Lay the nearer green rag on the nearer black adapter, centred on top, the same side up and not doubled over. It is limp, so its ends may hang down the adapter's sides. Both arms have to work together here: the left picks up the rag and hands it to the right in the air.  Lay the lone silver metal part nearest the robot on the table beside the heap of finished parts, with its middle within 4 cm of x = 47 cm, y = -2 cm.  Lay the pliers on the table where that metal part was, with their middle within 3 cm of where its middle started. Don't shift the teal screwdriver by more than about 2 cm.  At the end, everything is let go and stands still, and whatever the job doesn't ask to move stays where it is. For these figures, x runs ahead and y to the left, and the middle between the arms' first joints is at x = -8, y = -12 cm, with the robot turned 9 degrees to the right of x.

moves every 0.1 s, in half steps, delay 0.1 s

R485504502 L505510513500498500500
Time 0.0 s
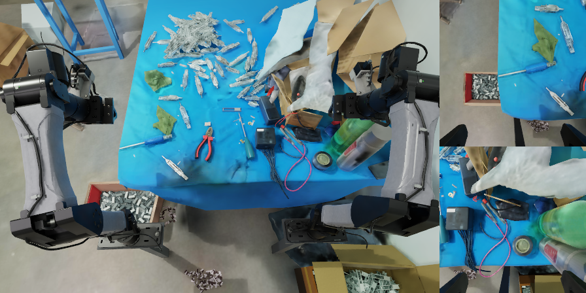C561 R593639359500588547600500500092 L416639354503589545600496502092

R468508503 L508520524499496499500
R444516506 L516538545497490497491
R431518508 L522550563496488496491
R428514508504508498500 L522556571496486496495
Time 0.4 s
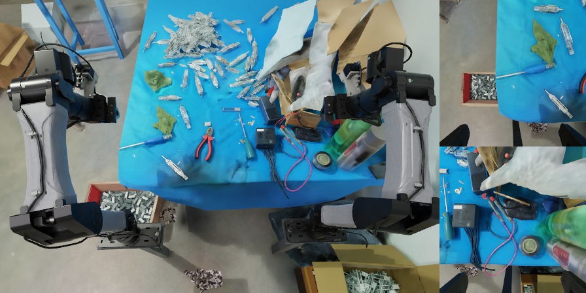C561 R584643360497590544600501506092 L419643359503590543600495503084

R431508508507512498500 L519556574498482496492
R434506510508516500500 L521554575500480497492
R433508512508516500500 L522552577503480497500
R454506512508516500500 L514540562503482497500
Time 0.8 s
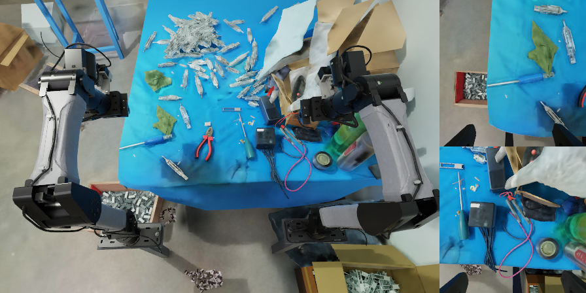C561 R571646360496590544600500507092 L422651368502591541599493509076

R454512515508514500500 L514542562501482499493
R449518518507514501500 L517544564501482499493
R436524520507510501500 L523554572500484497500
R450518519507510501500 L517544559500486497500
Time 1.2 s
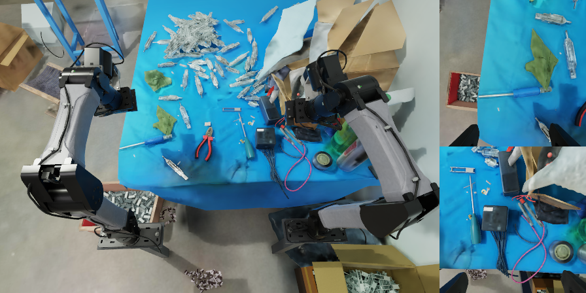C561 R561648361496589546600501507092 L425659377501592540599492515070

R457516521511506502500 L517542559500484497492
R457514521517502505500 L519540563501484499492
R447518520520496507500 L525546574500484497500
R455508516520496507500 L520532564501486499500
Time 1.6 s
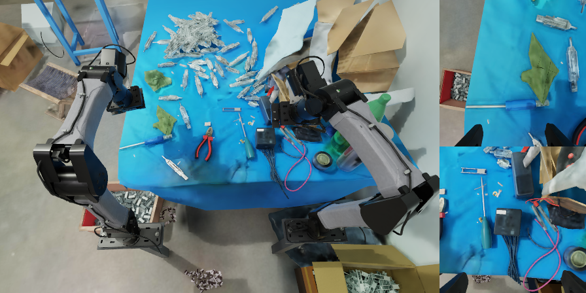C561 R552652362494588547600502509092 L428668385500593537597492522062

R458498519526494510492 L520526567504484498493
R454490521530492514492 L522526568506484500493
R446492518533488517495 L527536578504484498500
R457486518530490514500 L520532561503486497500
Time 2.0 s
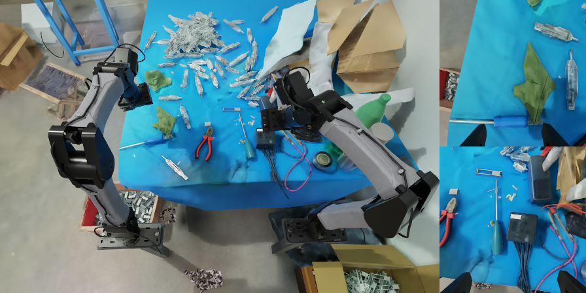C561 R543658362487584553598505517084 L432676395499594535596491528055

R454486521532488515500 L520536561501486499492
R449486524533486517500 L520534564501484499492
R439490520535482518500 L528540576503484497500
R450482519530486514500 L523536558501488499500
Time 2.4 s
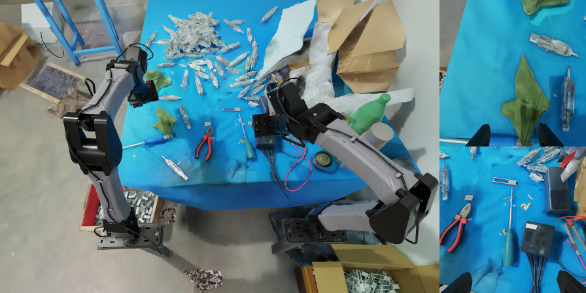C561 R537661363479579558597508523084 L435681403498594534594490533048

R439480523535482518492 L517544550500488500500
R426482525539478522492 L514548550500488500500
R433486520536478519500 L512542549503490500500
R423484519538476521495 L508550539501492501500
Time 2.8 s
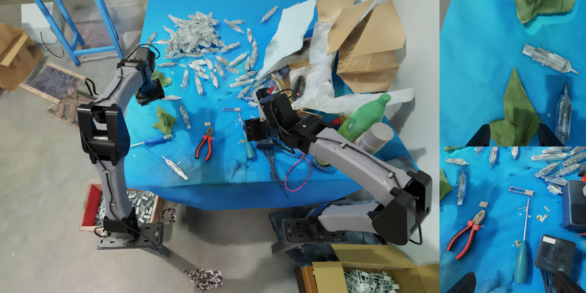C561 R528667364469570564593510534076 L437690412498594533592489538048

R411478524541472526495 L503552530
R420478520538474524500 L501538525
R415486520538472524500 L500534521
R406488523539470525500 L499532516
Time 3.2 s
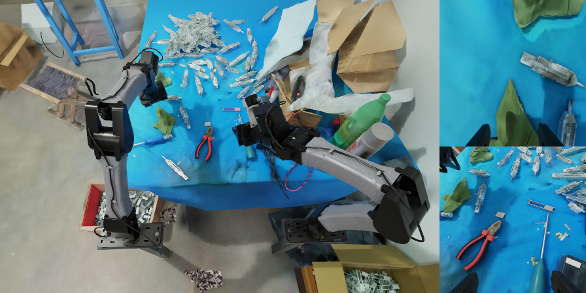C561 R520668366458560569589511544072 L438695415497594534591488539048

R416488518534474522500 L498532509
R412488517535472524492 L497530503
R407480516540468528492 L497528500
R418478513537472525495 L497526497496498502500
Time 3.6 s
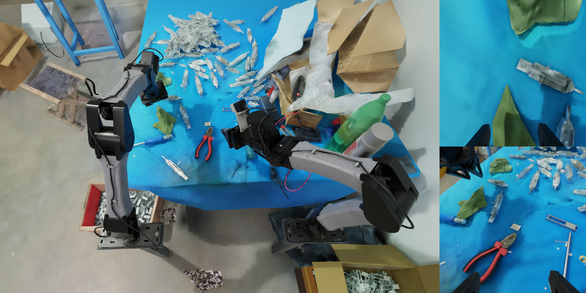C561 R508673368445547569581510557064 L438696417498593536591487539048

R414482511537470525495 L497528494493498502500
R413474510540470528495 L497528494493498502500
R417474508538472526500 L497526494493498502500
R428478502534472522500 L497526494493498502500
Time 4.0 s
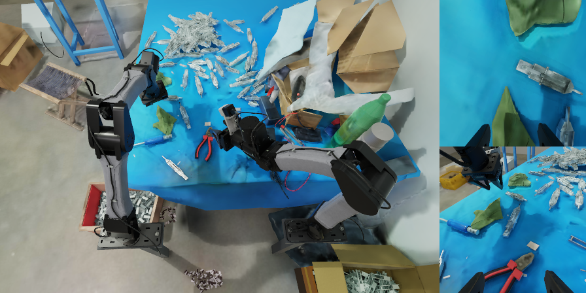C561 R498677370435536567574509567059 L438696417498593536591487539048

R438468500532476524500 L497524494493498502500
R445466501529478521500 L497524494493498502500
R450468498526480519500 L497524494493498502500
R456466498522482517500 L497524494494498503500
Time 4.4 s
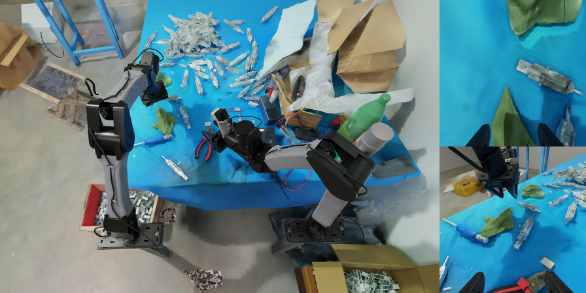C561 R491680371428526564567506574059 L438697417498593536591487539048

R462462498522486517500 L497524494494498503500
R463462499521486516495 L497520494
R462464500519486515495 L497516494
R463464502519486515500 L497516494
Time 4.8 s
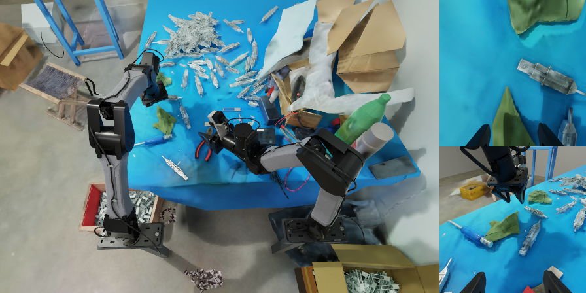C561 R488681371424521561564505577056 L438697417497593535591488539048

R463464502519488515500 L498516496
R470462500518490513500 L498516496
R474462498513492512500 L498516496
R479460500512492511500 L498514496
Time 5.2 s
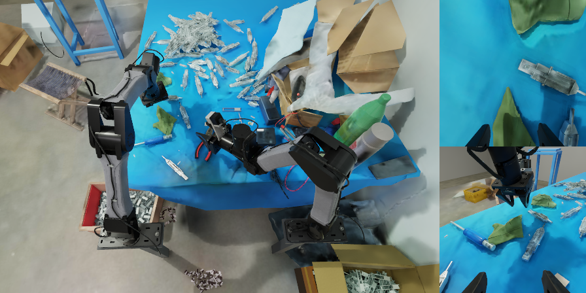C561 R485682371422518560561503579055 L438698417497594535591488540048

R480462501512494511500 L498512496
R480464501510494509500 L498512496
R482466499510494509500 L498512496
R482468499510494509500 L498510496
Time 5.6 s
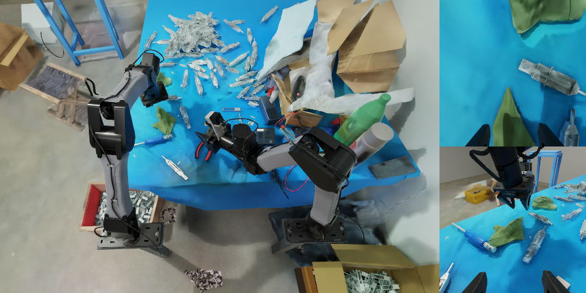C561 R485681371421517560561503579055 L438698417497594535591488540048

R482468499510494509500 L500510494
R482468499510494509500 L501510496
R483470501510494509500 L501508496
R483470501509494508500 L500506497
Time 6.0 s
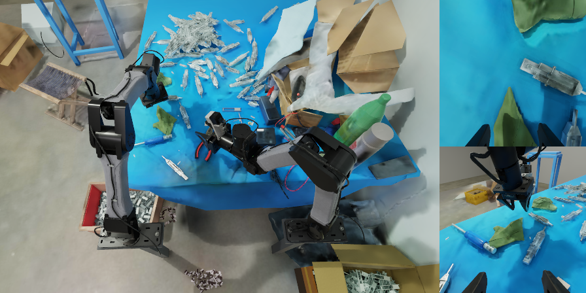C561 R485680371421516560561503579055 L437699417496594534591489540048

R484474499507494507500 L501506499
R487478499506496505500 L501506499
R489480498506496505500 L501504499
R490480499506496505500 L501504499
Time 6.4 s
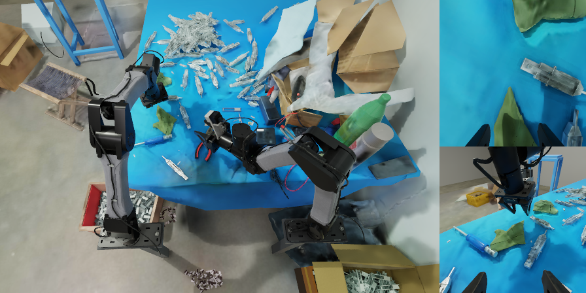C561 R484679371421515559560503580055 L437699416496594534591489540048

R490482499506496505500
R490480499506496505500
R490480499506496505500
R492482500506496505500
R492482500506496505500
R492482500506496505500
R492482500506498505500
R492484500506498505500
R493486502504498504500
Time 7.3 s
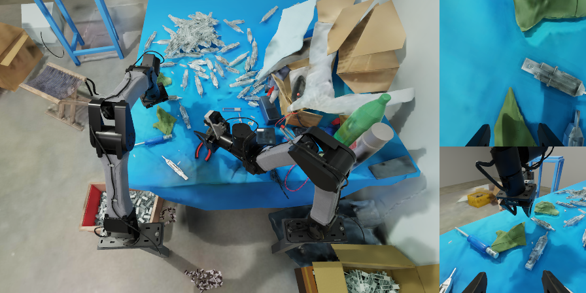C561 R484679371420513558559503580055 L437700416496594534591489540048

R493488502
R493488502
R492488500 L501506501499502499494
R494490500 L500512503499504499494
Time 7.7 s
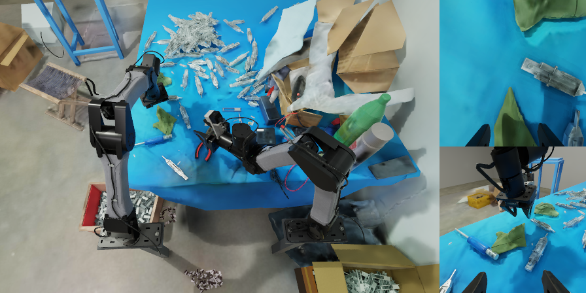C561 R483678371420512558559503581055 L437700416496594534591489540045

R494492500 L499512504
R496494499 L497512506501506499500
R496494499 L498510509503508497500
R496494499 L496508510504508498500
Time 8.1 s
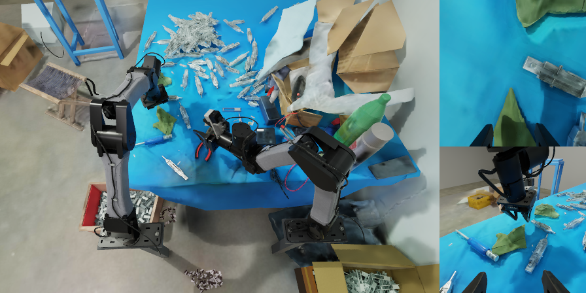C561 R483678371420512558559503581055 L437702416496594533591490540042

R496494499 L498510511503508497500
R496494499 L499514510501508499500
R496494499 L499514507501508499500
R497496500 L500514506503508497500
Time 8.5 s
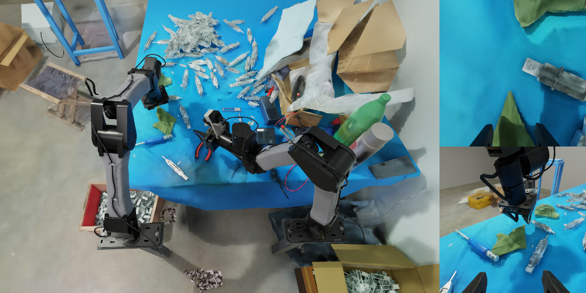C561 R483677371420512558559503581055 L437704417496594533592490539042

L500514506503506497500
L499510507503506497500
L500510508503506497500
L499514507503506497500
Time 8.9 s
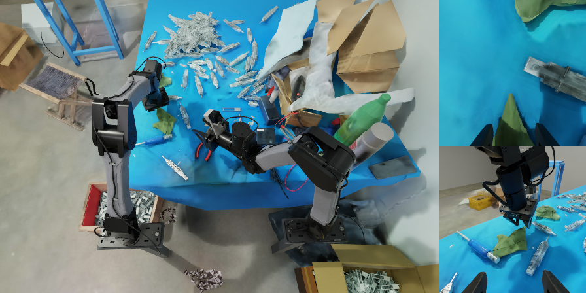C561 R483677371419511558558502581055 L437706417496594533592491538042

L500516506503506497500
L500516506501506496500
L500516506503506497500
L500512506503506497500
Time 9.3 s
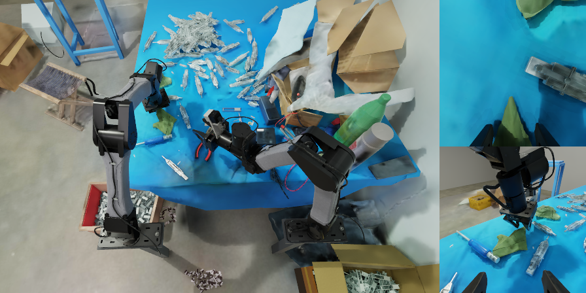C561 R483677371419511558558502581055 L437709417496594533592491538042

L500514506503506497500
L500514508503504497500
L500514508503504497500
L499518504
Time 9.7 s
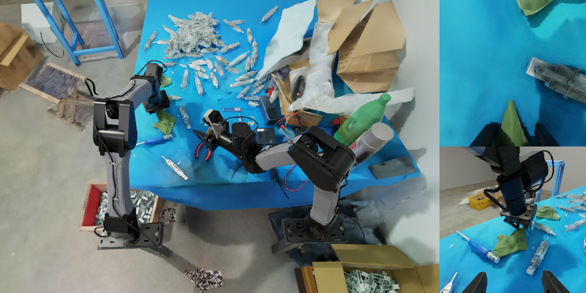C561 R483677371419511558558502581055 L437710417496594534592490538042

L499524501
L499528499
L500500500500500500500
L500500500
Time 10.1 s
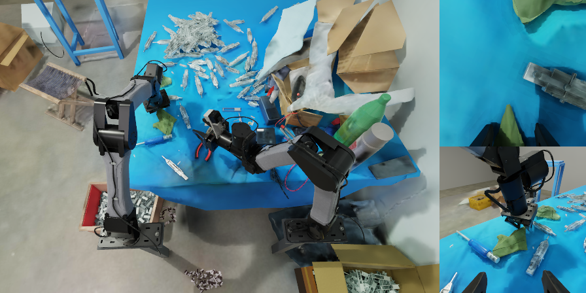C561 R483677371419511558558502581055 L437710418496593536592490538042

hold
hold
L499502499500500500460
L499502499500500500460
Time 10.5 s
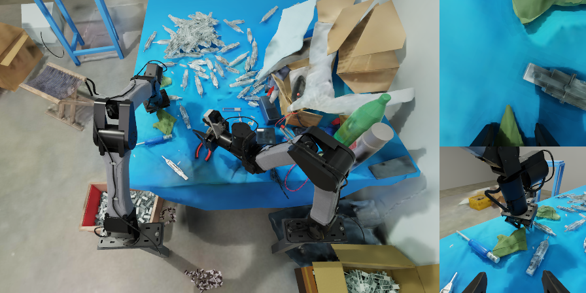C561 R483677371419511558558502581055 L437710418496593536592490538035

L499500499500500500473
L499500499500500500473
L499500499500500500474
hold
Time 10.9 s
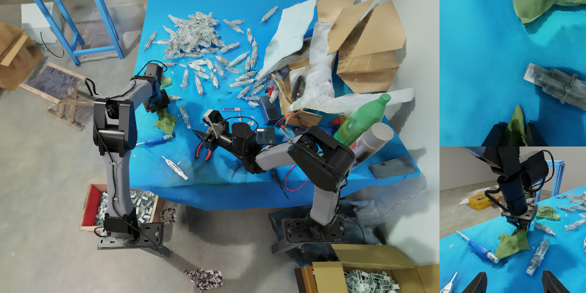C561 R483677371419511558558502581055 L437710418496593536592490538027

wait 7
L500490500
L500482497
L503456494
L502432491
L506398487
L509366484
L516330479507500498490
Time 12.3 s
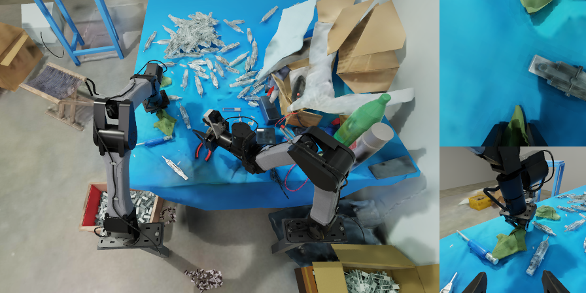C561 R483677371419511558558502581055 L437709416495595532592492538027

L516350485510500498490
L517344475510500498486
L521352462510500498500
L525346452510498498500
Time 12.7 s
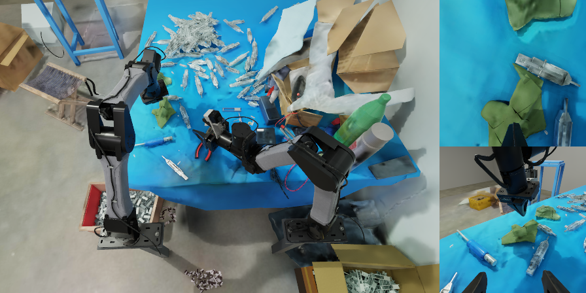C561 R483677371419511558558502581055 L440691414496594533592491538000

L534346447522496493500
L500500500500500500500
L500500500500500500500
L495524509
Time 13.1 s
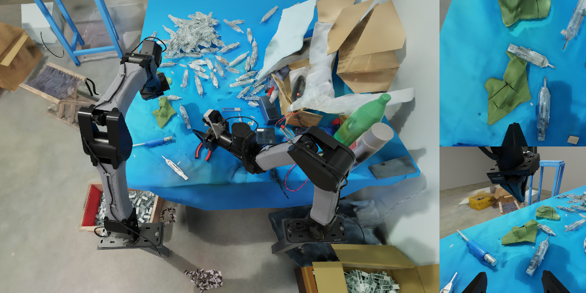C561 R483677371419511558558502581055 L443683410497593535592489537000

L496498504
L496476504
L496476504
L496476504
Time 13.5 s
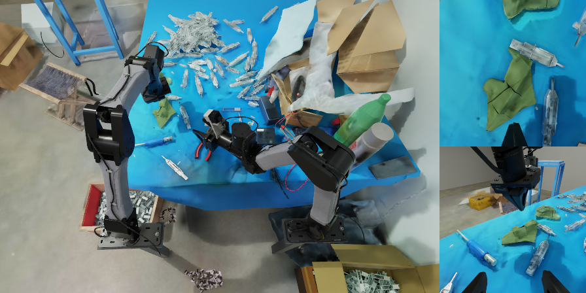C561 R483677371419511558558502581055 L443686410496594533592490538000

L496476504
L498482509504502501514
L496488513504506504508
L498502523503514511517
L497520530501520517510
L500536538500524521523
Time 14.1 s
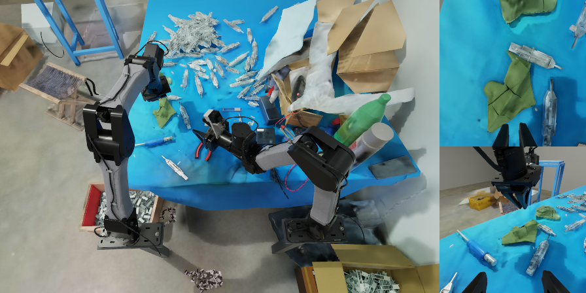C561 R483677371419511558558502581055 L443684411496594535593491535016

L500548538498526523516
L500542535498522520509
L505530534502520518515
L509518535505518515515
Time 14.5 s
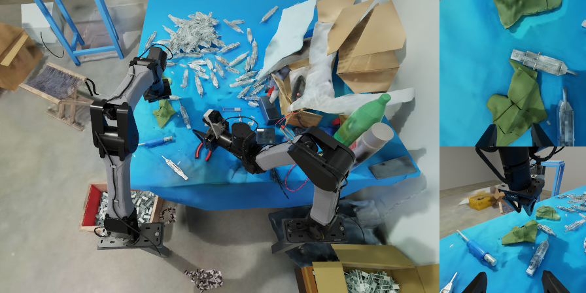C561 R483677371419511558558502581055 L441692415489594532597502526042

L510516531505518513508
L513518531503516511500
L513520528502514510500
L511520526502514510506
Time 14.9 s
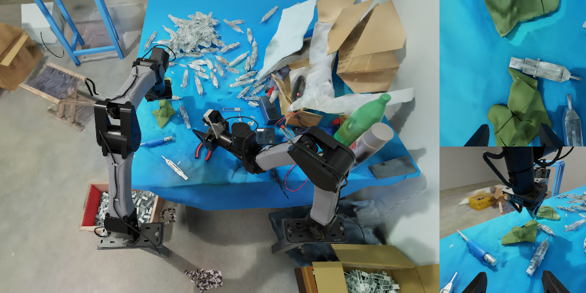C561 R483677371419511558558502581055 L441693417487593533598506521050

L513520525502514510506
L511516521503512508500
L512510519503510506500
L512508516504508504500
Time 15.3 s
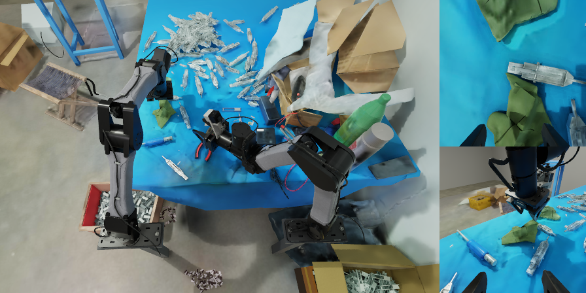C561 R483677371419511558558502581055 L441695419485593534598510516055

L512508514503506503500
L512508514503506503500
L513508512503506503500
L513508512
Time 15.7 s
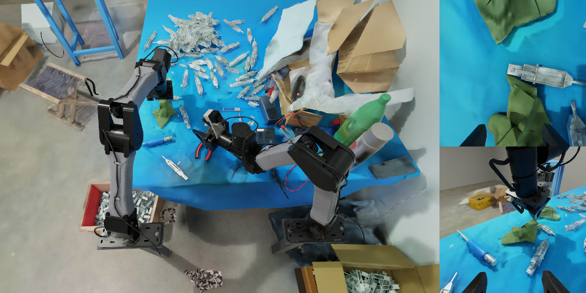C561 R483677371419511558558502581055 L441695419485593534598510516055

L513508512
L512510511
L512510511
L510510509
L507510507
L507510507
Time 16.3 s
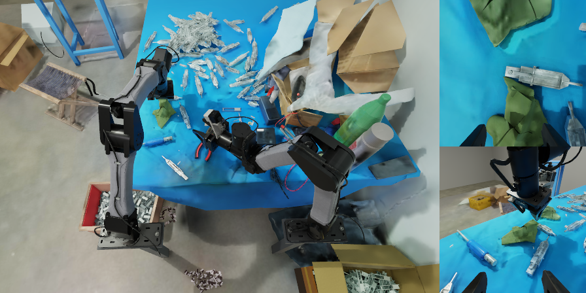C561 R483677371419511558558502581055 L442695420485592535598511515055

L506510505
L507510507
L507510507
L507510507
L507510507
L507510507
L507510507
L507510507
L507510507
L507508507
L507508507
L507510507
L507510507
L509516508
L510522509501500501500
L513538512501498501500
L518554513501494501500
L516562515501494501500
L512564514500492500500
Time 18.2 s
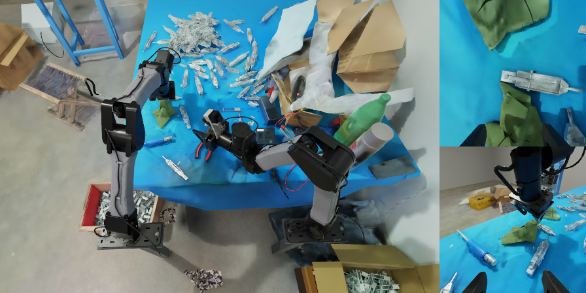C561 R483677371419511558558502581055 L443699422484592537598511515055

L506552508500494500500
L502544507500494500500
L499538507
L499538507
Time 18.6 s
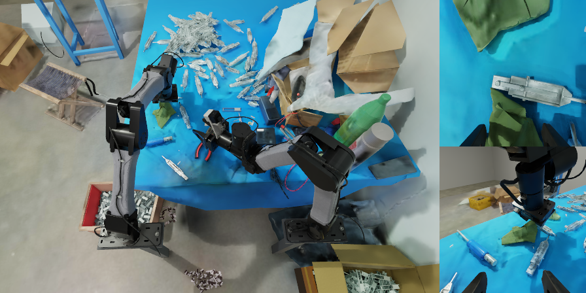C561 R483677371419511558558502581055 L444703423483591537598511516055

L497542506
L496540504
L495538506
L496530504
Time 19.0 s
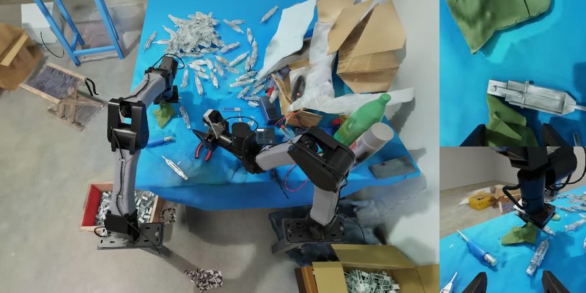C561 R483677371419511558558502581055 L444706424483591537598512516055

L496528504
L497528503
L496526502
L497524500
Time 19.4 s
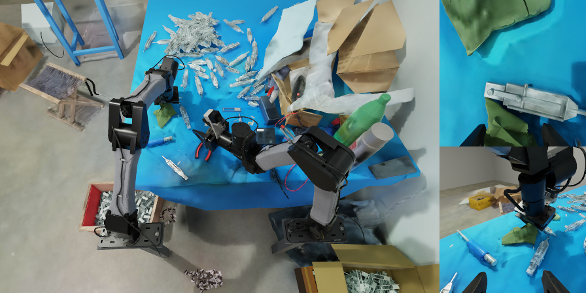C561 R483677371419511558558502581055 L444708425483591537598511516055

L497522500
L499522499
L497522497
L497522497
L496522499
L497522497
L499522499
L499522499
L497522497
L496522499
L496522499
L499522499
L499522499
L499522499
L496522499
L496522499
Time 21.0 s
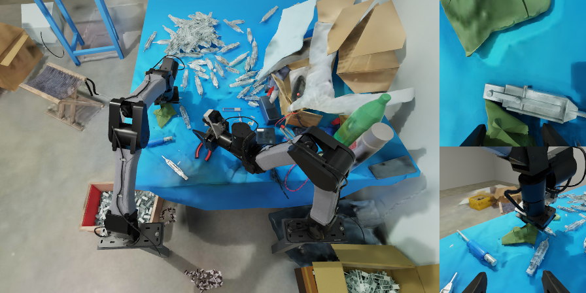C561 R483677371419511558558502581055 L444708425483591537598511516055

L497518497
L499514499
L499514499
L499512499
L497512497
L499512499
L499514499
L497512497
L496512499
L496514496
L494516495
L491516492499498499495
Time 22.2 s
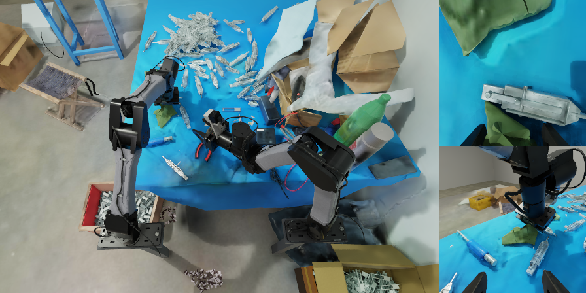C561 R483677371419511558558502581055 L444709425483591537598512516055

L490514491497498500495
L490510493499498499490
L490510491497498500490
L488508489497498500490
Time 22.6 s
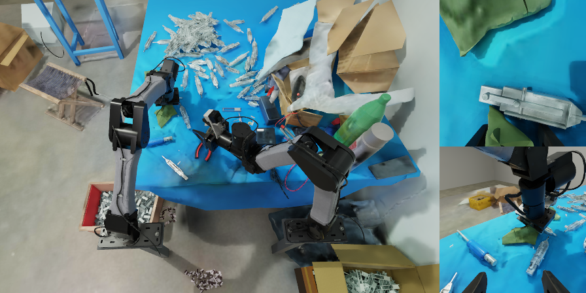C561 R483677371419511558558502581055 L444710426483591538598511516046

L488508486496496502490
L488508486496496502490
L488508486494496500490
L488506486494498500490
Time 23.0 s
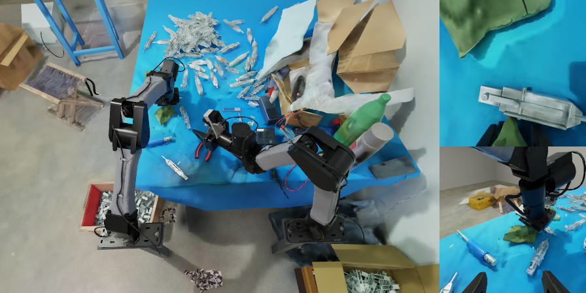C561 R483677371419511558558502581055 L444710426483591538598511516033

L488508486494498500490
L488506486494498500490
L488506486494498500490
L488506486494498500495
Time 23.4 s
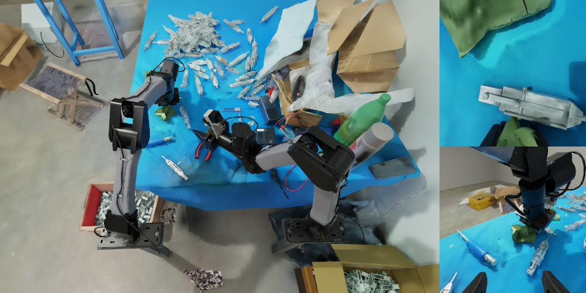C561 R483677371419511558558502581055 L444710426483591538598511516029

L488506486494498500495
L488506486494498500495
L489506488494498500505
L489506488
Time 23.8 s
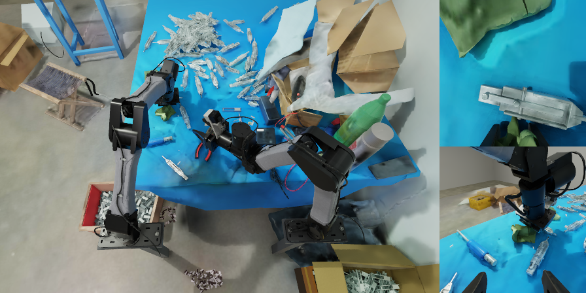C561 R483677371419511558558502581055 L444710426483591538598511516029

L489506488
L489506488
L489506488
L491506489
L492506490
L495506490
L495506490
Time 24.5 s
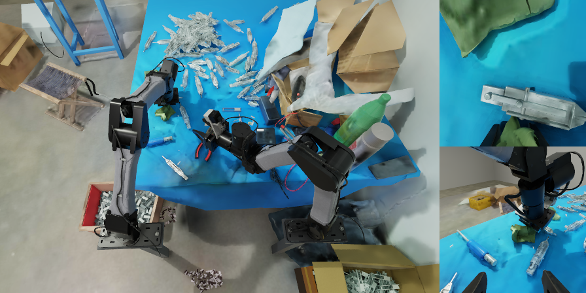C561 R483677371419511558558502581055 L444710426483591538598511517029

L495506490
L495506490
L495506490
L497500492
L498494493
L503478494
L507462495
L508438494
L517416502
L521396503508500500500
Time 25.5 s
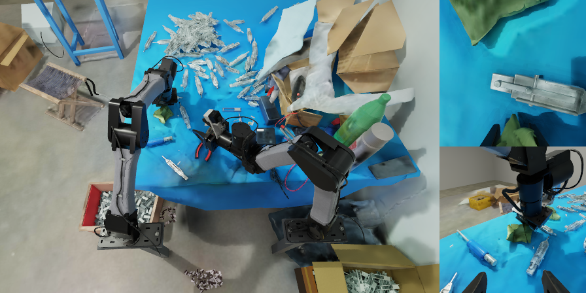C561 R483677371419511558558502581055 L442708422482593532598513517028

L523382502510500498500
L526372492513500498500
L528356487514500496500
L531348477515500498500
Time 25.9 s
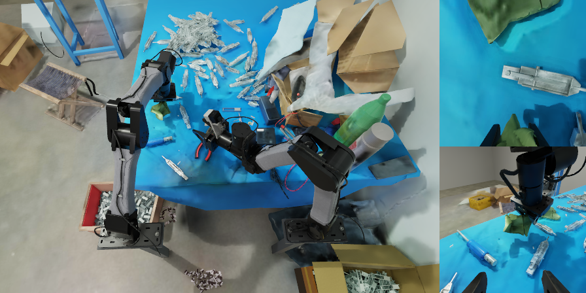C561 R483677371419511558558502581055 L442698420481594529597514518028

L538342475518500498500
L544354467521496495500
L546368461524490489500
L543390458529480483500
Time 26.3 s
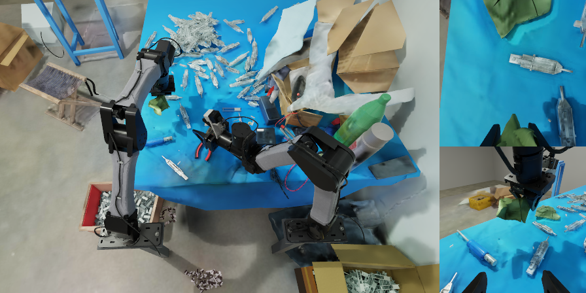C561 R483677371419511558558502581055 L444684415482593531597512520028

L542412454533470479500
L545426460537464474500
L551426476545460471500
L553424489549460469500
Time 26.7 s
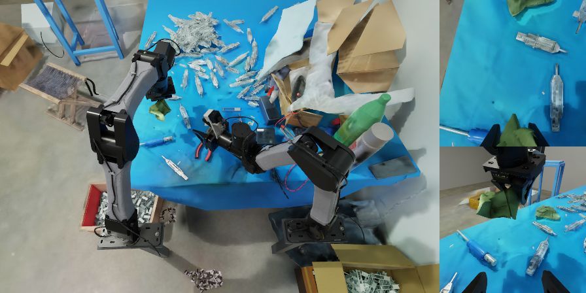C561 R483677371419511558558502581055 L447677403483593532594505534028

L549424496548462471500
L543426506545468474500
L539430511541472478500
L536436511539476481500
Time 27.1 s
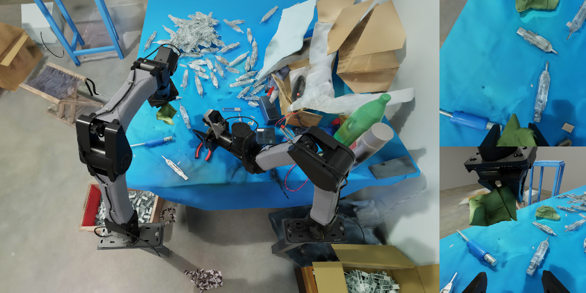C561 R483677371419511558558502581055 L450673397485590541585490552028

L534440510535480483500
L533440508533484484500
L532438510533486484500
L532438510532488486500
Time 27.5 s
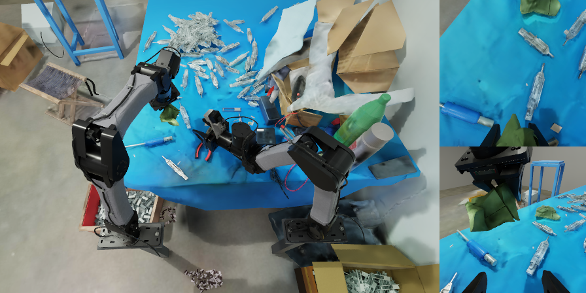C561 R483677371419511558558502581055 L452672395485589544580484558028

L532438510532488486500
L532442513531492487500
L529446516528494490500
L525446520525498493500
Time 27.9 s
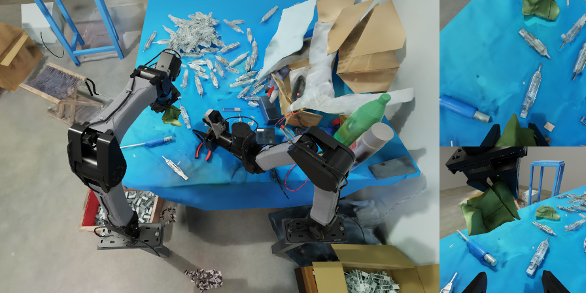C561 R483677371419511558558502581055 L453670393486587547575479562028

L525448523524500495500
L525448523524502495500
L527448521524502495500
L527448521524502495500
L525450520522502493500
L525450520522502493500
L525450520522502493500
L525450520521502495500
L525450520521502495500
L525450520521502495500
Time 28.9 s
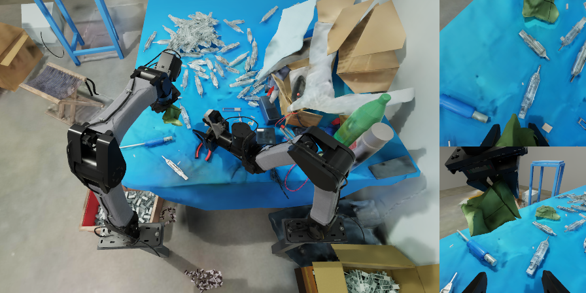C561 R483677371419511558558502581055 L453670393485587547574478563028

L525450520521502495500
L525450520521504495500
L524452519521502495500
L515456519518502495500
L509462517515500495500
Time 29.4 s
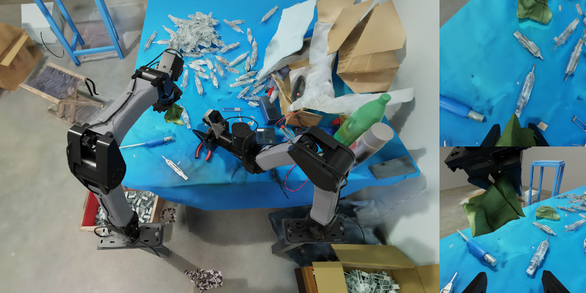C561 R483677371419511558558502581055 L455668393486585551575475562028

L509468517514500496500
L509468514514500496500
L509470514511500497500
L509470514511502497500
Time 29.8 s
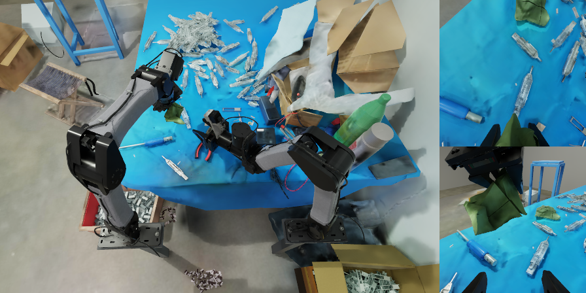C561 R483677371419511558558502581055 L455667394486585552574475562028

L511470512511502497500
L511470512511502497500
L511470512511502497500
L511470512511502497500
R498498496499504501500 L511470512511502497500
R497498492496506504500 L509472511511502497500
R495496485491514513505 L505476510508500497500
R495494479487524520505 L502486507
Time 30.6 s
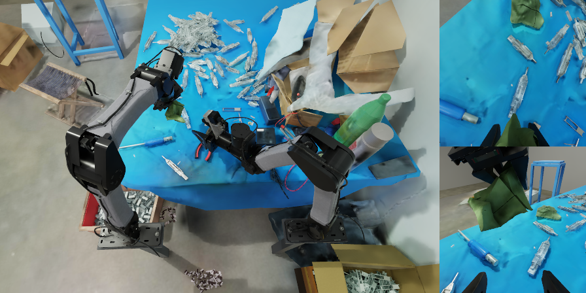C561 R482677370419511558558503581055 L456665395487583554574472561028

R496492475481532526508 L500494506
R502494477477538531506
R503494484475544534508
R507496490473546535505
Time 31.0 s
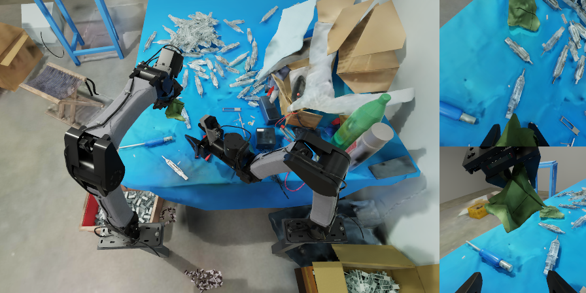C561 R477674363425506566566518573067 L456664395488582555574470560028

R496496499472548534506
R485490508473548535500
R475480518476548535500
R478490518476544530500
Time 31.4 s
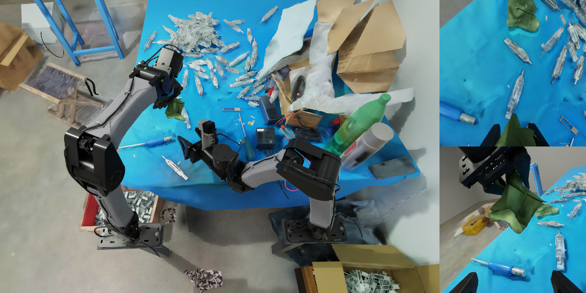C561 R473672361436503576572535560072 L456663395488582556574470560028

R488506519477538520500
R494518516478532512505
R495522514479526508505
R493522510482522505500
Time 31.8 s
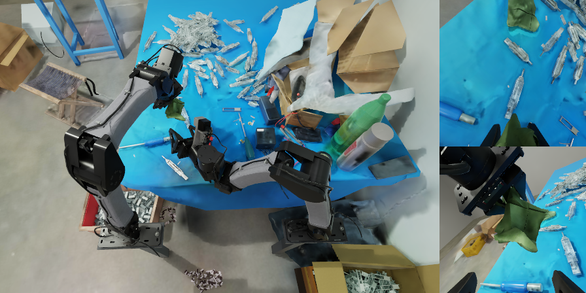C561 R468668363448501586574551544077 L456663395488582556574470560028

R492522506485520505500
R493524505487518502500
R492524503487518502500
R492522503486516501500
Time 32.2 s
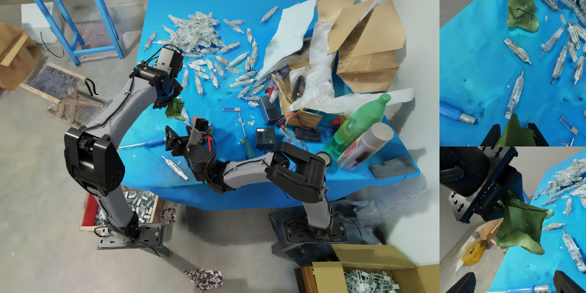C561 R465667363453502588574557537077 L456663395488582556574470560028

R496522504490514499500
R501524501491510495500
R506528503494508492500
R506526503494506492500
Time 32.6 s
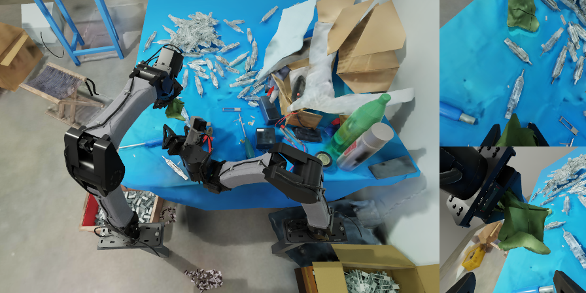C561 R464667363457504590573560533077 L456663395488582556574470560028

R504524501495506493500
R503524500495506493500
R503524500495506493500
R501524501495504493500
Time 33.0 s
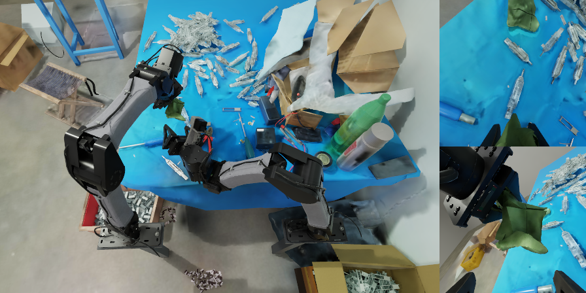C561 R464667364457504590573560532077 L456663395488582556574470560028

R501522501497504492500
R501522501497504492500
R501522501497504492500
R501522501495504493500
R501522501495504493500
R501518501495504493500
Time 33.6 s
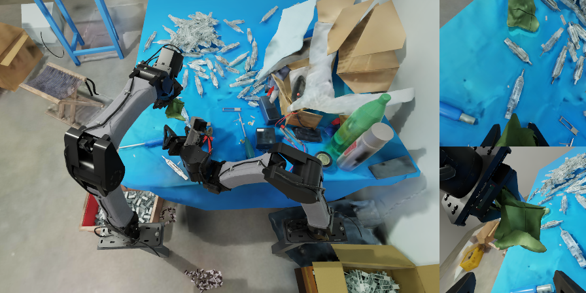C561 R464668364458505590574560532077 L456663395488582556574470560028

R501514501497504494500
R501512501497504494500
R500512500
R500512500
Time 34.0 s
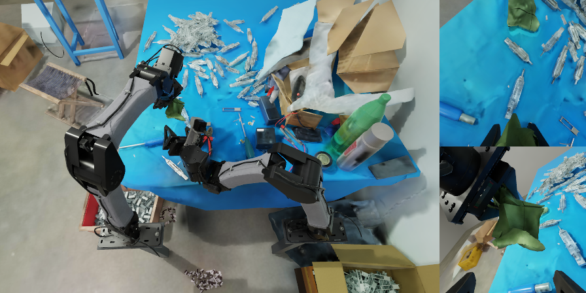C561 R464668364458505591575559531077 L456664395488582556574470560028

R501512499
R501512499
R501512499
R503512500
R503512500
R503512500
R503512500
R503512500
R500510500
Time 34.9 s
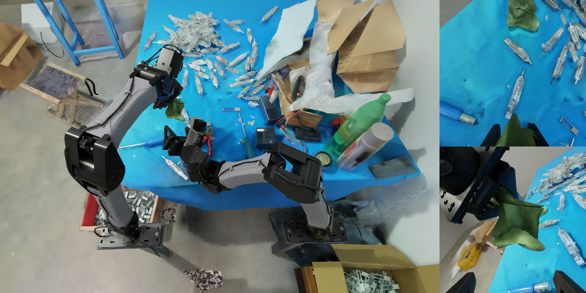C561 R465669364459506591575559530077 L456664395488582556574470560028

R500508500
R500504500
hold
hold
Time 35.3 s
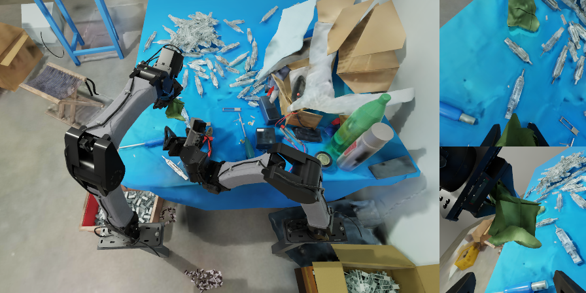C561 R465670364459507591576558529077 L456664395488582556574470560028

hold
R497498506
R496496513501502501500
R490492529504504501500
R488490543506506503500
R487488556507506501500
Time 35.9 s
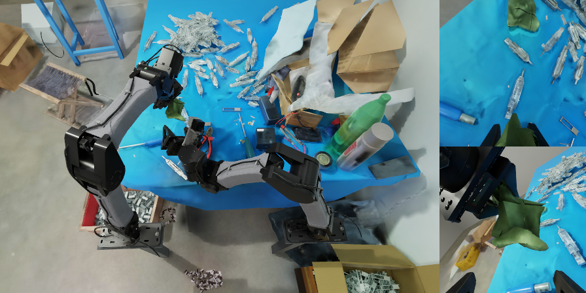C561 R462669365460506591575559529077 L456664395488582556574470560028

R492488563507506501500
R497488548506504500500
R493492540
R489496533
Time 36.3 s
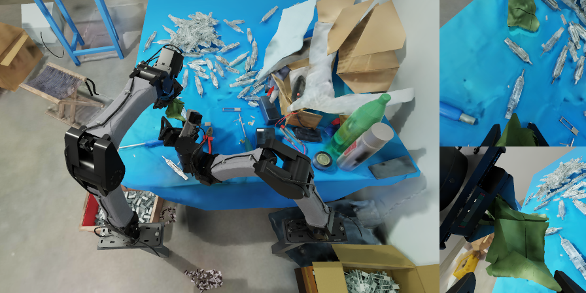C561 R461668372464504593575560527077 L456664395488582556574470560028

R488500535504496496500
R492506530503496494500
R493508526501494493500
R488504522501494493500
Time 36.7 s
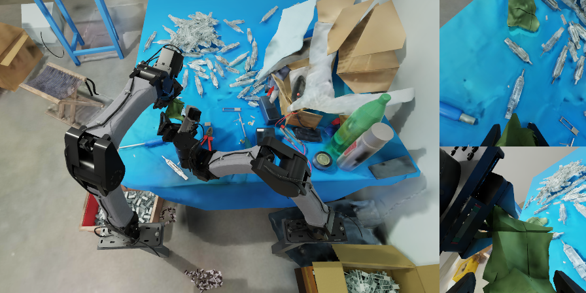C561 R460667377465503594575560526077 L456664395488582556574470560028

R487502523503494494500
R490502520503494494500
R494506516501494493500
R494506513501494493500
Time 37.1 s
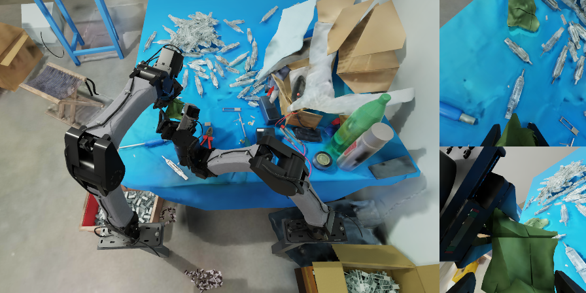C561 R459667378465503594575560526077 L456664395488582556574470560028

R493502510501494496495
R493502510501494496495
R493502510501494496493
R493502510501494496493
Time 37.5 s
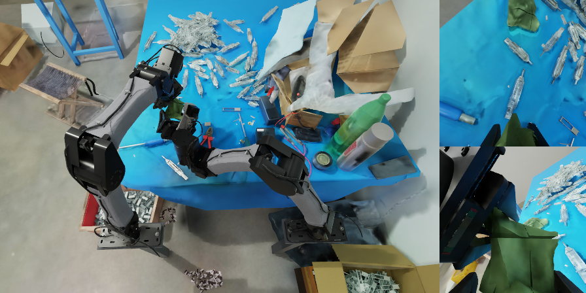C561 R459667378465503594576560526072 L456664395488582556574470560028

R492500509501494496493
R493498507503494497493
R493494507503494497493
R493492507504494498493
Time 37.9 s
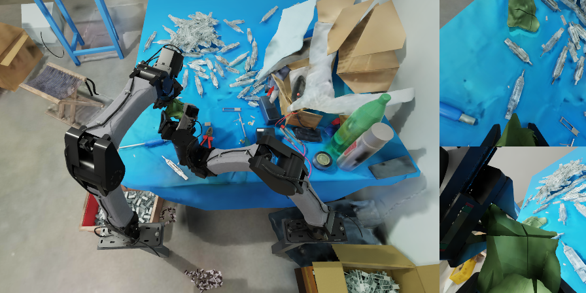C561 R459668379465504594577559526061 L456664395487582556574470560028

R492490506503494500493
R490488505503494500493
R490488505503494500493
R490490505503494500493
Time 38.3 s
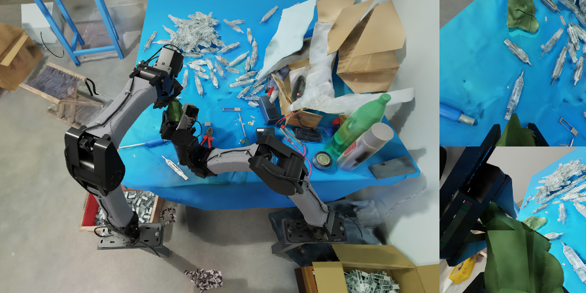C561 R459668379465504594577559526051 L456663396488582556574470560028

R490490505503494500493 L501502496
R490490505503494500493 L501502496
R490490505503494500493 L500502497
R490490505503494500493 L500504497
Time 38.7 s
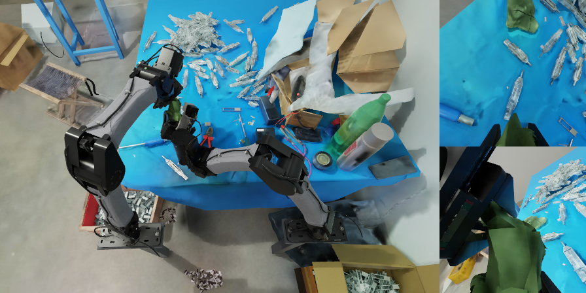C561 R459668379465505594577559526041 L456663396488582556574469560028

R492490503503494500493 L500504497
R492492503503494500493 L498504496
R493492505503494500493 L498504496
R492492503503494500493 L500506494
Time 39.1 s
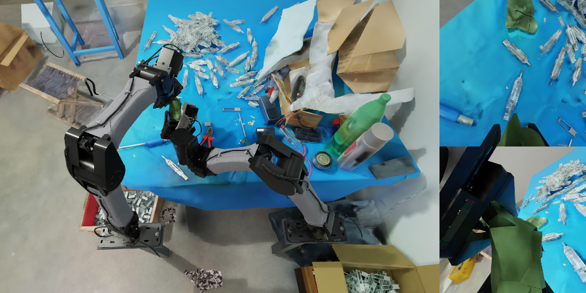C561 R459668379465505594577559526033 L456663396488581557574469560028

R492490503503494500493 L500504494
R493492505503494500493 L500504494
R493492505503494500494 L500506494
R492492503503494500494 L500506494
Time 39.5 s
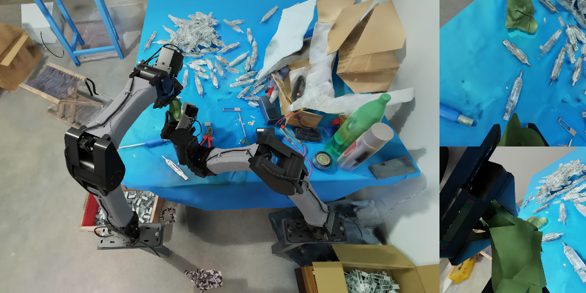C561 R459668379465505594577559526027 L456663396488581557574469560028

R492492503503494500495 L498504496
R493492505503494500506 L500506494
R493492505503494500500 L500506494
R492492503503494500500 L500506494
R492492503503494500500 L500504494
R493492505503494500500 L500504494
R493492505503494500500 L498506496
R493492505503494500500 L500504494
R493492505503494500500 L500504494
R492492503503494500500 L498506496
R493492505503494500500 L498504496
R492492503503494500500 L500504494
R492492503503494500500 L500506494
R492492503503494500500 L500504494
R493492505503494500500 L500504494
R493492505503494500528 L500504494
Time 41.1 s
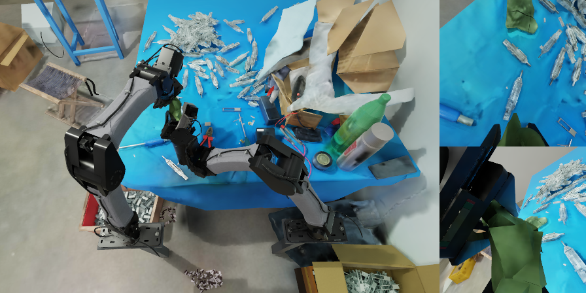C561 R458668379465505593577559526027 L456663396487581557574469560028

R494492503503494500528 L500506494
R497492503503498500516 L500506494
R502496504 L500506494
R503496506 L500506494
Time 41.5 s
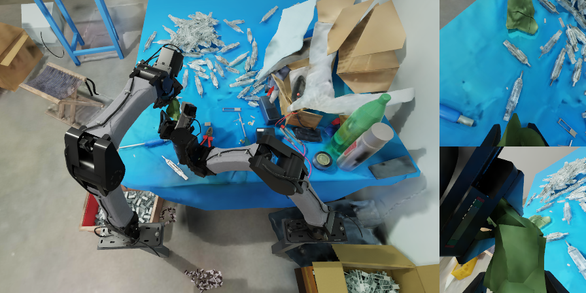C561 R457667379462504592576558529054 L456663396487581557574469560028

R503498506 L500506494
R503498506 L501506496
R504498504 L501506496
R504500504 L501506496
R504500504 L501506496
R504500504 L500506494
R504500504 L501506496
R504500504 L501504496
R504500504 L501504496
R504500504 L501504496
R504500504 L500504497
R504500504 L500504497
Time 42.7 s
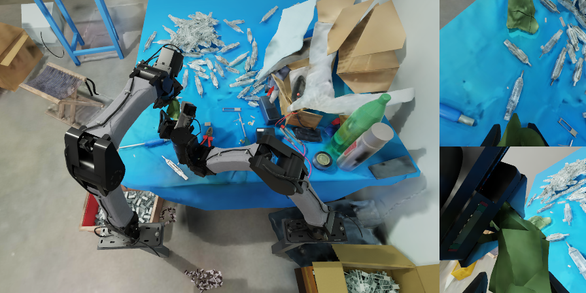C561 R457667379462504593576558529054 L456663396487582556574470560028

R504500504 L500504497
L500504497
L500504497
L500504497
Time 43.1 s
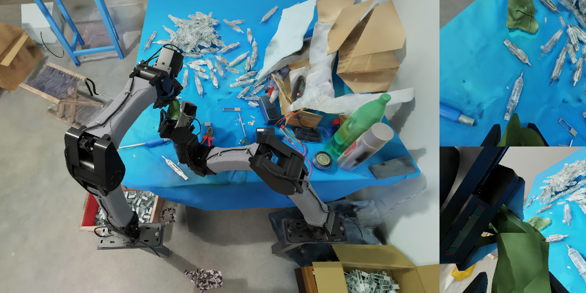C561 R457667379463504593576558529054 L456663396487582556574470560028

L500504497
L500504497
L500504497
L500504497
L500504497
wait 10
R501500501
R504500501
R509498505500500500506
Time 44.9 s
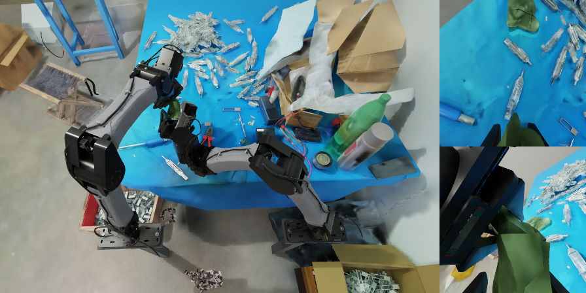C561 R458667379463503593576558529054 L456664396488582556574470560028

R512496508500500500506
R513486509
R512476508 L500496503
R507470507 L500496503
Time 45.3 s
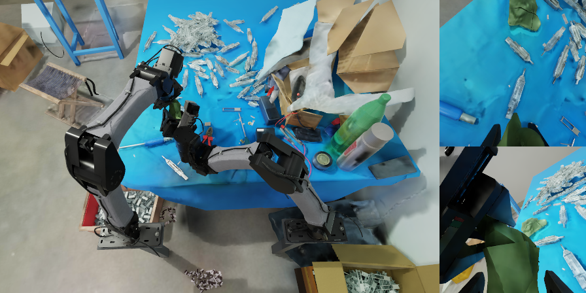C561 R460668382465504593577558527059 L456664395488582555574471561028

R506464503 L500496503
R501464499 L500496503
R500464494 L500496503
R498464493 L500496503
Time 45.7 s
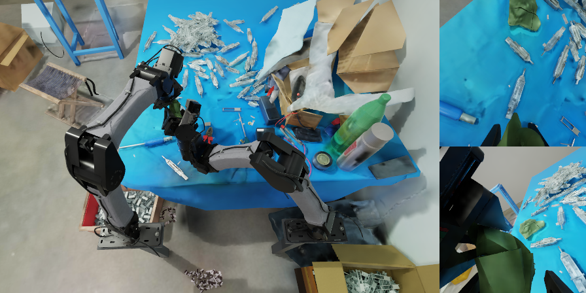C561 R461669383465504594577558527059 L456664395488582555574471561028

R500464494 L500496503
R500464494 L500496503
R500464494 L500496503
R500464494 L500496503
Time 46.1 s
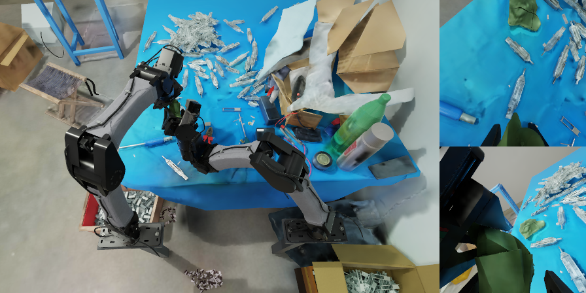C561 R461669383465504593577558527059 L456664395488582555574471561028

R500464494501494501495 L500496503
R500466494501496501495 L500496503
R500474494501498501493 L500496503
R500486494500498500495 L500496503
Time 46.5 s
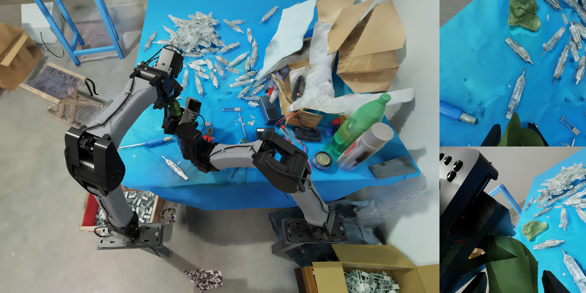C561 R461666383463503593577558528054 L456664395488582555574471561028

R500486494 L500496503
R500486494 L500496503
R501486496 L500496503
R500486494 L500496503
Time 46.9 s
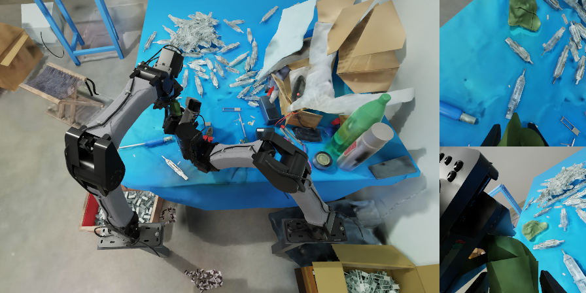C561 R461666383463503593577558528051 L456664395488582555574471561028

R498488496500498500495 L500496503
R500492497500498500495 L500496503
R500492497500498500493 L501496501
R498490496500498500495 L501496501
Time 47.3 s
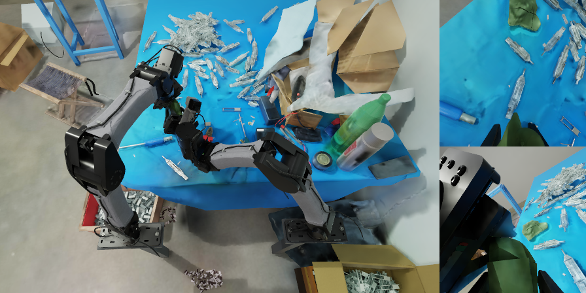C561 R461665383463503593577558528045 L456664395488582555574471561028

R498490496 L501496501
R498490496 L501496501
R498490496 L500496503
R498490496 L500496503
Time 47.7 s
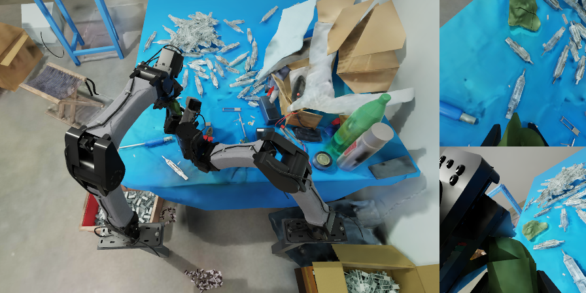C561 R461665383463503593577558528043 L456664395488582555574471561028

R498490496499498501495 L500496503
R498490496499498501495 L500496503
R498490496500500503495 L500496503
R498490496500500503506
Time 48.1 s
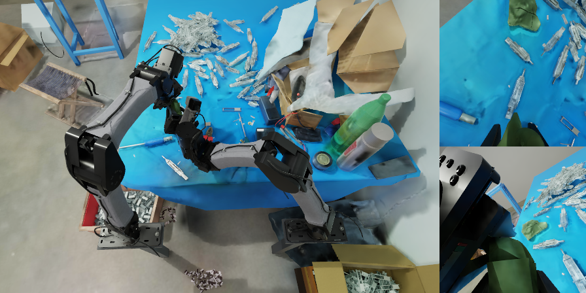C561 R461665383463504593577557528041 L456664395488582555574470561028

R498492496
R498492496
R498492496
R498492496
R498492496
R498492496
R498494496
R497494497
R497494497
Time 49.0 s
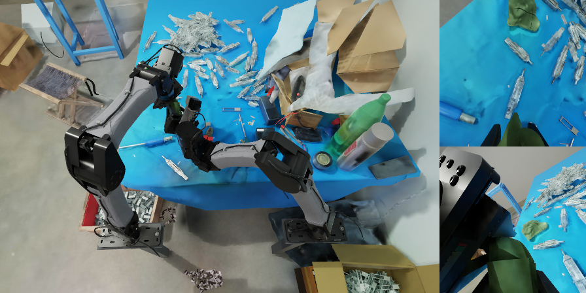C561 R461665383463504593577558528040 L456664395488582556574470560027

R497494497
R497494497
R497494497
R499494499
R500494500
R500494500
R500494500
R500494500
R500494500
R500494500
R500494500
R500494500
R500496500
R500496500
R499496501
R499496501
R500496500
R500496500
R499496501
R499496501
R499496501
R499496501
R500496500
R500496500
R500496500
R499496501
R500496500
R500496500
R500496500 L500500500500500500529
R499496501 L500500500500500500529
L499500499500500500516
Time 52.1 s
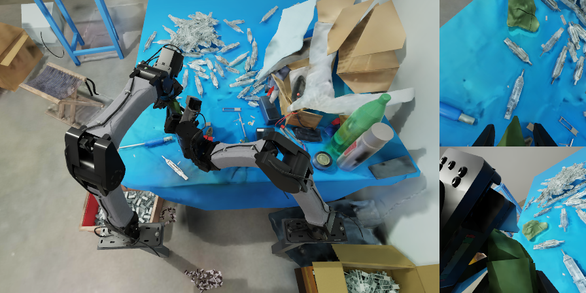C561 R461664382463504593576558528040 L456664396488582556574470560056

hold
L498500496
L500500494
L500490492
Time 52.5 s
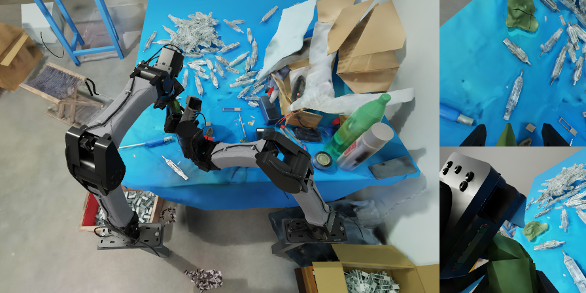C561 R461664382463504593576558528040 L456664396488582556574469560056

L498482487
R499504499 L495460479
R499506499 L491440468
R507508498498500496500 L475436450
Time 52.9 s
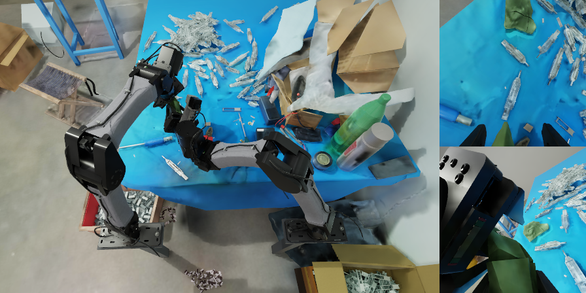C561 R461663383463503593576558529040 L456661396488581557574468560056

R517508496495500493500 L459438436
R541512491488498486500 L436450418494500503500
R561518483482498478500 L425454410
R559528486482498475500 L434474421493502502500
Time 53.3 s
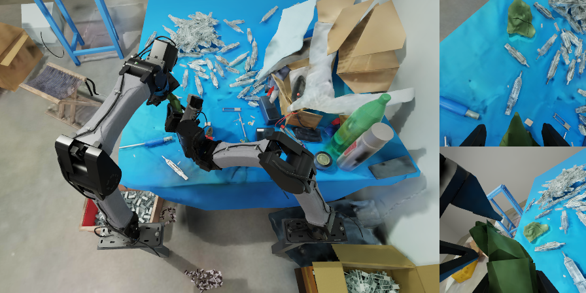C561 R463661381463504593576558528040 L452653391488580558573468560056

R569540490476498470500 L445500418487504502495
R580560489470498462500 L453522415482504502500
R572570487471496460500 L465528420480504501500
R574564484468496461500 L466526415480502501493
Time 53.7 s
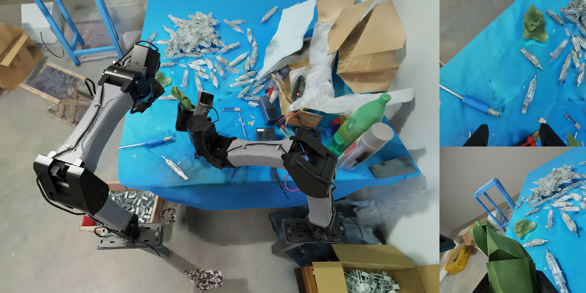C561 R473658379463514592581554524040 L443652382485581556573471562051

R577566481465496458500 L471530409479502500495
R575570479465496458500 L474536409477502501500
R587570479465496455500 L477542403475500501492
R595574475461496451500 L481548402475500501495
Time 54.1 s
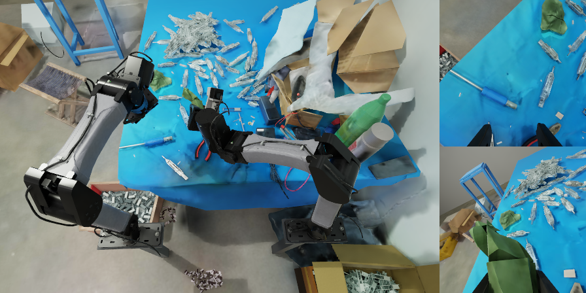C561 R483658378465527590587546520040 L439656374483584551573476564044

R584576476465496455500 L484544410475500501495
R588576472462496455500 L503548413476498500500
R590576466462496452500 L519552417476496500500
R583574468464496456500 L523552421479496500500
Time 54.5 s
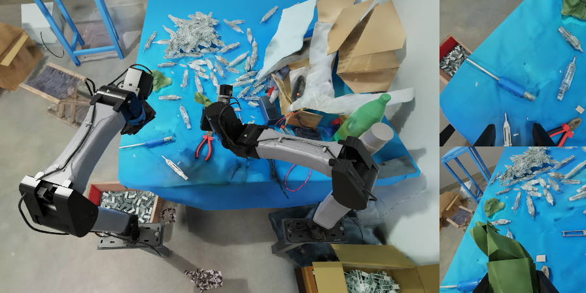C561 R493659376469542585592536516040 L437663365482588543573483566038

R585570466464496454500 L526552421479494502500
R586566462464496454500 L527552422480490504500
R582560463465494455500 L526548426483490504500
R582548463467494459500 L523554427482488505500
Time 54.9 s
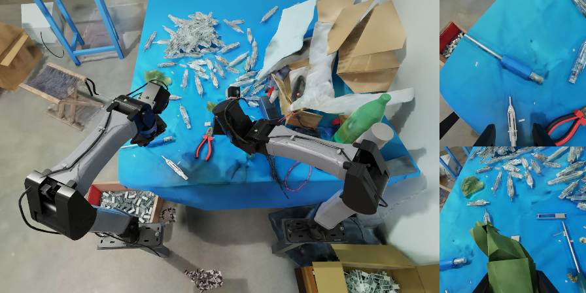C561 R505666372477560577597521512040 L446672357483592536574488566038

R582540463467496459500 L522558428481486507500
R572538465471496463500 L518554433481488507500
R564538469474496466500 L522562439482488508500
R557536470477496469500 L524568444483488509500
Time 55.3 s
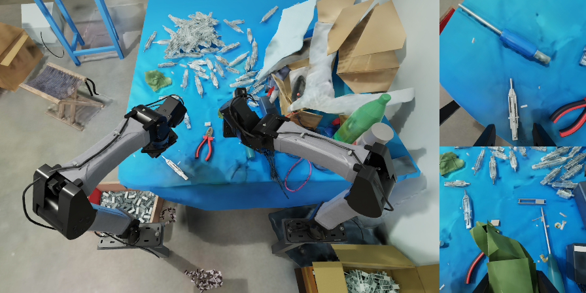C561 R513667369483569570599512512040 L453678351482593531573492567038

R546530477480496474500 L515554454486490509500
R535524483485498481500 L517552464492490506500
R528520487489498485500 L516546471496490504500
R524518489491498486500 L516546471496492504500
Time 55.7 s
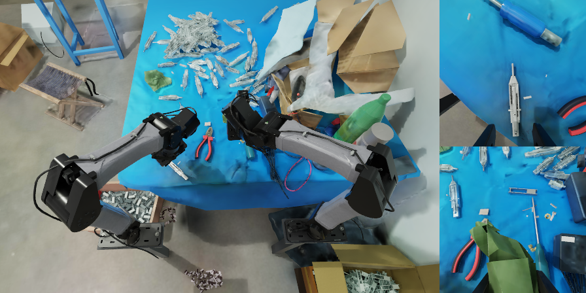C561 R517669367488574566599505512040 L459687347480594527572496569038

R521516492492498488500 L514544472495494506500
R521516492492498488500 L507538474495494506500
R521516492492500490500 L503534476495494506500
R521516492492500490500 L499530475495494506500
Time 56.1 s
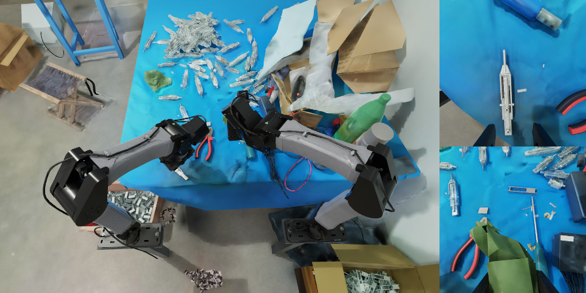C561 R517669366488574566599505513040 L464693346481594527572495569038

R521516492492500490500 L493526475495494506500
R521518492492500488500 L492522474493496507500
R521518492492500488500 L489520474493496507500
R521518492492500488500 L490522472492496509500
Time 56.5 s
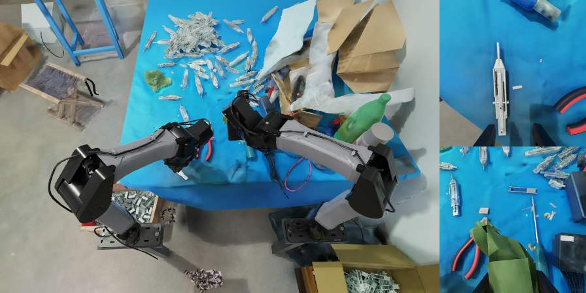C561 R517669366487574566599505513040 L466695346481594527571494570038

R519518493492500488500 L489522471492496509500
R519518493494500489500 L486520471492496509500
R519518493494500489500 L482516473492496509500
R519518493494500489500 L477512474492496509500
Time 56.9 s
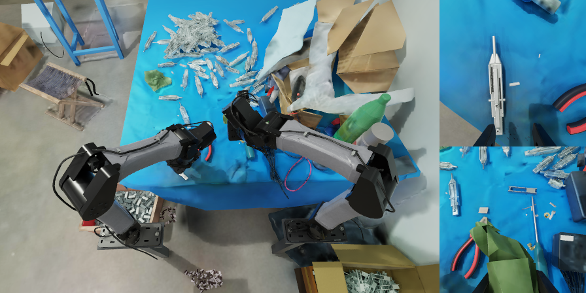C561 R517669366488574566599505513040 L468696346481594527571494570038

R519518493494500489500 L476512473493498510500
R519518493494500489500 L476510473492498509500
R519518493494500489500 L476510473491498510500
R515516495494500492500 L475508474492498509500
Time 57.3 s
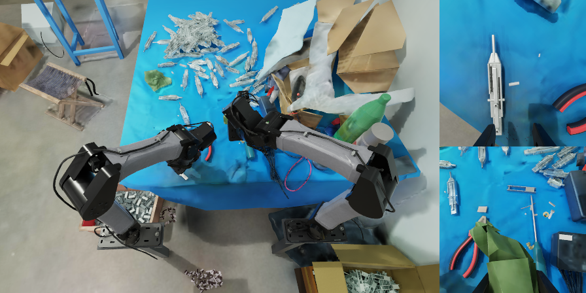C561 R518669366489575565599504513040 L468697346481594527571493570038

R511512497495500493500 L475508474492498509500
R508510497497500494500 L475508474492498509500
R506510497 L476508473491498510500
R506510497 L475508474491498510500
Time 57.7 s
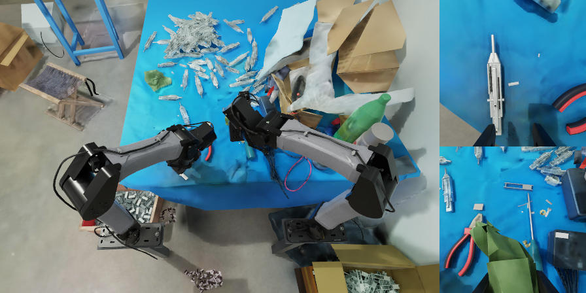C561 R519670366490576564599502513040 L468697346481594527571494570038

R504508498 L478506477492498509500
R504510498 L478506477492498509500
R504510498 L478506477492498509500
R504508498 L478506477493498510500
R504510498 L478506477492498509500
R504508498 L479502478493498507500
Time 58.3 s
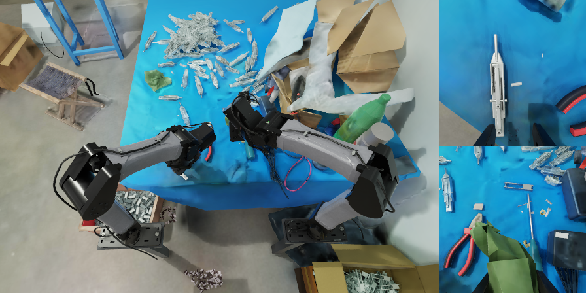C561 R519670366490576564599502513040 L468698345481594527571494571038

R504510498 L482500481495498509500
R504510498 L482502481495498509500
R504508498 L482500481493498507500
R504508498 L482500481493500507500
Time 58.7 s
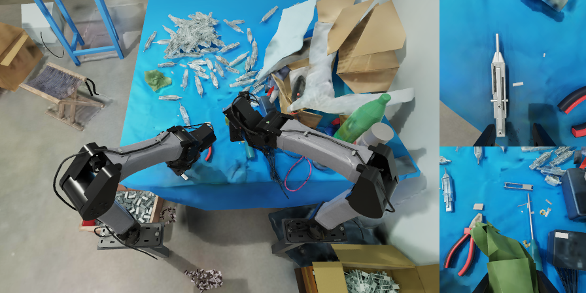C561 R519670366490576564599502513040 L468698345481594527570495571038

R504508498 L482500481493500507500
R504508498 L482500481493500507500
R504508498 L482500481493500507500
R504508498 L482500481493500507500
R504508498 L485500484495500506500
R503508500 L488498489
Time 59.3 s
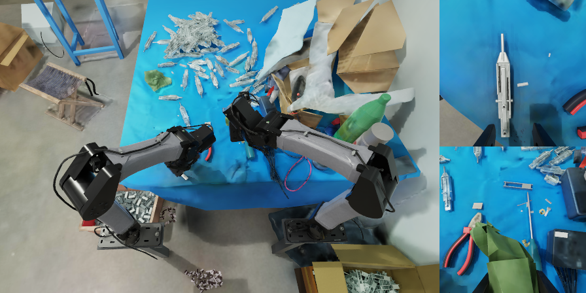C561 R519670365490576564599501513040 L467698344479595525570497571038

R503508500 L494498495
R503508500 L497496497
R503506500 L499496499
R503506500 L499496499
R503506500 L497500500
R503506500 L494506503
R503506500 L494508503
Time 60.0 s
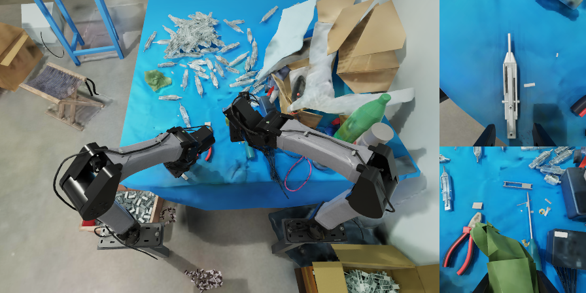C561 R519670365490576564599501513040 L465699342477595523570500571038

R501506499 L498508509
R501506499 L499510513
R501506499 L501510517506500497500
R501506499 L501512520506500497500
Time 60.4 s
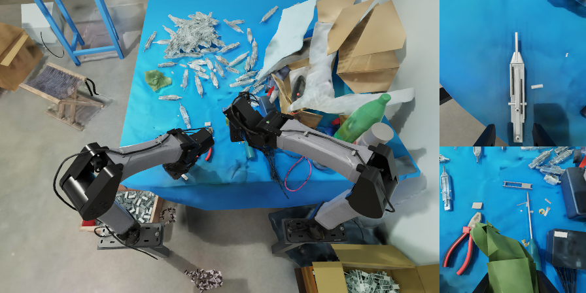C561 R519670365491576564599501513040 L464701341476594522570502571038

R501506499 L501514523506500497500
R501506499 L501514523506500497500
R501506499 L498518523
R501506499 L497520521
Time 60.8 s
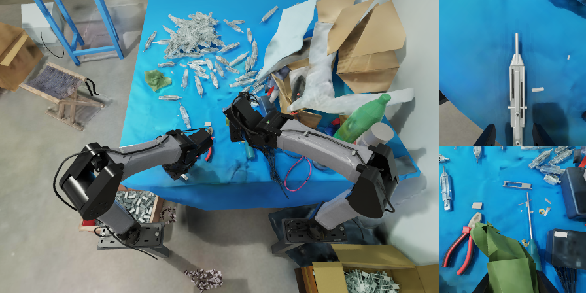C561 R519670365491576564599501513040 L464702342476594523570501572038

R501506499 L497520521
R500506500 L498520523
R500504500 L498520523
L498520523
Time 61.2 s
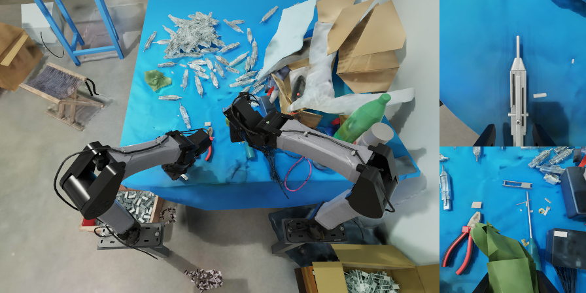C561 R519671365491577564599501513040 L462704343476594523570500572038

L500520521
L500522521
L500520521
L500522521
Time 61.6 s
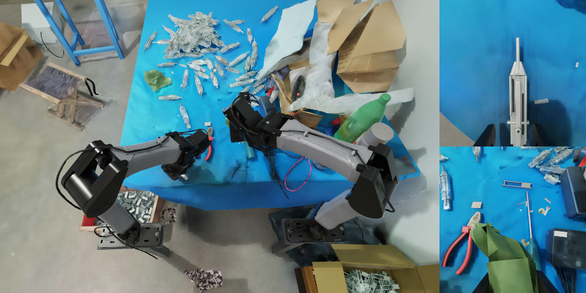C561 R519671365491577564599501513040 L462706343476594522570501572038

L502522521
L501520520
L501522520
L501522520
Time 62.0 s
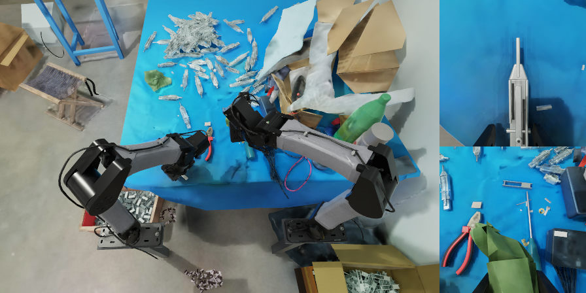C561 R519671365491577564599501513040 L461709343476594522570501572038

L502522518
L502522518
L502522518
L502522518
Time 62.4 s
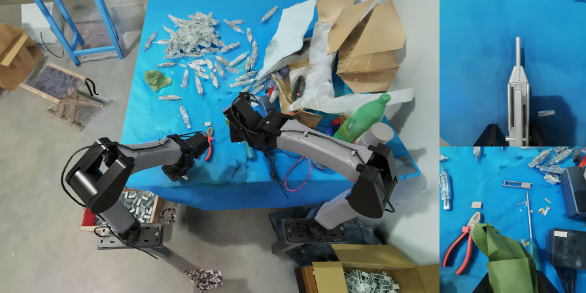C561 R519671365491577564599501513040 L461711344476594523570500572037

L502528515
L502534513
L500500500500500500500
L500500500
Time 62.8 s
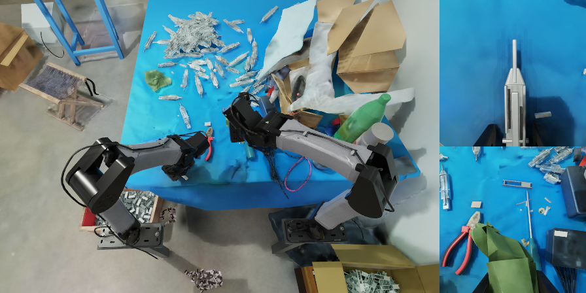C561 R519671365491577563599501513040 L461711345476594524570499571037

hold
hold
L500502503500500500463
L500502503500500500463
L500502503500500500478
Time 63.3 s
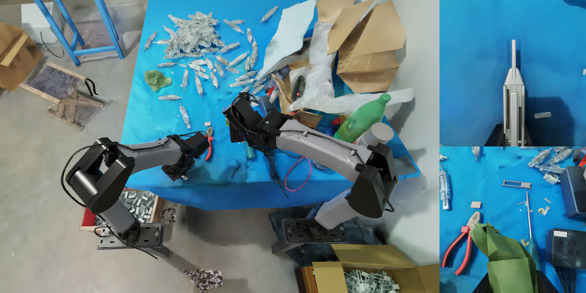C561 R519671365491577564599500513040 L461711345476594524570499571023

L500502503500500500477
L500502503500500500477
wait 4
R507502501 L501486501
R511504502 L501470501
R523510505500504500500 L500442503
R531508507503506503500 L503412506
R532502510504506504500 L506402508
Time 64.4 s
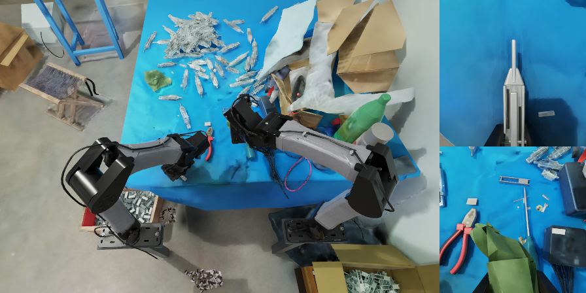C561 R522675365495579562599498512040 L461707344475594522570502571023

R532492513509504508500 L498400523
R532480518513504512500 L490406534
R528474520515504513500 L488420537
R524474519513504515500 L486440552500506500490
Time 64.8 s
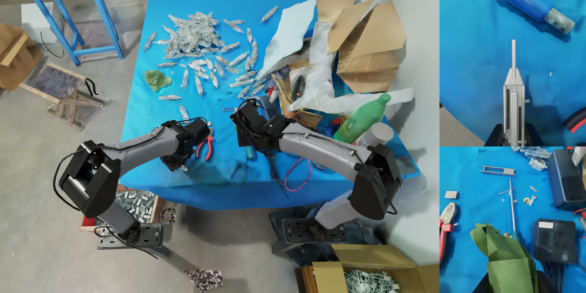C561 R528679365498579561599495509040 L462695349476594525569498572023

R521478519512502514500 L483464563497510500490
R524482519512502514500 L484476580496512502490
R513478515512502514500 L492482563497510500490
R509478514512500514500 L499486567499514499490
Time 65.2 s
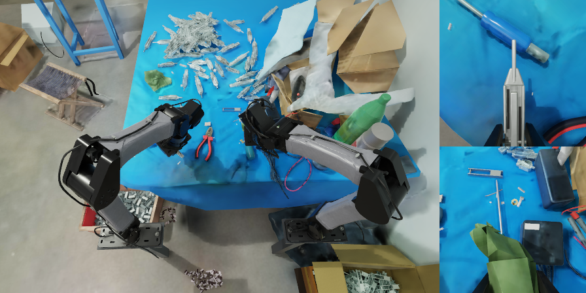C561 R534680367501578562600495505040 L459691359476594524570500572023

R511478515512500514500 L499486572500516497490
R521482516512502514500 L497488592501516496490
R513480515512500514500 L499490575503514494490
R511478515512500514500 L505490578504514493490
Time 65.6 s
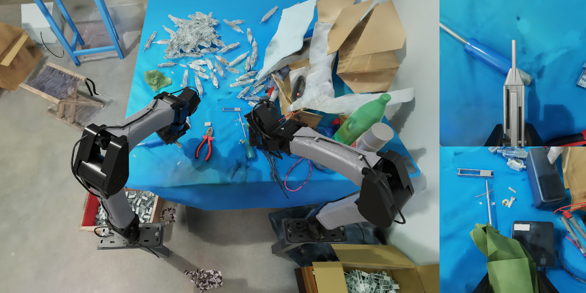C561 R539682367503578563600494503040 L456691370475594523573503569023

R511480515511500515500 L509488586505516491490
R518482516511500515500 L508488604507516490490
R511480515511500515500 L506490586505514491490
R506480514511498515500 L507492585505514491490
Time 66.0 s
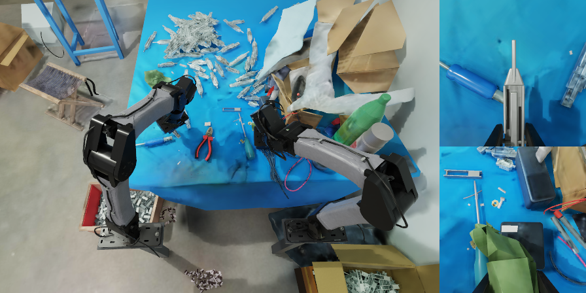C561 R544683368505577563600494499040 L455692383476594524576503565023

R504480514512498516500 L507490590505514491490
R511484515512498516500 L505490602505514491490
R504480514511498515500 L501492576504512493490
R498476514512496514500 L499504567501512493490
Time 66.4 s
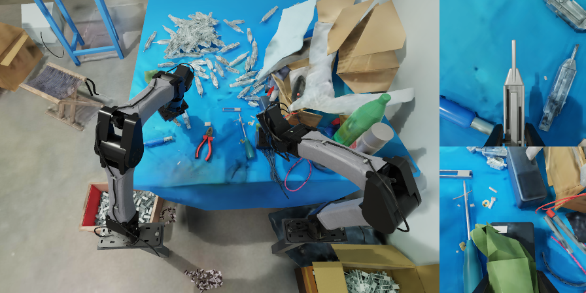C561 R548685369506577564600494497040 L454692397478594527579501562023

R492474515513496515500 L502512569501512493490
R494476513511496515500 L504514573501510493490
R492474512511496515500 L500528565501508493490
R488472511511496515500 L501532550501506493490
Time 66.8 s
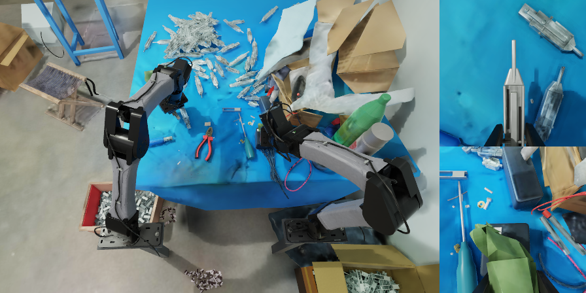C561 R549686369506576564600494497040 L453696405479594526581501559023

R485472511511494515500 L503530541503506494490
R486474509511494515500 L509524538507504493490
R486474509511496515500 L512518535508504491490
R486474509509496514500 L512512535511502491490
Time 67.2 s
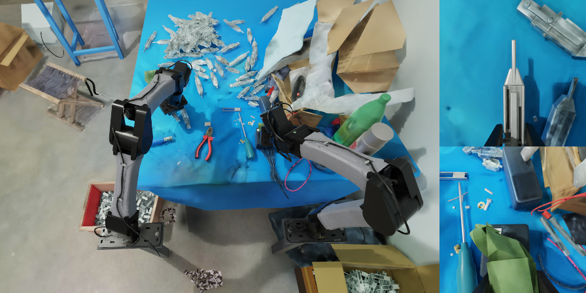C561 R549685369506576565600495498040 L452703407478595522581505558023

R485472511509496514500 L510512533511502491490
R485472511509496514500 L509514529511502491490
R485472511509496514500 L507514525508502491490
R485472511509496514500 L507516522507502493490
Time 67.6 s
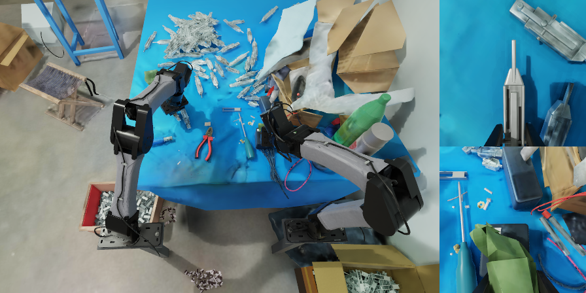C561 R549686369506576565600495498040 L453705408479595524582503558023

R485472511509496514500 L505518521507502493490
R486474509511496512500 L507522519507502493490
R489478509508498510500 L506518517504502493490
R492488506506498505500 L505512518505502491490
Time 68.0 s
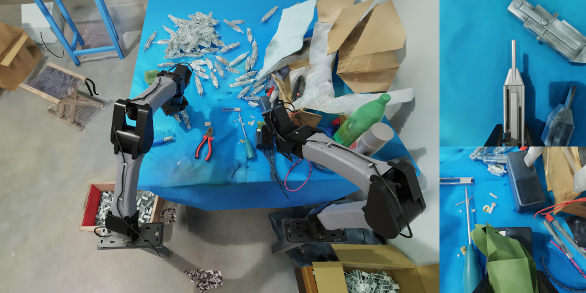C561 R548683370502574567600499499040 L453707409479595525582503558023

R496498504 L505506518507502493490
R497498503 L507502519507502493490
L506502517507502493490
L506500517507502493490
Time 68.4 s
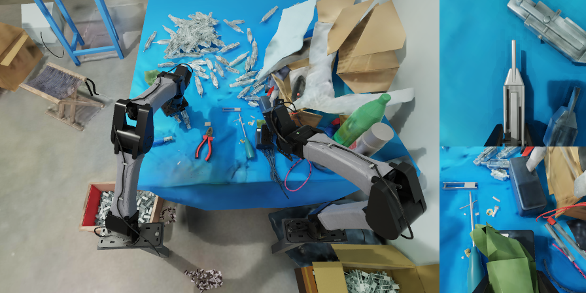C561 R548682371500573568600500499040 L453708409479595524582503558023

L506500517507502493490
L506500517507502493490
L506500517507502493490
L505498515505502494490
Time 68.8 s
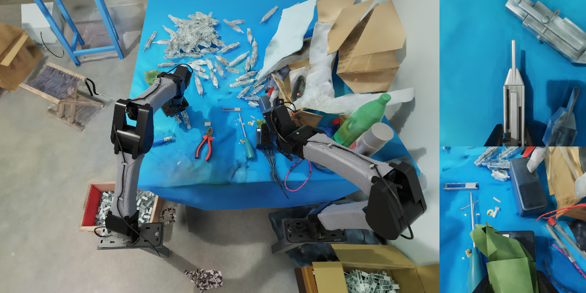C561 R548682371500573568600501499040 L453708409480595525582502558023

L505498513504502496490
L505498513504502496490
L505496513504502496490
L505496513504502496490
L505498513504500496490
L505498513504500496490
L505496513504500496490
L505498513504500496490
L505496513504500496490
L505496513504500496490
L505498513503500494490
L505496513504500496490
L505498513504500496490
L505496513504500496490
L505496513504500496490
L505502515504500496490
L506508517504500496490
L506510517504500496490
L507512519505500494490
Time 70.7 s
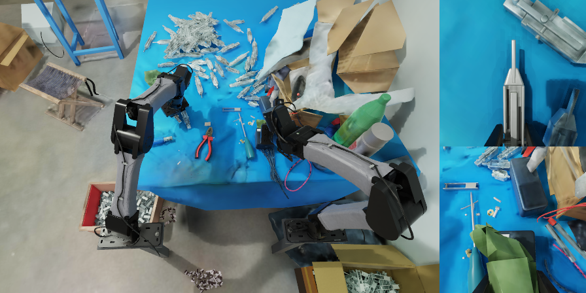C561 R548682371500573568600501499040 L453709409480595525582502557023

L507512519505500494490
L507510519505500494490
L506516517505500494490
L505520515505500494490
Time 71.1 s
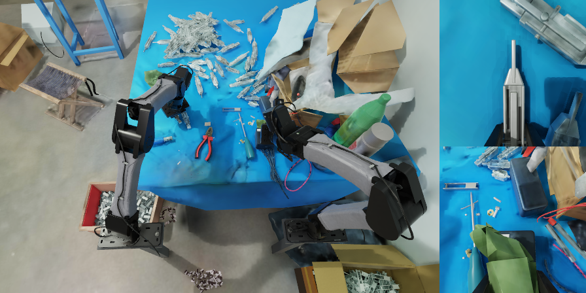C561 R548682371500573568600501499040 L453711410480595525582502557023

L505520515504500496490
L505524510
L500500500500500500490
hold
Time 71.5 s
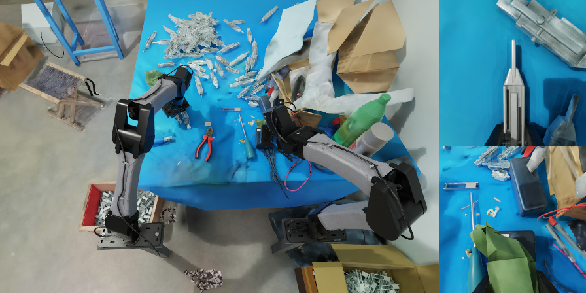C561 R548682371500573568600501499040 L453711411480594526582501557023

hold
hold
L500500503500500500514
L500500503500500500512
L500500503500500500511
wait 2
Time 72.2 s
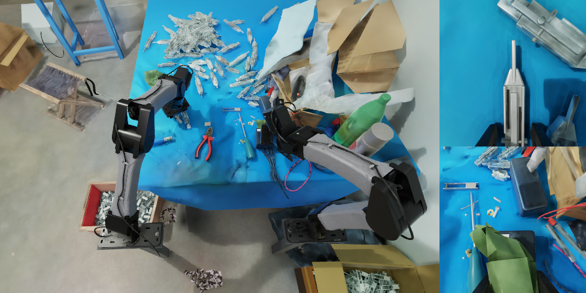C561 R548682371500573568600501499040 L453711411480594526582501557035

hold
hold
hold
hold
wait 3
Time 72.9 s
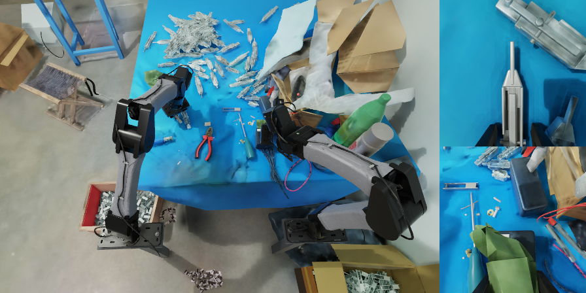C561 R548682371500573568600501499040 L453711411480594527582501557035

L503488497
L503474497
L514442488
L524416479
L545400457
L565386437501502499500
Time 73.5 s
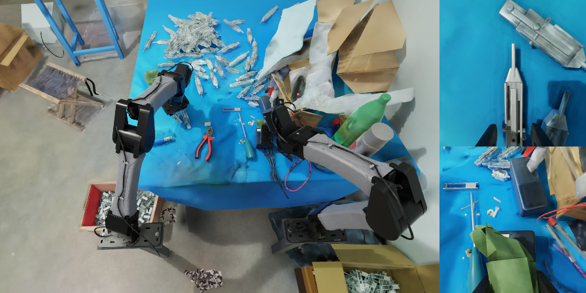C561 R548682371500573568600501499040 L454707410480595525582503557035

L573388431500512497500
L571392437500518494500
L553414448497528492509
L543440453490536491509
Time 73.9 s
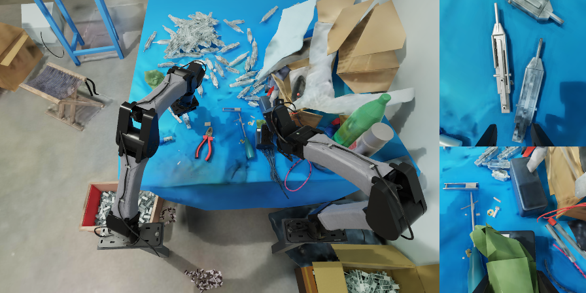C561 R548682371500573568600501499040 L465698402481596522586505550037

L540454456485546489510
L542460454482550490506
L550460454482554487508
L554458452482556487505
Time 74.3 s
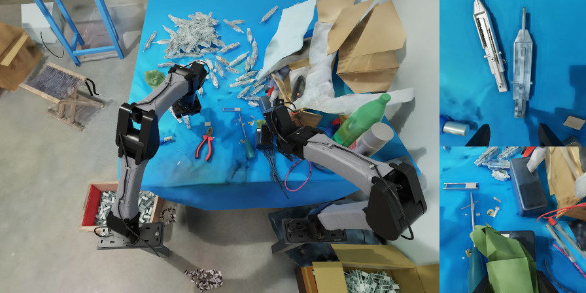C561 R548682371500573568600501499040 L470696396488598514595507530051

L556458453482558487508
L554464452481558488506
L553470451480558487508
L550482448475558488506
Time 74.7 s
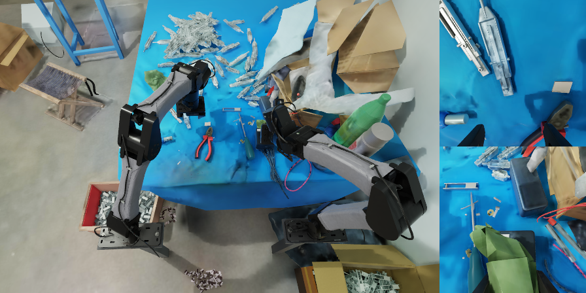C561 R548682371500573568600501499040 L475693392495599510600505508060

L552498442475552491506
L555512436477546493500
L543512444481532494500
L540512450487520496500
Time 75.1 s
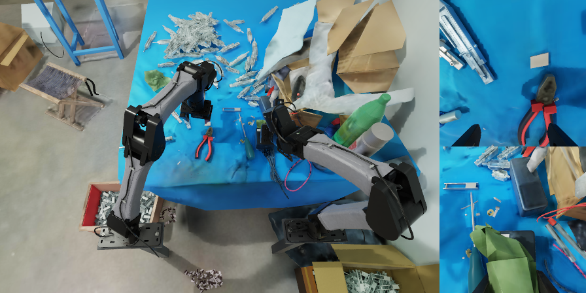C561 R548682371500573568600501499040 L482692387499600502599501484066

L532518453489512498500
L527522455490508499500
L531518460493506496500
L530508470497504494500
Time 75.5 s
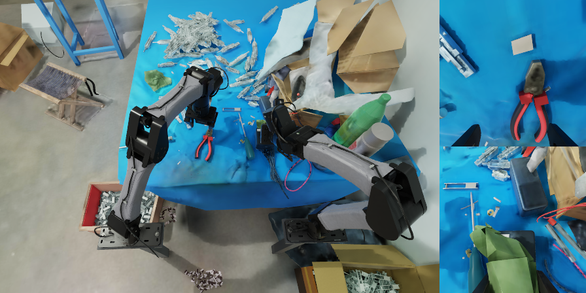C561 R548682371500573568600501499040 L486696382498600497597501478066

L527502479501502493500
L525498482501500493500
L526496480501498493500
L527494482502498491500
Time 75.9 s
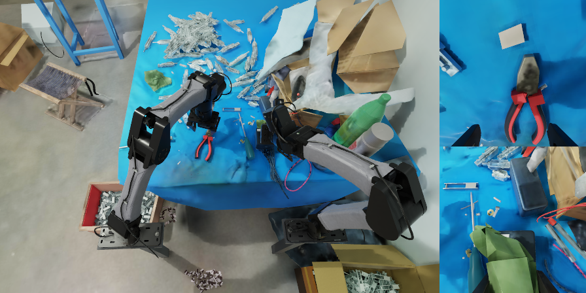C561 R548682371500573568600501499040 L487698379497600495597501475066

L527494479502498491500
L525490482502498491500
L522484488504498493500
L518478492505496491500
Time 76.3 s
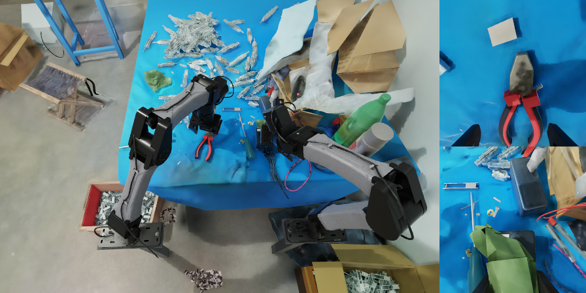C561 R548682371500573568600501499040 L489700378497600495597501475066

L515478492504496493500
L515478492504498493500
L514478491504498493500
L514478491504498493500
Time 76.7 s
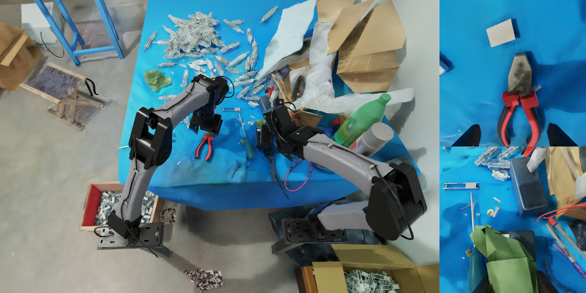C561 R548682371500573568600501499040 L489701378497600495597501476066

L514478491504498493500
L514478491504498493500
L514478491504498493500
L514478491504498493500
L513478495504498493500
L508482500503500494500
L503490500
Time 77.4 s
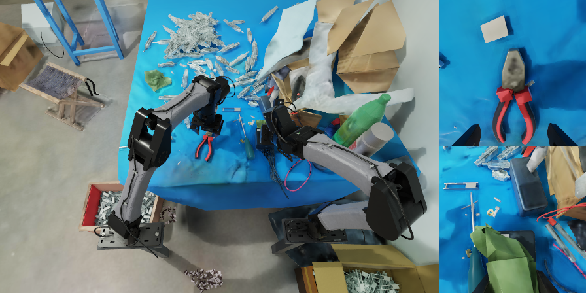C561 R548682371500573568600501499040 L491699377500600496597499476066

L501492501
L501492501
L500492500
L500492500
L500492500
L500492500
L500492500
L499492501
L499492501
L499494501
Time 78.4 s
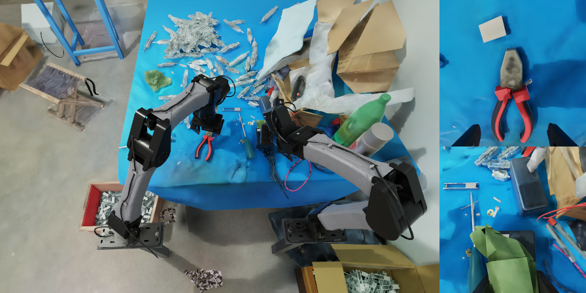C561 R548682371500573568600501499040 L491698376501600496597498476066

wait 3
L499504501
L500510503
L500512503
L500518503
L500524503
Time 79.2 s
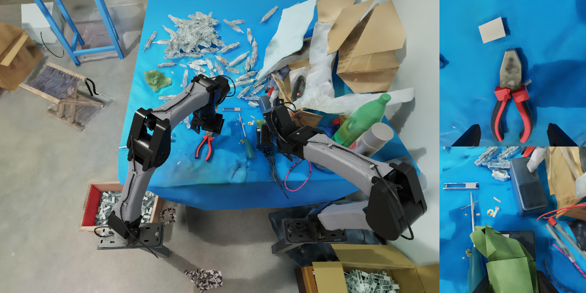C561 R548682371500573568600501499040 L491698377501600496597498476066

L501524501
L500526503
L502526504
L502526504
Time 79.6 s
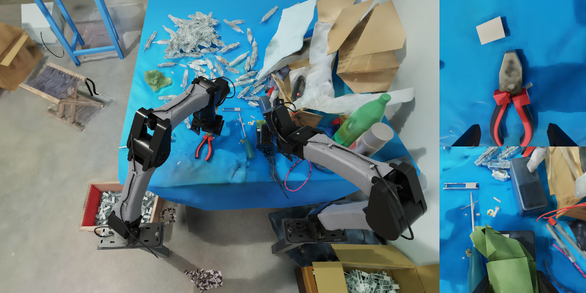C561 R548682371500573568600501499040 L491701377501600496597498476066

L502528504
L502530504
L500532503
L500534503
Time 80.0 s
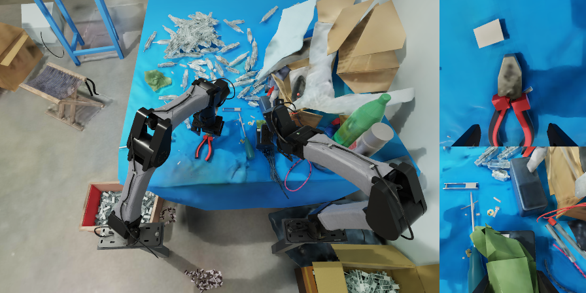C561 R548682371500573568600501499040 L492702377502600497597498476066

L500538503
L500538503
L499540501
L499544499
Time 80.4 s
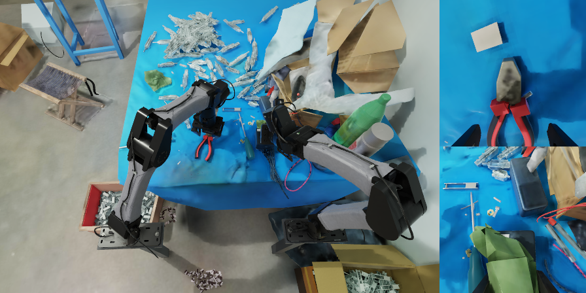C561 R548682371500573568600501499040 L492704378502600498597497476066

L499544499
L500544500
L499546501
L497548497
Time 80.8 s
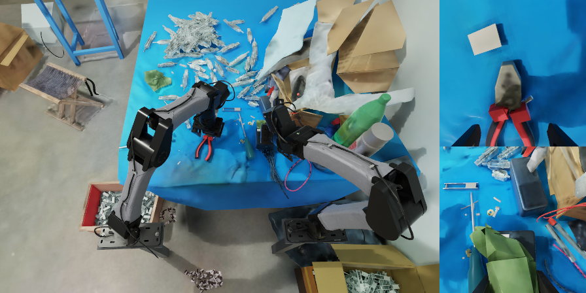C561 R548682371500573568600501499040 L492705378502600498597497476066

L497552497496500504500
L497552497
L499550499
L496552499496500504500
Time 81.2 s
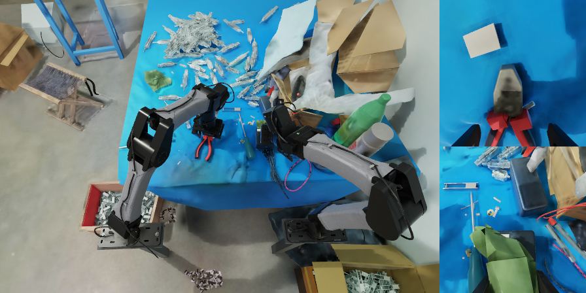C561 R548682371500573568600501499040 L492708378503600499597497476066

L496552499496500504500
L494556497493500505500
L496556499493500505500
L496558499493500505500
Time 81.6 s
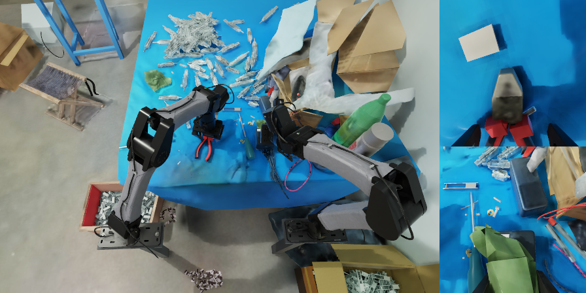C561 R548682371500573568600501499040 L492709378503600499597497476066

L496562496493500505500
L494568492492500506500
L494570492492500506500
L495568493492500506500
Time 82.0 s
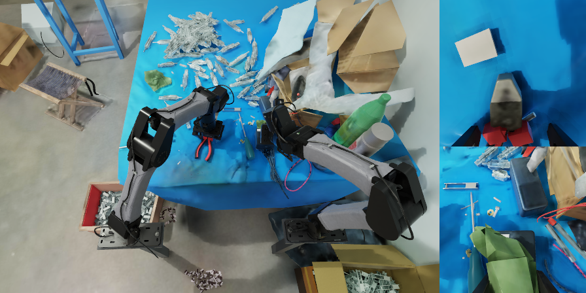C561 R548682371500573568600501499040 L492711378504600500597496476066

L494566495492500506500
L500500500500500500500
hold
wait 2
L500504503500500500460
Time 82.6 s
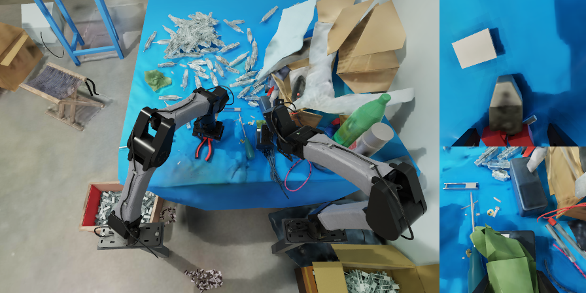C561 R548682371500573568600501499040 L492711378504600500597496476066

L500502503500500500460
L501502501500500500460
L501504501500500500461
L501504501500500500461
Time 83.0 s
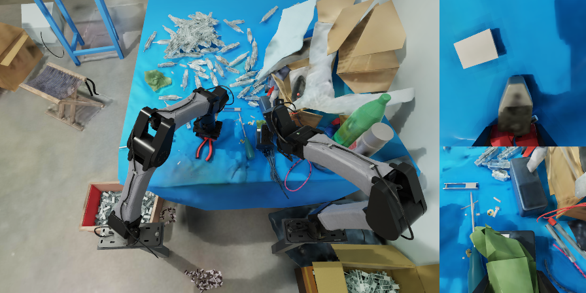C561 R548682371500573568600501499040 L492711378504600500597497476039

L501504501500500500461
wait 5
L501490501
L500478500
L497444497
L494412495
L481396480500502500490
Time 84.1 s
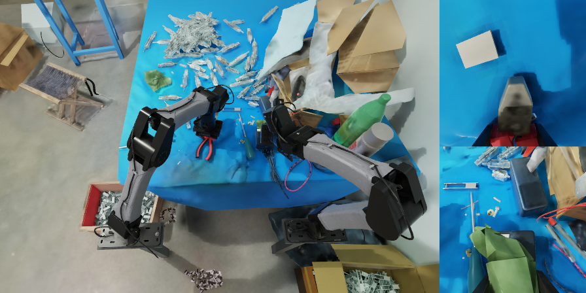C561 R548682371500573568600501499040 L493709379504600500597497476039

L464392462500506500490
L449412443497518503490
L440442432496530504490
L436478431490540508490
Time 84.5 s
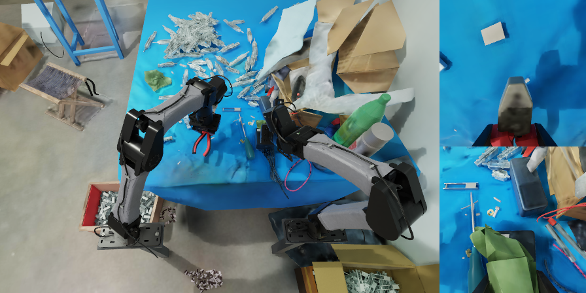C561 R548682371500573568600501499040 L490695375506600503596496472039

L439498439490548508490
L445500450493552507490
L448498456496554504490
L454492461500556503490
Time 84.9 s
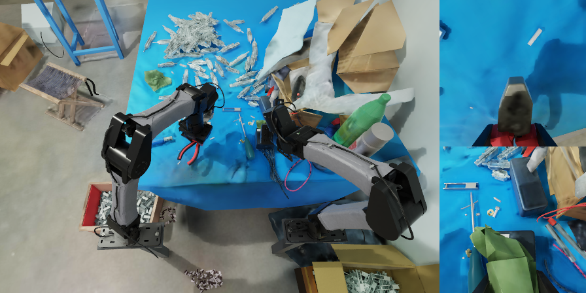C561 R548682371500573568600501499040 L480696364501600496586497450039

L454492464501556501490
L451502461501550501490
L447512460501542501490
L452524464501530501490
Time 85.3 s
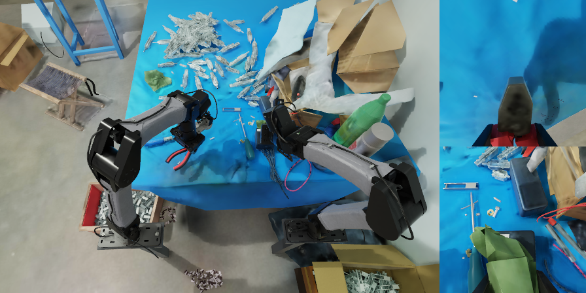C561 R548682371500573568600501499040 L474697356499600494572496431039

L459528474504520501490
L469526483506512500490
L478516494506508500490
L485514502506504500490
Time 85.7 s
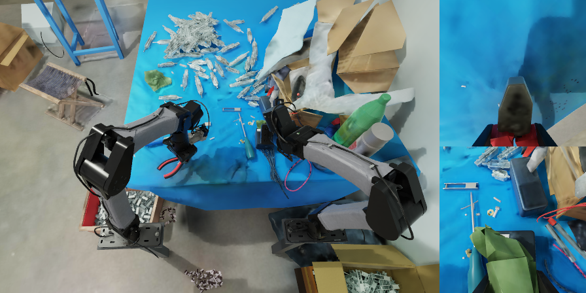C561 R548682371500573568600501499040 L469701351499600493567496426039

L487514505506502500490
L486518501
L484516499
L486514501
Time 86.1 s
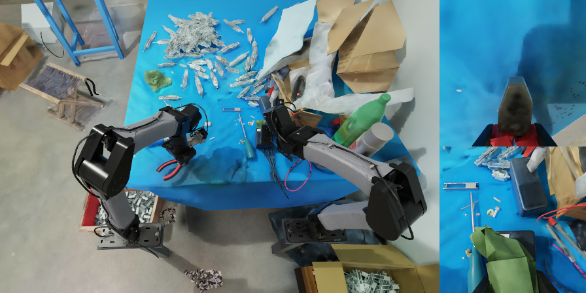C561 R548682371500573568600501499040 L468705350499600494566496425039

L487508502
L489508503
L489510503
L489512501
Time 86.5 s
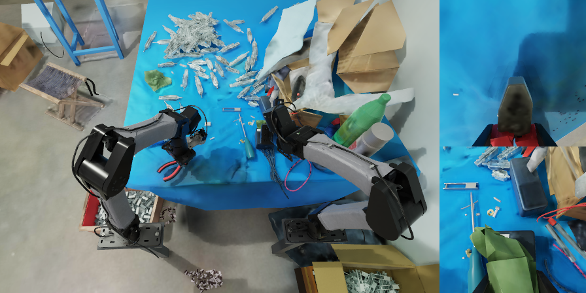C561 R548682371500573568600501499040 L468706351500600496566497425039

L487510499
L487506499
L487504499
L487504499
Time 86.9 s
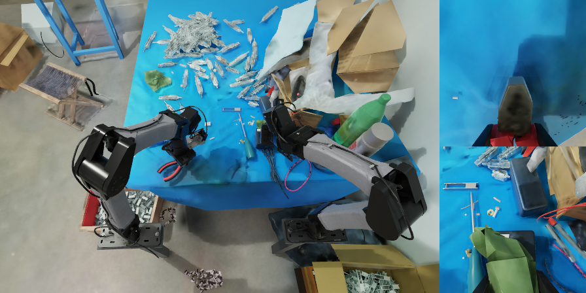C561 R548682371500573568600501499040 L468707351500600496566497425039

L486504498
L486504498
L486504498
L486504498
L486504498
L489502498
L491502498
L494500497
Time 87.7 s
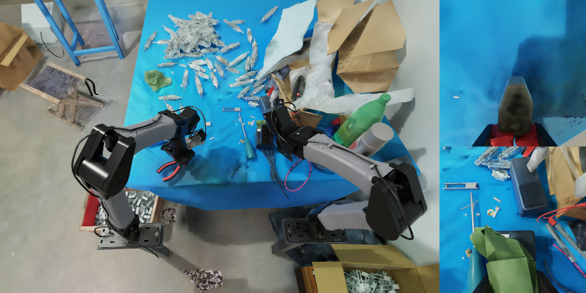C561 R548682371500573568600501499040 L467707351500600496566497425039

L494500497
L496500499
L496500499
L496500499
L496500499
L496500499
L496500499
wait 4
L499506499
L499512499
L500512497
L501516501
L503520506
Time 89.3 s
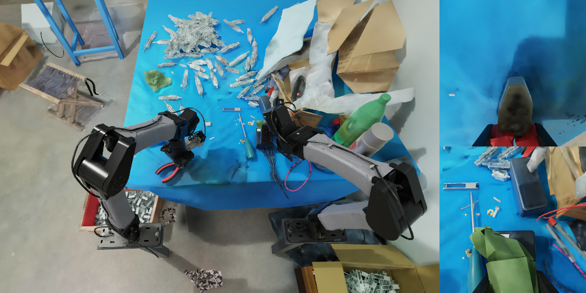C561 R548682371500573568600501499040 L466708350499600495566497425039

L505520507
L506522508
L506524508
L505526507
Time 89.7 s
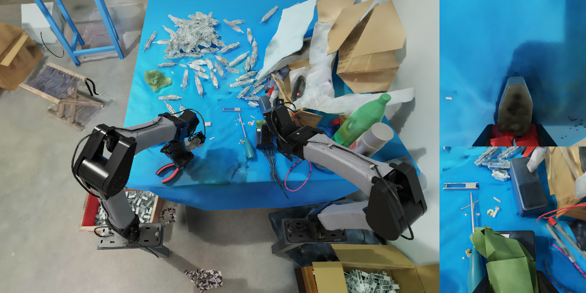C561 R548682371500573568600501499040 L466710350499600496566497425039

L504530504
L503532503
L504530504
L500500500
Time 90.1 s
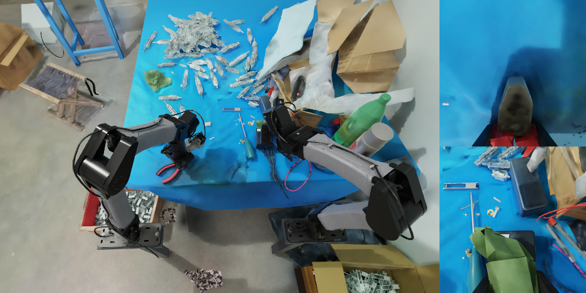C561 R548682371500573568600501499040 L466711350500600496566497425039

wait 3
L501502501500500500515
L501502501500500500515
L501502501500500500514
hold
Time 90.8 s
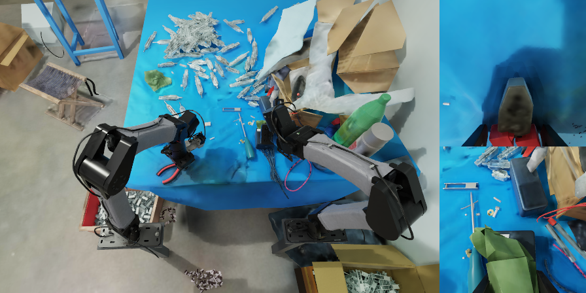C561 R548682371500573568600501499040 L466711350500600496566497425053

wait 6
L501488501
L501476501
L501446501
L503418503
L507406504508508497500
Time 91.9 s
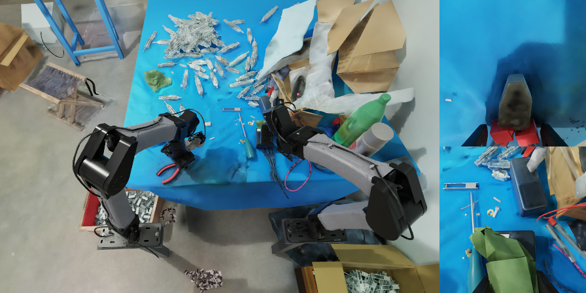C561 R548682371500573568600501499040 L467707350499600495566497425053

L507406501513514495500
L513426498517526494495
L517444502522536493495
L527456506526544492494
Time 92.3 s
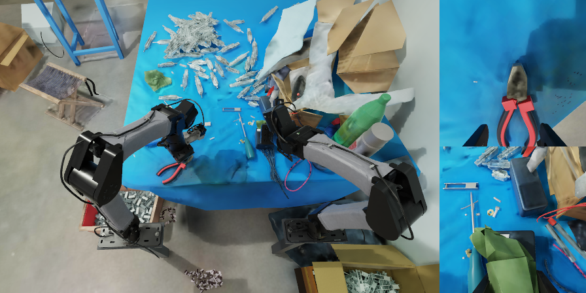C561 R548682371500573568600501499040 L467697352502600502562500421050

L533462511531548490500
L535470515533548490494
L539472519536548487500
L542470522538550485494
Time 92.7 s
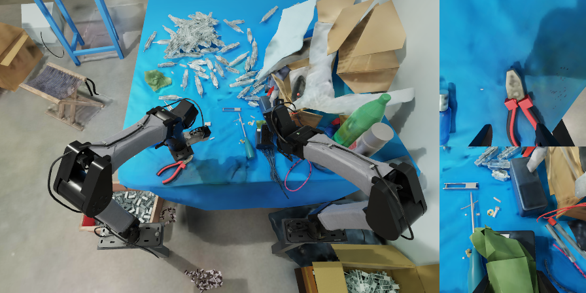C561 R548682371500573568600501499040 L471692352508599514541509409042

L544464523539550484500
L547462526540550482495
L549462526542550484500
L552462526540552482494
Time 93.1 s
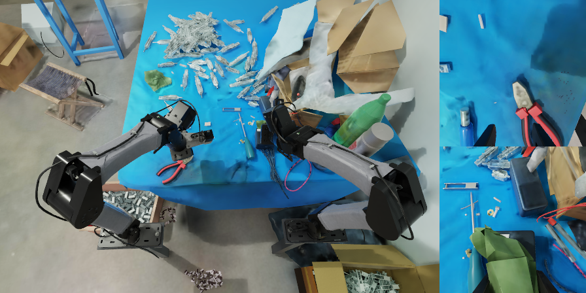C561 R548682371500573568600501499040 L474689354516595526521523405035

L556462524540552480500
L559466524540554477495
L562472521540554477500
L565480524540554477495
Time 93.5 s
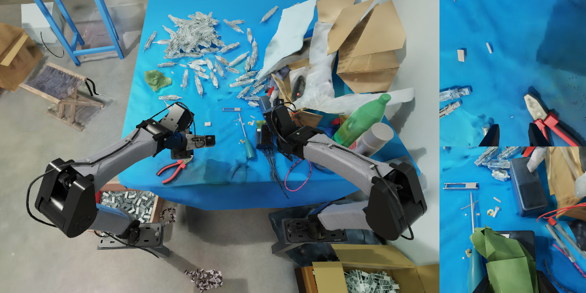C561 R548682371500573568600501499040 L477687356526590534503534406029

L566486525541554475500
L568486526543554474495
L569484528544556472500
L569482531544554472495
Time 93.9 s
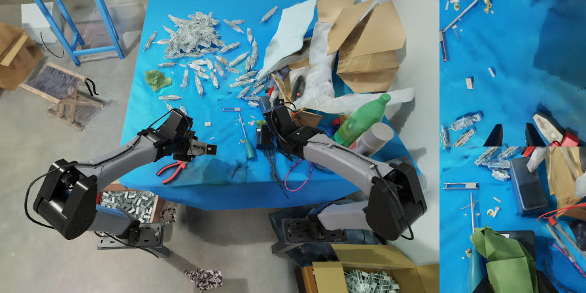C561 R548682371500573568600501499040 L484691357541583538481549415023

L568484532544554472500
L568492529543554474495
L566494525543556474500
L563490522543554474495
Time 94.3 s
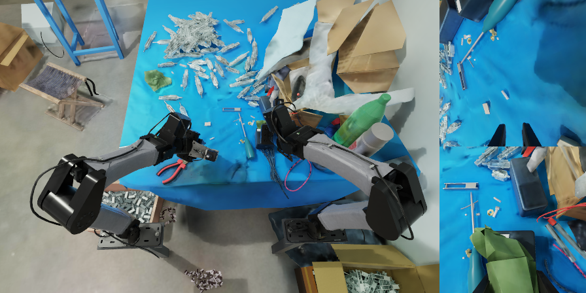C561 R548682371500573568600501499040 L490693361555574539467562429017

L560484520540552474500
L553480516534544477500
L547478513530538479500
L541480508527534479500
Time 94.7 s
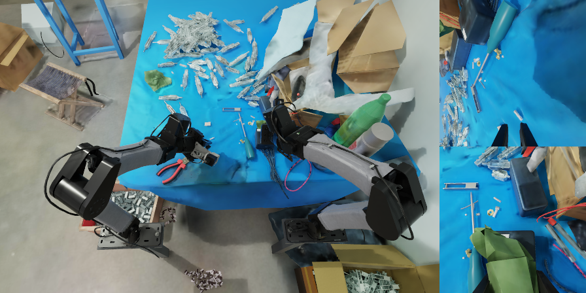C561 R548682371500573568600501499040 L494695363566566537459572444014

L537484507525532482500
L534486504522530482500
L533488503520528483500
L530486503520526483500
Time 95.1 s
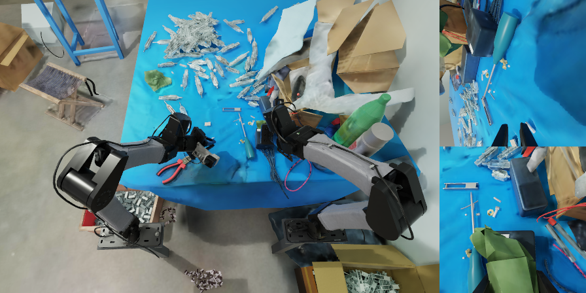C561 R548682371500573568600501499040 L498696364572561534456578455014

L526484502516520485500
L520480502512516487500
L517480499509512487500
L516482501508510488500
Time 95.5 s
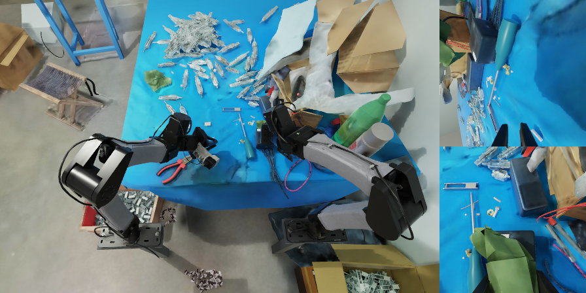C561 R548682371500573568600501499040 L499696365575558532455580462014

L516484501507508490500
L514486499504508490500
L514486499504508490500
L514486499504508490500
L513486501504506490500
L513486501504506490500
L513488501504506490500
L513486501504506490500
L513488501504506490500
L513488501504506490500
L513488501504506490500
L513486501504506490500
L513486501504506490500
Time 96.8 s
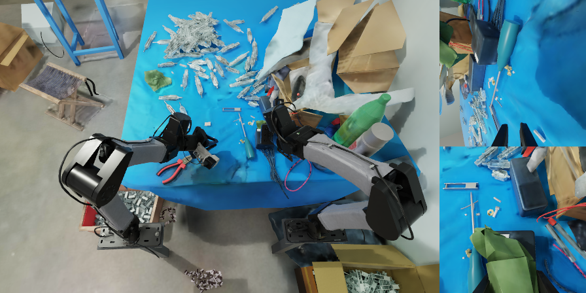C561 R548682371500573568600501499040 L500695365576556531455581463013

L511488499502506491500
L508490500504506493500
L508490500504504493500
L508490500503504494500
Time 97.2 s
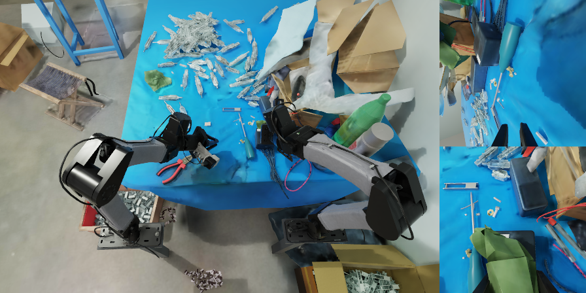C561 R548682371500573568600501499040 L500695365577556531456582464013

L508492500503504494500
L508492500503504494500
L508492500503504494500
L508492500503504494500
L508492500503504494500
R500500500500506500500 L508492500503504494500
R500500500501510499500 L507492498503504494500
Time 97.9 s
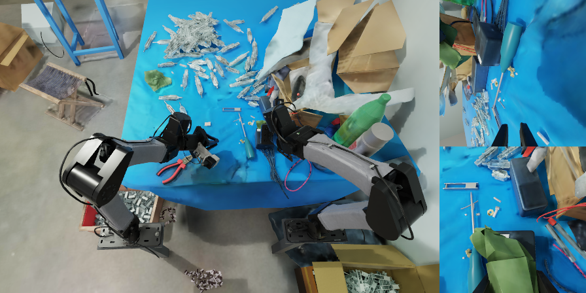C561 R548682371500573568600501499040 L501695365578555531456583465013

R501500501504524498500 L504494498
R504500501506536497500 L501496499
R503500503507546495500
R509498502508554494500
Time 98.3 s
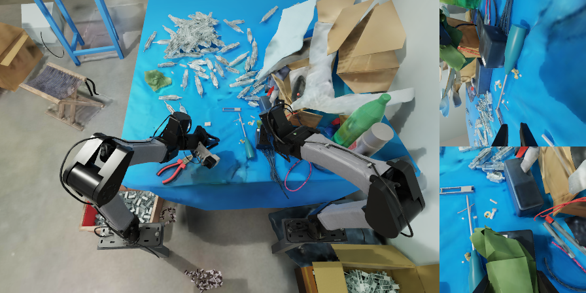C561 R547682371508572569599501488040 L501694365579553531457584466013

R514496502511560494500
R518498501511562494500
R521498498511562491500
R524500495511562491500
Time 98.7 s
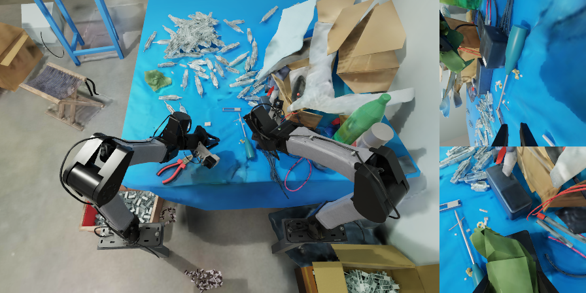C561 R546682372523570568594502466040 L501693365579553531457584466013

R525500490511560488500
R528500487509558487500
R528498484506548487500
R528498484505536486500
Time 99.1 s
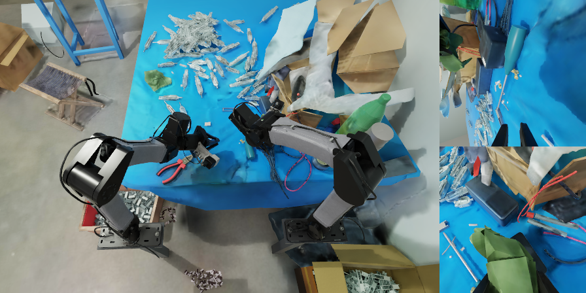C561 R545682374540567563582505442040 L501694365579553530457584466013

R526498483502524486500
R522498485501514484500
R516500488499508486500
R512500489498504485500
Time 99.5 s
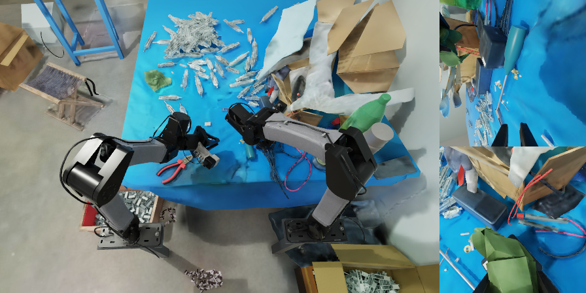C561 R547682373547566559574507433040 L501694365579553530457584466013

R511500491498502485500
R510500492498500485500
R510500492498500485500
R510500492498500485500
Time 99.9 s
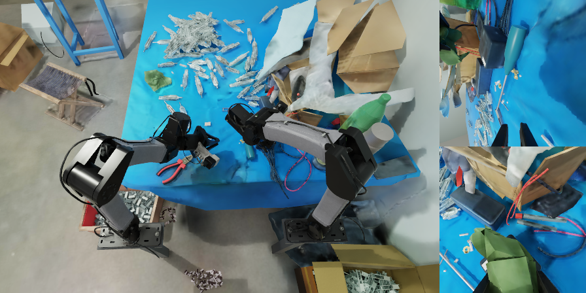C561 R548682373548566558573507432040 L501694365579553530457584466013

R510500492498500485500
R510500492498500485500
R510500492498500485500
R508502494496500486500
R508502497498500490500
R504500498
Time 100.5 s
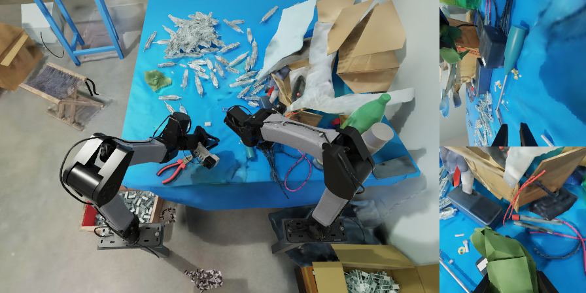C561 R548682372551564558574503432040 L501694365579553530457584466013

hold
hold
hold
hold
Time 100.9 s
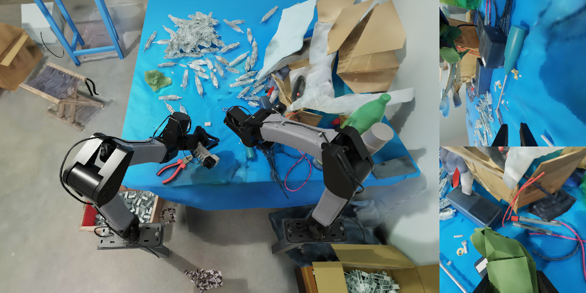C561 R549682372552563558574502432040 L501694365579553530457584466013

R499498501499500504500 L497496503500500497500
R497496503500498508500 L493490505501502496500
R489490506500492521500 L482476508502504489495
R482484511500488535500 L476464511505506483495
R474476514502482548500 L471452511507508480500
R471472517504480558500 L471440511512510475500
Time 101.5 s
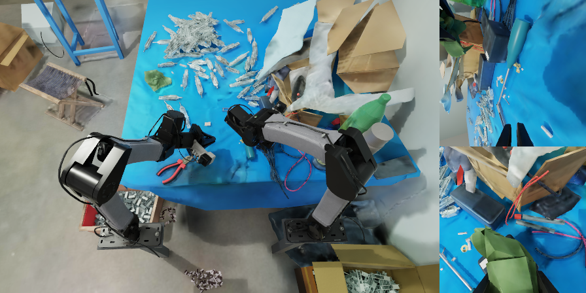C561 R548681372547566559575506434040 L497692367582549531462585465008

R463474520504476561500 L472432510513512474500
R456478522503474562500 L474426508517514472500
R449478524505472563500 L483424509516514474492
R446476524506470565500 L491426510517514475492
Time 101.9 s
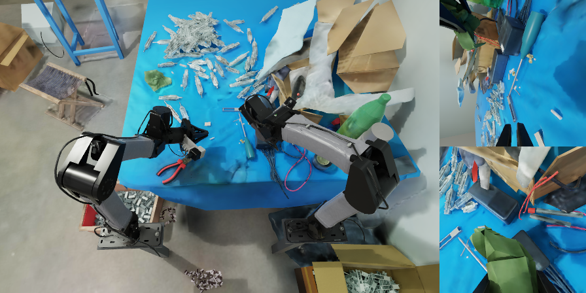C561 R547677374527574562575524439040 L491687371587539530471590468004

R443470524508470566500 L504432514514512478500
R442462526509470568500 L511436524513510480500
R438460527512468567500 L517440532510510482500
R433458526513468569500 L519444539509508484500
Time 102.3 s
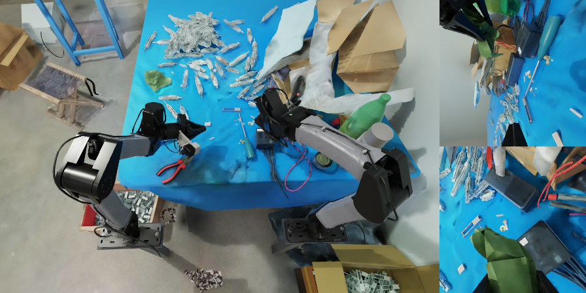C561 R543675376500578562570544444040 L490680373592528527479594474000

R425462526516466569500 L516450539508506483500
R419460529518466570500 L516454536506504484500
R415460531519466571500 L515456538506504484500
R412454534522466571500 L515452538508504485500
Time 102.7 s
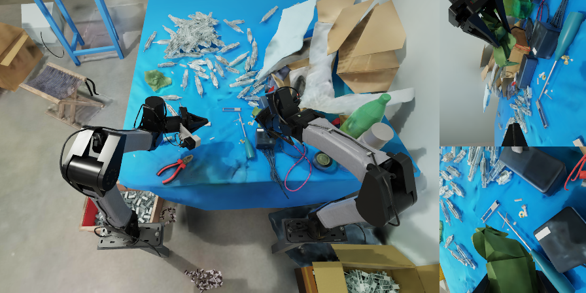C561 R538676378479577561563558448040 L492676377594521526485596476000

R412452534523468572500 L510456533508504488500
R412454534522468574500 L508462526507502490500
R414458535521470573500 L507472519504502493500
R415458534521468573500 L506478514
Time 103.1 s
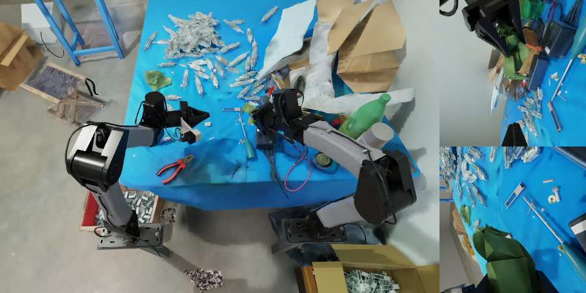C561 R531676381455566560549574455040 L493672380596516524489597479000

R418452531522468574500 L505482513
R421444528523468572500 L504482514
R425438526525470571500 L504484514
R432434522526470567500 L504484514
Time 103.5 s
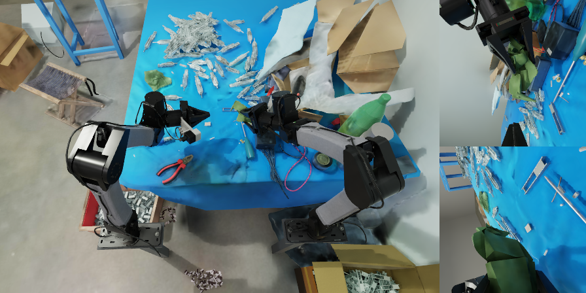C561 R522679386436552556530585457040 L493672380596515524490597479000

R444432514528472558500 L504484514
R455432508527474551500 L504486514
R462432503526476545500 L504486514
R467438500525478541500 L504484514
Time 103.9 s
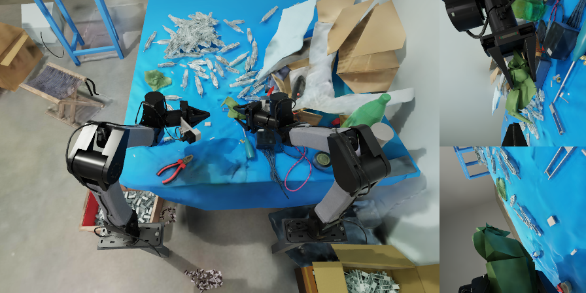C561 R515678389423536554513590459040 L493672380596515524490597479000

R472444499525478538500 L504486514
R478448494523480531500 L504486514
R480450493524480530500 L504486514
R481448491524480530500 L504486514
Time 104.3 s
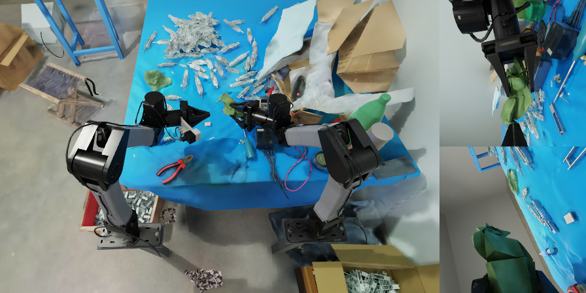C561 R512677391418525552503592461040 L493672380596515524490597479000

R484452488524482524500 L504486514
R488454486521482519500 L503488511
R491452483522484514500 L502494507
R492456482520484513500 L502500504
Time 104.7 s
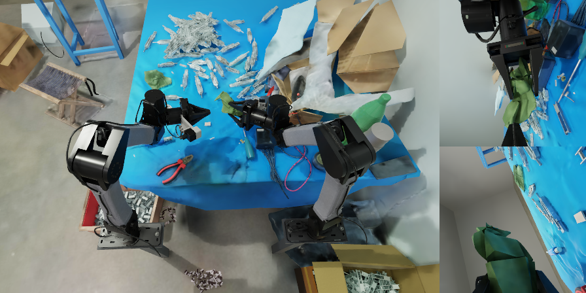C561 R511676392416519552498592462040 L494670382596513524491598480000

R494458483522484512500
R494458483522484512500
R494460483520484510500
R494462483520484510500
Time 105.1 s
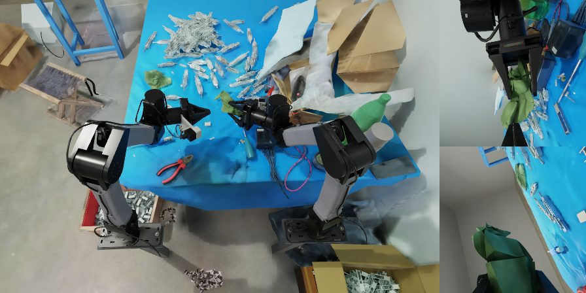C561 R511675392416518552497593463040 L494670382596514524491598480000

R494462483520484510500
R494462483520484510500
R494462483520484510500
R494462483520484510500
R494462483520486510500
R495466485519486509500
R498472487515490508500
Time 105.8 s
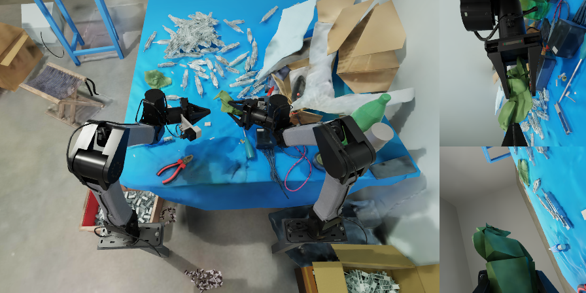C561 R510674391415516550497593464040 L494670382596513524491598480000

R499476489513490506500
R500476492513492506500
R500476492513492506500
R498476490513492506500
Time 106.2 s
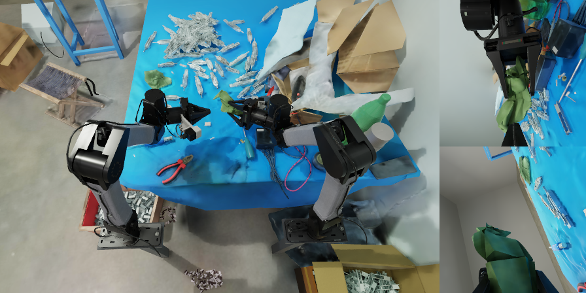C561 R510673391414515549496594465040 L494670382596513524491598480000

R498478490513492506500
R500478492513494506500
R500478492512494505500
R500480492512494505500
R500480492512494505500
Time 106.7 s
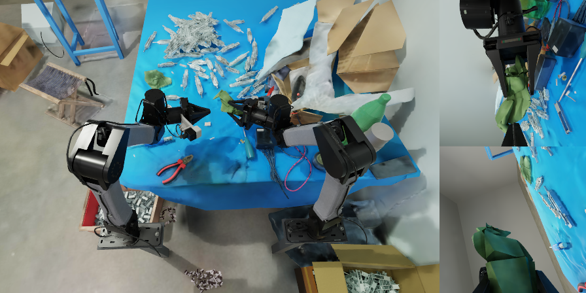C561 R510673391414514549496594466040 L494670382596514524491598480000

R500480492512494505500
R500480492512494505500 L499500499494498500514
R500480492512494505500 L499500499490498499505
R498480493512494505500 L499498499477498495500
R498480493512494505500 L499496499468496490500
R498482496510494504500 L501494499460496488508
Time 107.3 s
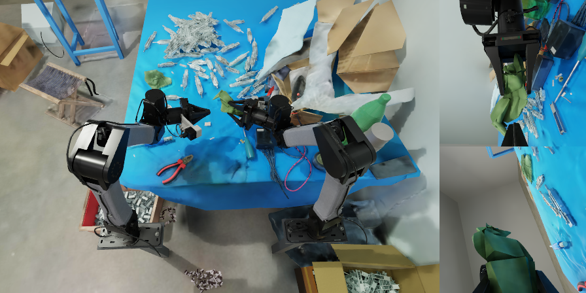C561 R510673390413513548496594467040 L493670382596515525492596473000

R498486496509496502500 L501494499454494488508
R500488497506496503500 L501494499451494485507
R500488497506498503500 L500494500448494486500
R500488497506498503500 L499494499448494486500
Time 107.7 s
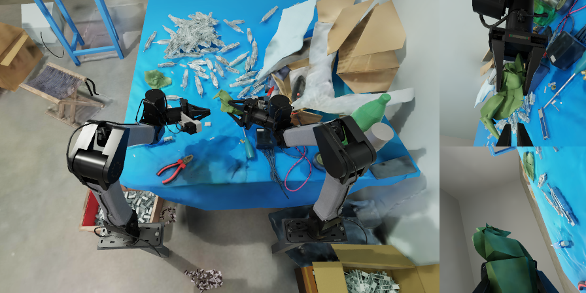C561 R510672390413512547496595468040 L493671382596515524500586449009

R500488497506498503500 L499494499448494486500
R500488497506498503500 L501494499448494486506
R500488497506498503500 L501494499448494486506
R499490499506498503500 L501494499448494486506
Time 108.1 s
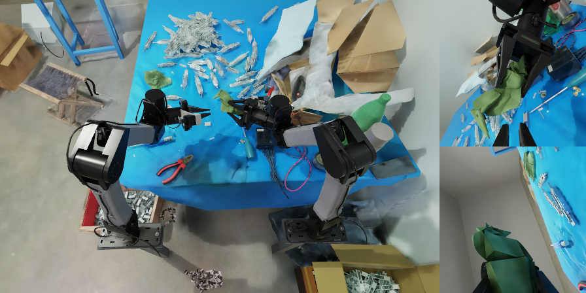C561 R510672390413512547495595468040 L493670382596515524506572431013

R500492500 L499494499448494486500
R500494500 L501494501448494486506
L504496501448494486500
L509496502448494486507
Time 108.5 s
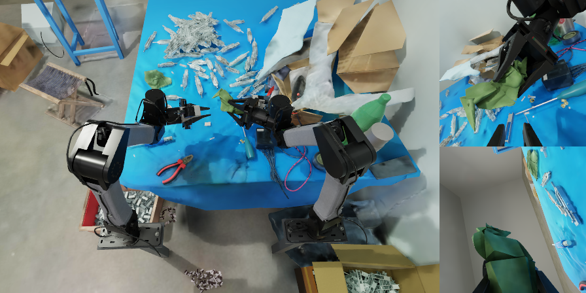C561 R510671390412510547495595470040 L494670382596514523514548413022

L512498505447494484505
L515498508448494486508
L520496507448494486506
L523492505451496485509
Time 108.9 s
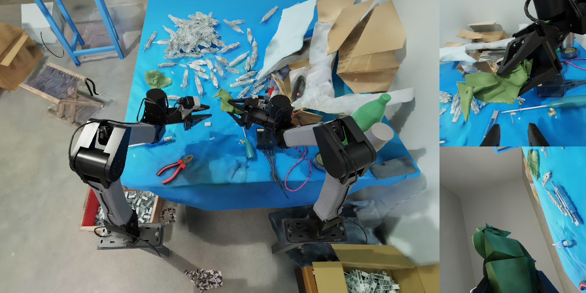C561 R510671390412510547495595470040 L494671384596514523519524405030

L523492505450496484506
L520496505451496485507
L519496506453494487505
L517494505464496489505
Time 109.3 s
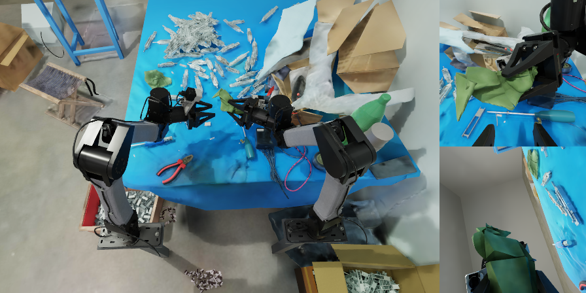C561 R510671390412510547495595470040 L497672385596514523524494403041

L514492502474498490500
L511494499486498495500
L510494498496500496500
L508492497
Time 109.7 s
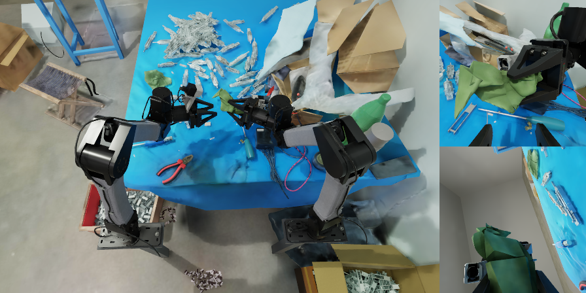C561 R510671390412510547495595470040 L498672386596514523525482405043

L507490498
L506490497
L506492497507502498500
L506490497507502498500
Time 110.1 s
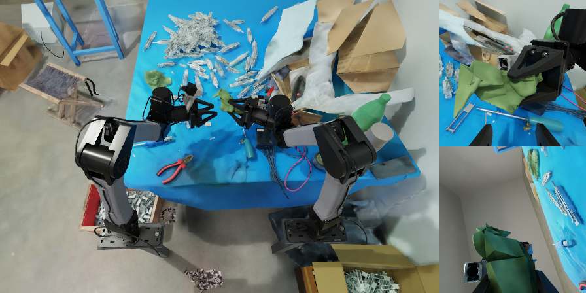C561 R510671390412510547495595470040 L498672386596513523525479406043

L506492497507502498500
L506490497507502498500
L506490497507502498500
L506492497507502498500
L506492497507502498500
L506492497507502498500
L506492497508502500500
L506492497508502500500
L506490497508502500500
L506492497508502500500
L506492497507502498500
L506490497507502498500
L506492497508502500500
L506492497508502500500
L506492497508502500500
L506492497508502500500
L504492498507502498500
L504492498507502498500
L503492500507502498500
L503492500508502500500
L507490498508498500500
L511490497507494501500
L515488495507490501500
L517488494506486503500
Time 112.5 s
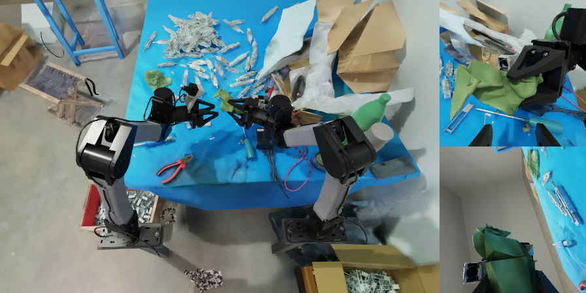C561 R510671390412510547495595470040 L500672386596514524526479406043

L514486491506484503500
L511484488506482503500
L509478487507482501500
L508474488507480501500
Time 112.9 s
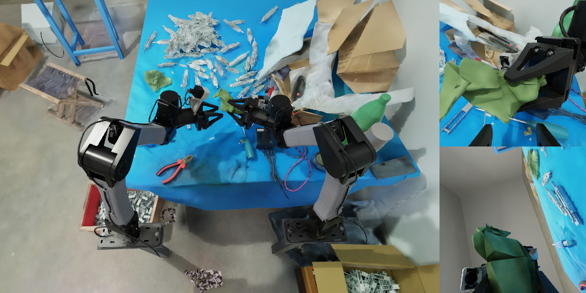C561 R510671390412510547495595470040 L504674385594517531534480408043

L507474490506480500500
L508474491506480500500
L504476490506484500500
L507478490506488500500
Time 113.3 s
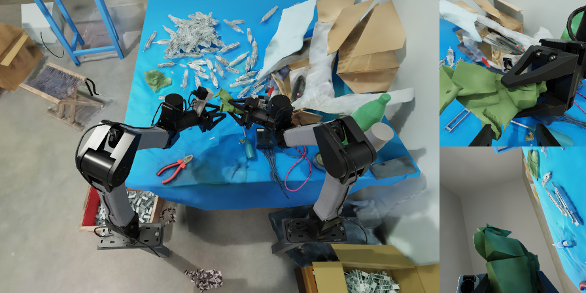C561 R510671390412510547495595470040 L506673385591519538542481411044

L509478490506490500500
L514478488506492500500
R497500497 L512478487504494498500
R497500497 L512478487
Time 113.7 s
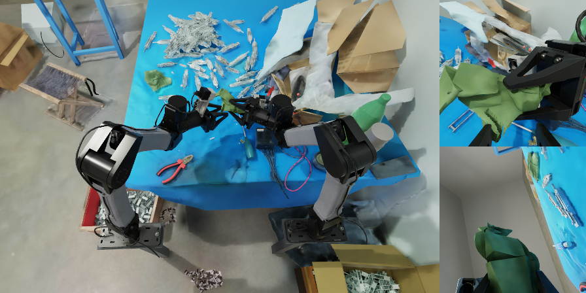C561 R511671391413510548494595470040 L507673386587520545548482414044

R496500496 L516478488
R494500495 L518480489504504498500
R494500495 L522480490506504497500
R494500495 L528480493506506497500
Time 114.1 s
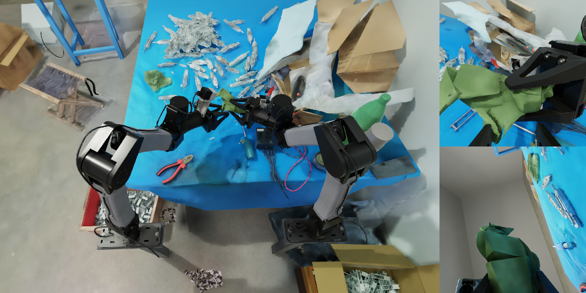C561 R511671391413510548494595470040 L507673386586520547550482415044

R494500495 L528480493506506497500
R493500493 L529482491504508496500
R491500492 L528482490504508496500
R491500492 L528482487506510497500
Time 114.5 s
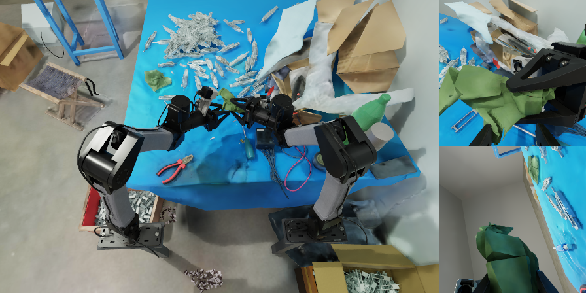C561 R512671392414510549494595470040 L508673387585520548551482416044

R491500492 L526482486506510497500
R490500491 L526484486506510497500
R490500491 L526484486506510497500
R491500489 L526484483506510497500
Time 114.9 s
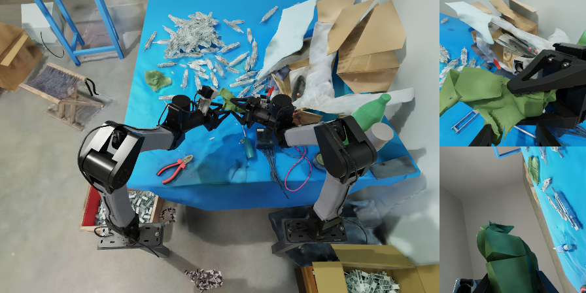C561 R512671392414510550494595470040 L508673388585520548552482416044

R491500489 L526484483506510497500
R491500489 L526484483506510497500
R490500491 L526484483506512497500
R490500491 L526484483506512497500
R490500491 L525484482506512497500
R490500491 L525484482506512497500
R490500491 L525484482506512497500
R491500492 L525484482506512497500
R492500490 L525484482506512497500
R492498490 L525484482506512497500
R491498492 L525484482506512497500
R492498490 L523484483504510496500
R492498490 L523486483504510496500
R492498490 L523486483504510496500
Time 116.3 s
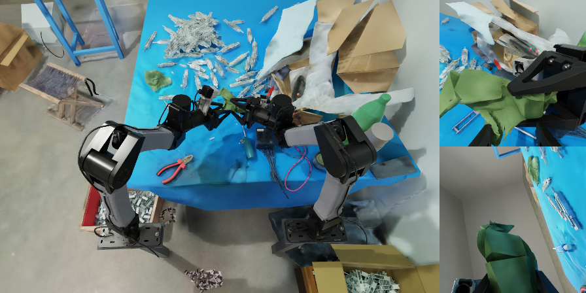C561 R512671392414510550494595470040 L508673388585521549552482417044

R492500490 L520484481506512497500
R491500492 L517482481506512497500
R492498490 L514478478506512497500
R492498490 L509476475504512496500
R491498492 L507474474504512496500
R491498492 L503472473504512496500
R492498490 L501470472504512496500
R491498492 L501470472504512496500
R491498492 L501470472504512496500
R491498492 L501470472506512497500
R491498492 L501470472507512495500
R493498493 L504476474504510496500
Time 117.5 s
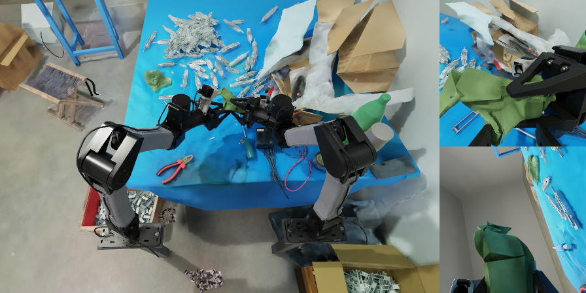C561 R511671391413510549494595470040 L508672387585520548551482416044

R496498496 L505488480503508497500
R498500496 L508492485503506497500
R498500496 L512494487503506497500
R498500496 L517494491504506498500
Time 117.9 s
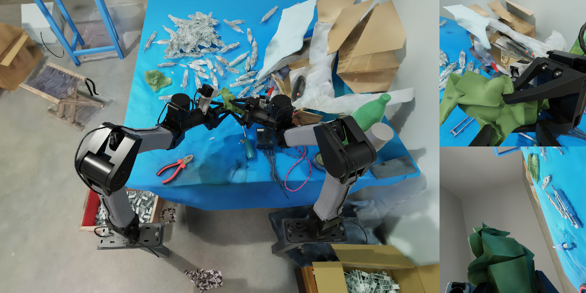C561 R511671391413510549494595470040 L509670387586520547550482416044

R498500496 L522494493504508498500
R498500496 L525496496504506498500
L528496499503506497500
R497498497 L528500499503506497500
R497498497 L527502500501506499500
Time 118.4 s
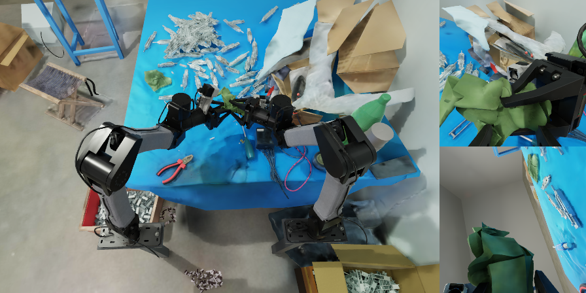C561 R511671391413510549494595470040 L509670387586519547550482415044

R496498496 L525502499501506499500
R496498496 L524500497501506499500
R494498495 L522500496501506499500
R494498495 L521502495501506499500
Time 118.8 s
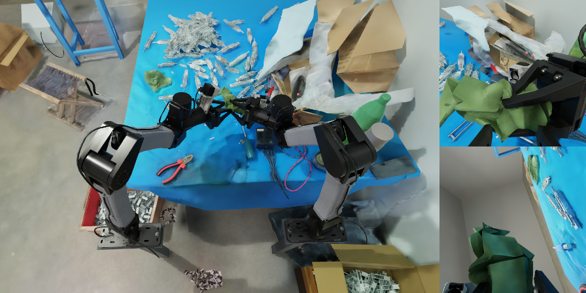C561 R512671391413510549494595470040 L510670388586519547550482415044

R494498495 L522500493501506499500
R494498495 L522500493501506499500
R494498495 L521502495501506499500
R494498495 L521500495501506499500
R494498495 L522500493501506499500
R494498495 L522500493501506499500
R494498495 L521500495501506499500
R494498495 L521500495501506499500
R494498495 L519500491501506499500
R494498495 L516500488501506499500
R494498495 L513498485501506499500
R494498495 L510498480501506499500
R494498495 L506496476501506499500
R494498495 L504496474501506499500
R494498495 L500496470501506499500
R494498495 L498494466501506499500
R497498497 L497494468501506499500
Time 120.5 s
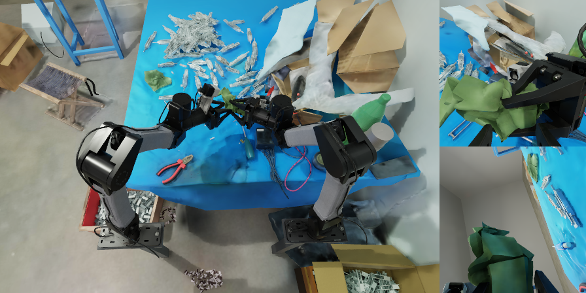C561 R511671391413510548494595470040 L509670387586519547550482415044

L499494472501506499500
R502498504 L502494474503506497500
R503498506 L503494479504506498500
R503498506 L503494479503506497500
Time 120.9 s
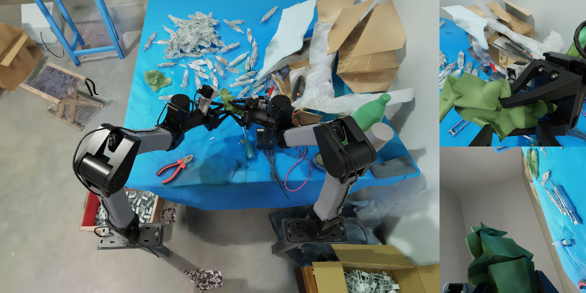C561 R510671390412510546495595470040 L509670385586519547550482415044

R505498507 L509494481501506499500
R505498507 L510496482501506499500
R505498507 L516496485501506499500
R505498507 L521496489503506497500
R505498507 L525498490503506497500
R505498507 L531498493503506497500
R505498507 L534498495503506497500
R505498507 L534500498501506499500
R502498504 L531500496501506499500
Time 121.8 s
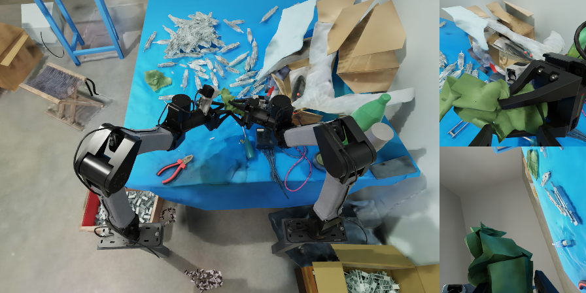C561 R511671390412510547495595470040 L509670386586519547550483415044

L529500491501506499500
L528502490501506499500
L526502489501508499500
L526502489501508499500
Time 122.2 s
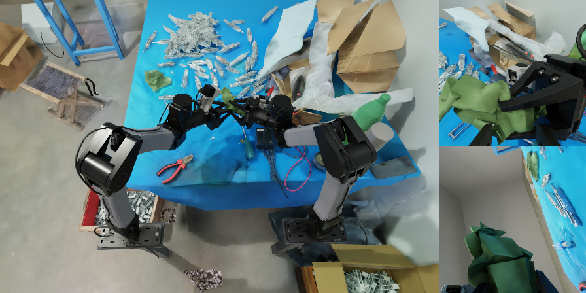C561 R511671390413510548495595470040 L510670387586519548551483416044

L526502489501508499500
L526502489501508499500
L526502489501508499500
L526502489501508499500
L526502489501508499500
L526502489501508499500
L526502489501508499500
L522502488501506499500
L516500488
L511500485501500499500
L506500484501498501500
L499500483501494501500
L498500482501494501500
L492500479502486504500
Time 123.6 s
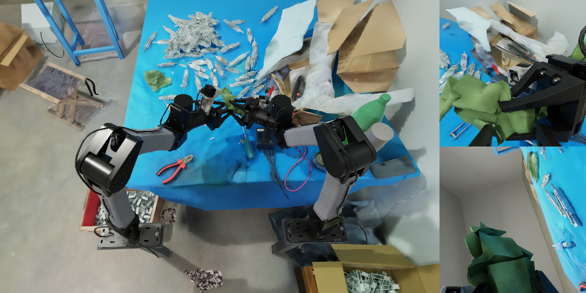C561 R511671390413510548495595470040 L510670387584519550553484417044

L491500481502480504500
R503498503 L491500481503472506500
R505498507 L491500483502468507500
R508498510 L492498488502472507500
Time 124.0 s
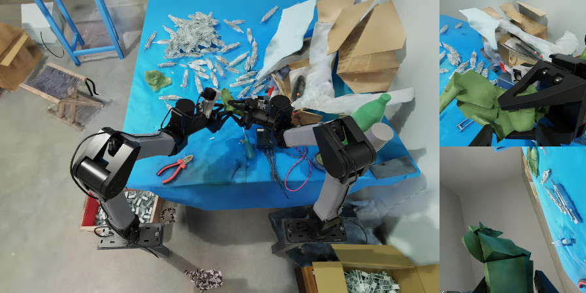C561 R510671389412510546495595470040 L509670385578521559562487422044

R508498510 L491498489500476506500
R509498511 L491500492500484503500
R509498511501506499500 L491498492500490500500
R509498511501506499500 L495498493
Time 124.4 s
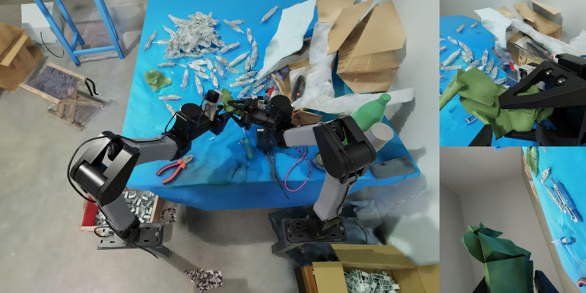C561 R510671389411510545495595470040 L509670384571523566570490429044

R509498511501506499500 L498500493
R509498511501506499500 L504500496
R509498511501506499500 L510500498
R509498511 L513500498
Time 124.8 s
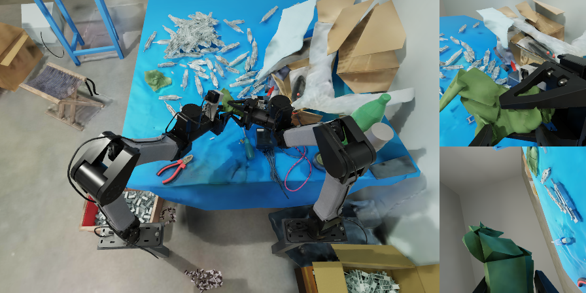C561 R510671389411510545495595470040 L509670384570523568571490430044

R509498511 L516500501
R508498510 L516500501
R508498510 L516500501
R508498510 L514500499
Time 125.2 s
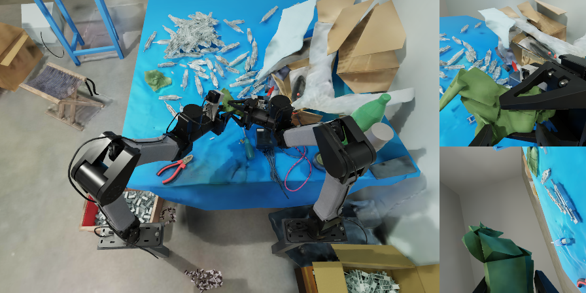C561 R510671389412510546495595471040 L510670385569523569572490431044

R506498508 L514500499
R505498507 L513500498
R505498507 L511500497
R505498507 L511500497
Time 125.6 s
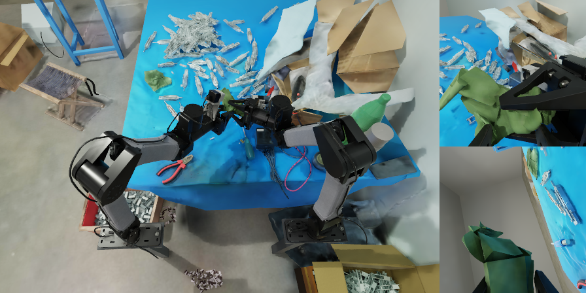C561 R510671390412510546495596471040 L510670385569523569572490432044

R503498506 L511500497
R503498506 L511500497
R503498506 L510500495
R502498504 L508500494
R502498504 L507500495
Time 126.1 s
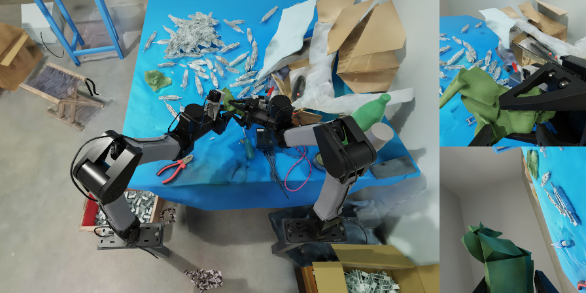C561 R510671390412510547495595471040 L511670385569523569572490432044

R500498503 L507500495
R500498503 L507500495
R502498504 L507500495
R500498503 L507500495
R500496503 L505498494
R500496503 L505498494
R500496503 L505500494
R500496503 L505498494
R500496503 L504498496
R500496503 L505498494
R500496503 L505498494
R500496503 L504498496
R500496503 L504498496
R500496503 L504498496
R500496503 L504498496
R500496503 L504498496
R500496503 L504498496
R500496503 L504498496
R500496503 L504498496
R500496503 L503498497
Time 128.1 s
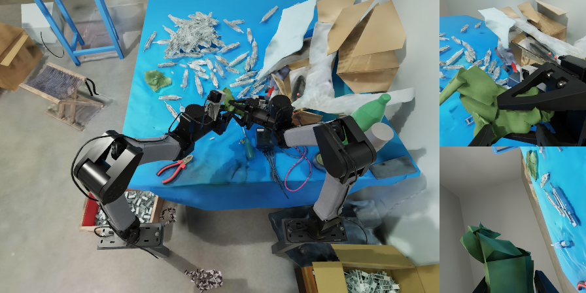C561 R511671390412510547495595470040 L511670385569523569572489432044

R500496500
hold
hold
hold
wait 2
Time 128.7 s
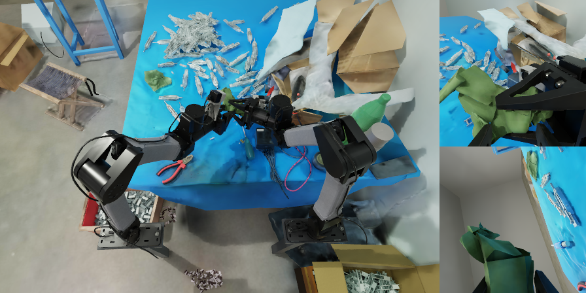C561 R511671390413510547495595471040 L511670385569523569572489431044

hold
hold
hold
hold
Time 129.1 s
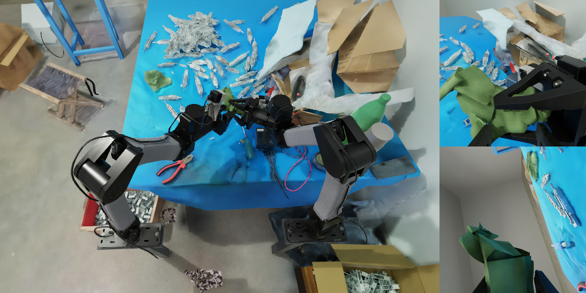C561 R511671390413510547495595471040 L512670385570522568571489431044

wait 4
L497502500
L496502502500500500495
L496504502500500500495
L494504503500500500495
L489508506499496501495
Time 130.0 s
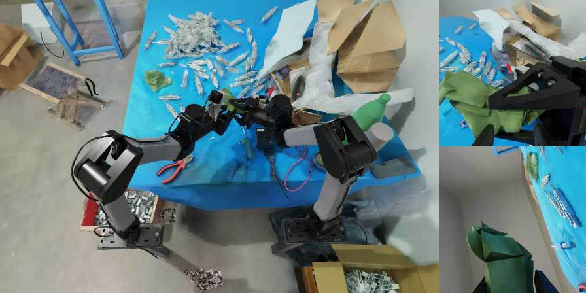C561 R511671390413510547495595471040 L513670384572522566569489428040

L480506517500490503495
L480506517500490503495
L480506517501490501495
R503502503 L481506515501492501495
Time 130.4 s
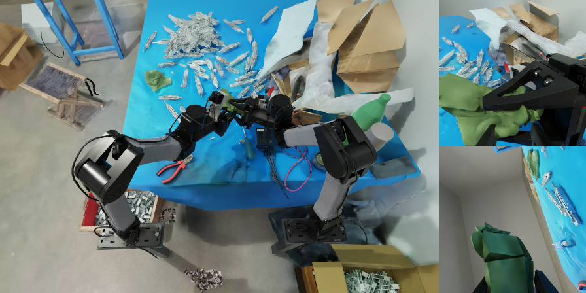C561 R510671390412510547495595471040 L513670383572522565568488428033

R503502503 L477504514501492501495
R503502503 L472500516501490501495
R503502503 L465498517501488501495
R503502503 L463496517501488501500
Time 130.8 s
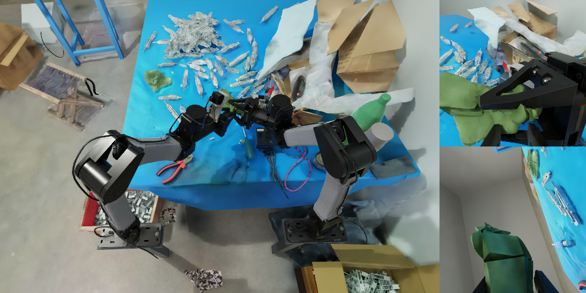C561 R510671390412510547495595471040 L514670383573522564568488427027

R503502503 L460494518501490501500
R503502503 L454492518501488501500
L451490518501488501500
L447486520503486503500
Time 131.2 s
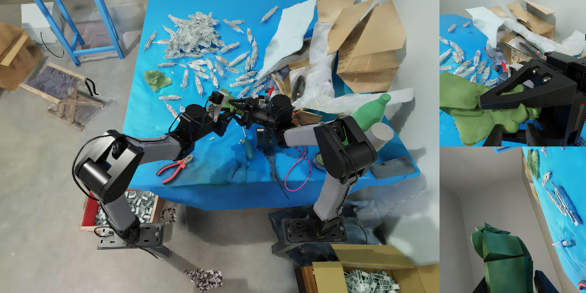C561 R510671390412510547495595471040 L514670383574522563566487426025

L446484521503484503500
L443482524503482503500
L443482527502480504500
L439484531500478506500
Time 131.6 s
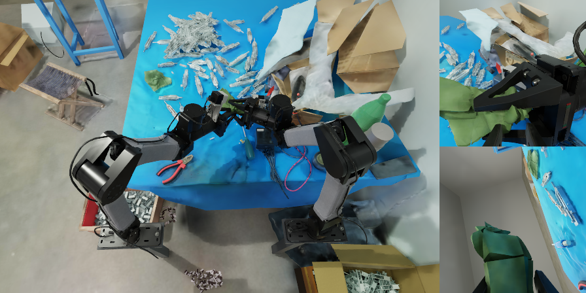C561 R510671390412510547495595471040 L514668381578520559562487423025

L437486534500476506500
L434486537502474507500
L435488539502474507500
L438490538502474507500
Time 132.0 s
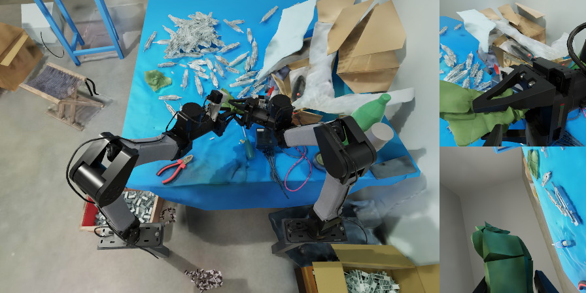C561 R510671390412510547495595471040 L514667380578521559562486422025

L440492540502474507500
L440492540502474507500
L440490540502472507500
L440490540503472506500
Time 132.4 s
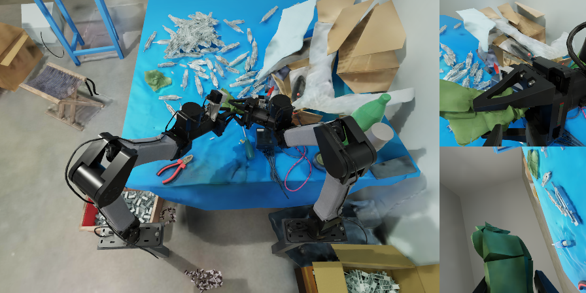C561 R510671390412510547495595471040 L514667380578522558561486422025

L441488541503472506500
L441488541503472506500
L441488541503472506500
L441488541503472506500
L441488541503472506500
L441488541503472506500
L447488538504474504500
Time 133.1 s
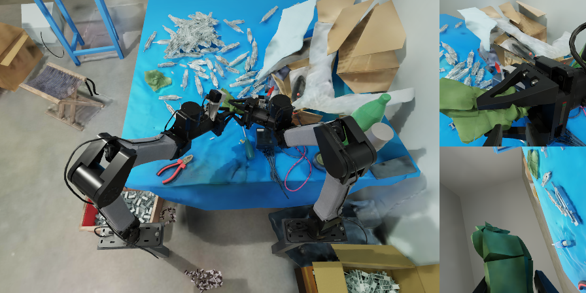C561 R510671390412510547495595471040 L512667381578522559563486423025

L462496527503480506500
L475506518502484504500
L482510514500488506500
L482508514502488504500
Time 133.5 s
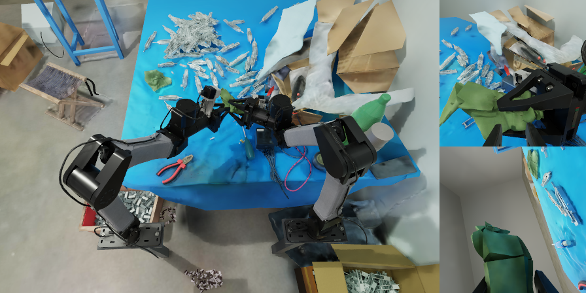C561 R510671390412510547495595471040 L508665383575521563566486426025

L482508514502488504500
L482508514502488504500
L482506514502488504500
L482506514502488504500
L482508514502488504500
L482506514502488504500
L482508514502488504500
L484508512502488504500
L484506515502488504500
L482506514502488504500
L484506512502488504500
L484508512502488504500
L488512511502488504504
L490516508502488504500
L495520506502490504510
L496522504502490504508
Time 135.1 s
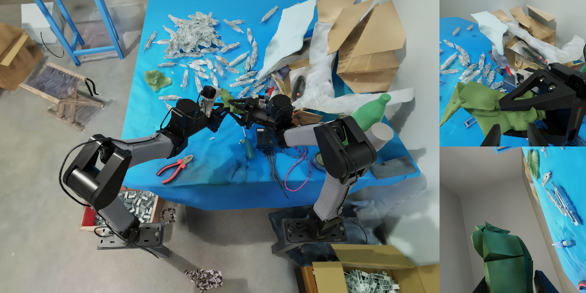C561 R510671390412510547495595471040 L508665384574521564567487427030

L500528503502490504505
L501530501502490504500
L506532503502490504500
L507534507502490504500
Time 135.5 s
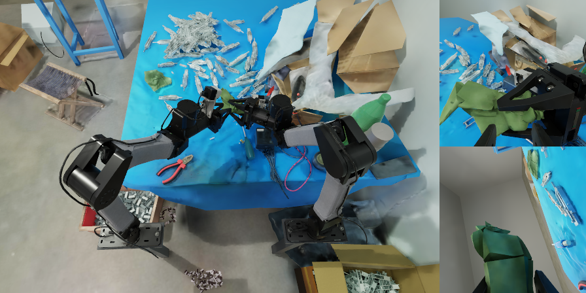C561 R510671390412510547495595471040 L509665383574521564567487427036

L505536510502490504500
L508538512499490504500
L509536514499490504500
L509532514500490503500
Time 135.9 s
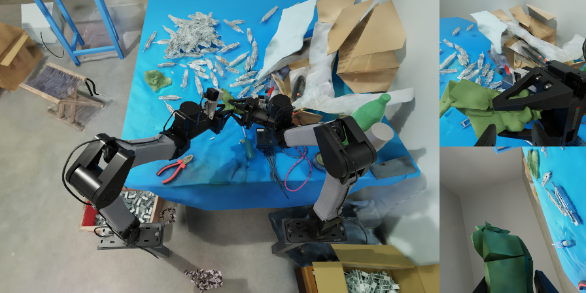C561 R510671390412510547495595471040 L510667383573522564567487427036

L509526514501490501500
L509518517504490501500
L506514517504490501500
L504512517504492501500
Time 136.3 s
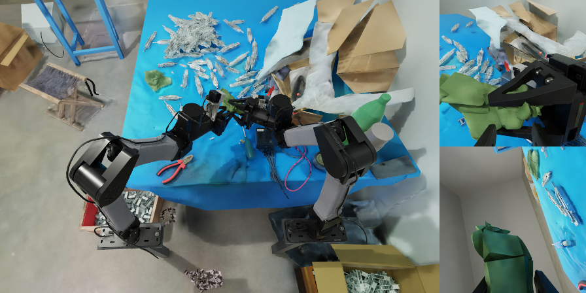C561 R510671390412510547495595471040 L512669383573523564568488427036

L502510515503492500500
L502508515503492500500
L502508515503492500500
L502508515503492500500
L502508515503492500500
L502508515504492501500
L502508515503492500500
L502508515503492500500
L502508515503492500500
L502508515503492500500
L502508515503492500500
L502508515503492500500
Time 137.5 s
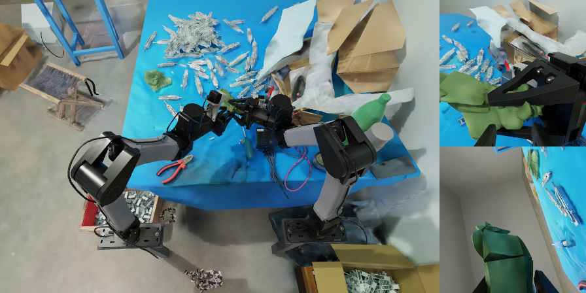C561 R510671390412510547495595471040 L512670383573524565568488428036

L502502513503492500500
L503502511503494500500
L503502511503494500500
L503502511503494500500
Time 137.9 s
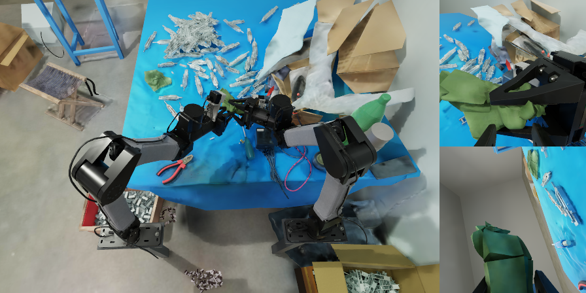C561 R510671390412510547495595471040 L512670383572524565569488428036

L503502511503494500500
L503502511503494500500
L503504511503494500500
L502504510503494500500
L503502508
L502500507
L502500507
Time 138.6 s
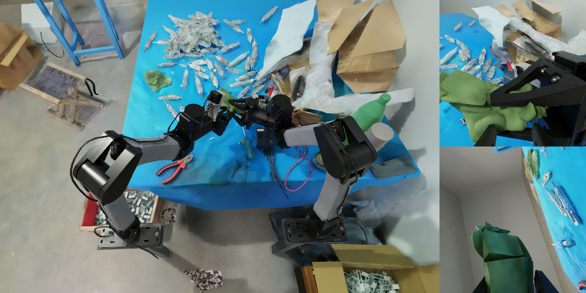C561 R510671390412510547495595471040 L512670384572524566569488429036

L502500507
L502500507
L502500507
L500500506
L500500506
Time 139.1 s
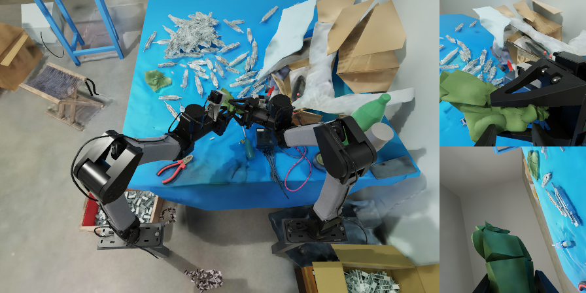C561 R510671390413510548495595471040 L512670384571523567570489430036

hold
hold
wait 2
L502500504
L505502507
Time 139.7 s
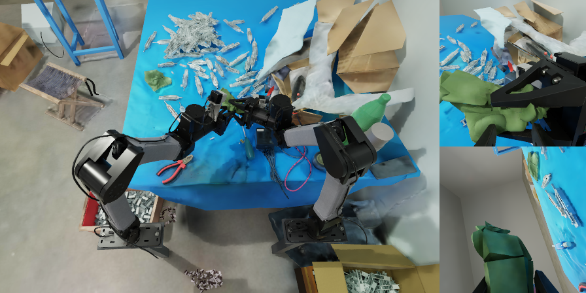C561 R511671390413510548495596471040 L512670385571523567570489430036

L505502510
R497500497 L505502510
R494500495 L505504510
R493500493 L502502507
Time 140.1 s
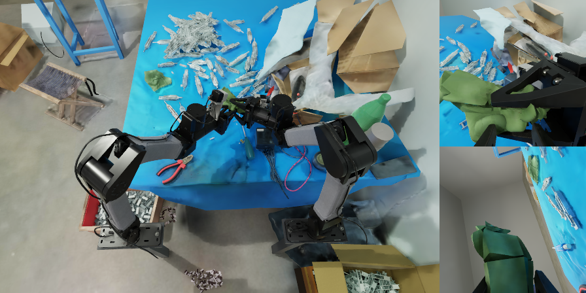C561 R512671392414510550495596471040 L513671386571522567570489430036

R490500491 L500502506
R488500489499494501500 L499502504
R489500488499494501500 L500502503
R489500488499494501500 L500502503
R489500488499494501500
R489500488499494501500
R489500488499494501500 L499502501
R489500488499494501500
R491500489499494501500
R491500489499494501500
R491500489499494501500
R491500489499494501500
R491500489499494501500
R491500489499494501500
R491500489500494500500
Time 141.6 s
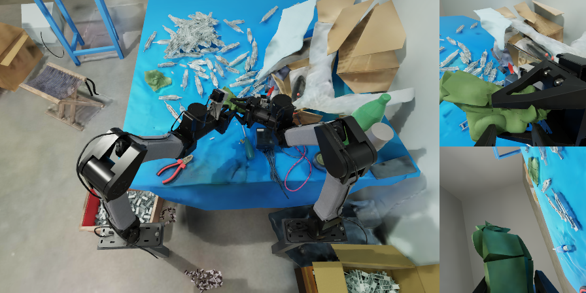C561 R512671392414510550494595471040 L514671386571522567570489430036

R492500490
R492500490
R492500490
R492500490
R492500490 L499502501500500500495
R492500490 L499502501500500500495
R494500492 L500502500500500500495
R494500492 L500500500500502500495
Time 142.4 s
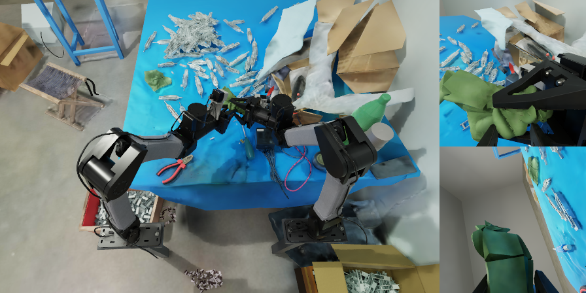C561 R512671392414510550494595471040 L513671386570523568571489430033

R494500492 L500500500500502500495
R494500492 L501500499500502500495
R493500493 L501500499500502500495
R493500493 L500500500500502500495
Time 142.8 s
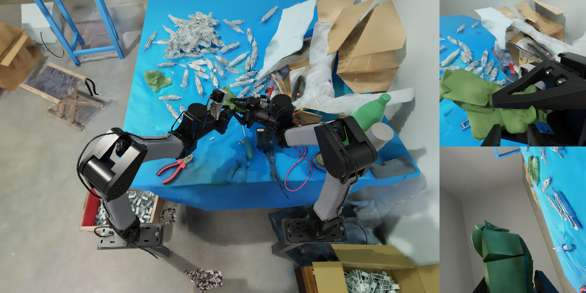C561 R512671391414510550494595471040 L513671386570523568571489430027

R494500495 L500498500500502500495
R494500495 L500498500500502500495
R494500495 L501498499500502500495
R494500495 L501498499500502500495
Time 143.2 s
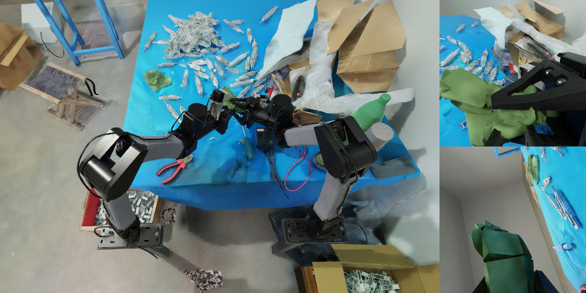C561 R511671391413510549494595470040 L514671386570523567571489430022

R496500496 L501498499500502500495
R496500496 L500498500501502499509
R496500496
R496500496
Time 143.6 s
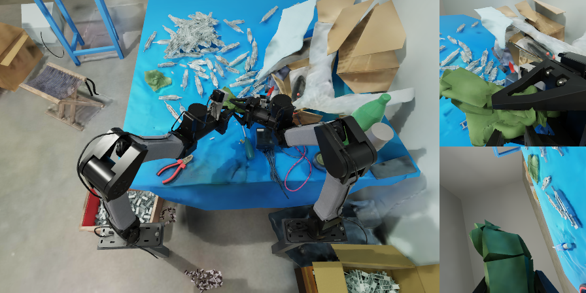C561 R511671391413510549495595470040 L513671386570523568571489430021

R496500496
R496500496
R496500496
R496500496
R496500496
R496500496
R496500496 L500496497
R496500496 L497496497
R496500496 L493494496
R496500496 L490494493
R496500496 L485492492
R496500496 L483492492
R496500496 L478490491
R496500496 L475488491
R496500496 L471488493
R497500497 L471484493
L470482494
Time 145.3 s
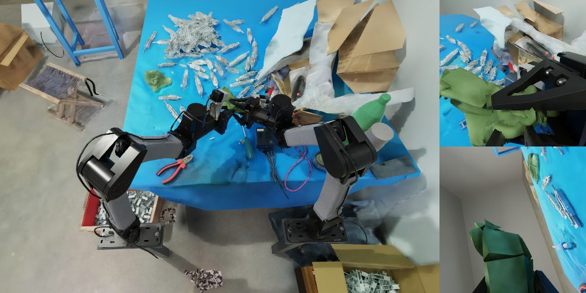C561 R511671391413510548495595470040 L513671386571523567570489430022

L469480496
L467476497
L466474499
L466472502
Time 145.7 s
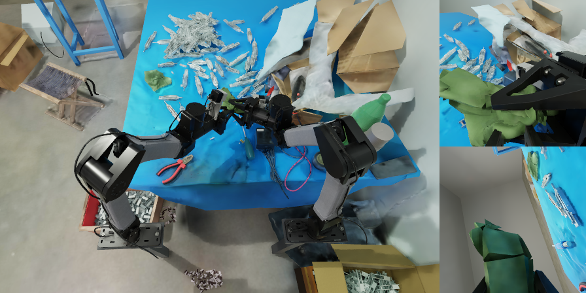C561 R510671390412510547495595470040 L512671385572524565569488428022

R503500503 L465468503
R504500504 L465466506504496498500
R503502506 L464462507507494498500
R505502507 L464462510507494498500
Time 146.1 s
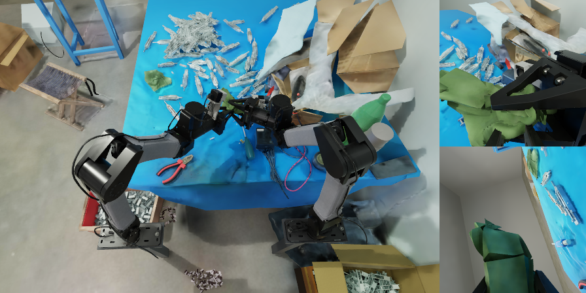C561 R510671390412510546495595470040 L512671385573525564568487428022

R506502508 L465462512508492497500
R506502508 L465462512508492497500
R508502510 L467462513508492497500
R508502510 L467462513508492497500
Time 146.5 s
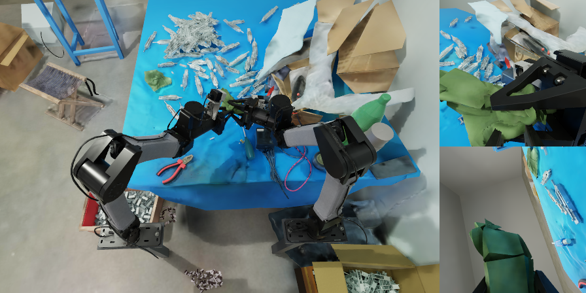C561 R510671389412510546495595470040 L512671384573526563567486427022

R508502510 L467464513508492497500
R508502510 L467462513508492497500
R506502508 L467462513508492497500
R506502508 L467462513508492497500
R506502508 L467462513508492497500
R508500510 L467462513508492497500
R508502510 L469464513510492498500
R512508511499506499500 L474470514510490498500
R515516511494508497500 L477478514508490497500
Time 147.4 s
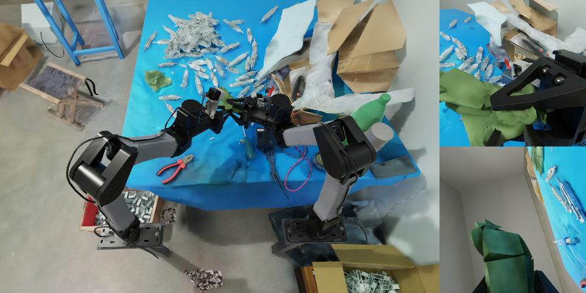C561 R509668389411507545494596473040 L511669384574526562567487427022

R518520510493508496500 L479482514507490495500
R518520510493508496500 L479482514507490495500
R518520510493508496500 L479482514507490495500
R518520510493508496500 L481484512507490495500
R518520510493508496500 L482484511507490495500
R518520510493508496500 L485484508507490495500
R518520510493508496500 L487486505507490495500
R518520510493508496500 L487486505507490495500
R518520513493510496500 L490486505507490495500
R518522513493510496500 L490486505507490495500
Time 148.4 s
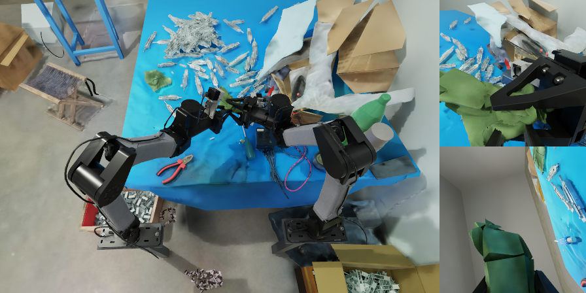C561 R508668389410507544494596473040 L510669384574526562567487426022

R518520513493510496500 L490488505507490495500
R518522513493510496500 L490486505507490495500
R519520515493510496500 L492488506507490495500
R519520515493510496500 L492488506507490495500
R519520515493510496500 L492486506507490495500
R519522515493510496500 L492486506507490495500
R518522513493510496500 L492488506507490495500
R515520511493510496500 L492488506507490495500
R516520512493510496500 L492488506507490495500
R515520511493510496500 L492486506507490495500
R515520511493510496500 L492486506507490495500
R516520512493510496500 L492488506506490497500
R516520512493510496500 L492488506506490497500
R516520512493510496500 L492488506506492497500
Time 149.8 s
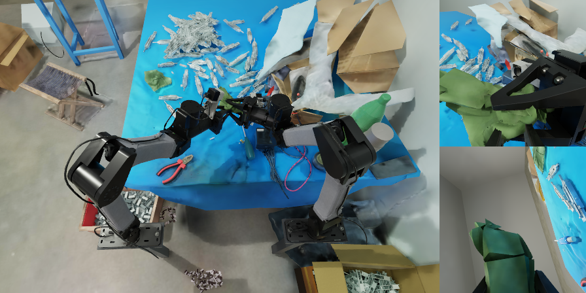C561 R508668389410507544494596473040 L510669384573525563567488427022

R516520512493510496500 L492488506506492497500
R516520512493510496500 L492488506506492497500
R515520511493510496500 L492488506506492497500
R515520511493508496500 L492488506506492497500
R515520511493508496500 L492488506506492497500
R515520511493508496500 L492488506506492497500
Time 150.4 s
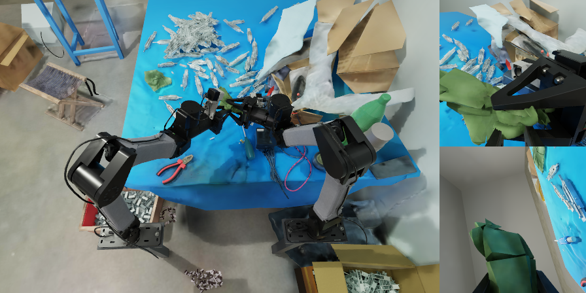C561 R508668389410507544494596473040 L510669384573525564568488427022

R515520511493508496500 L495488506503494497500
R515520511493508496500 L495488506503494497500
R515520511493508496500 L495488506503494497500
R515520511493508496500 L495488506503494497500
R515520511493508496500 L495488506503496497500
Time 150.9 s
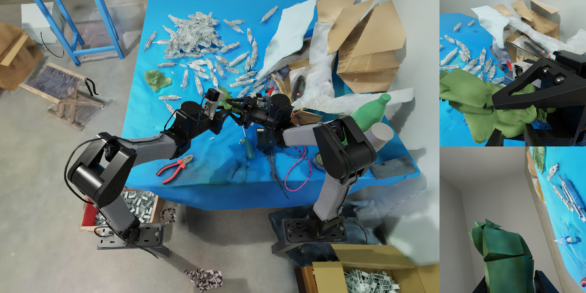C561 R508668389410507544494596473040 L510669384572525565568489428022

R515520511493508496500 L496488504
R513520509493508496500 L496488504
R513518509493508496500 L496488504
R515520511493508496500 L496488504
R515520511493508496500 L496488504
R513520509493508496500 L496490504
R513520509493508496500 L496490504
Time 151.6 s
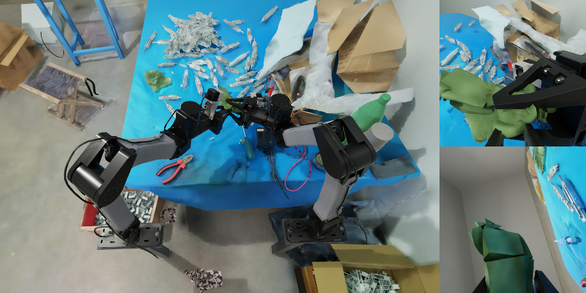C561 R508668389410507544494596473040 L510668384572524565569489428022

R513520509493508496500 L497490506
R513520509493508496500 L499490504
R513520509493508496500 L499490504
R513520509493508496500 L499490504
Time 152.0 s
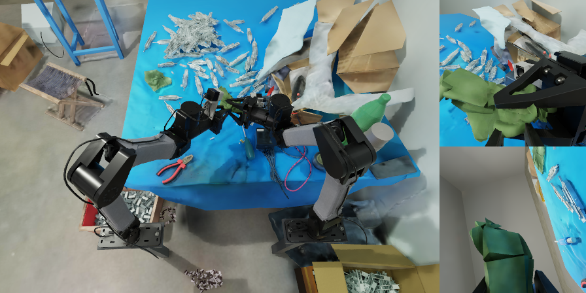C561 R508668389411507545494596473040 L509668384572524566569489429022

R513520509493506496500 L499492504
R513518506493506496500 L499490504
R513518506493506496500 L500492503
R513520506493506496500 L500492503
R513518506493506496500 L500492503
R513518506493506496500 L500492503
R513520506493506496500 L497490503
R513520506493506496500 L496488502
R512520505493506496500 L493484502
R510518507493506496500 L490480502
R512520505493506496500 L490480502
R512520505493506496500 L489476503
R512520505493506496500 L489474503
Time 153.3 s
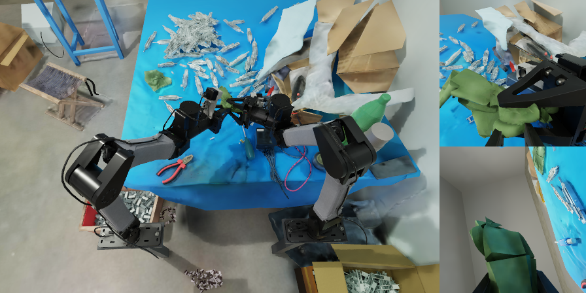C561 R509668389411507545494596473040 L508667384571524567570489430022

R507518504494504497500 L496482502
R506510503 L507500495496508502500
R504504504 L515510489493512505508
R503492508 L536526476489520506500
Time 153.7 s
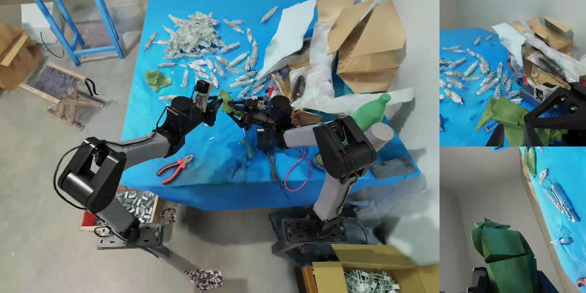C561 R510672389412512545496595468040 L501659389564516575576491436020

R502486510506504503500 L542532471486522506500
R502486510506504503500 L544534470485524508508
R502486510506504503500 L544534470485524508500
R502486510506504503500 L545534468485526508500
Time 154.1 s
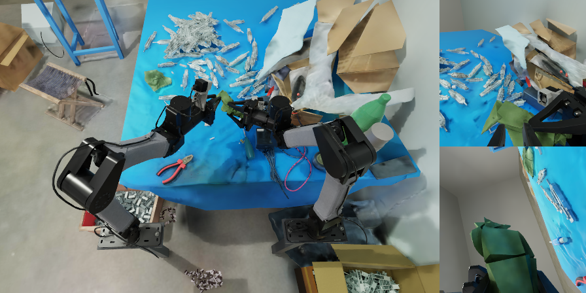C561 R510672389412512545496595468040 L501658389564516575577491437018

R502486510506504503500 L545538468485526508508
R502486510506504503500 L545540468485526508500
R502486510506504503500 L545540468485526508500
R502486510506502503500 L545540468485526508500
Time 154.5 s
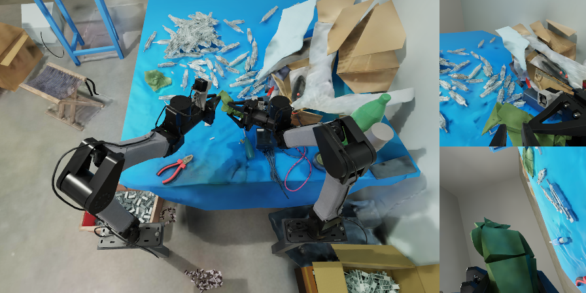C561 R510672389412512545496595468040 L501658389564515576577491437016

R502486510506502503500 L545540468485526508500
R500486508506502503500 L545540468485526508500
R502484510506502503500 L542540471485524508500
R502484510506502503500 L537542471485522508500
R502484510506502503500 L533544473485520508500
R502484510506502503500 L529544477485518508500
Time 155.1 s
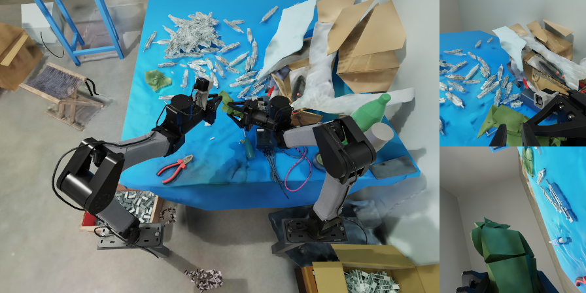C561 R510673389412512545496595468040 L502657388565516574576491435016

R502484510506502503500 L526542477486518509500
R500484508506502503500 L527540479488516508500
R500484508506502503500 L526540480488516508500
R499486507 L524538479489516506500
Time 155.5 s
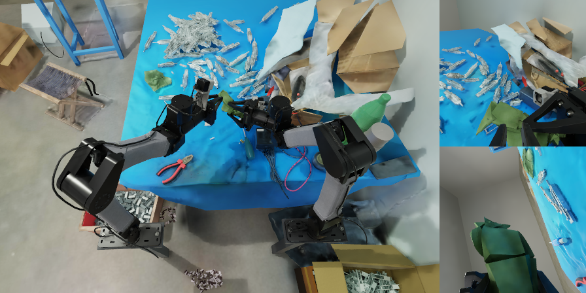C561 R510672389412512546496595468040 L503658388566517574575490435016

R500486506 L524538479489516506500
R499486504 L524538479489516506500
R499486504 L524538479489516506500
R499488504 L524538479489516506500
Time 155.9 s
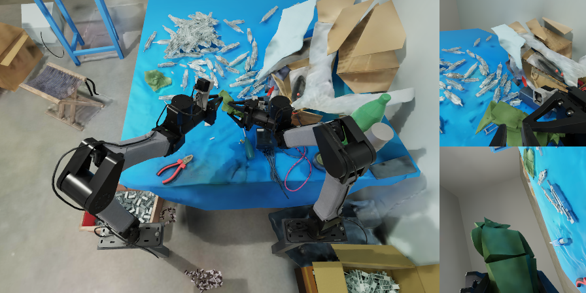C561 R510672389412511546496595469040 L503658388566517573575490435016

R499488504 L522538482489514506500
R499488504 L516534488489510506500
R499488504 L508526494493506505500
R499488504 L504516496494504503500
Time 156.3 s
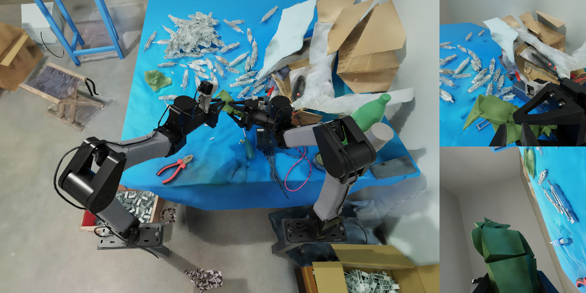C561 R510672389412511546496595469040 L505661386569520569572489431016

R499488504 L504510498
R499488504 L504510498
R499490504 L503510500
R499490504 L503508500
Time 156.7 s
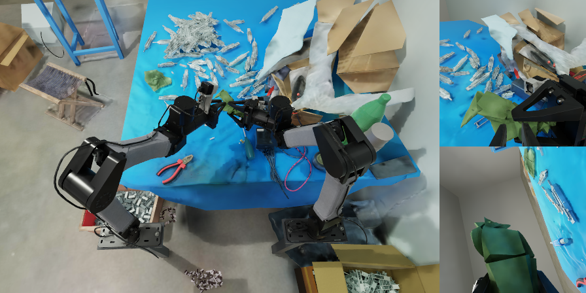C561 R510672389412511546496595469040 L505662386570522568571489431016

R499488504 L503506500
R499490504 L498508496503502506514
R499490504 L494508492506504508500
R499490504 L485510481516506518500
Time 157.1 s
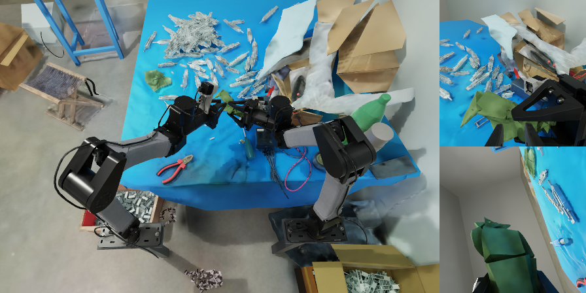C561 R510672389412511546496595469040 L505662386570522568571489431026

R499490504 L474512469523508526495
R499490504 L463512458531510534500
R499490504 L460498455539512535500
R500494503 L465494461543512536507
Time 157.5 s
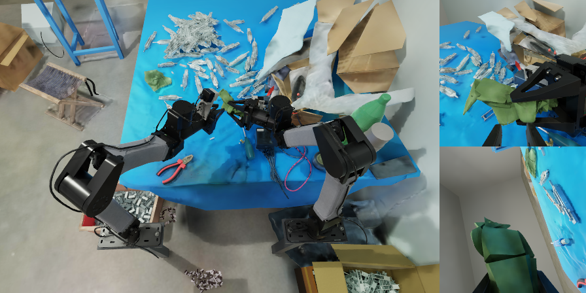C561 R510671389412510546495595470040 L503665382570525567569503428025

L472500469544512537507
L481508480543512539507
L485508487546512539500
L490504491547514537505
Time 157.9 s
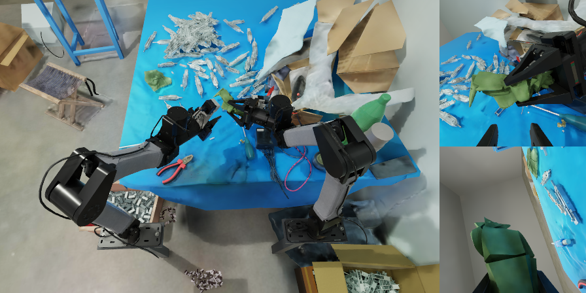C561 R510671390412510546495595470040 L500666377569526567561528426034

L491504492547514537500
L493506493547514537506
L493512493546512539500
L493518493544512540506
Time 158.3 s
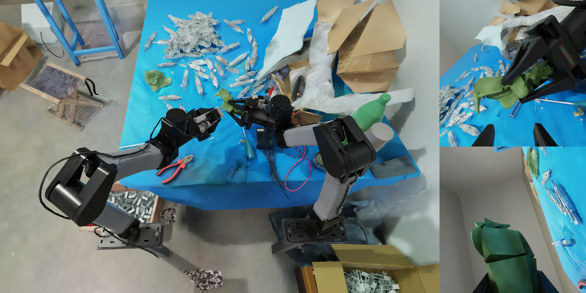C561 R510671390412510546495595470040 L500667377569524568547556432042

L493524493544512540500
L491528495542510540505
L491532495542510540500
L493530496542510540505
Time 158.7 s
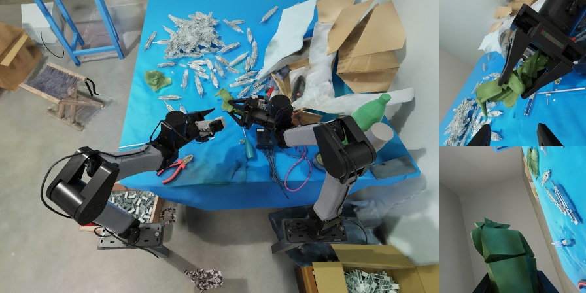C561 R510671390412510546495595470040 L499669376569524568530576442048

L493528496542510540500
L494528495542510540506
L494528495542510540500
L495528493542510540505
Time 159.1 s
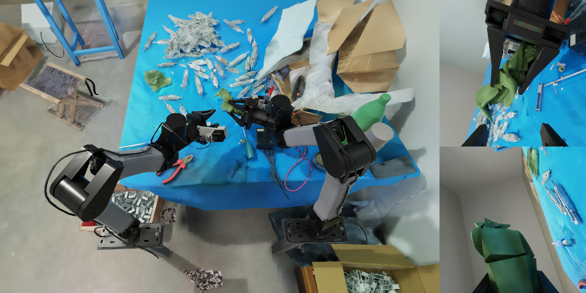C561 R510671390412510546495595470040 L499671376569524568514588455054

L494528492540510539500
L493524493534508531500
L491520495527504524500
L493516496516502515500
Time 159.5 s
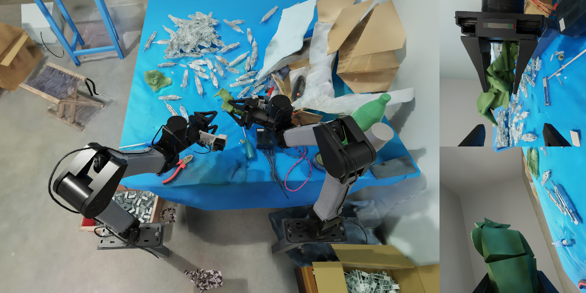C561 R510671390412510546495595470040 L500673376569524569497595470058

L493514496510500509500
L493514496505498507500
L493516496
L491516495
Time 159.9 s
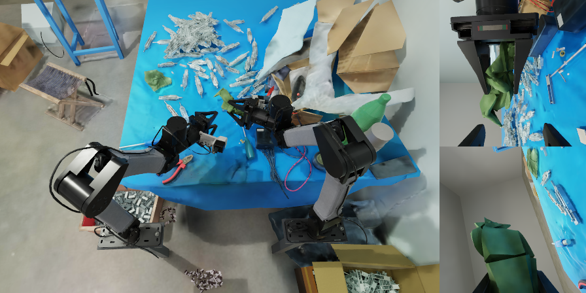C561 R510671390412510546495595470040 L500673376569523569492597475058

L491518495
L491516495
L490516496
L493516496499494499500
L493514496496490496500
L496512496491482486500
L497512497485474475500
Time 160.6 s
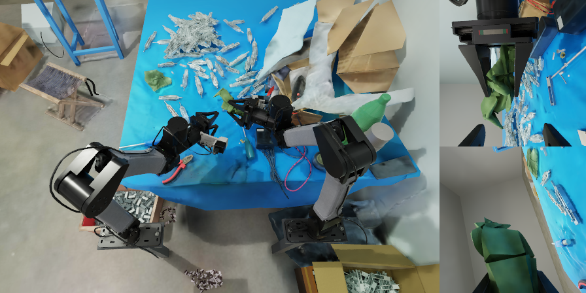C561 R510671390412510546495595470040 L501673375569522569493597476058

L496510499480466468495
L493506502477460463495
L489500506477456460495
L485500508477454457500
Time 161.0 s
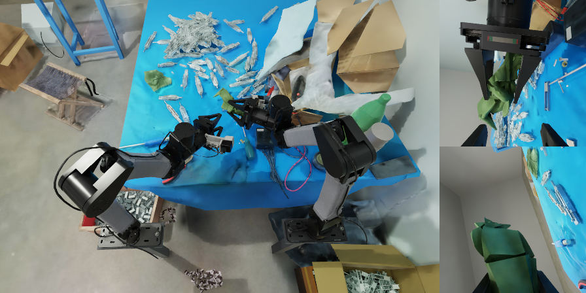C561 R510671390412510546495595470040 L504673374564520574508594468053

L483500509477452457495
L485498511478452456500
L486492512479452454495
L487484515481452453500
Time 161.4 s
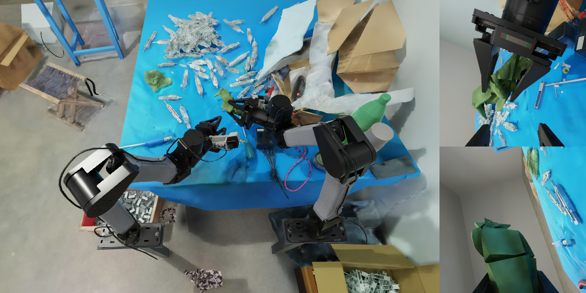C561 R510671390412510546495595470040 L505674372554520582530587460047

L488478519481452453495
L490484518479452454500
L490496518477452457500
L490508518474452460500
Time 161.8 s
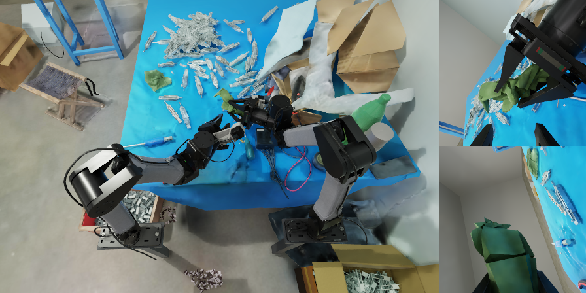C561 R510671390412510546495595470040 L508669373542516589555574461042

L488512519474454463500
L487514520476456464500
L482516516480462474500
L485518513482464475495
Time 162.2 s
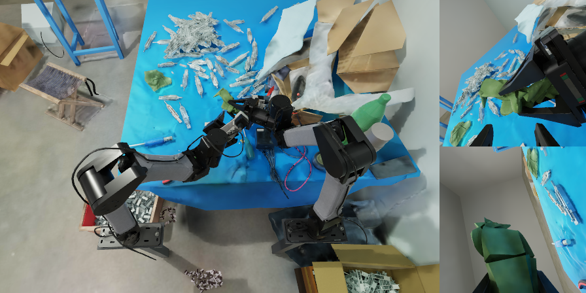C561 R510671390412510546495595470040 L510667376530518594574558465042

L488518513480466477495
L491518510483470480500
L488518508485474484500
L485520505488476489500
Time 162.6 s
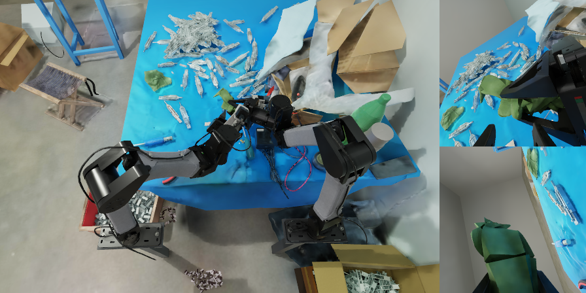C561 R510671390412510546495595470040 L511666377521522595585544471038

L483520504491482495500
L485518502494486497500
L485518502496488502500
L485514502497490503500
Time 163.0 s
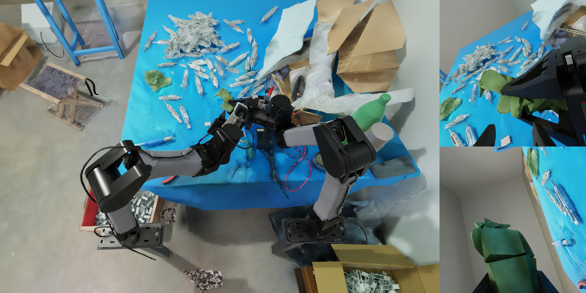C561 R510671390412510546495595470040 L511667378518524595588540474038

L487512502497490503500
L487510502497490503500
L487510502499492501500
L487510502499492501500
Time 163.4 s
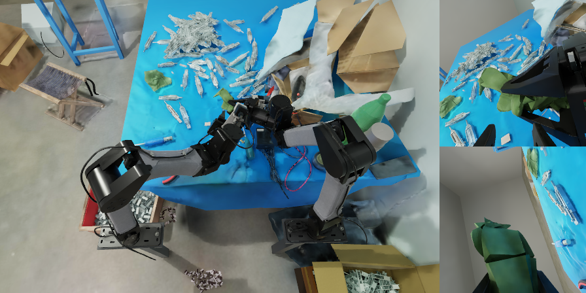C561 R510671390412510546495595470040 L511668378517525595588540474038

L487510502500492503500
L487510502500492503500
L487510502500492503500
L487510502500492503500
L487510502500492503500
L490510502499494501500
L493508502
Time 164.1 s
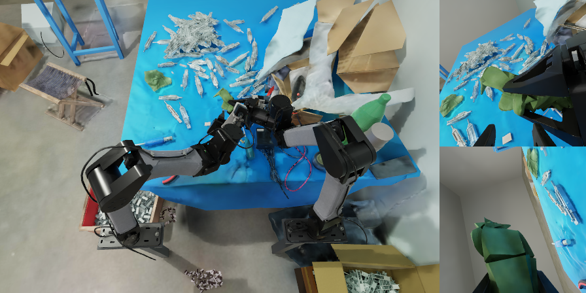C561 R510671390412510546495595470040 L510668378515525596588540476038

L494506500
L496506499
L496506499
L497506500
L497506500
L497506500
L497506500
L497506500
L497506500
L497504500
L497504500
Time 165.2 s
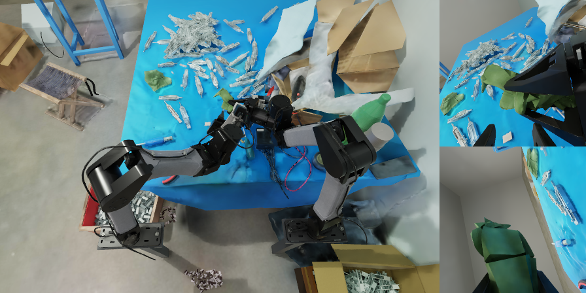C561 R510671390412510546495595470040 L509669378514525596589540476038

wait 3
L499502501
L500504506
L502506510
L502506515
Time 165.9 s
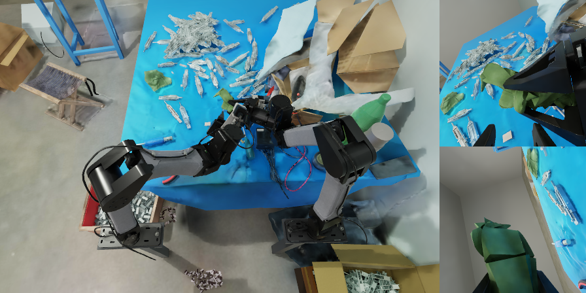C561 R510671390412510546495595470040 L509669378514526596588540476038

L505500515
L505494518
L507488522
L504486522
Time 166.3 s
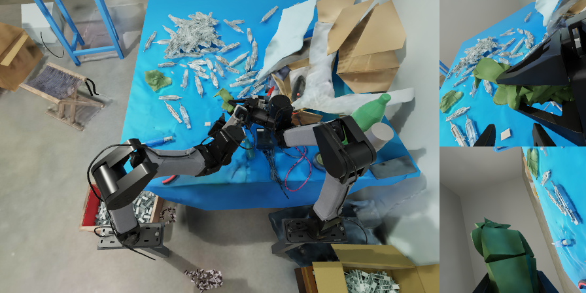C561 R510671390412510546495595470040 L510672379513527595588542476038

L504486522
L504486522
L504484522504502496500
L505484521504504496500
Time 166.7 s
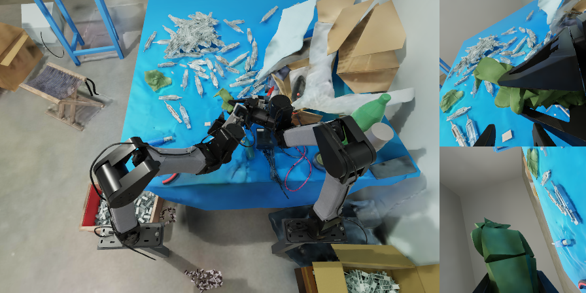C561 R510671390412510546495595470040 L509673381511528595588542477038

L506482517504504496500
L509480514504506496500
L511480512505506494500
L511480512505506494500
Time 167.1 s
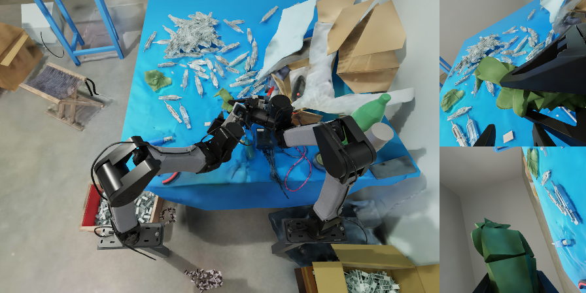C561 R510671390412510546495595470040 L509673381511528595588542478038

L511482512504506496500
L509482511504506496500
L509482511504506496500
L509482511504506496500
L509482511504504496500
L509482511504504496500
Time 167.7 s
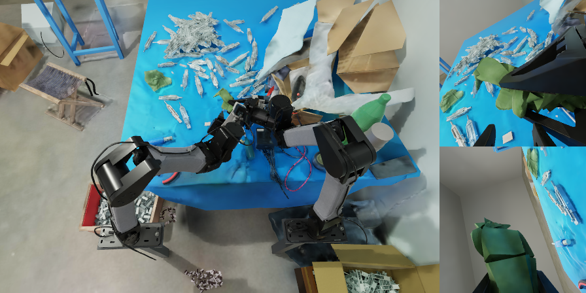C561 R510671390412510546495595470040 L509673382511528595588542477037

L508482510504504496500
L509486508504504496500
L506486508503504497500
L506488508
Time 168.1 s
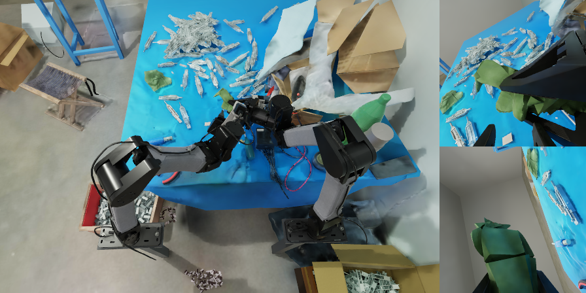C561 R510671390412510546495595470040 L509673382512527596588541477037

L506488508
L507488507
L507486507
L507488507
L507488507
L506488505
L506488505
L507488507
L506488505
L507488507
L506488505
L506488508
L505486510
L506484514
L506482517
L504486520
L502490518
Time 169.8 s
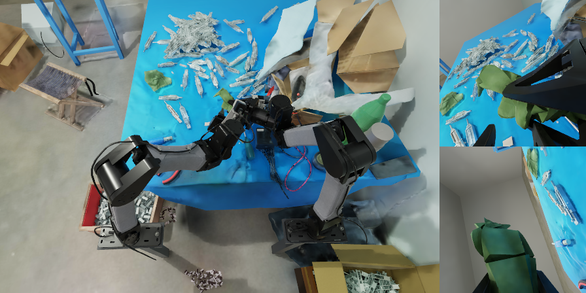C561 R510671390412510546495595470040 L509671384512526596589540478037

L499496518
L498496520
R497500497 L497496519
R496500496 L495496520
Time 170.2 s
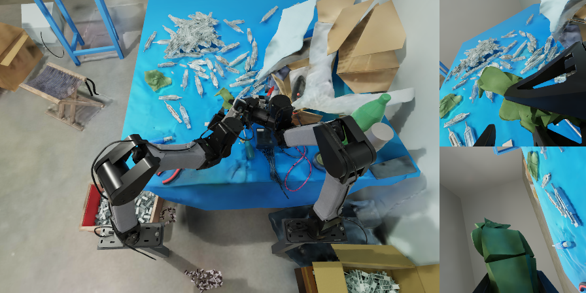C561 R511671390413510548495595470040 L510671385514527595589540476037

R494500495 L494494519
R495500493 L494494516
R494498492 L494494516
R494498492 L494494516
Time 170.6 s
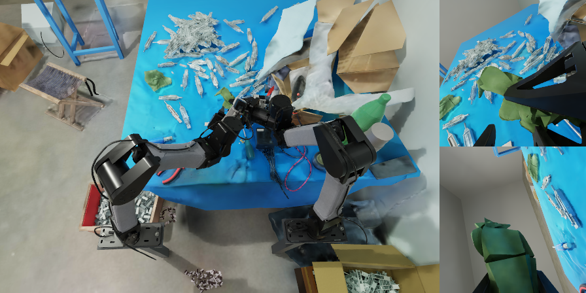C561 R511671391413510549494595470040 L510671385514527595588540475037

R494498492 L494494516
R494498492 L492494515
R494498492 L492494515
R494498492 L492494515
R495498493 L492494512
R497498494 L491494513
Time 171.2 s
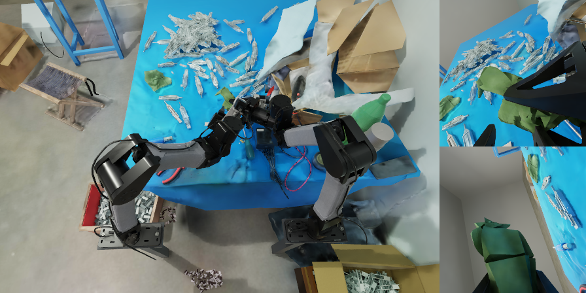C561 R511671391413510549494595470040 L510671385515527595588540475037

R497498494 L491494513
R497500494 L491494513
R497500494 L491494513
R497498494 L491494513
R495500493 L492494512
R495500493 L491496510
R494498492 L500500500500500500500
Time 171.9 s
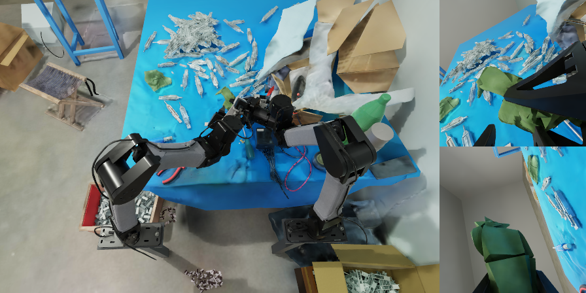C561 R511671391413510549494595470040 L510671386516527595588540474037

R494498492
R494500492
R494498492
R494498492 L496500502
R494498492 L493500502
R494500492 L487500502501498499500
R494500492 L482500502503496500500
R494498492 L475500501
R494500492 L469500502503494500500
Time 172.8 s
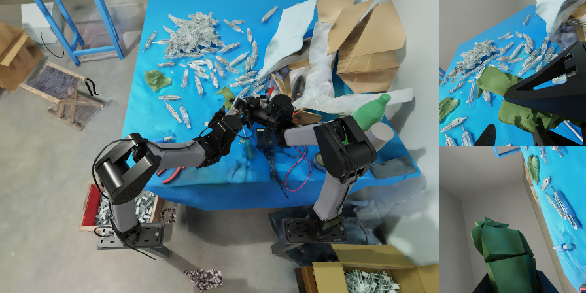C561 R511671391414510549494595470040 L511671386516527595587541473037

R494500492 L465498500503494500500
R494500492 L459498501501494501500
R494500492 L456496501501492501500
R494500492 L453496501500492503500
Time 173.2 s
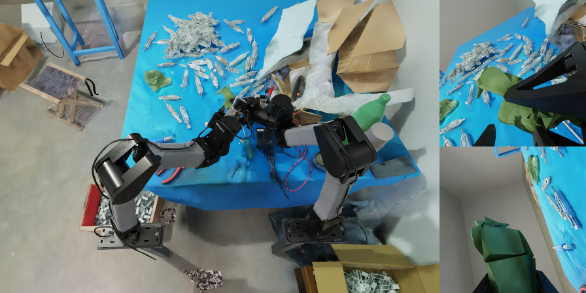C561 R511671391414510549494595470040 L510671386518526595588539473037

R494500492 L455496499500490503500
R494500492 L455496499500490503500
R493500493 L456496501502488504500
R493500493 L456496501502488504500
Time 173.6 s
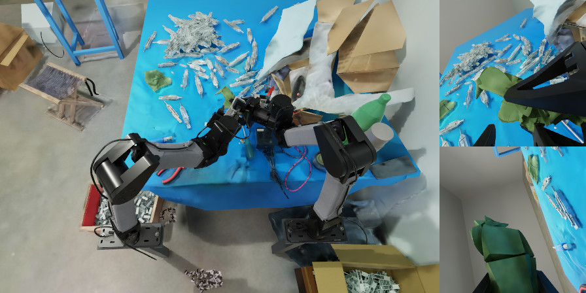C561 R511671391413510549494595470040 L510671386520526595588539471037

R493500493 L456496501502488504500
R493500493 L456496501502488504500
R493500493 L456496501500488503500
R494500495 L456496501500488503500
R494500495 L455494499500488503500
R494500495 L453494498500488503500
R495500493 L449490494500488503500
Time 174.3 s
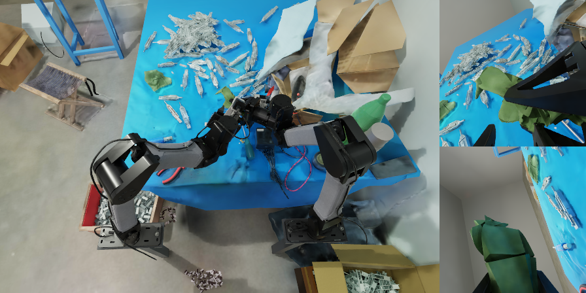C561 R511671391413510549494595470040 L510671386520526594587539471037

R494500495 L444488493502486504500
R496500496 L442486493502486504500
L442484493502486504500
L440482492502486504500
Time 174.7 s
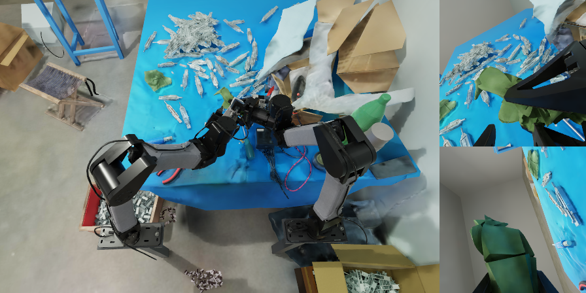C561 R510671390412510547495595470040 L509671385520526594587539470037

R504502504 L439480490502486504500
R504502504 L442480493502486504500
R506502505 L444480493502486504500
R507502507 L447482496503484503500
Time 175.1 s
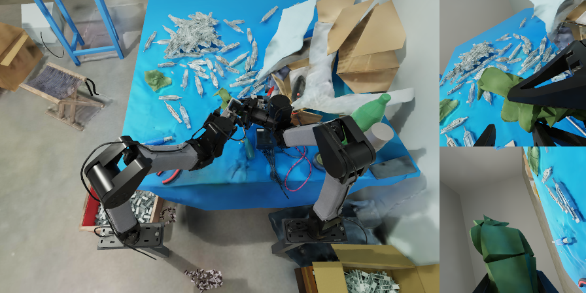C561 R509670389411509545495595470040 L507670384521527594587539470037

R507504507 L449482497503484503500
R509504508 L450484498503484503500
R509504508 L450484498503484503500
R509504508 L452484497503484503500
R509504508 L452484497503484503500
R509504508 L452484497503484503500
R507504507 L452484497503484503500
R507504507 L452484497503484503500
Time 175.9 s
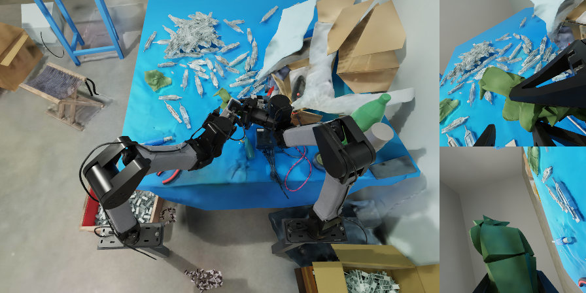C561 R509670389411509545495595470040 L506670384521527594587539470037

R507504507 L456482501503486503500
R507504507 L465482503503486500500
R507506507 L476482505504488498500
R503506503 L516500488
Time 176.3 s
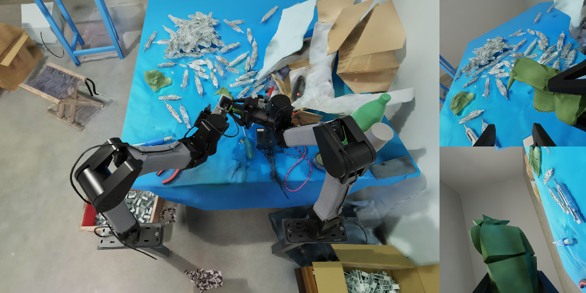C561 R510670390411509546495596471040 L497667386510525596589541480037

R501506501 L539510478497514500500
R501506501 L544512478496518499500
R501506501 L547512478496518499500
R501506501 L547512478496518499500
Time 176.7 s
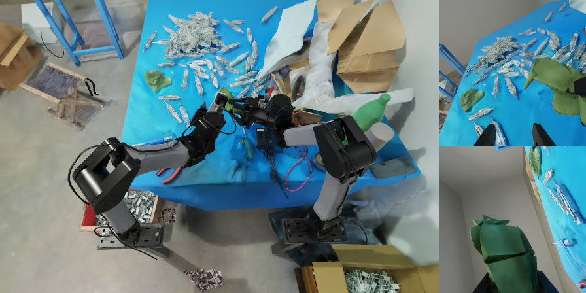C561 R510670390411509546495596471040 L494666387505524597590542485037

R501506501 L548512476496518499500
R501506501 L547512478496518499500
R501506501 L550514478496520499500
L550512478496520499500
L550514478496520499500
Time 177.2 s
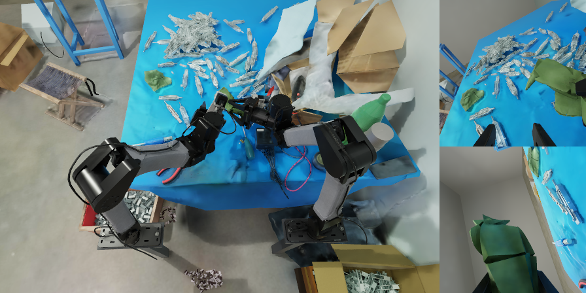C561 R510670390412509546495595470040 L494666387505524597590542485037

L550514478496520499500
L550514478496520499500
L550514478496520499500
L550514478496520499500
L546514479496518499500
L536512484496516499500
L522512493496510499500
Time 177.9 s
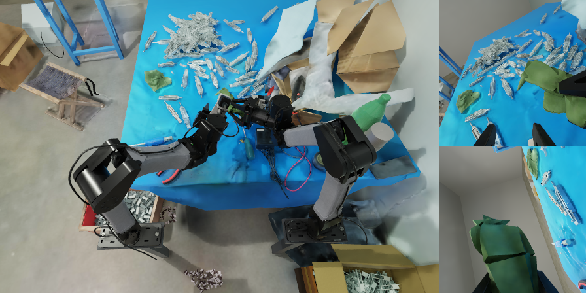C561 R510671390412510546495595470040 L497666385509524597589541482037

L514510496497508500500
L514510496497506500500
L513510498497506500500
L513510498494510497500
L514510496493514496500
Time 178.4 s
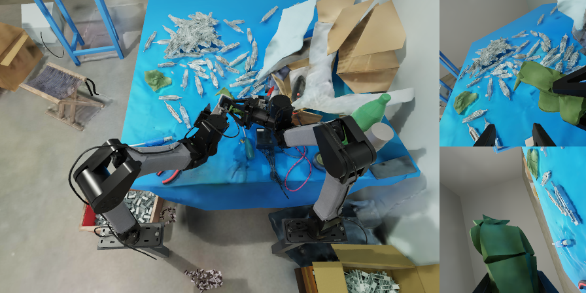C561 R510671390412510546495595470040 L498666384510525596589541480037

L513510495488524492500
L512508492485532487500
L508502494479538481500
L513500495478544477500
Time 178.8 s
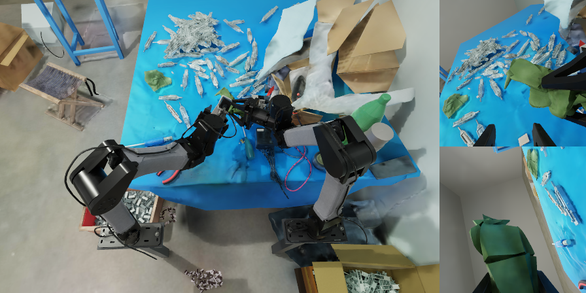C561 R510671390412510546495595470040 L499667384520528594587538470037

L519502491476548476500
L522510485473552476500
L526512480472554477500
L524508479472554474500
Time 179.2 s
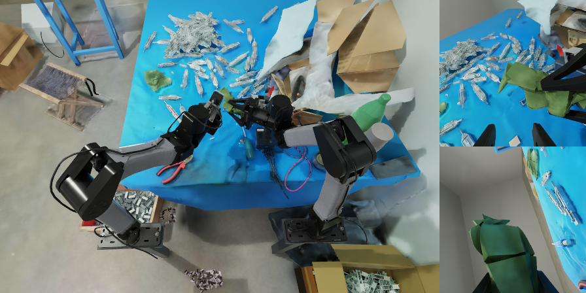C561 R510671390412510546495595470040 L498666385540533586583526451037

L529506477472554474500
L531504477472552474500
L537500480476550476500
L543496485479548476500
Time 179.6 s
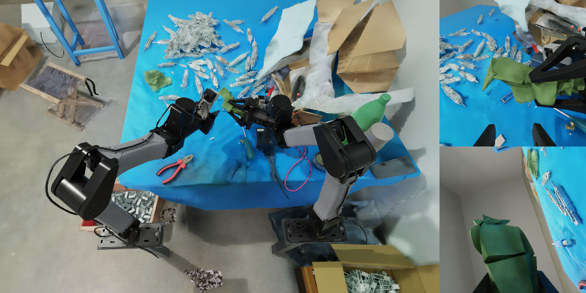C561 R510671390412510546495595470040 L498669384559538571573511433037

L546496493480544477500
L547502499481538480500
L540504498484532482500
L535502500485530484500
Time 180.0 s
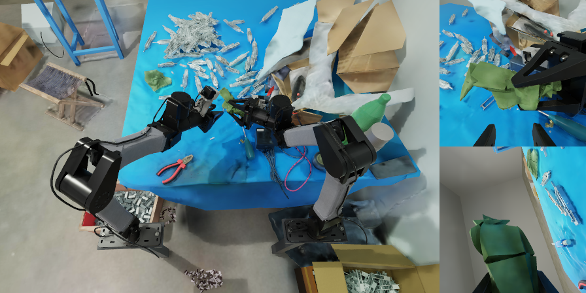C561 R510671390412510546495595470040 L502669383573538557561500421037

L533500503487528485500
L529498507488524486500
L526498504489522488500
L523498502489518488500
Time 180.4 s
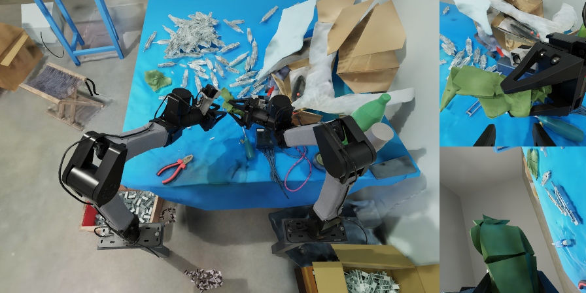C561 R510671390412510546495595470040 L506670384581536546552492415037

L517498502491514492500
L513498504493510493500
L512496505495508493500
L509498505494508495500
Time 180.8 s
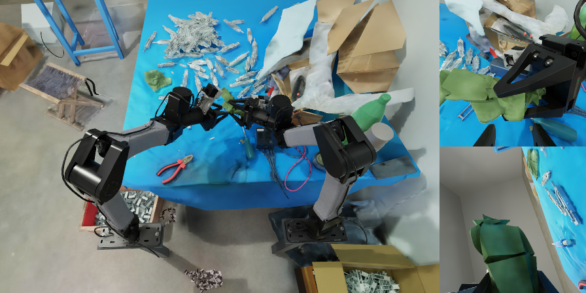C561 R510671390412510546495595470040 L507670383583536543549490413037

L507500507494506495500
L509500508494506495500
L509500508496506496500
L509500508496506496500
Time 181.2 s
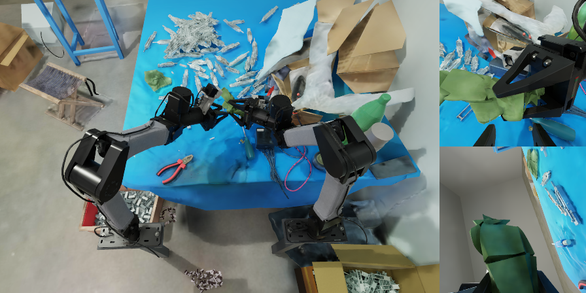C561 R510671390412510546495595470040 L507670383583535542549490413037

L509498508496506496500
L509498508496506496500
L507500507496506496500
L507502507496504496500
L507502507496504496500
L507502507496504496500
L507502507496504496500
L507502507496504496500
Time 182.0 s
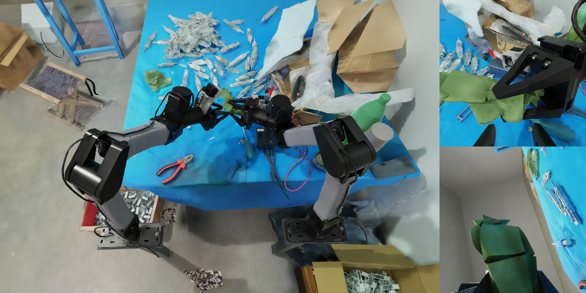C561 R510671390412510546495595470040 L507670383584535542548490413037

L506500508496504496500
L505494507
L503492503
L503496500
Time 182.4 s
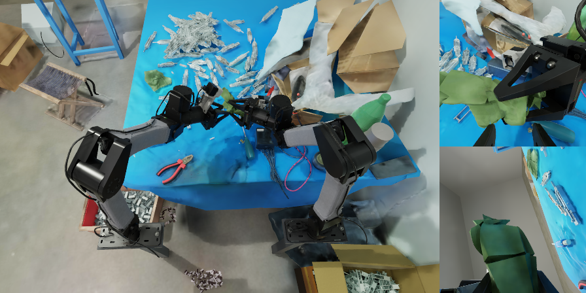C561 R510671390412510546495595470040 L508670384584535541547487413037

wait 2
L504498501
L506498503
L512500505500502500495
L517502505500502500495
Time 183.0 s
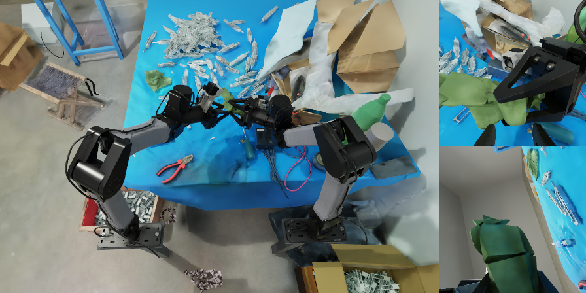C561 R510671390412510546495595470040 L508670384585535540547487413036

L516504503
L517504502
L519502503
L523502505
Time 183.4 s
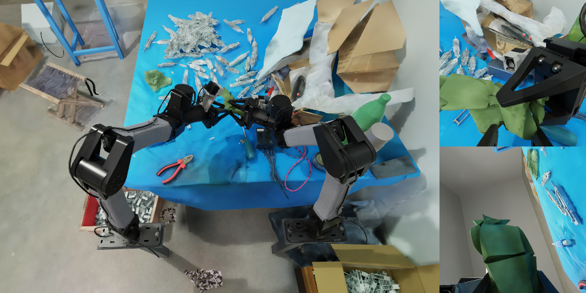C561 R510671390412510547495595470040 L509671386585535540547486413033

L524502503
L524502503
R497498497 L523500502
R497498497 L520500499
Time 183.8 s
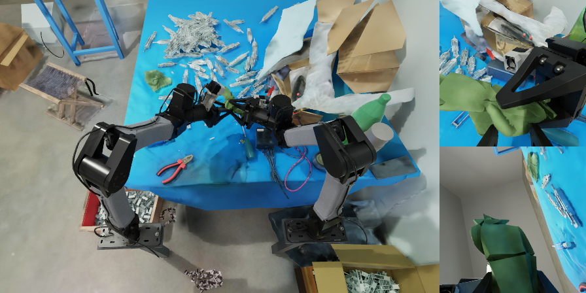C561 R511671391413510548494595470040 L510672387585535540547486413033

R496498496 L517498499
R496498496 L517498499
R496498496 L517498499
R496498496 L517496499
R496498496 L516496501
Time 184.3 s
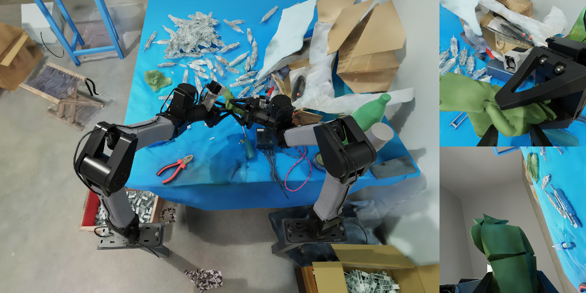C561 R511671391413510548495595470040 L511672387585535539547485413033

R496498496 L515496498
R496498496 L514496499
R496498496 L514496499
R496498496 L514496499
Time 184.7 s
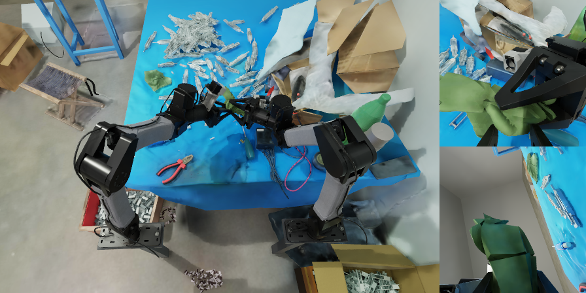C561 R511671391413510548495595470040 L511672387585535539547485413033

R496498496 L514496499
R497498497 L514496499
R497498497 L514496499
R496498496 L514496499
R496498496 L500500500500500500500
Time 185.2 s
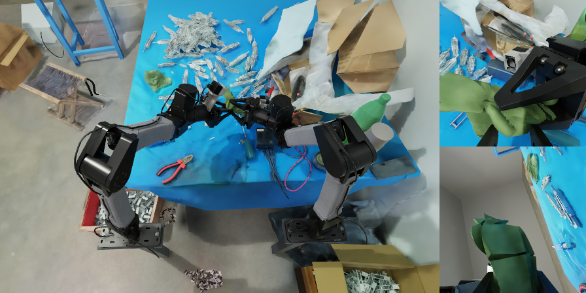C561 R511671391413510549494595470040 L511672387584536540548486413033

R494496495 L500500500
R493496493
R493496493
R493496493
R494496495 L498498496
R493496493 L497496494
R493496493 L495494490501502499500
R494496495 L494492486
R494496495 L495490485503504497500
R494496495 L496490483
R493496493 L499490483
R493496493 L503490484
R494496495 L506490487
R494496495 L511492488
R494496495 L511492488
R494496495 L512492489
R493496493 L512492489
R494496495 L512492489
R493496493 L512492489
R493496493 L512492489503504497500
R493496493 L512492489503504497500
R493496493 L512492489503504497500
R494496495 L512492489503504497500
R493496493 L512492489503504497500
R493496493 L512492489503508497500
R493496493 L512492489501512496500
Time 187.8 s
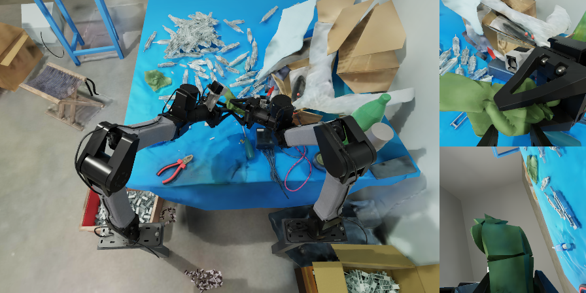C561 R512671391414510549494595470040 L512672387584536541549486414033

R493496493 L512492489501518493500
R493496493 L514492491500526492500
R491496492 L512492489497532489500
R488494489501494501500 L511492488497534489500
R485494487501492501500 L508492485495536490500
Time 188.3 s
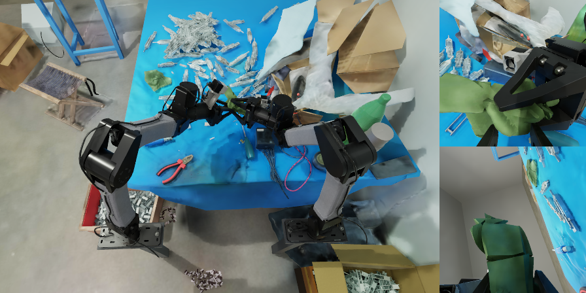C561 R513672393415511551494595470040 L512673389588534534541482411033

R485494484501490501500 L508492483495536490500
R484494482501490501500 L506494481497532492500
R482494481501488501500 L505494480498528493500
R482494481501488501500 L505494480498522496500
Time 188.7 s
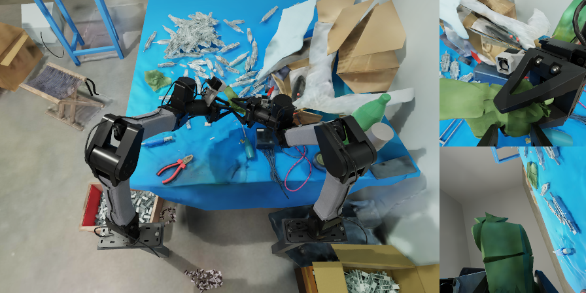C561 R513672393415511552494595470040 L513672389592531524532479407033

R482494481501488501500 L505494480498518496500
R482494481501488501500 L505494480500514497500
R482494481501488501500 L505496480500514497500
R482494481501488501500 L505496480500512497500
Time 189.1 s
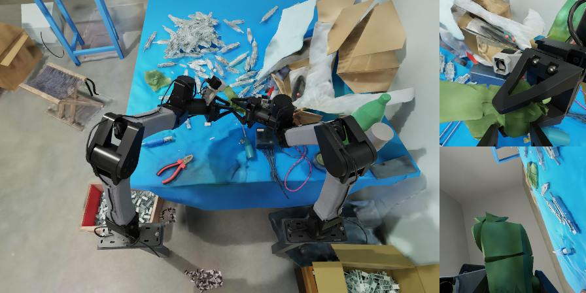C561 R513672393415511552494595470040 L513672389593531521528479407033

R484494482501488501500 L505496483500512497500
R484494482501488501500 L505496483500512497500
R484494482501490501500 L503496484500512497500
R484494482501490501500 L503498484500510497500
R484494482501490501500 L503498484500510497500
R484494482501490501500 L503496484501510499500
R484494482501490501500 L503496484501510499494
R485494484501490501500 L503498484500510497494
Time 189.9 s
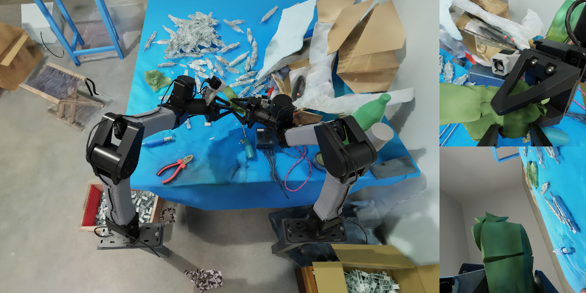C561 R513672393415511552494595470040 L513672389593530520528478406032

R485494484501490501500 L503496484500510497487
R485494484501490501500 L503498484500510497487
R485494484501490501500 L503498484501510499487
R485494484501490501500 L503496484501510499490
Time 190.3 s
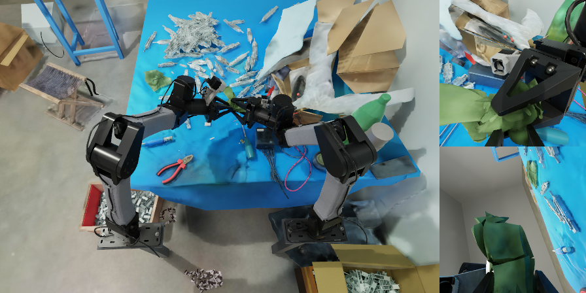C561 R513672393415511551494595470040 L513672389593530520527478406021

R485494484501490501500 L505496486501510499492
R485494484501490501500 L505496486501510499493
R485494484501490501500 L504496487501510499494
R487494485501490501500 L504496487501508499504
R487494485501490501500 L505496486501510499500
R487494485501490501500 L505496486501510499500
R487494485501490501500 L504496487501508499500
R487494485501490501500 L505496486501508499500
R487494485501490501500 L505496486501508499500
R487494485501490501500 L504496487501508499500
R487494485501490501500 L504496487501508499500
R487494485501492501500 L504496487501508499500
R487494485501490501500 L501494484500508500500
R487494485501492501500 L498494485501508501500
R487494485501492501500 L492492485500506506500
R487494485501492501500 L488490484499504507500
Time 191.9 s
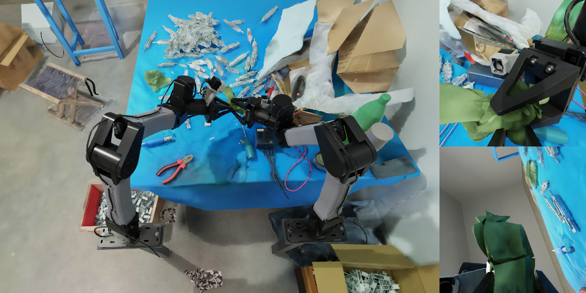C561 R513672392415511551494595469040 L513672388593531520527478406019

R485492487503492503500 L486488482499504507500
R485492487504492501500 L481486483500502508500
R487490488504492501500 L478482483501500511500
R490490491504492501500 L479482484500500508500
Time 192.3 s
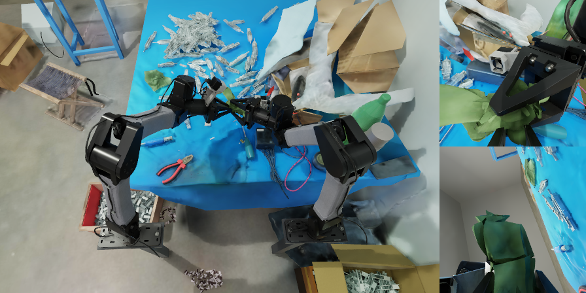C561 R512672392414512550495595469040 L512673388592534519527478406019

R493490493504494501500 L480478487499502513500
R496490496504496501500 L478474491499502516500
R497490497 L477470493500502521500
R499488499 L476466494500502524500
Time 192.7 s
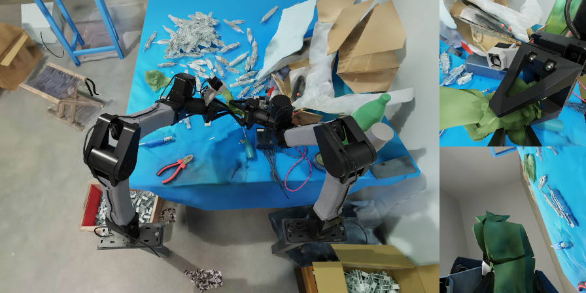C561 R511672391413512548495595468040 L511673387590540516527477406019

R499490501 L474462496500504524500
R500490503 L474460498500504524500
R504496504 L476464500501502520500
R506508505 L477472501502502515500
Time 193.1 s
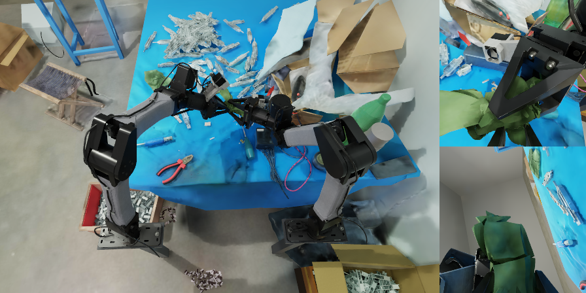C561 R510669390412509546494596471040 L510670386585551512527478406019

R509516505497504497500 L482480502502500510500
R509518508496506496500 L485484505
R512518511496506496500 L486484506
R512518511496506496500 L488484508
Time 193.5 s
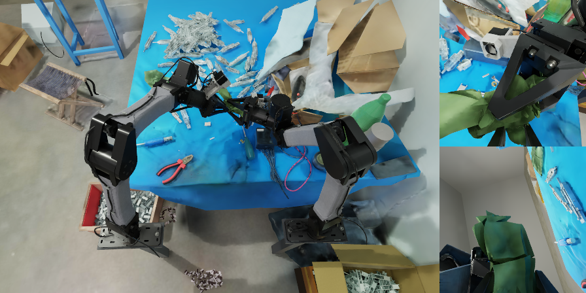C561 R509668389411508545494596472040 L509669385582556511527479406019

R513518512496506496500 L488484508
R513518512496506496500 L488484508
R513518512496506496500 L488482508
R513518512496506496500 L492484506
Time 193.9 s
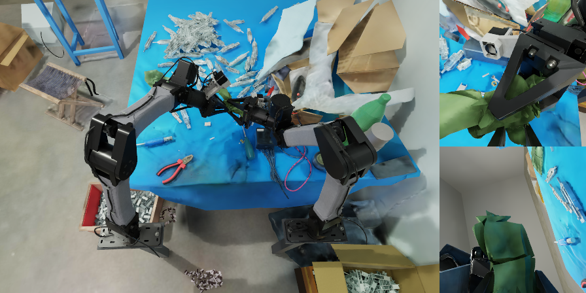C561 R509668389411508545494596472040 L509669385582556511527478406019

R513518512496508496500 L493484505
R513518512496508496500 L493484505
R513518512496508496500 L492484506
R513518512496508496500 L492484506
R513518512496508496500 L495484506
R513518512496508496500 L493484505
R513518512496506496500 L493484507
R513518512496506496500 L493484505
R512518511496506496500 L492484506
R510518509496506496500 L495484506
R510518509497506497500 L495484506
R510518509497506497500 L495484506
R510516509497506497500 L493484507
R510518509497506497500 L495484506
R510518509497506497500 L495484506
R510518509497506497500 L495484506
R510518509497506497500 L495484506
R510518509497506497500 L492482506
R509516508497506497500 L492480506
R509516508497506497500 L487476505504500496500
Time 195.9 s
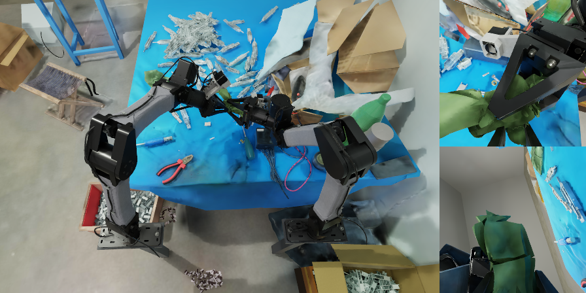C561 R509668389411508545494596472040 L508669385582557511527479406019

R509516508497504497500 L486470504505498494500
R507516507497504497500 L486470504504500493500
R507516507497504497500 L485468502504498493500
R507516507497504497500 L480462504504498493500
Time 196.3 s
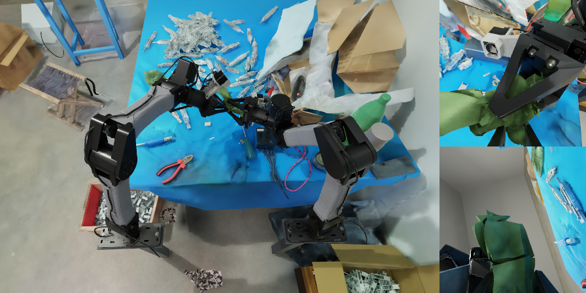C561 R509669389411508545494596472040 L508668385582557511527479406019

R507516507497504497500 L482462502504498493500
R507516507497504497500 L479458502505498491500
R507516507496504499500 L476454503505498491500
R506514505 L477454501505498491500
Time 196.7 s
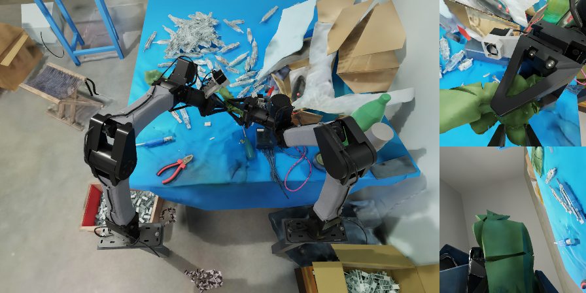C561 R510670390412509546495596471040 L507667386582555511527479406019

R503506503 L480458498505498494500
L483460495505500494500
L484462494504500496500
L484464494504500496500
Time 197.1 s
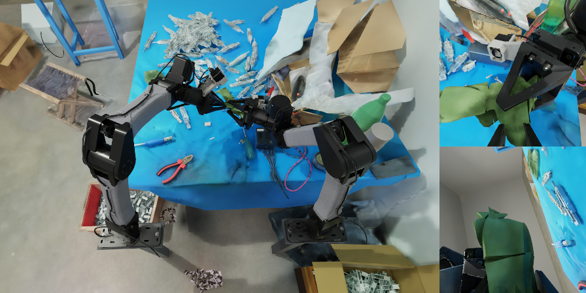C561 R510671390412510547495596471040 L506666386583555512527479406019

L484466494504500496500
L485468492504500496500
L485468492504500496500
L485468492504500496500
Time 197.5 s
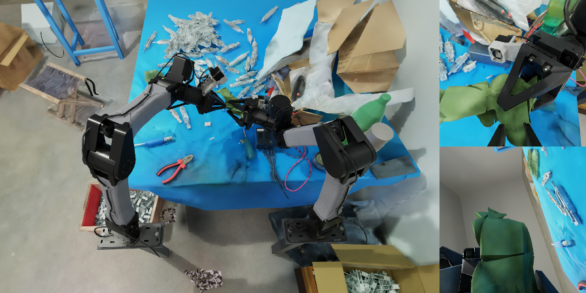C561 R510671390412510547495596471040 L506666386583555512527479406019

L485468492504500496500
L485468492504500496500
L488472492
R503504503 L490478493
R504510504494502497500 L493488493
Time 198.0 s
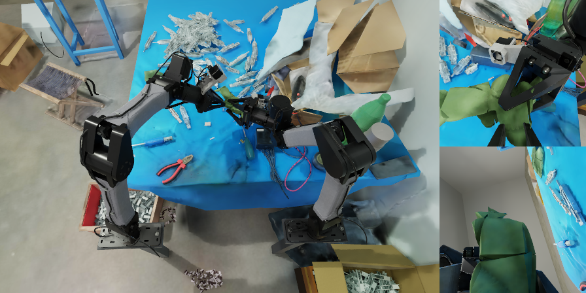C561 R509669389412507546494596474040 L506663386583554513527480406019

R504512504493502496500 L493492493
R504514504493502496500 L493492493
R504514504493502496500 L494494492
R504514504493502496500 L495494493
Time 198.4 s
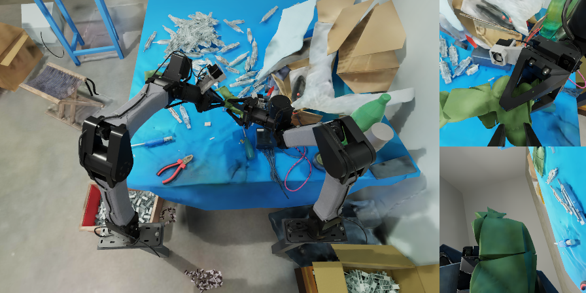C561 R509669389411507546494596474040 L505662386583553514528481406019

R506514505493502496500 L495496493
R506512505493502496500 L495496493
R506514505493502496500 L495496493
R506514505493502496500 L495496493
R506512505493502496500 L495496493
R506514505493502496500 L495496493
R506514505493502496500 L495496493
R507514507493504496500 L495498493
R507514507493504496500 L497498494
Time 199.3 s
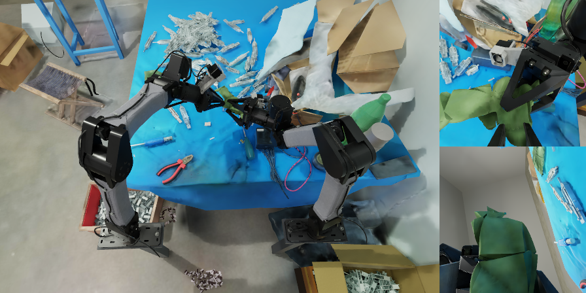C561 R509669389411507545494596474040 L505662386584553514527481406019

R507514507493504496500 L497498494
R509514508493504496500 L497500494
R509514508493504496500 L497500494
R509514508493504496500 L497500494
R509514508493504496500 L497500494
R509514508493506496500 L497500494
R508514510493506496500 L497500494
R509514511493506496500 L498500496
R511514512493506496500 L498502496
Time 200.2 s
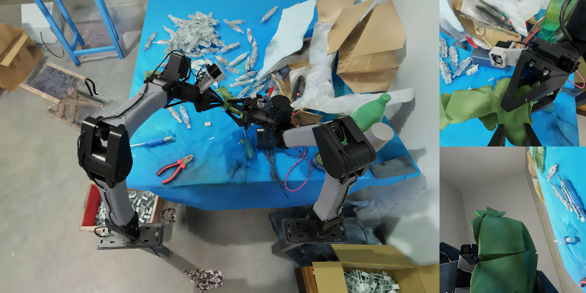C561 R508669388410507544494596474040 L505661386584553513527481406018

R512514511493506496500 L501502496
R512514511493506496500
R511514512493506496500 L501502496
R512514514493506496500
R512514514493506496500 L501502496
R512514514493508496500
R512514514493508496500
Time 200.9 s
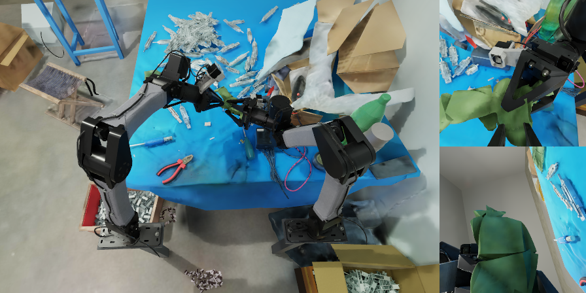C561 R508669388410507543494596474040 L504661386584553513527481406018

R513514515493508496500
R513514515493508496500
R513514515493508496500
R513514515493508496500
R513514515493508496500
R513514515493508496500
R513514515493508496500
R513514515493508496500
R513514515493508496500
R513514515493508496500
R513514515493508496500
R513514515493508496500
R513514515493508496500
R513514515493508496500
R513514515493508496500
R513512515493508496500
R513514515493508496500
R513512515493508496500
R513512515494508497500
R513510515494508497500
R513510515494508497500
R513512515493508496500
R513512515493508496500 L503502500
R513512515493508496500 L504502501
R513510515496508496500 L507502501
R513510515496508496500 L509504502
R513510515496508496500 L509504502500500500514
R513510515496508496500 L509504502500500500512
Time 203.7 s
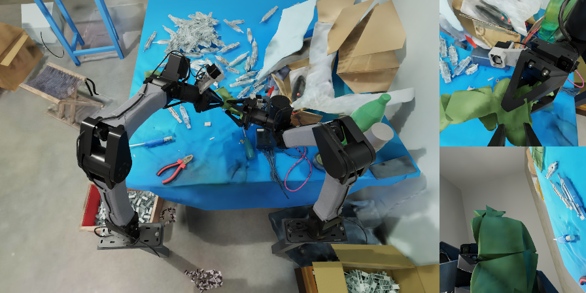C561 R508670388410508543495596472040 L504661386584552513527480406022

R512508514496508496500 L507504504500500500507
R499486504 L503512506
R490474496510498504500 L503520508497496506500
R488468495513496504500 L501524511496494507500
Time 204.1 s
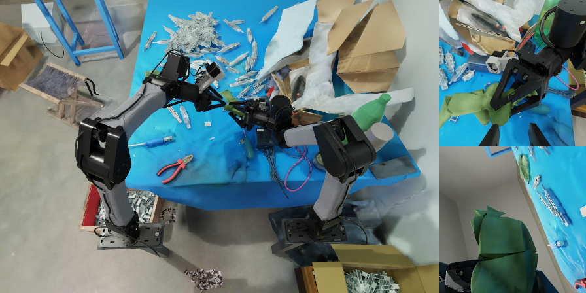C561 R511675390413515547497594465040 L505659385586549511523481405030

R487466494514496505500 L495522509498494509500
R487466494514494505500 L488518508498492509500
R487466494514494505500 L475512501499490507500
R485466492514494505500 L462508495499488507500
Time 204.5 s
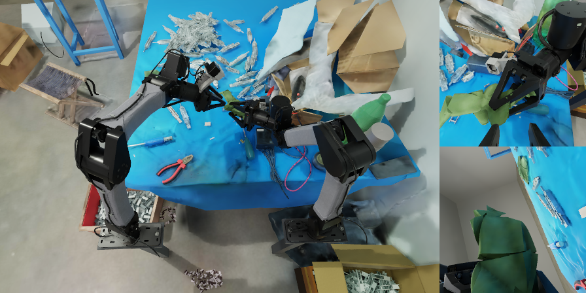C561 R512675391413515548497594465040 L505657384587549512523481405030

R487466494514494505500 L460516488501478501500
R487466494514494505500 L467524489504470496500
R487466494514494505500 L477532490508460491500
R487466494514494505500 L483526506514450488500
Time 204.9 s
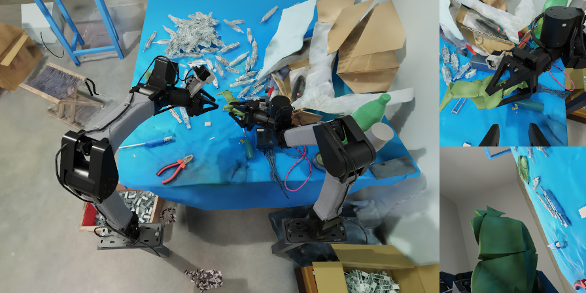C561 R512675391413515548497594465040 L499656378588544518529482406030

R487466494514494505500 L487520518518444486500
R487466494514494505500 L491512525519444485500
R488466495514496505500 L494506530518450486500
R491468498512496505500 L492504533516452488505
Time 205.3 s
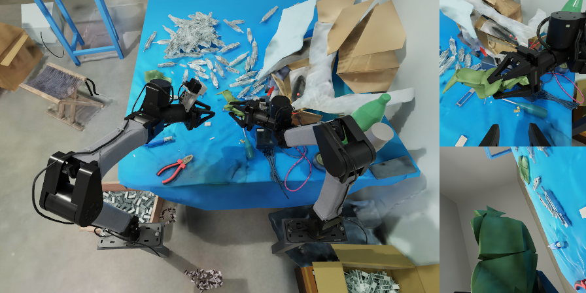C561 R512674391413514548496594466040 L496658373586535536543484411030

R493472496510496504500 L489506533515454489505
R493476496509496502500 L487510526514454488500
R493476496509496502500 L489510527510460492500
R493476496509496502500 L489508527508462494500
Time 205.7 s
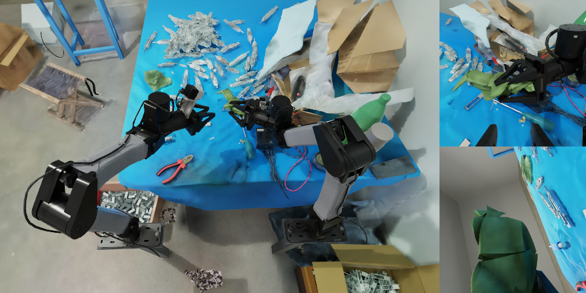C561 R512674391413513548496594467040 L495658372583526550554486417034

R493476496509496502500 L487508529508464494500
R493476496509496502500 L487514526506468497500
R493476496509496502500 L489518527501472499500
R493478496507496504500 L491516527500476503500
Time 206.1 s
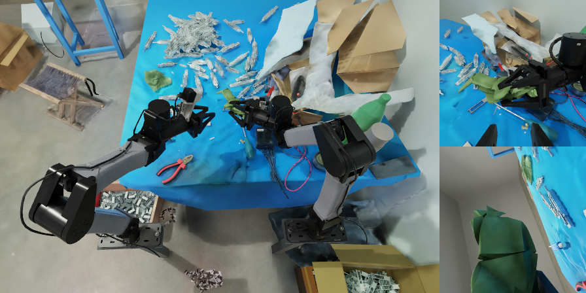C561 R511674391413513548496594467040 L495656372580521556559487420034

R494480497506498503500 L491518525500480503500
R496482499506498503500 L493522523497480503500
R497484497 L493522523497482503500
R497484497 L493524520497482503500
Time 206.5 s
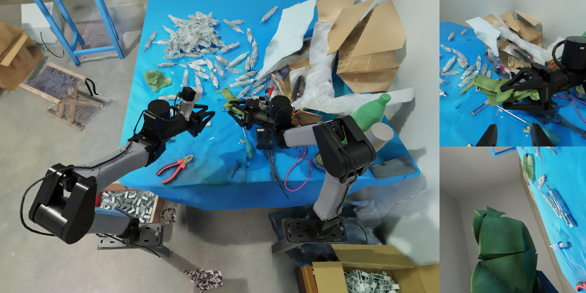C561 R511673391413512548496595469040 L495656373579520557560487421034

R497484497 L493524520497482506500
R497486497 L493524520497482506500
R497486497 L493526520497482506500
R497486497 L494526522496482504500
R497486497 L494528522496482504500
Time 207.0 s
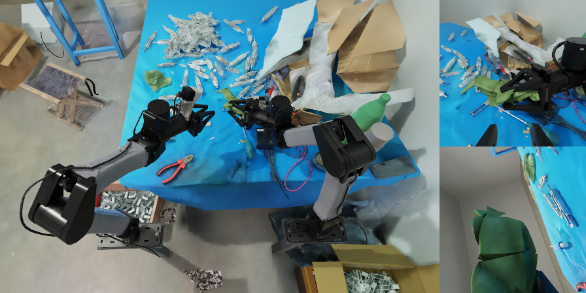C561 R511673390413511548496595469040 L495655373579519558560487421034

R497486497 L494528522496482504500
R497486497 L494528522497482506500
R499486499 L494528522497482506500
R499486499 L494528522497482506500
R499488499 L494528522497482506500
R500488500 L494528522497482506500
R500488500 L493526520496484504500
R499488499 L490526520496484504500
R500488500 L490522520496486504500
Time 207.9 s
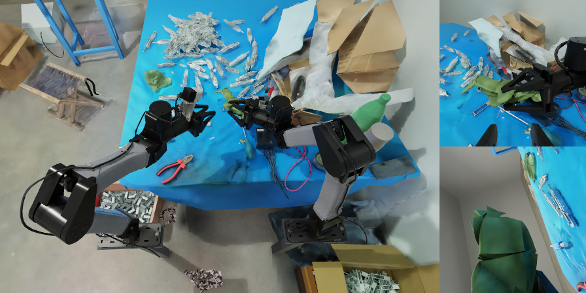C561 R511672390413511548495595469040 L495656373578519560562488423034

R500488500 L491520516497488503500
R499488499 L492518515497490503500
R500488500 L494518513496492502500
R500488500 L495518514496492502500
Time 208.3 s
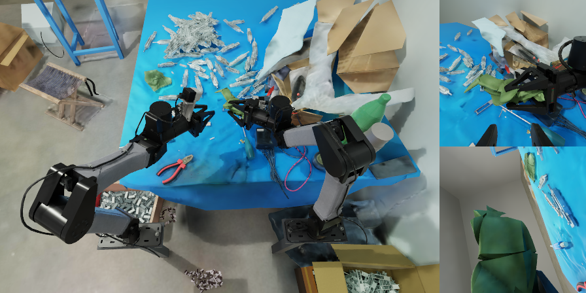C561 R511672390413511548495595469040 L495656374577520561564488424034

R500488500 L495518514496492502500
R504488498503498497500 L495518514494492503500
R507488498505498491500 L494518513496492504500
R517490496509500478500 L494516513496492504500
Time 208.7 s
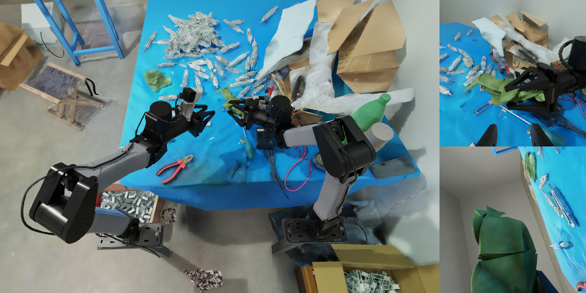C561 R511672390413511548496596471040 L495656374577520561564488424034

R525498496508502467500 L494516513496492504500
R535508497508504456500 L495520512497494506500
R544518499507506447500 L493522510502496507500
R552530502506510443500 L495530506511502515500
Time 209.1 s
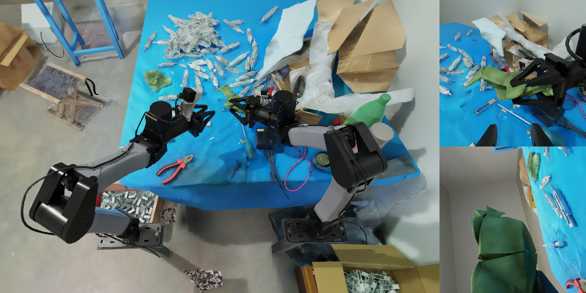C561 R512666388414518547511598482040 L495656374577519561564488424034

R557538503504512439500 L494538503518508522500
R561544501503512438500 L497544500527514530500
R562544500503512438500 L498546496533520532500
R564540498504512436500 L497544494536522535494
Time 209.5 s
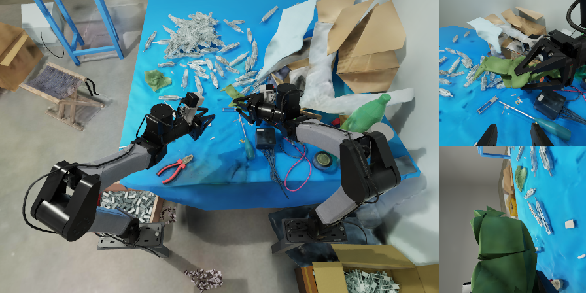C561 R516666387420532550531594489040 L495660373578521558560499420034

R565538497504512436500 L496544496539524535494
R565534497505512437500 L497542494540526536494
R565532494507512436500 L497544494540526536500
R565534488507512436500 L497546492540526536500
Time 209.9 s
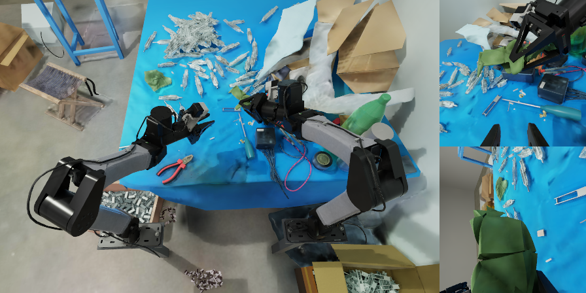C561 R524667387434549557557582495040 L495665370582524552546525415027

R564534485507512436500 L495548490540526536500
R564540480508510437500 L495550490539526535495
R565544478508510437500 L495552490537526536495
R570548477510512436500 L497554492537526536495
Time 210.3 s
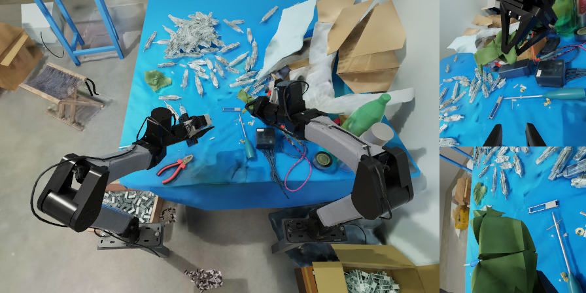C561 R530669385449558564576565500040 L496670368585527545529548417022

R572558471507512436500 L497558492536526538500
R576568466504512433500 L498566493533526538500
R578568468504514433500 L500570494532526539500
R578566468507514433500 L503570494530526541500
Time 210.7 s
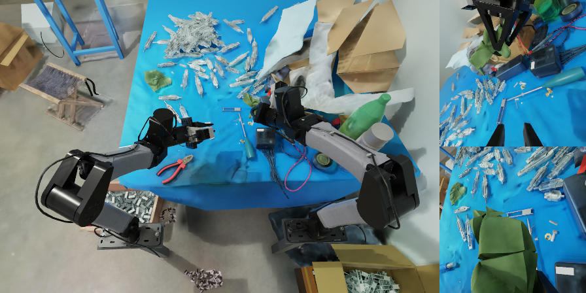C561 R536673382467563570590544503040 L497675367586531540510567426020

R578564468508514434500 L506566497532526539500
R572564471508514437500 L510562498532526539500
R565558478510514441500 L510556501532526537500
R552540490509512457500 L511542499523520529500
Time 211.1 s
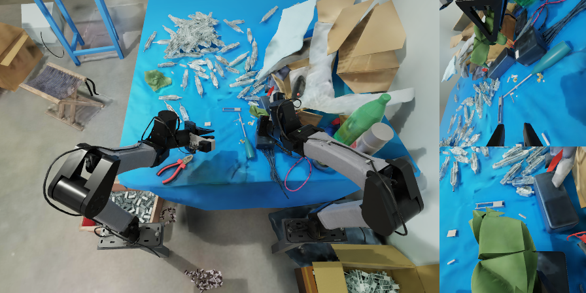C561 R541681377483567572598521504039 L497682366585539537492577437020

R545530495508512467500 L510542498521520527500
R538522500507512474500 L510542501521518527500
R532524497506512478500 L509542502518516527500
R528524496502510483500 L507540504517514526500
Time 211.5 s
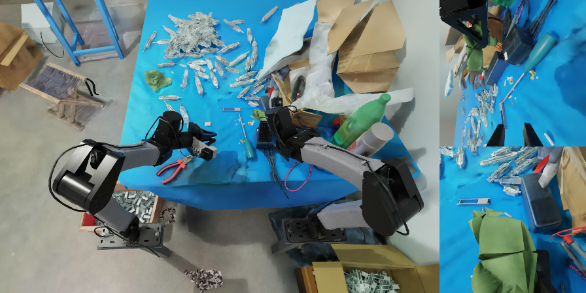C561 R544684377492565576600508503039 L499686365584543533477583450020

R528522496499510486500 L503538506514512523500
R527522494498510487500 L502538507514510523500
R527522494497510489500 L502540507511508524500
R525524493497510489500 L503538506510508522500
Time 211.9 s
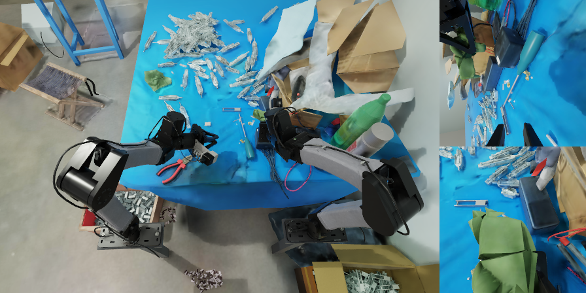C561 R545684377494563577600506503039 L500689364583546531468586460020

R525524493497510489500 L502536507508506521500
R525524493497510489500 L499532507505502518500
R524526492497508489500 L498528509499500516500
R524526492495508490500 L498524509496498513500
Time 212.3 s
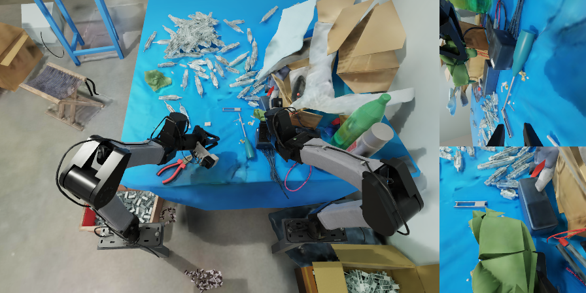C561 R545683377494563578600506503039 L501691364582548530462586467020

R524526492494508489500 L498524509495498512500
R522524493495508490500 L496524507495496512500
R522524493495508490500 L496524507493496510500
R522524493495508490500 L496524507493496510500
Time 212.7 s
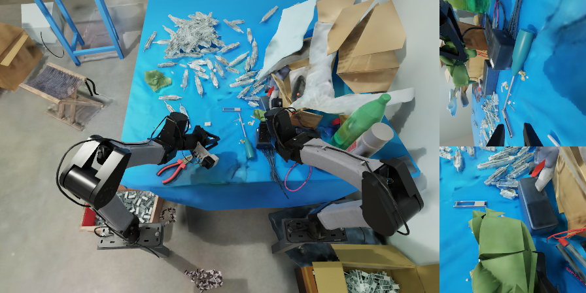C561 R545684377494563578600506503039 L501691364582549531461586468020

R522524493495508490500 L496522507493496510500
R522524493495508490500 L496524507493496510500
R521522492495508490500 L496524507493498510500
R515518495495506493500 L496522507493498510500
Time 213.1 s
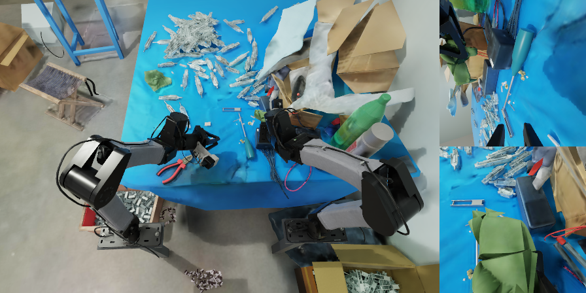C561 R547685377497563578600504501039 L501691364582549531460586468020

R511514497497504494500 L496522507493498510500
R508514497496504496500 L496522507495496509500
R507514495496504496500 L496522507495496509500
R507514495496502496500 L496522507493496507500
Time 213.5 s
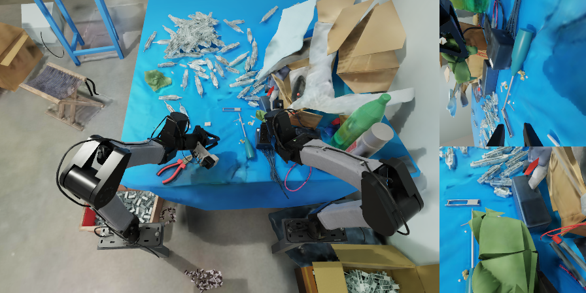C561 R547685377498563578600503500039 L501691364582549531460586468020

R506514497496502496500 L496522507493496507500
R504514496494502497500 L496522507493496507500
R504514496494502497500 L496522507493496507500
R504514496494502497500 L496522507493496507500
R504514496494502497500 L496518507495496509500
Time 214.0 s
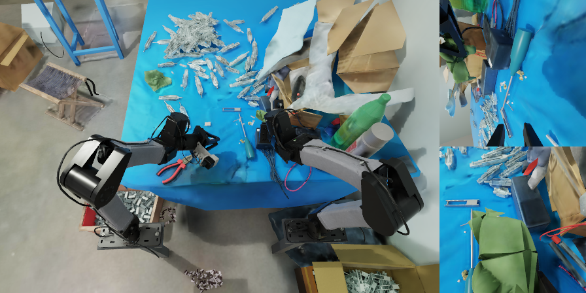C561 R547685377499563578600502500039 L501692364581550530460586468020

R504514496494502497500 L497510506497498506500
R504514496494502497500 L497504503
R504512496 L499504499
R504508496 L499504499
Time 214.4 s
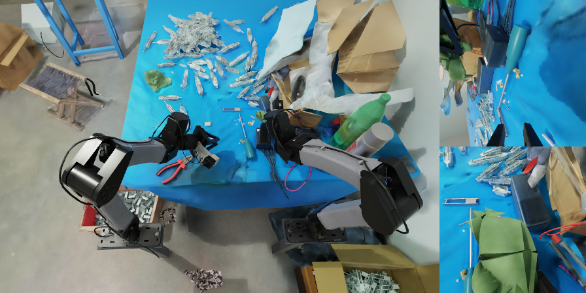C561 R548686377499564577600502500039 L501693365580552531459584466020

R503504497 L500504500
L500504500
L500504500
L500504500
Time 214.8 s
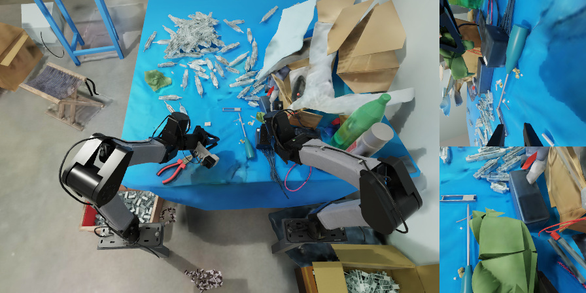C561 R548687376500565576600501499039 L501693365580552531458584466020

L500504500
hold
hold
hold
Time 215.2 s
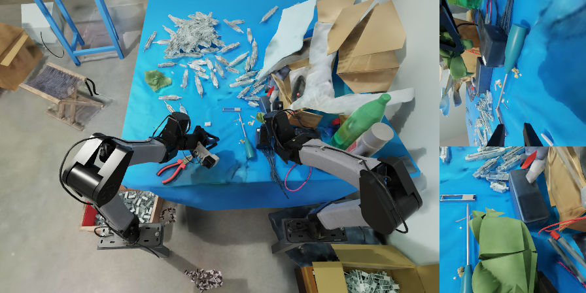C561 R548687376500565576600501499039 L501694365579553531458584466020

hold
R500502500499500504500
R500504497496500507500
R500510492493498510500
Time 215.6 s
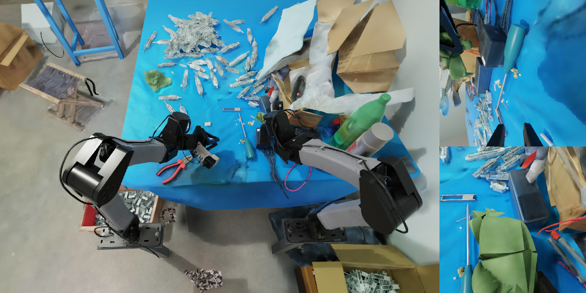C561 R548687376500565576600501499039 L501694365579553531457584466020

R498514487489496515500
R498520485487496518500
R498518485488496516500
R496520480487494518500
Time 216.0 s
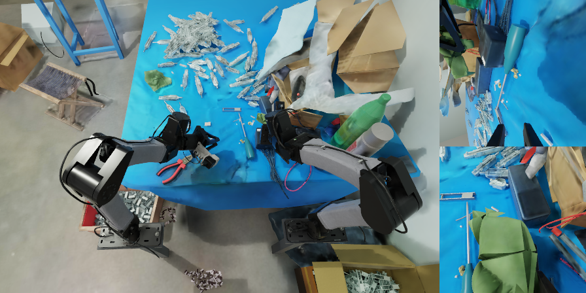C561 R548688375498568574600506498039 L501694365579553530457584466020

R498522479487494518500
R499524477485494519500
R496516480488494516500
R495512482492494515500
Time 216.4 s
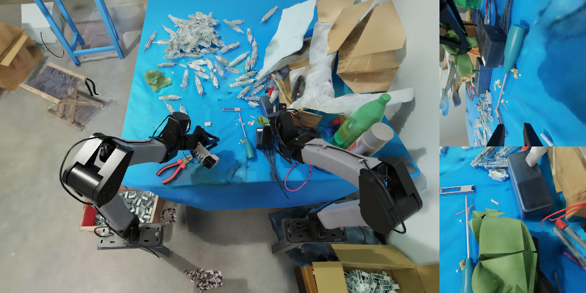C561 R549691374494571570599511497039 L501694365579553530457584466020

R495512485495494512500
R499514486496496510500
R501512490499496510500
R500508494500496508500
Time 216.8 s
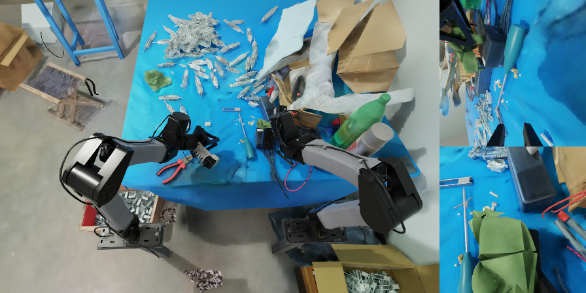C561 R549693373493573568599512497039 L501694365579553530457584466020

R498506496502496510500
R498506496502496507500
R500508497502496507500
R498506496502496507500
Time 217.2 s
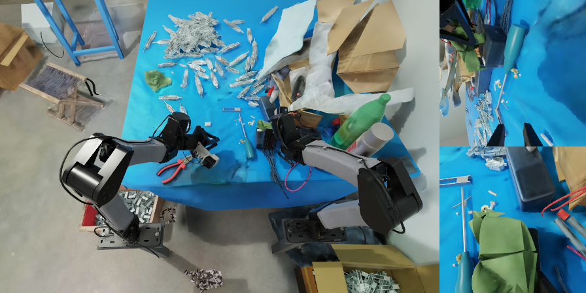C561 R550694373492573568599514497039 L501694365579553530457584466020

R498506496500496506500
R498506493500496506500
R498506493500496506500
R498506493500494506500
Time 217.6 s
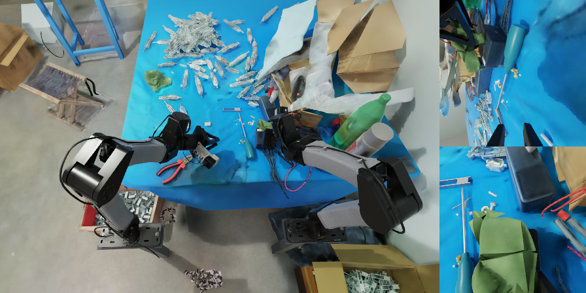C561 R550694373492572568599514497039 L501694365579553530457584466020

R498506493499494504500
R498506493499494504500
R498506493499496504500
R498506493499496504500
R498506493499496504500
R498506493499494504500
R498506493499494504500
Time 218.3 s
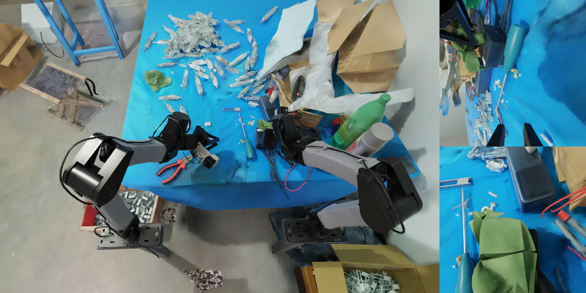C561 R550694373491572569599514497039 L501694365579553530457584466020

R498506493499496504500
R498506493499496504500
R498506493
R500506492497496503500
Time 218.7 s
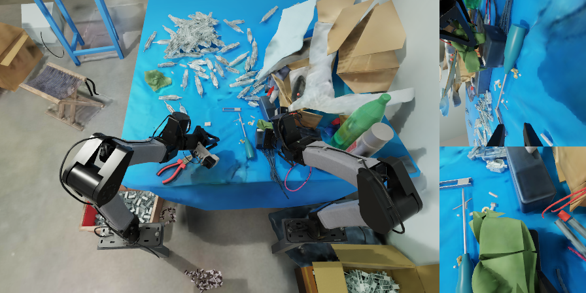C561 R550694373491572569599515497039 L501694365579553530457584466020

R500506492
R500506492
R500504492
R500506492
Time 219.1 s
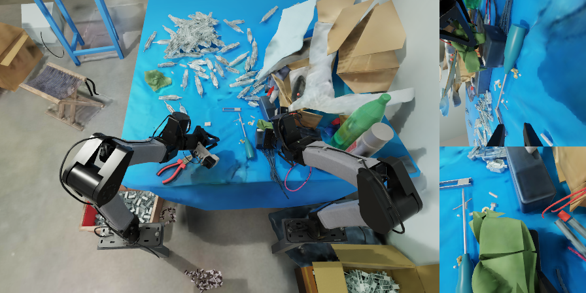C561 R550694373491572569599515497039 L501694365579553530457584466020

R500504492
R500504492
R500504492
R500504492
R500504492
R500504492
R500504494
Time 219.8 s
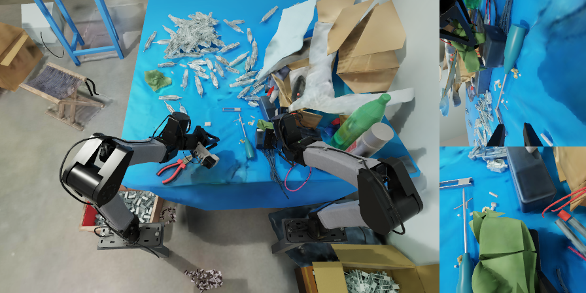C561 R550694373490572569599516498039 L501694365579553530457584466020

R500504494
R500504497
R500504497
R500504497497498500500
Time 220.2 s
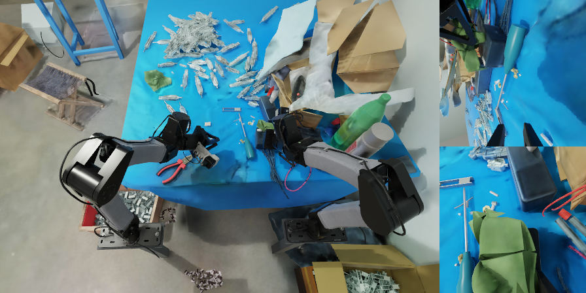C561 R550694373489572569599517498039 L501694365579553530457584466020

R500504497494496500500
R500504497489496501500
R498504496484496499500
R498502496480494498500
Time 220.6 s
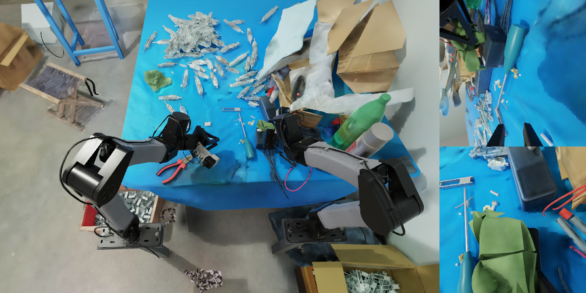C561 R550694373488573567598519498039 L501694365579553530457584466020

R498504496477494498500
R497504500480494498500
R496504502483496498500
R496504502489496498500
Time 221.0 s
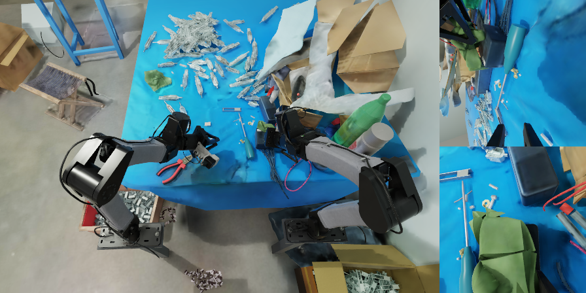C561 R550694372486578561598519498039 L501694365579553530457584466020

R496504502491496498500
R496502502494496497500
R497502503494496497500
R497502503494498497500
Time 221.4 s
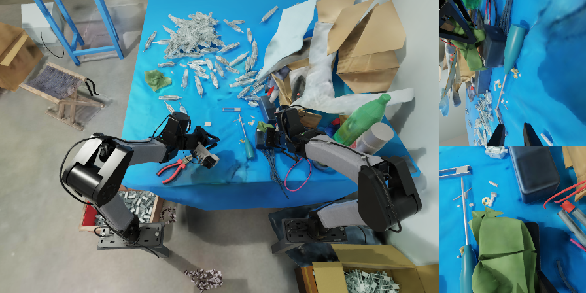C561 R550694372486579559598520498039 L501694365579553530457584466020

R497502503494498497500
R497502503496498496500
R497502503496498496500
R497502503496498496500
R497502503496498496500
R497502503496498496500
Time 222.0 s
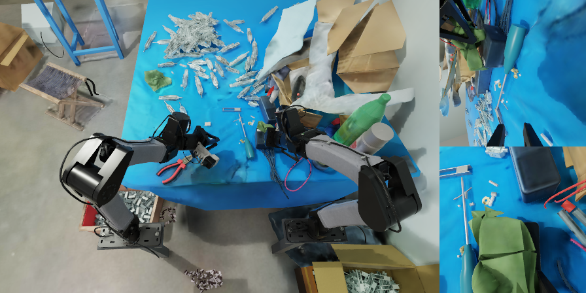C561 R550694372485579559598520498039 L501694365579553530457584466020

R497502503496498496500
R497502503
hold
hold
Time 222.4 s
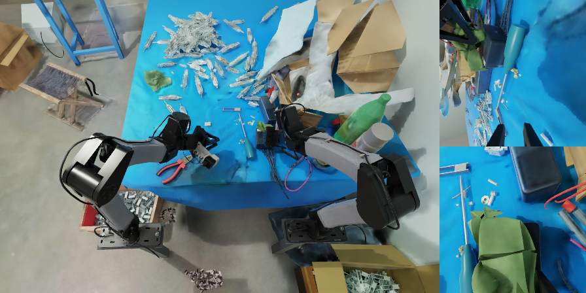C561 R550694372486581557598519498039 L501694365579553530457584466020

hold
hold
R499500501500498500514
hold
R499500501500500500496
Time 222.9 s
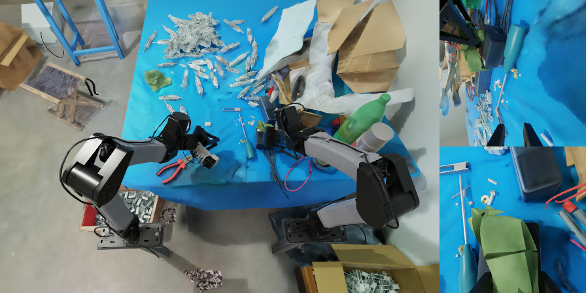C561 R550695372486581557598518498052 L501694365579553530457584466020

R499496501503500500495
R500496503503500500495
R500496503
R500496503503502500495
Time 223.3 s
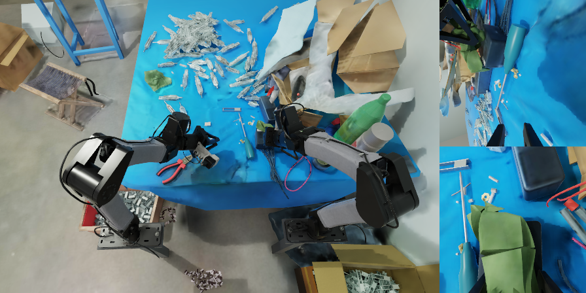C561 R550695372486581556598518499043 L501694365579553530457584466020

R500496503
R500496503
R502496504
R502496504
R502496504
R502496504
R502496504
R502496504
R502496504
R502496504503502500507
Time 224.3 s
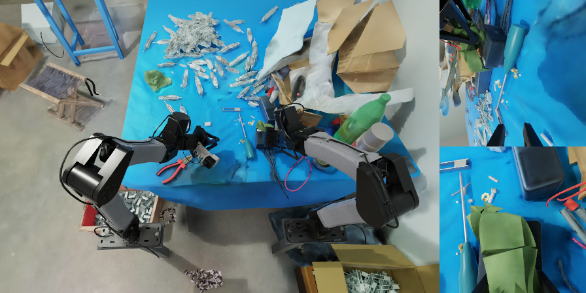C561 R550695372486581556598518499041 L501694365579553530457584466020

R502496504503502500507
R502496504
R502496504
R502496504
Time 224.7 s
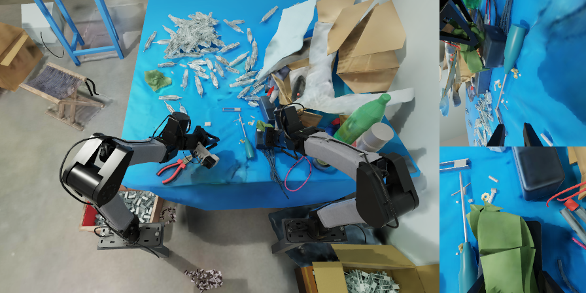C561 R550695372486581556598518499048 L501694365579553530457584466020

R502496504
R502496504503502500505
R502496504503502500505
R500496503
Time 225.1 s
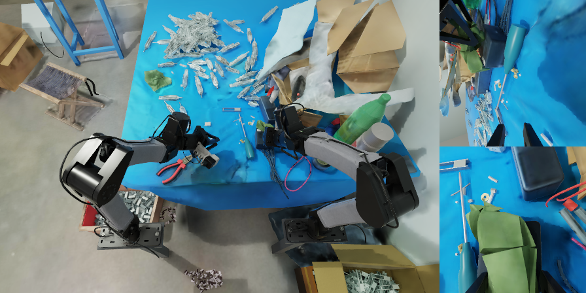C561 R550695372486581556598518499051 L501694365579553530457584466020

R500496503
R500496503
R497496503
R497496503
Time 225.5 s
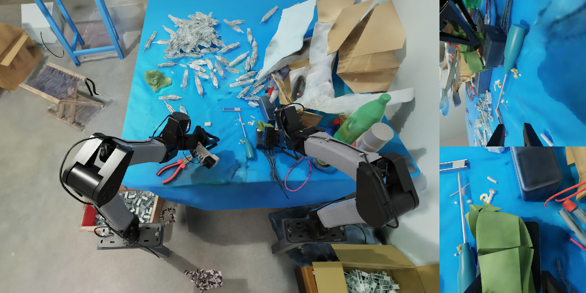C561 R550695372487581557598517498052 L501694365579553530457584466020

R499496501
R497496503
R497496503
R497496503
R497496503
R497496503
R497496503
R497496503
R499496501
R499496501
R500496503
R500496503
R499496501
R500496503
R500496503
R500496503
R500496503
R500496503
R499496501
R499498501
R500496503
R500496503
R500498503
R499496501
R497496503
R499498501
R500498503
R500498503
R500496503
R500494503
R500490503
R499486504
R499482504
R499482504
R501484501
R501490499
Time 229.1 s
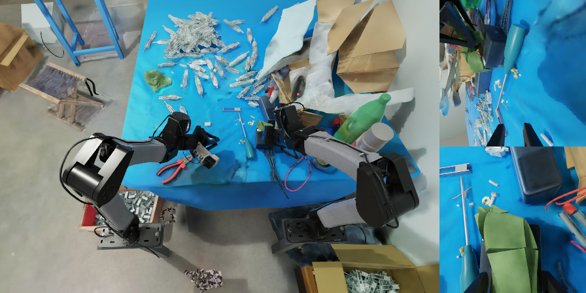C561 R550694373486581557598518498052 L501694365579553530457584466020

R501490499
R501490499
R501490499
R500490497
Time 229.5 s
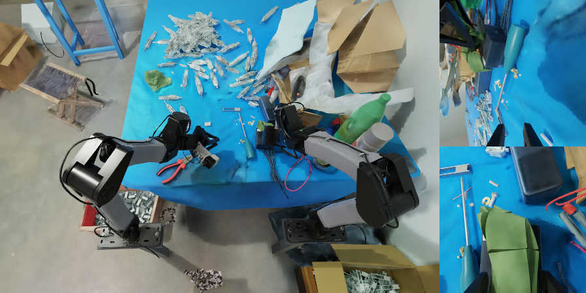C561 R550694373486581557598518498052 L501694365579553530457584466020

R500490497499498501495
R500492497499498501495
R501492496499498501495
R500492497
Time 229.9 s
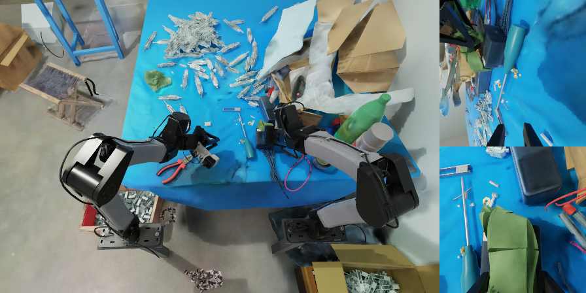C561 R550694373486581557598518498047 L501694365579553530457584466020

R500492497
R500492497
R500492497
R500492497
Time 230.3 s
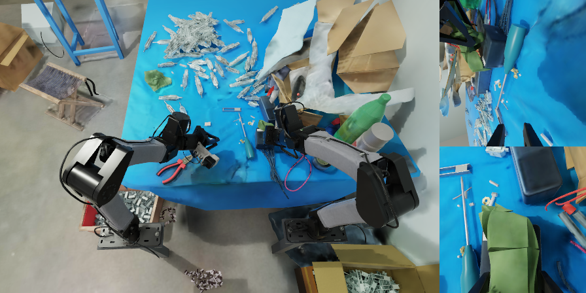C561 R550694373486581557598518498046 L501694365579553530457584466020

R500492497500498500495
R500492497500498500495
R500492497500498500495
R500492500
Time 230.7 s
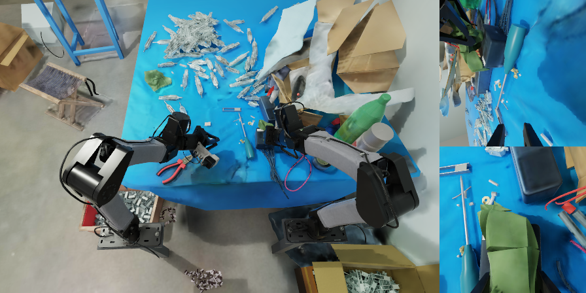C561 R550694372487581557598518498042 L501694365579553530457584466020

R500492500
R500490500
R500492500501498501495
R500492500501498501495
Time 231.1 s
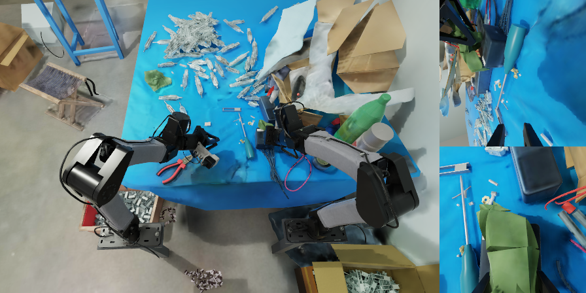C561 R550694372487581557598517498041 L501694365579553530457584466020

R500492500501498501495
R500492500501498501507
R500492500
R500492500
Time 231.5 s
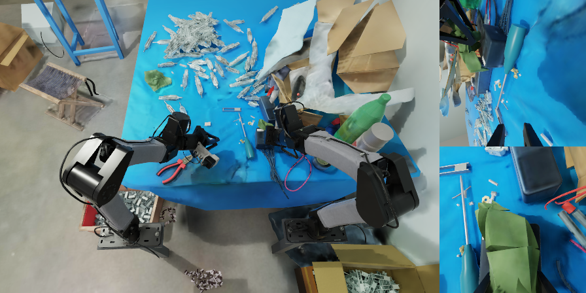C561 R550694372487581557598518498039 L501694365579553530457584466020

R500494500
hold
hold
hold
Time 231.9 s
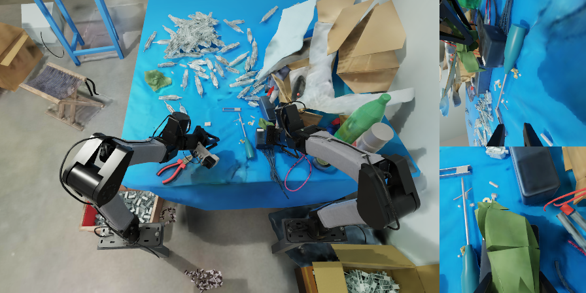C561 R550693372487581557598517498038 L501694365579553530457584466020

hold
hold
hold
hold
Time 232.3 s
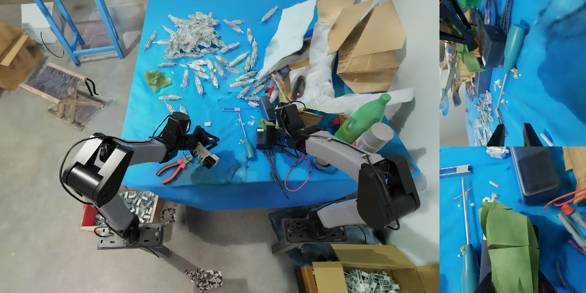C561 R550693372486581557598518499038 L501694365579553530457584466020

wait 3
R500490500499502504500
R499480501498502509500
R493458505495502520500
R488442508493502529500
R474442511491502540500 L499500499497500500500
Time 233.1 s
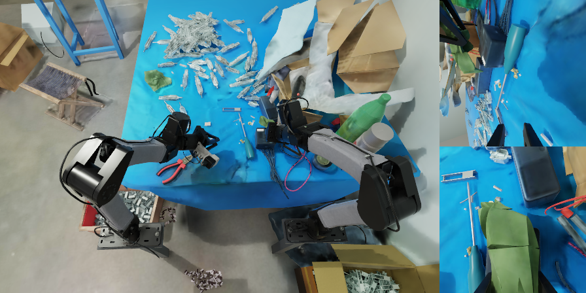C561 R550687374481580557597524498038 L501694365579553530457584466020

R458452511487504547500 L497498500
R444468511483502552500 L496490502488494495500
R436476515479502556500 L493484505478490491500
R432482522477502558500 L489472506465486485500
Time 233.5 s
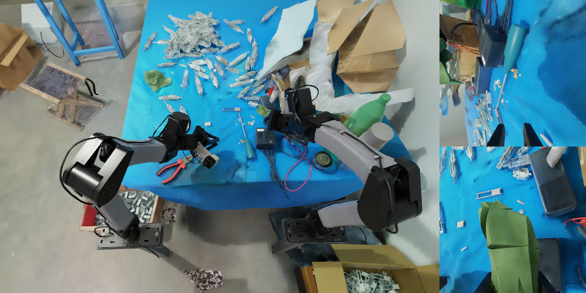C561 R545677378466575557590543497038 L501694365579553530458583464020

R432488525476502559500 L486462506457484479500
R429488525479504562500 L482456508451480477506
R428480529483504563500 L480452504446480476506
R426482531486504563500 L483446501445480474505
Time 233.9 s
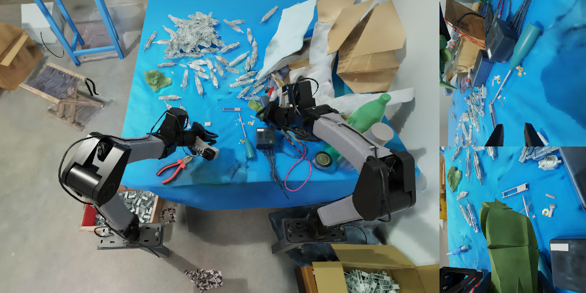C561 R537674380448569550576564490038 L499691367581552528469578446024

R428486532488504564500 L483442501446480473500
R429492530488504564500 L482444499446480473500
R430500526488502564500 L480446498445480474500
R432510519485502564500 L482446499443482473505
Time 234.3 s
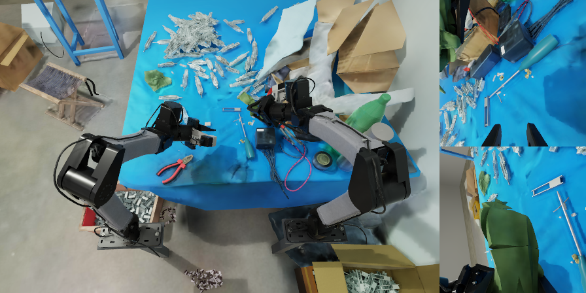C561 R529670385432555549555582484038 L497685369584548526485566426027

R430510515485500564500 L482442499445482472505
R428504513488500564500 L482442499445480472505
R427496512489500566500 L481442497446480473500
R427494509490498564500 L485442502448482474500
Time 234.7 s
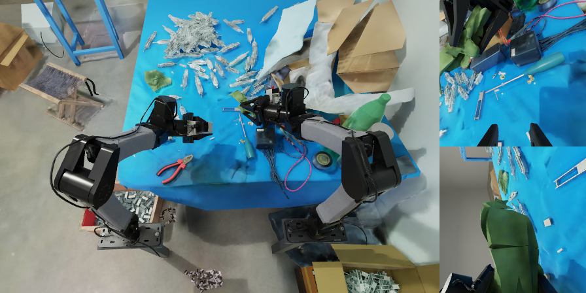C561 R520672389419535548526593475038 L495679371587544523502543410033

R432492509492500563500 L485442505448482474500
R446490505494498551500 L489448512452484475500
R459488498498498541500 L491454516454484477500
R474488493499498528500 L495460520457486479500
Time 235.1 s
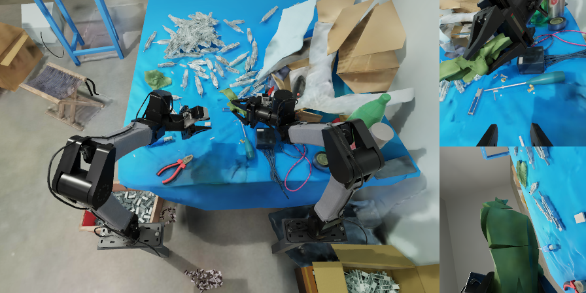C561 R513671392414517548502595470038 L494673373589539523515523404033

R482498490499498518500 L497468524457486479500
R488512486499496510500 L497478527455486481500
R489522485497496506500 L496486529455486481500
R489530485494496503500 L496482531458486481500
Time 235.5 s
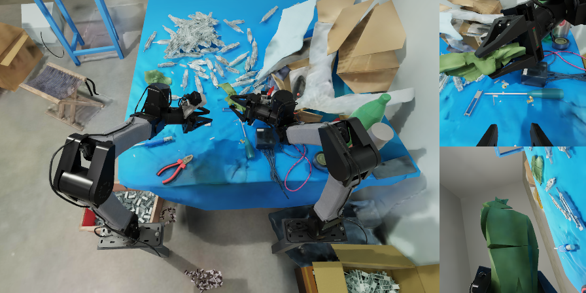C561 R512667392413510549496596473038 L494669377591535523523506403033

R489532485494496503500 L497478533462486482500
R489534485494496503500 L507480531471488484500
R489534485496496502500 L516484528477492487500
R489536485494496500500 L522492523487494491500
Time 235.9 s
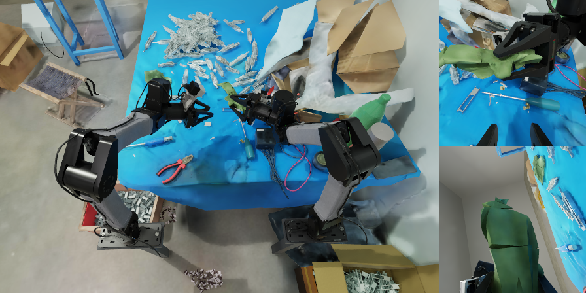C561 R512666392413509549495596473038 L495668382591533524530485406033

R489534485494496500500 L526496519493498493500
R489534485494496500500 L526498513
R489534485494496500500 L525496514
R489534485494496500500 L521496516
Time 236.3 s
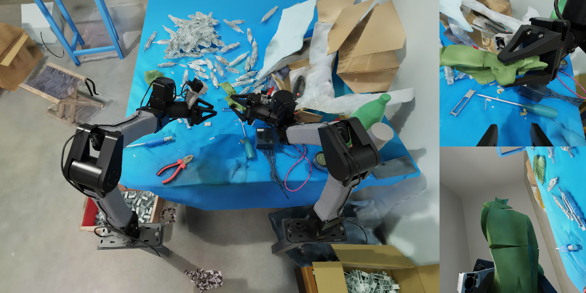C561 R512667392413509549495596473038 L499669383592532522529479407033

R491530486494496500500 L518496519504496498500
R495518490 L516496518506496500500
R498502496 L512496516506496500500
R499496499 L512496516506496500500
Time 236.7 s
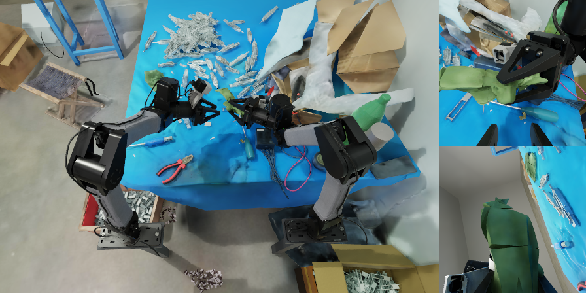C561 R511671391413511548496595470038 L501670384592532522529479407033

L512496516
L511496515
L506494514
L504492514
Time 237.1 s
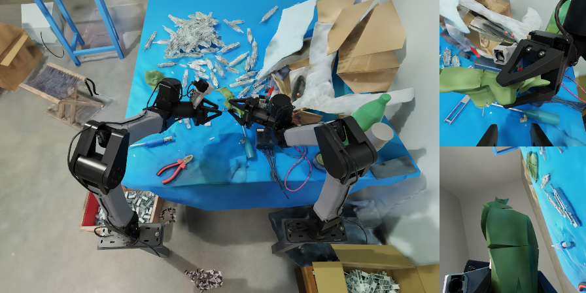C561 R511671391413511548495595470038 L502670384592532522529479407033

L502492513
L502494513
L502494513
L502494513
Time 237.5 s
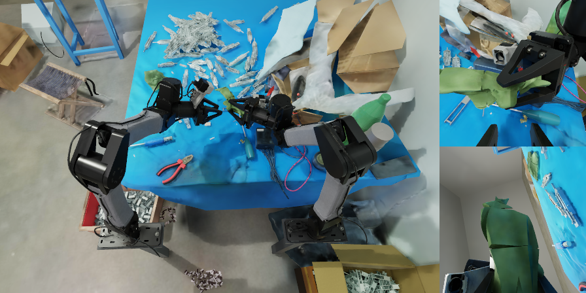C561 R511670390413510547495595470038 L503670384592531522530480407033

L502494513
L502494513
L502494513
L500496508
L502498504
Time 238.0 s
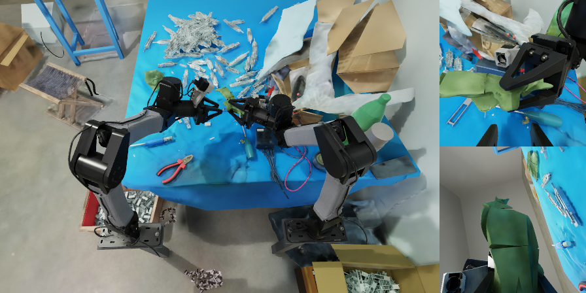C561 R511671390412510547495595470038 L503669385592531523530481407033

hold
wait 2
L503502503
L506502503
L510504507
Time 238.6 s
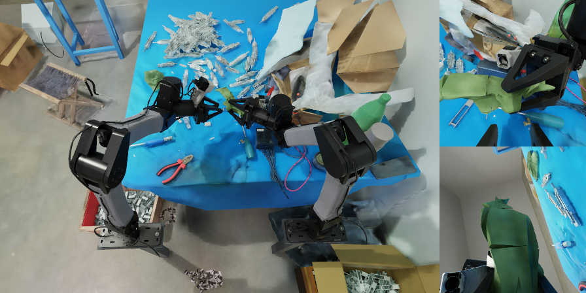C561 R510671390412510547495595470038 L503669386592531524531481407033

L513502506
L512502508
L512502508
L513502509
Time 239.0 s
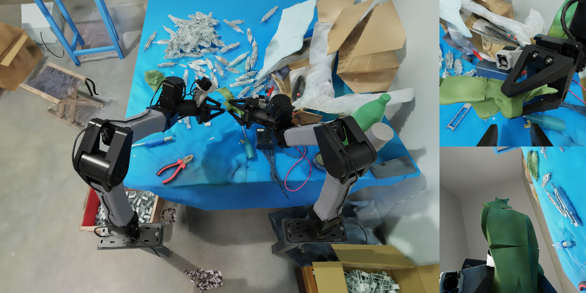C561 R510671390412510547495595470038 L505670387592531524531481407033

L512502508
L512502505
L512502505
L513502506
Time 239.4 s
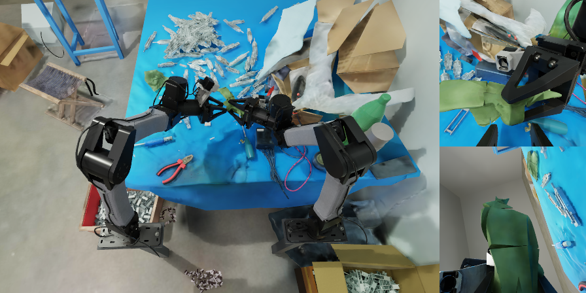C561 R510671390412510547495595470038 L507671387592531524531481407033

L516502506
L516504506
L516502506
L514500505
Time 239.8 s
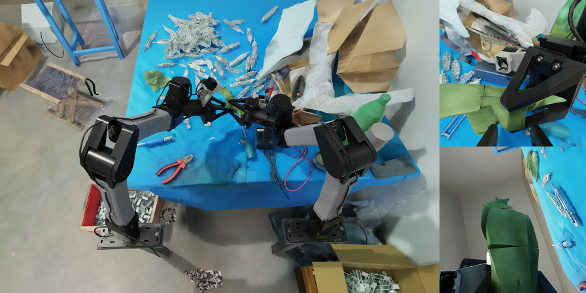C561 R510671390412510547495595470038 L509672388592532524531481407033

L512498505
L509498502
L507496501
L506496500
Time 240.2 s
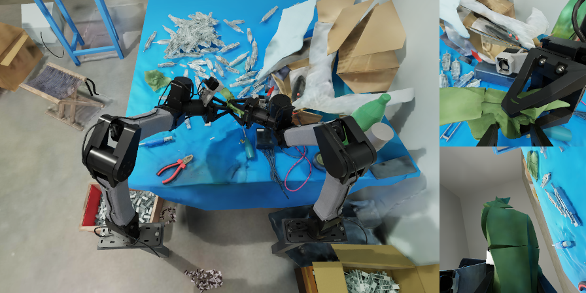C561 R510671390412510547495595470038 L510672389592532524531481407033

L506496500
L506496500
L506496500
L506496500
L506496500
L506496500
L503496500
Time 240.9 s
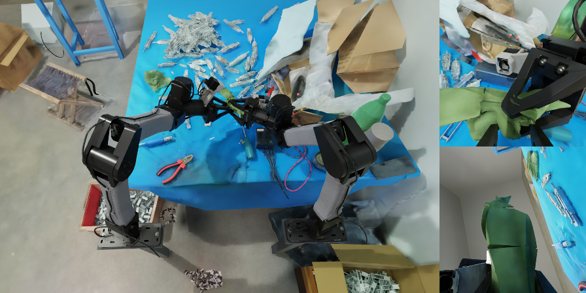C561 R510671390412510547495595470038 L511672389592532524531481407033

L503496500
L503494500
L503494500
L501494499
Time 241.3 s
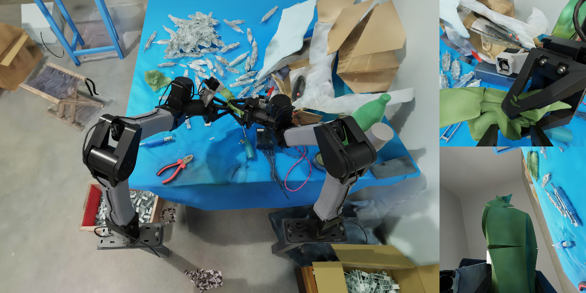C561 R510671390413510547495595470038 L511672389592532524531481407033

R500500500500500500507 L501494499
L501494499
L501494499
L501494499
L501494499
L501494499
L501494499
L501494499
L501494499
L501494499
L501494499
L501496499500500500494
L501494499500500500494
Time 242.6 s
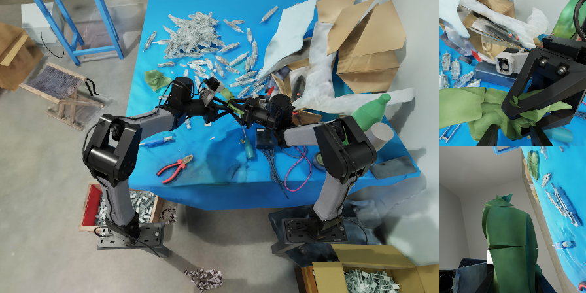C561 R511671390413510547495595470036 L511673389592532524532481407032

L501494499500500500487
L501496499500502500487
L501494499500502500487
R498502496 L500494500501500499491
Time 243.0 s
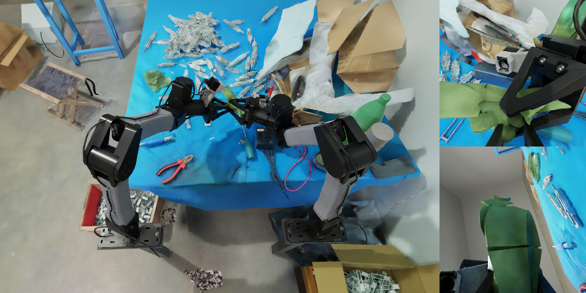C561 R511670391413510548495596471036 L511673389592532524531481407020

R498502496 L499494501500500500493
R498502496 L500496500500500500494
R498502496 L500496500500500500494
R498502496 L500496500500500500504
R498502496 L499494501
R498502496 L499496501
R498502496 L499496501
R498504496 L500494500
R498502496 L500494500
R498502496 L499496501
R498502496 L500494500
R498502496 L499496501
R498502496 L499496501
R498502496 L499496501
R498502496 L500496500
R498502496 L499496501
R498502496 L499496501
R498502496 L500496500
R498502496 L500496500
R498502496 L499496501
R498502496 L499494501
R497502497 L499494501
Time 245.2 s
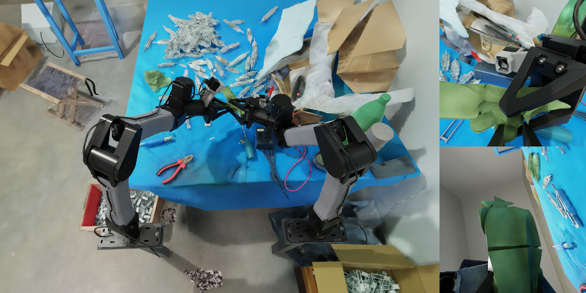C561 R511670391413510548495595471036 L511673389592532524531481407018

L499494501
L496492502500502500500
L492490500500504503500
L487486499499506504500
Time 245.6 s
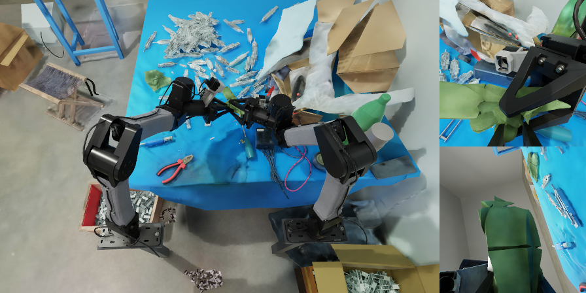C561 R511671391413510548495595470036 L511673389591533524531480407018

L483484498499508504500
L480482498499508504500
L479478497500508506500
L479472497500508506500
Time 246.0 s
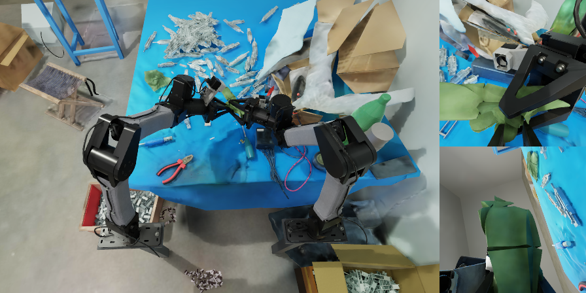C561 R511671390412510547495595470036 L511673388591537521530479407018

L479470497502508504500
L477466498502506504500
R504500504 L477460501502506504500
R504500504 L476458503503506503500
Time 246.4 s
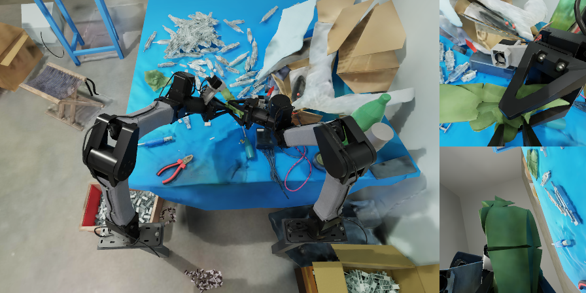C561 R510671390412510546495595470036 L510673388589542518529478407018

R506500505 L475454504503504503500
R506504508 L473452506503504503500
R508506510 L475450507504504501500
R509508511 L475450510507502501500
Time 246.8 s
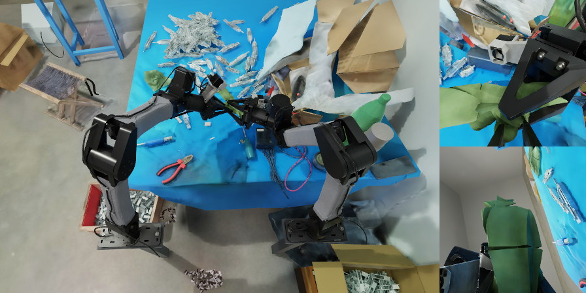C561 R509669389411509545495596471036 L509671387587547515528477407018

R511512512497506497500 L474452511507502501500
R511514512496506499500 L476456511507500498500
R511516512496506499500 L479458514510500495500
R511516512496506499500 L482462514511500494500
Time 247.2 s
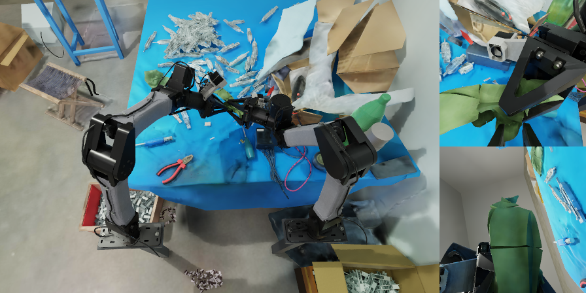C561 R509669389411508545495596472036 L508670386586549513528476407018

R511516512496506499500 L482462514511500494500
R511516512496506499500 L482462514511500494500
R511516512496506499500 L482462514511500494500
R509514511496506499500 L482464514511500494500
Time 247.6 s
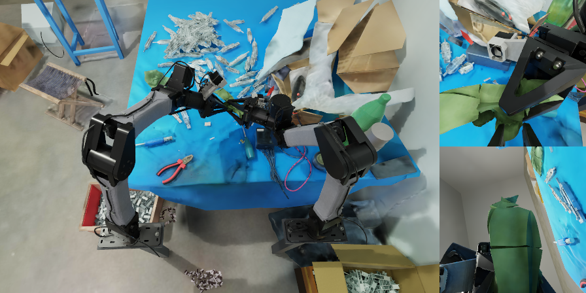C561 R509669389411508545495596472036 L508669386586549513528476407018

R508514510496506499500 L484464512511500494500
R505512507496504499507 L486470509510500495500
R503510503 L489476506508500497500
R503510503 L490476505508500497500
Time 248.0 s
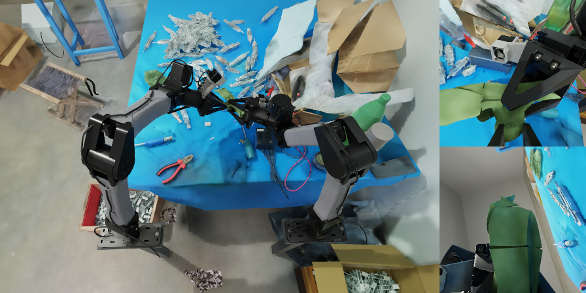C561 R510669390412509547494596472035 L507668387587548513528477407018

R503510503 L490476505508500497500
R503510503 L490476505508500497500
R503510503 L490476505508500497500
R503510503 L490476505508500497500
R503508503 L490476505508500497500
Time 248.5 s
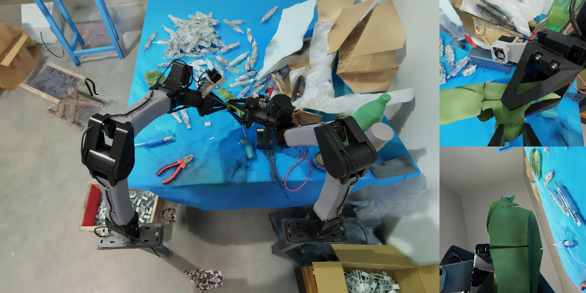C561 R510670390412509547494596471035 L507668388587548514527477407018

R501506501 L492476503507500498500
R501504501 L494478503506500497500
R501504501 L496482502
R500502503 L497484500
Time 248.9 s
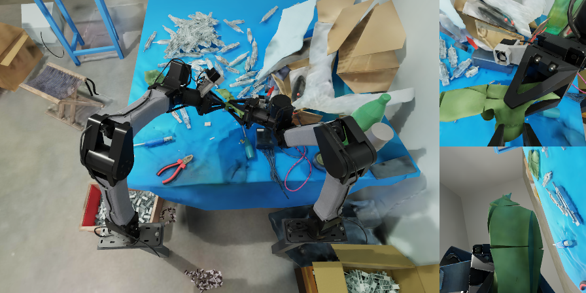C561 R510670390412509547494595470035 L506667388587548514527478406018

L499486499
L499486499
R500496503 L500486497
R500496503 L500486497
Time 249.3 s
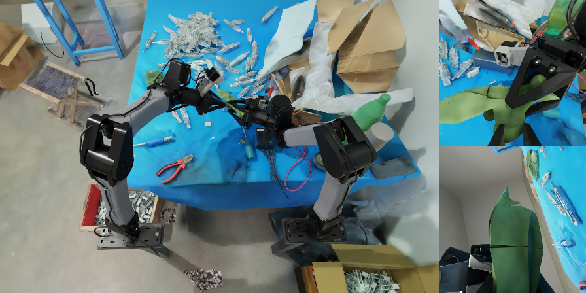C561 R510671390412510547495595470035 L506667389587547515528479406018

R500496503 L500488497
R500496503 L500488497
R500496503 L501490496
R500496503 L501490496
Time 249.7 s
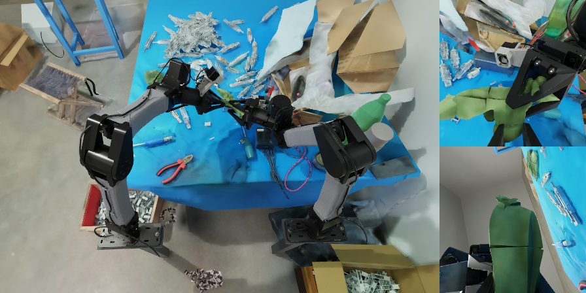C561 R510671390412510547495595470035 L506666389587547515528479406018

R500496503 L501492496
R500496503 L501492496
R500496503 L500494494
R500496503 L500494494
R500496503 L500494494
R500496503 L500494494
R500496503 L501496493
R500496503 L500496494
R500496503 L500496494
R500496503 L501496493
R500496503 L501496493
R500496503 L500498494
L500500494
L500500494
L500502494
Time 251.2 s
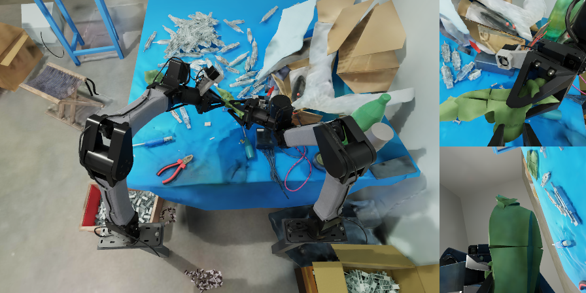C561 R510671390412510547495595470035 L506665389587547516528480406018

L500502494497502500514
L501502493497502500512
L498504493497502500507
R501488501507500501500 L497518489493500505500
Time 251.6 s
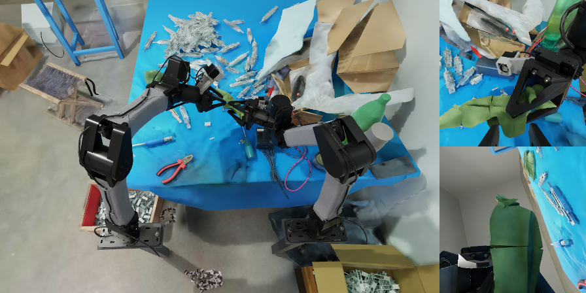C561 R510672390412512547496595468035 L506662390588544517527483405030

R501486501507500501500 L495532490489500506500
R500486503507500501500 L495538490486498506500
R499486501506500503500 L489536488486498506500
R499486501506500503500 L484534485486498506500
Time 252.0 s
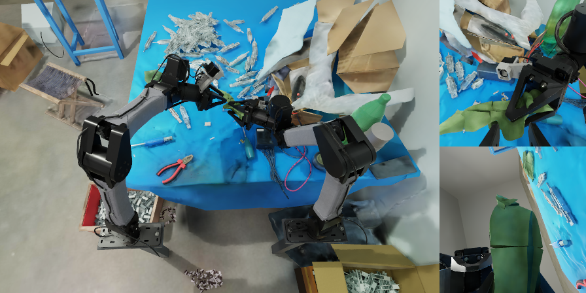C561 R510672390412512547496595468035 L506660390589543517526485405030

R500486503506500503500 L471528479486498506500
R500486503506500503500 L459526474488498508500
R501486501506500503500 L456532465493492507500
R500486503506500503500 L458548454495488509500
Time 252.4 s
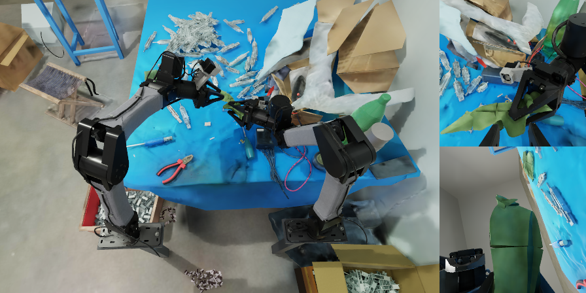C561 R510672390412512547496595468035 L503655390589540521527489404030

R499486501 L469562451503482508500
R499486501 L475564462515474508500
R499486501 L480562471522468509500
R500486503506500503500 L485556478526464507500
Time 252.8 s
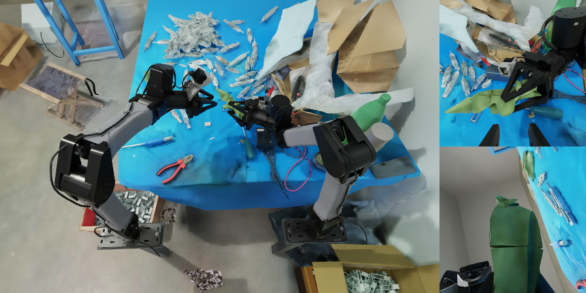C561 R510672390412512547496595468035 L498656382588537530532499405030

R500486503506500503500 L488548484527464506500
R501486501 L485548489523464505500
R499486501 L484548497516468503500
R499486501 L483550498513470504500
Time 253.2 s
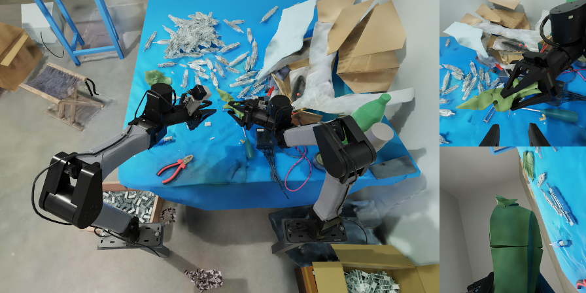C561 R510672390412512547496595468035 L497656376584529546542518411030

R499486501 L483552498510470504500
R500486503506500503500 L483554492507472504500
R501486501 L484552494503476506500
R500486503506500503500 L484552497500476506504
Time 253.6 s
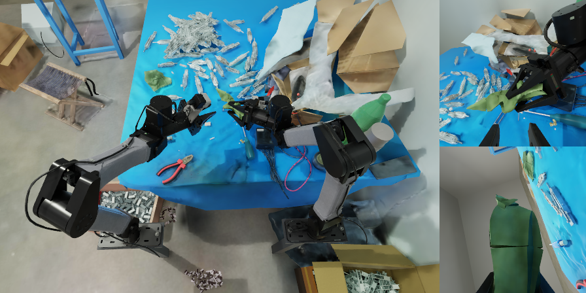C561 R510672390412512547496595468035 L496656374581521555549527417030

R499486501 L483554498500478506500
R499486501 L486560498496482507500
R500486500 L486562501490484508500
R501486501 L489560501488486508500
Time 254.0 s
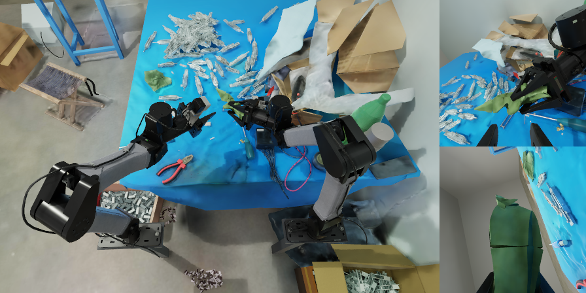C561 R510672390412512547496595468035 L496655374578516561554532422033

R501486501 L490564499486488509500
R500486503 L489568498483490509500
R499486501 L489570498482490511500
R499486501 L490570496482490511500
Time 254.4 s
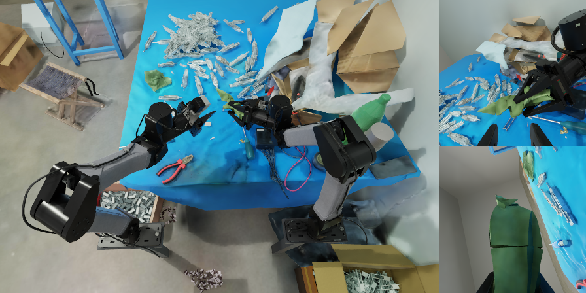C561 R510672390412512547496595468035 L496654374577514562555533423033

R499486501 L489570498482490511500
R501486501 L489570498482490511500
R500486503 L489572498482490511500
R501486501 L490572496482490511500
R499486501 L489572498482490511500
R499486501 L489572498482490511500
R499486501 L489572498482490511500
R501486501 L490572496482490511500
R500486503 L490572496482490511500
R500486503 L491562498483492509500
R499486501 L493554499485492508500
R499486501 L493552499485492508500
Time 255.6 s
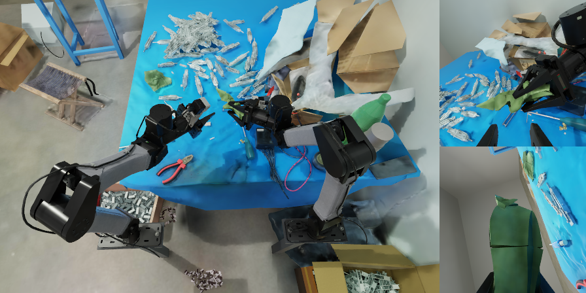C561 R510672390412512547496595468035 L495656374576516562556532424033

R500486500 L493552499486494509500
R501486501 L494552497486494509500
R501486501 L494552497486494509500
R500486503 L494552497485494508500
R499486501 L494552497485494508500
R499486501 L494552497485494508500
R503486500507500498500 L494552497485494508500
R508486500508502494500 L494552497486494509500
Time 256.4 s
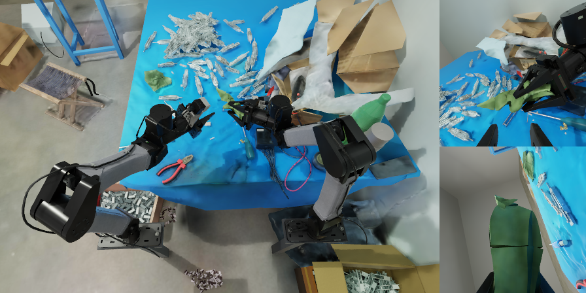C561 R510672390412512547496595468035 L495656374576516563556532424033

R517486496510502480500 L494550497488494508500
R526486492513502468500 L496540499489496506500
R536480490516504458500 L497536500493500507500
R545478492519504452500 L499536499496502510500
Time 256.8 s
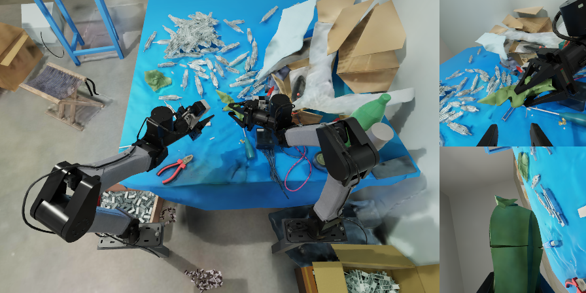C561 R511673389413518546505596472035 L495659373575518564557532424033

R551490492519506447500 L498544493502510518500
R552504490514508443500 L497552492510516525500
R553512486513508441500 L498560487517522532495
R556512486511508440500 L499568483519528536495
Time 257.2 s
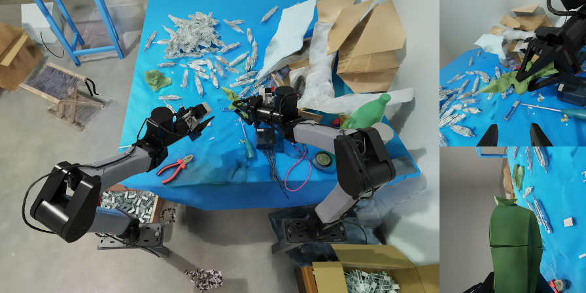C561 R516670388419532550527595483035 L495660373576520562552539424032

R557508484513508441500 L499570483522532539494
R559504483513506441500 L501566482525534538500
R557502482513506441500 L500568479525534538495
R556500480514506443500 L500572476523536540500
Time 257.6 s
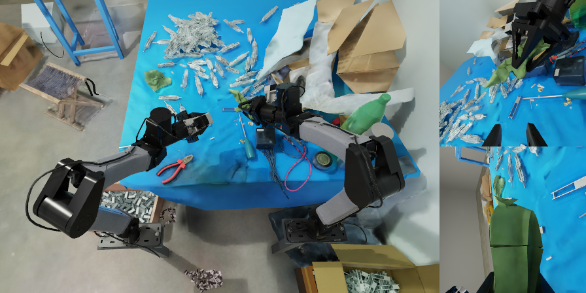C561 R522671387431548554551586489035 L495665371580523556535558426025

R557504476515506441500 L500578476522536541500
R555506469515506441500 L500580476522536541500
R556510465515506441500 L505582477522536541500
R560516463515506441500 L510582480520534540500
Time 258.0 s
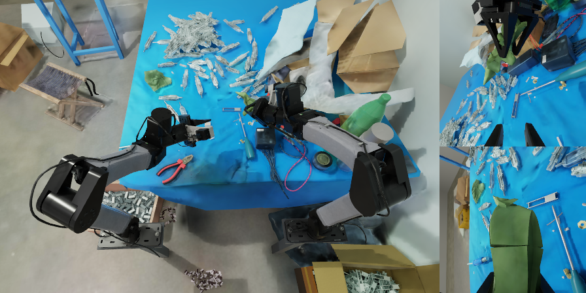C561 R528672384448560560573568495035 L495672368583531547509575434023

R563524460515508441500 L513584482522534539500
R566538454514508440500 L519580485522536539500
R568546451513508438500 L522574488525536538500
R570542453513510438500 L526568486526538537500
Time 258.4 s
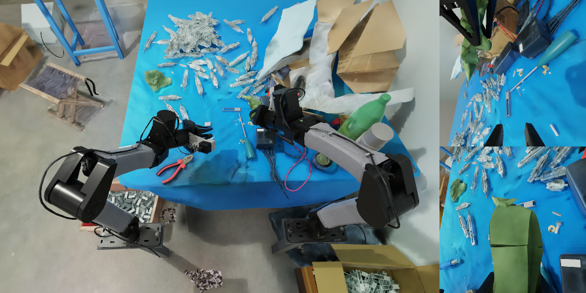C561 R534675380464565567588547501035 L496682368581541541486582445023

R571538457514510440500 L526566483524536536500
R567532461513510444500 L522564485520532532500
R559526470511510456500 L516554488514526526500
R551522476509510463500 L510542492507518519500
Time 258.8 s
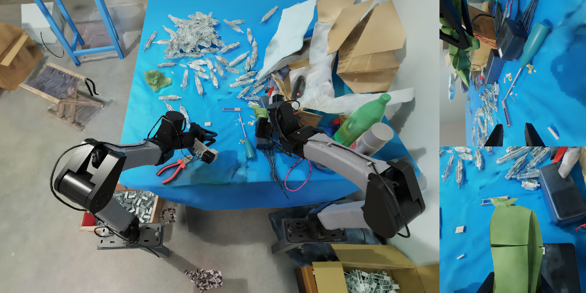C561 R540681375481568571597524502035 L499689366581548535467586461023

R546520479510510468500 L508534494504514514500
R539518481509508473500 L505532494499510513500
R533512484510508477500 L505534494496508510500
R529504489512508481500 L504532496495506509500
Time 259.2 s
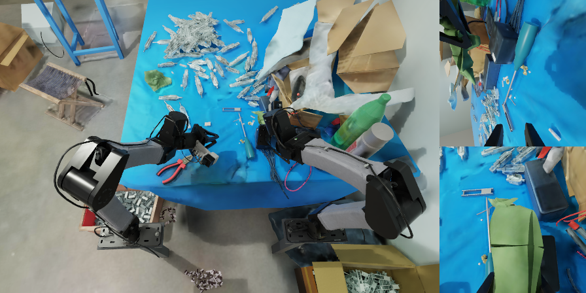C561 R543685372490569572599512502035 L500690366580549534462586467023

R528506490512508484500 L504530496493504507500
R528508490512508484500 L504526498493504507500
R526506492511508485500 L504524498492504506500
R522502493508506488500 L503524497492502506500
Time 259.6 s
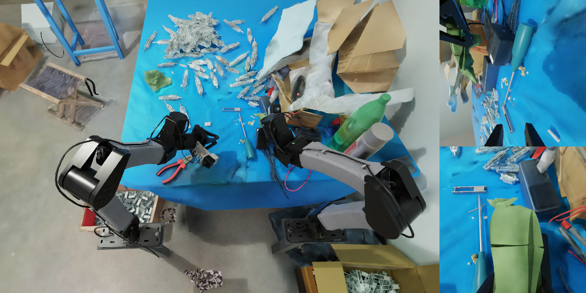C561 R545687371496567574600504502035 L500691366580549533460586469023

R520498496507506493500 L503526497489502506500
R518500495505506494500 L501526496489502506500
R519500493504506496500 L501526496489502506500
R518502492504506496500 L501526496489502506500
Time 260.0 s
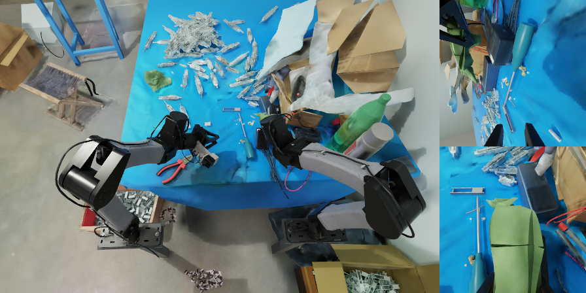C561 R545687372497566575600503502035 L500691366580550533460586469023

R518502492504506496500 L503524497490502505500
R518502492503506497500 L503524497490502505500
R518502492503506497500 L503524497490502505500
R518502492501506496500 L503524497490502505500
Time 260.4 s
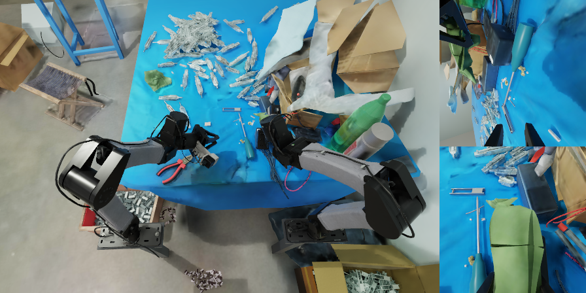C561 R545687372497565576600503502035 L500691365580550533460586469023

R518502492503506497500 L503524497490502505500
R518502492501506496500 L503524497490502505500
R518502492501506496500 L501522496490502505500
R518502492503506497500 L501514496494502503500
R518502492503506497500 L501506496
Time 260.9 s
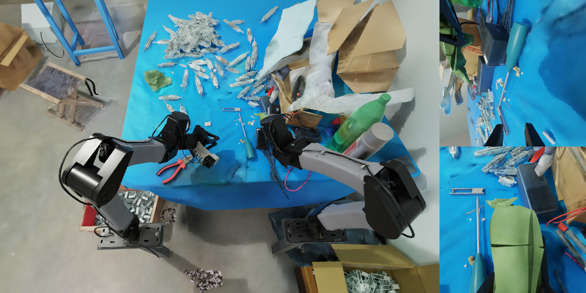C561 R545687372497565576600503502035 L500693366579552531458584466023

R518502492501506496500 L503502497
R518502492503506497500 L503502497
R518502492503506497500 L501502496
R518502492501506496500
R518502492501506496500
R518502492503506497500
R518502492503506497500
R518502492501506496500
R518502492501506496500
R518502492503506497500
R518502492503506497500
R515508489497506500500
R512512487492504506500
R509516484486504512500
R505522480480502517500
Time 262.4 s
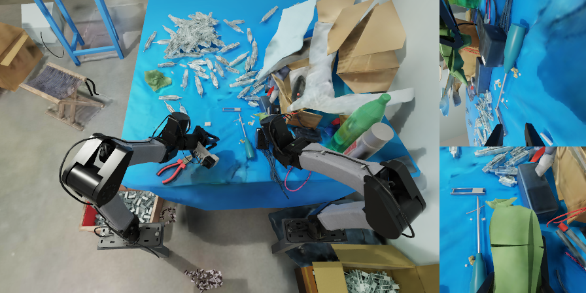C561 R544687372496566575600504502035 L500694365579553531457584466023

R506526478476504521500
R505522480477504520500
R501520482476502521500
R498520482476502521500
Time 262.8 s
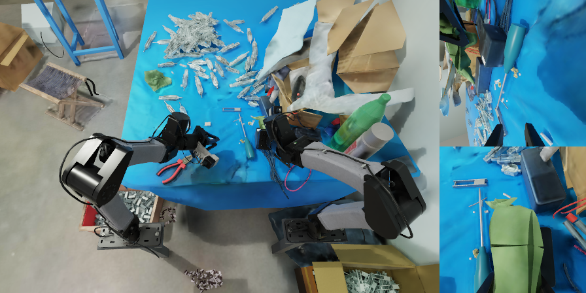C561 R544690370489571569599513502035 L500694365579553531457584466023

R498522482476502521500
R499522480478502515500
R501524482481502512500
R503522484485504508500
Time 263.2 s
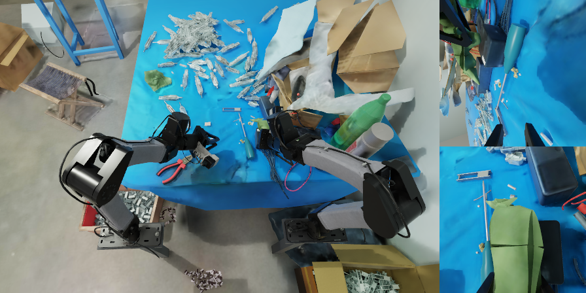C561 R543691369484575564598520502035 L500694365579553531457584466023

R505522488487504505500
R508524488489506503500
R508522488492506503500
R509520490492506503500
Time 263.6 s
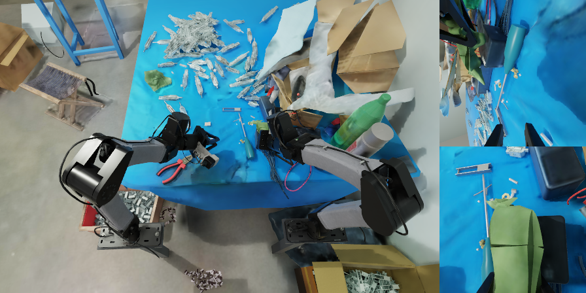C561 R543693369482576562598521502035 L501694365579553530457584466023

R509518490494506503500
R509518490494506503500
R511516491494506503500
R511516491494506503500
R511516491493506502500
R511516491493506502500
R511516491493506502500
R511516491494506503500
R511514491494506503500
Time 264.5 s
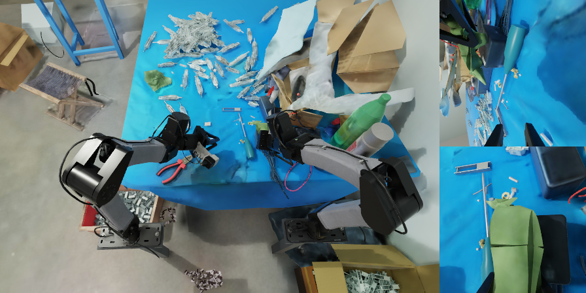C561 R543693369482577561598522501035 L501694365579553530457584466023

R509514490494506503500
R508514488496504502500
R508514488496504502500
R508514488494504500500
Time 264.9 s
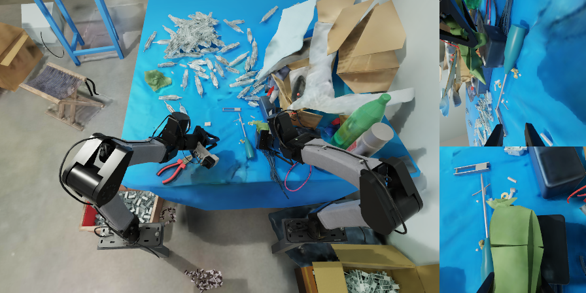C561 R543693369482577561597523501035 L501694365579553530457584466023

R507514490
R507512490
R507514490
R507512490
R507512490
R507514490
R507512490
R507512490
R507512490
R507512490
R507512490
R507514490
R508514488
R508514491
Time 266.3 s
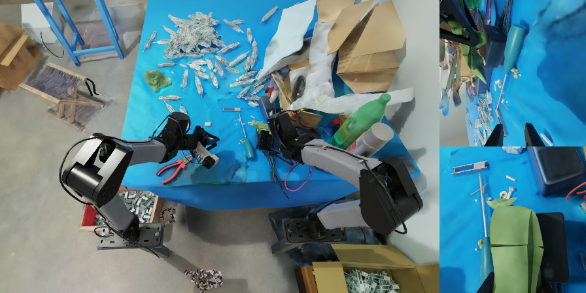C561 R543694369482577561597523499035 L501694365579553530457584466023

R508514491
R509518490
R515518489
R522518488497500494500
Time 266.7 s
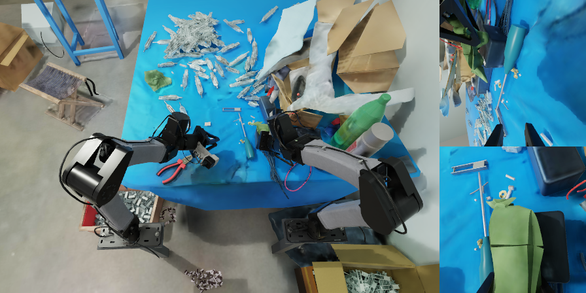C561 R543694369482577561597524499035 L501694365579553530457584466023

R526518486495500490500
R532520483495500487500
R532520483494500486500
R536520484494500483500
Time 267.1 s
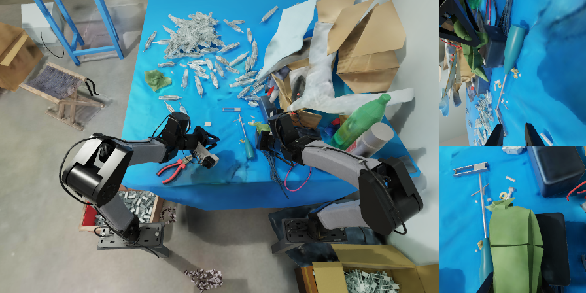C561 R544694369481576562597525499035 L501694365579553530457584466023

R540522482493500481500
R536522481493500481500
R540524480492500476500
R546526479493500472500
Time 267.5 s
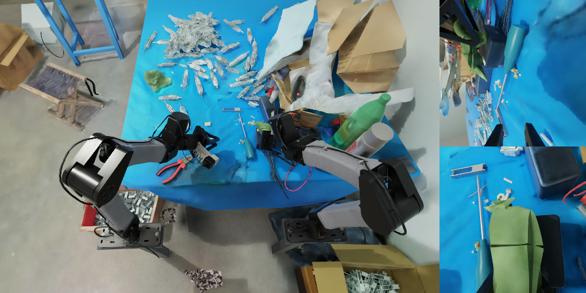C561 R544694369481576562597524500035 L501694365579553530457584466023

R546526479493502472500
R546528479493504472500
R549528479490504472500
R546528477490504475500
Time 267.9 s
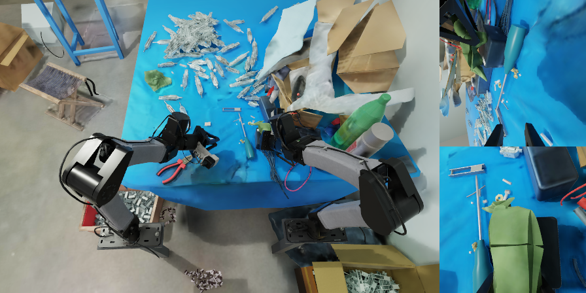C561 R545694370483576563598521501035 L501694365579553530457584466023

R543530477490504475500
R541528475489504476500
R541530475488504478500
R538530475488504478500
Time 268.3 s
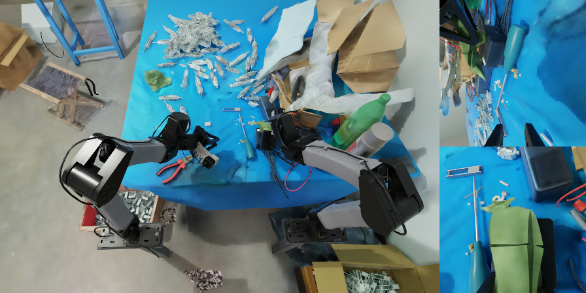C561 R546694370485575564598519501035 L501694365579553530457584466023

R538530475489502479500
R537530474489502479500
R537530474489502479500
R537530474488504481500
R537530474488504481500
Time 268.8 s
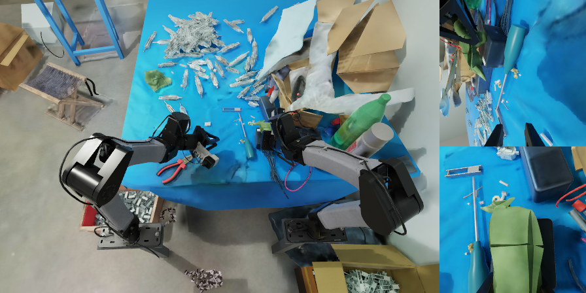C561 R546694370485575564598519501035 L501694365579553530457584466023

R537530474488504481500
R537530474488504481500
R537530474488504481500
R534528477489502482500
R531526477488502484500
R529526477489502485500
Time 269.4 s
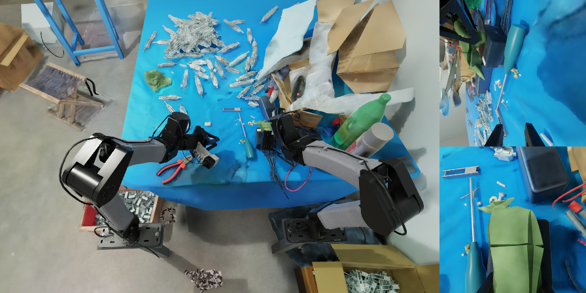C561 R547694370487575564599517501035 L501694365579553530457584466023

R527526476488502486500
R524526476488502486500
R524526476488502486500
R523526475488502486500
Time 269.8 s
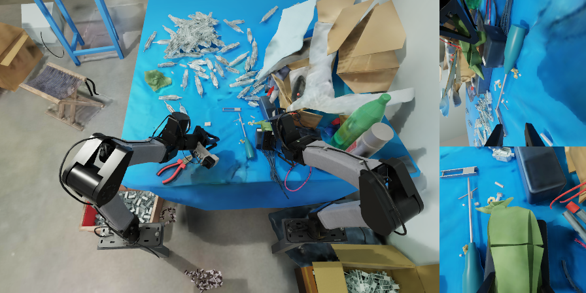C561 R548695370488575565599516500035 L501694365579553530457584466023

R523526475487500488500
R521526476487500488500
R521526476487500488500
R519520476490500491500
R516516477491502492500
R512506478496502496500
R506494481497502500500
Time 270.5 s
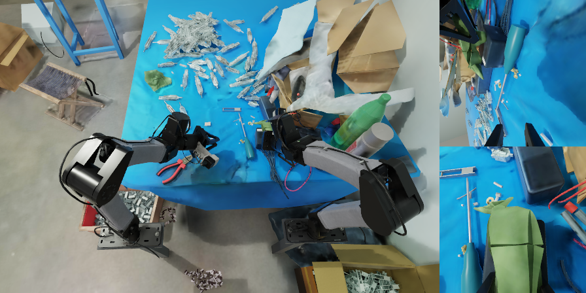C561 R548695370489575565599515500035 L501694365579553530457584466023

R496488483503502506500
R485484487508502512500
R475488488512504519500
R467488495514504523500
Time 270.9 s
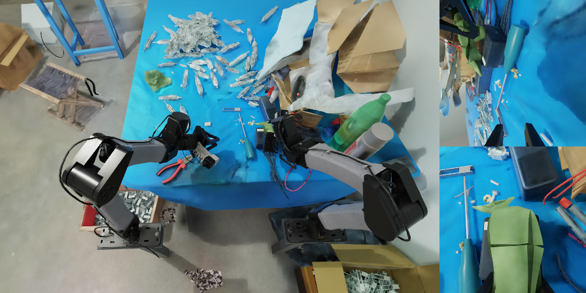C561 R549694368489575566599516498035 L501694365579553530457584466023

R463488499515502525500
R463490502512500522500
R466492502512498519500
R469496502508498515500
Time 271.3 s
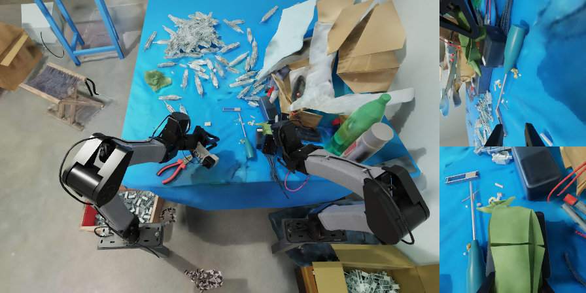C561 R547695368486570570597523497035 L501694365579553530457584466023

R475500501508496512500
R477502501505496510500
R480504501503496508500
R480504501502496507500
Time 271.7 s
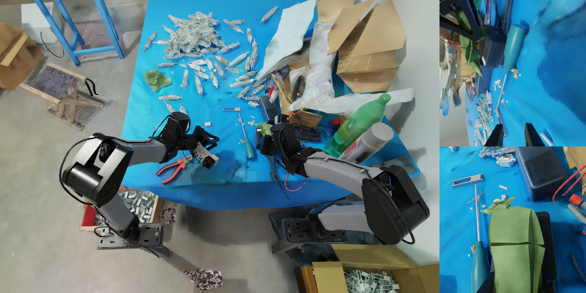C561 R546695368484568572597526497035 L501694365579553530457584466023

R482502499500496506500
R480502498500496506500
R481502497500496506500
R483502498500498506500
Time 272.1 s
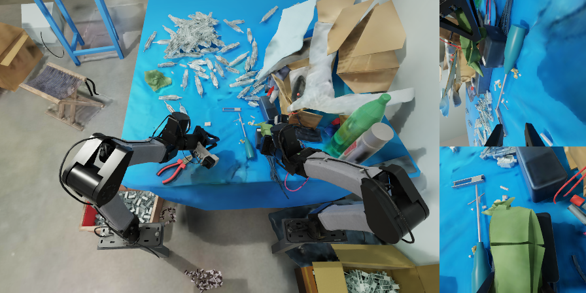C561 R546695368484567572597526497034 L501694365579553530457584466023

R483502498500498506500
R483502498500498506500
R483502498500496506500
R484502499
R484502499
R484502499
R486502498
R484502497
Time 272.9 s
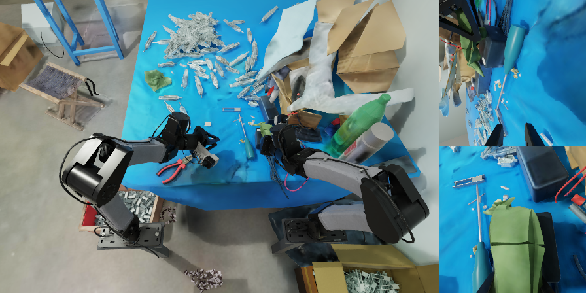C561 R546695368483567572596527497034 L501694365579553530457584466023

R486502498
R486502498
R486502498
R486502498
R486502498
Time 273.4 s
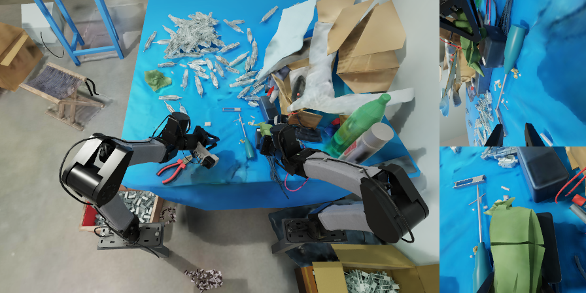C561 R545695368483567573596527498034 L501694365579553530457584466023

R487500496
R490500496
R494500497
R496500499
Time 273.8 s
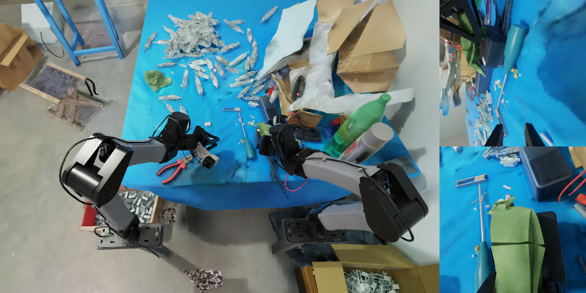C561 R545696368482567572596527498034 L501694365579553530457584466023

R496498499
R496498499
R496498499
R496498499
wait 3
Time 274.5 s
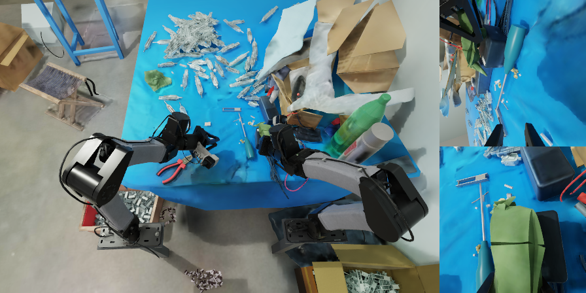C561 R544696368481567572596528499034 L501694365579553530457584466023

hold
hold
hold
hold
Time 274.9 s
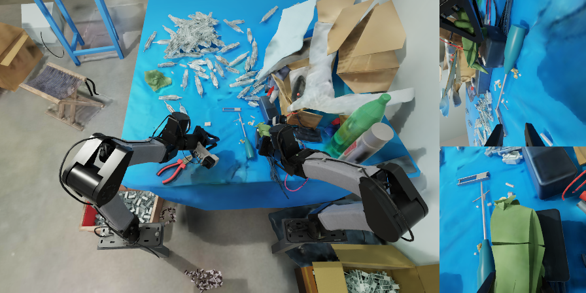C561 R544696367481567572596528499034 L501694365579553530457584466023

hold
hold
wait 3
R500490503500500497500
R503484503500500494500
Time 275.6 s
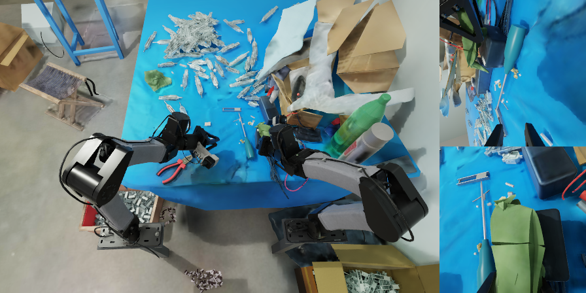C561 R544696367481567572596528499034 L501694365579553530457584466023

R502472504501502490500
R502456510503502484500
R487454515506502473500
R474458520508504464500
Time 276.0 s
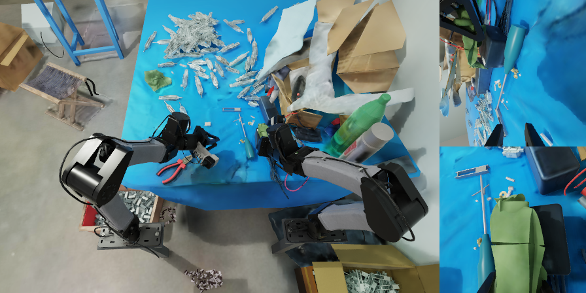C561 R543695366483570569597524499034 L501694365579553530457584466023

R470476521508504459500
R484496518506508457500
R501500517505510464500
R506498517507510471500
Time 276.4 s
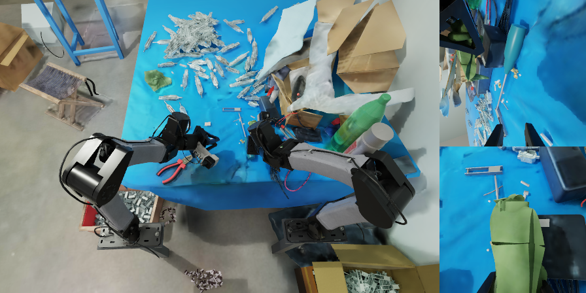C561 R535694367492572569600509503034 L501694365579553530457584466023

R507492519509510478500
R505494518509508481500
R506496517509508487500
R508496518509508490500
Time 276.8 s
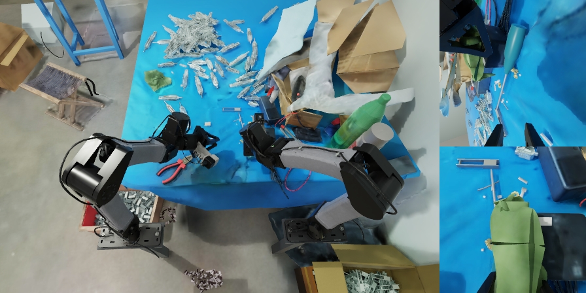C561 R534697367500573569600498502034 L501694365579553530457584466023

R508492518510508492500
R506492517510506495500
R505492518511506497500
R504490517510506498500
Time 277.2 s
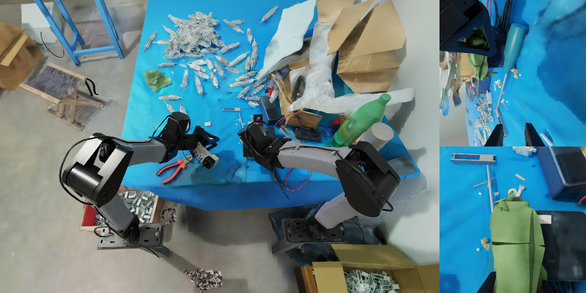C561 R535698367501573568600496502034 L501694365579553530457584466023

R504490517510506498500
R505488515510506498500
R505488515510506498500
R505488515510506498500
R505488515510506498500
R505488515510506498500
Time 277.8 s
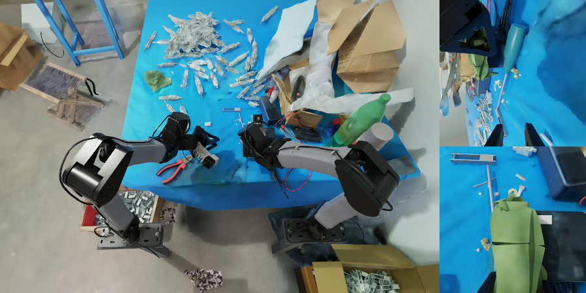C561 R535698368502573569600496501034 L501694365579553530457584466023

R505490515510506498500
R503492511507504498500
R500494508
R500494506
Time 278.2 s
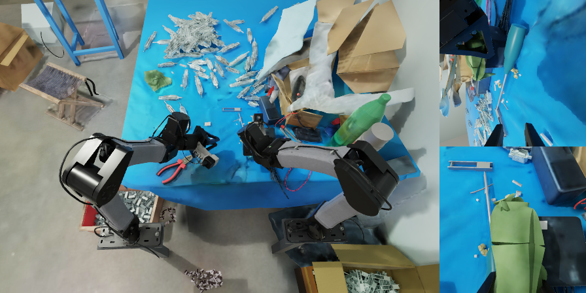C561 R535697369504570571600495499034 L501694365579553530457584466023

R499496504
R499496504
R499496504
R499496504
R499496504
R499496504
R499496504
R497496503
R497496503
R499496501
R497496503
R497496503
R497496503
R499496501
R497486503500500503500 L499500501497498500500
R497476503500500506500 L499498501
R499452504498500511500 L496492504488494495500
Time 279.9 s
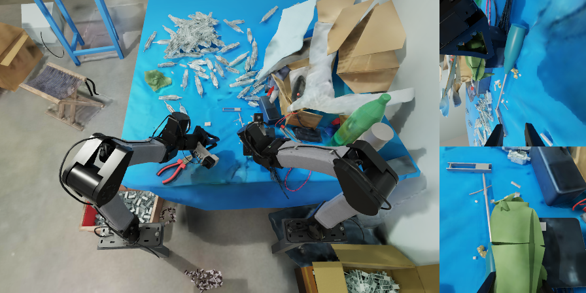C561 R535697369504570572600495499034 L501694365579553530457584466023

R500432503495498517500 L493484505480492493500
R499420504491498527500 L489474506467486486500
R497420506489498533500 L488462511459482479500
R489440506484496542500 L484448518456480477500
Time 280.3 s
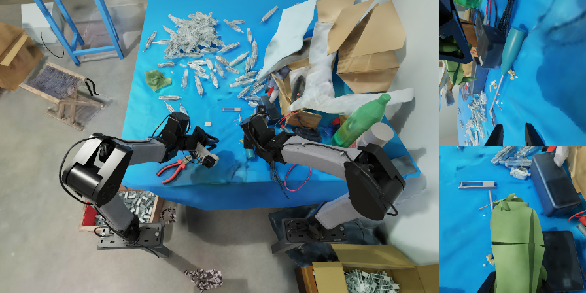C561 R535688372500569573600503498034 L500694364580554528461581456023

R483460504478492548500 L484438518453478474500
R476468505477492552500 L485432513452478473505
R468462506477490558500 L485432511452478473505
R459454509480490560500 L485434508452480473505
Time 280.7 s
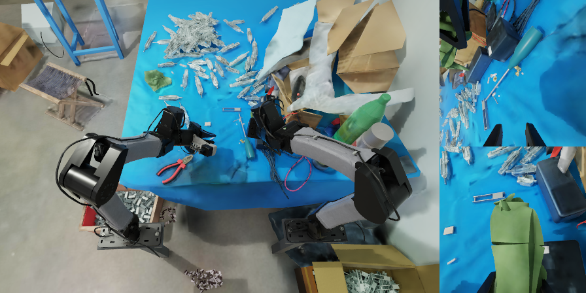C561 R534681377485572568597525495034 L497689367582551525476571433027

R458452511480490563500 L483434509450480471500
R457456509480490563500 L483434509450478471500
R454460509480488563500 L485432511450478471500
R449468508482488565500 L485430511452480473505
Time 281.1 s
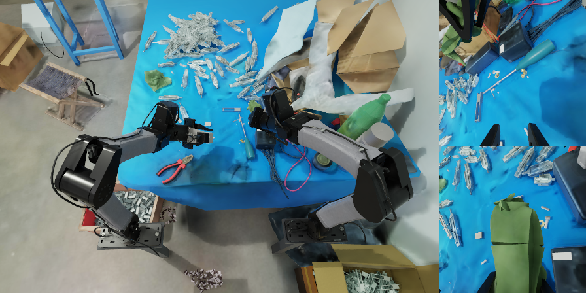C561 R532677381469571563588546492034 L495685368585548523490557418029

R445472510483488566500 L484428512452480473505
R442472510486488566500 L484430512452480473505
R441474509488488567500 L483432509453480474500
R442478507488488567500 L488438513458482475500
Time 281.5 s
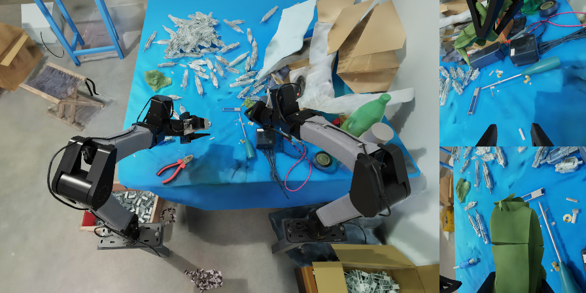C561 R526674384448563558571570488034 L492679370588543522506534406036

R446484503485488567500 L492442517463484478500
R449488503483488566500 L495446523468486479500
R451482504486488566500 L498452526471488482500
R452478502488488567500 L499458528472488483500
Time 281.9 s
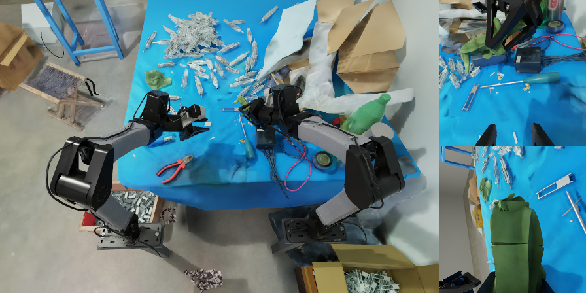C561 R521674386435553554552583482034 L492674372589539522515519403036

R452474502489488566500 L499468531471488484500
R455472502489488566500 L497476533470488486500
R456468504492488566500 L496476534471488484500
R462466500493488564500 L498474536471488484500
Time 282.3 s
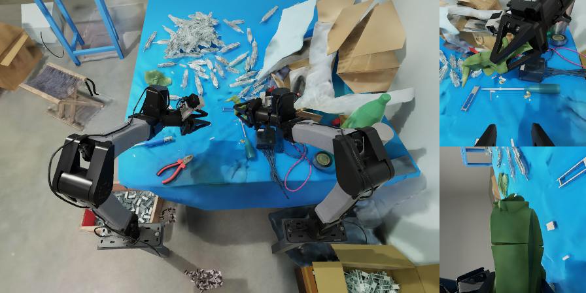C561 R516675389423537552527593475034 L492671376590537522521505402036

R463464499493488561500 L499470534474488484500
R470462494497488551500 L500468535477488484500
R477462490499488543500 L500468535477488484500
R484466482503486530500 L507472536482490487500
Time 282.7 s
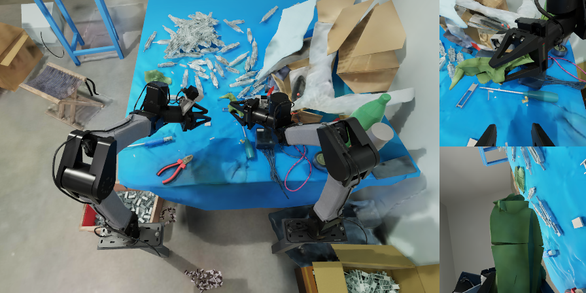C561 R512674392417520552503595469034 L493670379591535522527489404036

R486474479504486520500 L513476536487492488500
R489484476503486511500 L520482532495494490500
R492492476502486507500 L527484527501496493500
R495498476502486504500 L525484523504496496500
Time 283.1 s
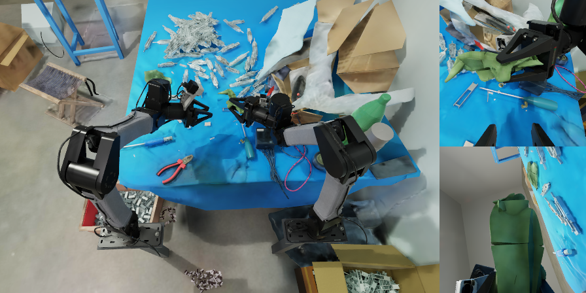C561 R511671393415511552494595470034 L495670382592533522530479407036

R493500475500486503500 L527482524507498495500
R492502476500486503500 L523482526508496497500
R492502476500486503507 L520484529508494497500
R492502476501486501500 L520484526507494498500
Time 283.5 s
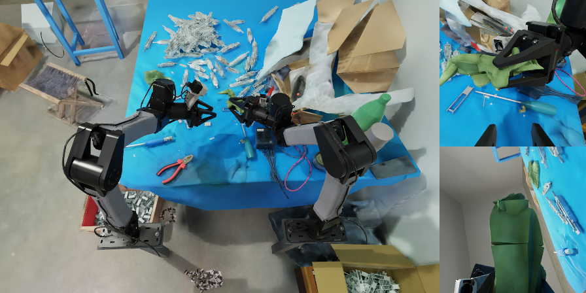C561 R511670393415511552494595470034 L498671383592533521529478407036

R492502476501486501500 L520484526508494500500
R492502476501488501500 L517482526510496498500
R493502478501488501500 L513482525510496498500
R493502478501488501500 L507484525508494497500
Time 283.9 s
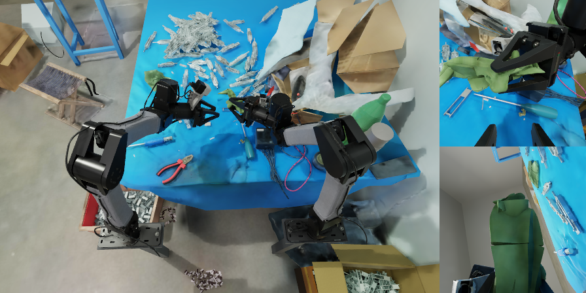C561 R511670393415511552494595470033 L500671383592533521529478407036

R496502478501488501500 L504482522507494498500
R496502478501488501500 L505480521508494500500
R495502476501488501500 L504482520508496500500
R493502478501488501500 L504482520508496500500
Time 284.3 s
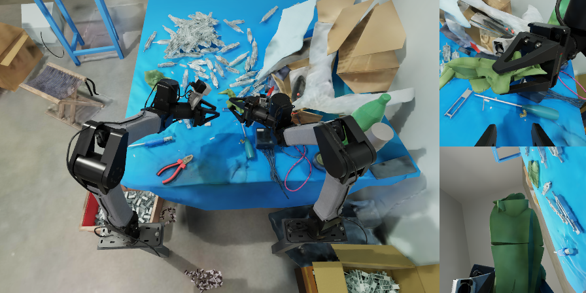C561 R511670393415511552494595470033 L500671384592533521529478407036

R493502478501488501500 L504482520507496498500
R495502479501488501500 L505482518507496498500
R496502478501488501500 L504482520507496498500
R496502478501488501500 L504482520508496500500
R493502478501488501500 L504482520508496500500
R493502478501488501500 L504482520508496500500
R493502478501488501500 L505484518507496498500
R495502476501488501500 L504484520507496498500
R495502476501488501500 L502486515507496498500
R495500479501488501500 L504490514506498500500
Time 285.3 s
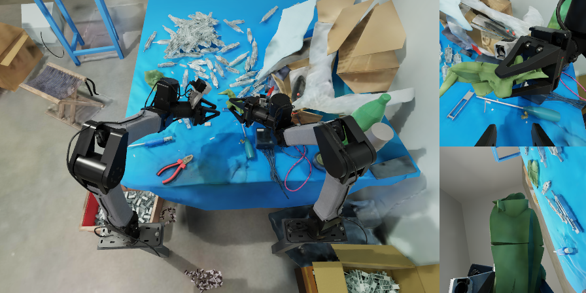C561 R511671393415511551494595470033 L501671384592532522530479407036

R495498482503490503500 L502490513506498500500
R495496485503490503500 L502490513
R495498485501490501500 L503490511
R495500485501490501500 L503490511
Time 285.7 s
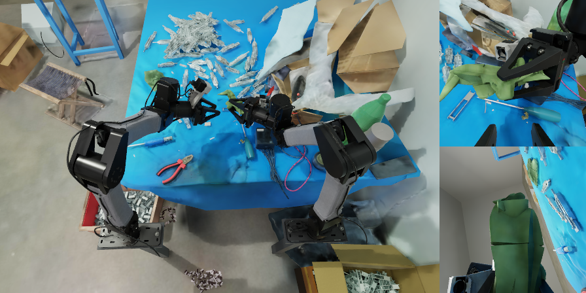C561 R511671392414511551494595470033 L501670385592532522530479407036

R495500485501490501500 L503490511
R495500485501490501500 L503492511
R495500485501490501500 L502492510
R494500483501490501500 L502494510
R494500483501492501500 L500494508
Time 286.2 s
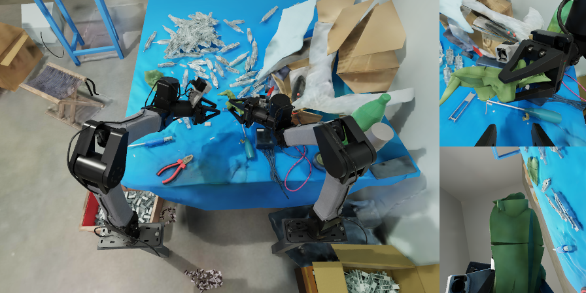C561 R511671392414511550494595470033 L501670385592532523530480407036

R495500485501492501500 L500494508
R496500486501492501500 L505496510
R496500486501492501500 L509498511
R496500486501492501500 L518498513
R496500486501492501500 L522500514
R496500486501492501500 L519496515
R495500485501492501500 L516496515
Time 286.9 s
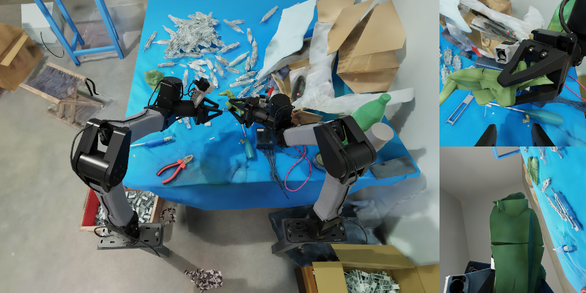C561 R511671392414511550495595470033 L503671386592532522529480407036

R495500485501492501500 L515494516504496498500
R495500487501492501500 L516494518504496498500
R497500489501494501500 L513494515
R497500489501494501500 L512492514
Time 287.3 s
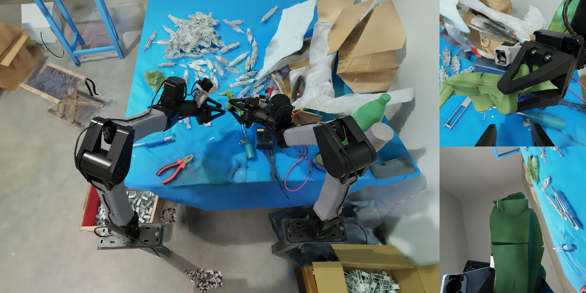C561 R511671391414510549495595470033 L506672387592533522530480407036

R497500489500494500500 L511492515
R498502490 L509492514
R498502490500494500500 L508492512
R498502490500494500500 L503492511
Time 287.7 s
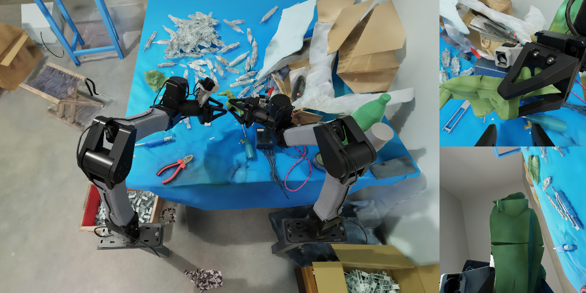C561 R511671392414510550494595471033 L507672387592533522530480407036

R497502489500494500500 L503490511
R497502489500494500500 L503490511
R497502489500494500500 L502492510
R498502490500494500500 L502492510
R497502489500494500500 L502492510
R498502490 L502492510
R497502492 L502492510
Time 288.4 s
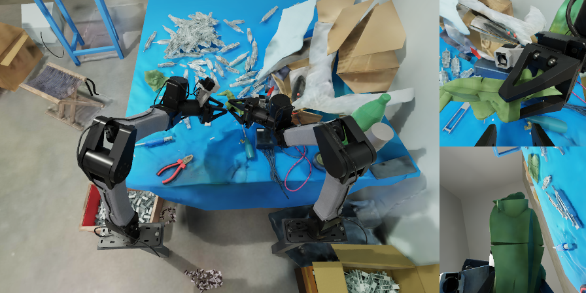C561 R510671391413510549495595470033 L507672387592533523530480407036

R498500493 L502492510
R498502493 L502494510
R498502493 L502492510
R498502493 L502494507
R498502493 L502494507
R498502493 L502494507
R498502493 L502494507
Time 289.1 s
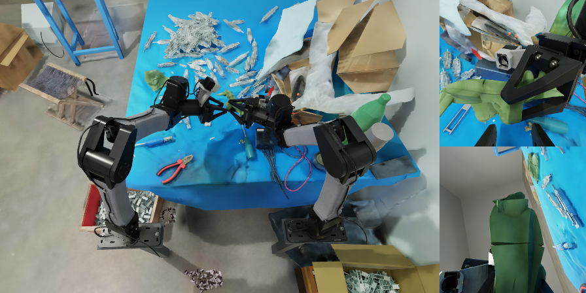C561 R510671391413510548495595470033 L507672388592532523530480407036

R500500494 L502494507
L502494507
L500494506
L502496504
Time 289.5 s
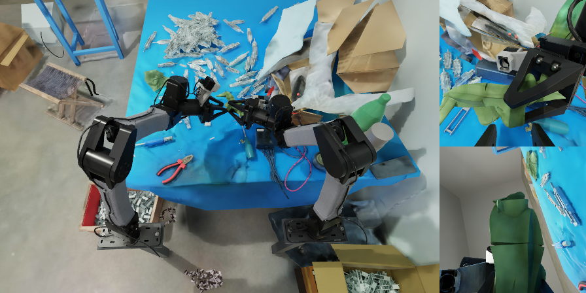C561 R510671390412510547495595470033 L507671388592532523530481407036

hold
hold
L503500503
L506500503
L511502502
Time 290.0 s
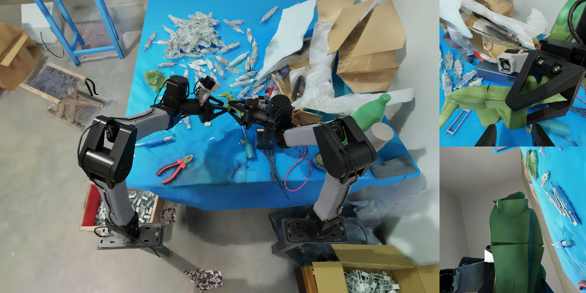C561 R510671390412511547495595470033 L507671388592532524531481407036

L513504504
L516504503
L516506506
L513502506
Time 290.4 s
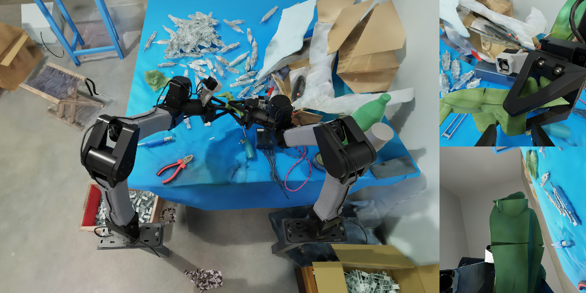C561 R510671390412511547495595470033 L510672389592532523530481407036

L510500507
L506498505
L506498505
L504498504
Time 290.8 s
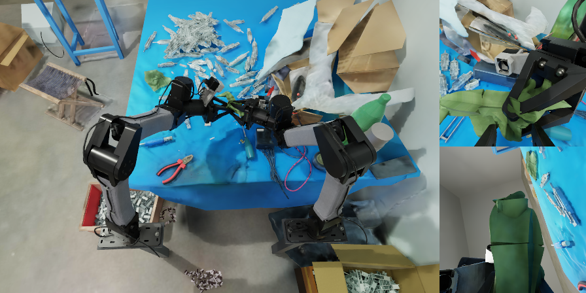C561 R511671390413511547495595470033 L511673389592532523531480407036

L504498504
L504498504
L503498503
L503498503
L503498503
L502498504
L503498503
L503498503
L502498504
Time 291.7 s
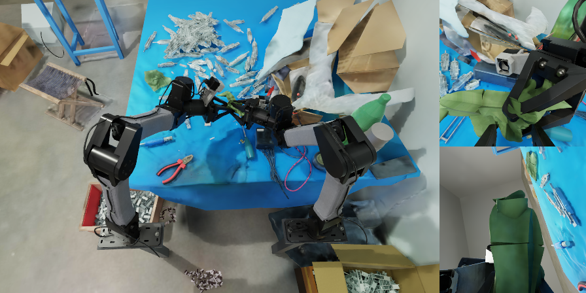C561 R511671390413511547495595470033 L511673389592532523531480407036

L502496504
L503498503
L501496501
L501498501
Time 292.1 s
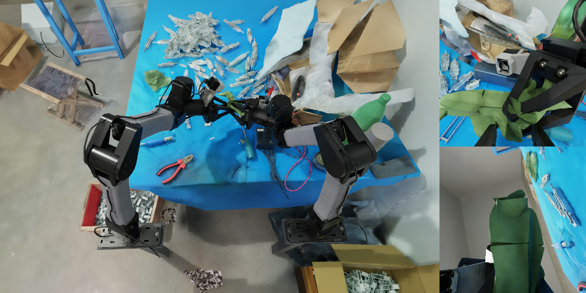C561 R511671390413511548495595470033 L511673389592532523531480407036

L501498501
L501498501
L501496501
hold
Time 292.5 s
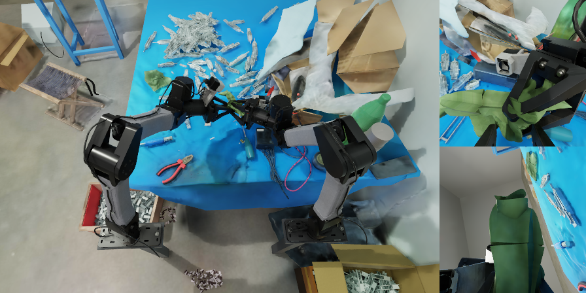C561 R511671390413511548495595470033 L511673389592532523531480407036

hold
hold
L501496501
L501498501
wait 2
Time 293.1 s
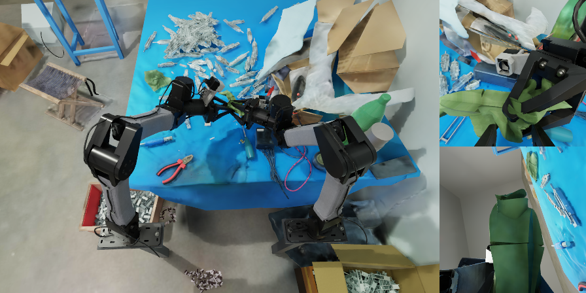C561 R511671390413510548495595470033 L511673389592532524531481407036

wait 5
L500498500500500500494
L500500500500500500494
L500500500500500500487
L500500500500500500487
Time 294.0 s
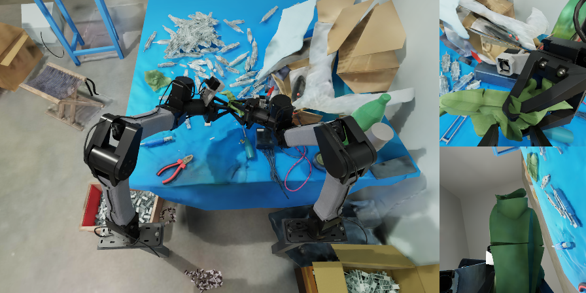C561 R511671391413510549495595470033 L511672389592532524531481407028

R497500497 L500500500500500500487
R496500496 L499500501500500500488
R496502496 L499500501500500500490
R496502496 L497498503500500500492
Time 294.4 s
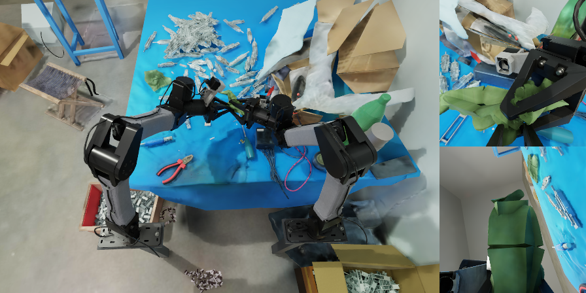C561 R511671391413510549495595471033 L512673389592532524531481407019

R496502496 L497498503499500499493
R496502496 L497498503499500499494
R496502496 L496498502500500500494
R496502496 L496498502500500500504
R496502496 L497498503
R496502496 L497498503
R496502496 L496498502
R496502496 L496498502
R496502496 L497498503
R496502496 L497498503
R496502496 L496498502
R497502497 L497498503
R497502497 L496498502
R497502497 L496498502
R497502497 L496498502
R497502497 L496498502
R497502497 L493498502
R497502497 L490496502499502501500
R497502497 L486494498497504503500
R497502497 L481490497496506504500
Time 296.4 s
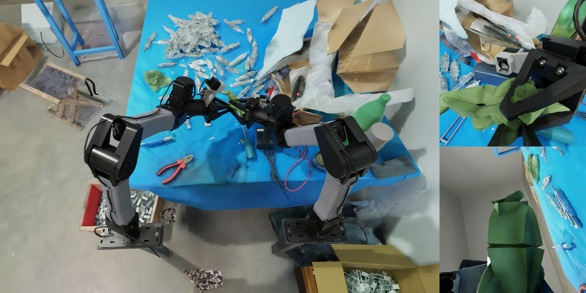C561 R511671391413510549495595471033 L512673389592532524531481407019

R497502497 L483490495496508504500
L480486495495508506500
L477482495496506507500
L479482497497504506500
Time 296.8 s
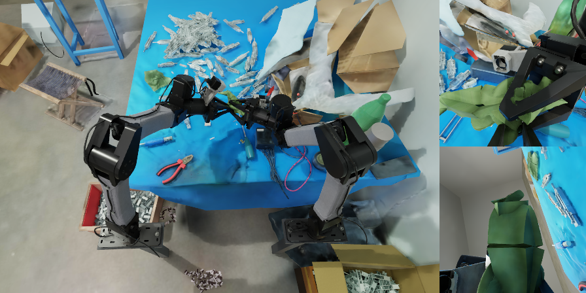C561 R511671390412510547495595470033 L511673388591535520528480406018

R500502503 L476476500497504506500
R502502504 L476472500497502506500
R502502504 L475470501497502506500
R503504506 L475466501499502507500
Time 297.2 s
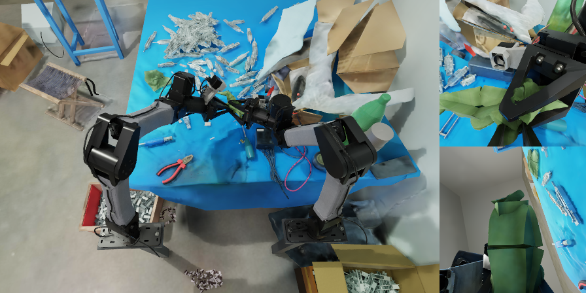C561 R510670390412510546495595471033 L510672388590539517527480406018

R503504506 L473462503499502507500
R505506507 L475460504
R507510507 L473460506499500504500
R509514505496506499500 L473458506499498504500
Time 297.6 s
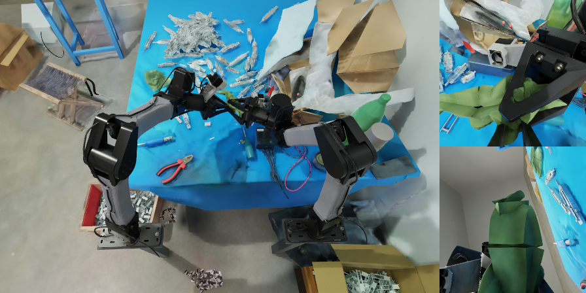C561 R510669390411508546494596472033 L510671388589543515526480406018

R510516507496506499500 L473458506499498504500
R512518508496506496500 L474460508
R512522508494506495500 L474460508501498501500
R513526509494508495500 L475462510
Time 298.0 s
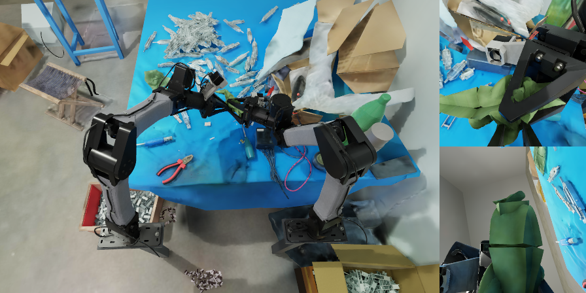C561 R509668389411506545493596473033 L509670387587547513525479406018

R515526511493508493500 L476464511
R515528511493510493500 L478464512
R516528512493510493500 L478466512503496497500
R516528512493510493500 L478466512504496496500
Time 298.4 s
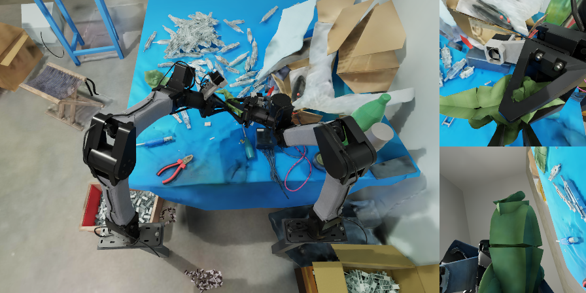C561 R509667389410506544493596473033 L509669387587548513525479406018

R516528512493510493500 L479466514504496496500
R516528512493510493500 L479466514504496496500
R516528512493510493500 L479466514504496496500
R516528512493510493500 L479464514504496496500
R516528512493510493500 L479466514504496496500
R516528512493510493500 L479466514504496496500
R515526511491510495500 L476466511504496496500
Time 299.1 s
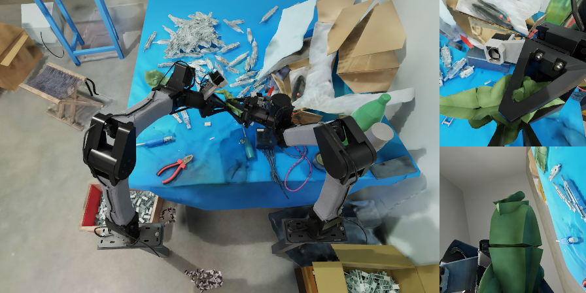C561 R509667389410506544494596474033 L508669387587549512525479406018

R512526508491508495500 L474464511505496494500
R512526508491508495500 L469464510504496493500
R512526508491508495500 L464466507505494491500
R512524508491508495500 L462466506505494491500
R512524508491508495500 L456466506507494490500
R512520508493508496500 L452462505507494490500
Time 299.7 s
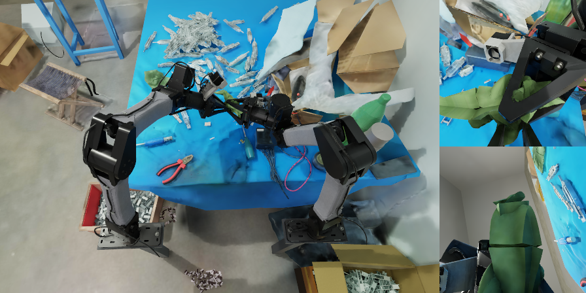C561 R508668389410507544495596473033 L508670386587549512525478406018

R513516509493508499500 L452458505507494490500
R515514511494508500500 L451456504507494490500
R516512512494508500500 L449456505508492491500
R518512513494510500500 L451456507508492491500
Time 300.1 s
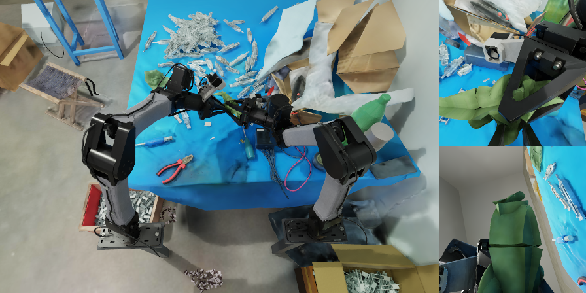C561 R508669388410509543496596473033 L507671386587547511524478406018

R519512515494510500500 L452456508507492493500
R521512516494510500500 L455456508507492493500
R521512516494510500500 L457456509507492493500
R521512516494510500500 L457456509507492493500
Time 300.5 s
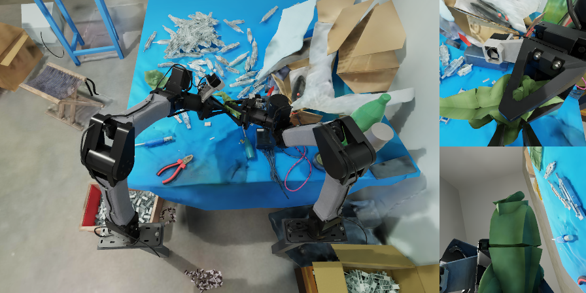C561 R507669388410509543496596473033 L507671386588547512524478405018

R521512516494510500500 L457456509507492493500
R521512516494510500500 L457456509507492493500
R521512516494510500500 L457456509507492493500
R521512516494512500500 L457456509507492493500
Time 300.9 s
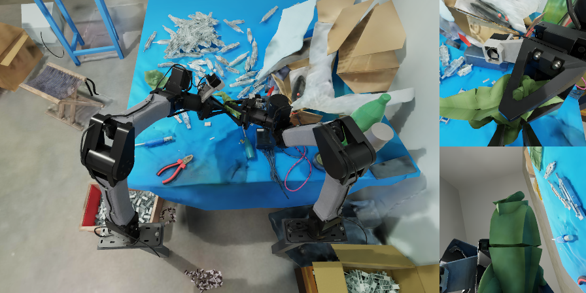C561 R507669388410509543496596473033 L507671386588547512524478405018

R521512516494512500500 L457456509507492493500
R524512519494512500500 L461458510505492494500
R525512520494512500500 L464458513507492495500
R525512520494512500500 L464460513507492495500
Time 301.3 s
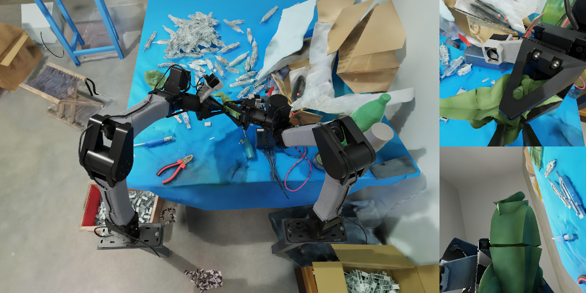C561 R507669387410509542496596473033 L506670385588546511524478405018

R525512520494512500500 L464460513507492495500
R525512520494512500500 L465460512507492495500
R525512520494512500500 L465460512507492495500
R525512520494512500500 L467462513508492497500
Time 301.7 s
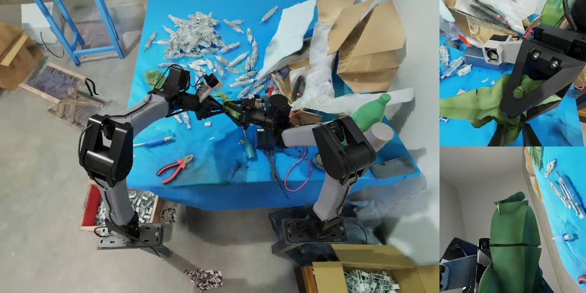C561 R507669387410509542496596473033 L505670385589545511523477405018

R524512519494512500500 L468464511507492498500
R522512517494510500500 L475474510506492500500
R519510515494508500500 L478478507504494498500
R515504513496508502500 L482480505503494500500
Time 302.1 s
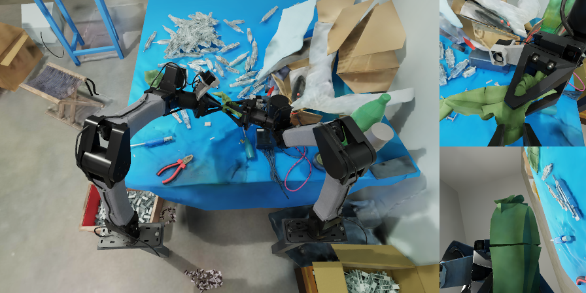C561 R508670388411510543497596471034 L503668386589544513525479405018

R513500515499508501500 L483482504
R512500514499508501500 L485484502
R512498514499508501500 L485484502
R512498514500508503500 L485482502
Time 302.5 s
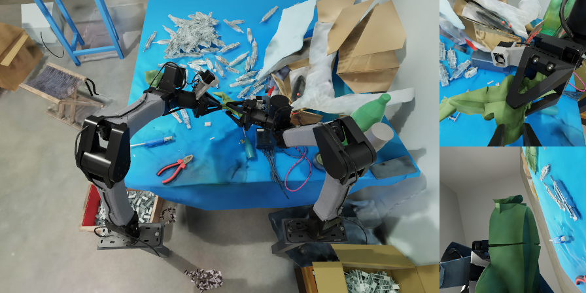C561 R508671388411511544497595470033 L503667387589543514525479405018

R512496514500508503500 L485484502
R512496514500508503500 L486484501
R512496514500506503500 L486484501
R512496514500506503500 L485484502
R512496514500506503500 L485484502
R512496514500508503500 L486484501
R513496515500508503500 L486484501
R512496514500506503500 L486484501
R512494514500506503500 L485484502
R512494514500506503500 L484484499
R512494514500506503500 L486486501
R512496514500506503500 L486486501
R512496514500506503500 L486488501
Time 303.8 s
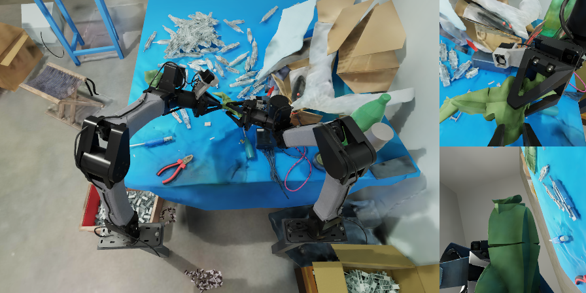C561 R508671388411511544497595470033 L503667387589543514525479405018

R512496514500506503500 L487488499
R511494512500506503500 L487488499
R511494512500506503500 L487488499
R511496512500506503500 L487488499
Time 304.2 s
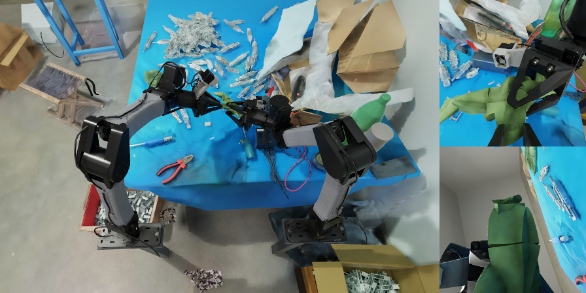C561 R508671388411511544497595470033 L503667387589543515525480405018

R511496512500506503500 L486488498
R511496512500506503500 L487490499
R511496512500506503500 L487492499
R511496512500506503500 L487492499
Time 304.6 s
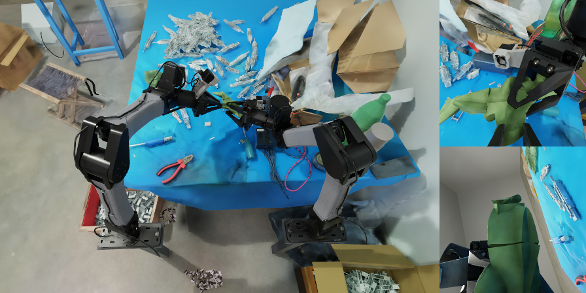C561 R508671388411511544497596471033 L503666387589543515526480405018

R511498512500506503500 L487492499
R511498512500506503500 L487492499
R511498512500506503500 L489488498
R511496512500506503500 L490484499
R511498512499506501500 L492480500
R511500512499506501500 L493478502
R511500512499506501500 L493478502
R511500512499508501500 L494474503
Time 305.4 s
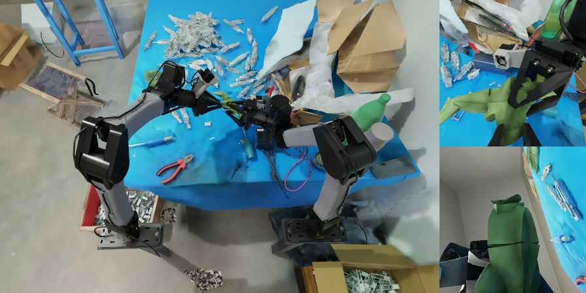C561 R508670388410510543497596471033 L503665387589543515526480406018

R511502512496508502500 L497470503
R512502514496508502500 L497472503
R511506512496508502500 L499470504
R511508512494508500500 L499470504
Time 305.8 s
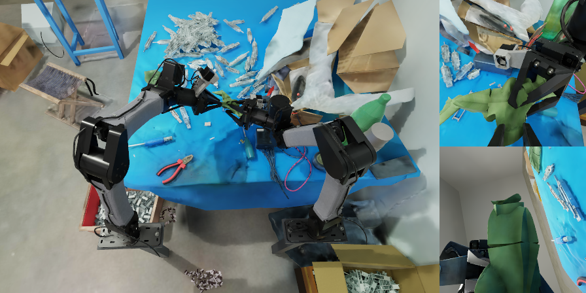C561 R508669388410509544496596473033 L503664387588544515527479406018

R511508512494508500500 L500472503
R511512512493506499500 L500476503
R511512512493508499500 L500476503
R511512512493508499500 L500476503
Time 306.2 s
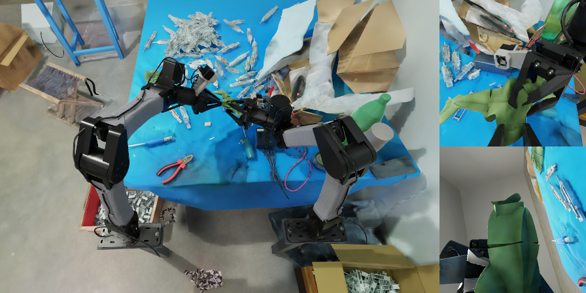C561 R508669388410508544495596474033 L503663387588544515527479406018

R511512512493508499500 L500476503
R511512512493506499500 L500478503
R511512512493506499500 L500478503
R511512512493508499500 L500478503
R511514512493508499500 L502482504
R511514512493508499500 L504486504
R511514512491506498500 L506492505
R511514512491508498500 L509498505
R511514512491508498500 L509498505
R511514512491508498514 L510502507
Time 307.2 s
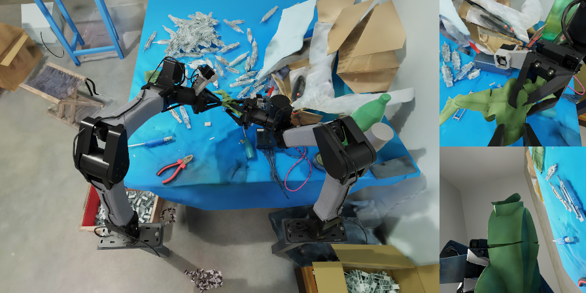C561 R508669388410507544495596474033 L503663387588544515527478406018

R511514512491508498500 L512506508
R511512512493506499500 L512506505
R500504503496502502495 L514508499
R494498497499500501495 L515510495
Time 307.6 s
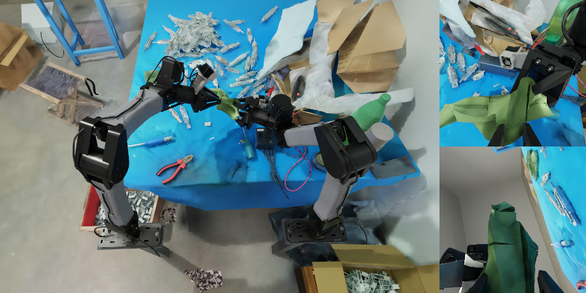C561 R511671390412511547496596471046 L502662389588544518529480406018

R493496496 L517510494
R493496496 L515510492500506500500
R491492495 L517510491500506500500
R490490496502496504500 L517510491499506499500
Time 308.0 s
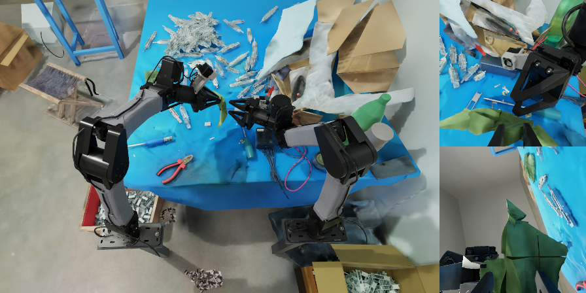C561 R511672390413512548496595469042 L502662390588544519530480407018

R500500500500500500500 L500500500500500500500
hold
hold
R491494495 L512502492
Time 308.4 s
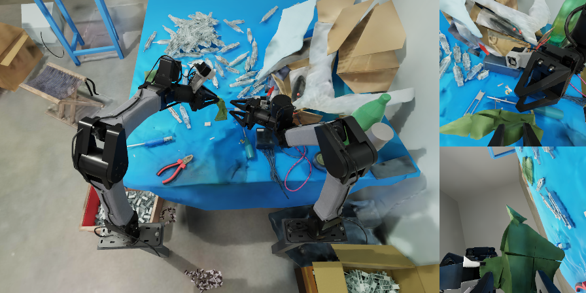C561 R512673391414513549497595468042 L500662391587544521532481407018

R490490493504496501500 L518502486500506500500
R490490493504496501500 L516502488
R490490493504496501500 L516502488
R490490493504496501500 L516502488
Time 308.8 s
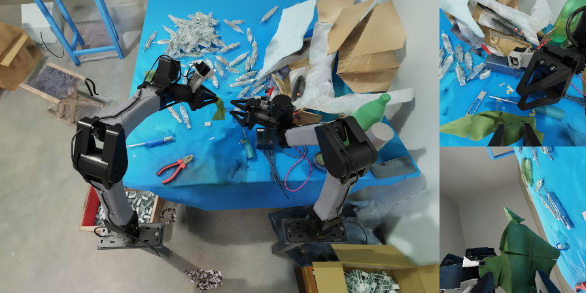C561 R513673391414514549497595468042 L500662391587544521532481407018

R490490493504496501500 L516502488
R493492496 L515502489
R493490496 L514502491
R494492497 L514502491
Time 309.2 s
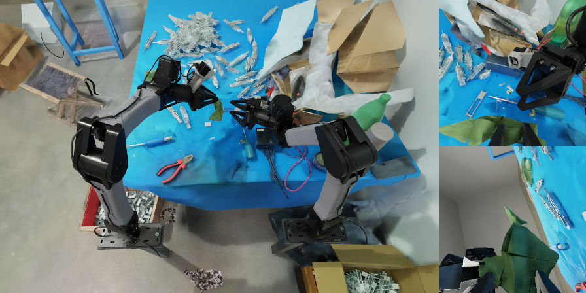C561 R513673391414514549497595468042 L500662391587544521532481407018

R494490497 L511502491
R494490497 L511502491
R494490497 L511502491
R494490497 L511502491
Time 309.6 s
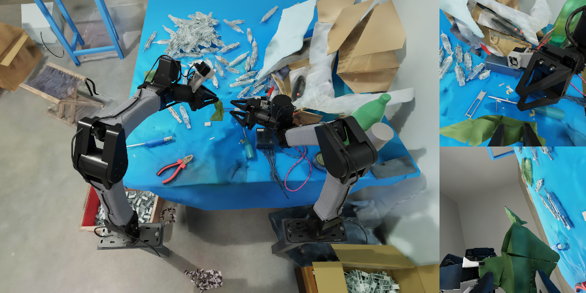C561 R513673391414514549497595468042 L500662391587544521532481407018

R494492497 L511502491
R496492499 L510502492
R496492499 L507502495
R497492500
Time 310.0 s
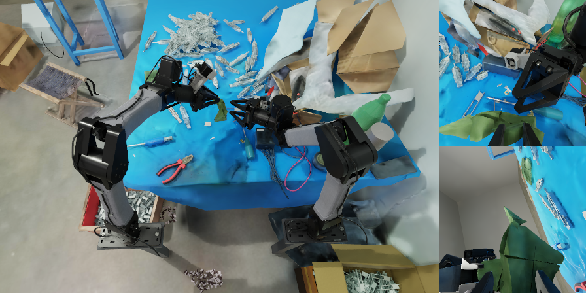C561 R512673391414514549497595468042 L501662390588544520531481407018

R497492500
R497492500
R497492500
R497492500
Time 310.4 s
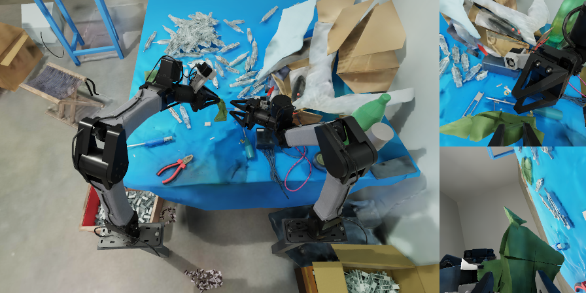C561 R512673391414514549497595468042 L501662390588544520531481407018

R497492500
R497492500
R499492501
R499492501
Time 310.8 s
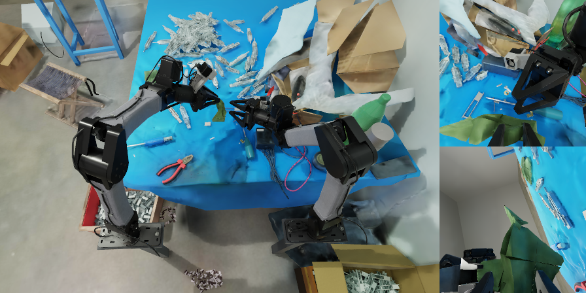C561 R512673391414514549497595468042 L501662390588544520531481407018

R500492503
R499492501
R499492501
R500492503
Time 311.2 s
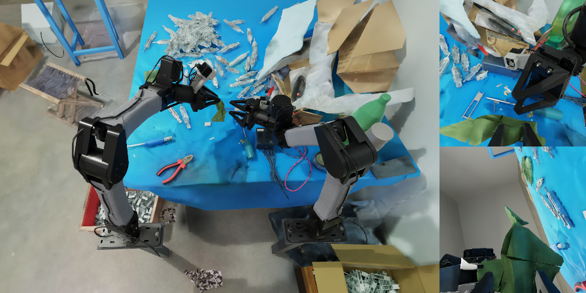C561 R512673391414514549497595468042 L501662390588544520531481407018

R500492503
R500492503
R500492503
R500492503
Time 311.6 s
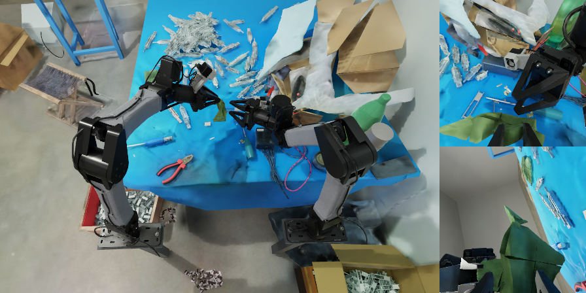C561 R512673391414514549497595468042 L501662390588544520531481407018

R500492503
R500494503
R500494503
R501494501
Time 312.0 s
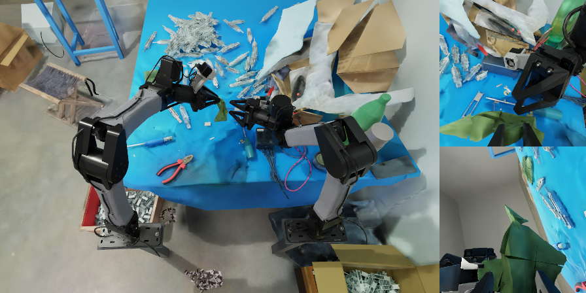C561 R512673391414513549497595469042 L501662390588544520531481407018

R501496501
R501496501
hold
R501496501
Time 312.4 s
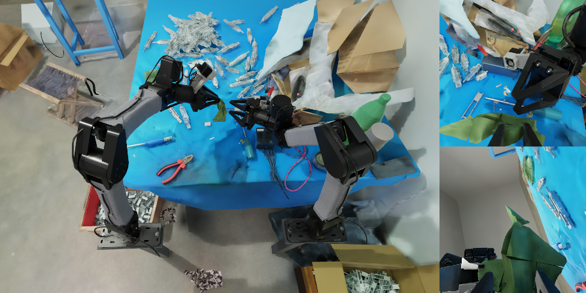C561 R512673391414513549497595469042 L501662390588544520531481407018

R501496501
hold
hold
R500496500
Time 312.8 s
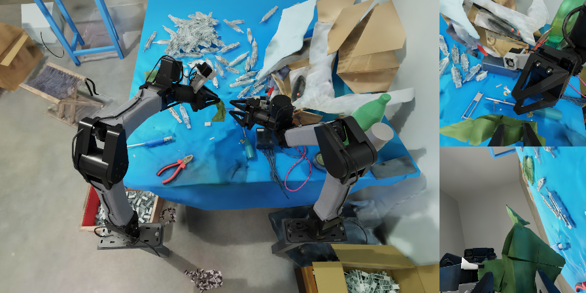C561 R512673391414513549497595469042 L501662390588544520531481407018

hold
hold
hold
hold
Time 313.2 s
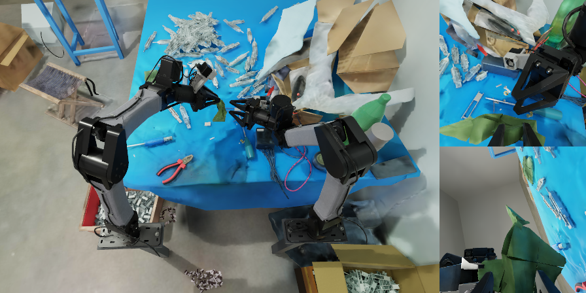C561 R512673391414513549497595469042 L501662390588544520531481407018

hold
R497496500
hold
hold
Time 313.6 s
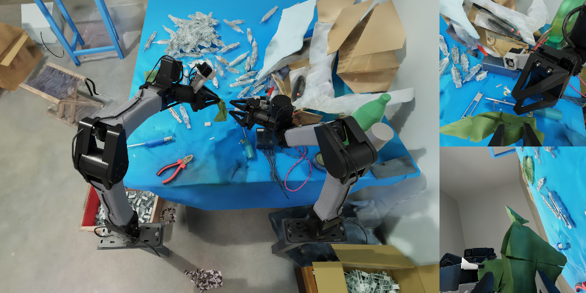C561 R512673391414513549497595469042 L501662390588544520531481407018

hold
hold
hold
hold
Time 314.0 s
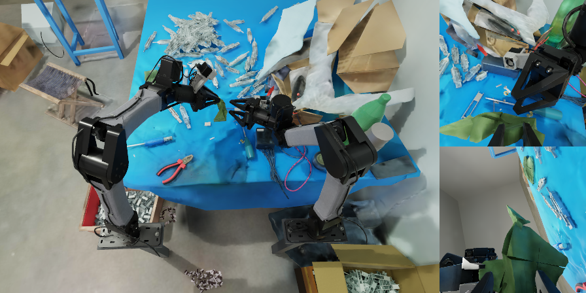C561 R512672391414513549497595469042 L501662390588544520531481407018

hold
hold
hold
hold
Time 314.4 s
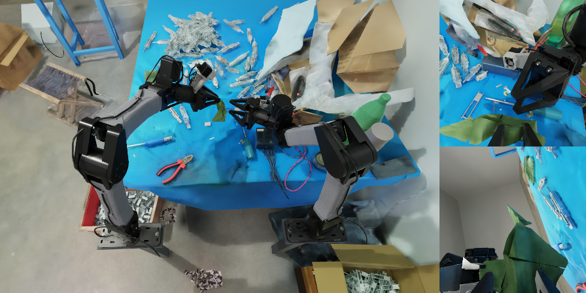C561 R512672391414513549497595469042 L501662390588544520531481407018

hold
hold
hold
hold
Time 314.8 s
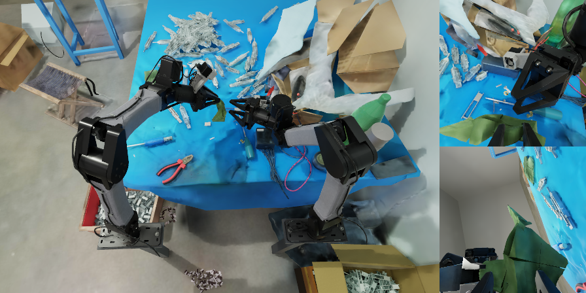C561 R512672391414513549497595469042 L501662390588544520531481407018

hold
hold
hold
hold
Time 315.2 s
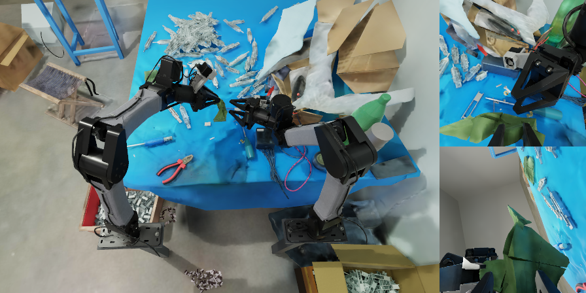C561 R512672391414513549497595469042 L501662390588544520531481407018

hold
hold
hold
hold
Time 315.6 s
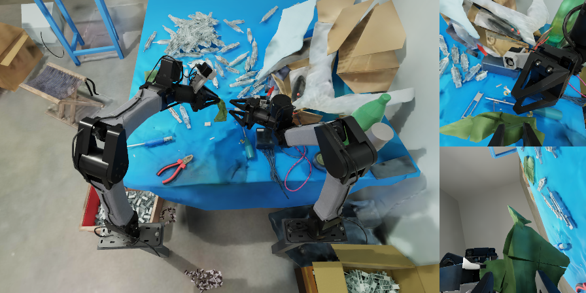C561 R512672391414513549497595469042 L501662390588544520531481407018

hold
hold
hold
hold
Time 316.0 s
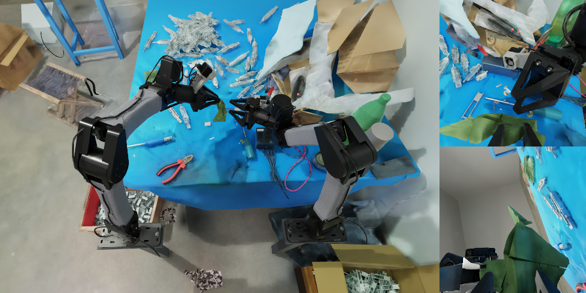C561 R512672391414513549497595469042 L501662390588544520531481407018

hold
hold
R510498495501500499517
R518496489503500494517
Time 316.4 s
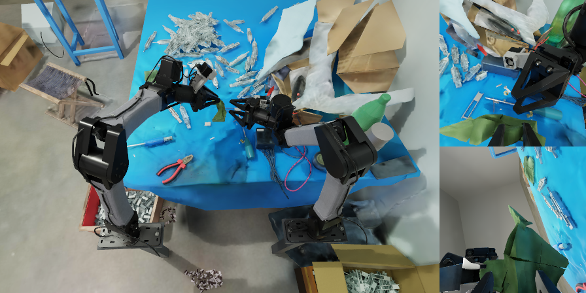C561 R512672391414513549497595469046 L501662390588544520531481407018

R537490477506498487500
R555486466507498480495
R564494459508498467495
R557508455507496460494
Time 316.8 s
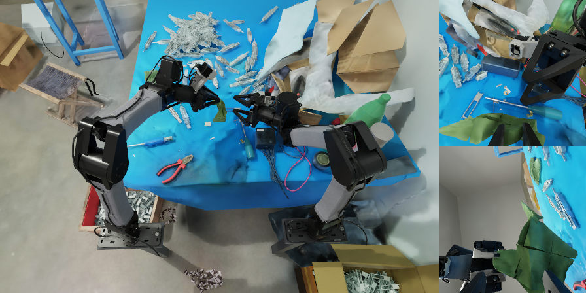C561 R516666389414512550501597477056 L501662390588544520531481407018

R542526454505494450500
R533538454503494446500
R529536462504494442500
R531524469510498441500
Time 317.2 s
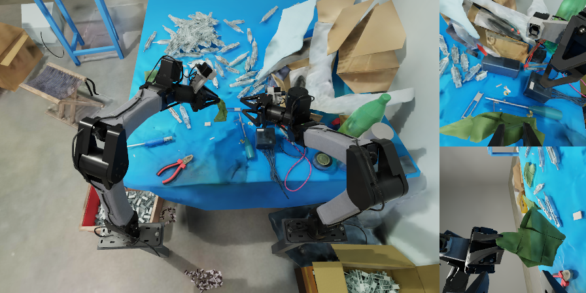C561 R521662383416524549520597487051 L501662390588544520531481407018

R531516472514498440500 L501502499494498497500
R533518470513500438500 L503502497491494495500
R531520469513500438500 L505504494481486491500
R532520467511500437500 L508508491474480487500
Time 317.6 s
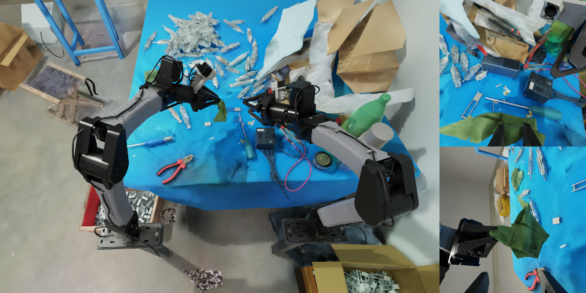C561 R524659379424540551546589499051 L502662390588543520532478408018

R537518468514500437500 L509512487467474483500
R538514470514500437500 L508506488464470481500
R534514471515500436500 L507490493468466479500
R531512472515502436500 L506476497469462477500
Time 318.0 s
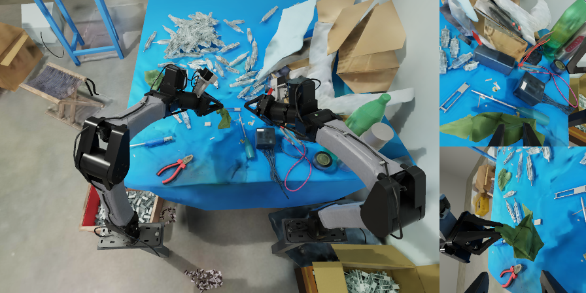C561 R526656375434552554567574510051 L504669387589542519538457418018

R524514470517502437500 L504468498472460477500
R523514472517504437500 L506468500472460477500
R521512476517504437500 L503472500470460476500
R523508480520506437500 L501476501469460477500
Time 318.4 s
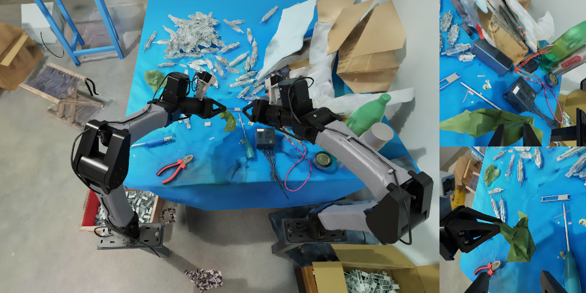C561 R525655371445561558581555519051 L507669385589539524544442431018

R526506483520506437500 L499476501471460479500
R528508484518508441500 L499472501473462479500
R531510490515508451500 L497470503482466481500
R531512493512510454505 L496470504484468482500
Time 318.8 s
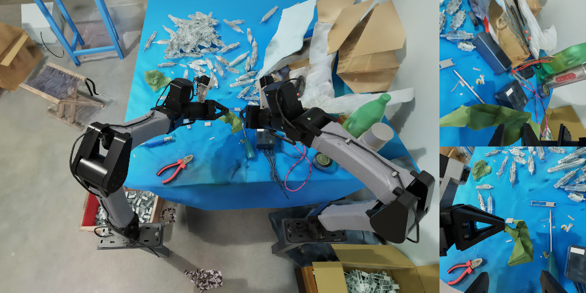C561 R523654367458565564591532527051 L509670384588538529548428450018

R529512494512510454505 L493472505485470484500
R522508493512508457500 L492472503485470484500
R522512496509508460500 L492472503489472485500
R525518499507508463500 L492470503494474486500
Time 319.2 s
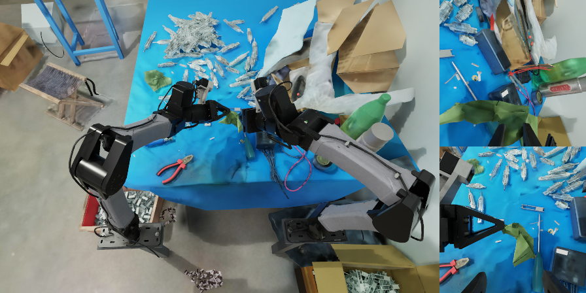C561 R523651365468564570594515529055 L510671383587537534548419466018

R526524502503508467500 L490470505499480489500
R524526503500508476500 L487468505502484491500
R523526505499508480500 L486468506507486493500
R520524505498508482500 L486468506508488494500
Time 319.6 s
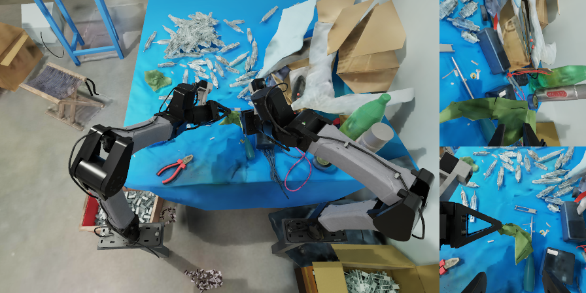C561 R524651365473564571595508529055 L510671383586537536547417471018

R519524503496508483500 L486468506510488495500
R517526502495508485500 L487468505510490495500
R514524502496508486500 L487468505510490495500
R514524502496508486500 L487468505510490495500
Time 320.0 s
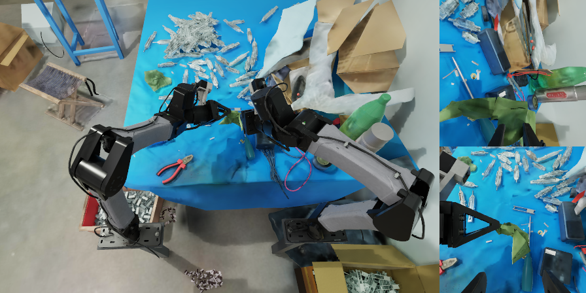C561 R524651365474565572596507529055 L510671383586537536547417472018

R514524502496506486500 L486468504510490495500
R516524503496506486500 L486468504510490495500
R516524503496508486500 L489472503510492495500
R516524503496508486500 L490482505507492495500
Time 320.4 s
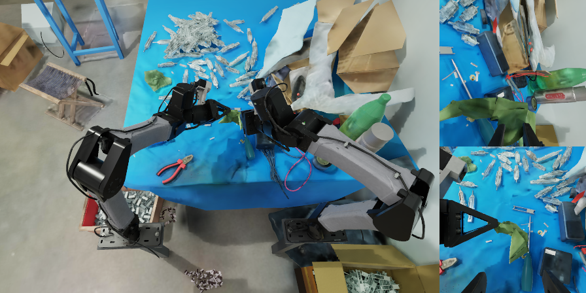C561 R524651365474564572596507529056 L510669383586535538547417471018

R516524503496508486500 L490488505506492497500
R516524503496506486500 L492488503506492497500
R514524502495506487500 L492486503506494497500
R513522501497506489500 L492488503506494497500
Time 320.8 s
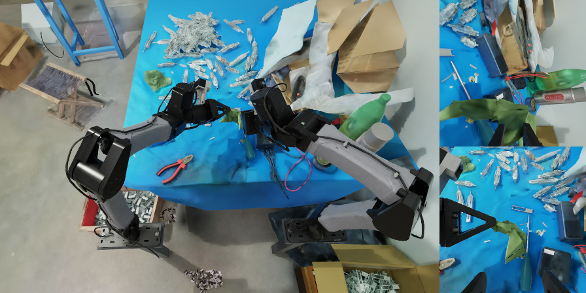C561 R525652365475565572596506528056 L510669383586535539547417471018

R513518501497506489500 L492488503504494498500
R511518502498506490500 L492488503504494498500
R510518501497504492500 L490488502504494498500
R510516501497504492500 L490488502504494498500
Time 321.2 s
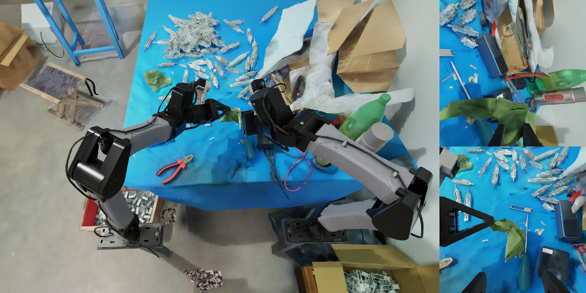C561 R525652365476565572596505528056 L510669383586535539547417471018

R510516501497504492500 L492488503504494498500
R510516501497504492500 L490488502504494498500
R510516501497504492500 L490488502504494498500
R510516501497504492500 L490488502504494498500
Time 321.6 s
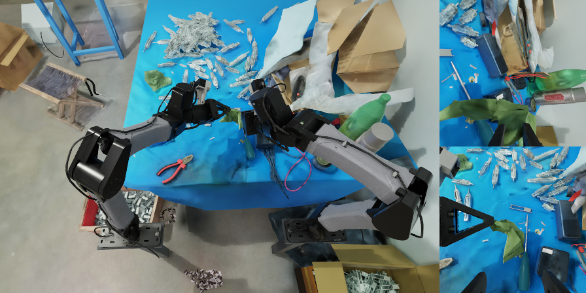C561 R525653365476565572596505528056 L510669383586535539547417471018

R507514501498504493500 L490488502504494498500
R507510501498504496500 L490488502504494498500
R504504501 L493488502504494498500
R503504500 L494488503504496498500
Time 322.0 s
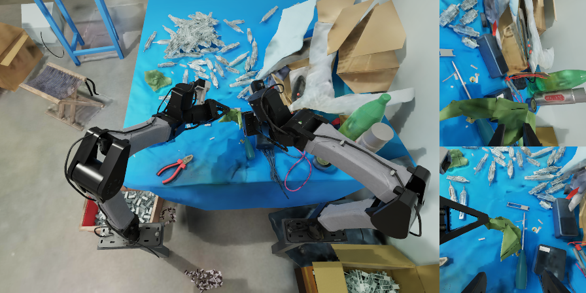C561 R526654365479567571596502526056 L509668383585534540547417471018

L497492503
L497496503
L499498501
hold
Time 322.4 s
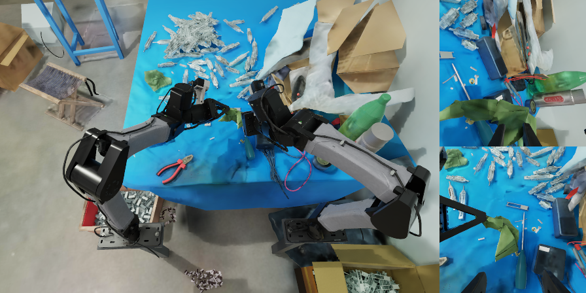C561 R526654365479567571596502526056 L509667383585534541547417471018

hold
hold
hold
hold
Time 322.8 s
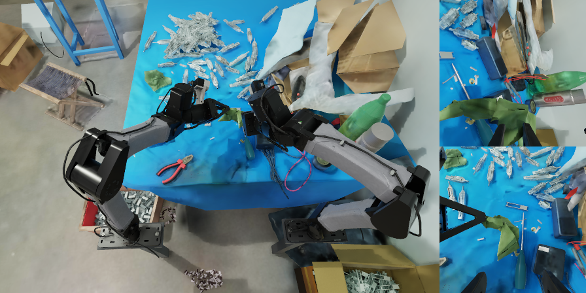C561 R526654365480567572597502526056 L509667383585534541547417470018

hold
hold
hold
hold
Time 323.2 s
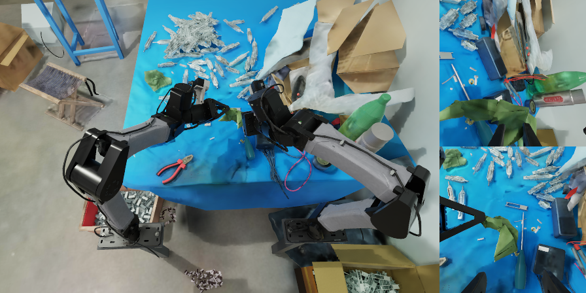C561 R526654365480567572597502526056 L509667383585533541547417470018

hold
hold
hold
hold
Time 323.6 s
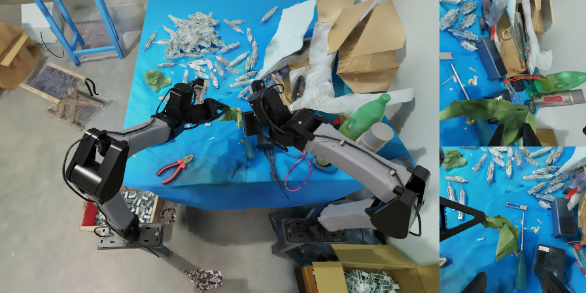C561 R526654365480567572597502526056 L509667383585533541547417470018

hold
hold
hold
hold
hold
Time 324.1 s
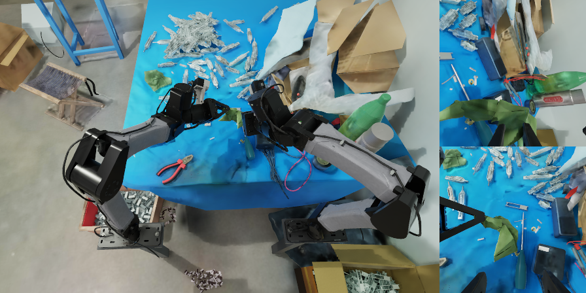C561 R526654365480567572597502526056 L509667383585533541547417470018

hold
hold
hold
hold
hold
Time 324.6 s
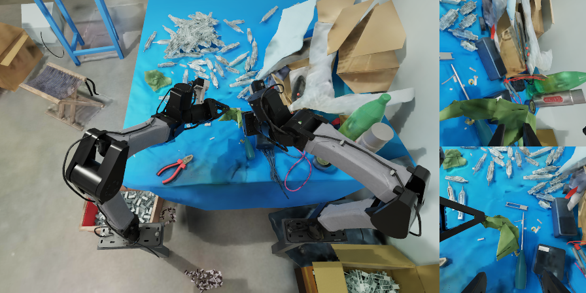C561 R526654365480567572597502526056 L509667383585533541547417470018

hold
hold
hold
hold
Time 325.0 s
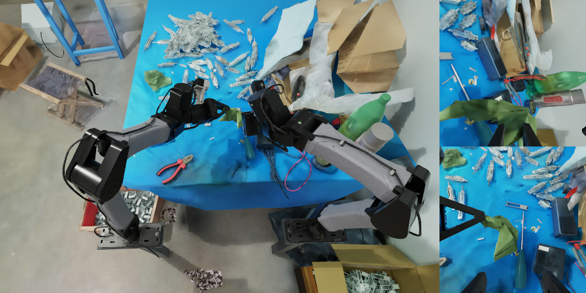C561 R526654365480567571597502526056 L509667383585533541547417470018

hold
hold
hold
hold
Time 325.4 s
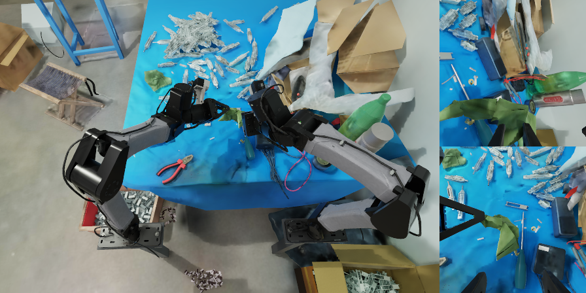C561 R526654365480567571597502526056 L509667383585533541547417470018

hold
hold
hold
hold
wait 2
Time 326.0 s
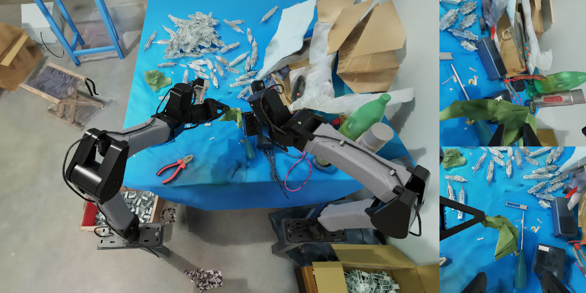C561 R526654365480567571597502526056 L509667383585533541547417470018

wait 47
R497502500501498493500
R492506500502498489500
R483512504506496476500
R476514508510494466500
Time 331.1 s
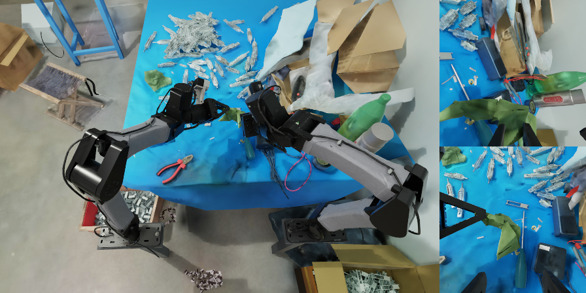C561 R525656365481568571596499527056 L509667383585533541547417470018

R474510514514494458500
R477498517516494461500
R485488519517496467500
R492484517516498471500
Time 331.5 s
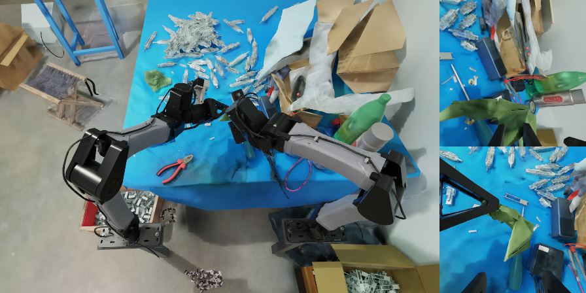C561 R519663365492569572592478532056 L509667383585533541547417470018

R492482517514500475500
R492484515513498477500
R491486513512498478500
R495484512510500482500
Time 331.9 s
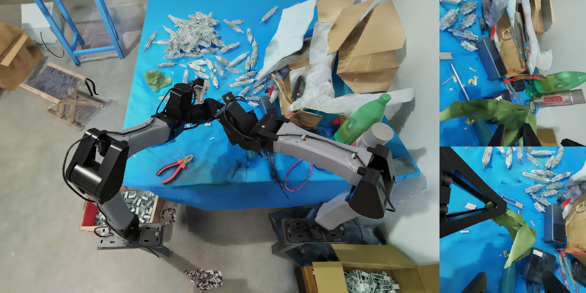C561 R518664366498566575588466533056 L509667383585533541547417470018

R495484512510500482500
R495484512510500482500
R496484510509500487500
R499482510507500493500
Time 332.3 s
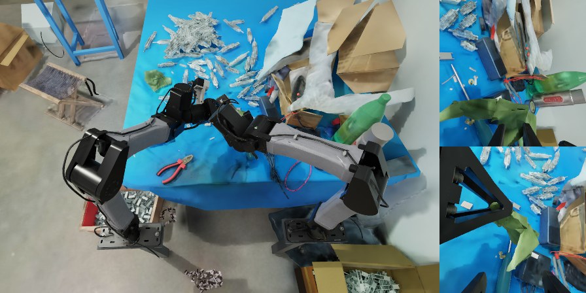C561 R516665366502565576585459533056 L509667383585533541547417470018

R502480510507502495500
R500480508506502497500
R500480508
R500480508
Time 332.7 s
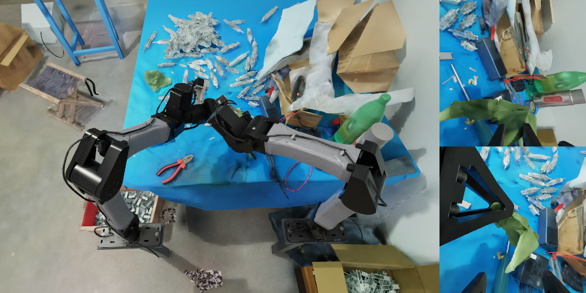C561 R516665366503564577584457533056 L509667383585533541547417470018

R500480508
R500480508
R500482508
R502482507
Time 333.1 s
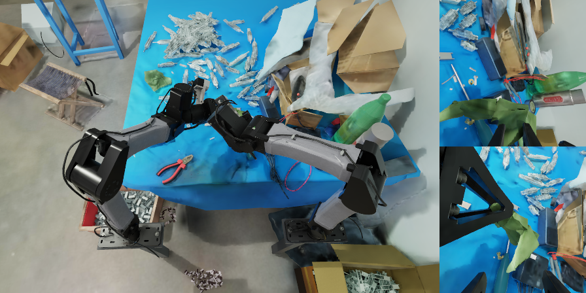C561 R516665367503564577584457532056 L509667383585533541547417470018

R500486506
R502488504
R502488504
R502490504
R502490504
R502490504
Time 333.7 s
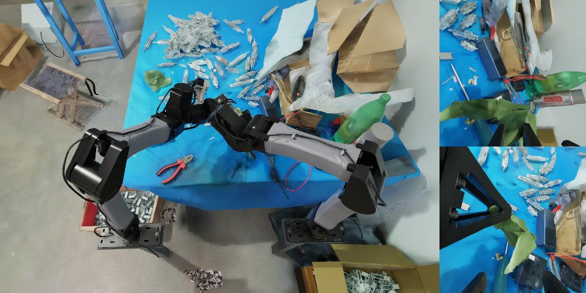C561 R516664367503563577584457532056 L509667383585533541547417470018

R502490504
R502490504
R502490504
R500490503
R500494503
hold
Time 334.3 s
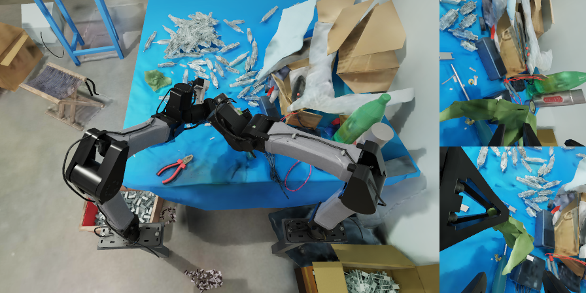C561 R516663367503562578584456531056 L509667383585533541547417470018

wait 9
R500500500503502503500
R500502497507504504500
R500506492516508509500
R501512487525514514500
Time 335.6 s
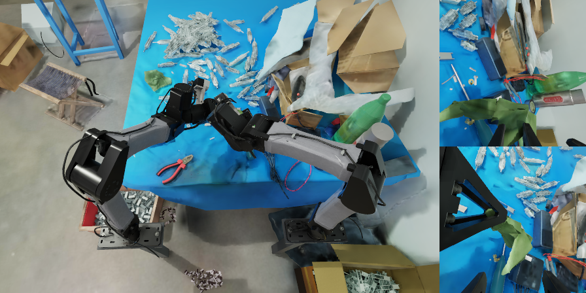C561 R516663367505561579584455530056 L509667383585533541547417470018

R502516483534518522500
R502502486540522531500
R504488490544524537500
R502476491547526543500
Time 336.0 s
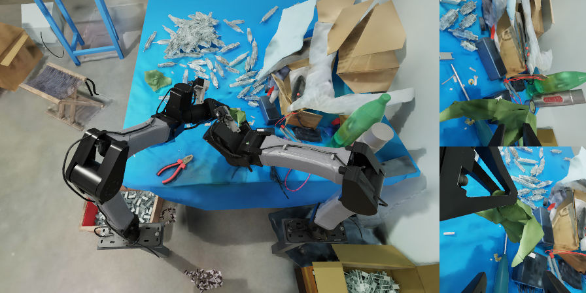C561 R517670364509553585585452521056 L509667383585533541547417470018

R505474491549526544500
R507476490547526543500
R510480501543524539500
R511484512536520535500
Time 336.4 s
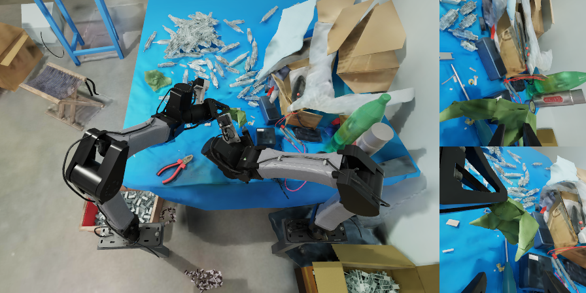C561 R516671362512536592591459505056 L509667383585533541547417470018

R513492531527516527500
R512502540517510520500
R512506535511506512500
R510510533506504508500
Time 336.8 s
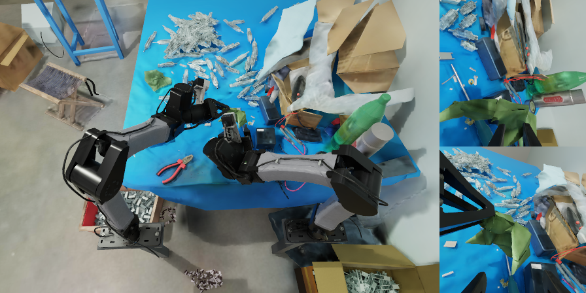C561 R517669367515526595595470493056 L509667383585533541547417470018

R506512529503500506500
R506514529
R505516524
R501518520499496504500
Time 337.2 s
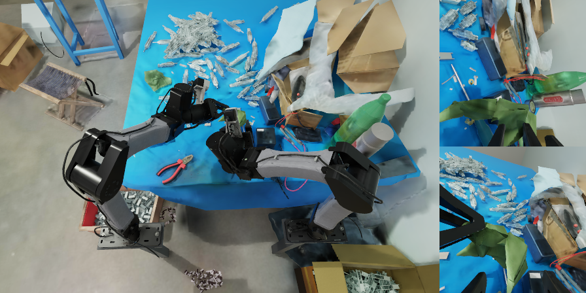C561 R519669371518524596595470490056 L509667383585533541547417470018

R499522518497494506500
R501524520497494506500
R501522517497494506500
R499520516497494506500
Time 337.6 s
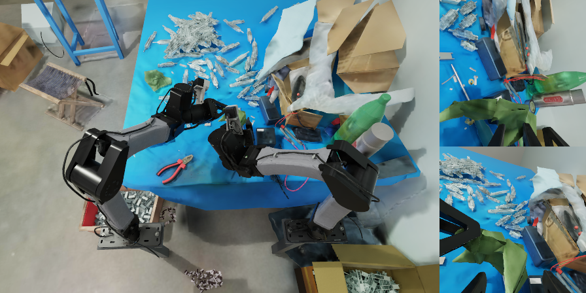C561 R519669373518524596595471490056 L509667383585533541547417470018

R496520513497492506500
R498520509496492504500
R497518506496494504500
R499518504496494504500
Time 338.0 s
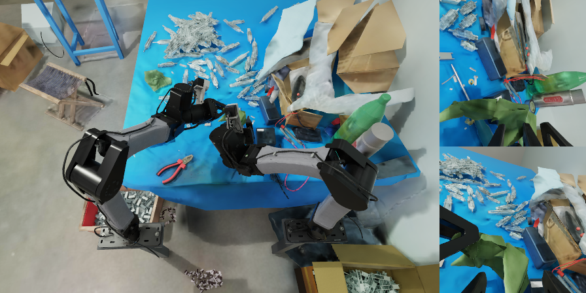C561 R519670374517524596595471490056 L509667383585533541547417470018

R499518504499494504500
R499518504499494504500
R499518504497494506500
R500518503496494504500
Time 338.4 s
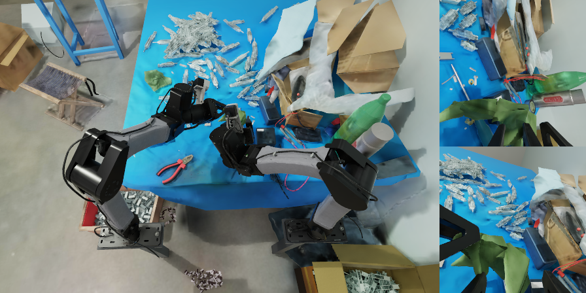C561 R519670375517523596595471490056 L509667383585533541547417470018

R500518503496494504500
R499516501496494504500
R500516503496496504500
R500516503496496504500
R500516503497496503500
R499516501497496503500
R500516503496496504500
R500516503496496504500
R500516503496496504500
R500516503496496504500
R500516503496496504500
R500514500497496503500
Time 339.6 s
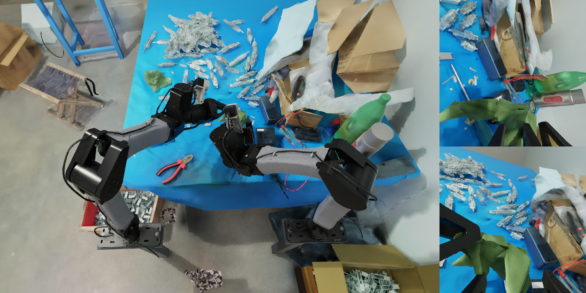C561 R519670375516524596595471491056 L509667383585533541547417470018

R500512500
R499508499
hold
hold
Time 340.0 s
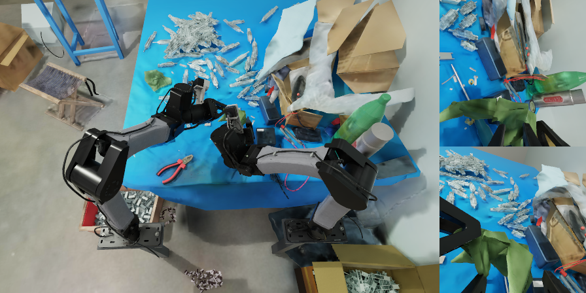C561 R519672375515525595595470493056 L509667383585533541547417470018

hold
hold
hold
hold
hold
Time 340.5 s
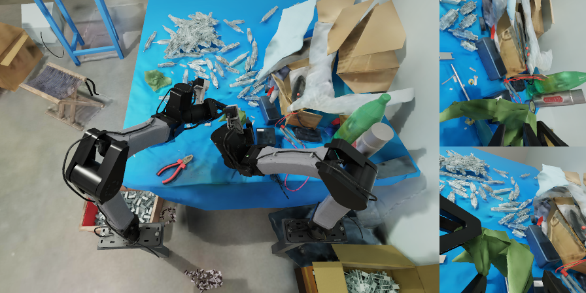C561 R519672375515525596595471493056 L509667383585533541547417470018

hold
hold
hold
hold
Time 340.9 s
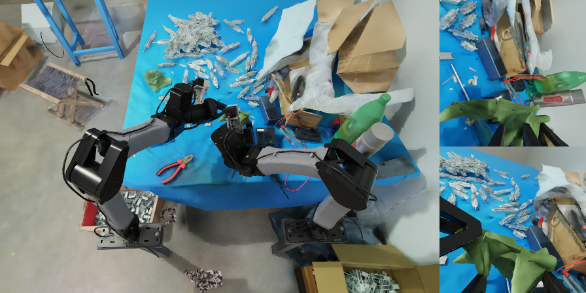C561 R519672375515525596596472493056 L509667383585533541547417470018

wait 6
R500502500500500500495
R500500500500500500495
hold
hold
hold
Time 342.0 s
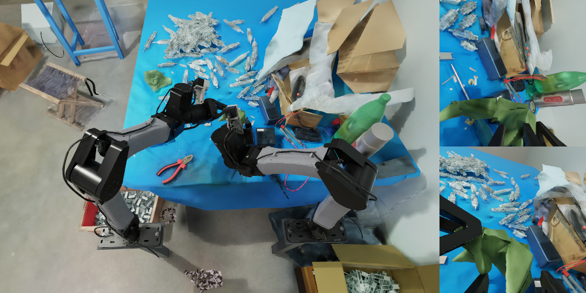C561 R519672375515525596596472493051 L509667383585533541547417470018

hold
R500498500501500501495
R500498500501500501495
R500500500500500500495
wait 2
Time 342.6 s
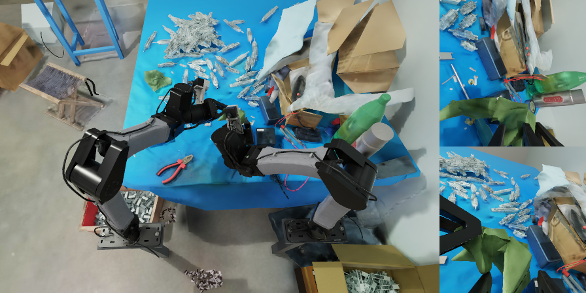C561 R519672375515525596596472493045 L509667383585533541547417470018

hold
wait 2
R500498500500500500495
R500498500500500500495
R500498500500500500494
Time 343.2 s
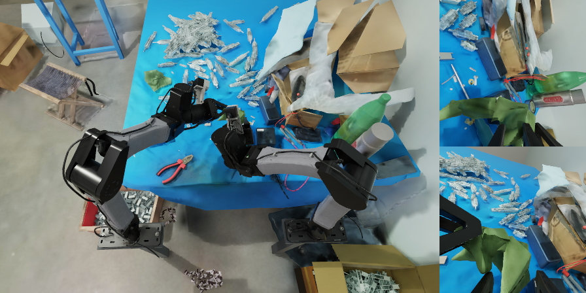C561 R519672375515525596596472493040 L509667383585533541547417470018

hold
hold
hold
hold
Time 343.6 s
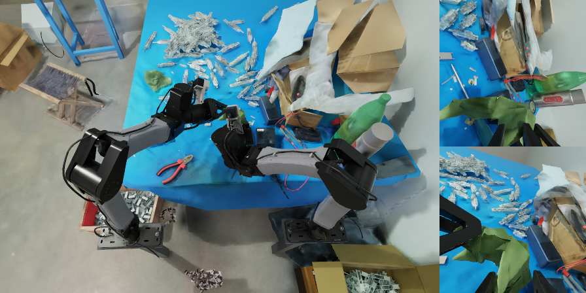C561 R519672375515525596596472493037 L509667383585533541547417470018

hold
R500498500500500500495
R500498500500500500495
R500498500500500500495
hold
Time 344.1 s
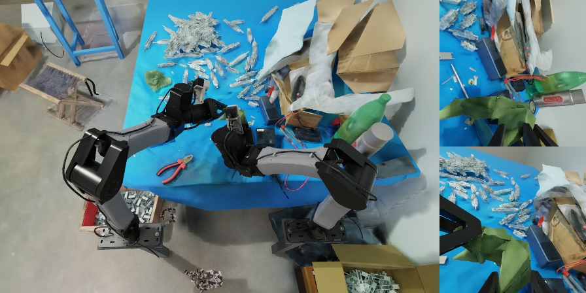C561 R519672375515525596596472493032 L509667383585533541547417470018

hold
hold
hold
hold
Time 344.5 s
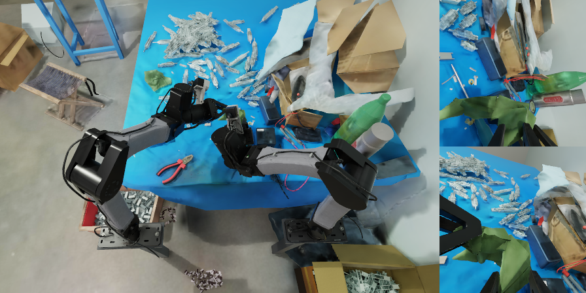C561 R519672375515525596596472493030 L509667383585533541547417470018

hold
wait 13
R500498500501500501495
R500498500501500501495
R500498500501500501494
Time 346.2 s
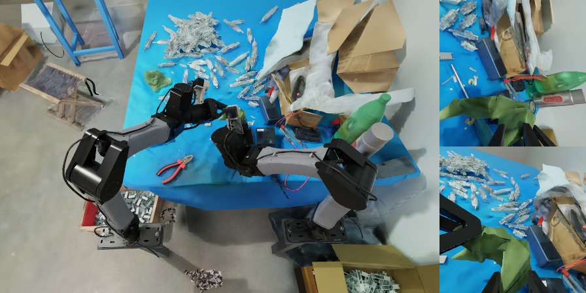C561 R519672375515525596596472493025 L509667383585533541547417470018

hold
hold
hold
hold
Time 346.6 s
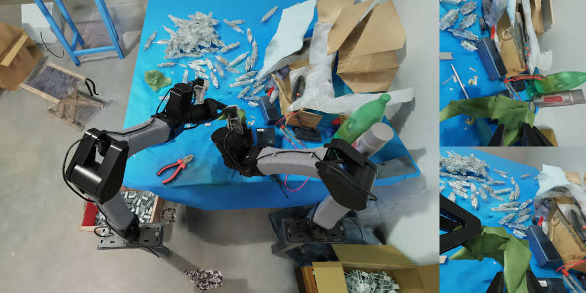C561 R519672375515525596596472493022 L509667383585533541547417470018

hold
hold
hold
hold
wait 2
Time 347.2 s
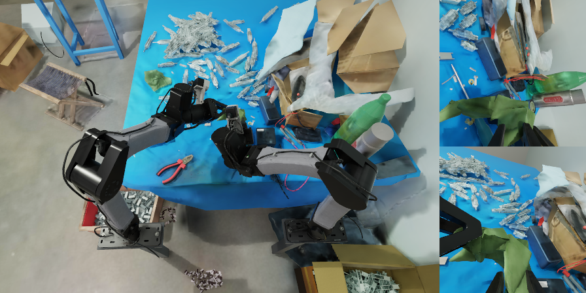C561 R519672375514525596596473493022 L509667383585533541547417470018

R501502499499500499495
R501502499499500499495
R501502499499500499494
R501502499499500499495
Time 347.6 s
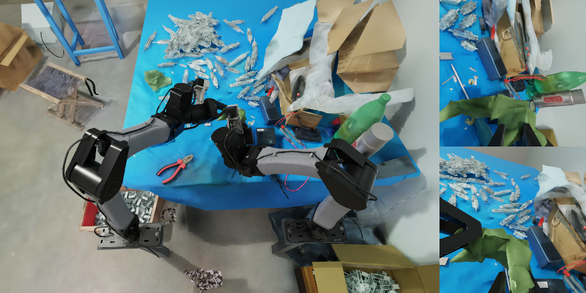C561 R519672375514525596596473493018 L509667383585533541547417470018

hold
hold
R501502499499500499505
hold
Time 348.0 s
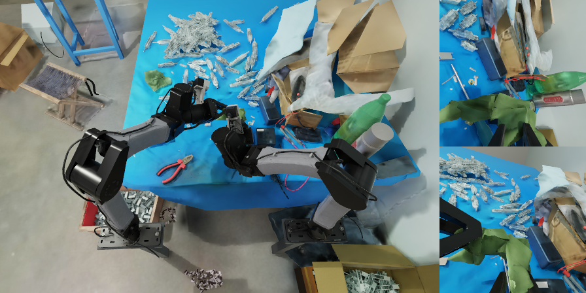C561 R519672375514525596596473493017 L509667383585533541547417470018

hold
hold
hold
hold
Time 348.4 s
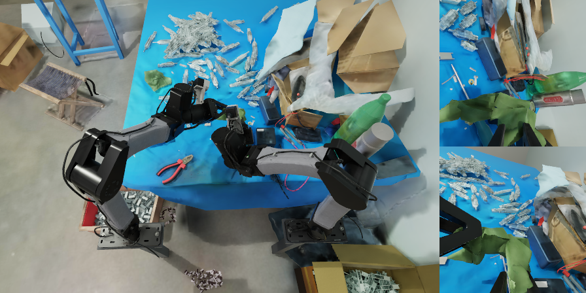C561 R519672375515525596596472493016 L509667383585533541547417470018

hold
hold
hold
hold
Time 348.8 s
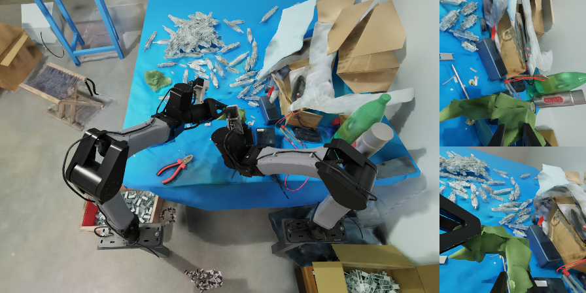C561 R519672375515525596596472493016 L509667383585533541547417470018

hold
hold
hold
hold
hold
hold
hold
hold
hold
R499498501500500500504
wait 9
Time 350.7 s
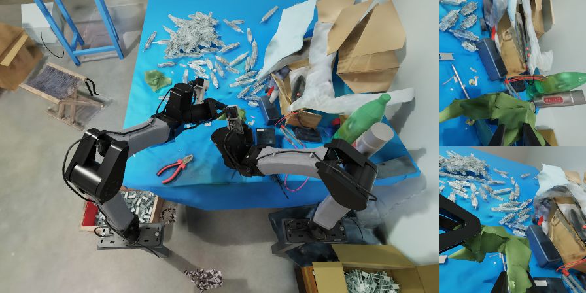C561 R519672375515525596596472493015 L509667383585533541547417470018

hold
hold
hold
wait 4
L500500500500500500515
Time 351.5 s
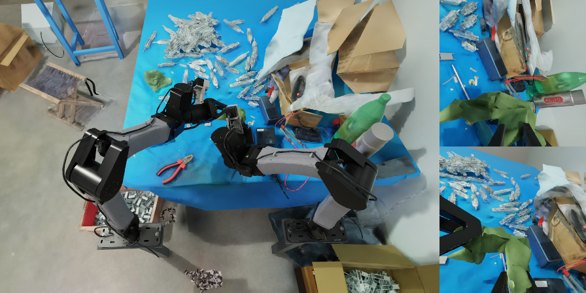C561 R519672375515525596596472493015 L509667383585533541547417470018

L500500500500500500515
L500500500500500500510
hold
hold
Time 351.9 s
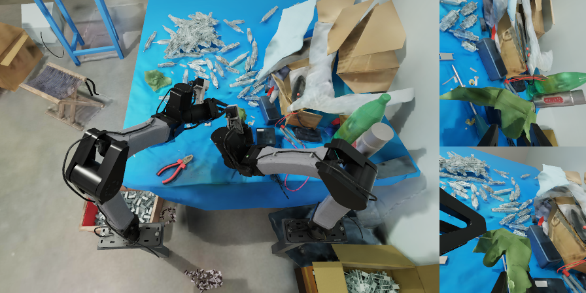C561 R519672375515525596596472493015 L509667383585533541547417470032

hold
L494496495
L488492489
R503500500 L476484476
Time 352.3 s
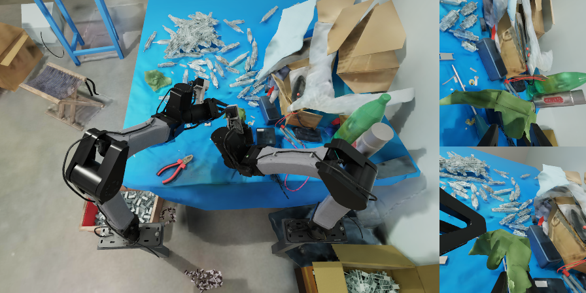C561 R519672375515525596596472493015 L509667383585533541547417470032

R503498500499498499504 L467478462
R508492500494492492500 L464480462
R513484501489484485500 L467486468
R521472500482476475500 L476502476
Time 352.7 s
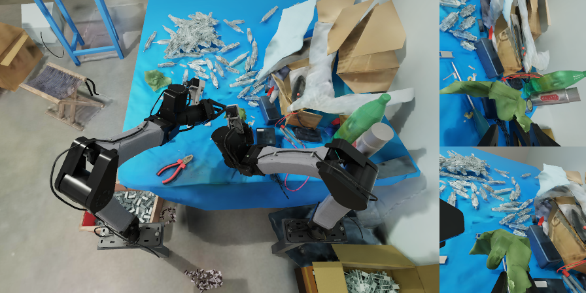C561 R519672375514526595596471494015 L505662379585532543547417469032

R527470497474468469500 L483514477496504502500
R527476494470464462500 L486516479496504502500
R522480493468460458500 L489510479
R517488494467458456500 L488504481
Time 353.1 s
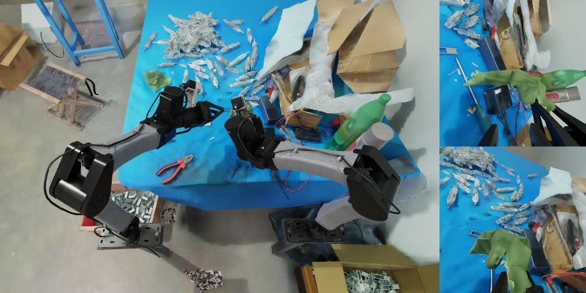C561 R525664376506534594592462508015 L503663377584533543548417471032

R517496494465456455500 L489500482
R518504495464456456500 L489506479
R519510493464454456500 L492508479499506499500
R518512492464454456500 L497522473492506490500
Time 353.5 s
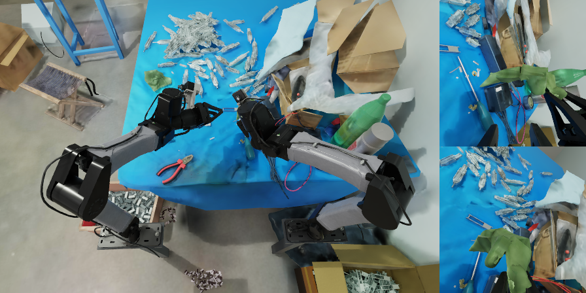C561 R530661377499547588581448529015 L502664376584533543548417471032

R517512491465454458500 L506532470489506482500
R514510491465452461500 L517546464483504471500
R517512491465452461500 L528550460480504460500
R508516488475464472500 L527532473484504467500
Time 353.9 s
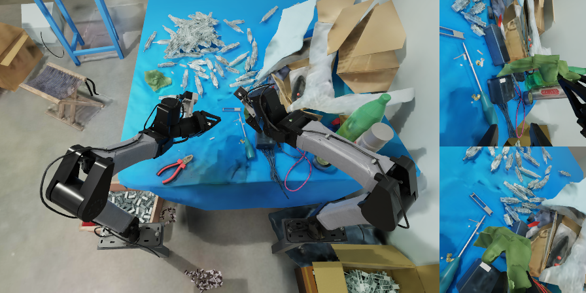C561 R535659379493562578561441552015 L501672371586530542541411479032

R505522488475464472500 L534530471486506465500
R504526490472466472500 L534516474488506465500
R506522497475468474500 L530520473490506467500
R508522500472466472500 L524522473490506472500
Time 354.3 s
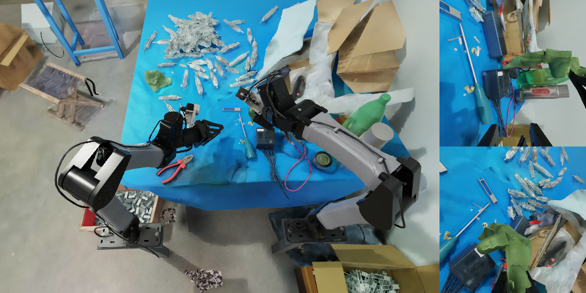C561 R538658378492569572549440563014 L504679369588523541531406486032

R513530495469462466500 L520510478493504475500
R514528496466460463500 L516498482496504480500
R514530494464460465500 L513496485499504486500
R509532490467466470500 L509498490500504492500
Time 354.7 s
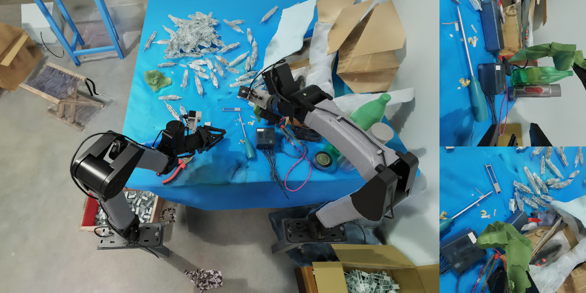C561 R542656380493578562529442576014 L506681366590515540521403490032

R509534487470468473500 L507504490498504496500
R509534487470470473500 L505512488496504499500
R511530491472470474500 L505514488496504499500
R510528492473474479500 L505514488496504499500
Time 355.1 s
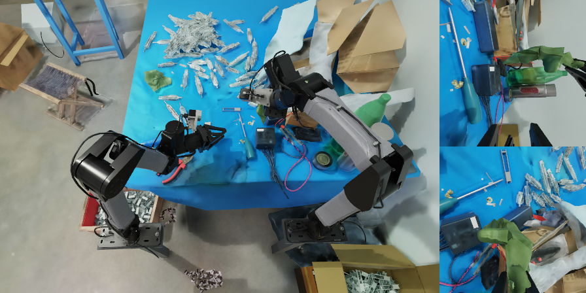C561 R545656381496584554513447584014 L507680367591513540519402489032

R508530491475476480500 L505514488496504499500
R502532489480482487500 L505514488
R497532489483486492500 L505514488
R494530489486490495500 L504514490
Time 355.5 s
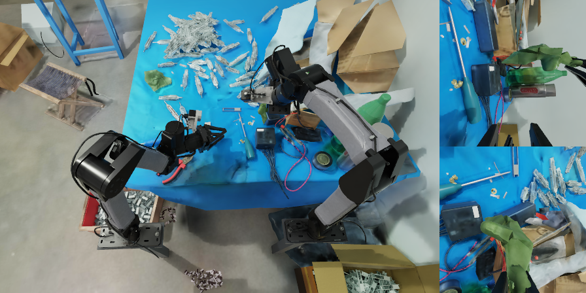C561 R546656381498587550504451587014 L507680366591513540519402489032

R494528492487492496500 L501510493
R494526495489494498500 L501504496
R493526496489494498500 L501500496
R493526496489494498500 L501502496
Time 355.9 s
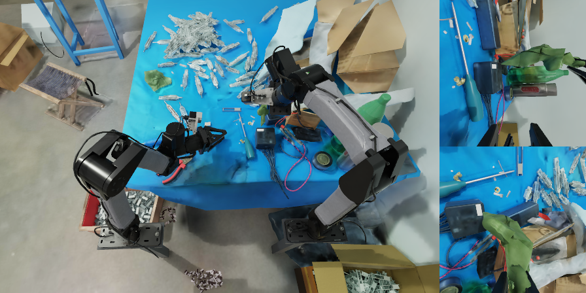C561 R547656380498588548502452588014 L507681366591514539519402490032

R493526496490494499500 L501502496
R493526496490494499500 L501502496
R493526496490494499500 L501502496
R493526496490496499500 L501504496
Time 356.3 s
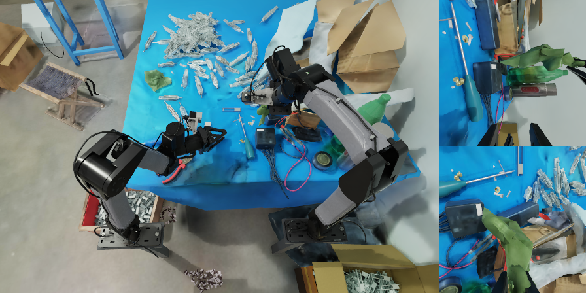C561 R547656380498588548502452588014 L507681366591513539519402490032

R493526496490496499500 L501502496
R493526496490496499500 L501502496
R491526498490496499500 L501502496
R493526496490496499500 L501502496
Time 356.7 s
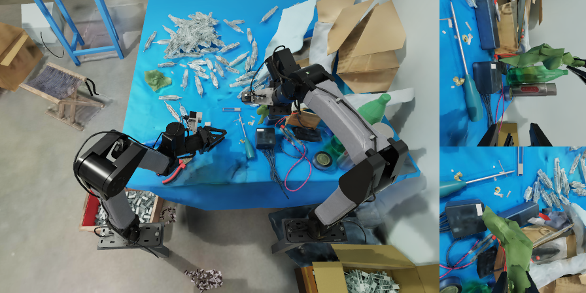C561 R547656380498588548502452588014 L507681366591513539519402490032

R494524497490496499500 L501502496
R496522496491496498500 L500502497
R496520496491496498500
R494520497493496499500
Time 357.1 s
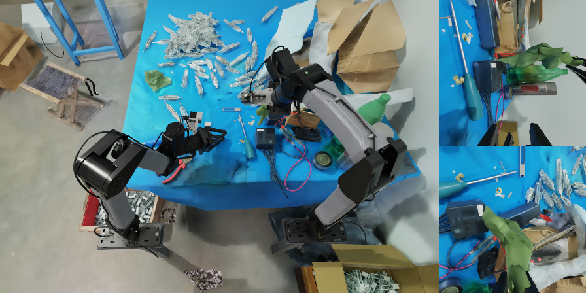C561 R546657380498588547502453588014 L507681365591514538519402490032

R494520497493496499500
R494518497493496499500
R494518497493496499500
R494518497493496499500
R494518497493496499500
R494518497493496499500
R497516497494496497500
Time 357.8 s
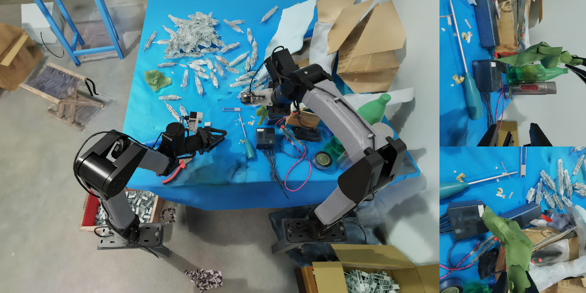C561 R546658380498589546501454589014 L507681365592513538518402490032

R497512497
R500506497
R500506497
R500506497
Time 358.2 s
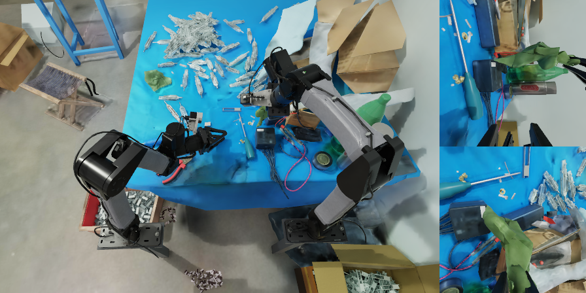C561 R546659380498589545500455589014 L507681365592514538518402490032

R500506500497504503500
R503506503496510504500
R508506510496522510500
R511504515495532514500
R514502521495542520500
R514502523495548523500
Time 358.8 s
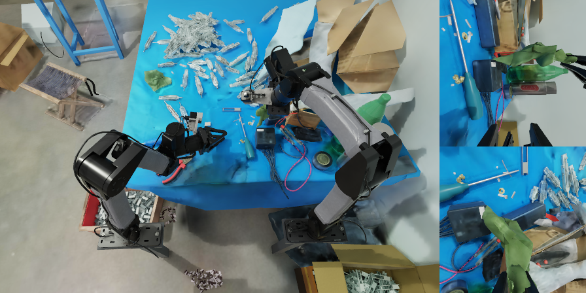C561 R547660382498590543512457590014 L507681365592514538518402490032

R512512519495544523500
R508522515495540520500
R503538508497528516504
R500552508498520511500
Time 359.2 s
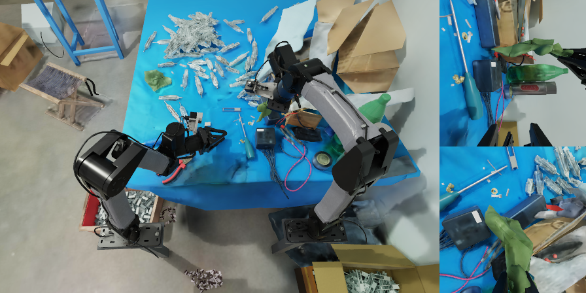C561 R549661384499591542530461587014 L507681365592514538518402490032

R497564506500512508500
R496560507505510507500
R494544500515508508500
R495528493523506507500
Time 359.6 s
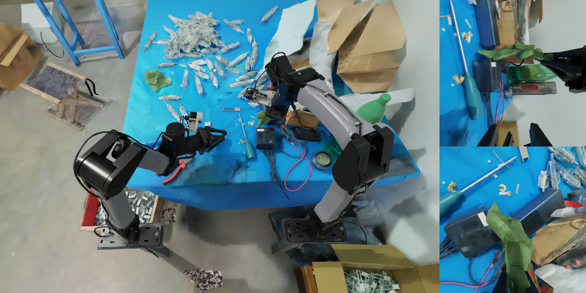C561 R550672383500593537534465587014 L507681365592514538518402490032

R495506482530504508500
R492484485537504509500
R488474492537504509500
R490476499536506505500
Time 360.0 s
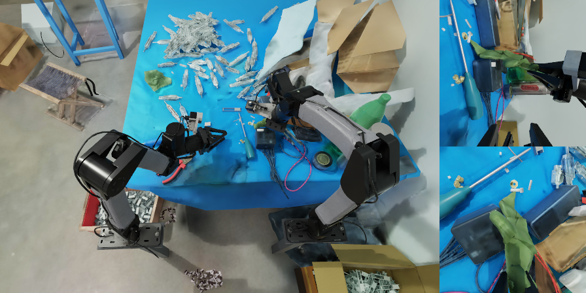C561 R550679377497591542535461585014 L507681365592514538518402490032

R496482502531508504500
R499486501528508501500
R500484500527508503500
R500480503527508503500
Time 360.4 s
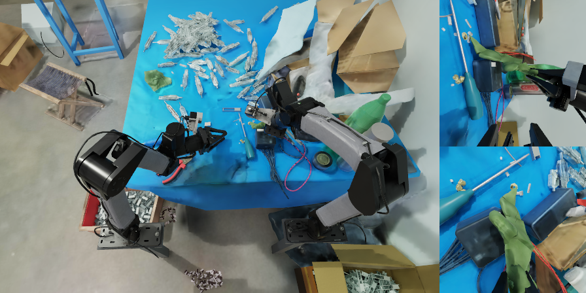C561 R550680375497588548535456583014 L507681365592514538518402490032

R500480500526506504500
R500480500524506503500
R500480503521506503500
R499478507520508502500
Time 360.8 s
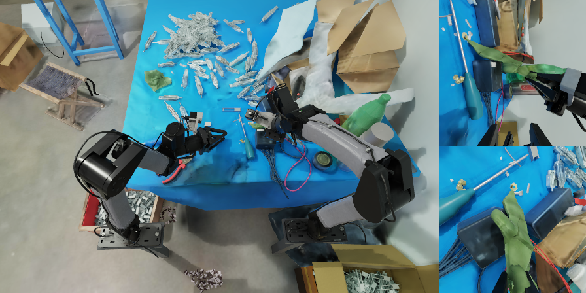C561 R550681373497585552535452580014 L507681365592514538518402490032

R500478508519508503500
R500480508516508503500
R502480507516506503500
R502480507514506502500
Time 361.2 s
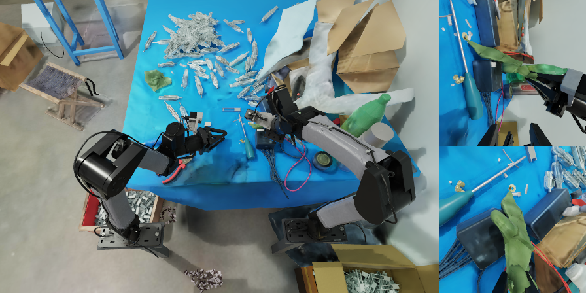C561 R550681373497584554535451580014 L507681365592514538518402490032

R502480507514506502500
R503480506514506502500
R503480506514506502500
R503480506514506502500
R503480506514506502500
R503480506514506502500
R500482506513506504500
R497488506509504502500
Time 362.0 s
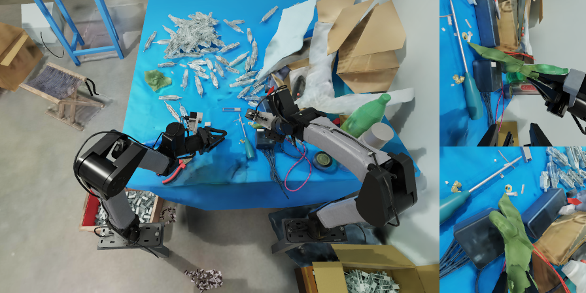C561 R550679374497582557536448577013 L507681365592514538518402490032

R499496504
hold
hold
hold
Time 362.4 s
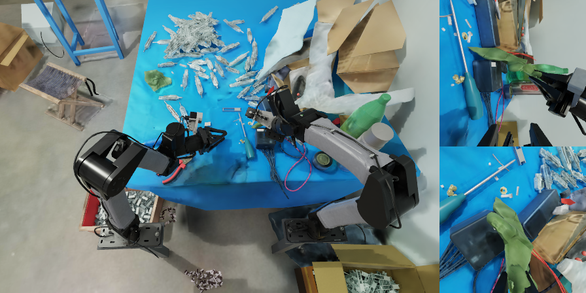C561 R550678374497581559538446576013 L507681365592514538518402490032

hold
R500502500501502499500
R499500499503504497500
R499500499503510494500
R501498499502516491500
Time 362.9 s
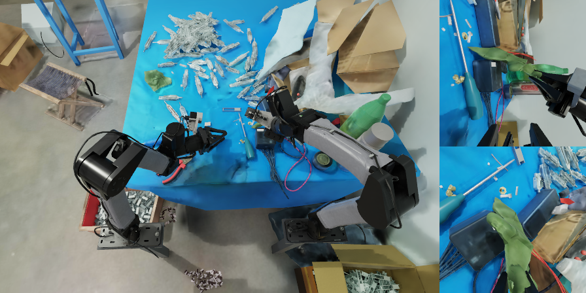C561 R549678374498580560538445575013 L507681365592514538518402490032

R503498497504520487500
R506498497503524484500
R507504495503524484500
R510508492505524486500
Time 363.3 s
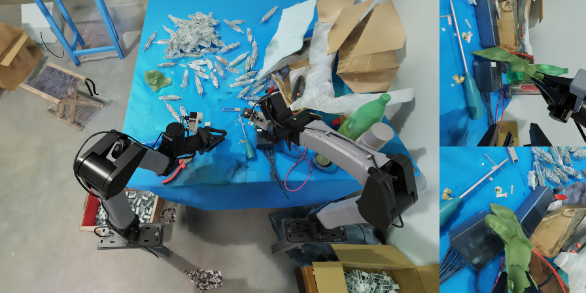C561 R548677373507577563542440568013 L507681365592514538518402490032

R513516485509520490500
R513524477512516489500
R514534472515512492500
R510520480518510498500
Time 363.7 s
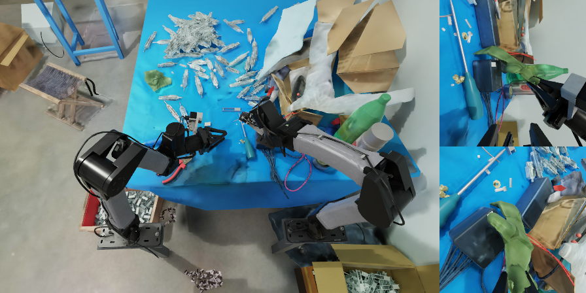C561 R548682369515574565542436564013 L507681365592514538518402490032

R505502491521508503500
R503496500521508503500
R501498499517506502500
R503502497516504501500
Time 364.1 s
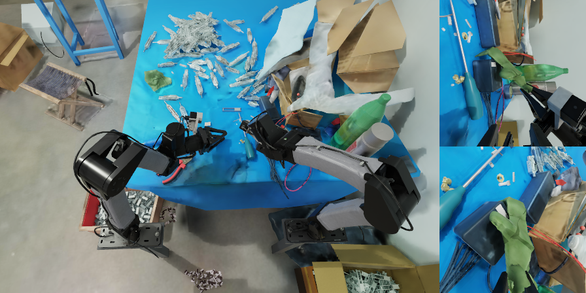C561 R548684366516569571544431557013 L507681365592514538518402490032

R503502497514504499500
R503502497513504501500
R503500497513504501500
R503498500510504501500
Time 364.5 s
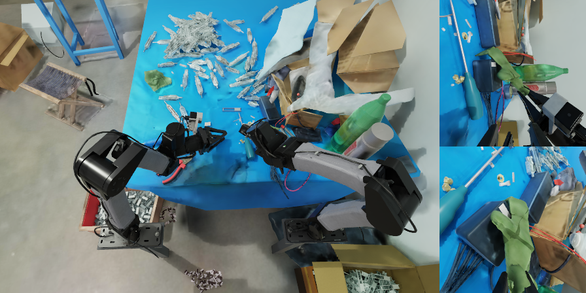C561 R548686365516565574545428554013 L507681365592514538518402490032

R503494503508504500500
R503492506506504500500
R504494504
R504496501
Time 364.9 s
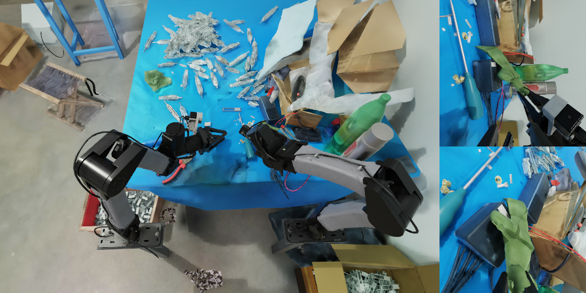C561 R548686365516564576545427552013 L507681365592514538518402490032

R504496501
R504496501
R504496501
R504496501
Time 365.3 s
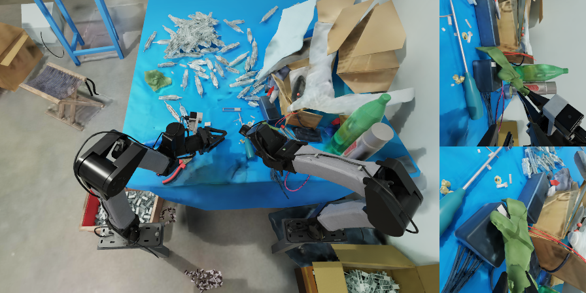C561 R548686365516563576546427551013 L507681365592514538518402490032

R504496501
R504498501
R503498500
hold
hold
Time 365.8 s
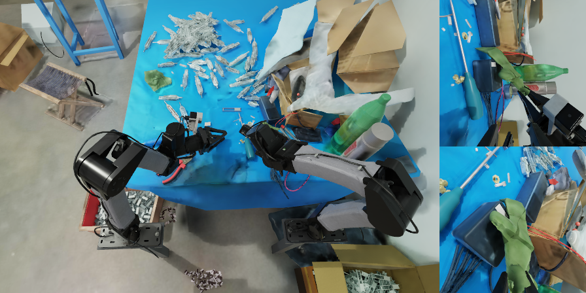C561 R548686365517563576546427551013 L507681365592514538518402490032

hold
R501502499
R503506497503500500500
R501514493508500500500
R502522489514500499500
R501524490516500501500
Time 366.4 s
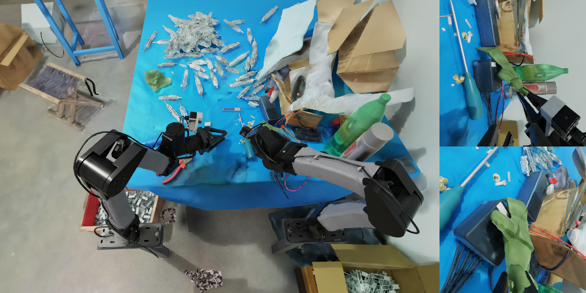C561 R549687364517561577545426550013 L507681365592514538518402490032

R500516497516500503500
R499508504517502505500
R497504506514502505500
R497508503513500504500
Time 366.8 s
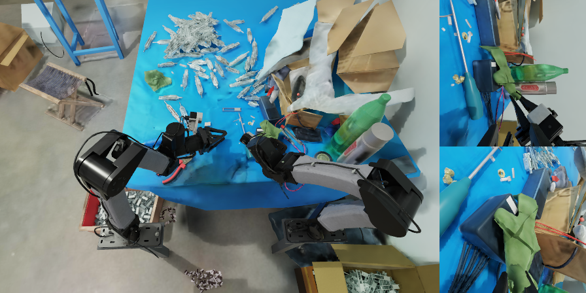C561 R550692362517556581545422544013 L507681365592514538518402490032

R497510503510500501500
R499512501508500500500
R497510503507500498500
R500510503
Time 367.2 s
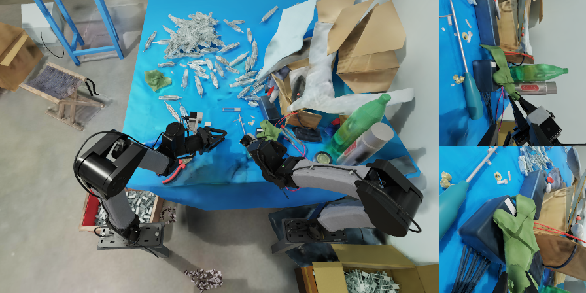C561 R549692362516552584547421540013 L507681365592514538518402490032

R500512503
R501514501
R500514500497498494500
R501516499495498493500
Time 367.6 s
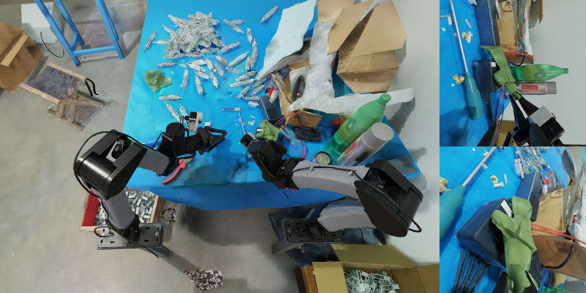C561 R549692362516550585548421538013 L507681365592514538518402490032

R501516499495498493500
R501516499495498493500
R501516499495498493500
R501516499495498493500
R501516499495498493500
R501514499497498494500
R501510499
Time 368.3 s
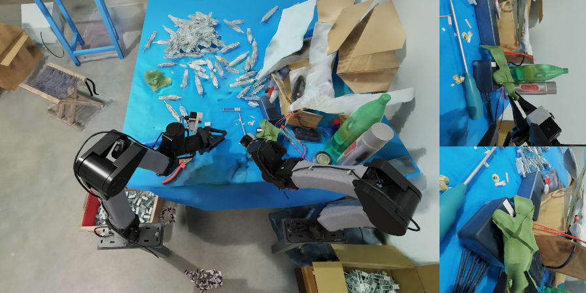C561 R549693362516551584547421539013 L507681365592514538518402490032

R500506500
hold
hold
hold
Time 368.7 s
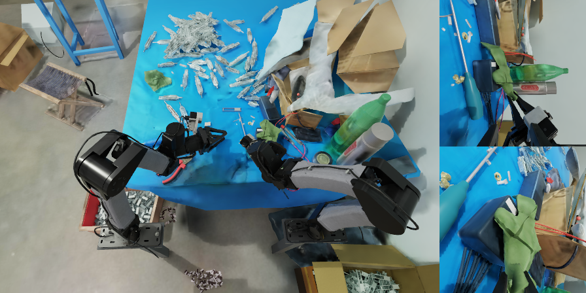C561 R549693362516551584546421539013 L507681365592514538518402490032

hold
R500502497
R498500496
R498502490503500500500
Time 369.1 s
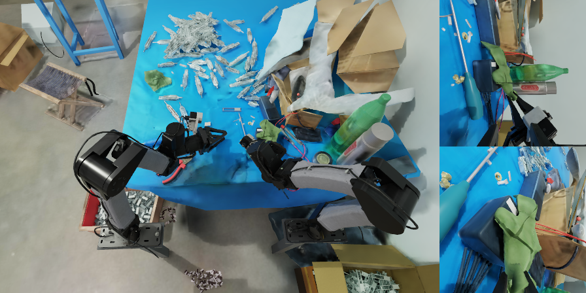C561 R549694362516551584546420540013 L507681365592514538518402490032

R496502486506500500500
R498502487
R500502492506504503500
R500504494506504503500
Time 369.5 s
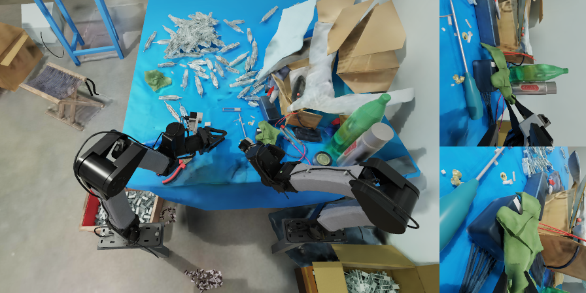C561 R548694360516550585543419539013 L507681365592514538518402490032

R501508493504504504500
R503508494502504504500
R503502497503504506500
R501500499502504504500
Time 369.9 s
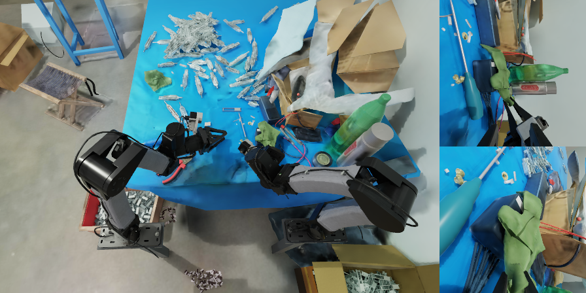C561 R548696359516549586543419539013 L507681365592514538518402490032

hold
hold
hold
hold
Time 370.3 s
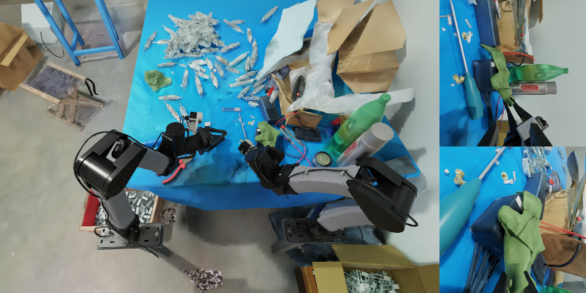C561 R548696359516549586544419538013 L507681365592514538518402490032

R503500500500504503520
R503500500501502501520
R503500500500502500512
hold
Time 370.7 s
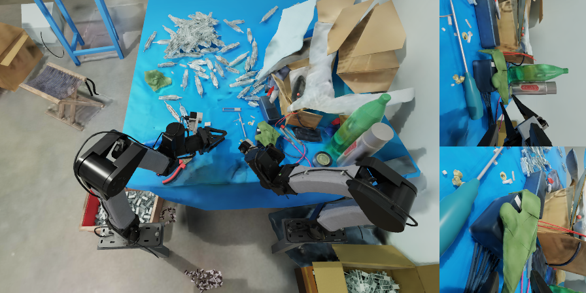C561 R548696359516548586545419537032 L507681365592514538518402490032

hold
hold
R500500494
R499498489
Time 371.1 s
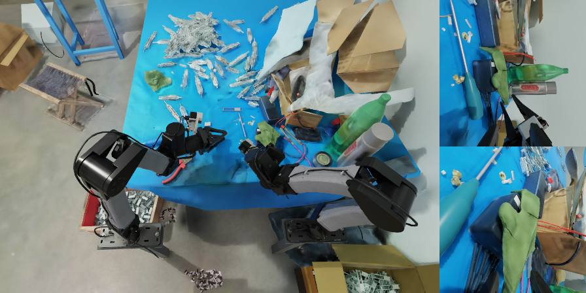C561 R548695359516548586546419537032 L507681365592514538518402490032

R497494476496500499500
R500490465494500497500
R501478457493502499500
R499466456494504503500
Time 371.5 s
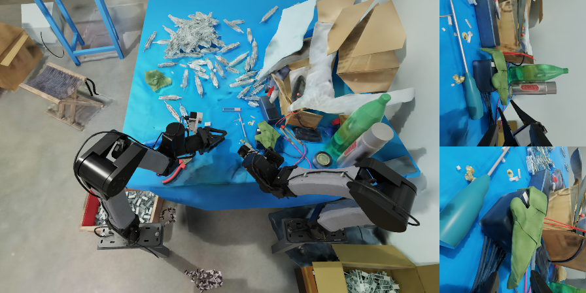C561 R547696354516551585544419540032 L507681365592514538518402490032

R504450463489506509508
R514446467482508514508
R524438476473512521514
R526442480465512527510
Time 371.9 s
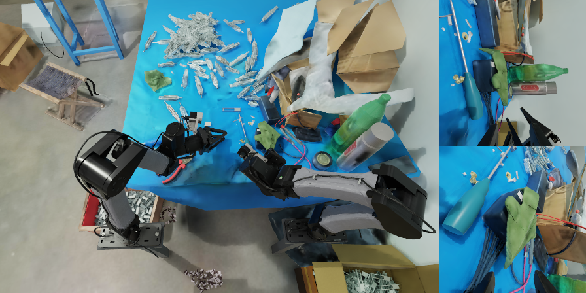C561 R546688350514554583551425541044 L507681365592514538518402490032

R534454493456514530511
R538466500453516531506
R537474501452516532508
R530474503455514535505
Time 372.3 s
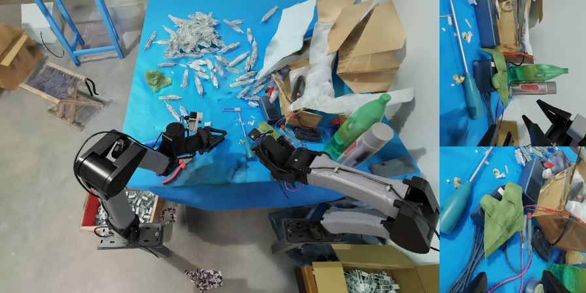C561 R552679354514569571568441544057 L507681365592514538518402490032

R526472504455512538507
R522472506457512539505
R516474503457510539507
R511480502458508537505
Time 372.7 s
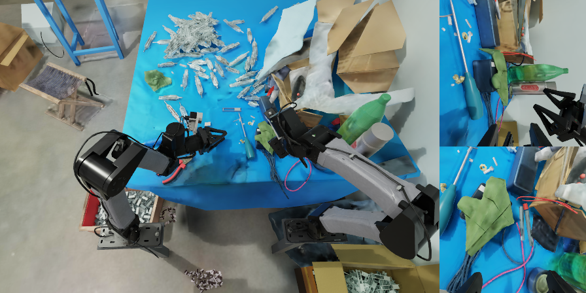C561 R558673358510579560581458541065 L507681365592514538518402490032

R504486493463504532500
R498490487470500527500
R491494481478494518500
R488496481485492513500
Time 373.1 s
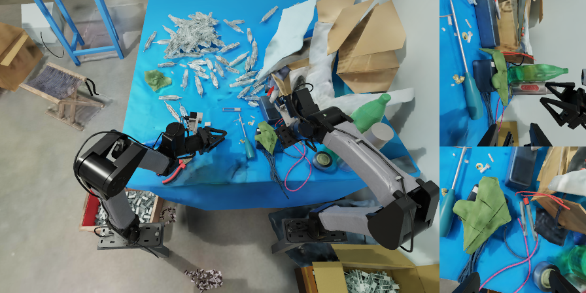C561 R561671361504588548589475539068 L507681365592514538518402490032

R488496484489492512500
R489494488492494509500
R491492489493494507500
R492492490493494507500
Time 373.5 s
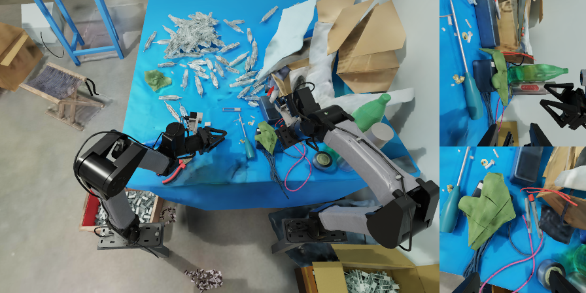C561 R561671360502589546589477540068 L507681365592514538518402490032

R491492492495494509500
R491490492495494509500
R491490492496494507500
R493490493496494507500
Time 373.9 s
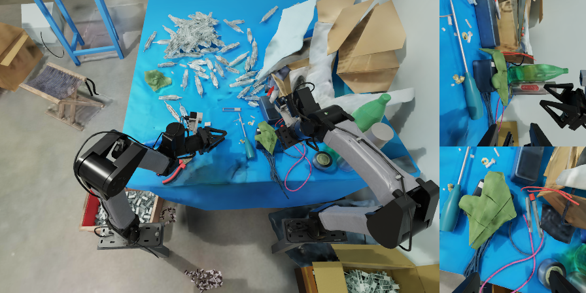C561 R561671359502589545589477540068 L507681365592514538518402490032

R493490493496494507500
R493490493496494507500
R493490493496494507500
R491490492496494507500
R493490493496494507500
R494492495496496504500
R497494494
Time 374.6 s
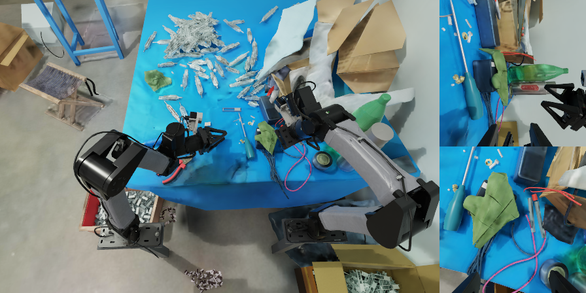C561 R560670359500590544589480541068 L507681365592514538518402490032

R497496497
R497498497
R497498497
hold
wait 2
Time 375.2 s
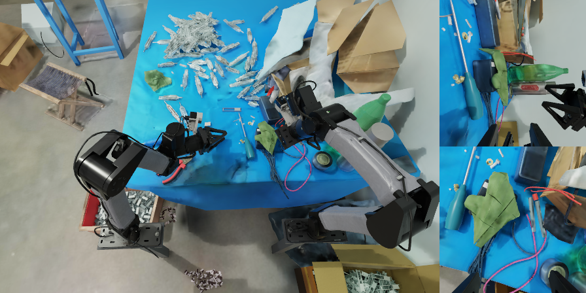C561 R560670359499590544589481542068 L507681365592514538518402490032

hold
hold
hold
hold
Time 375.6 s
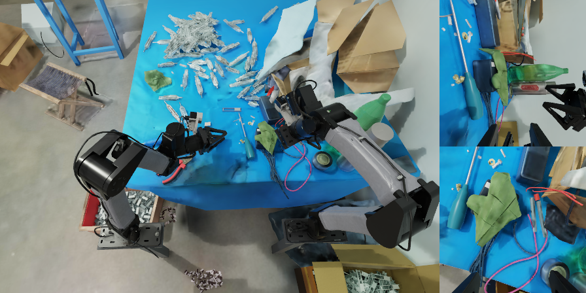C561 R559670358498590543589481543068 L507681365592514538518402490032

hold
hold
hold
hold
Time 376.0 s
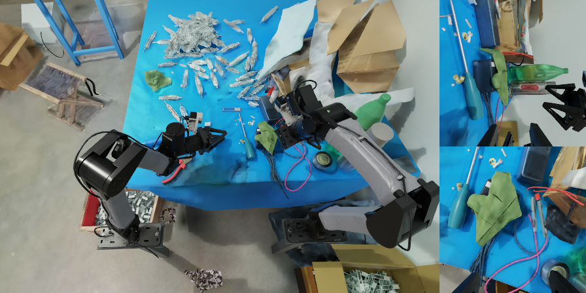C561 R559670358498590543588482543068 L507681365592514538518402490032

hold
hold
hold
hold
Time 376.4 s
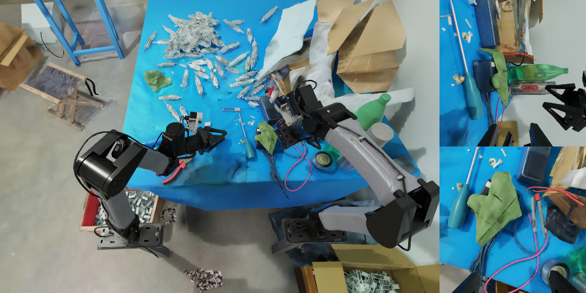C561 R559670358498590543588482543068 L507681365592514538518402490032

hold
hold
hold
hold
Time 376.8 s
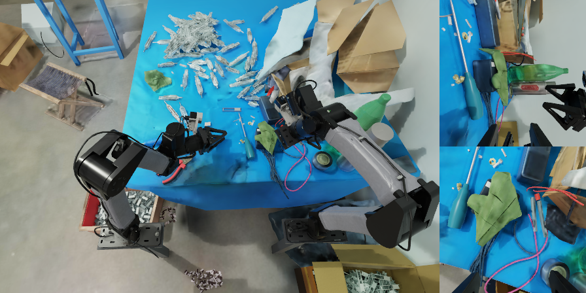C561 R559670358498590543588482543068 L507681365592514538518402490032

done
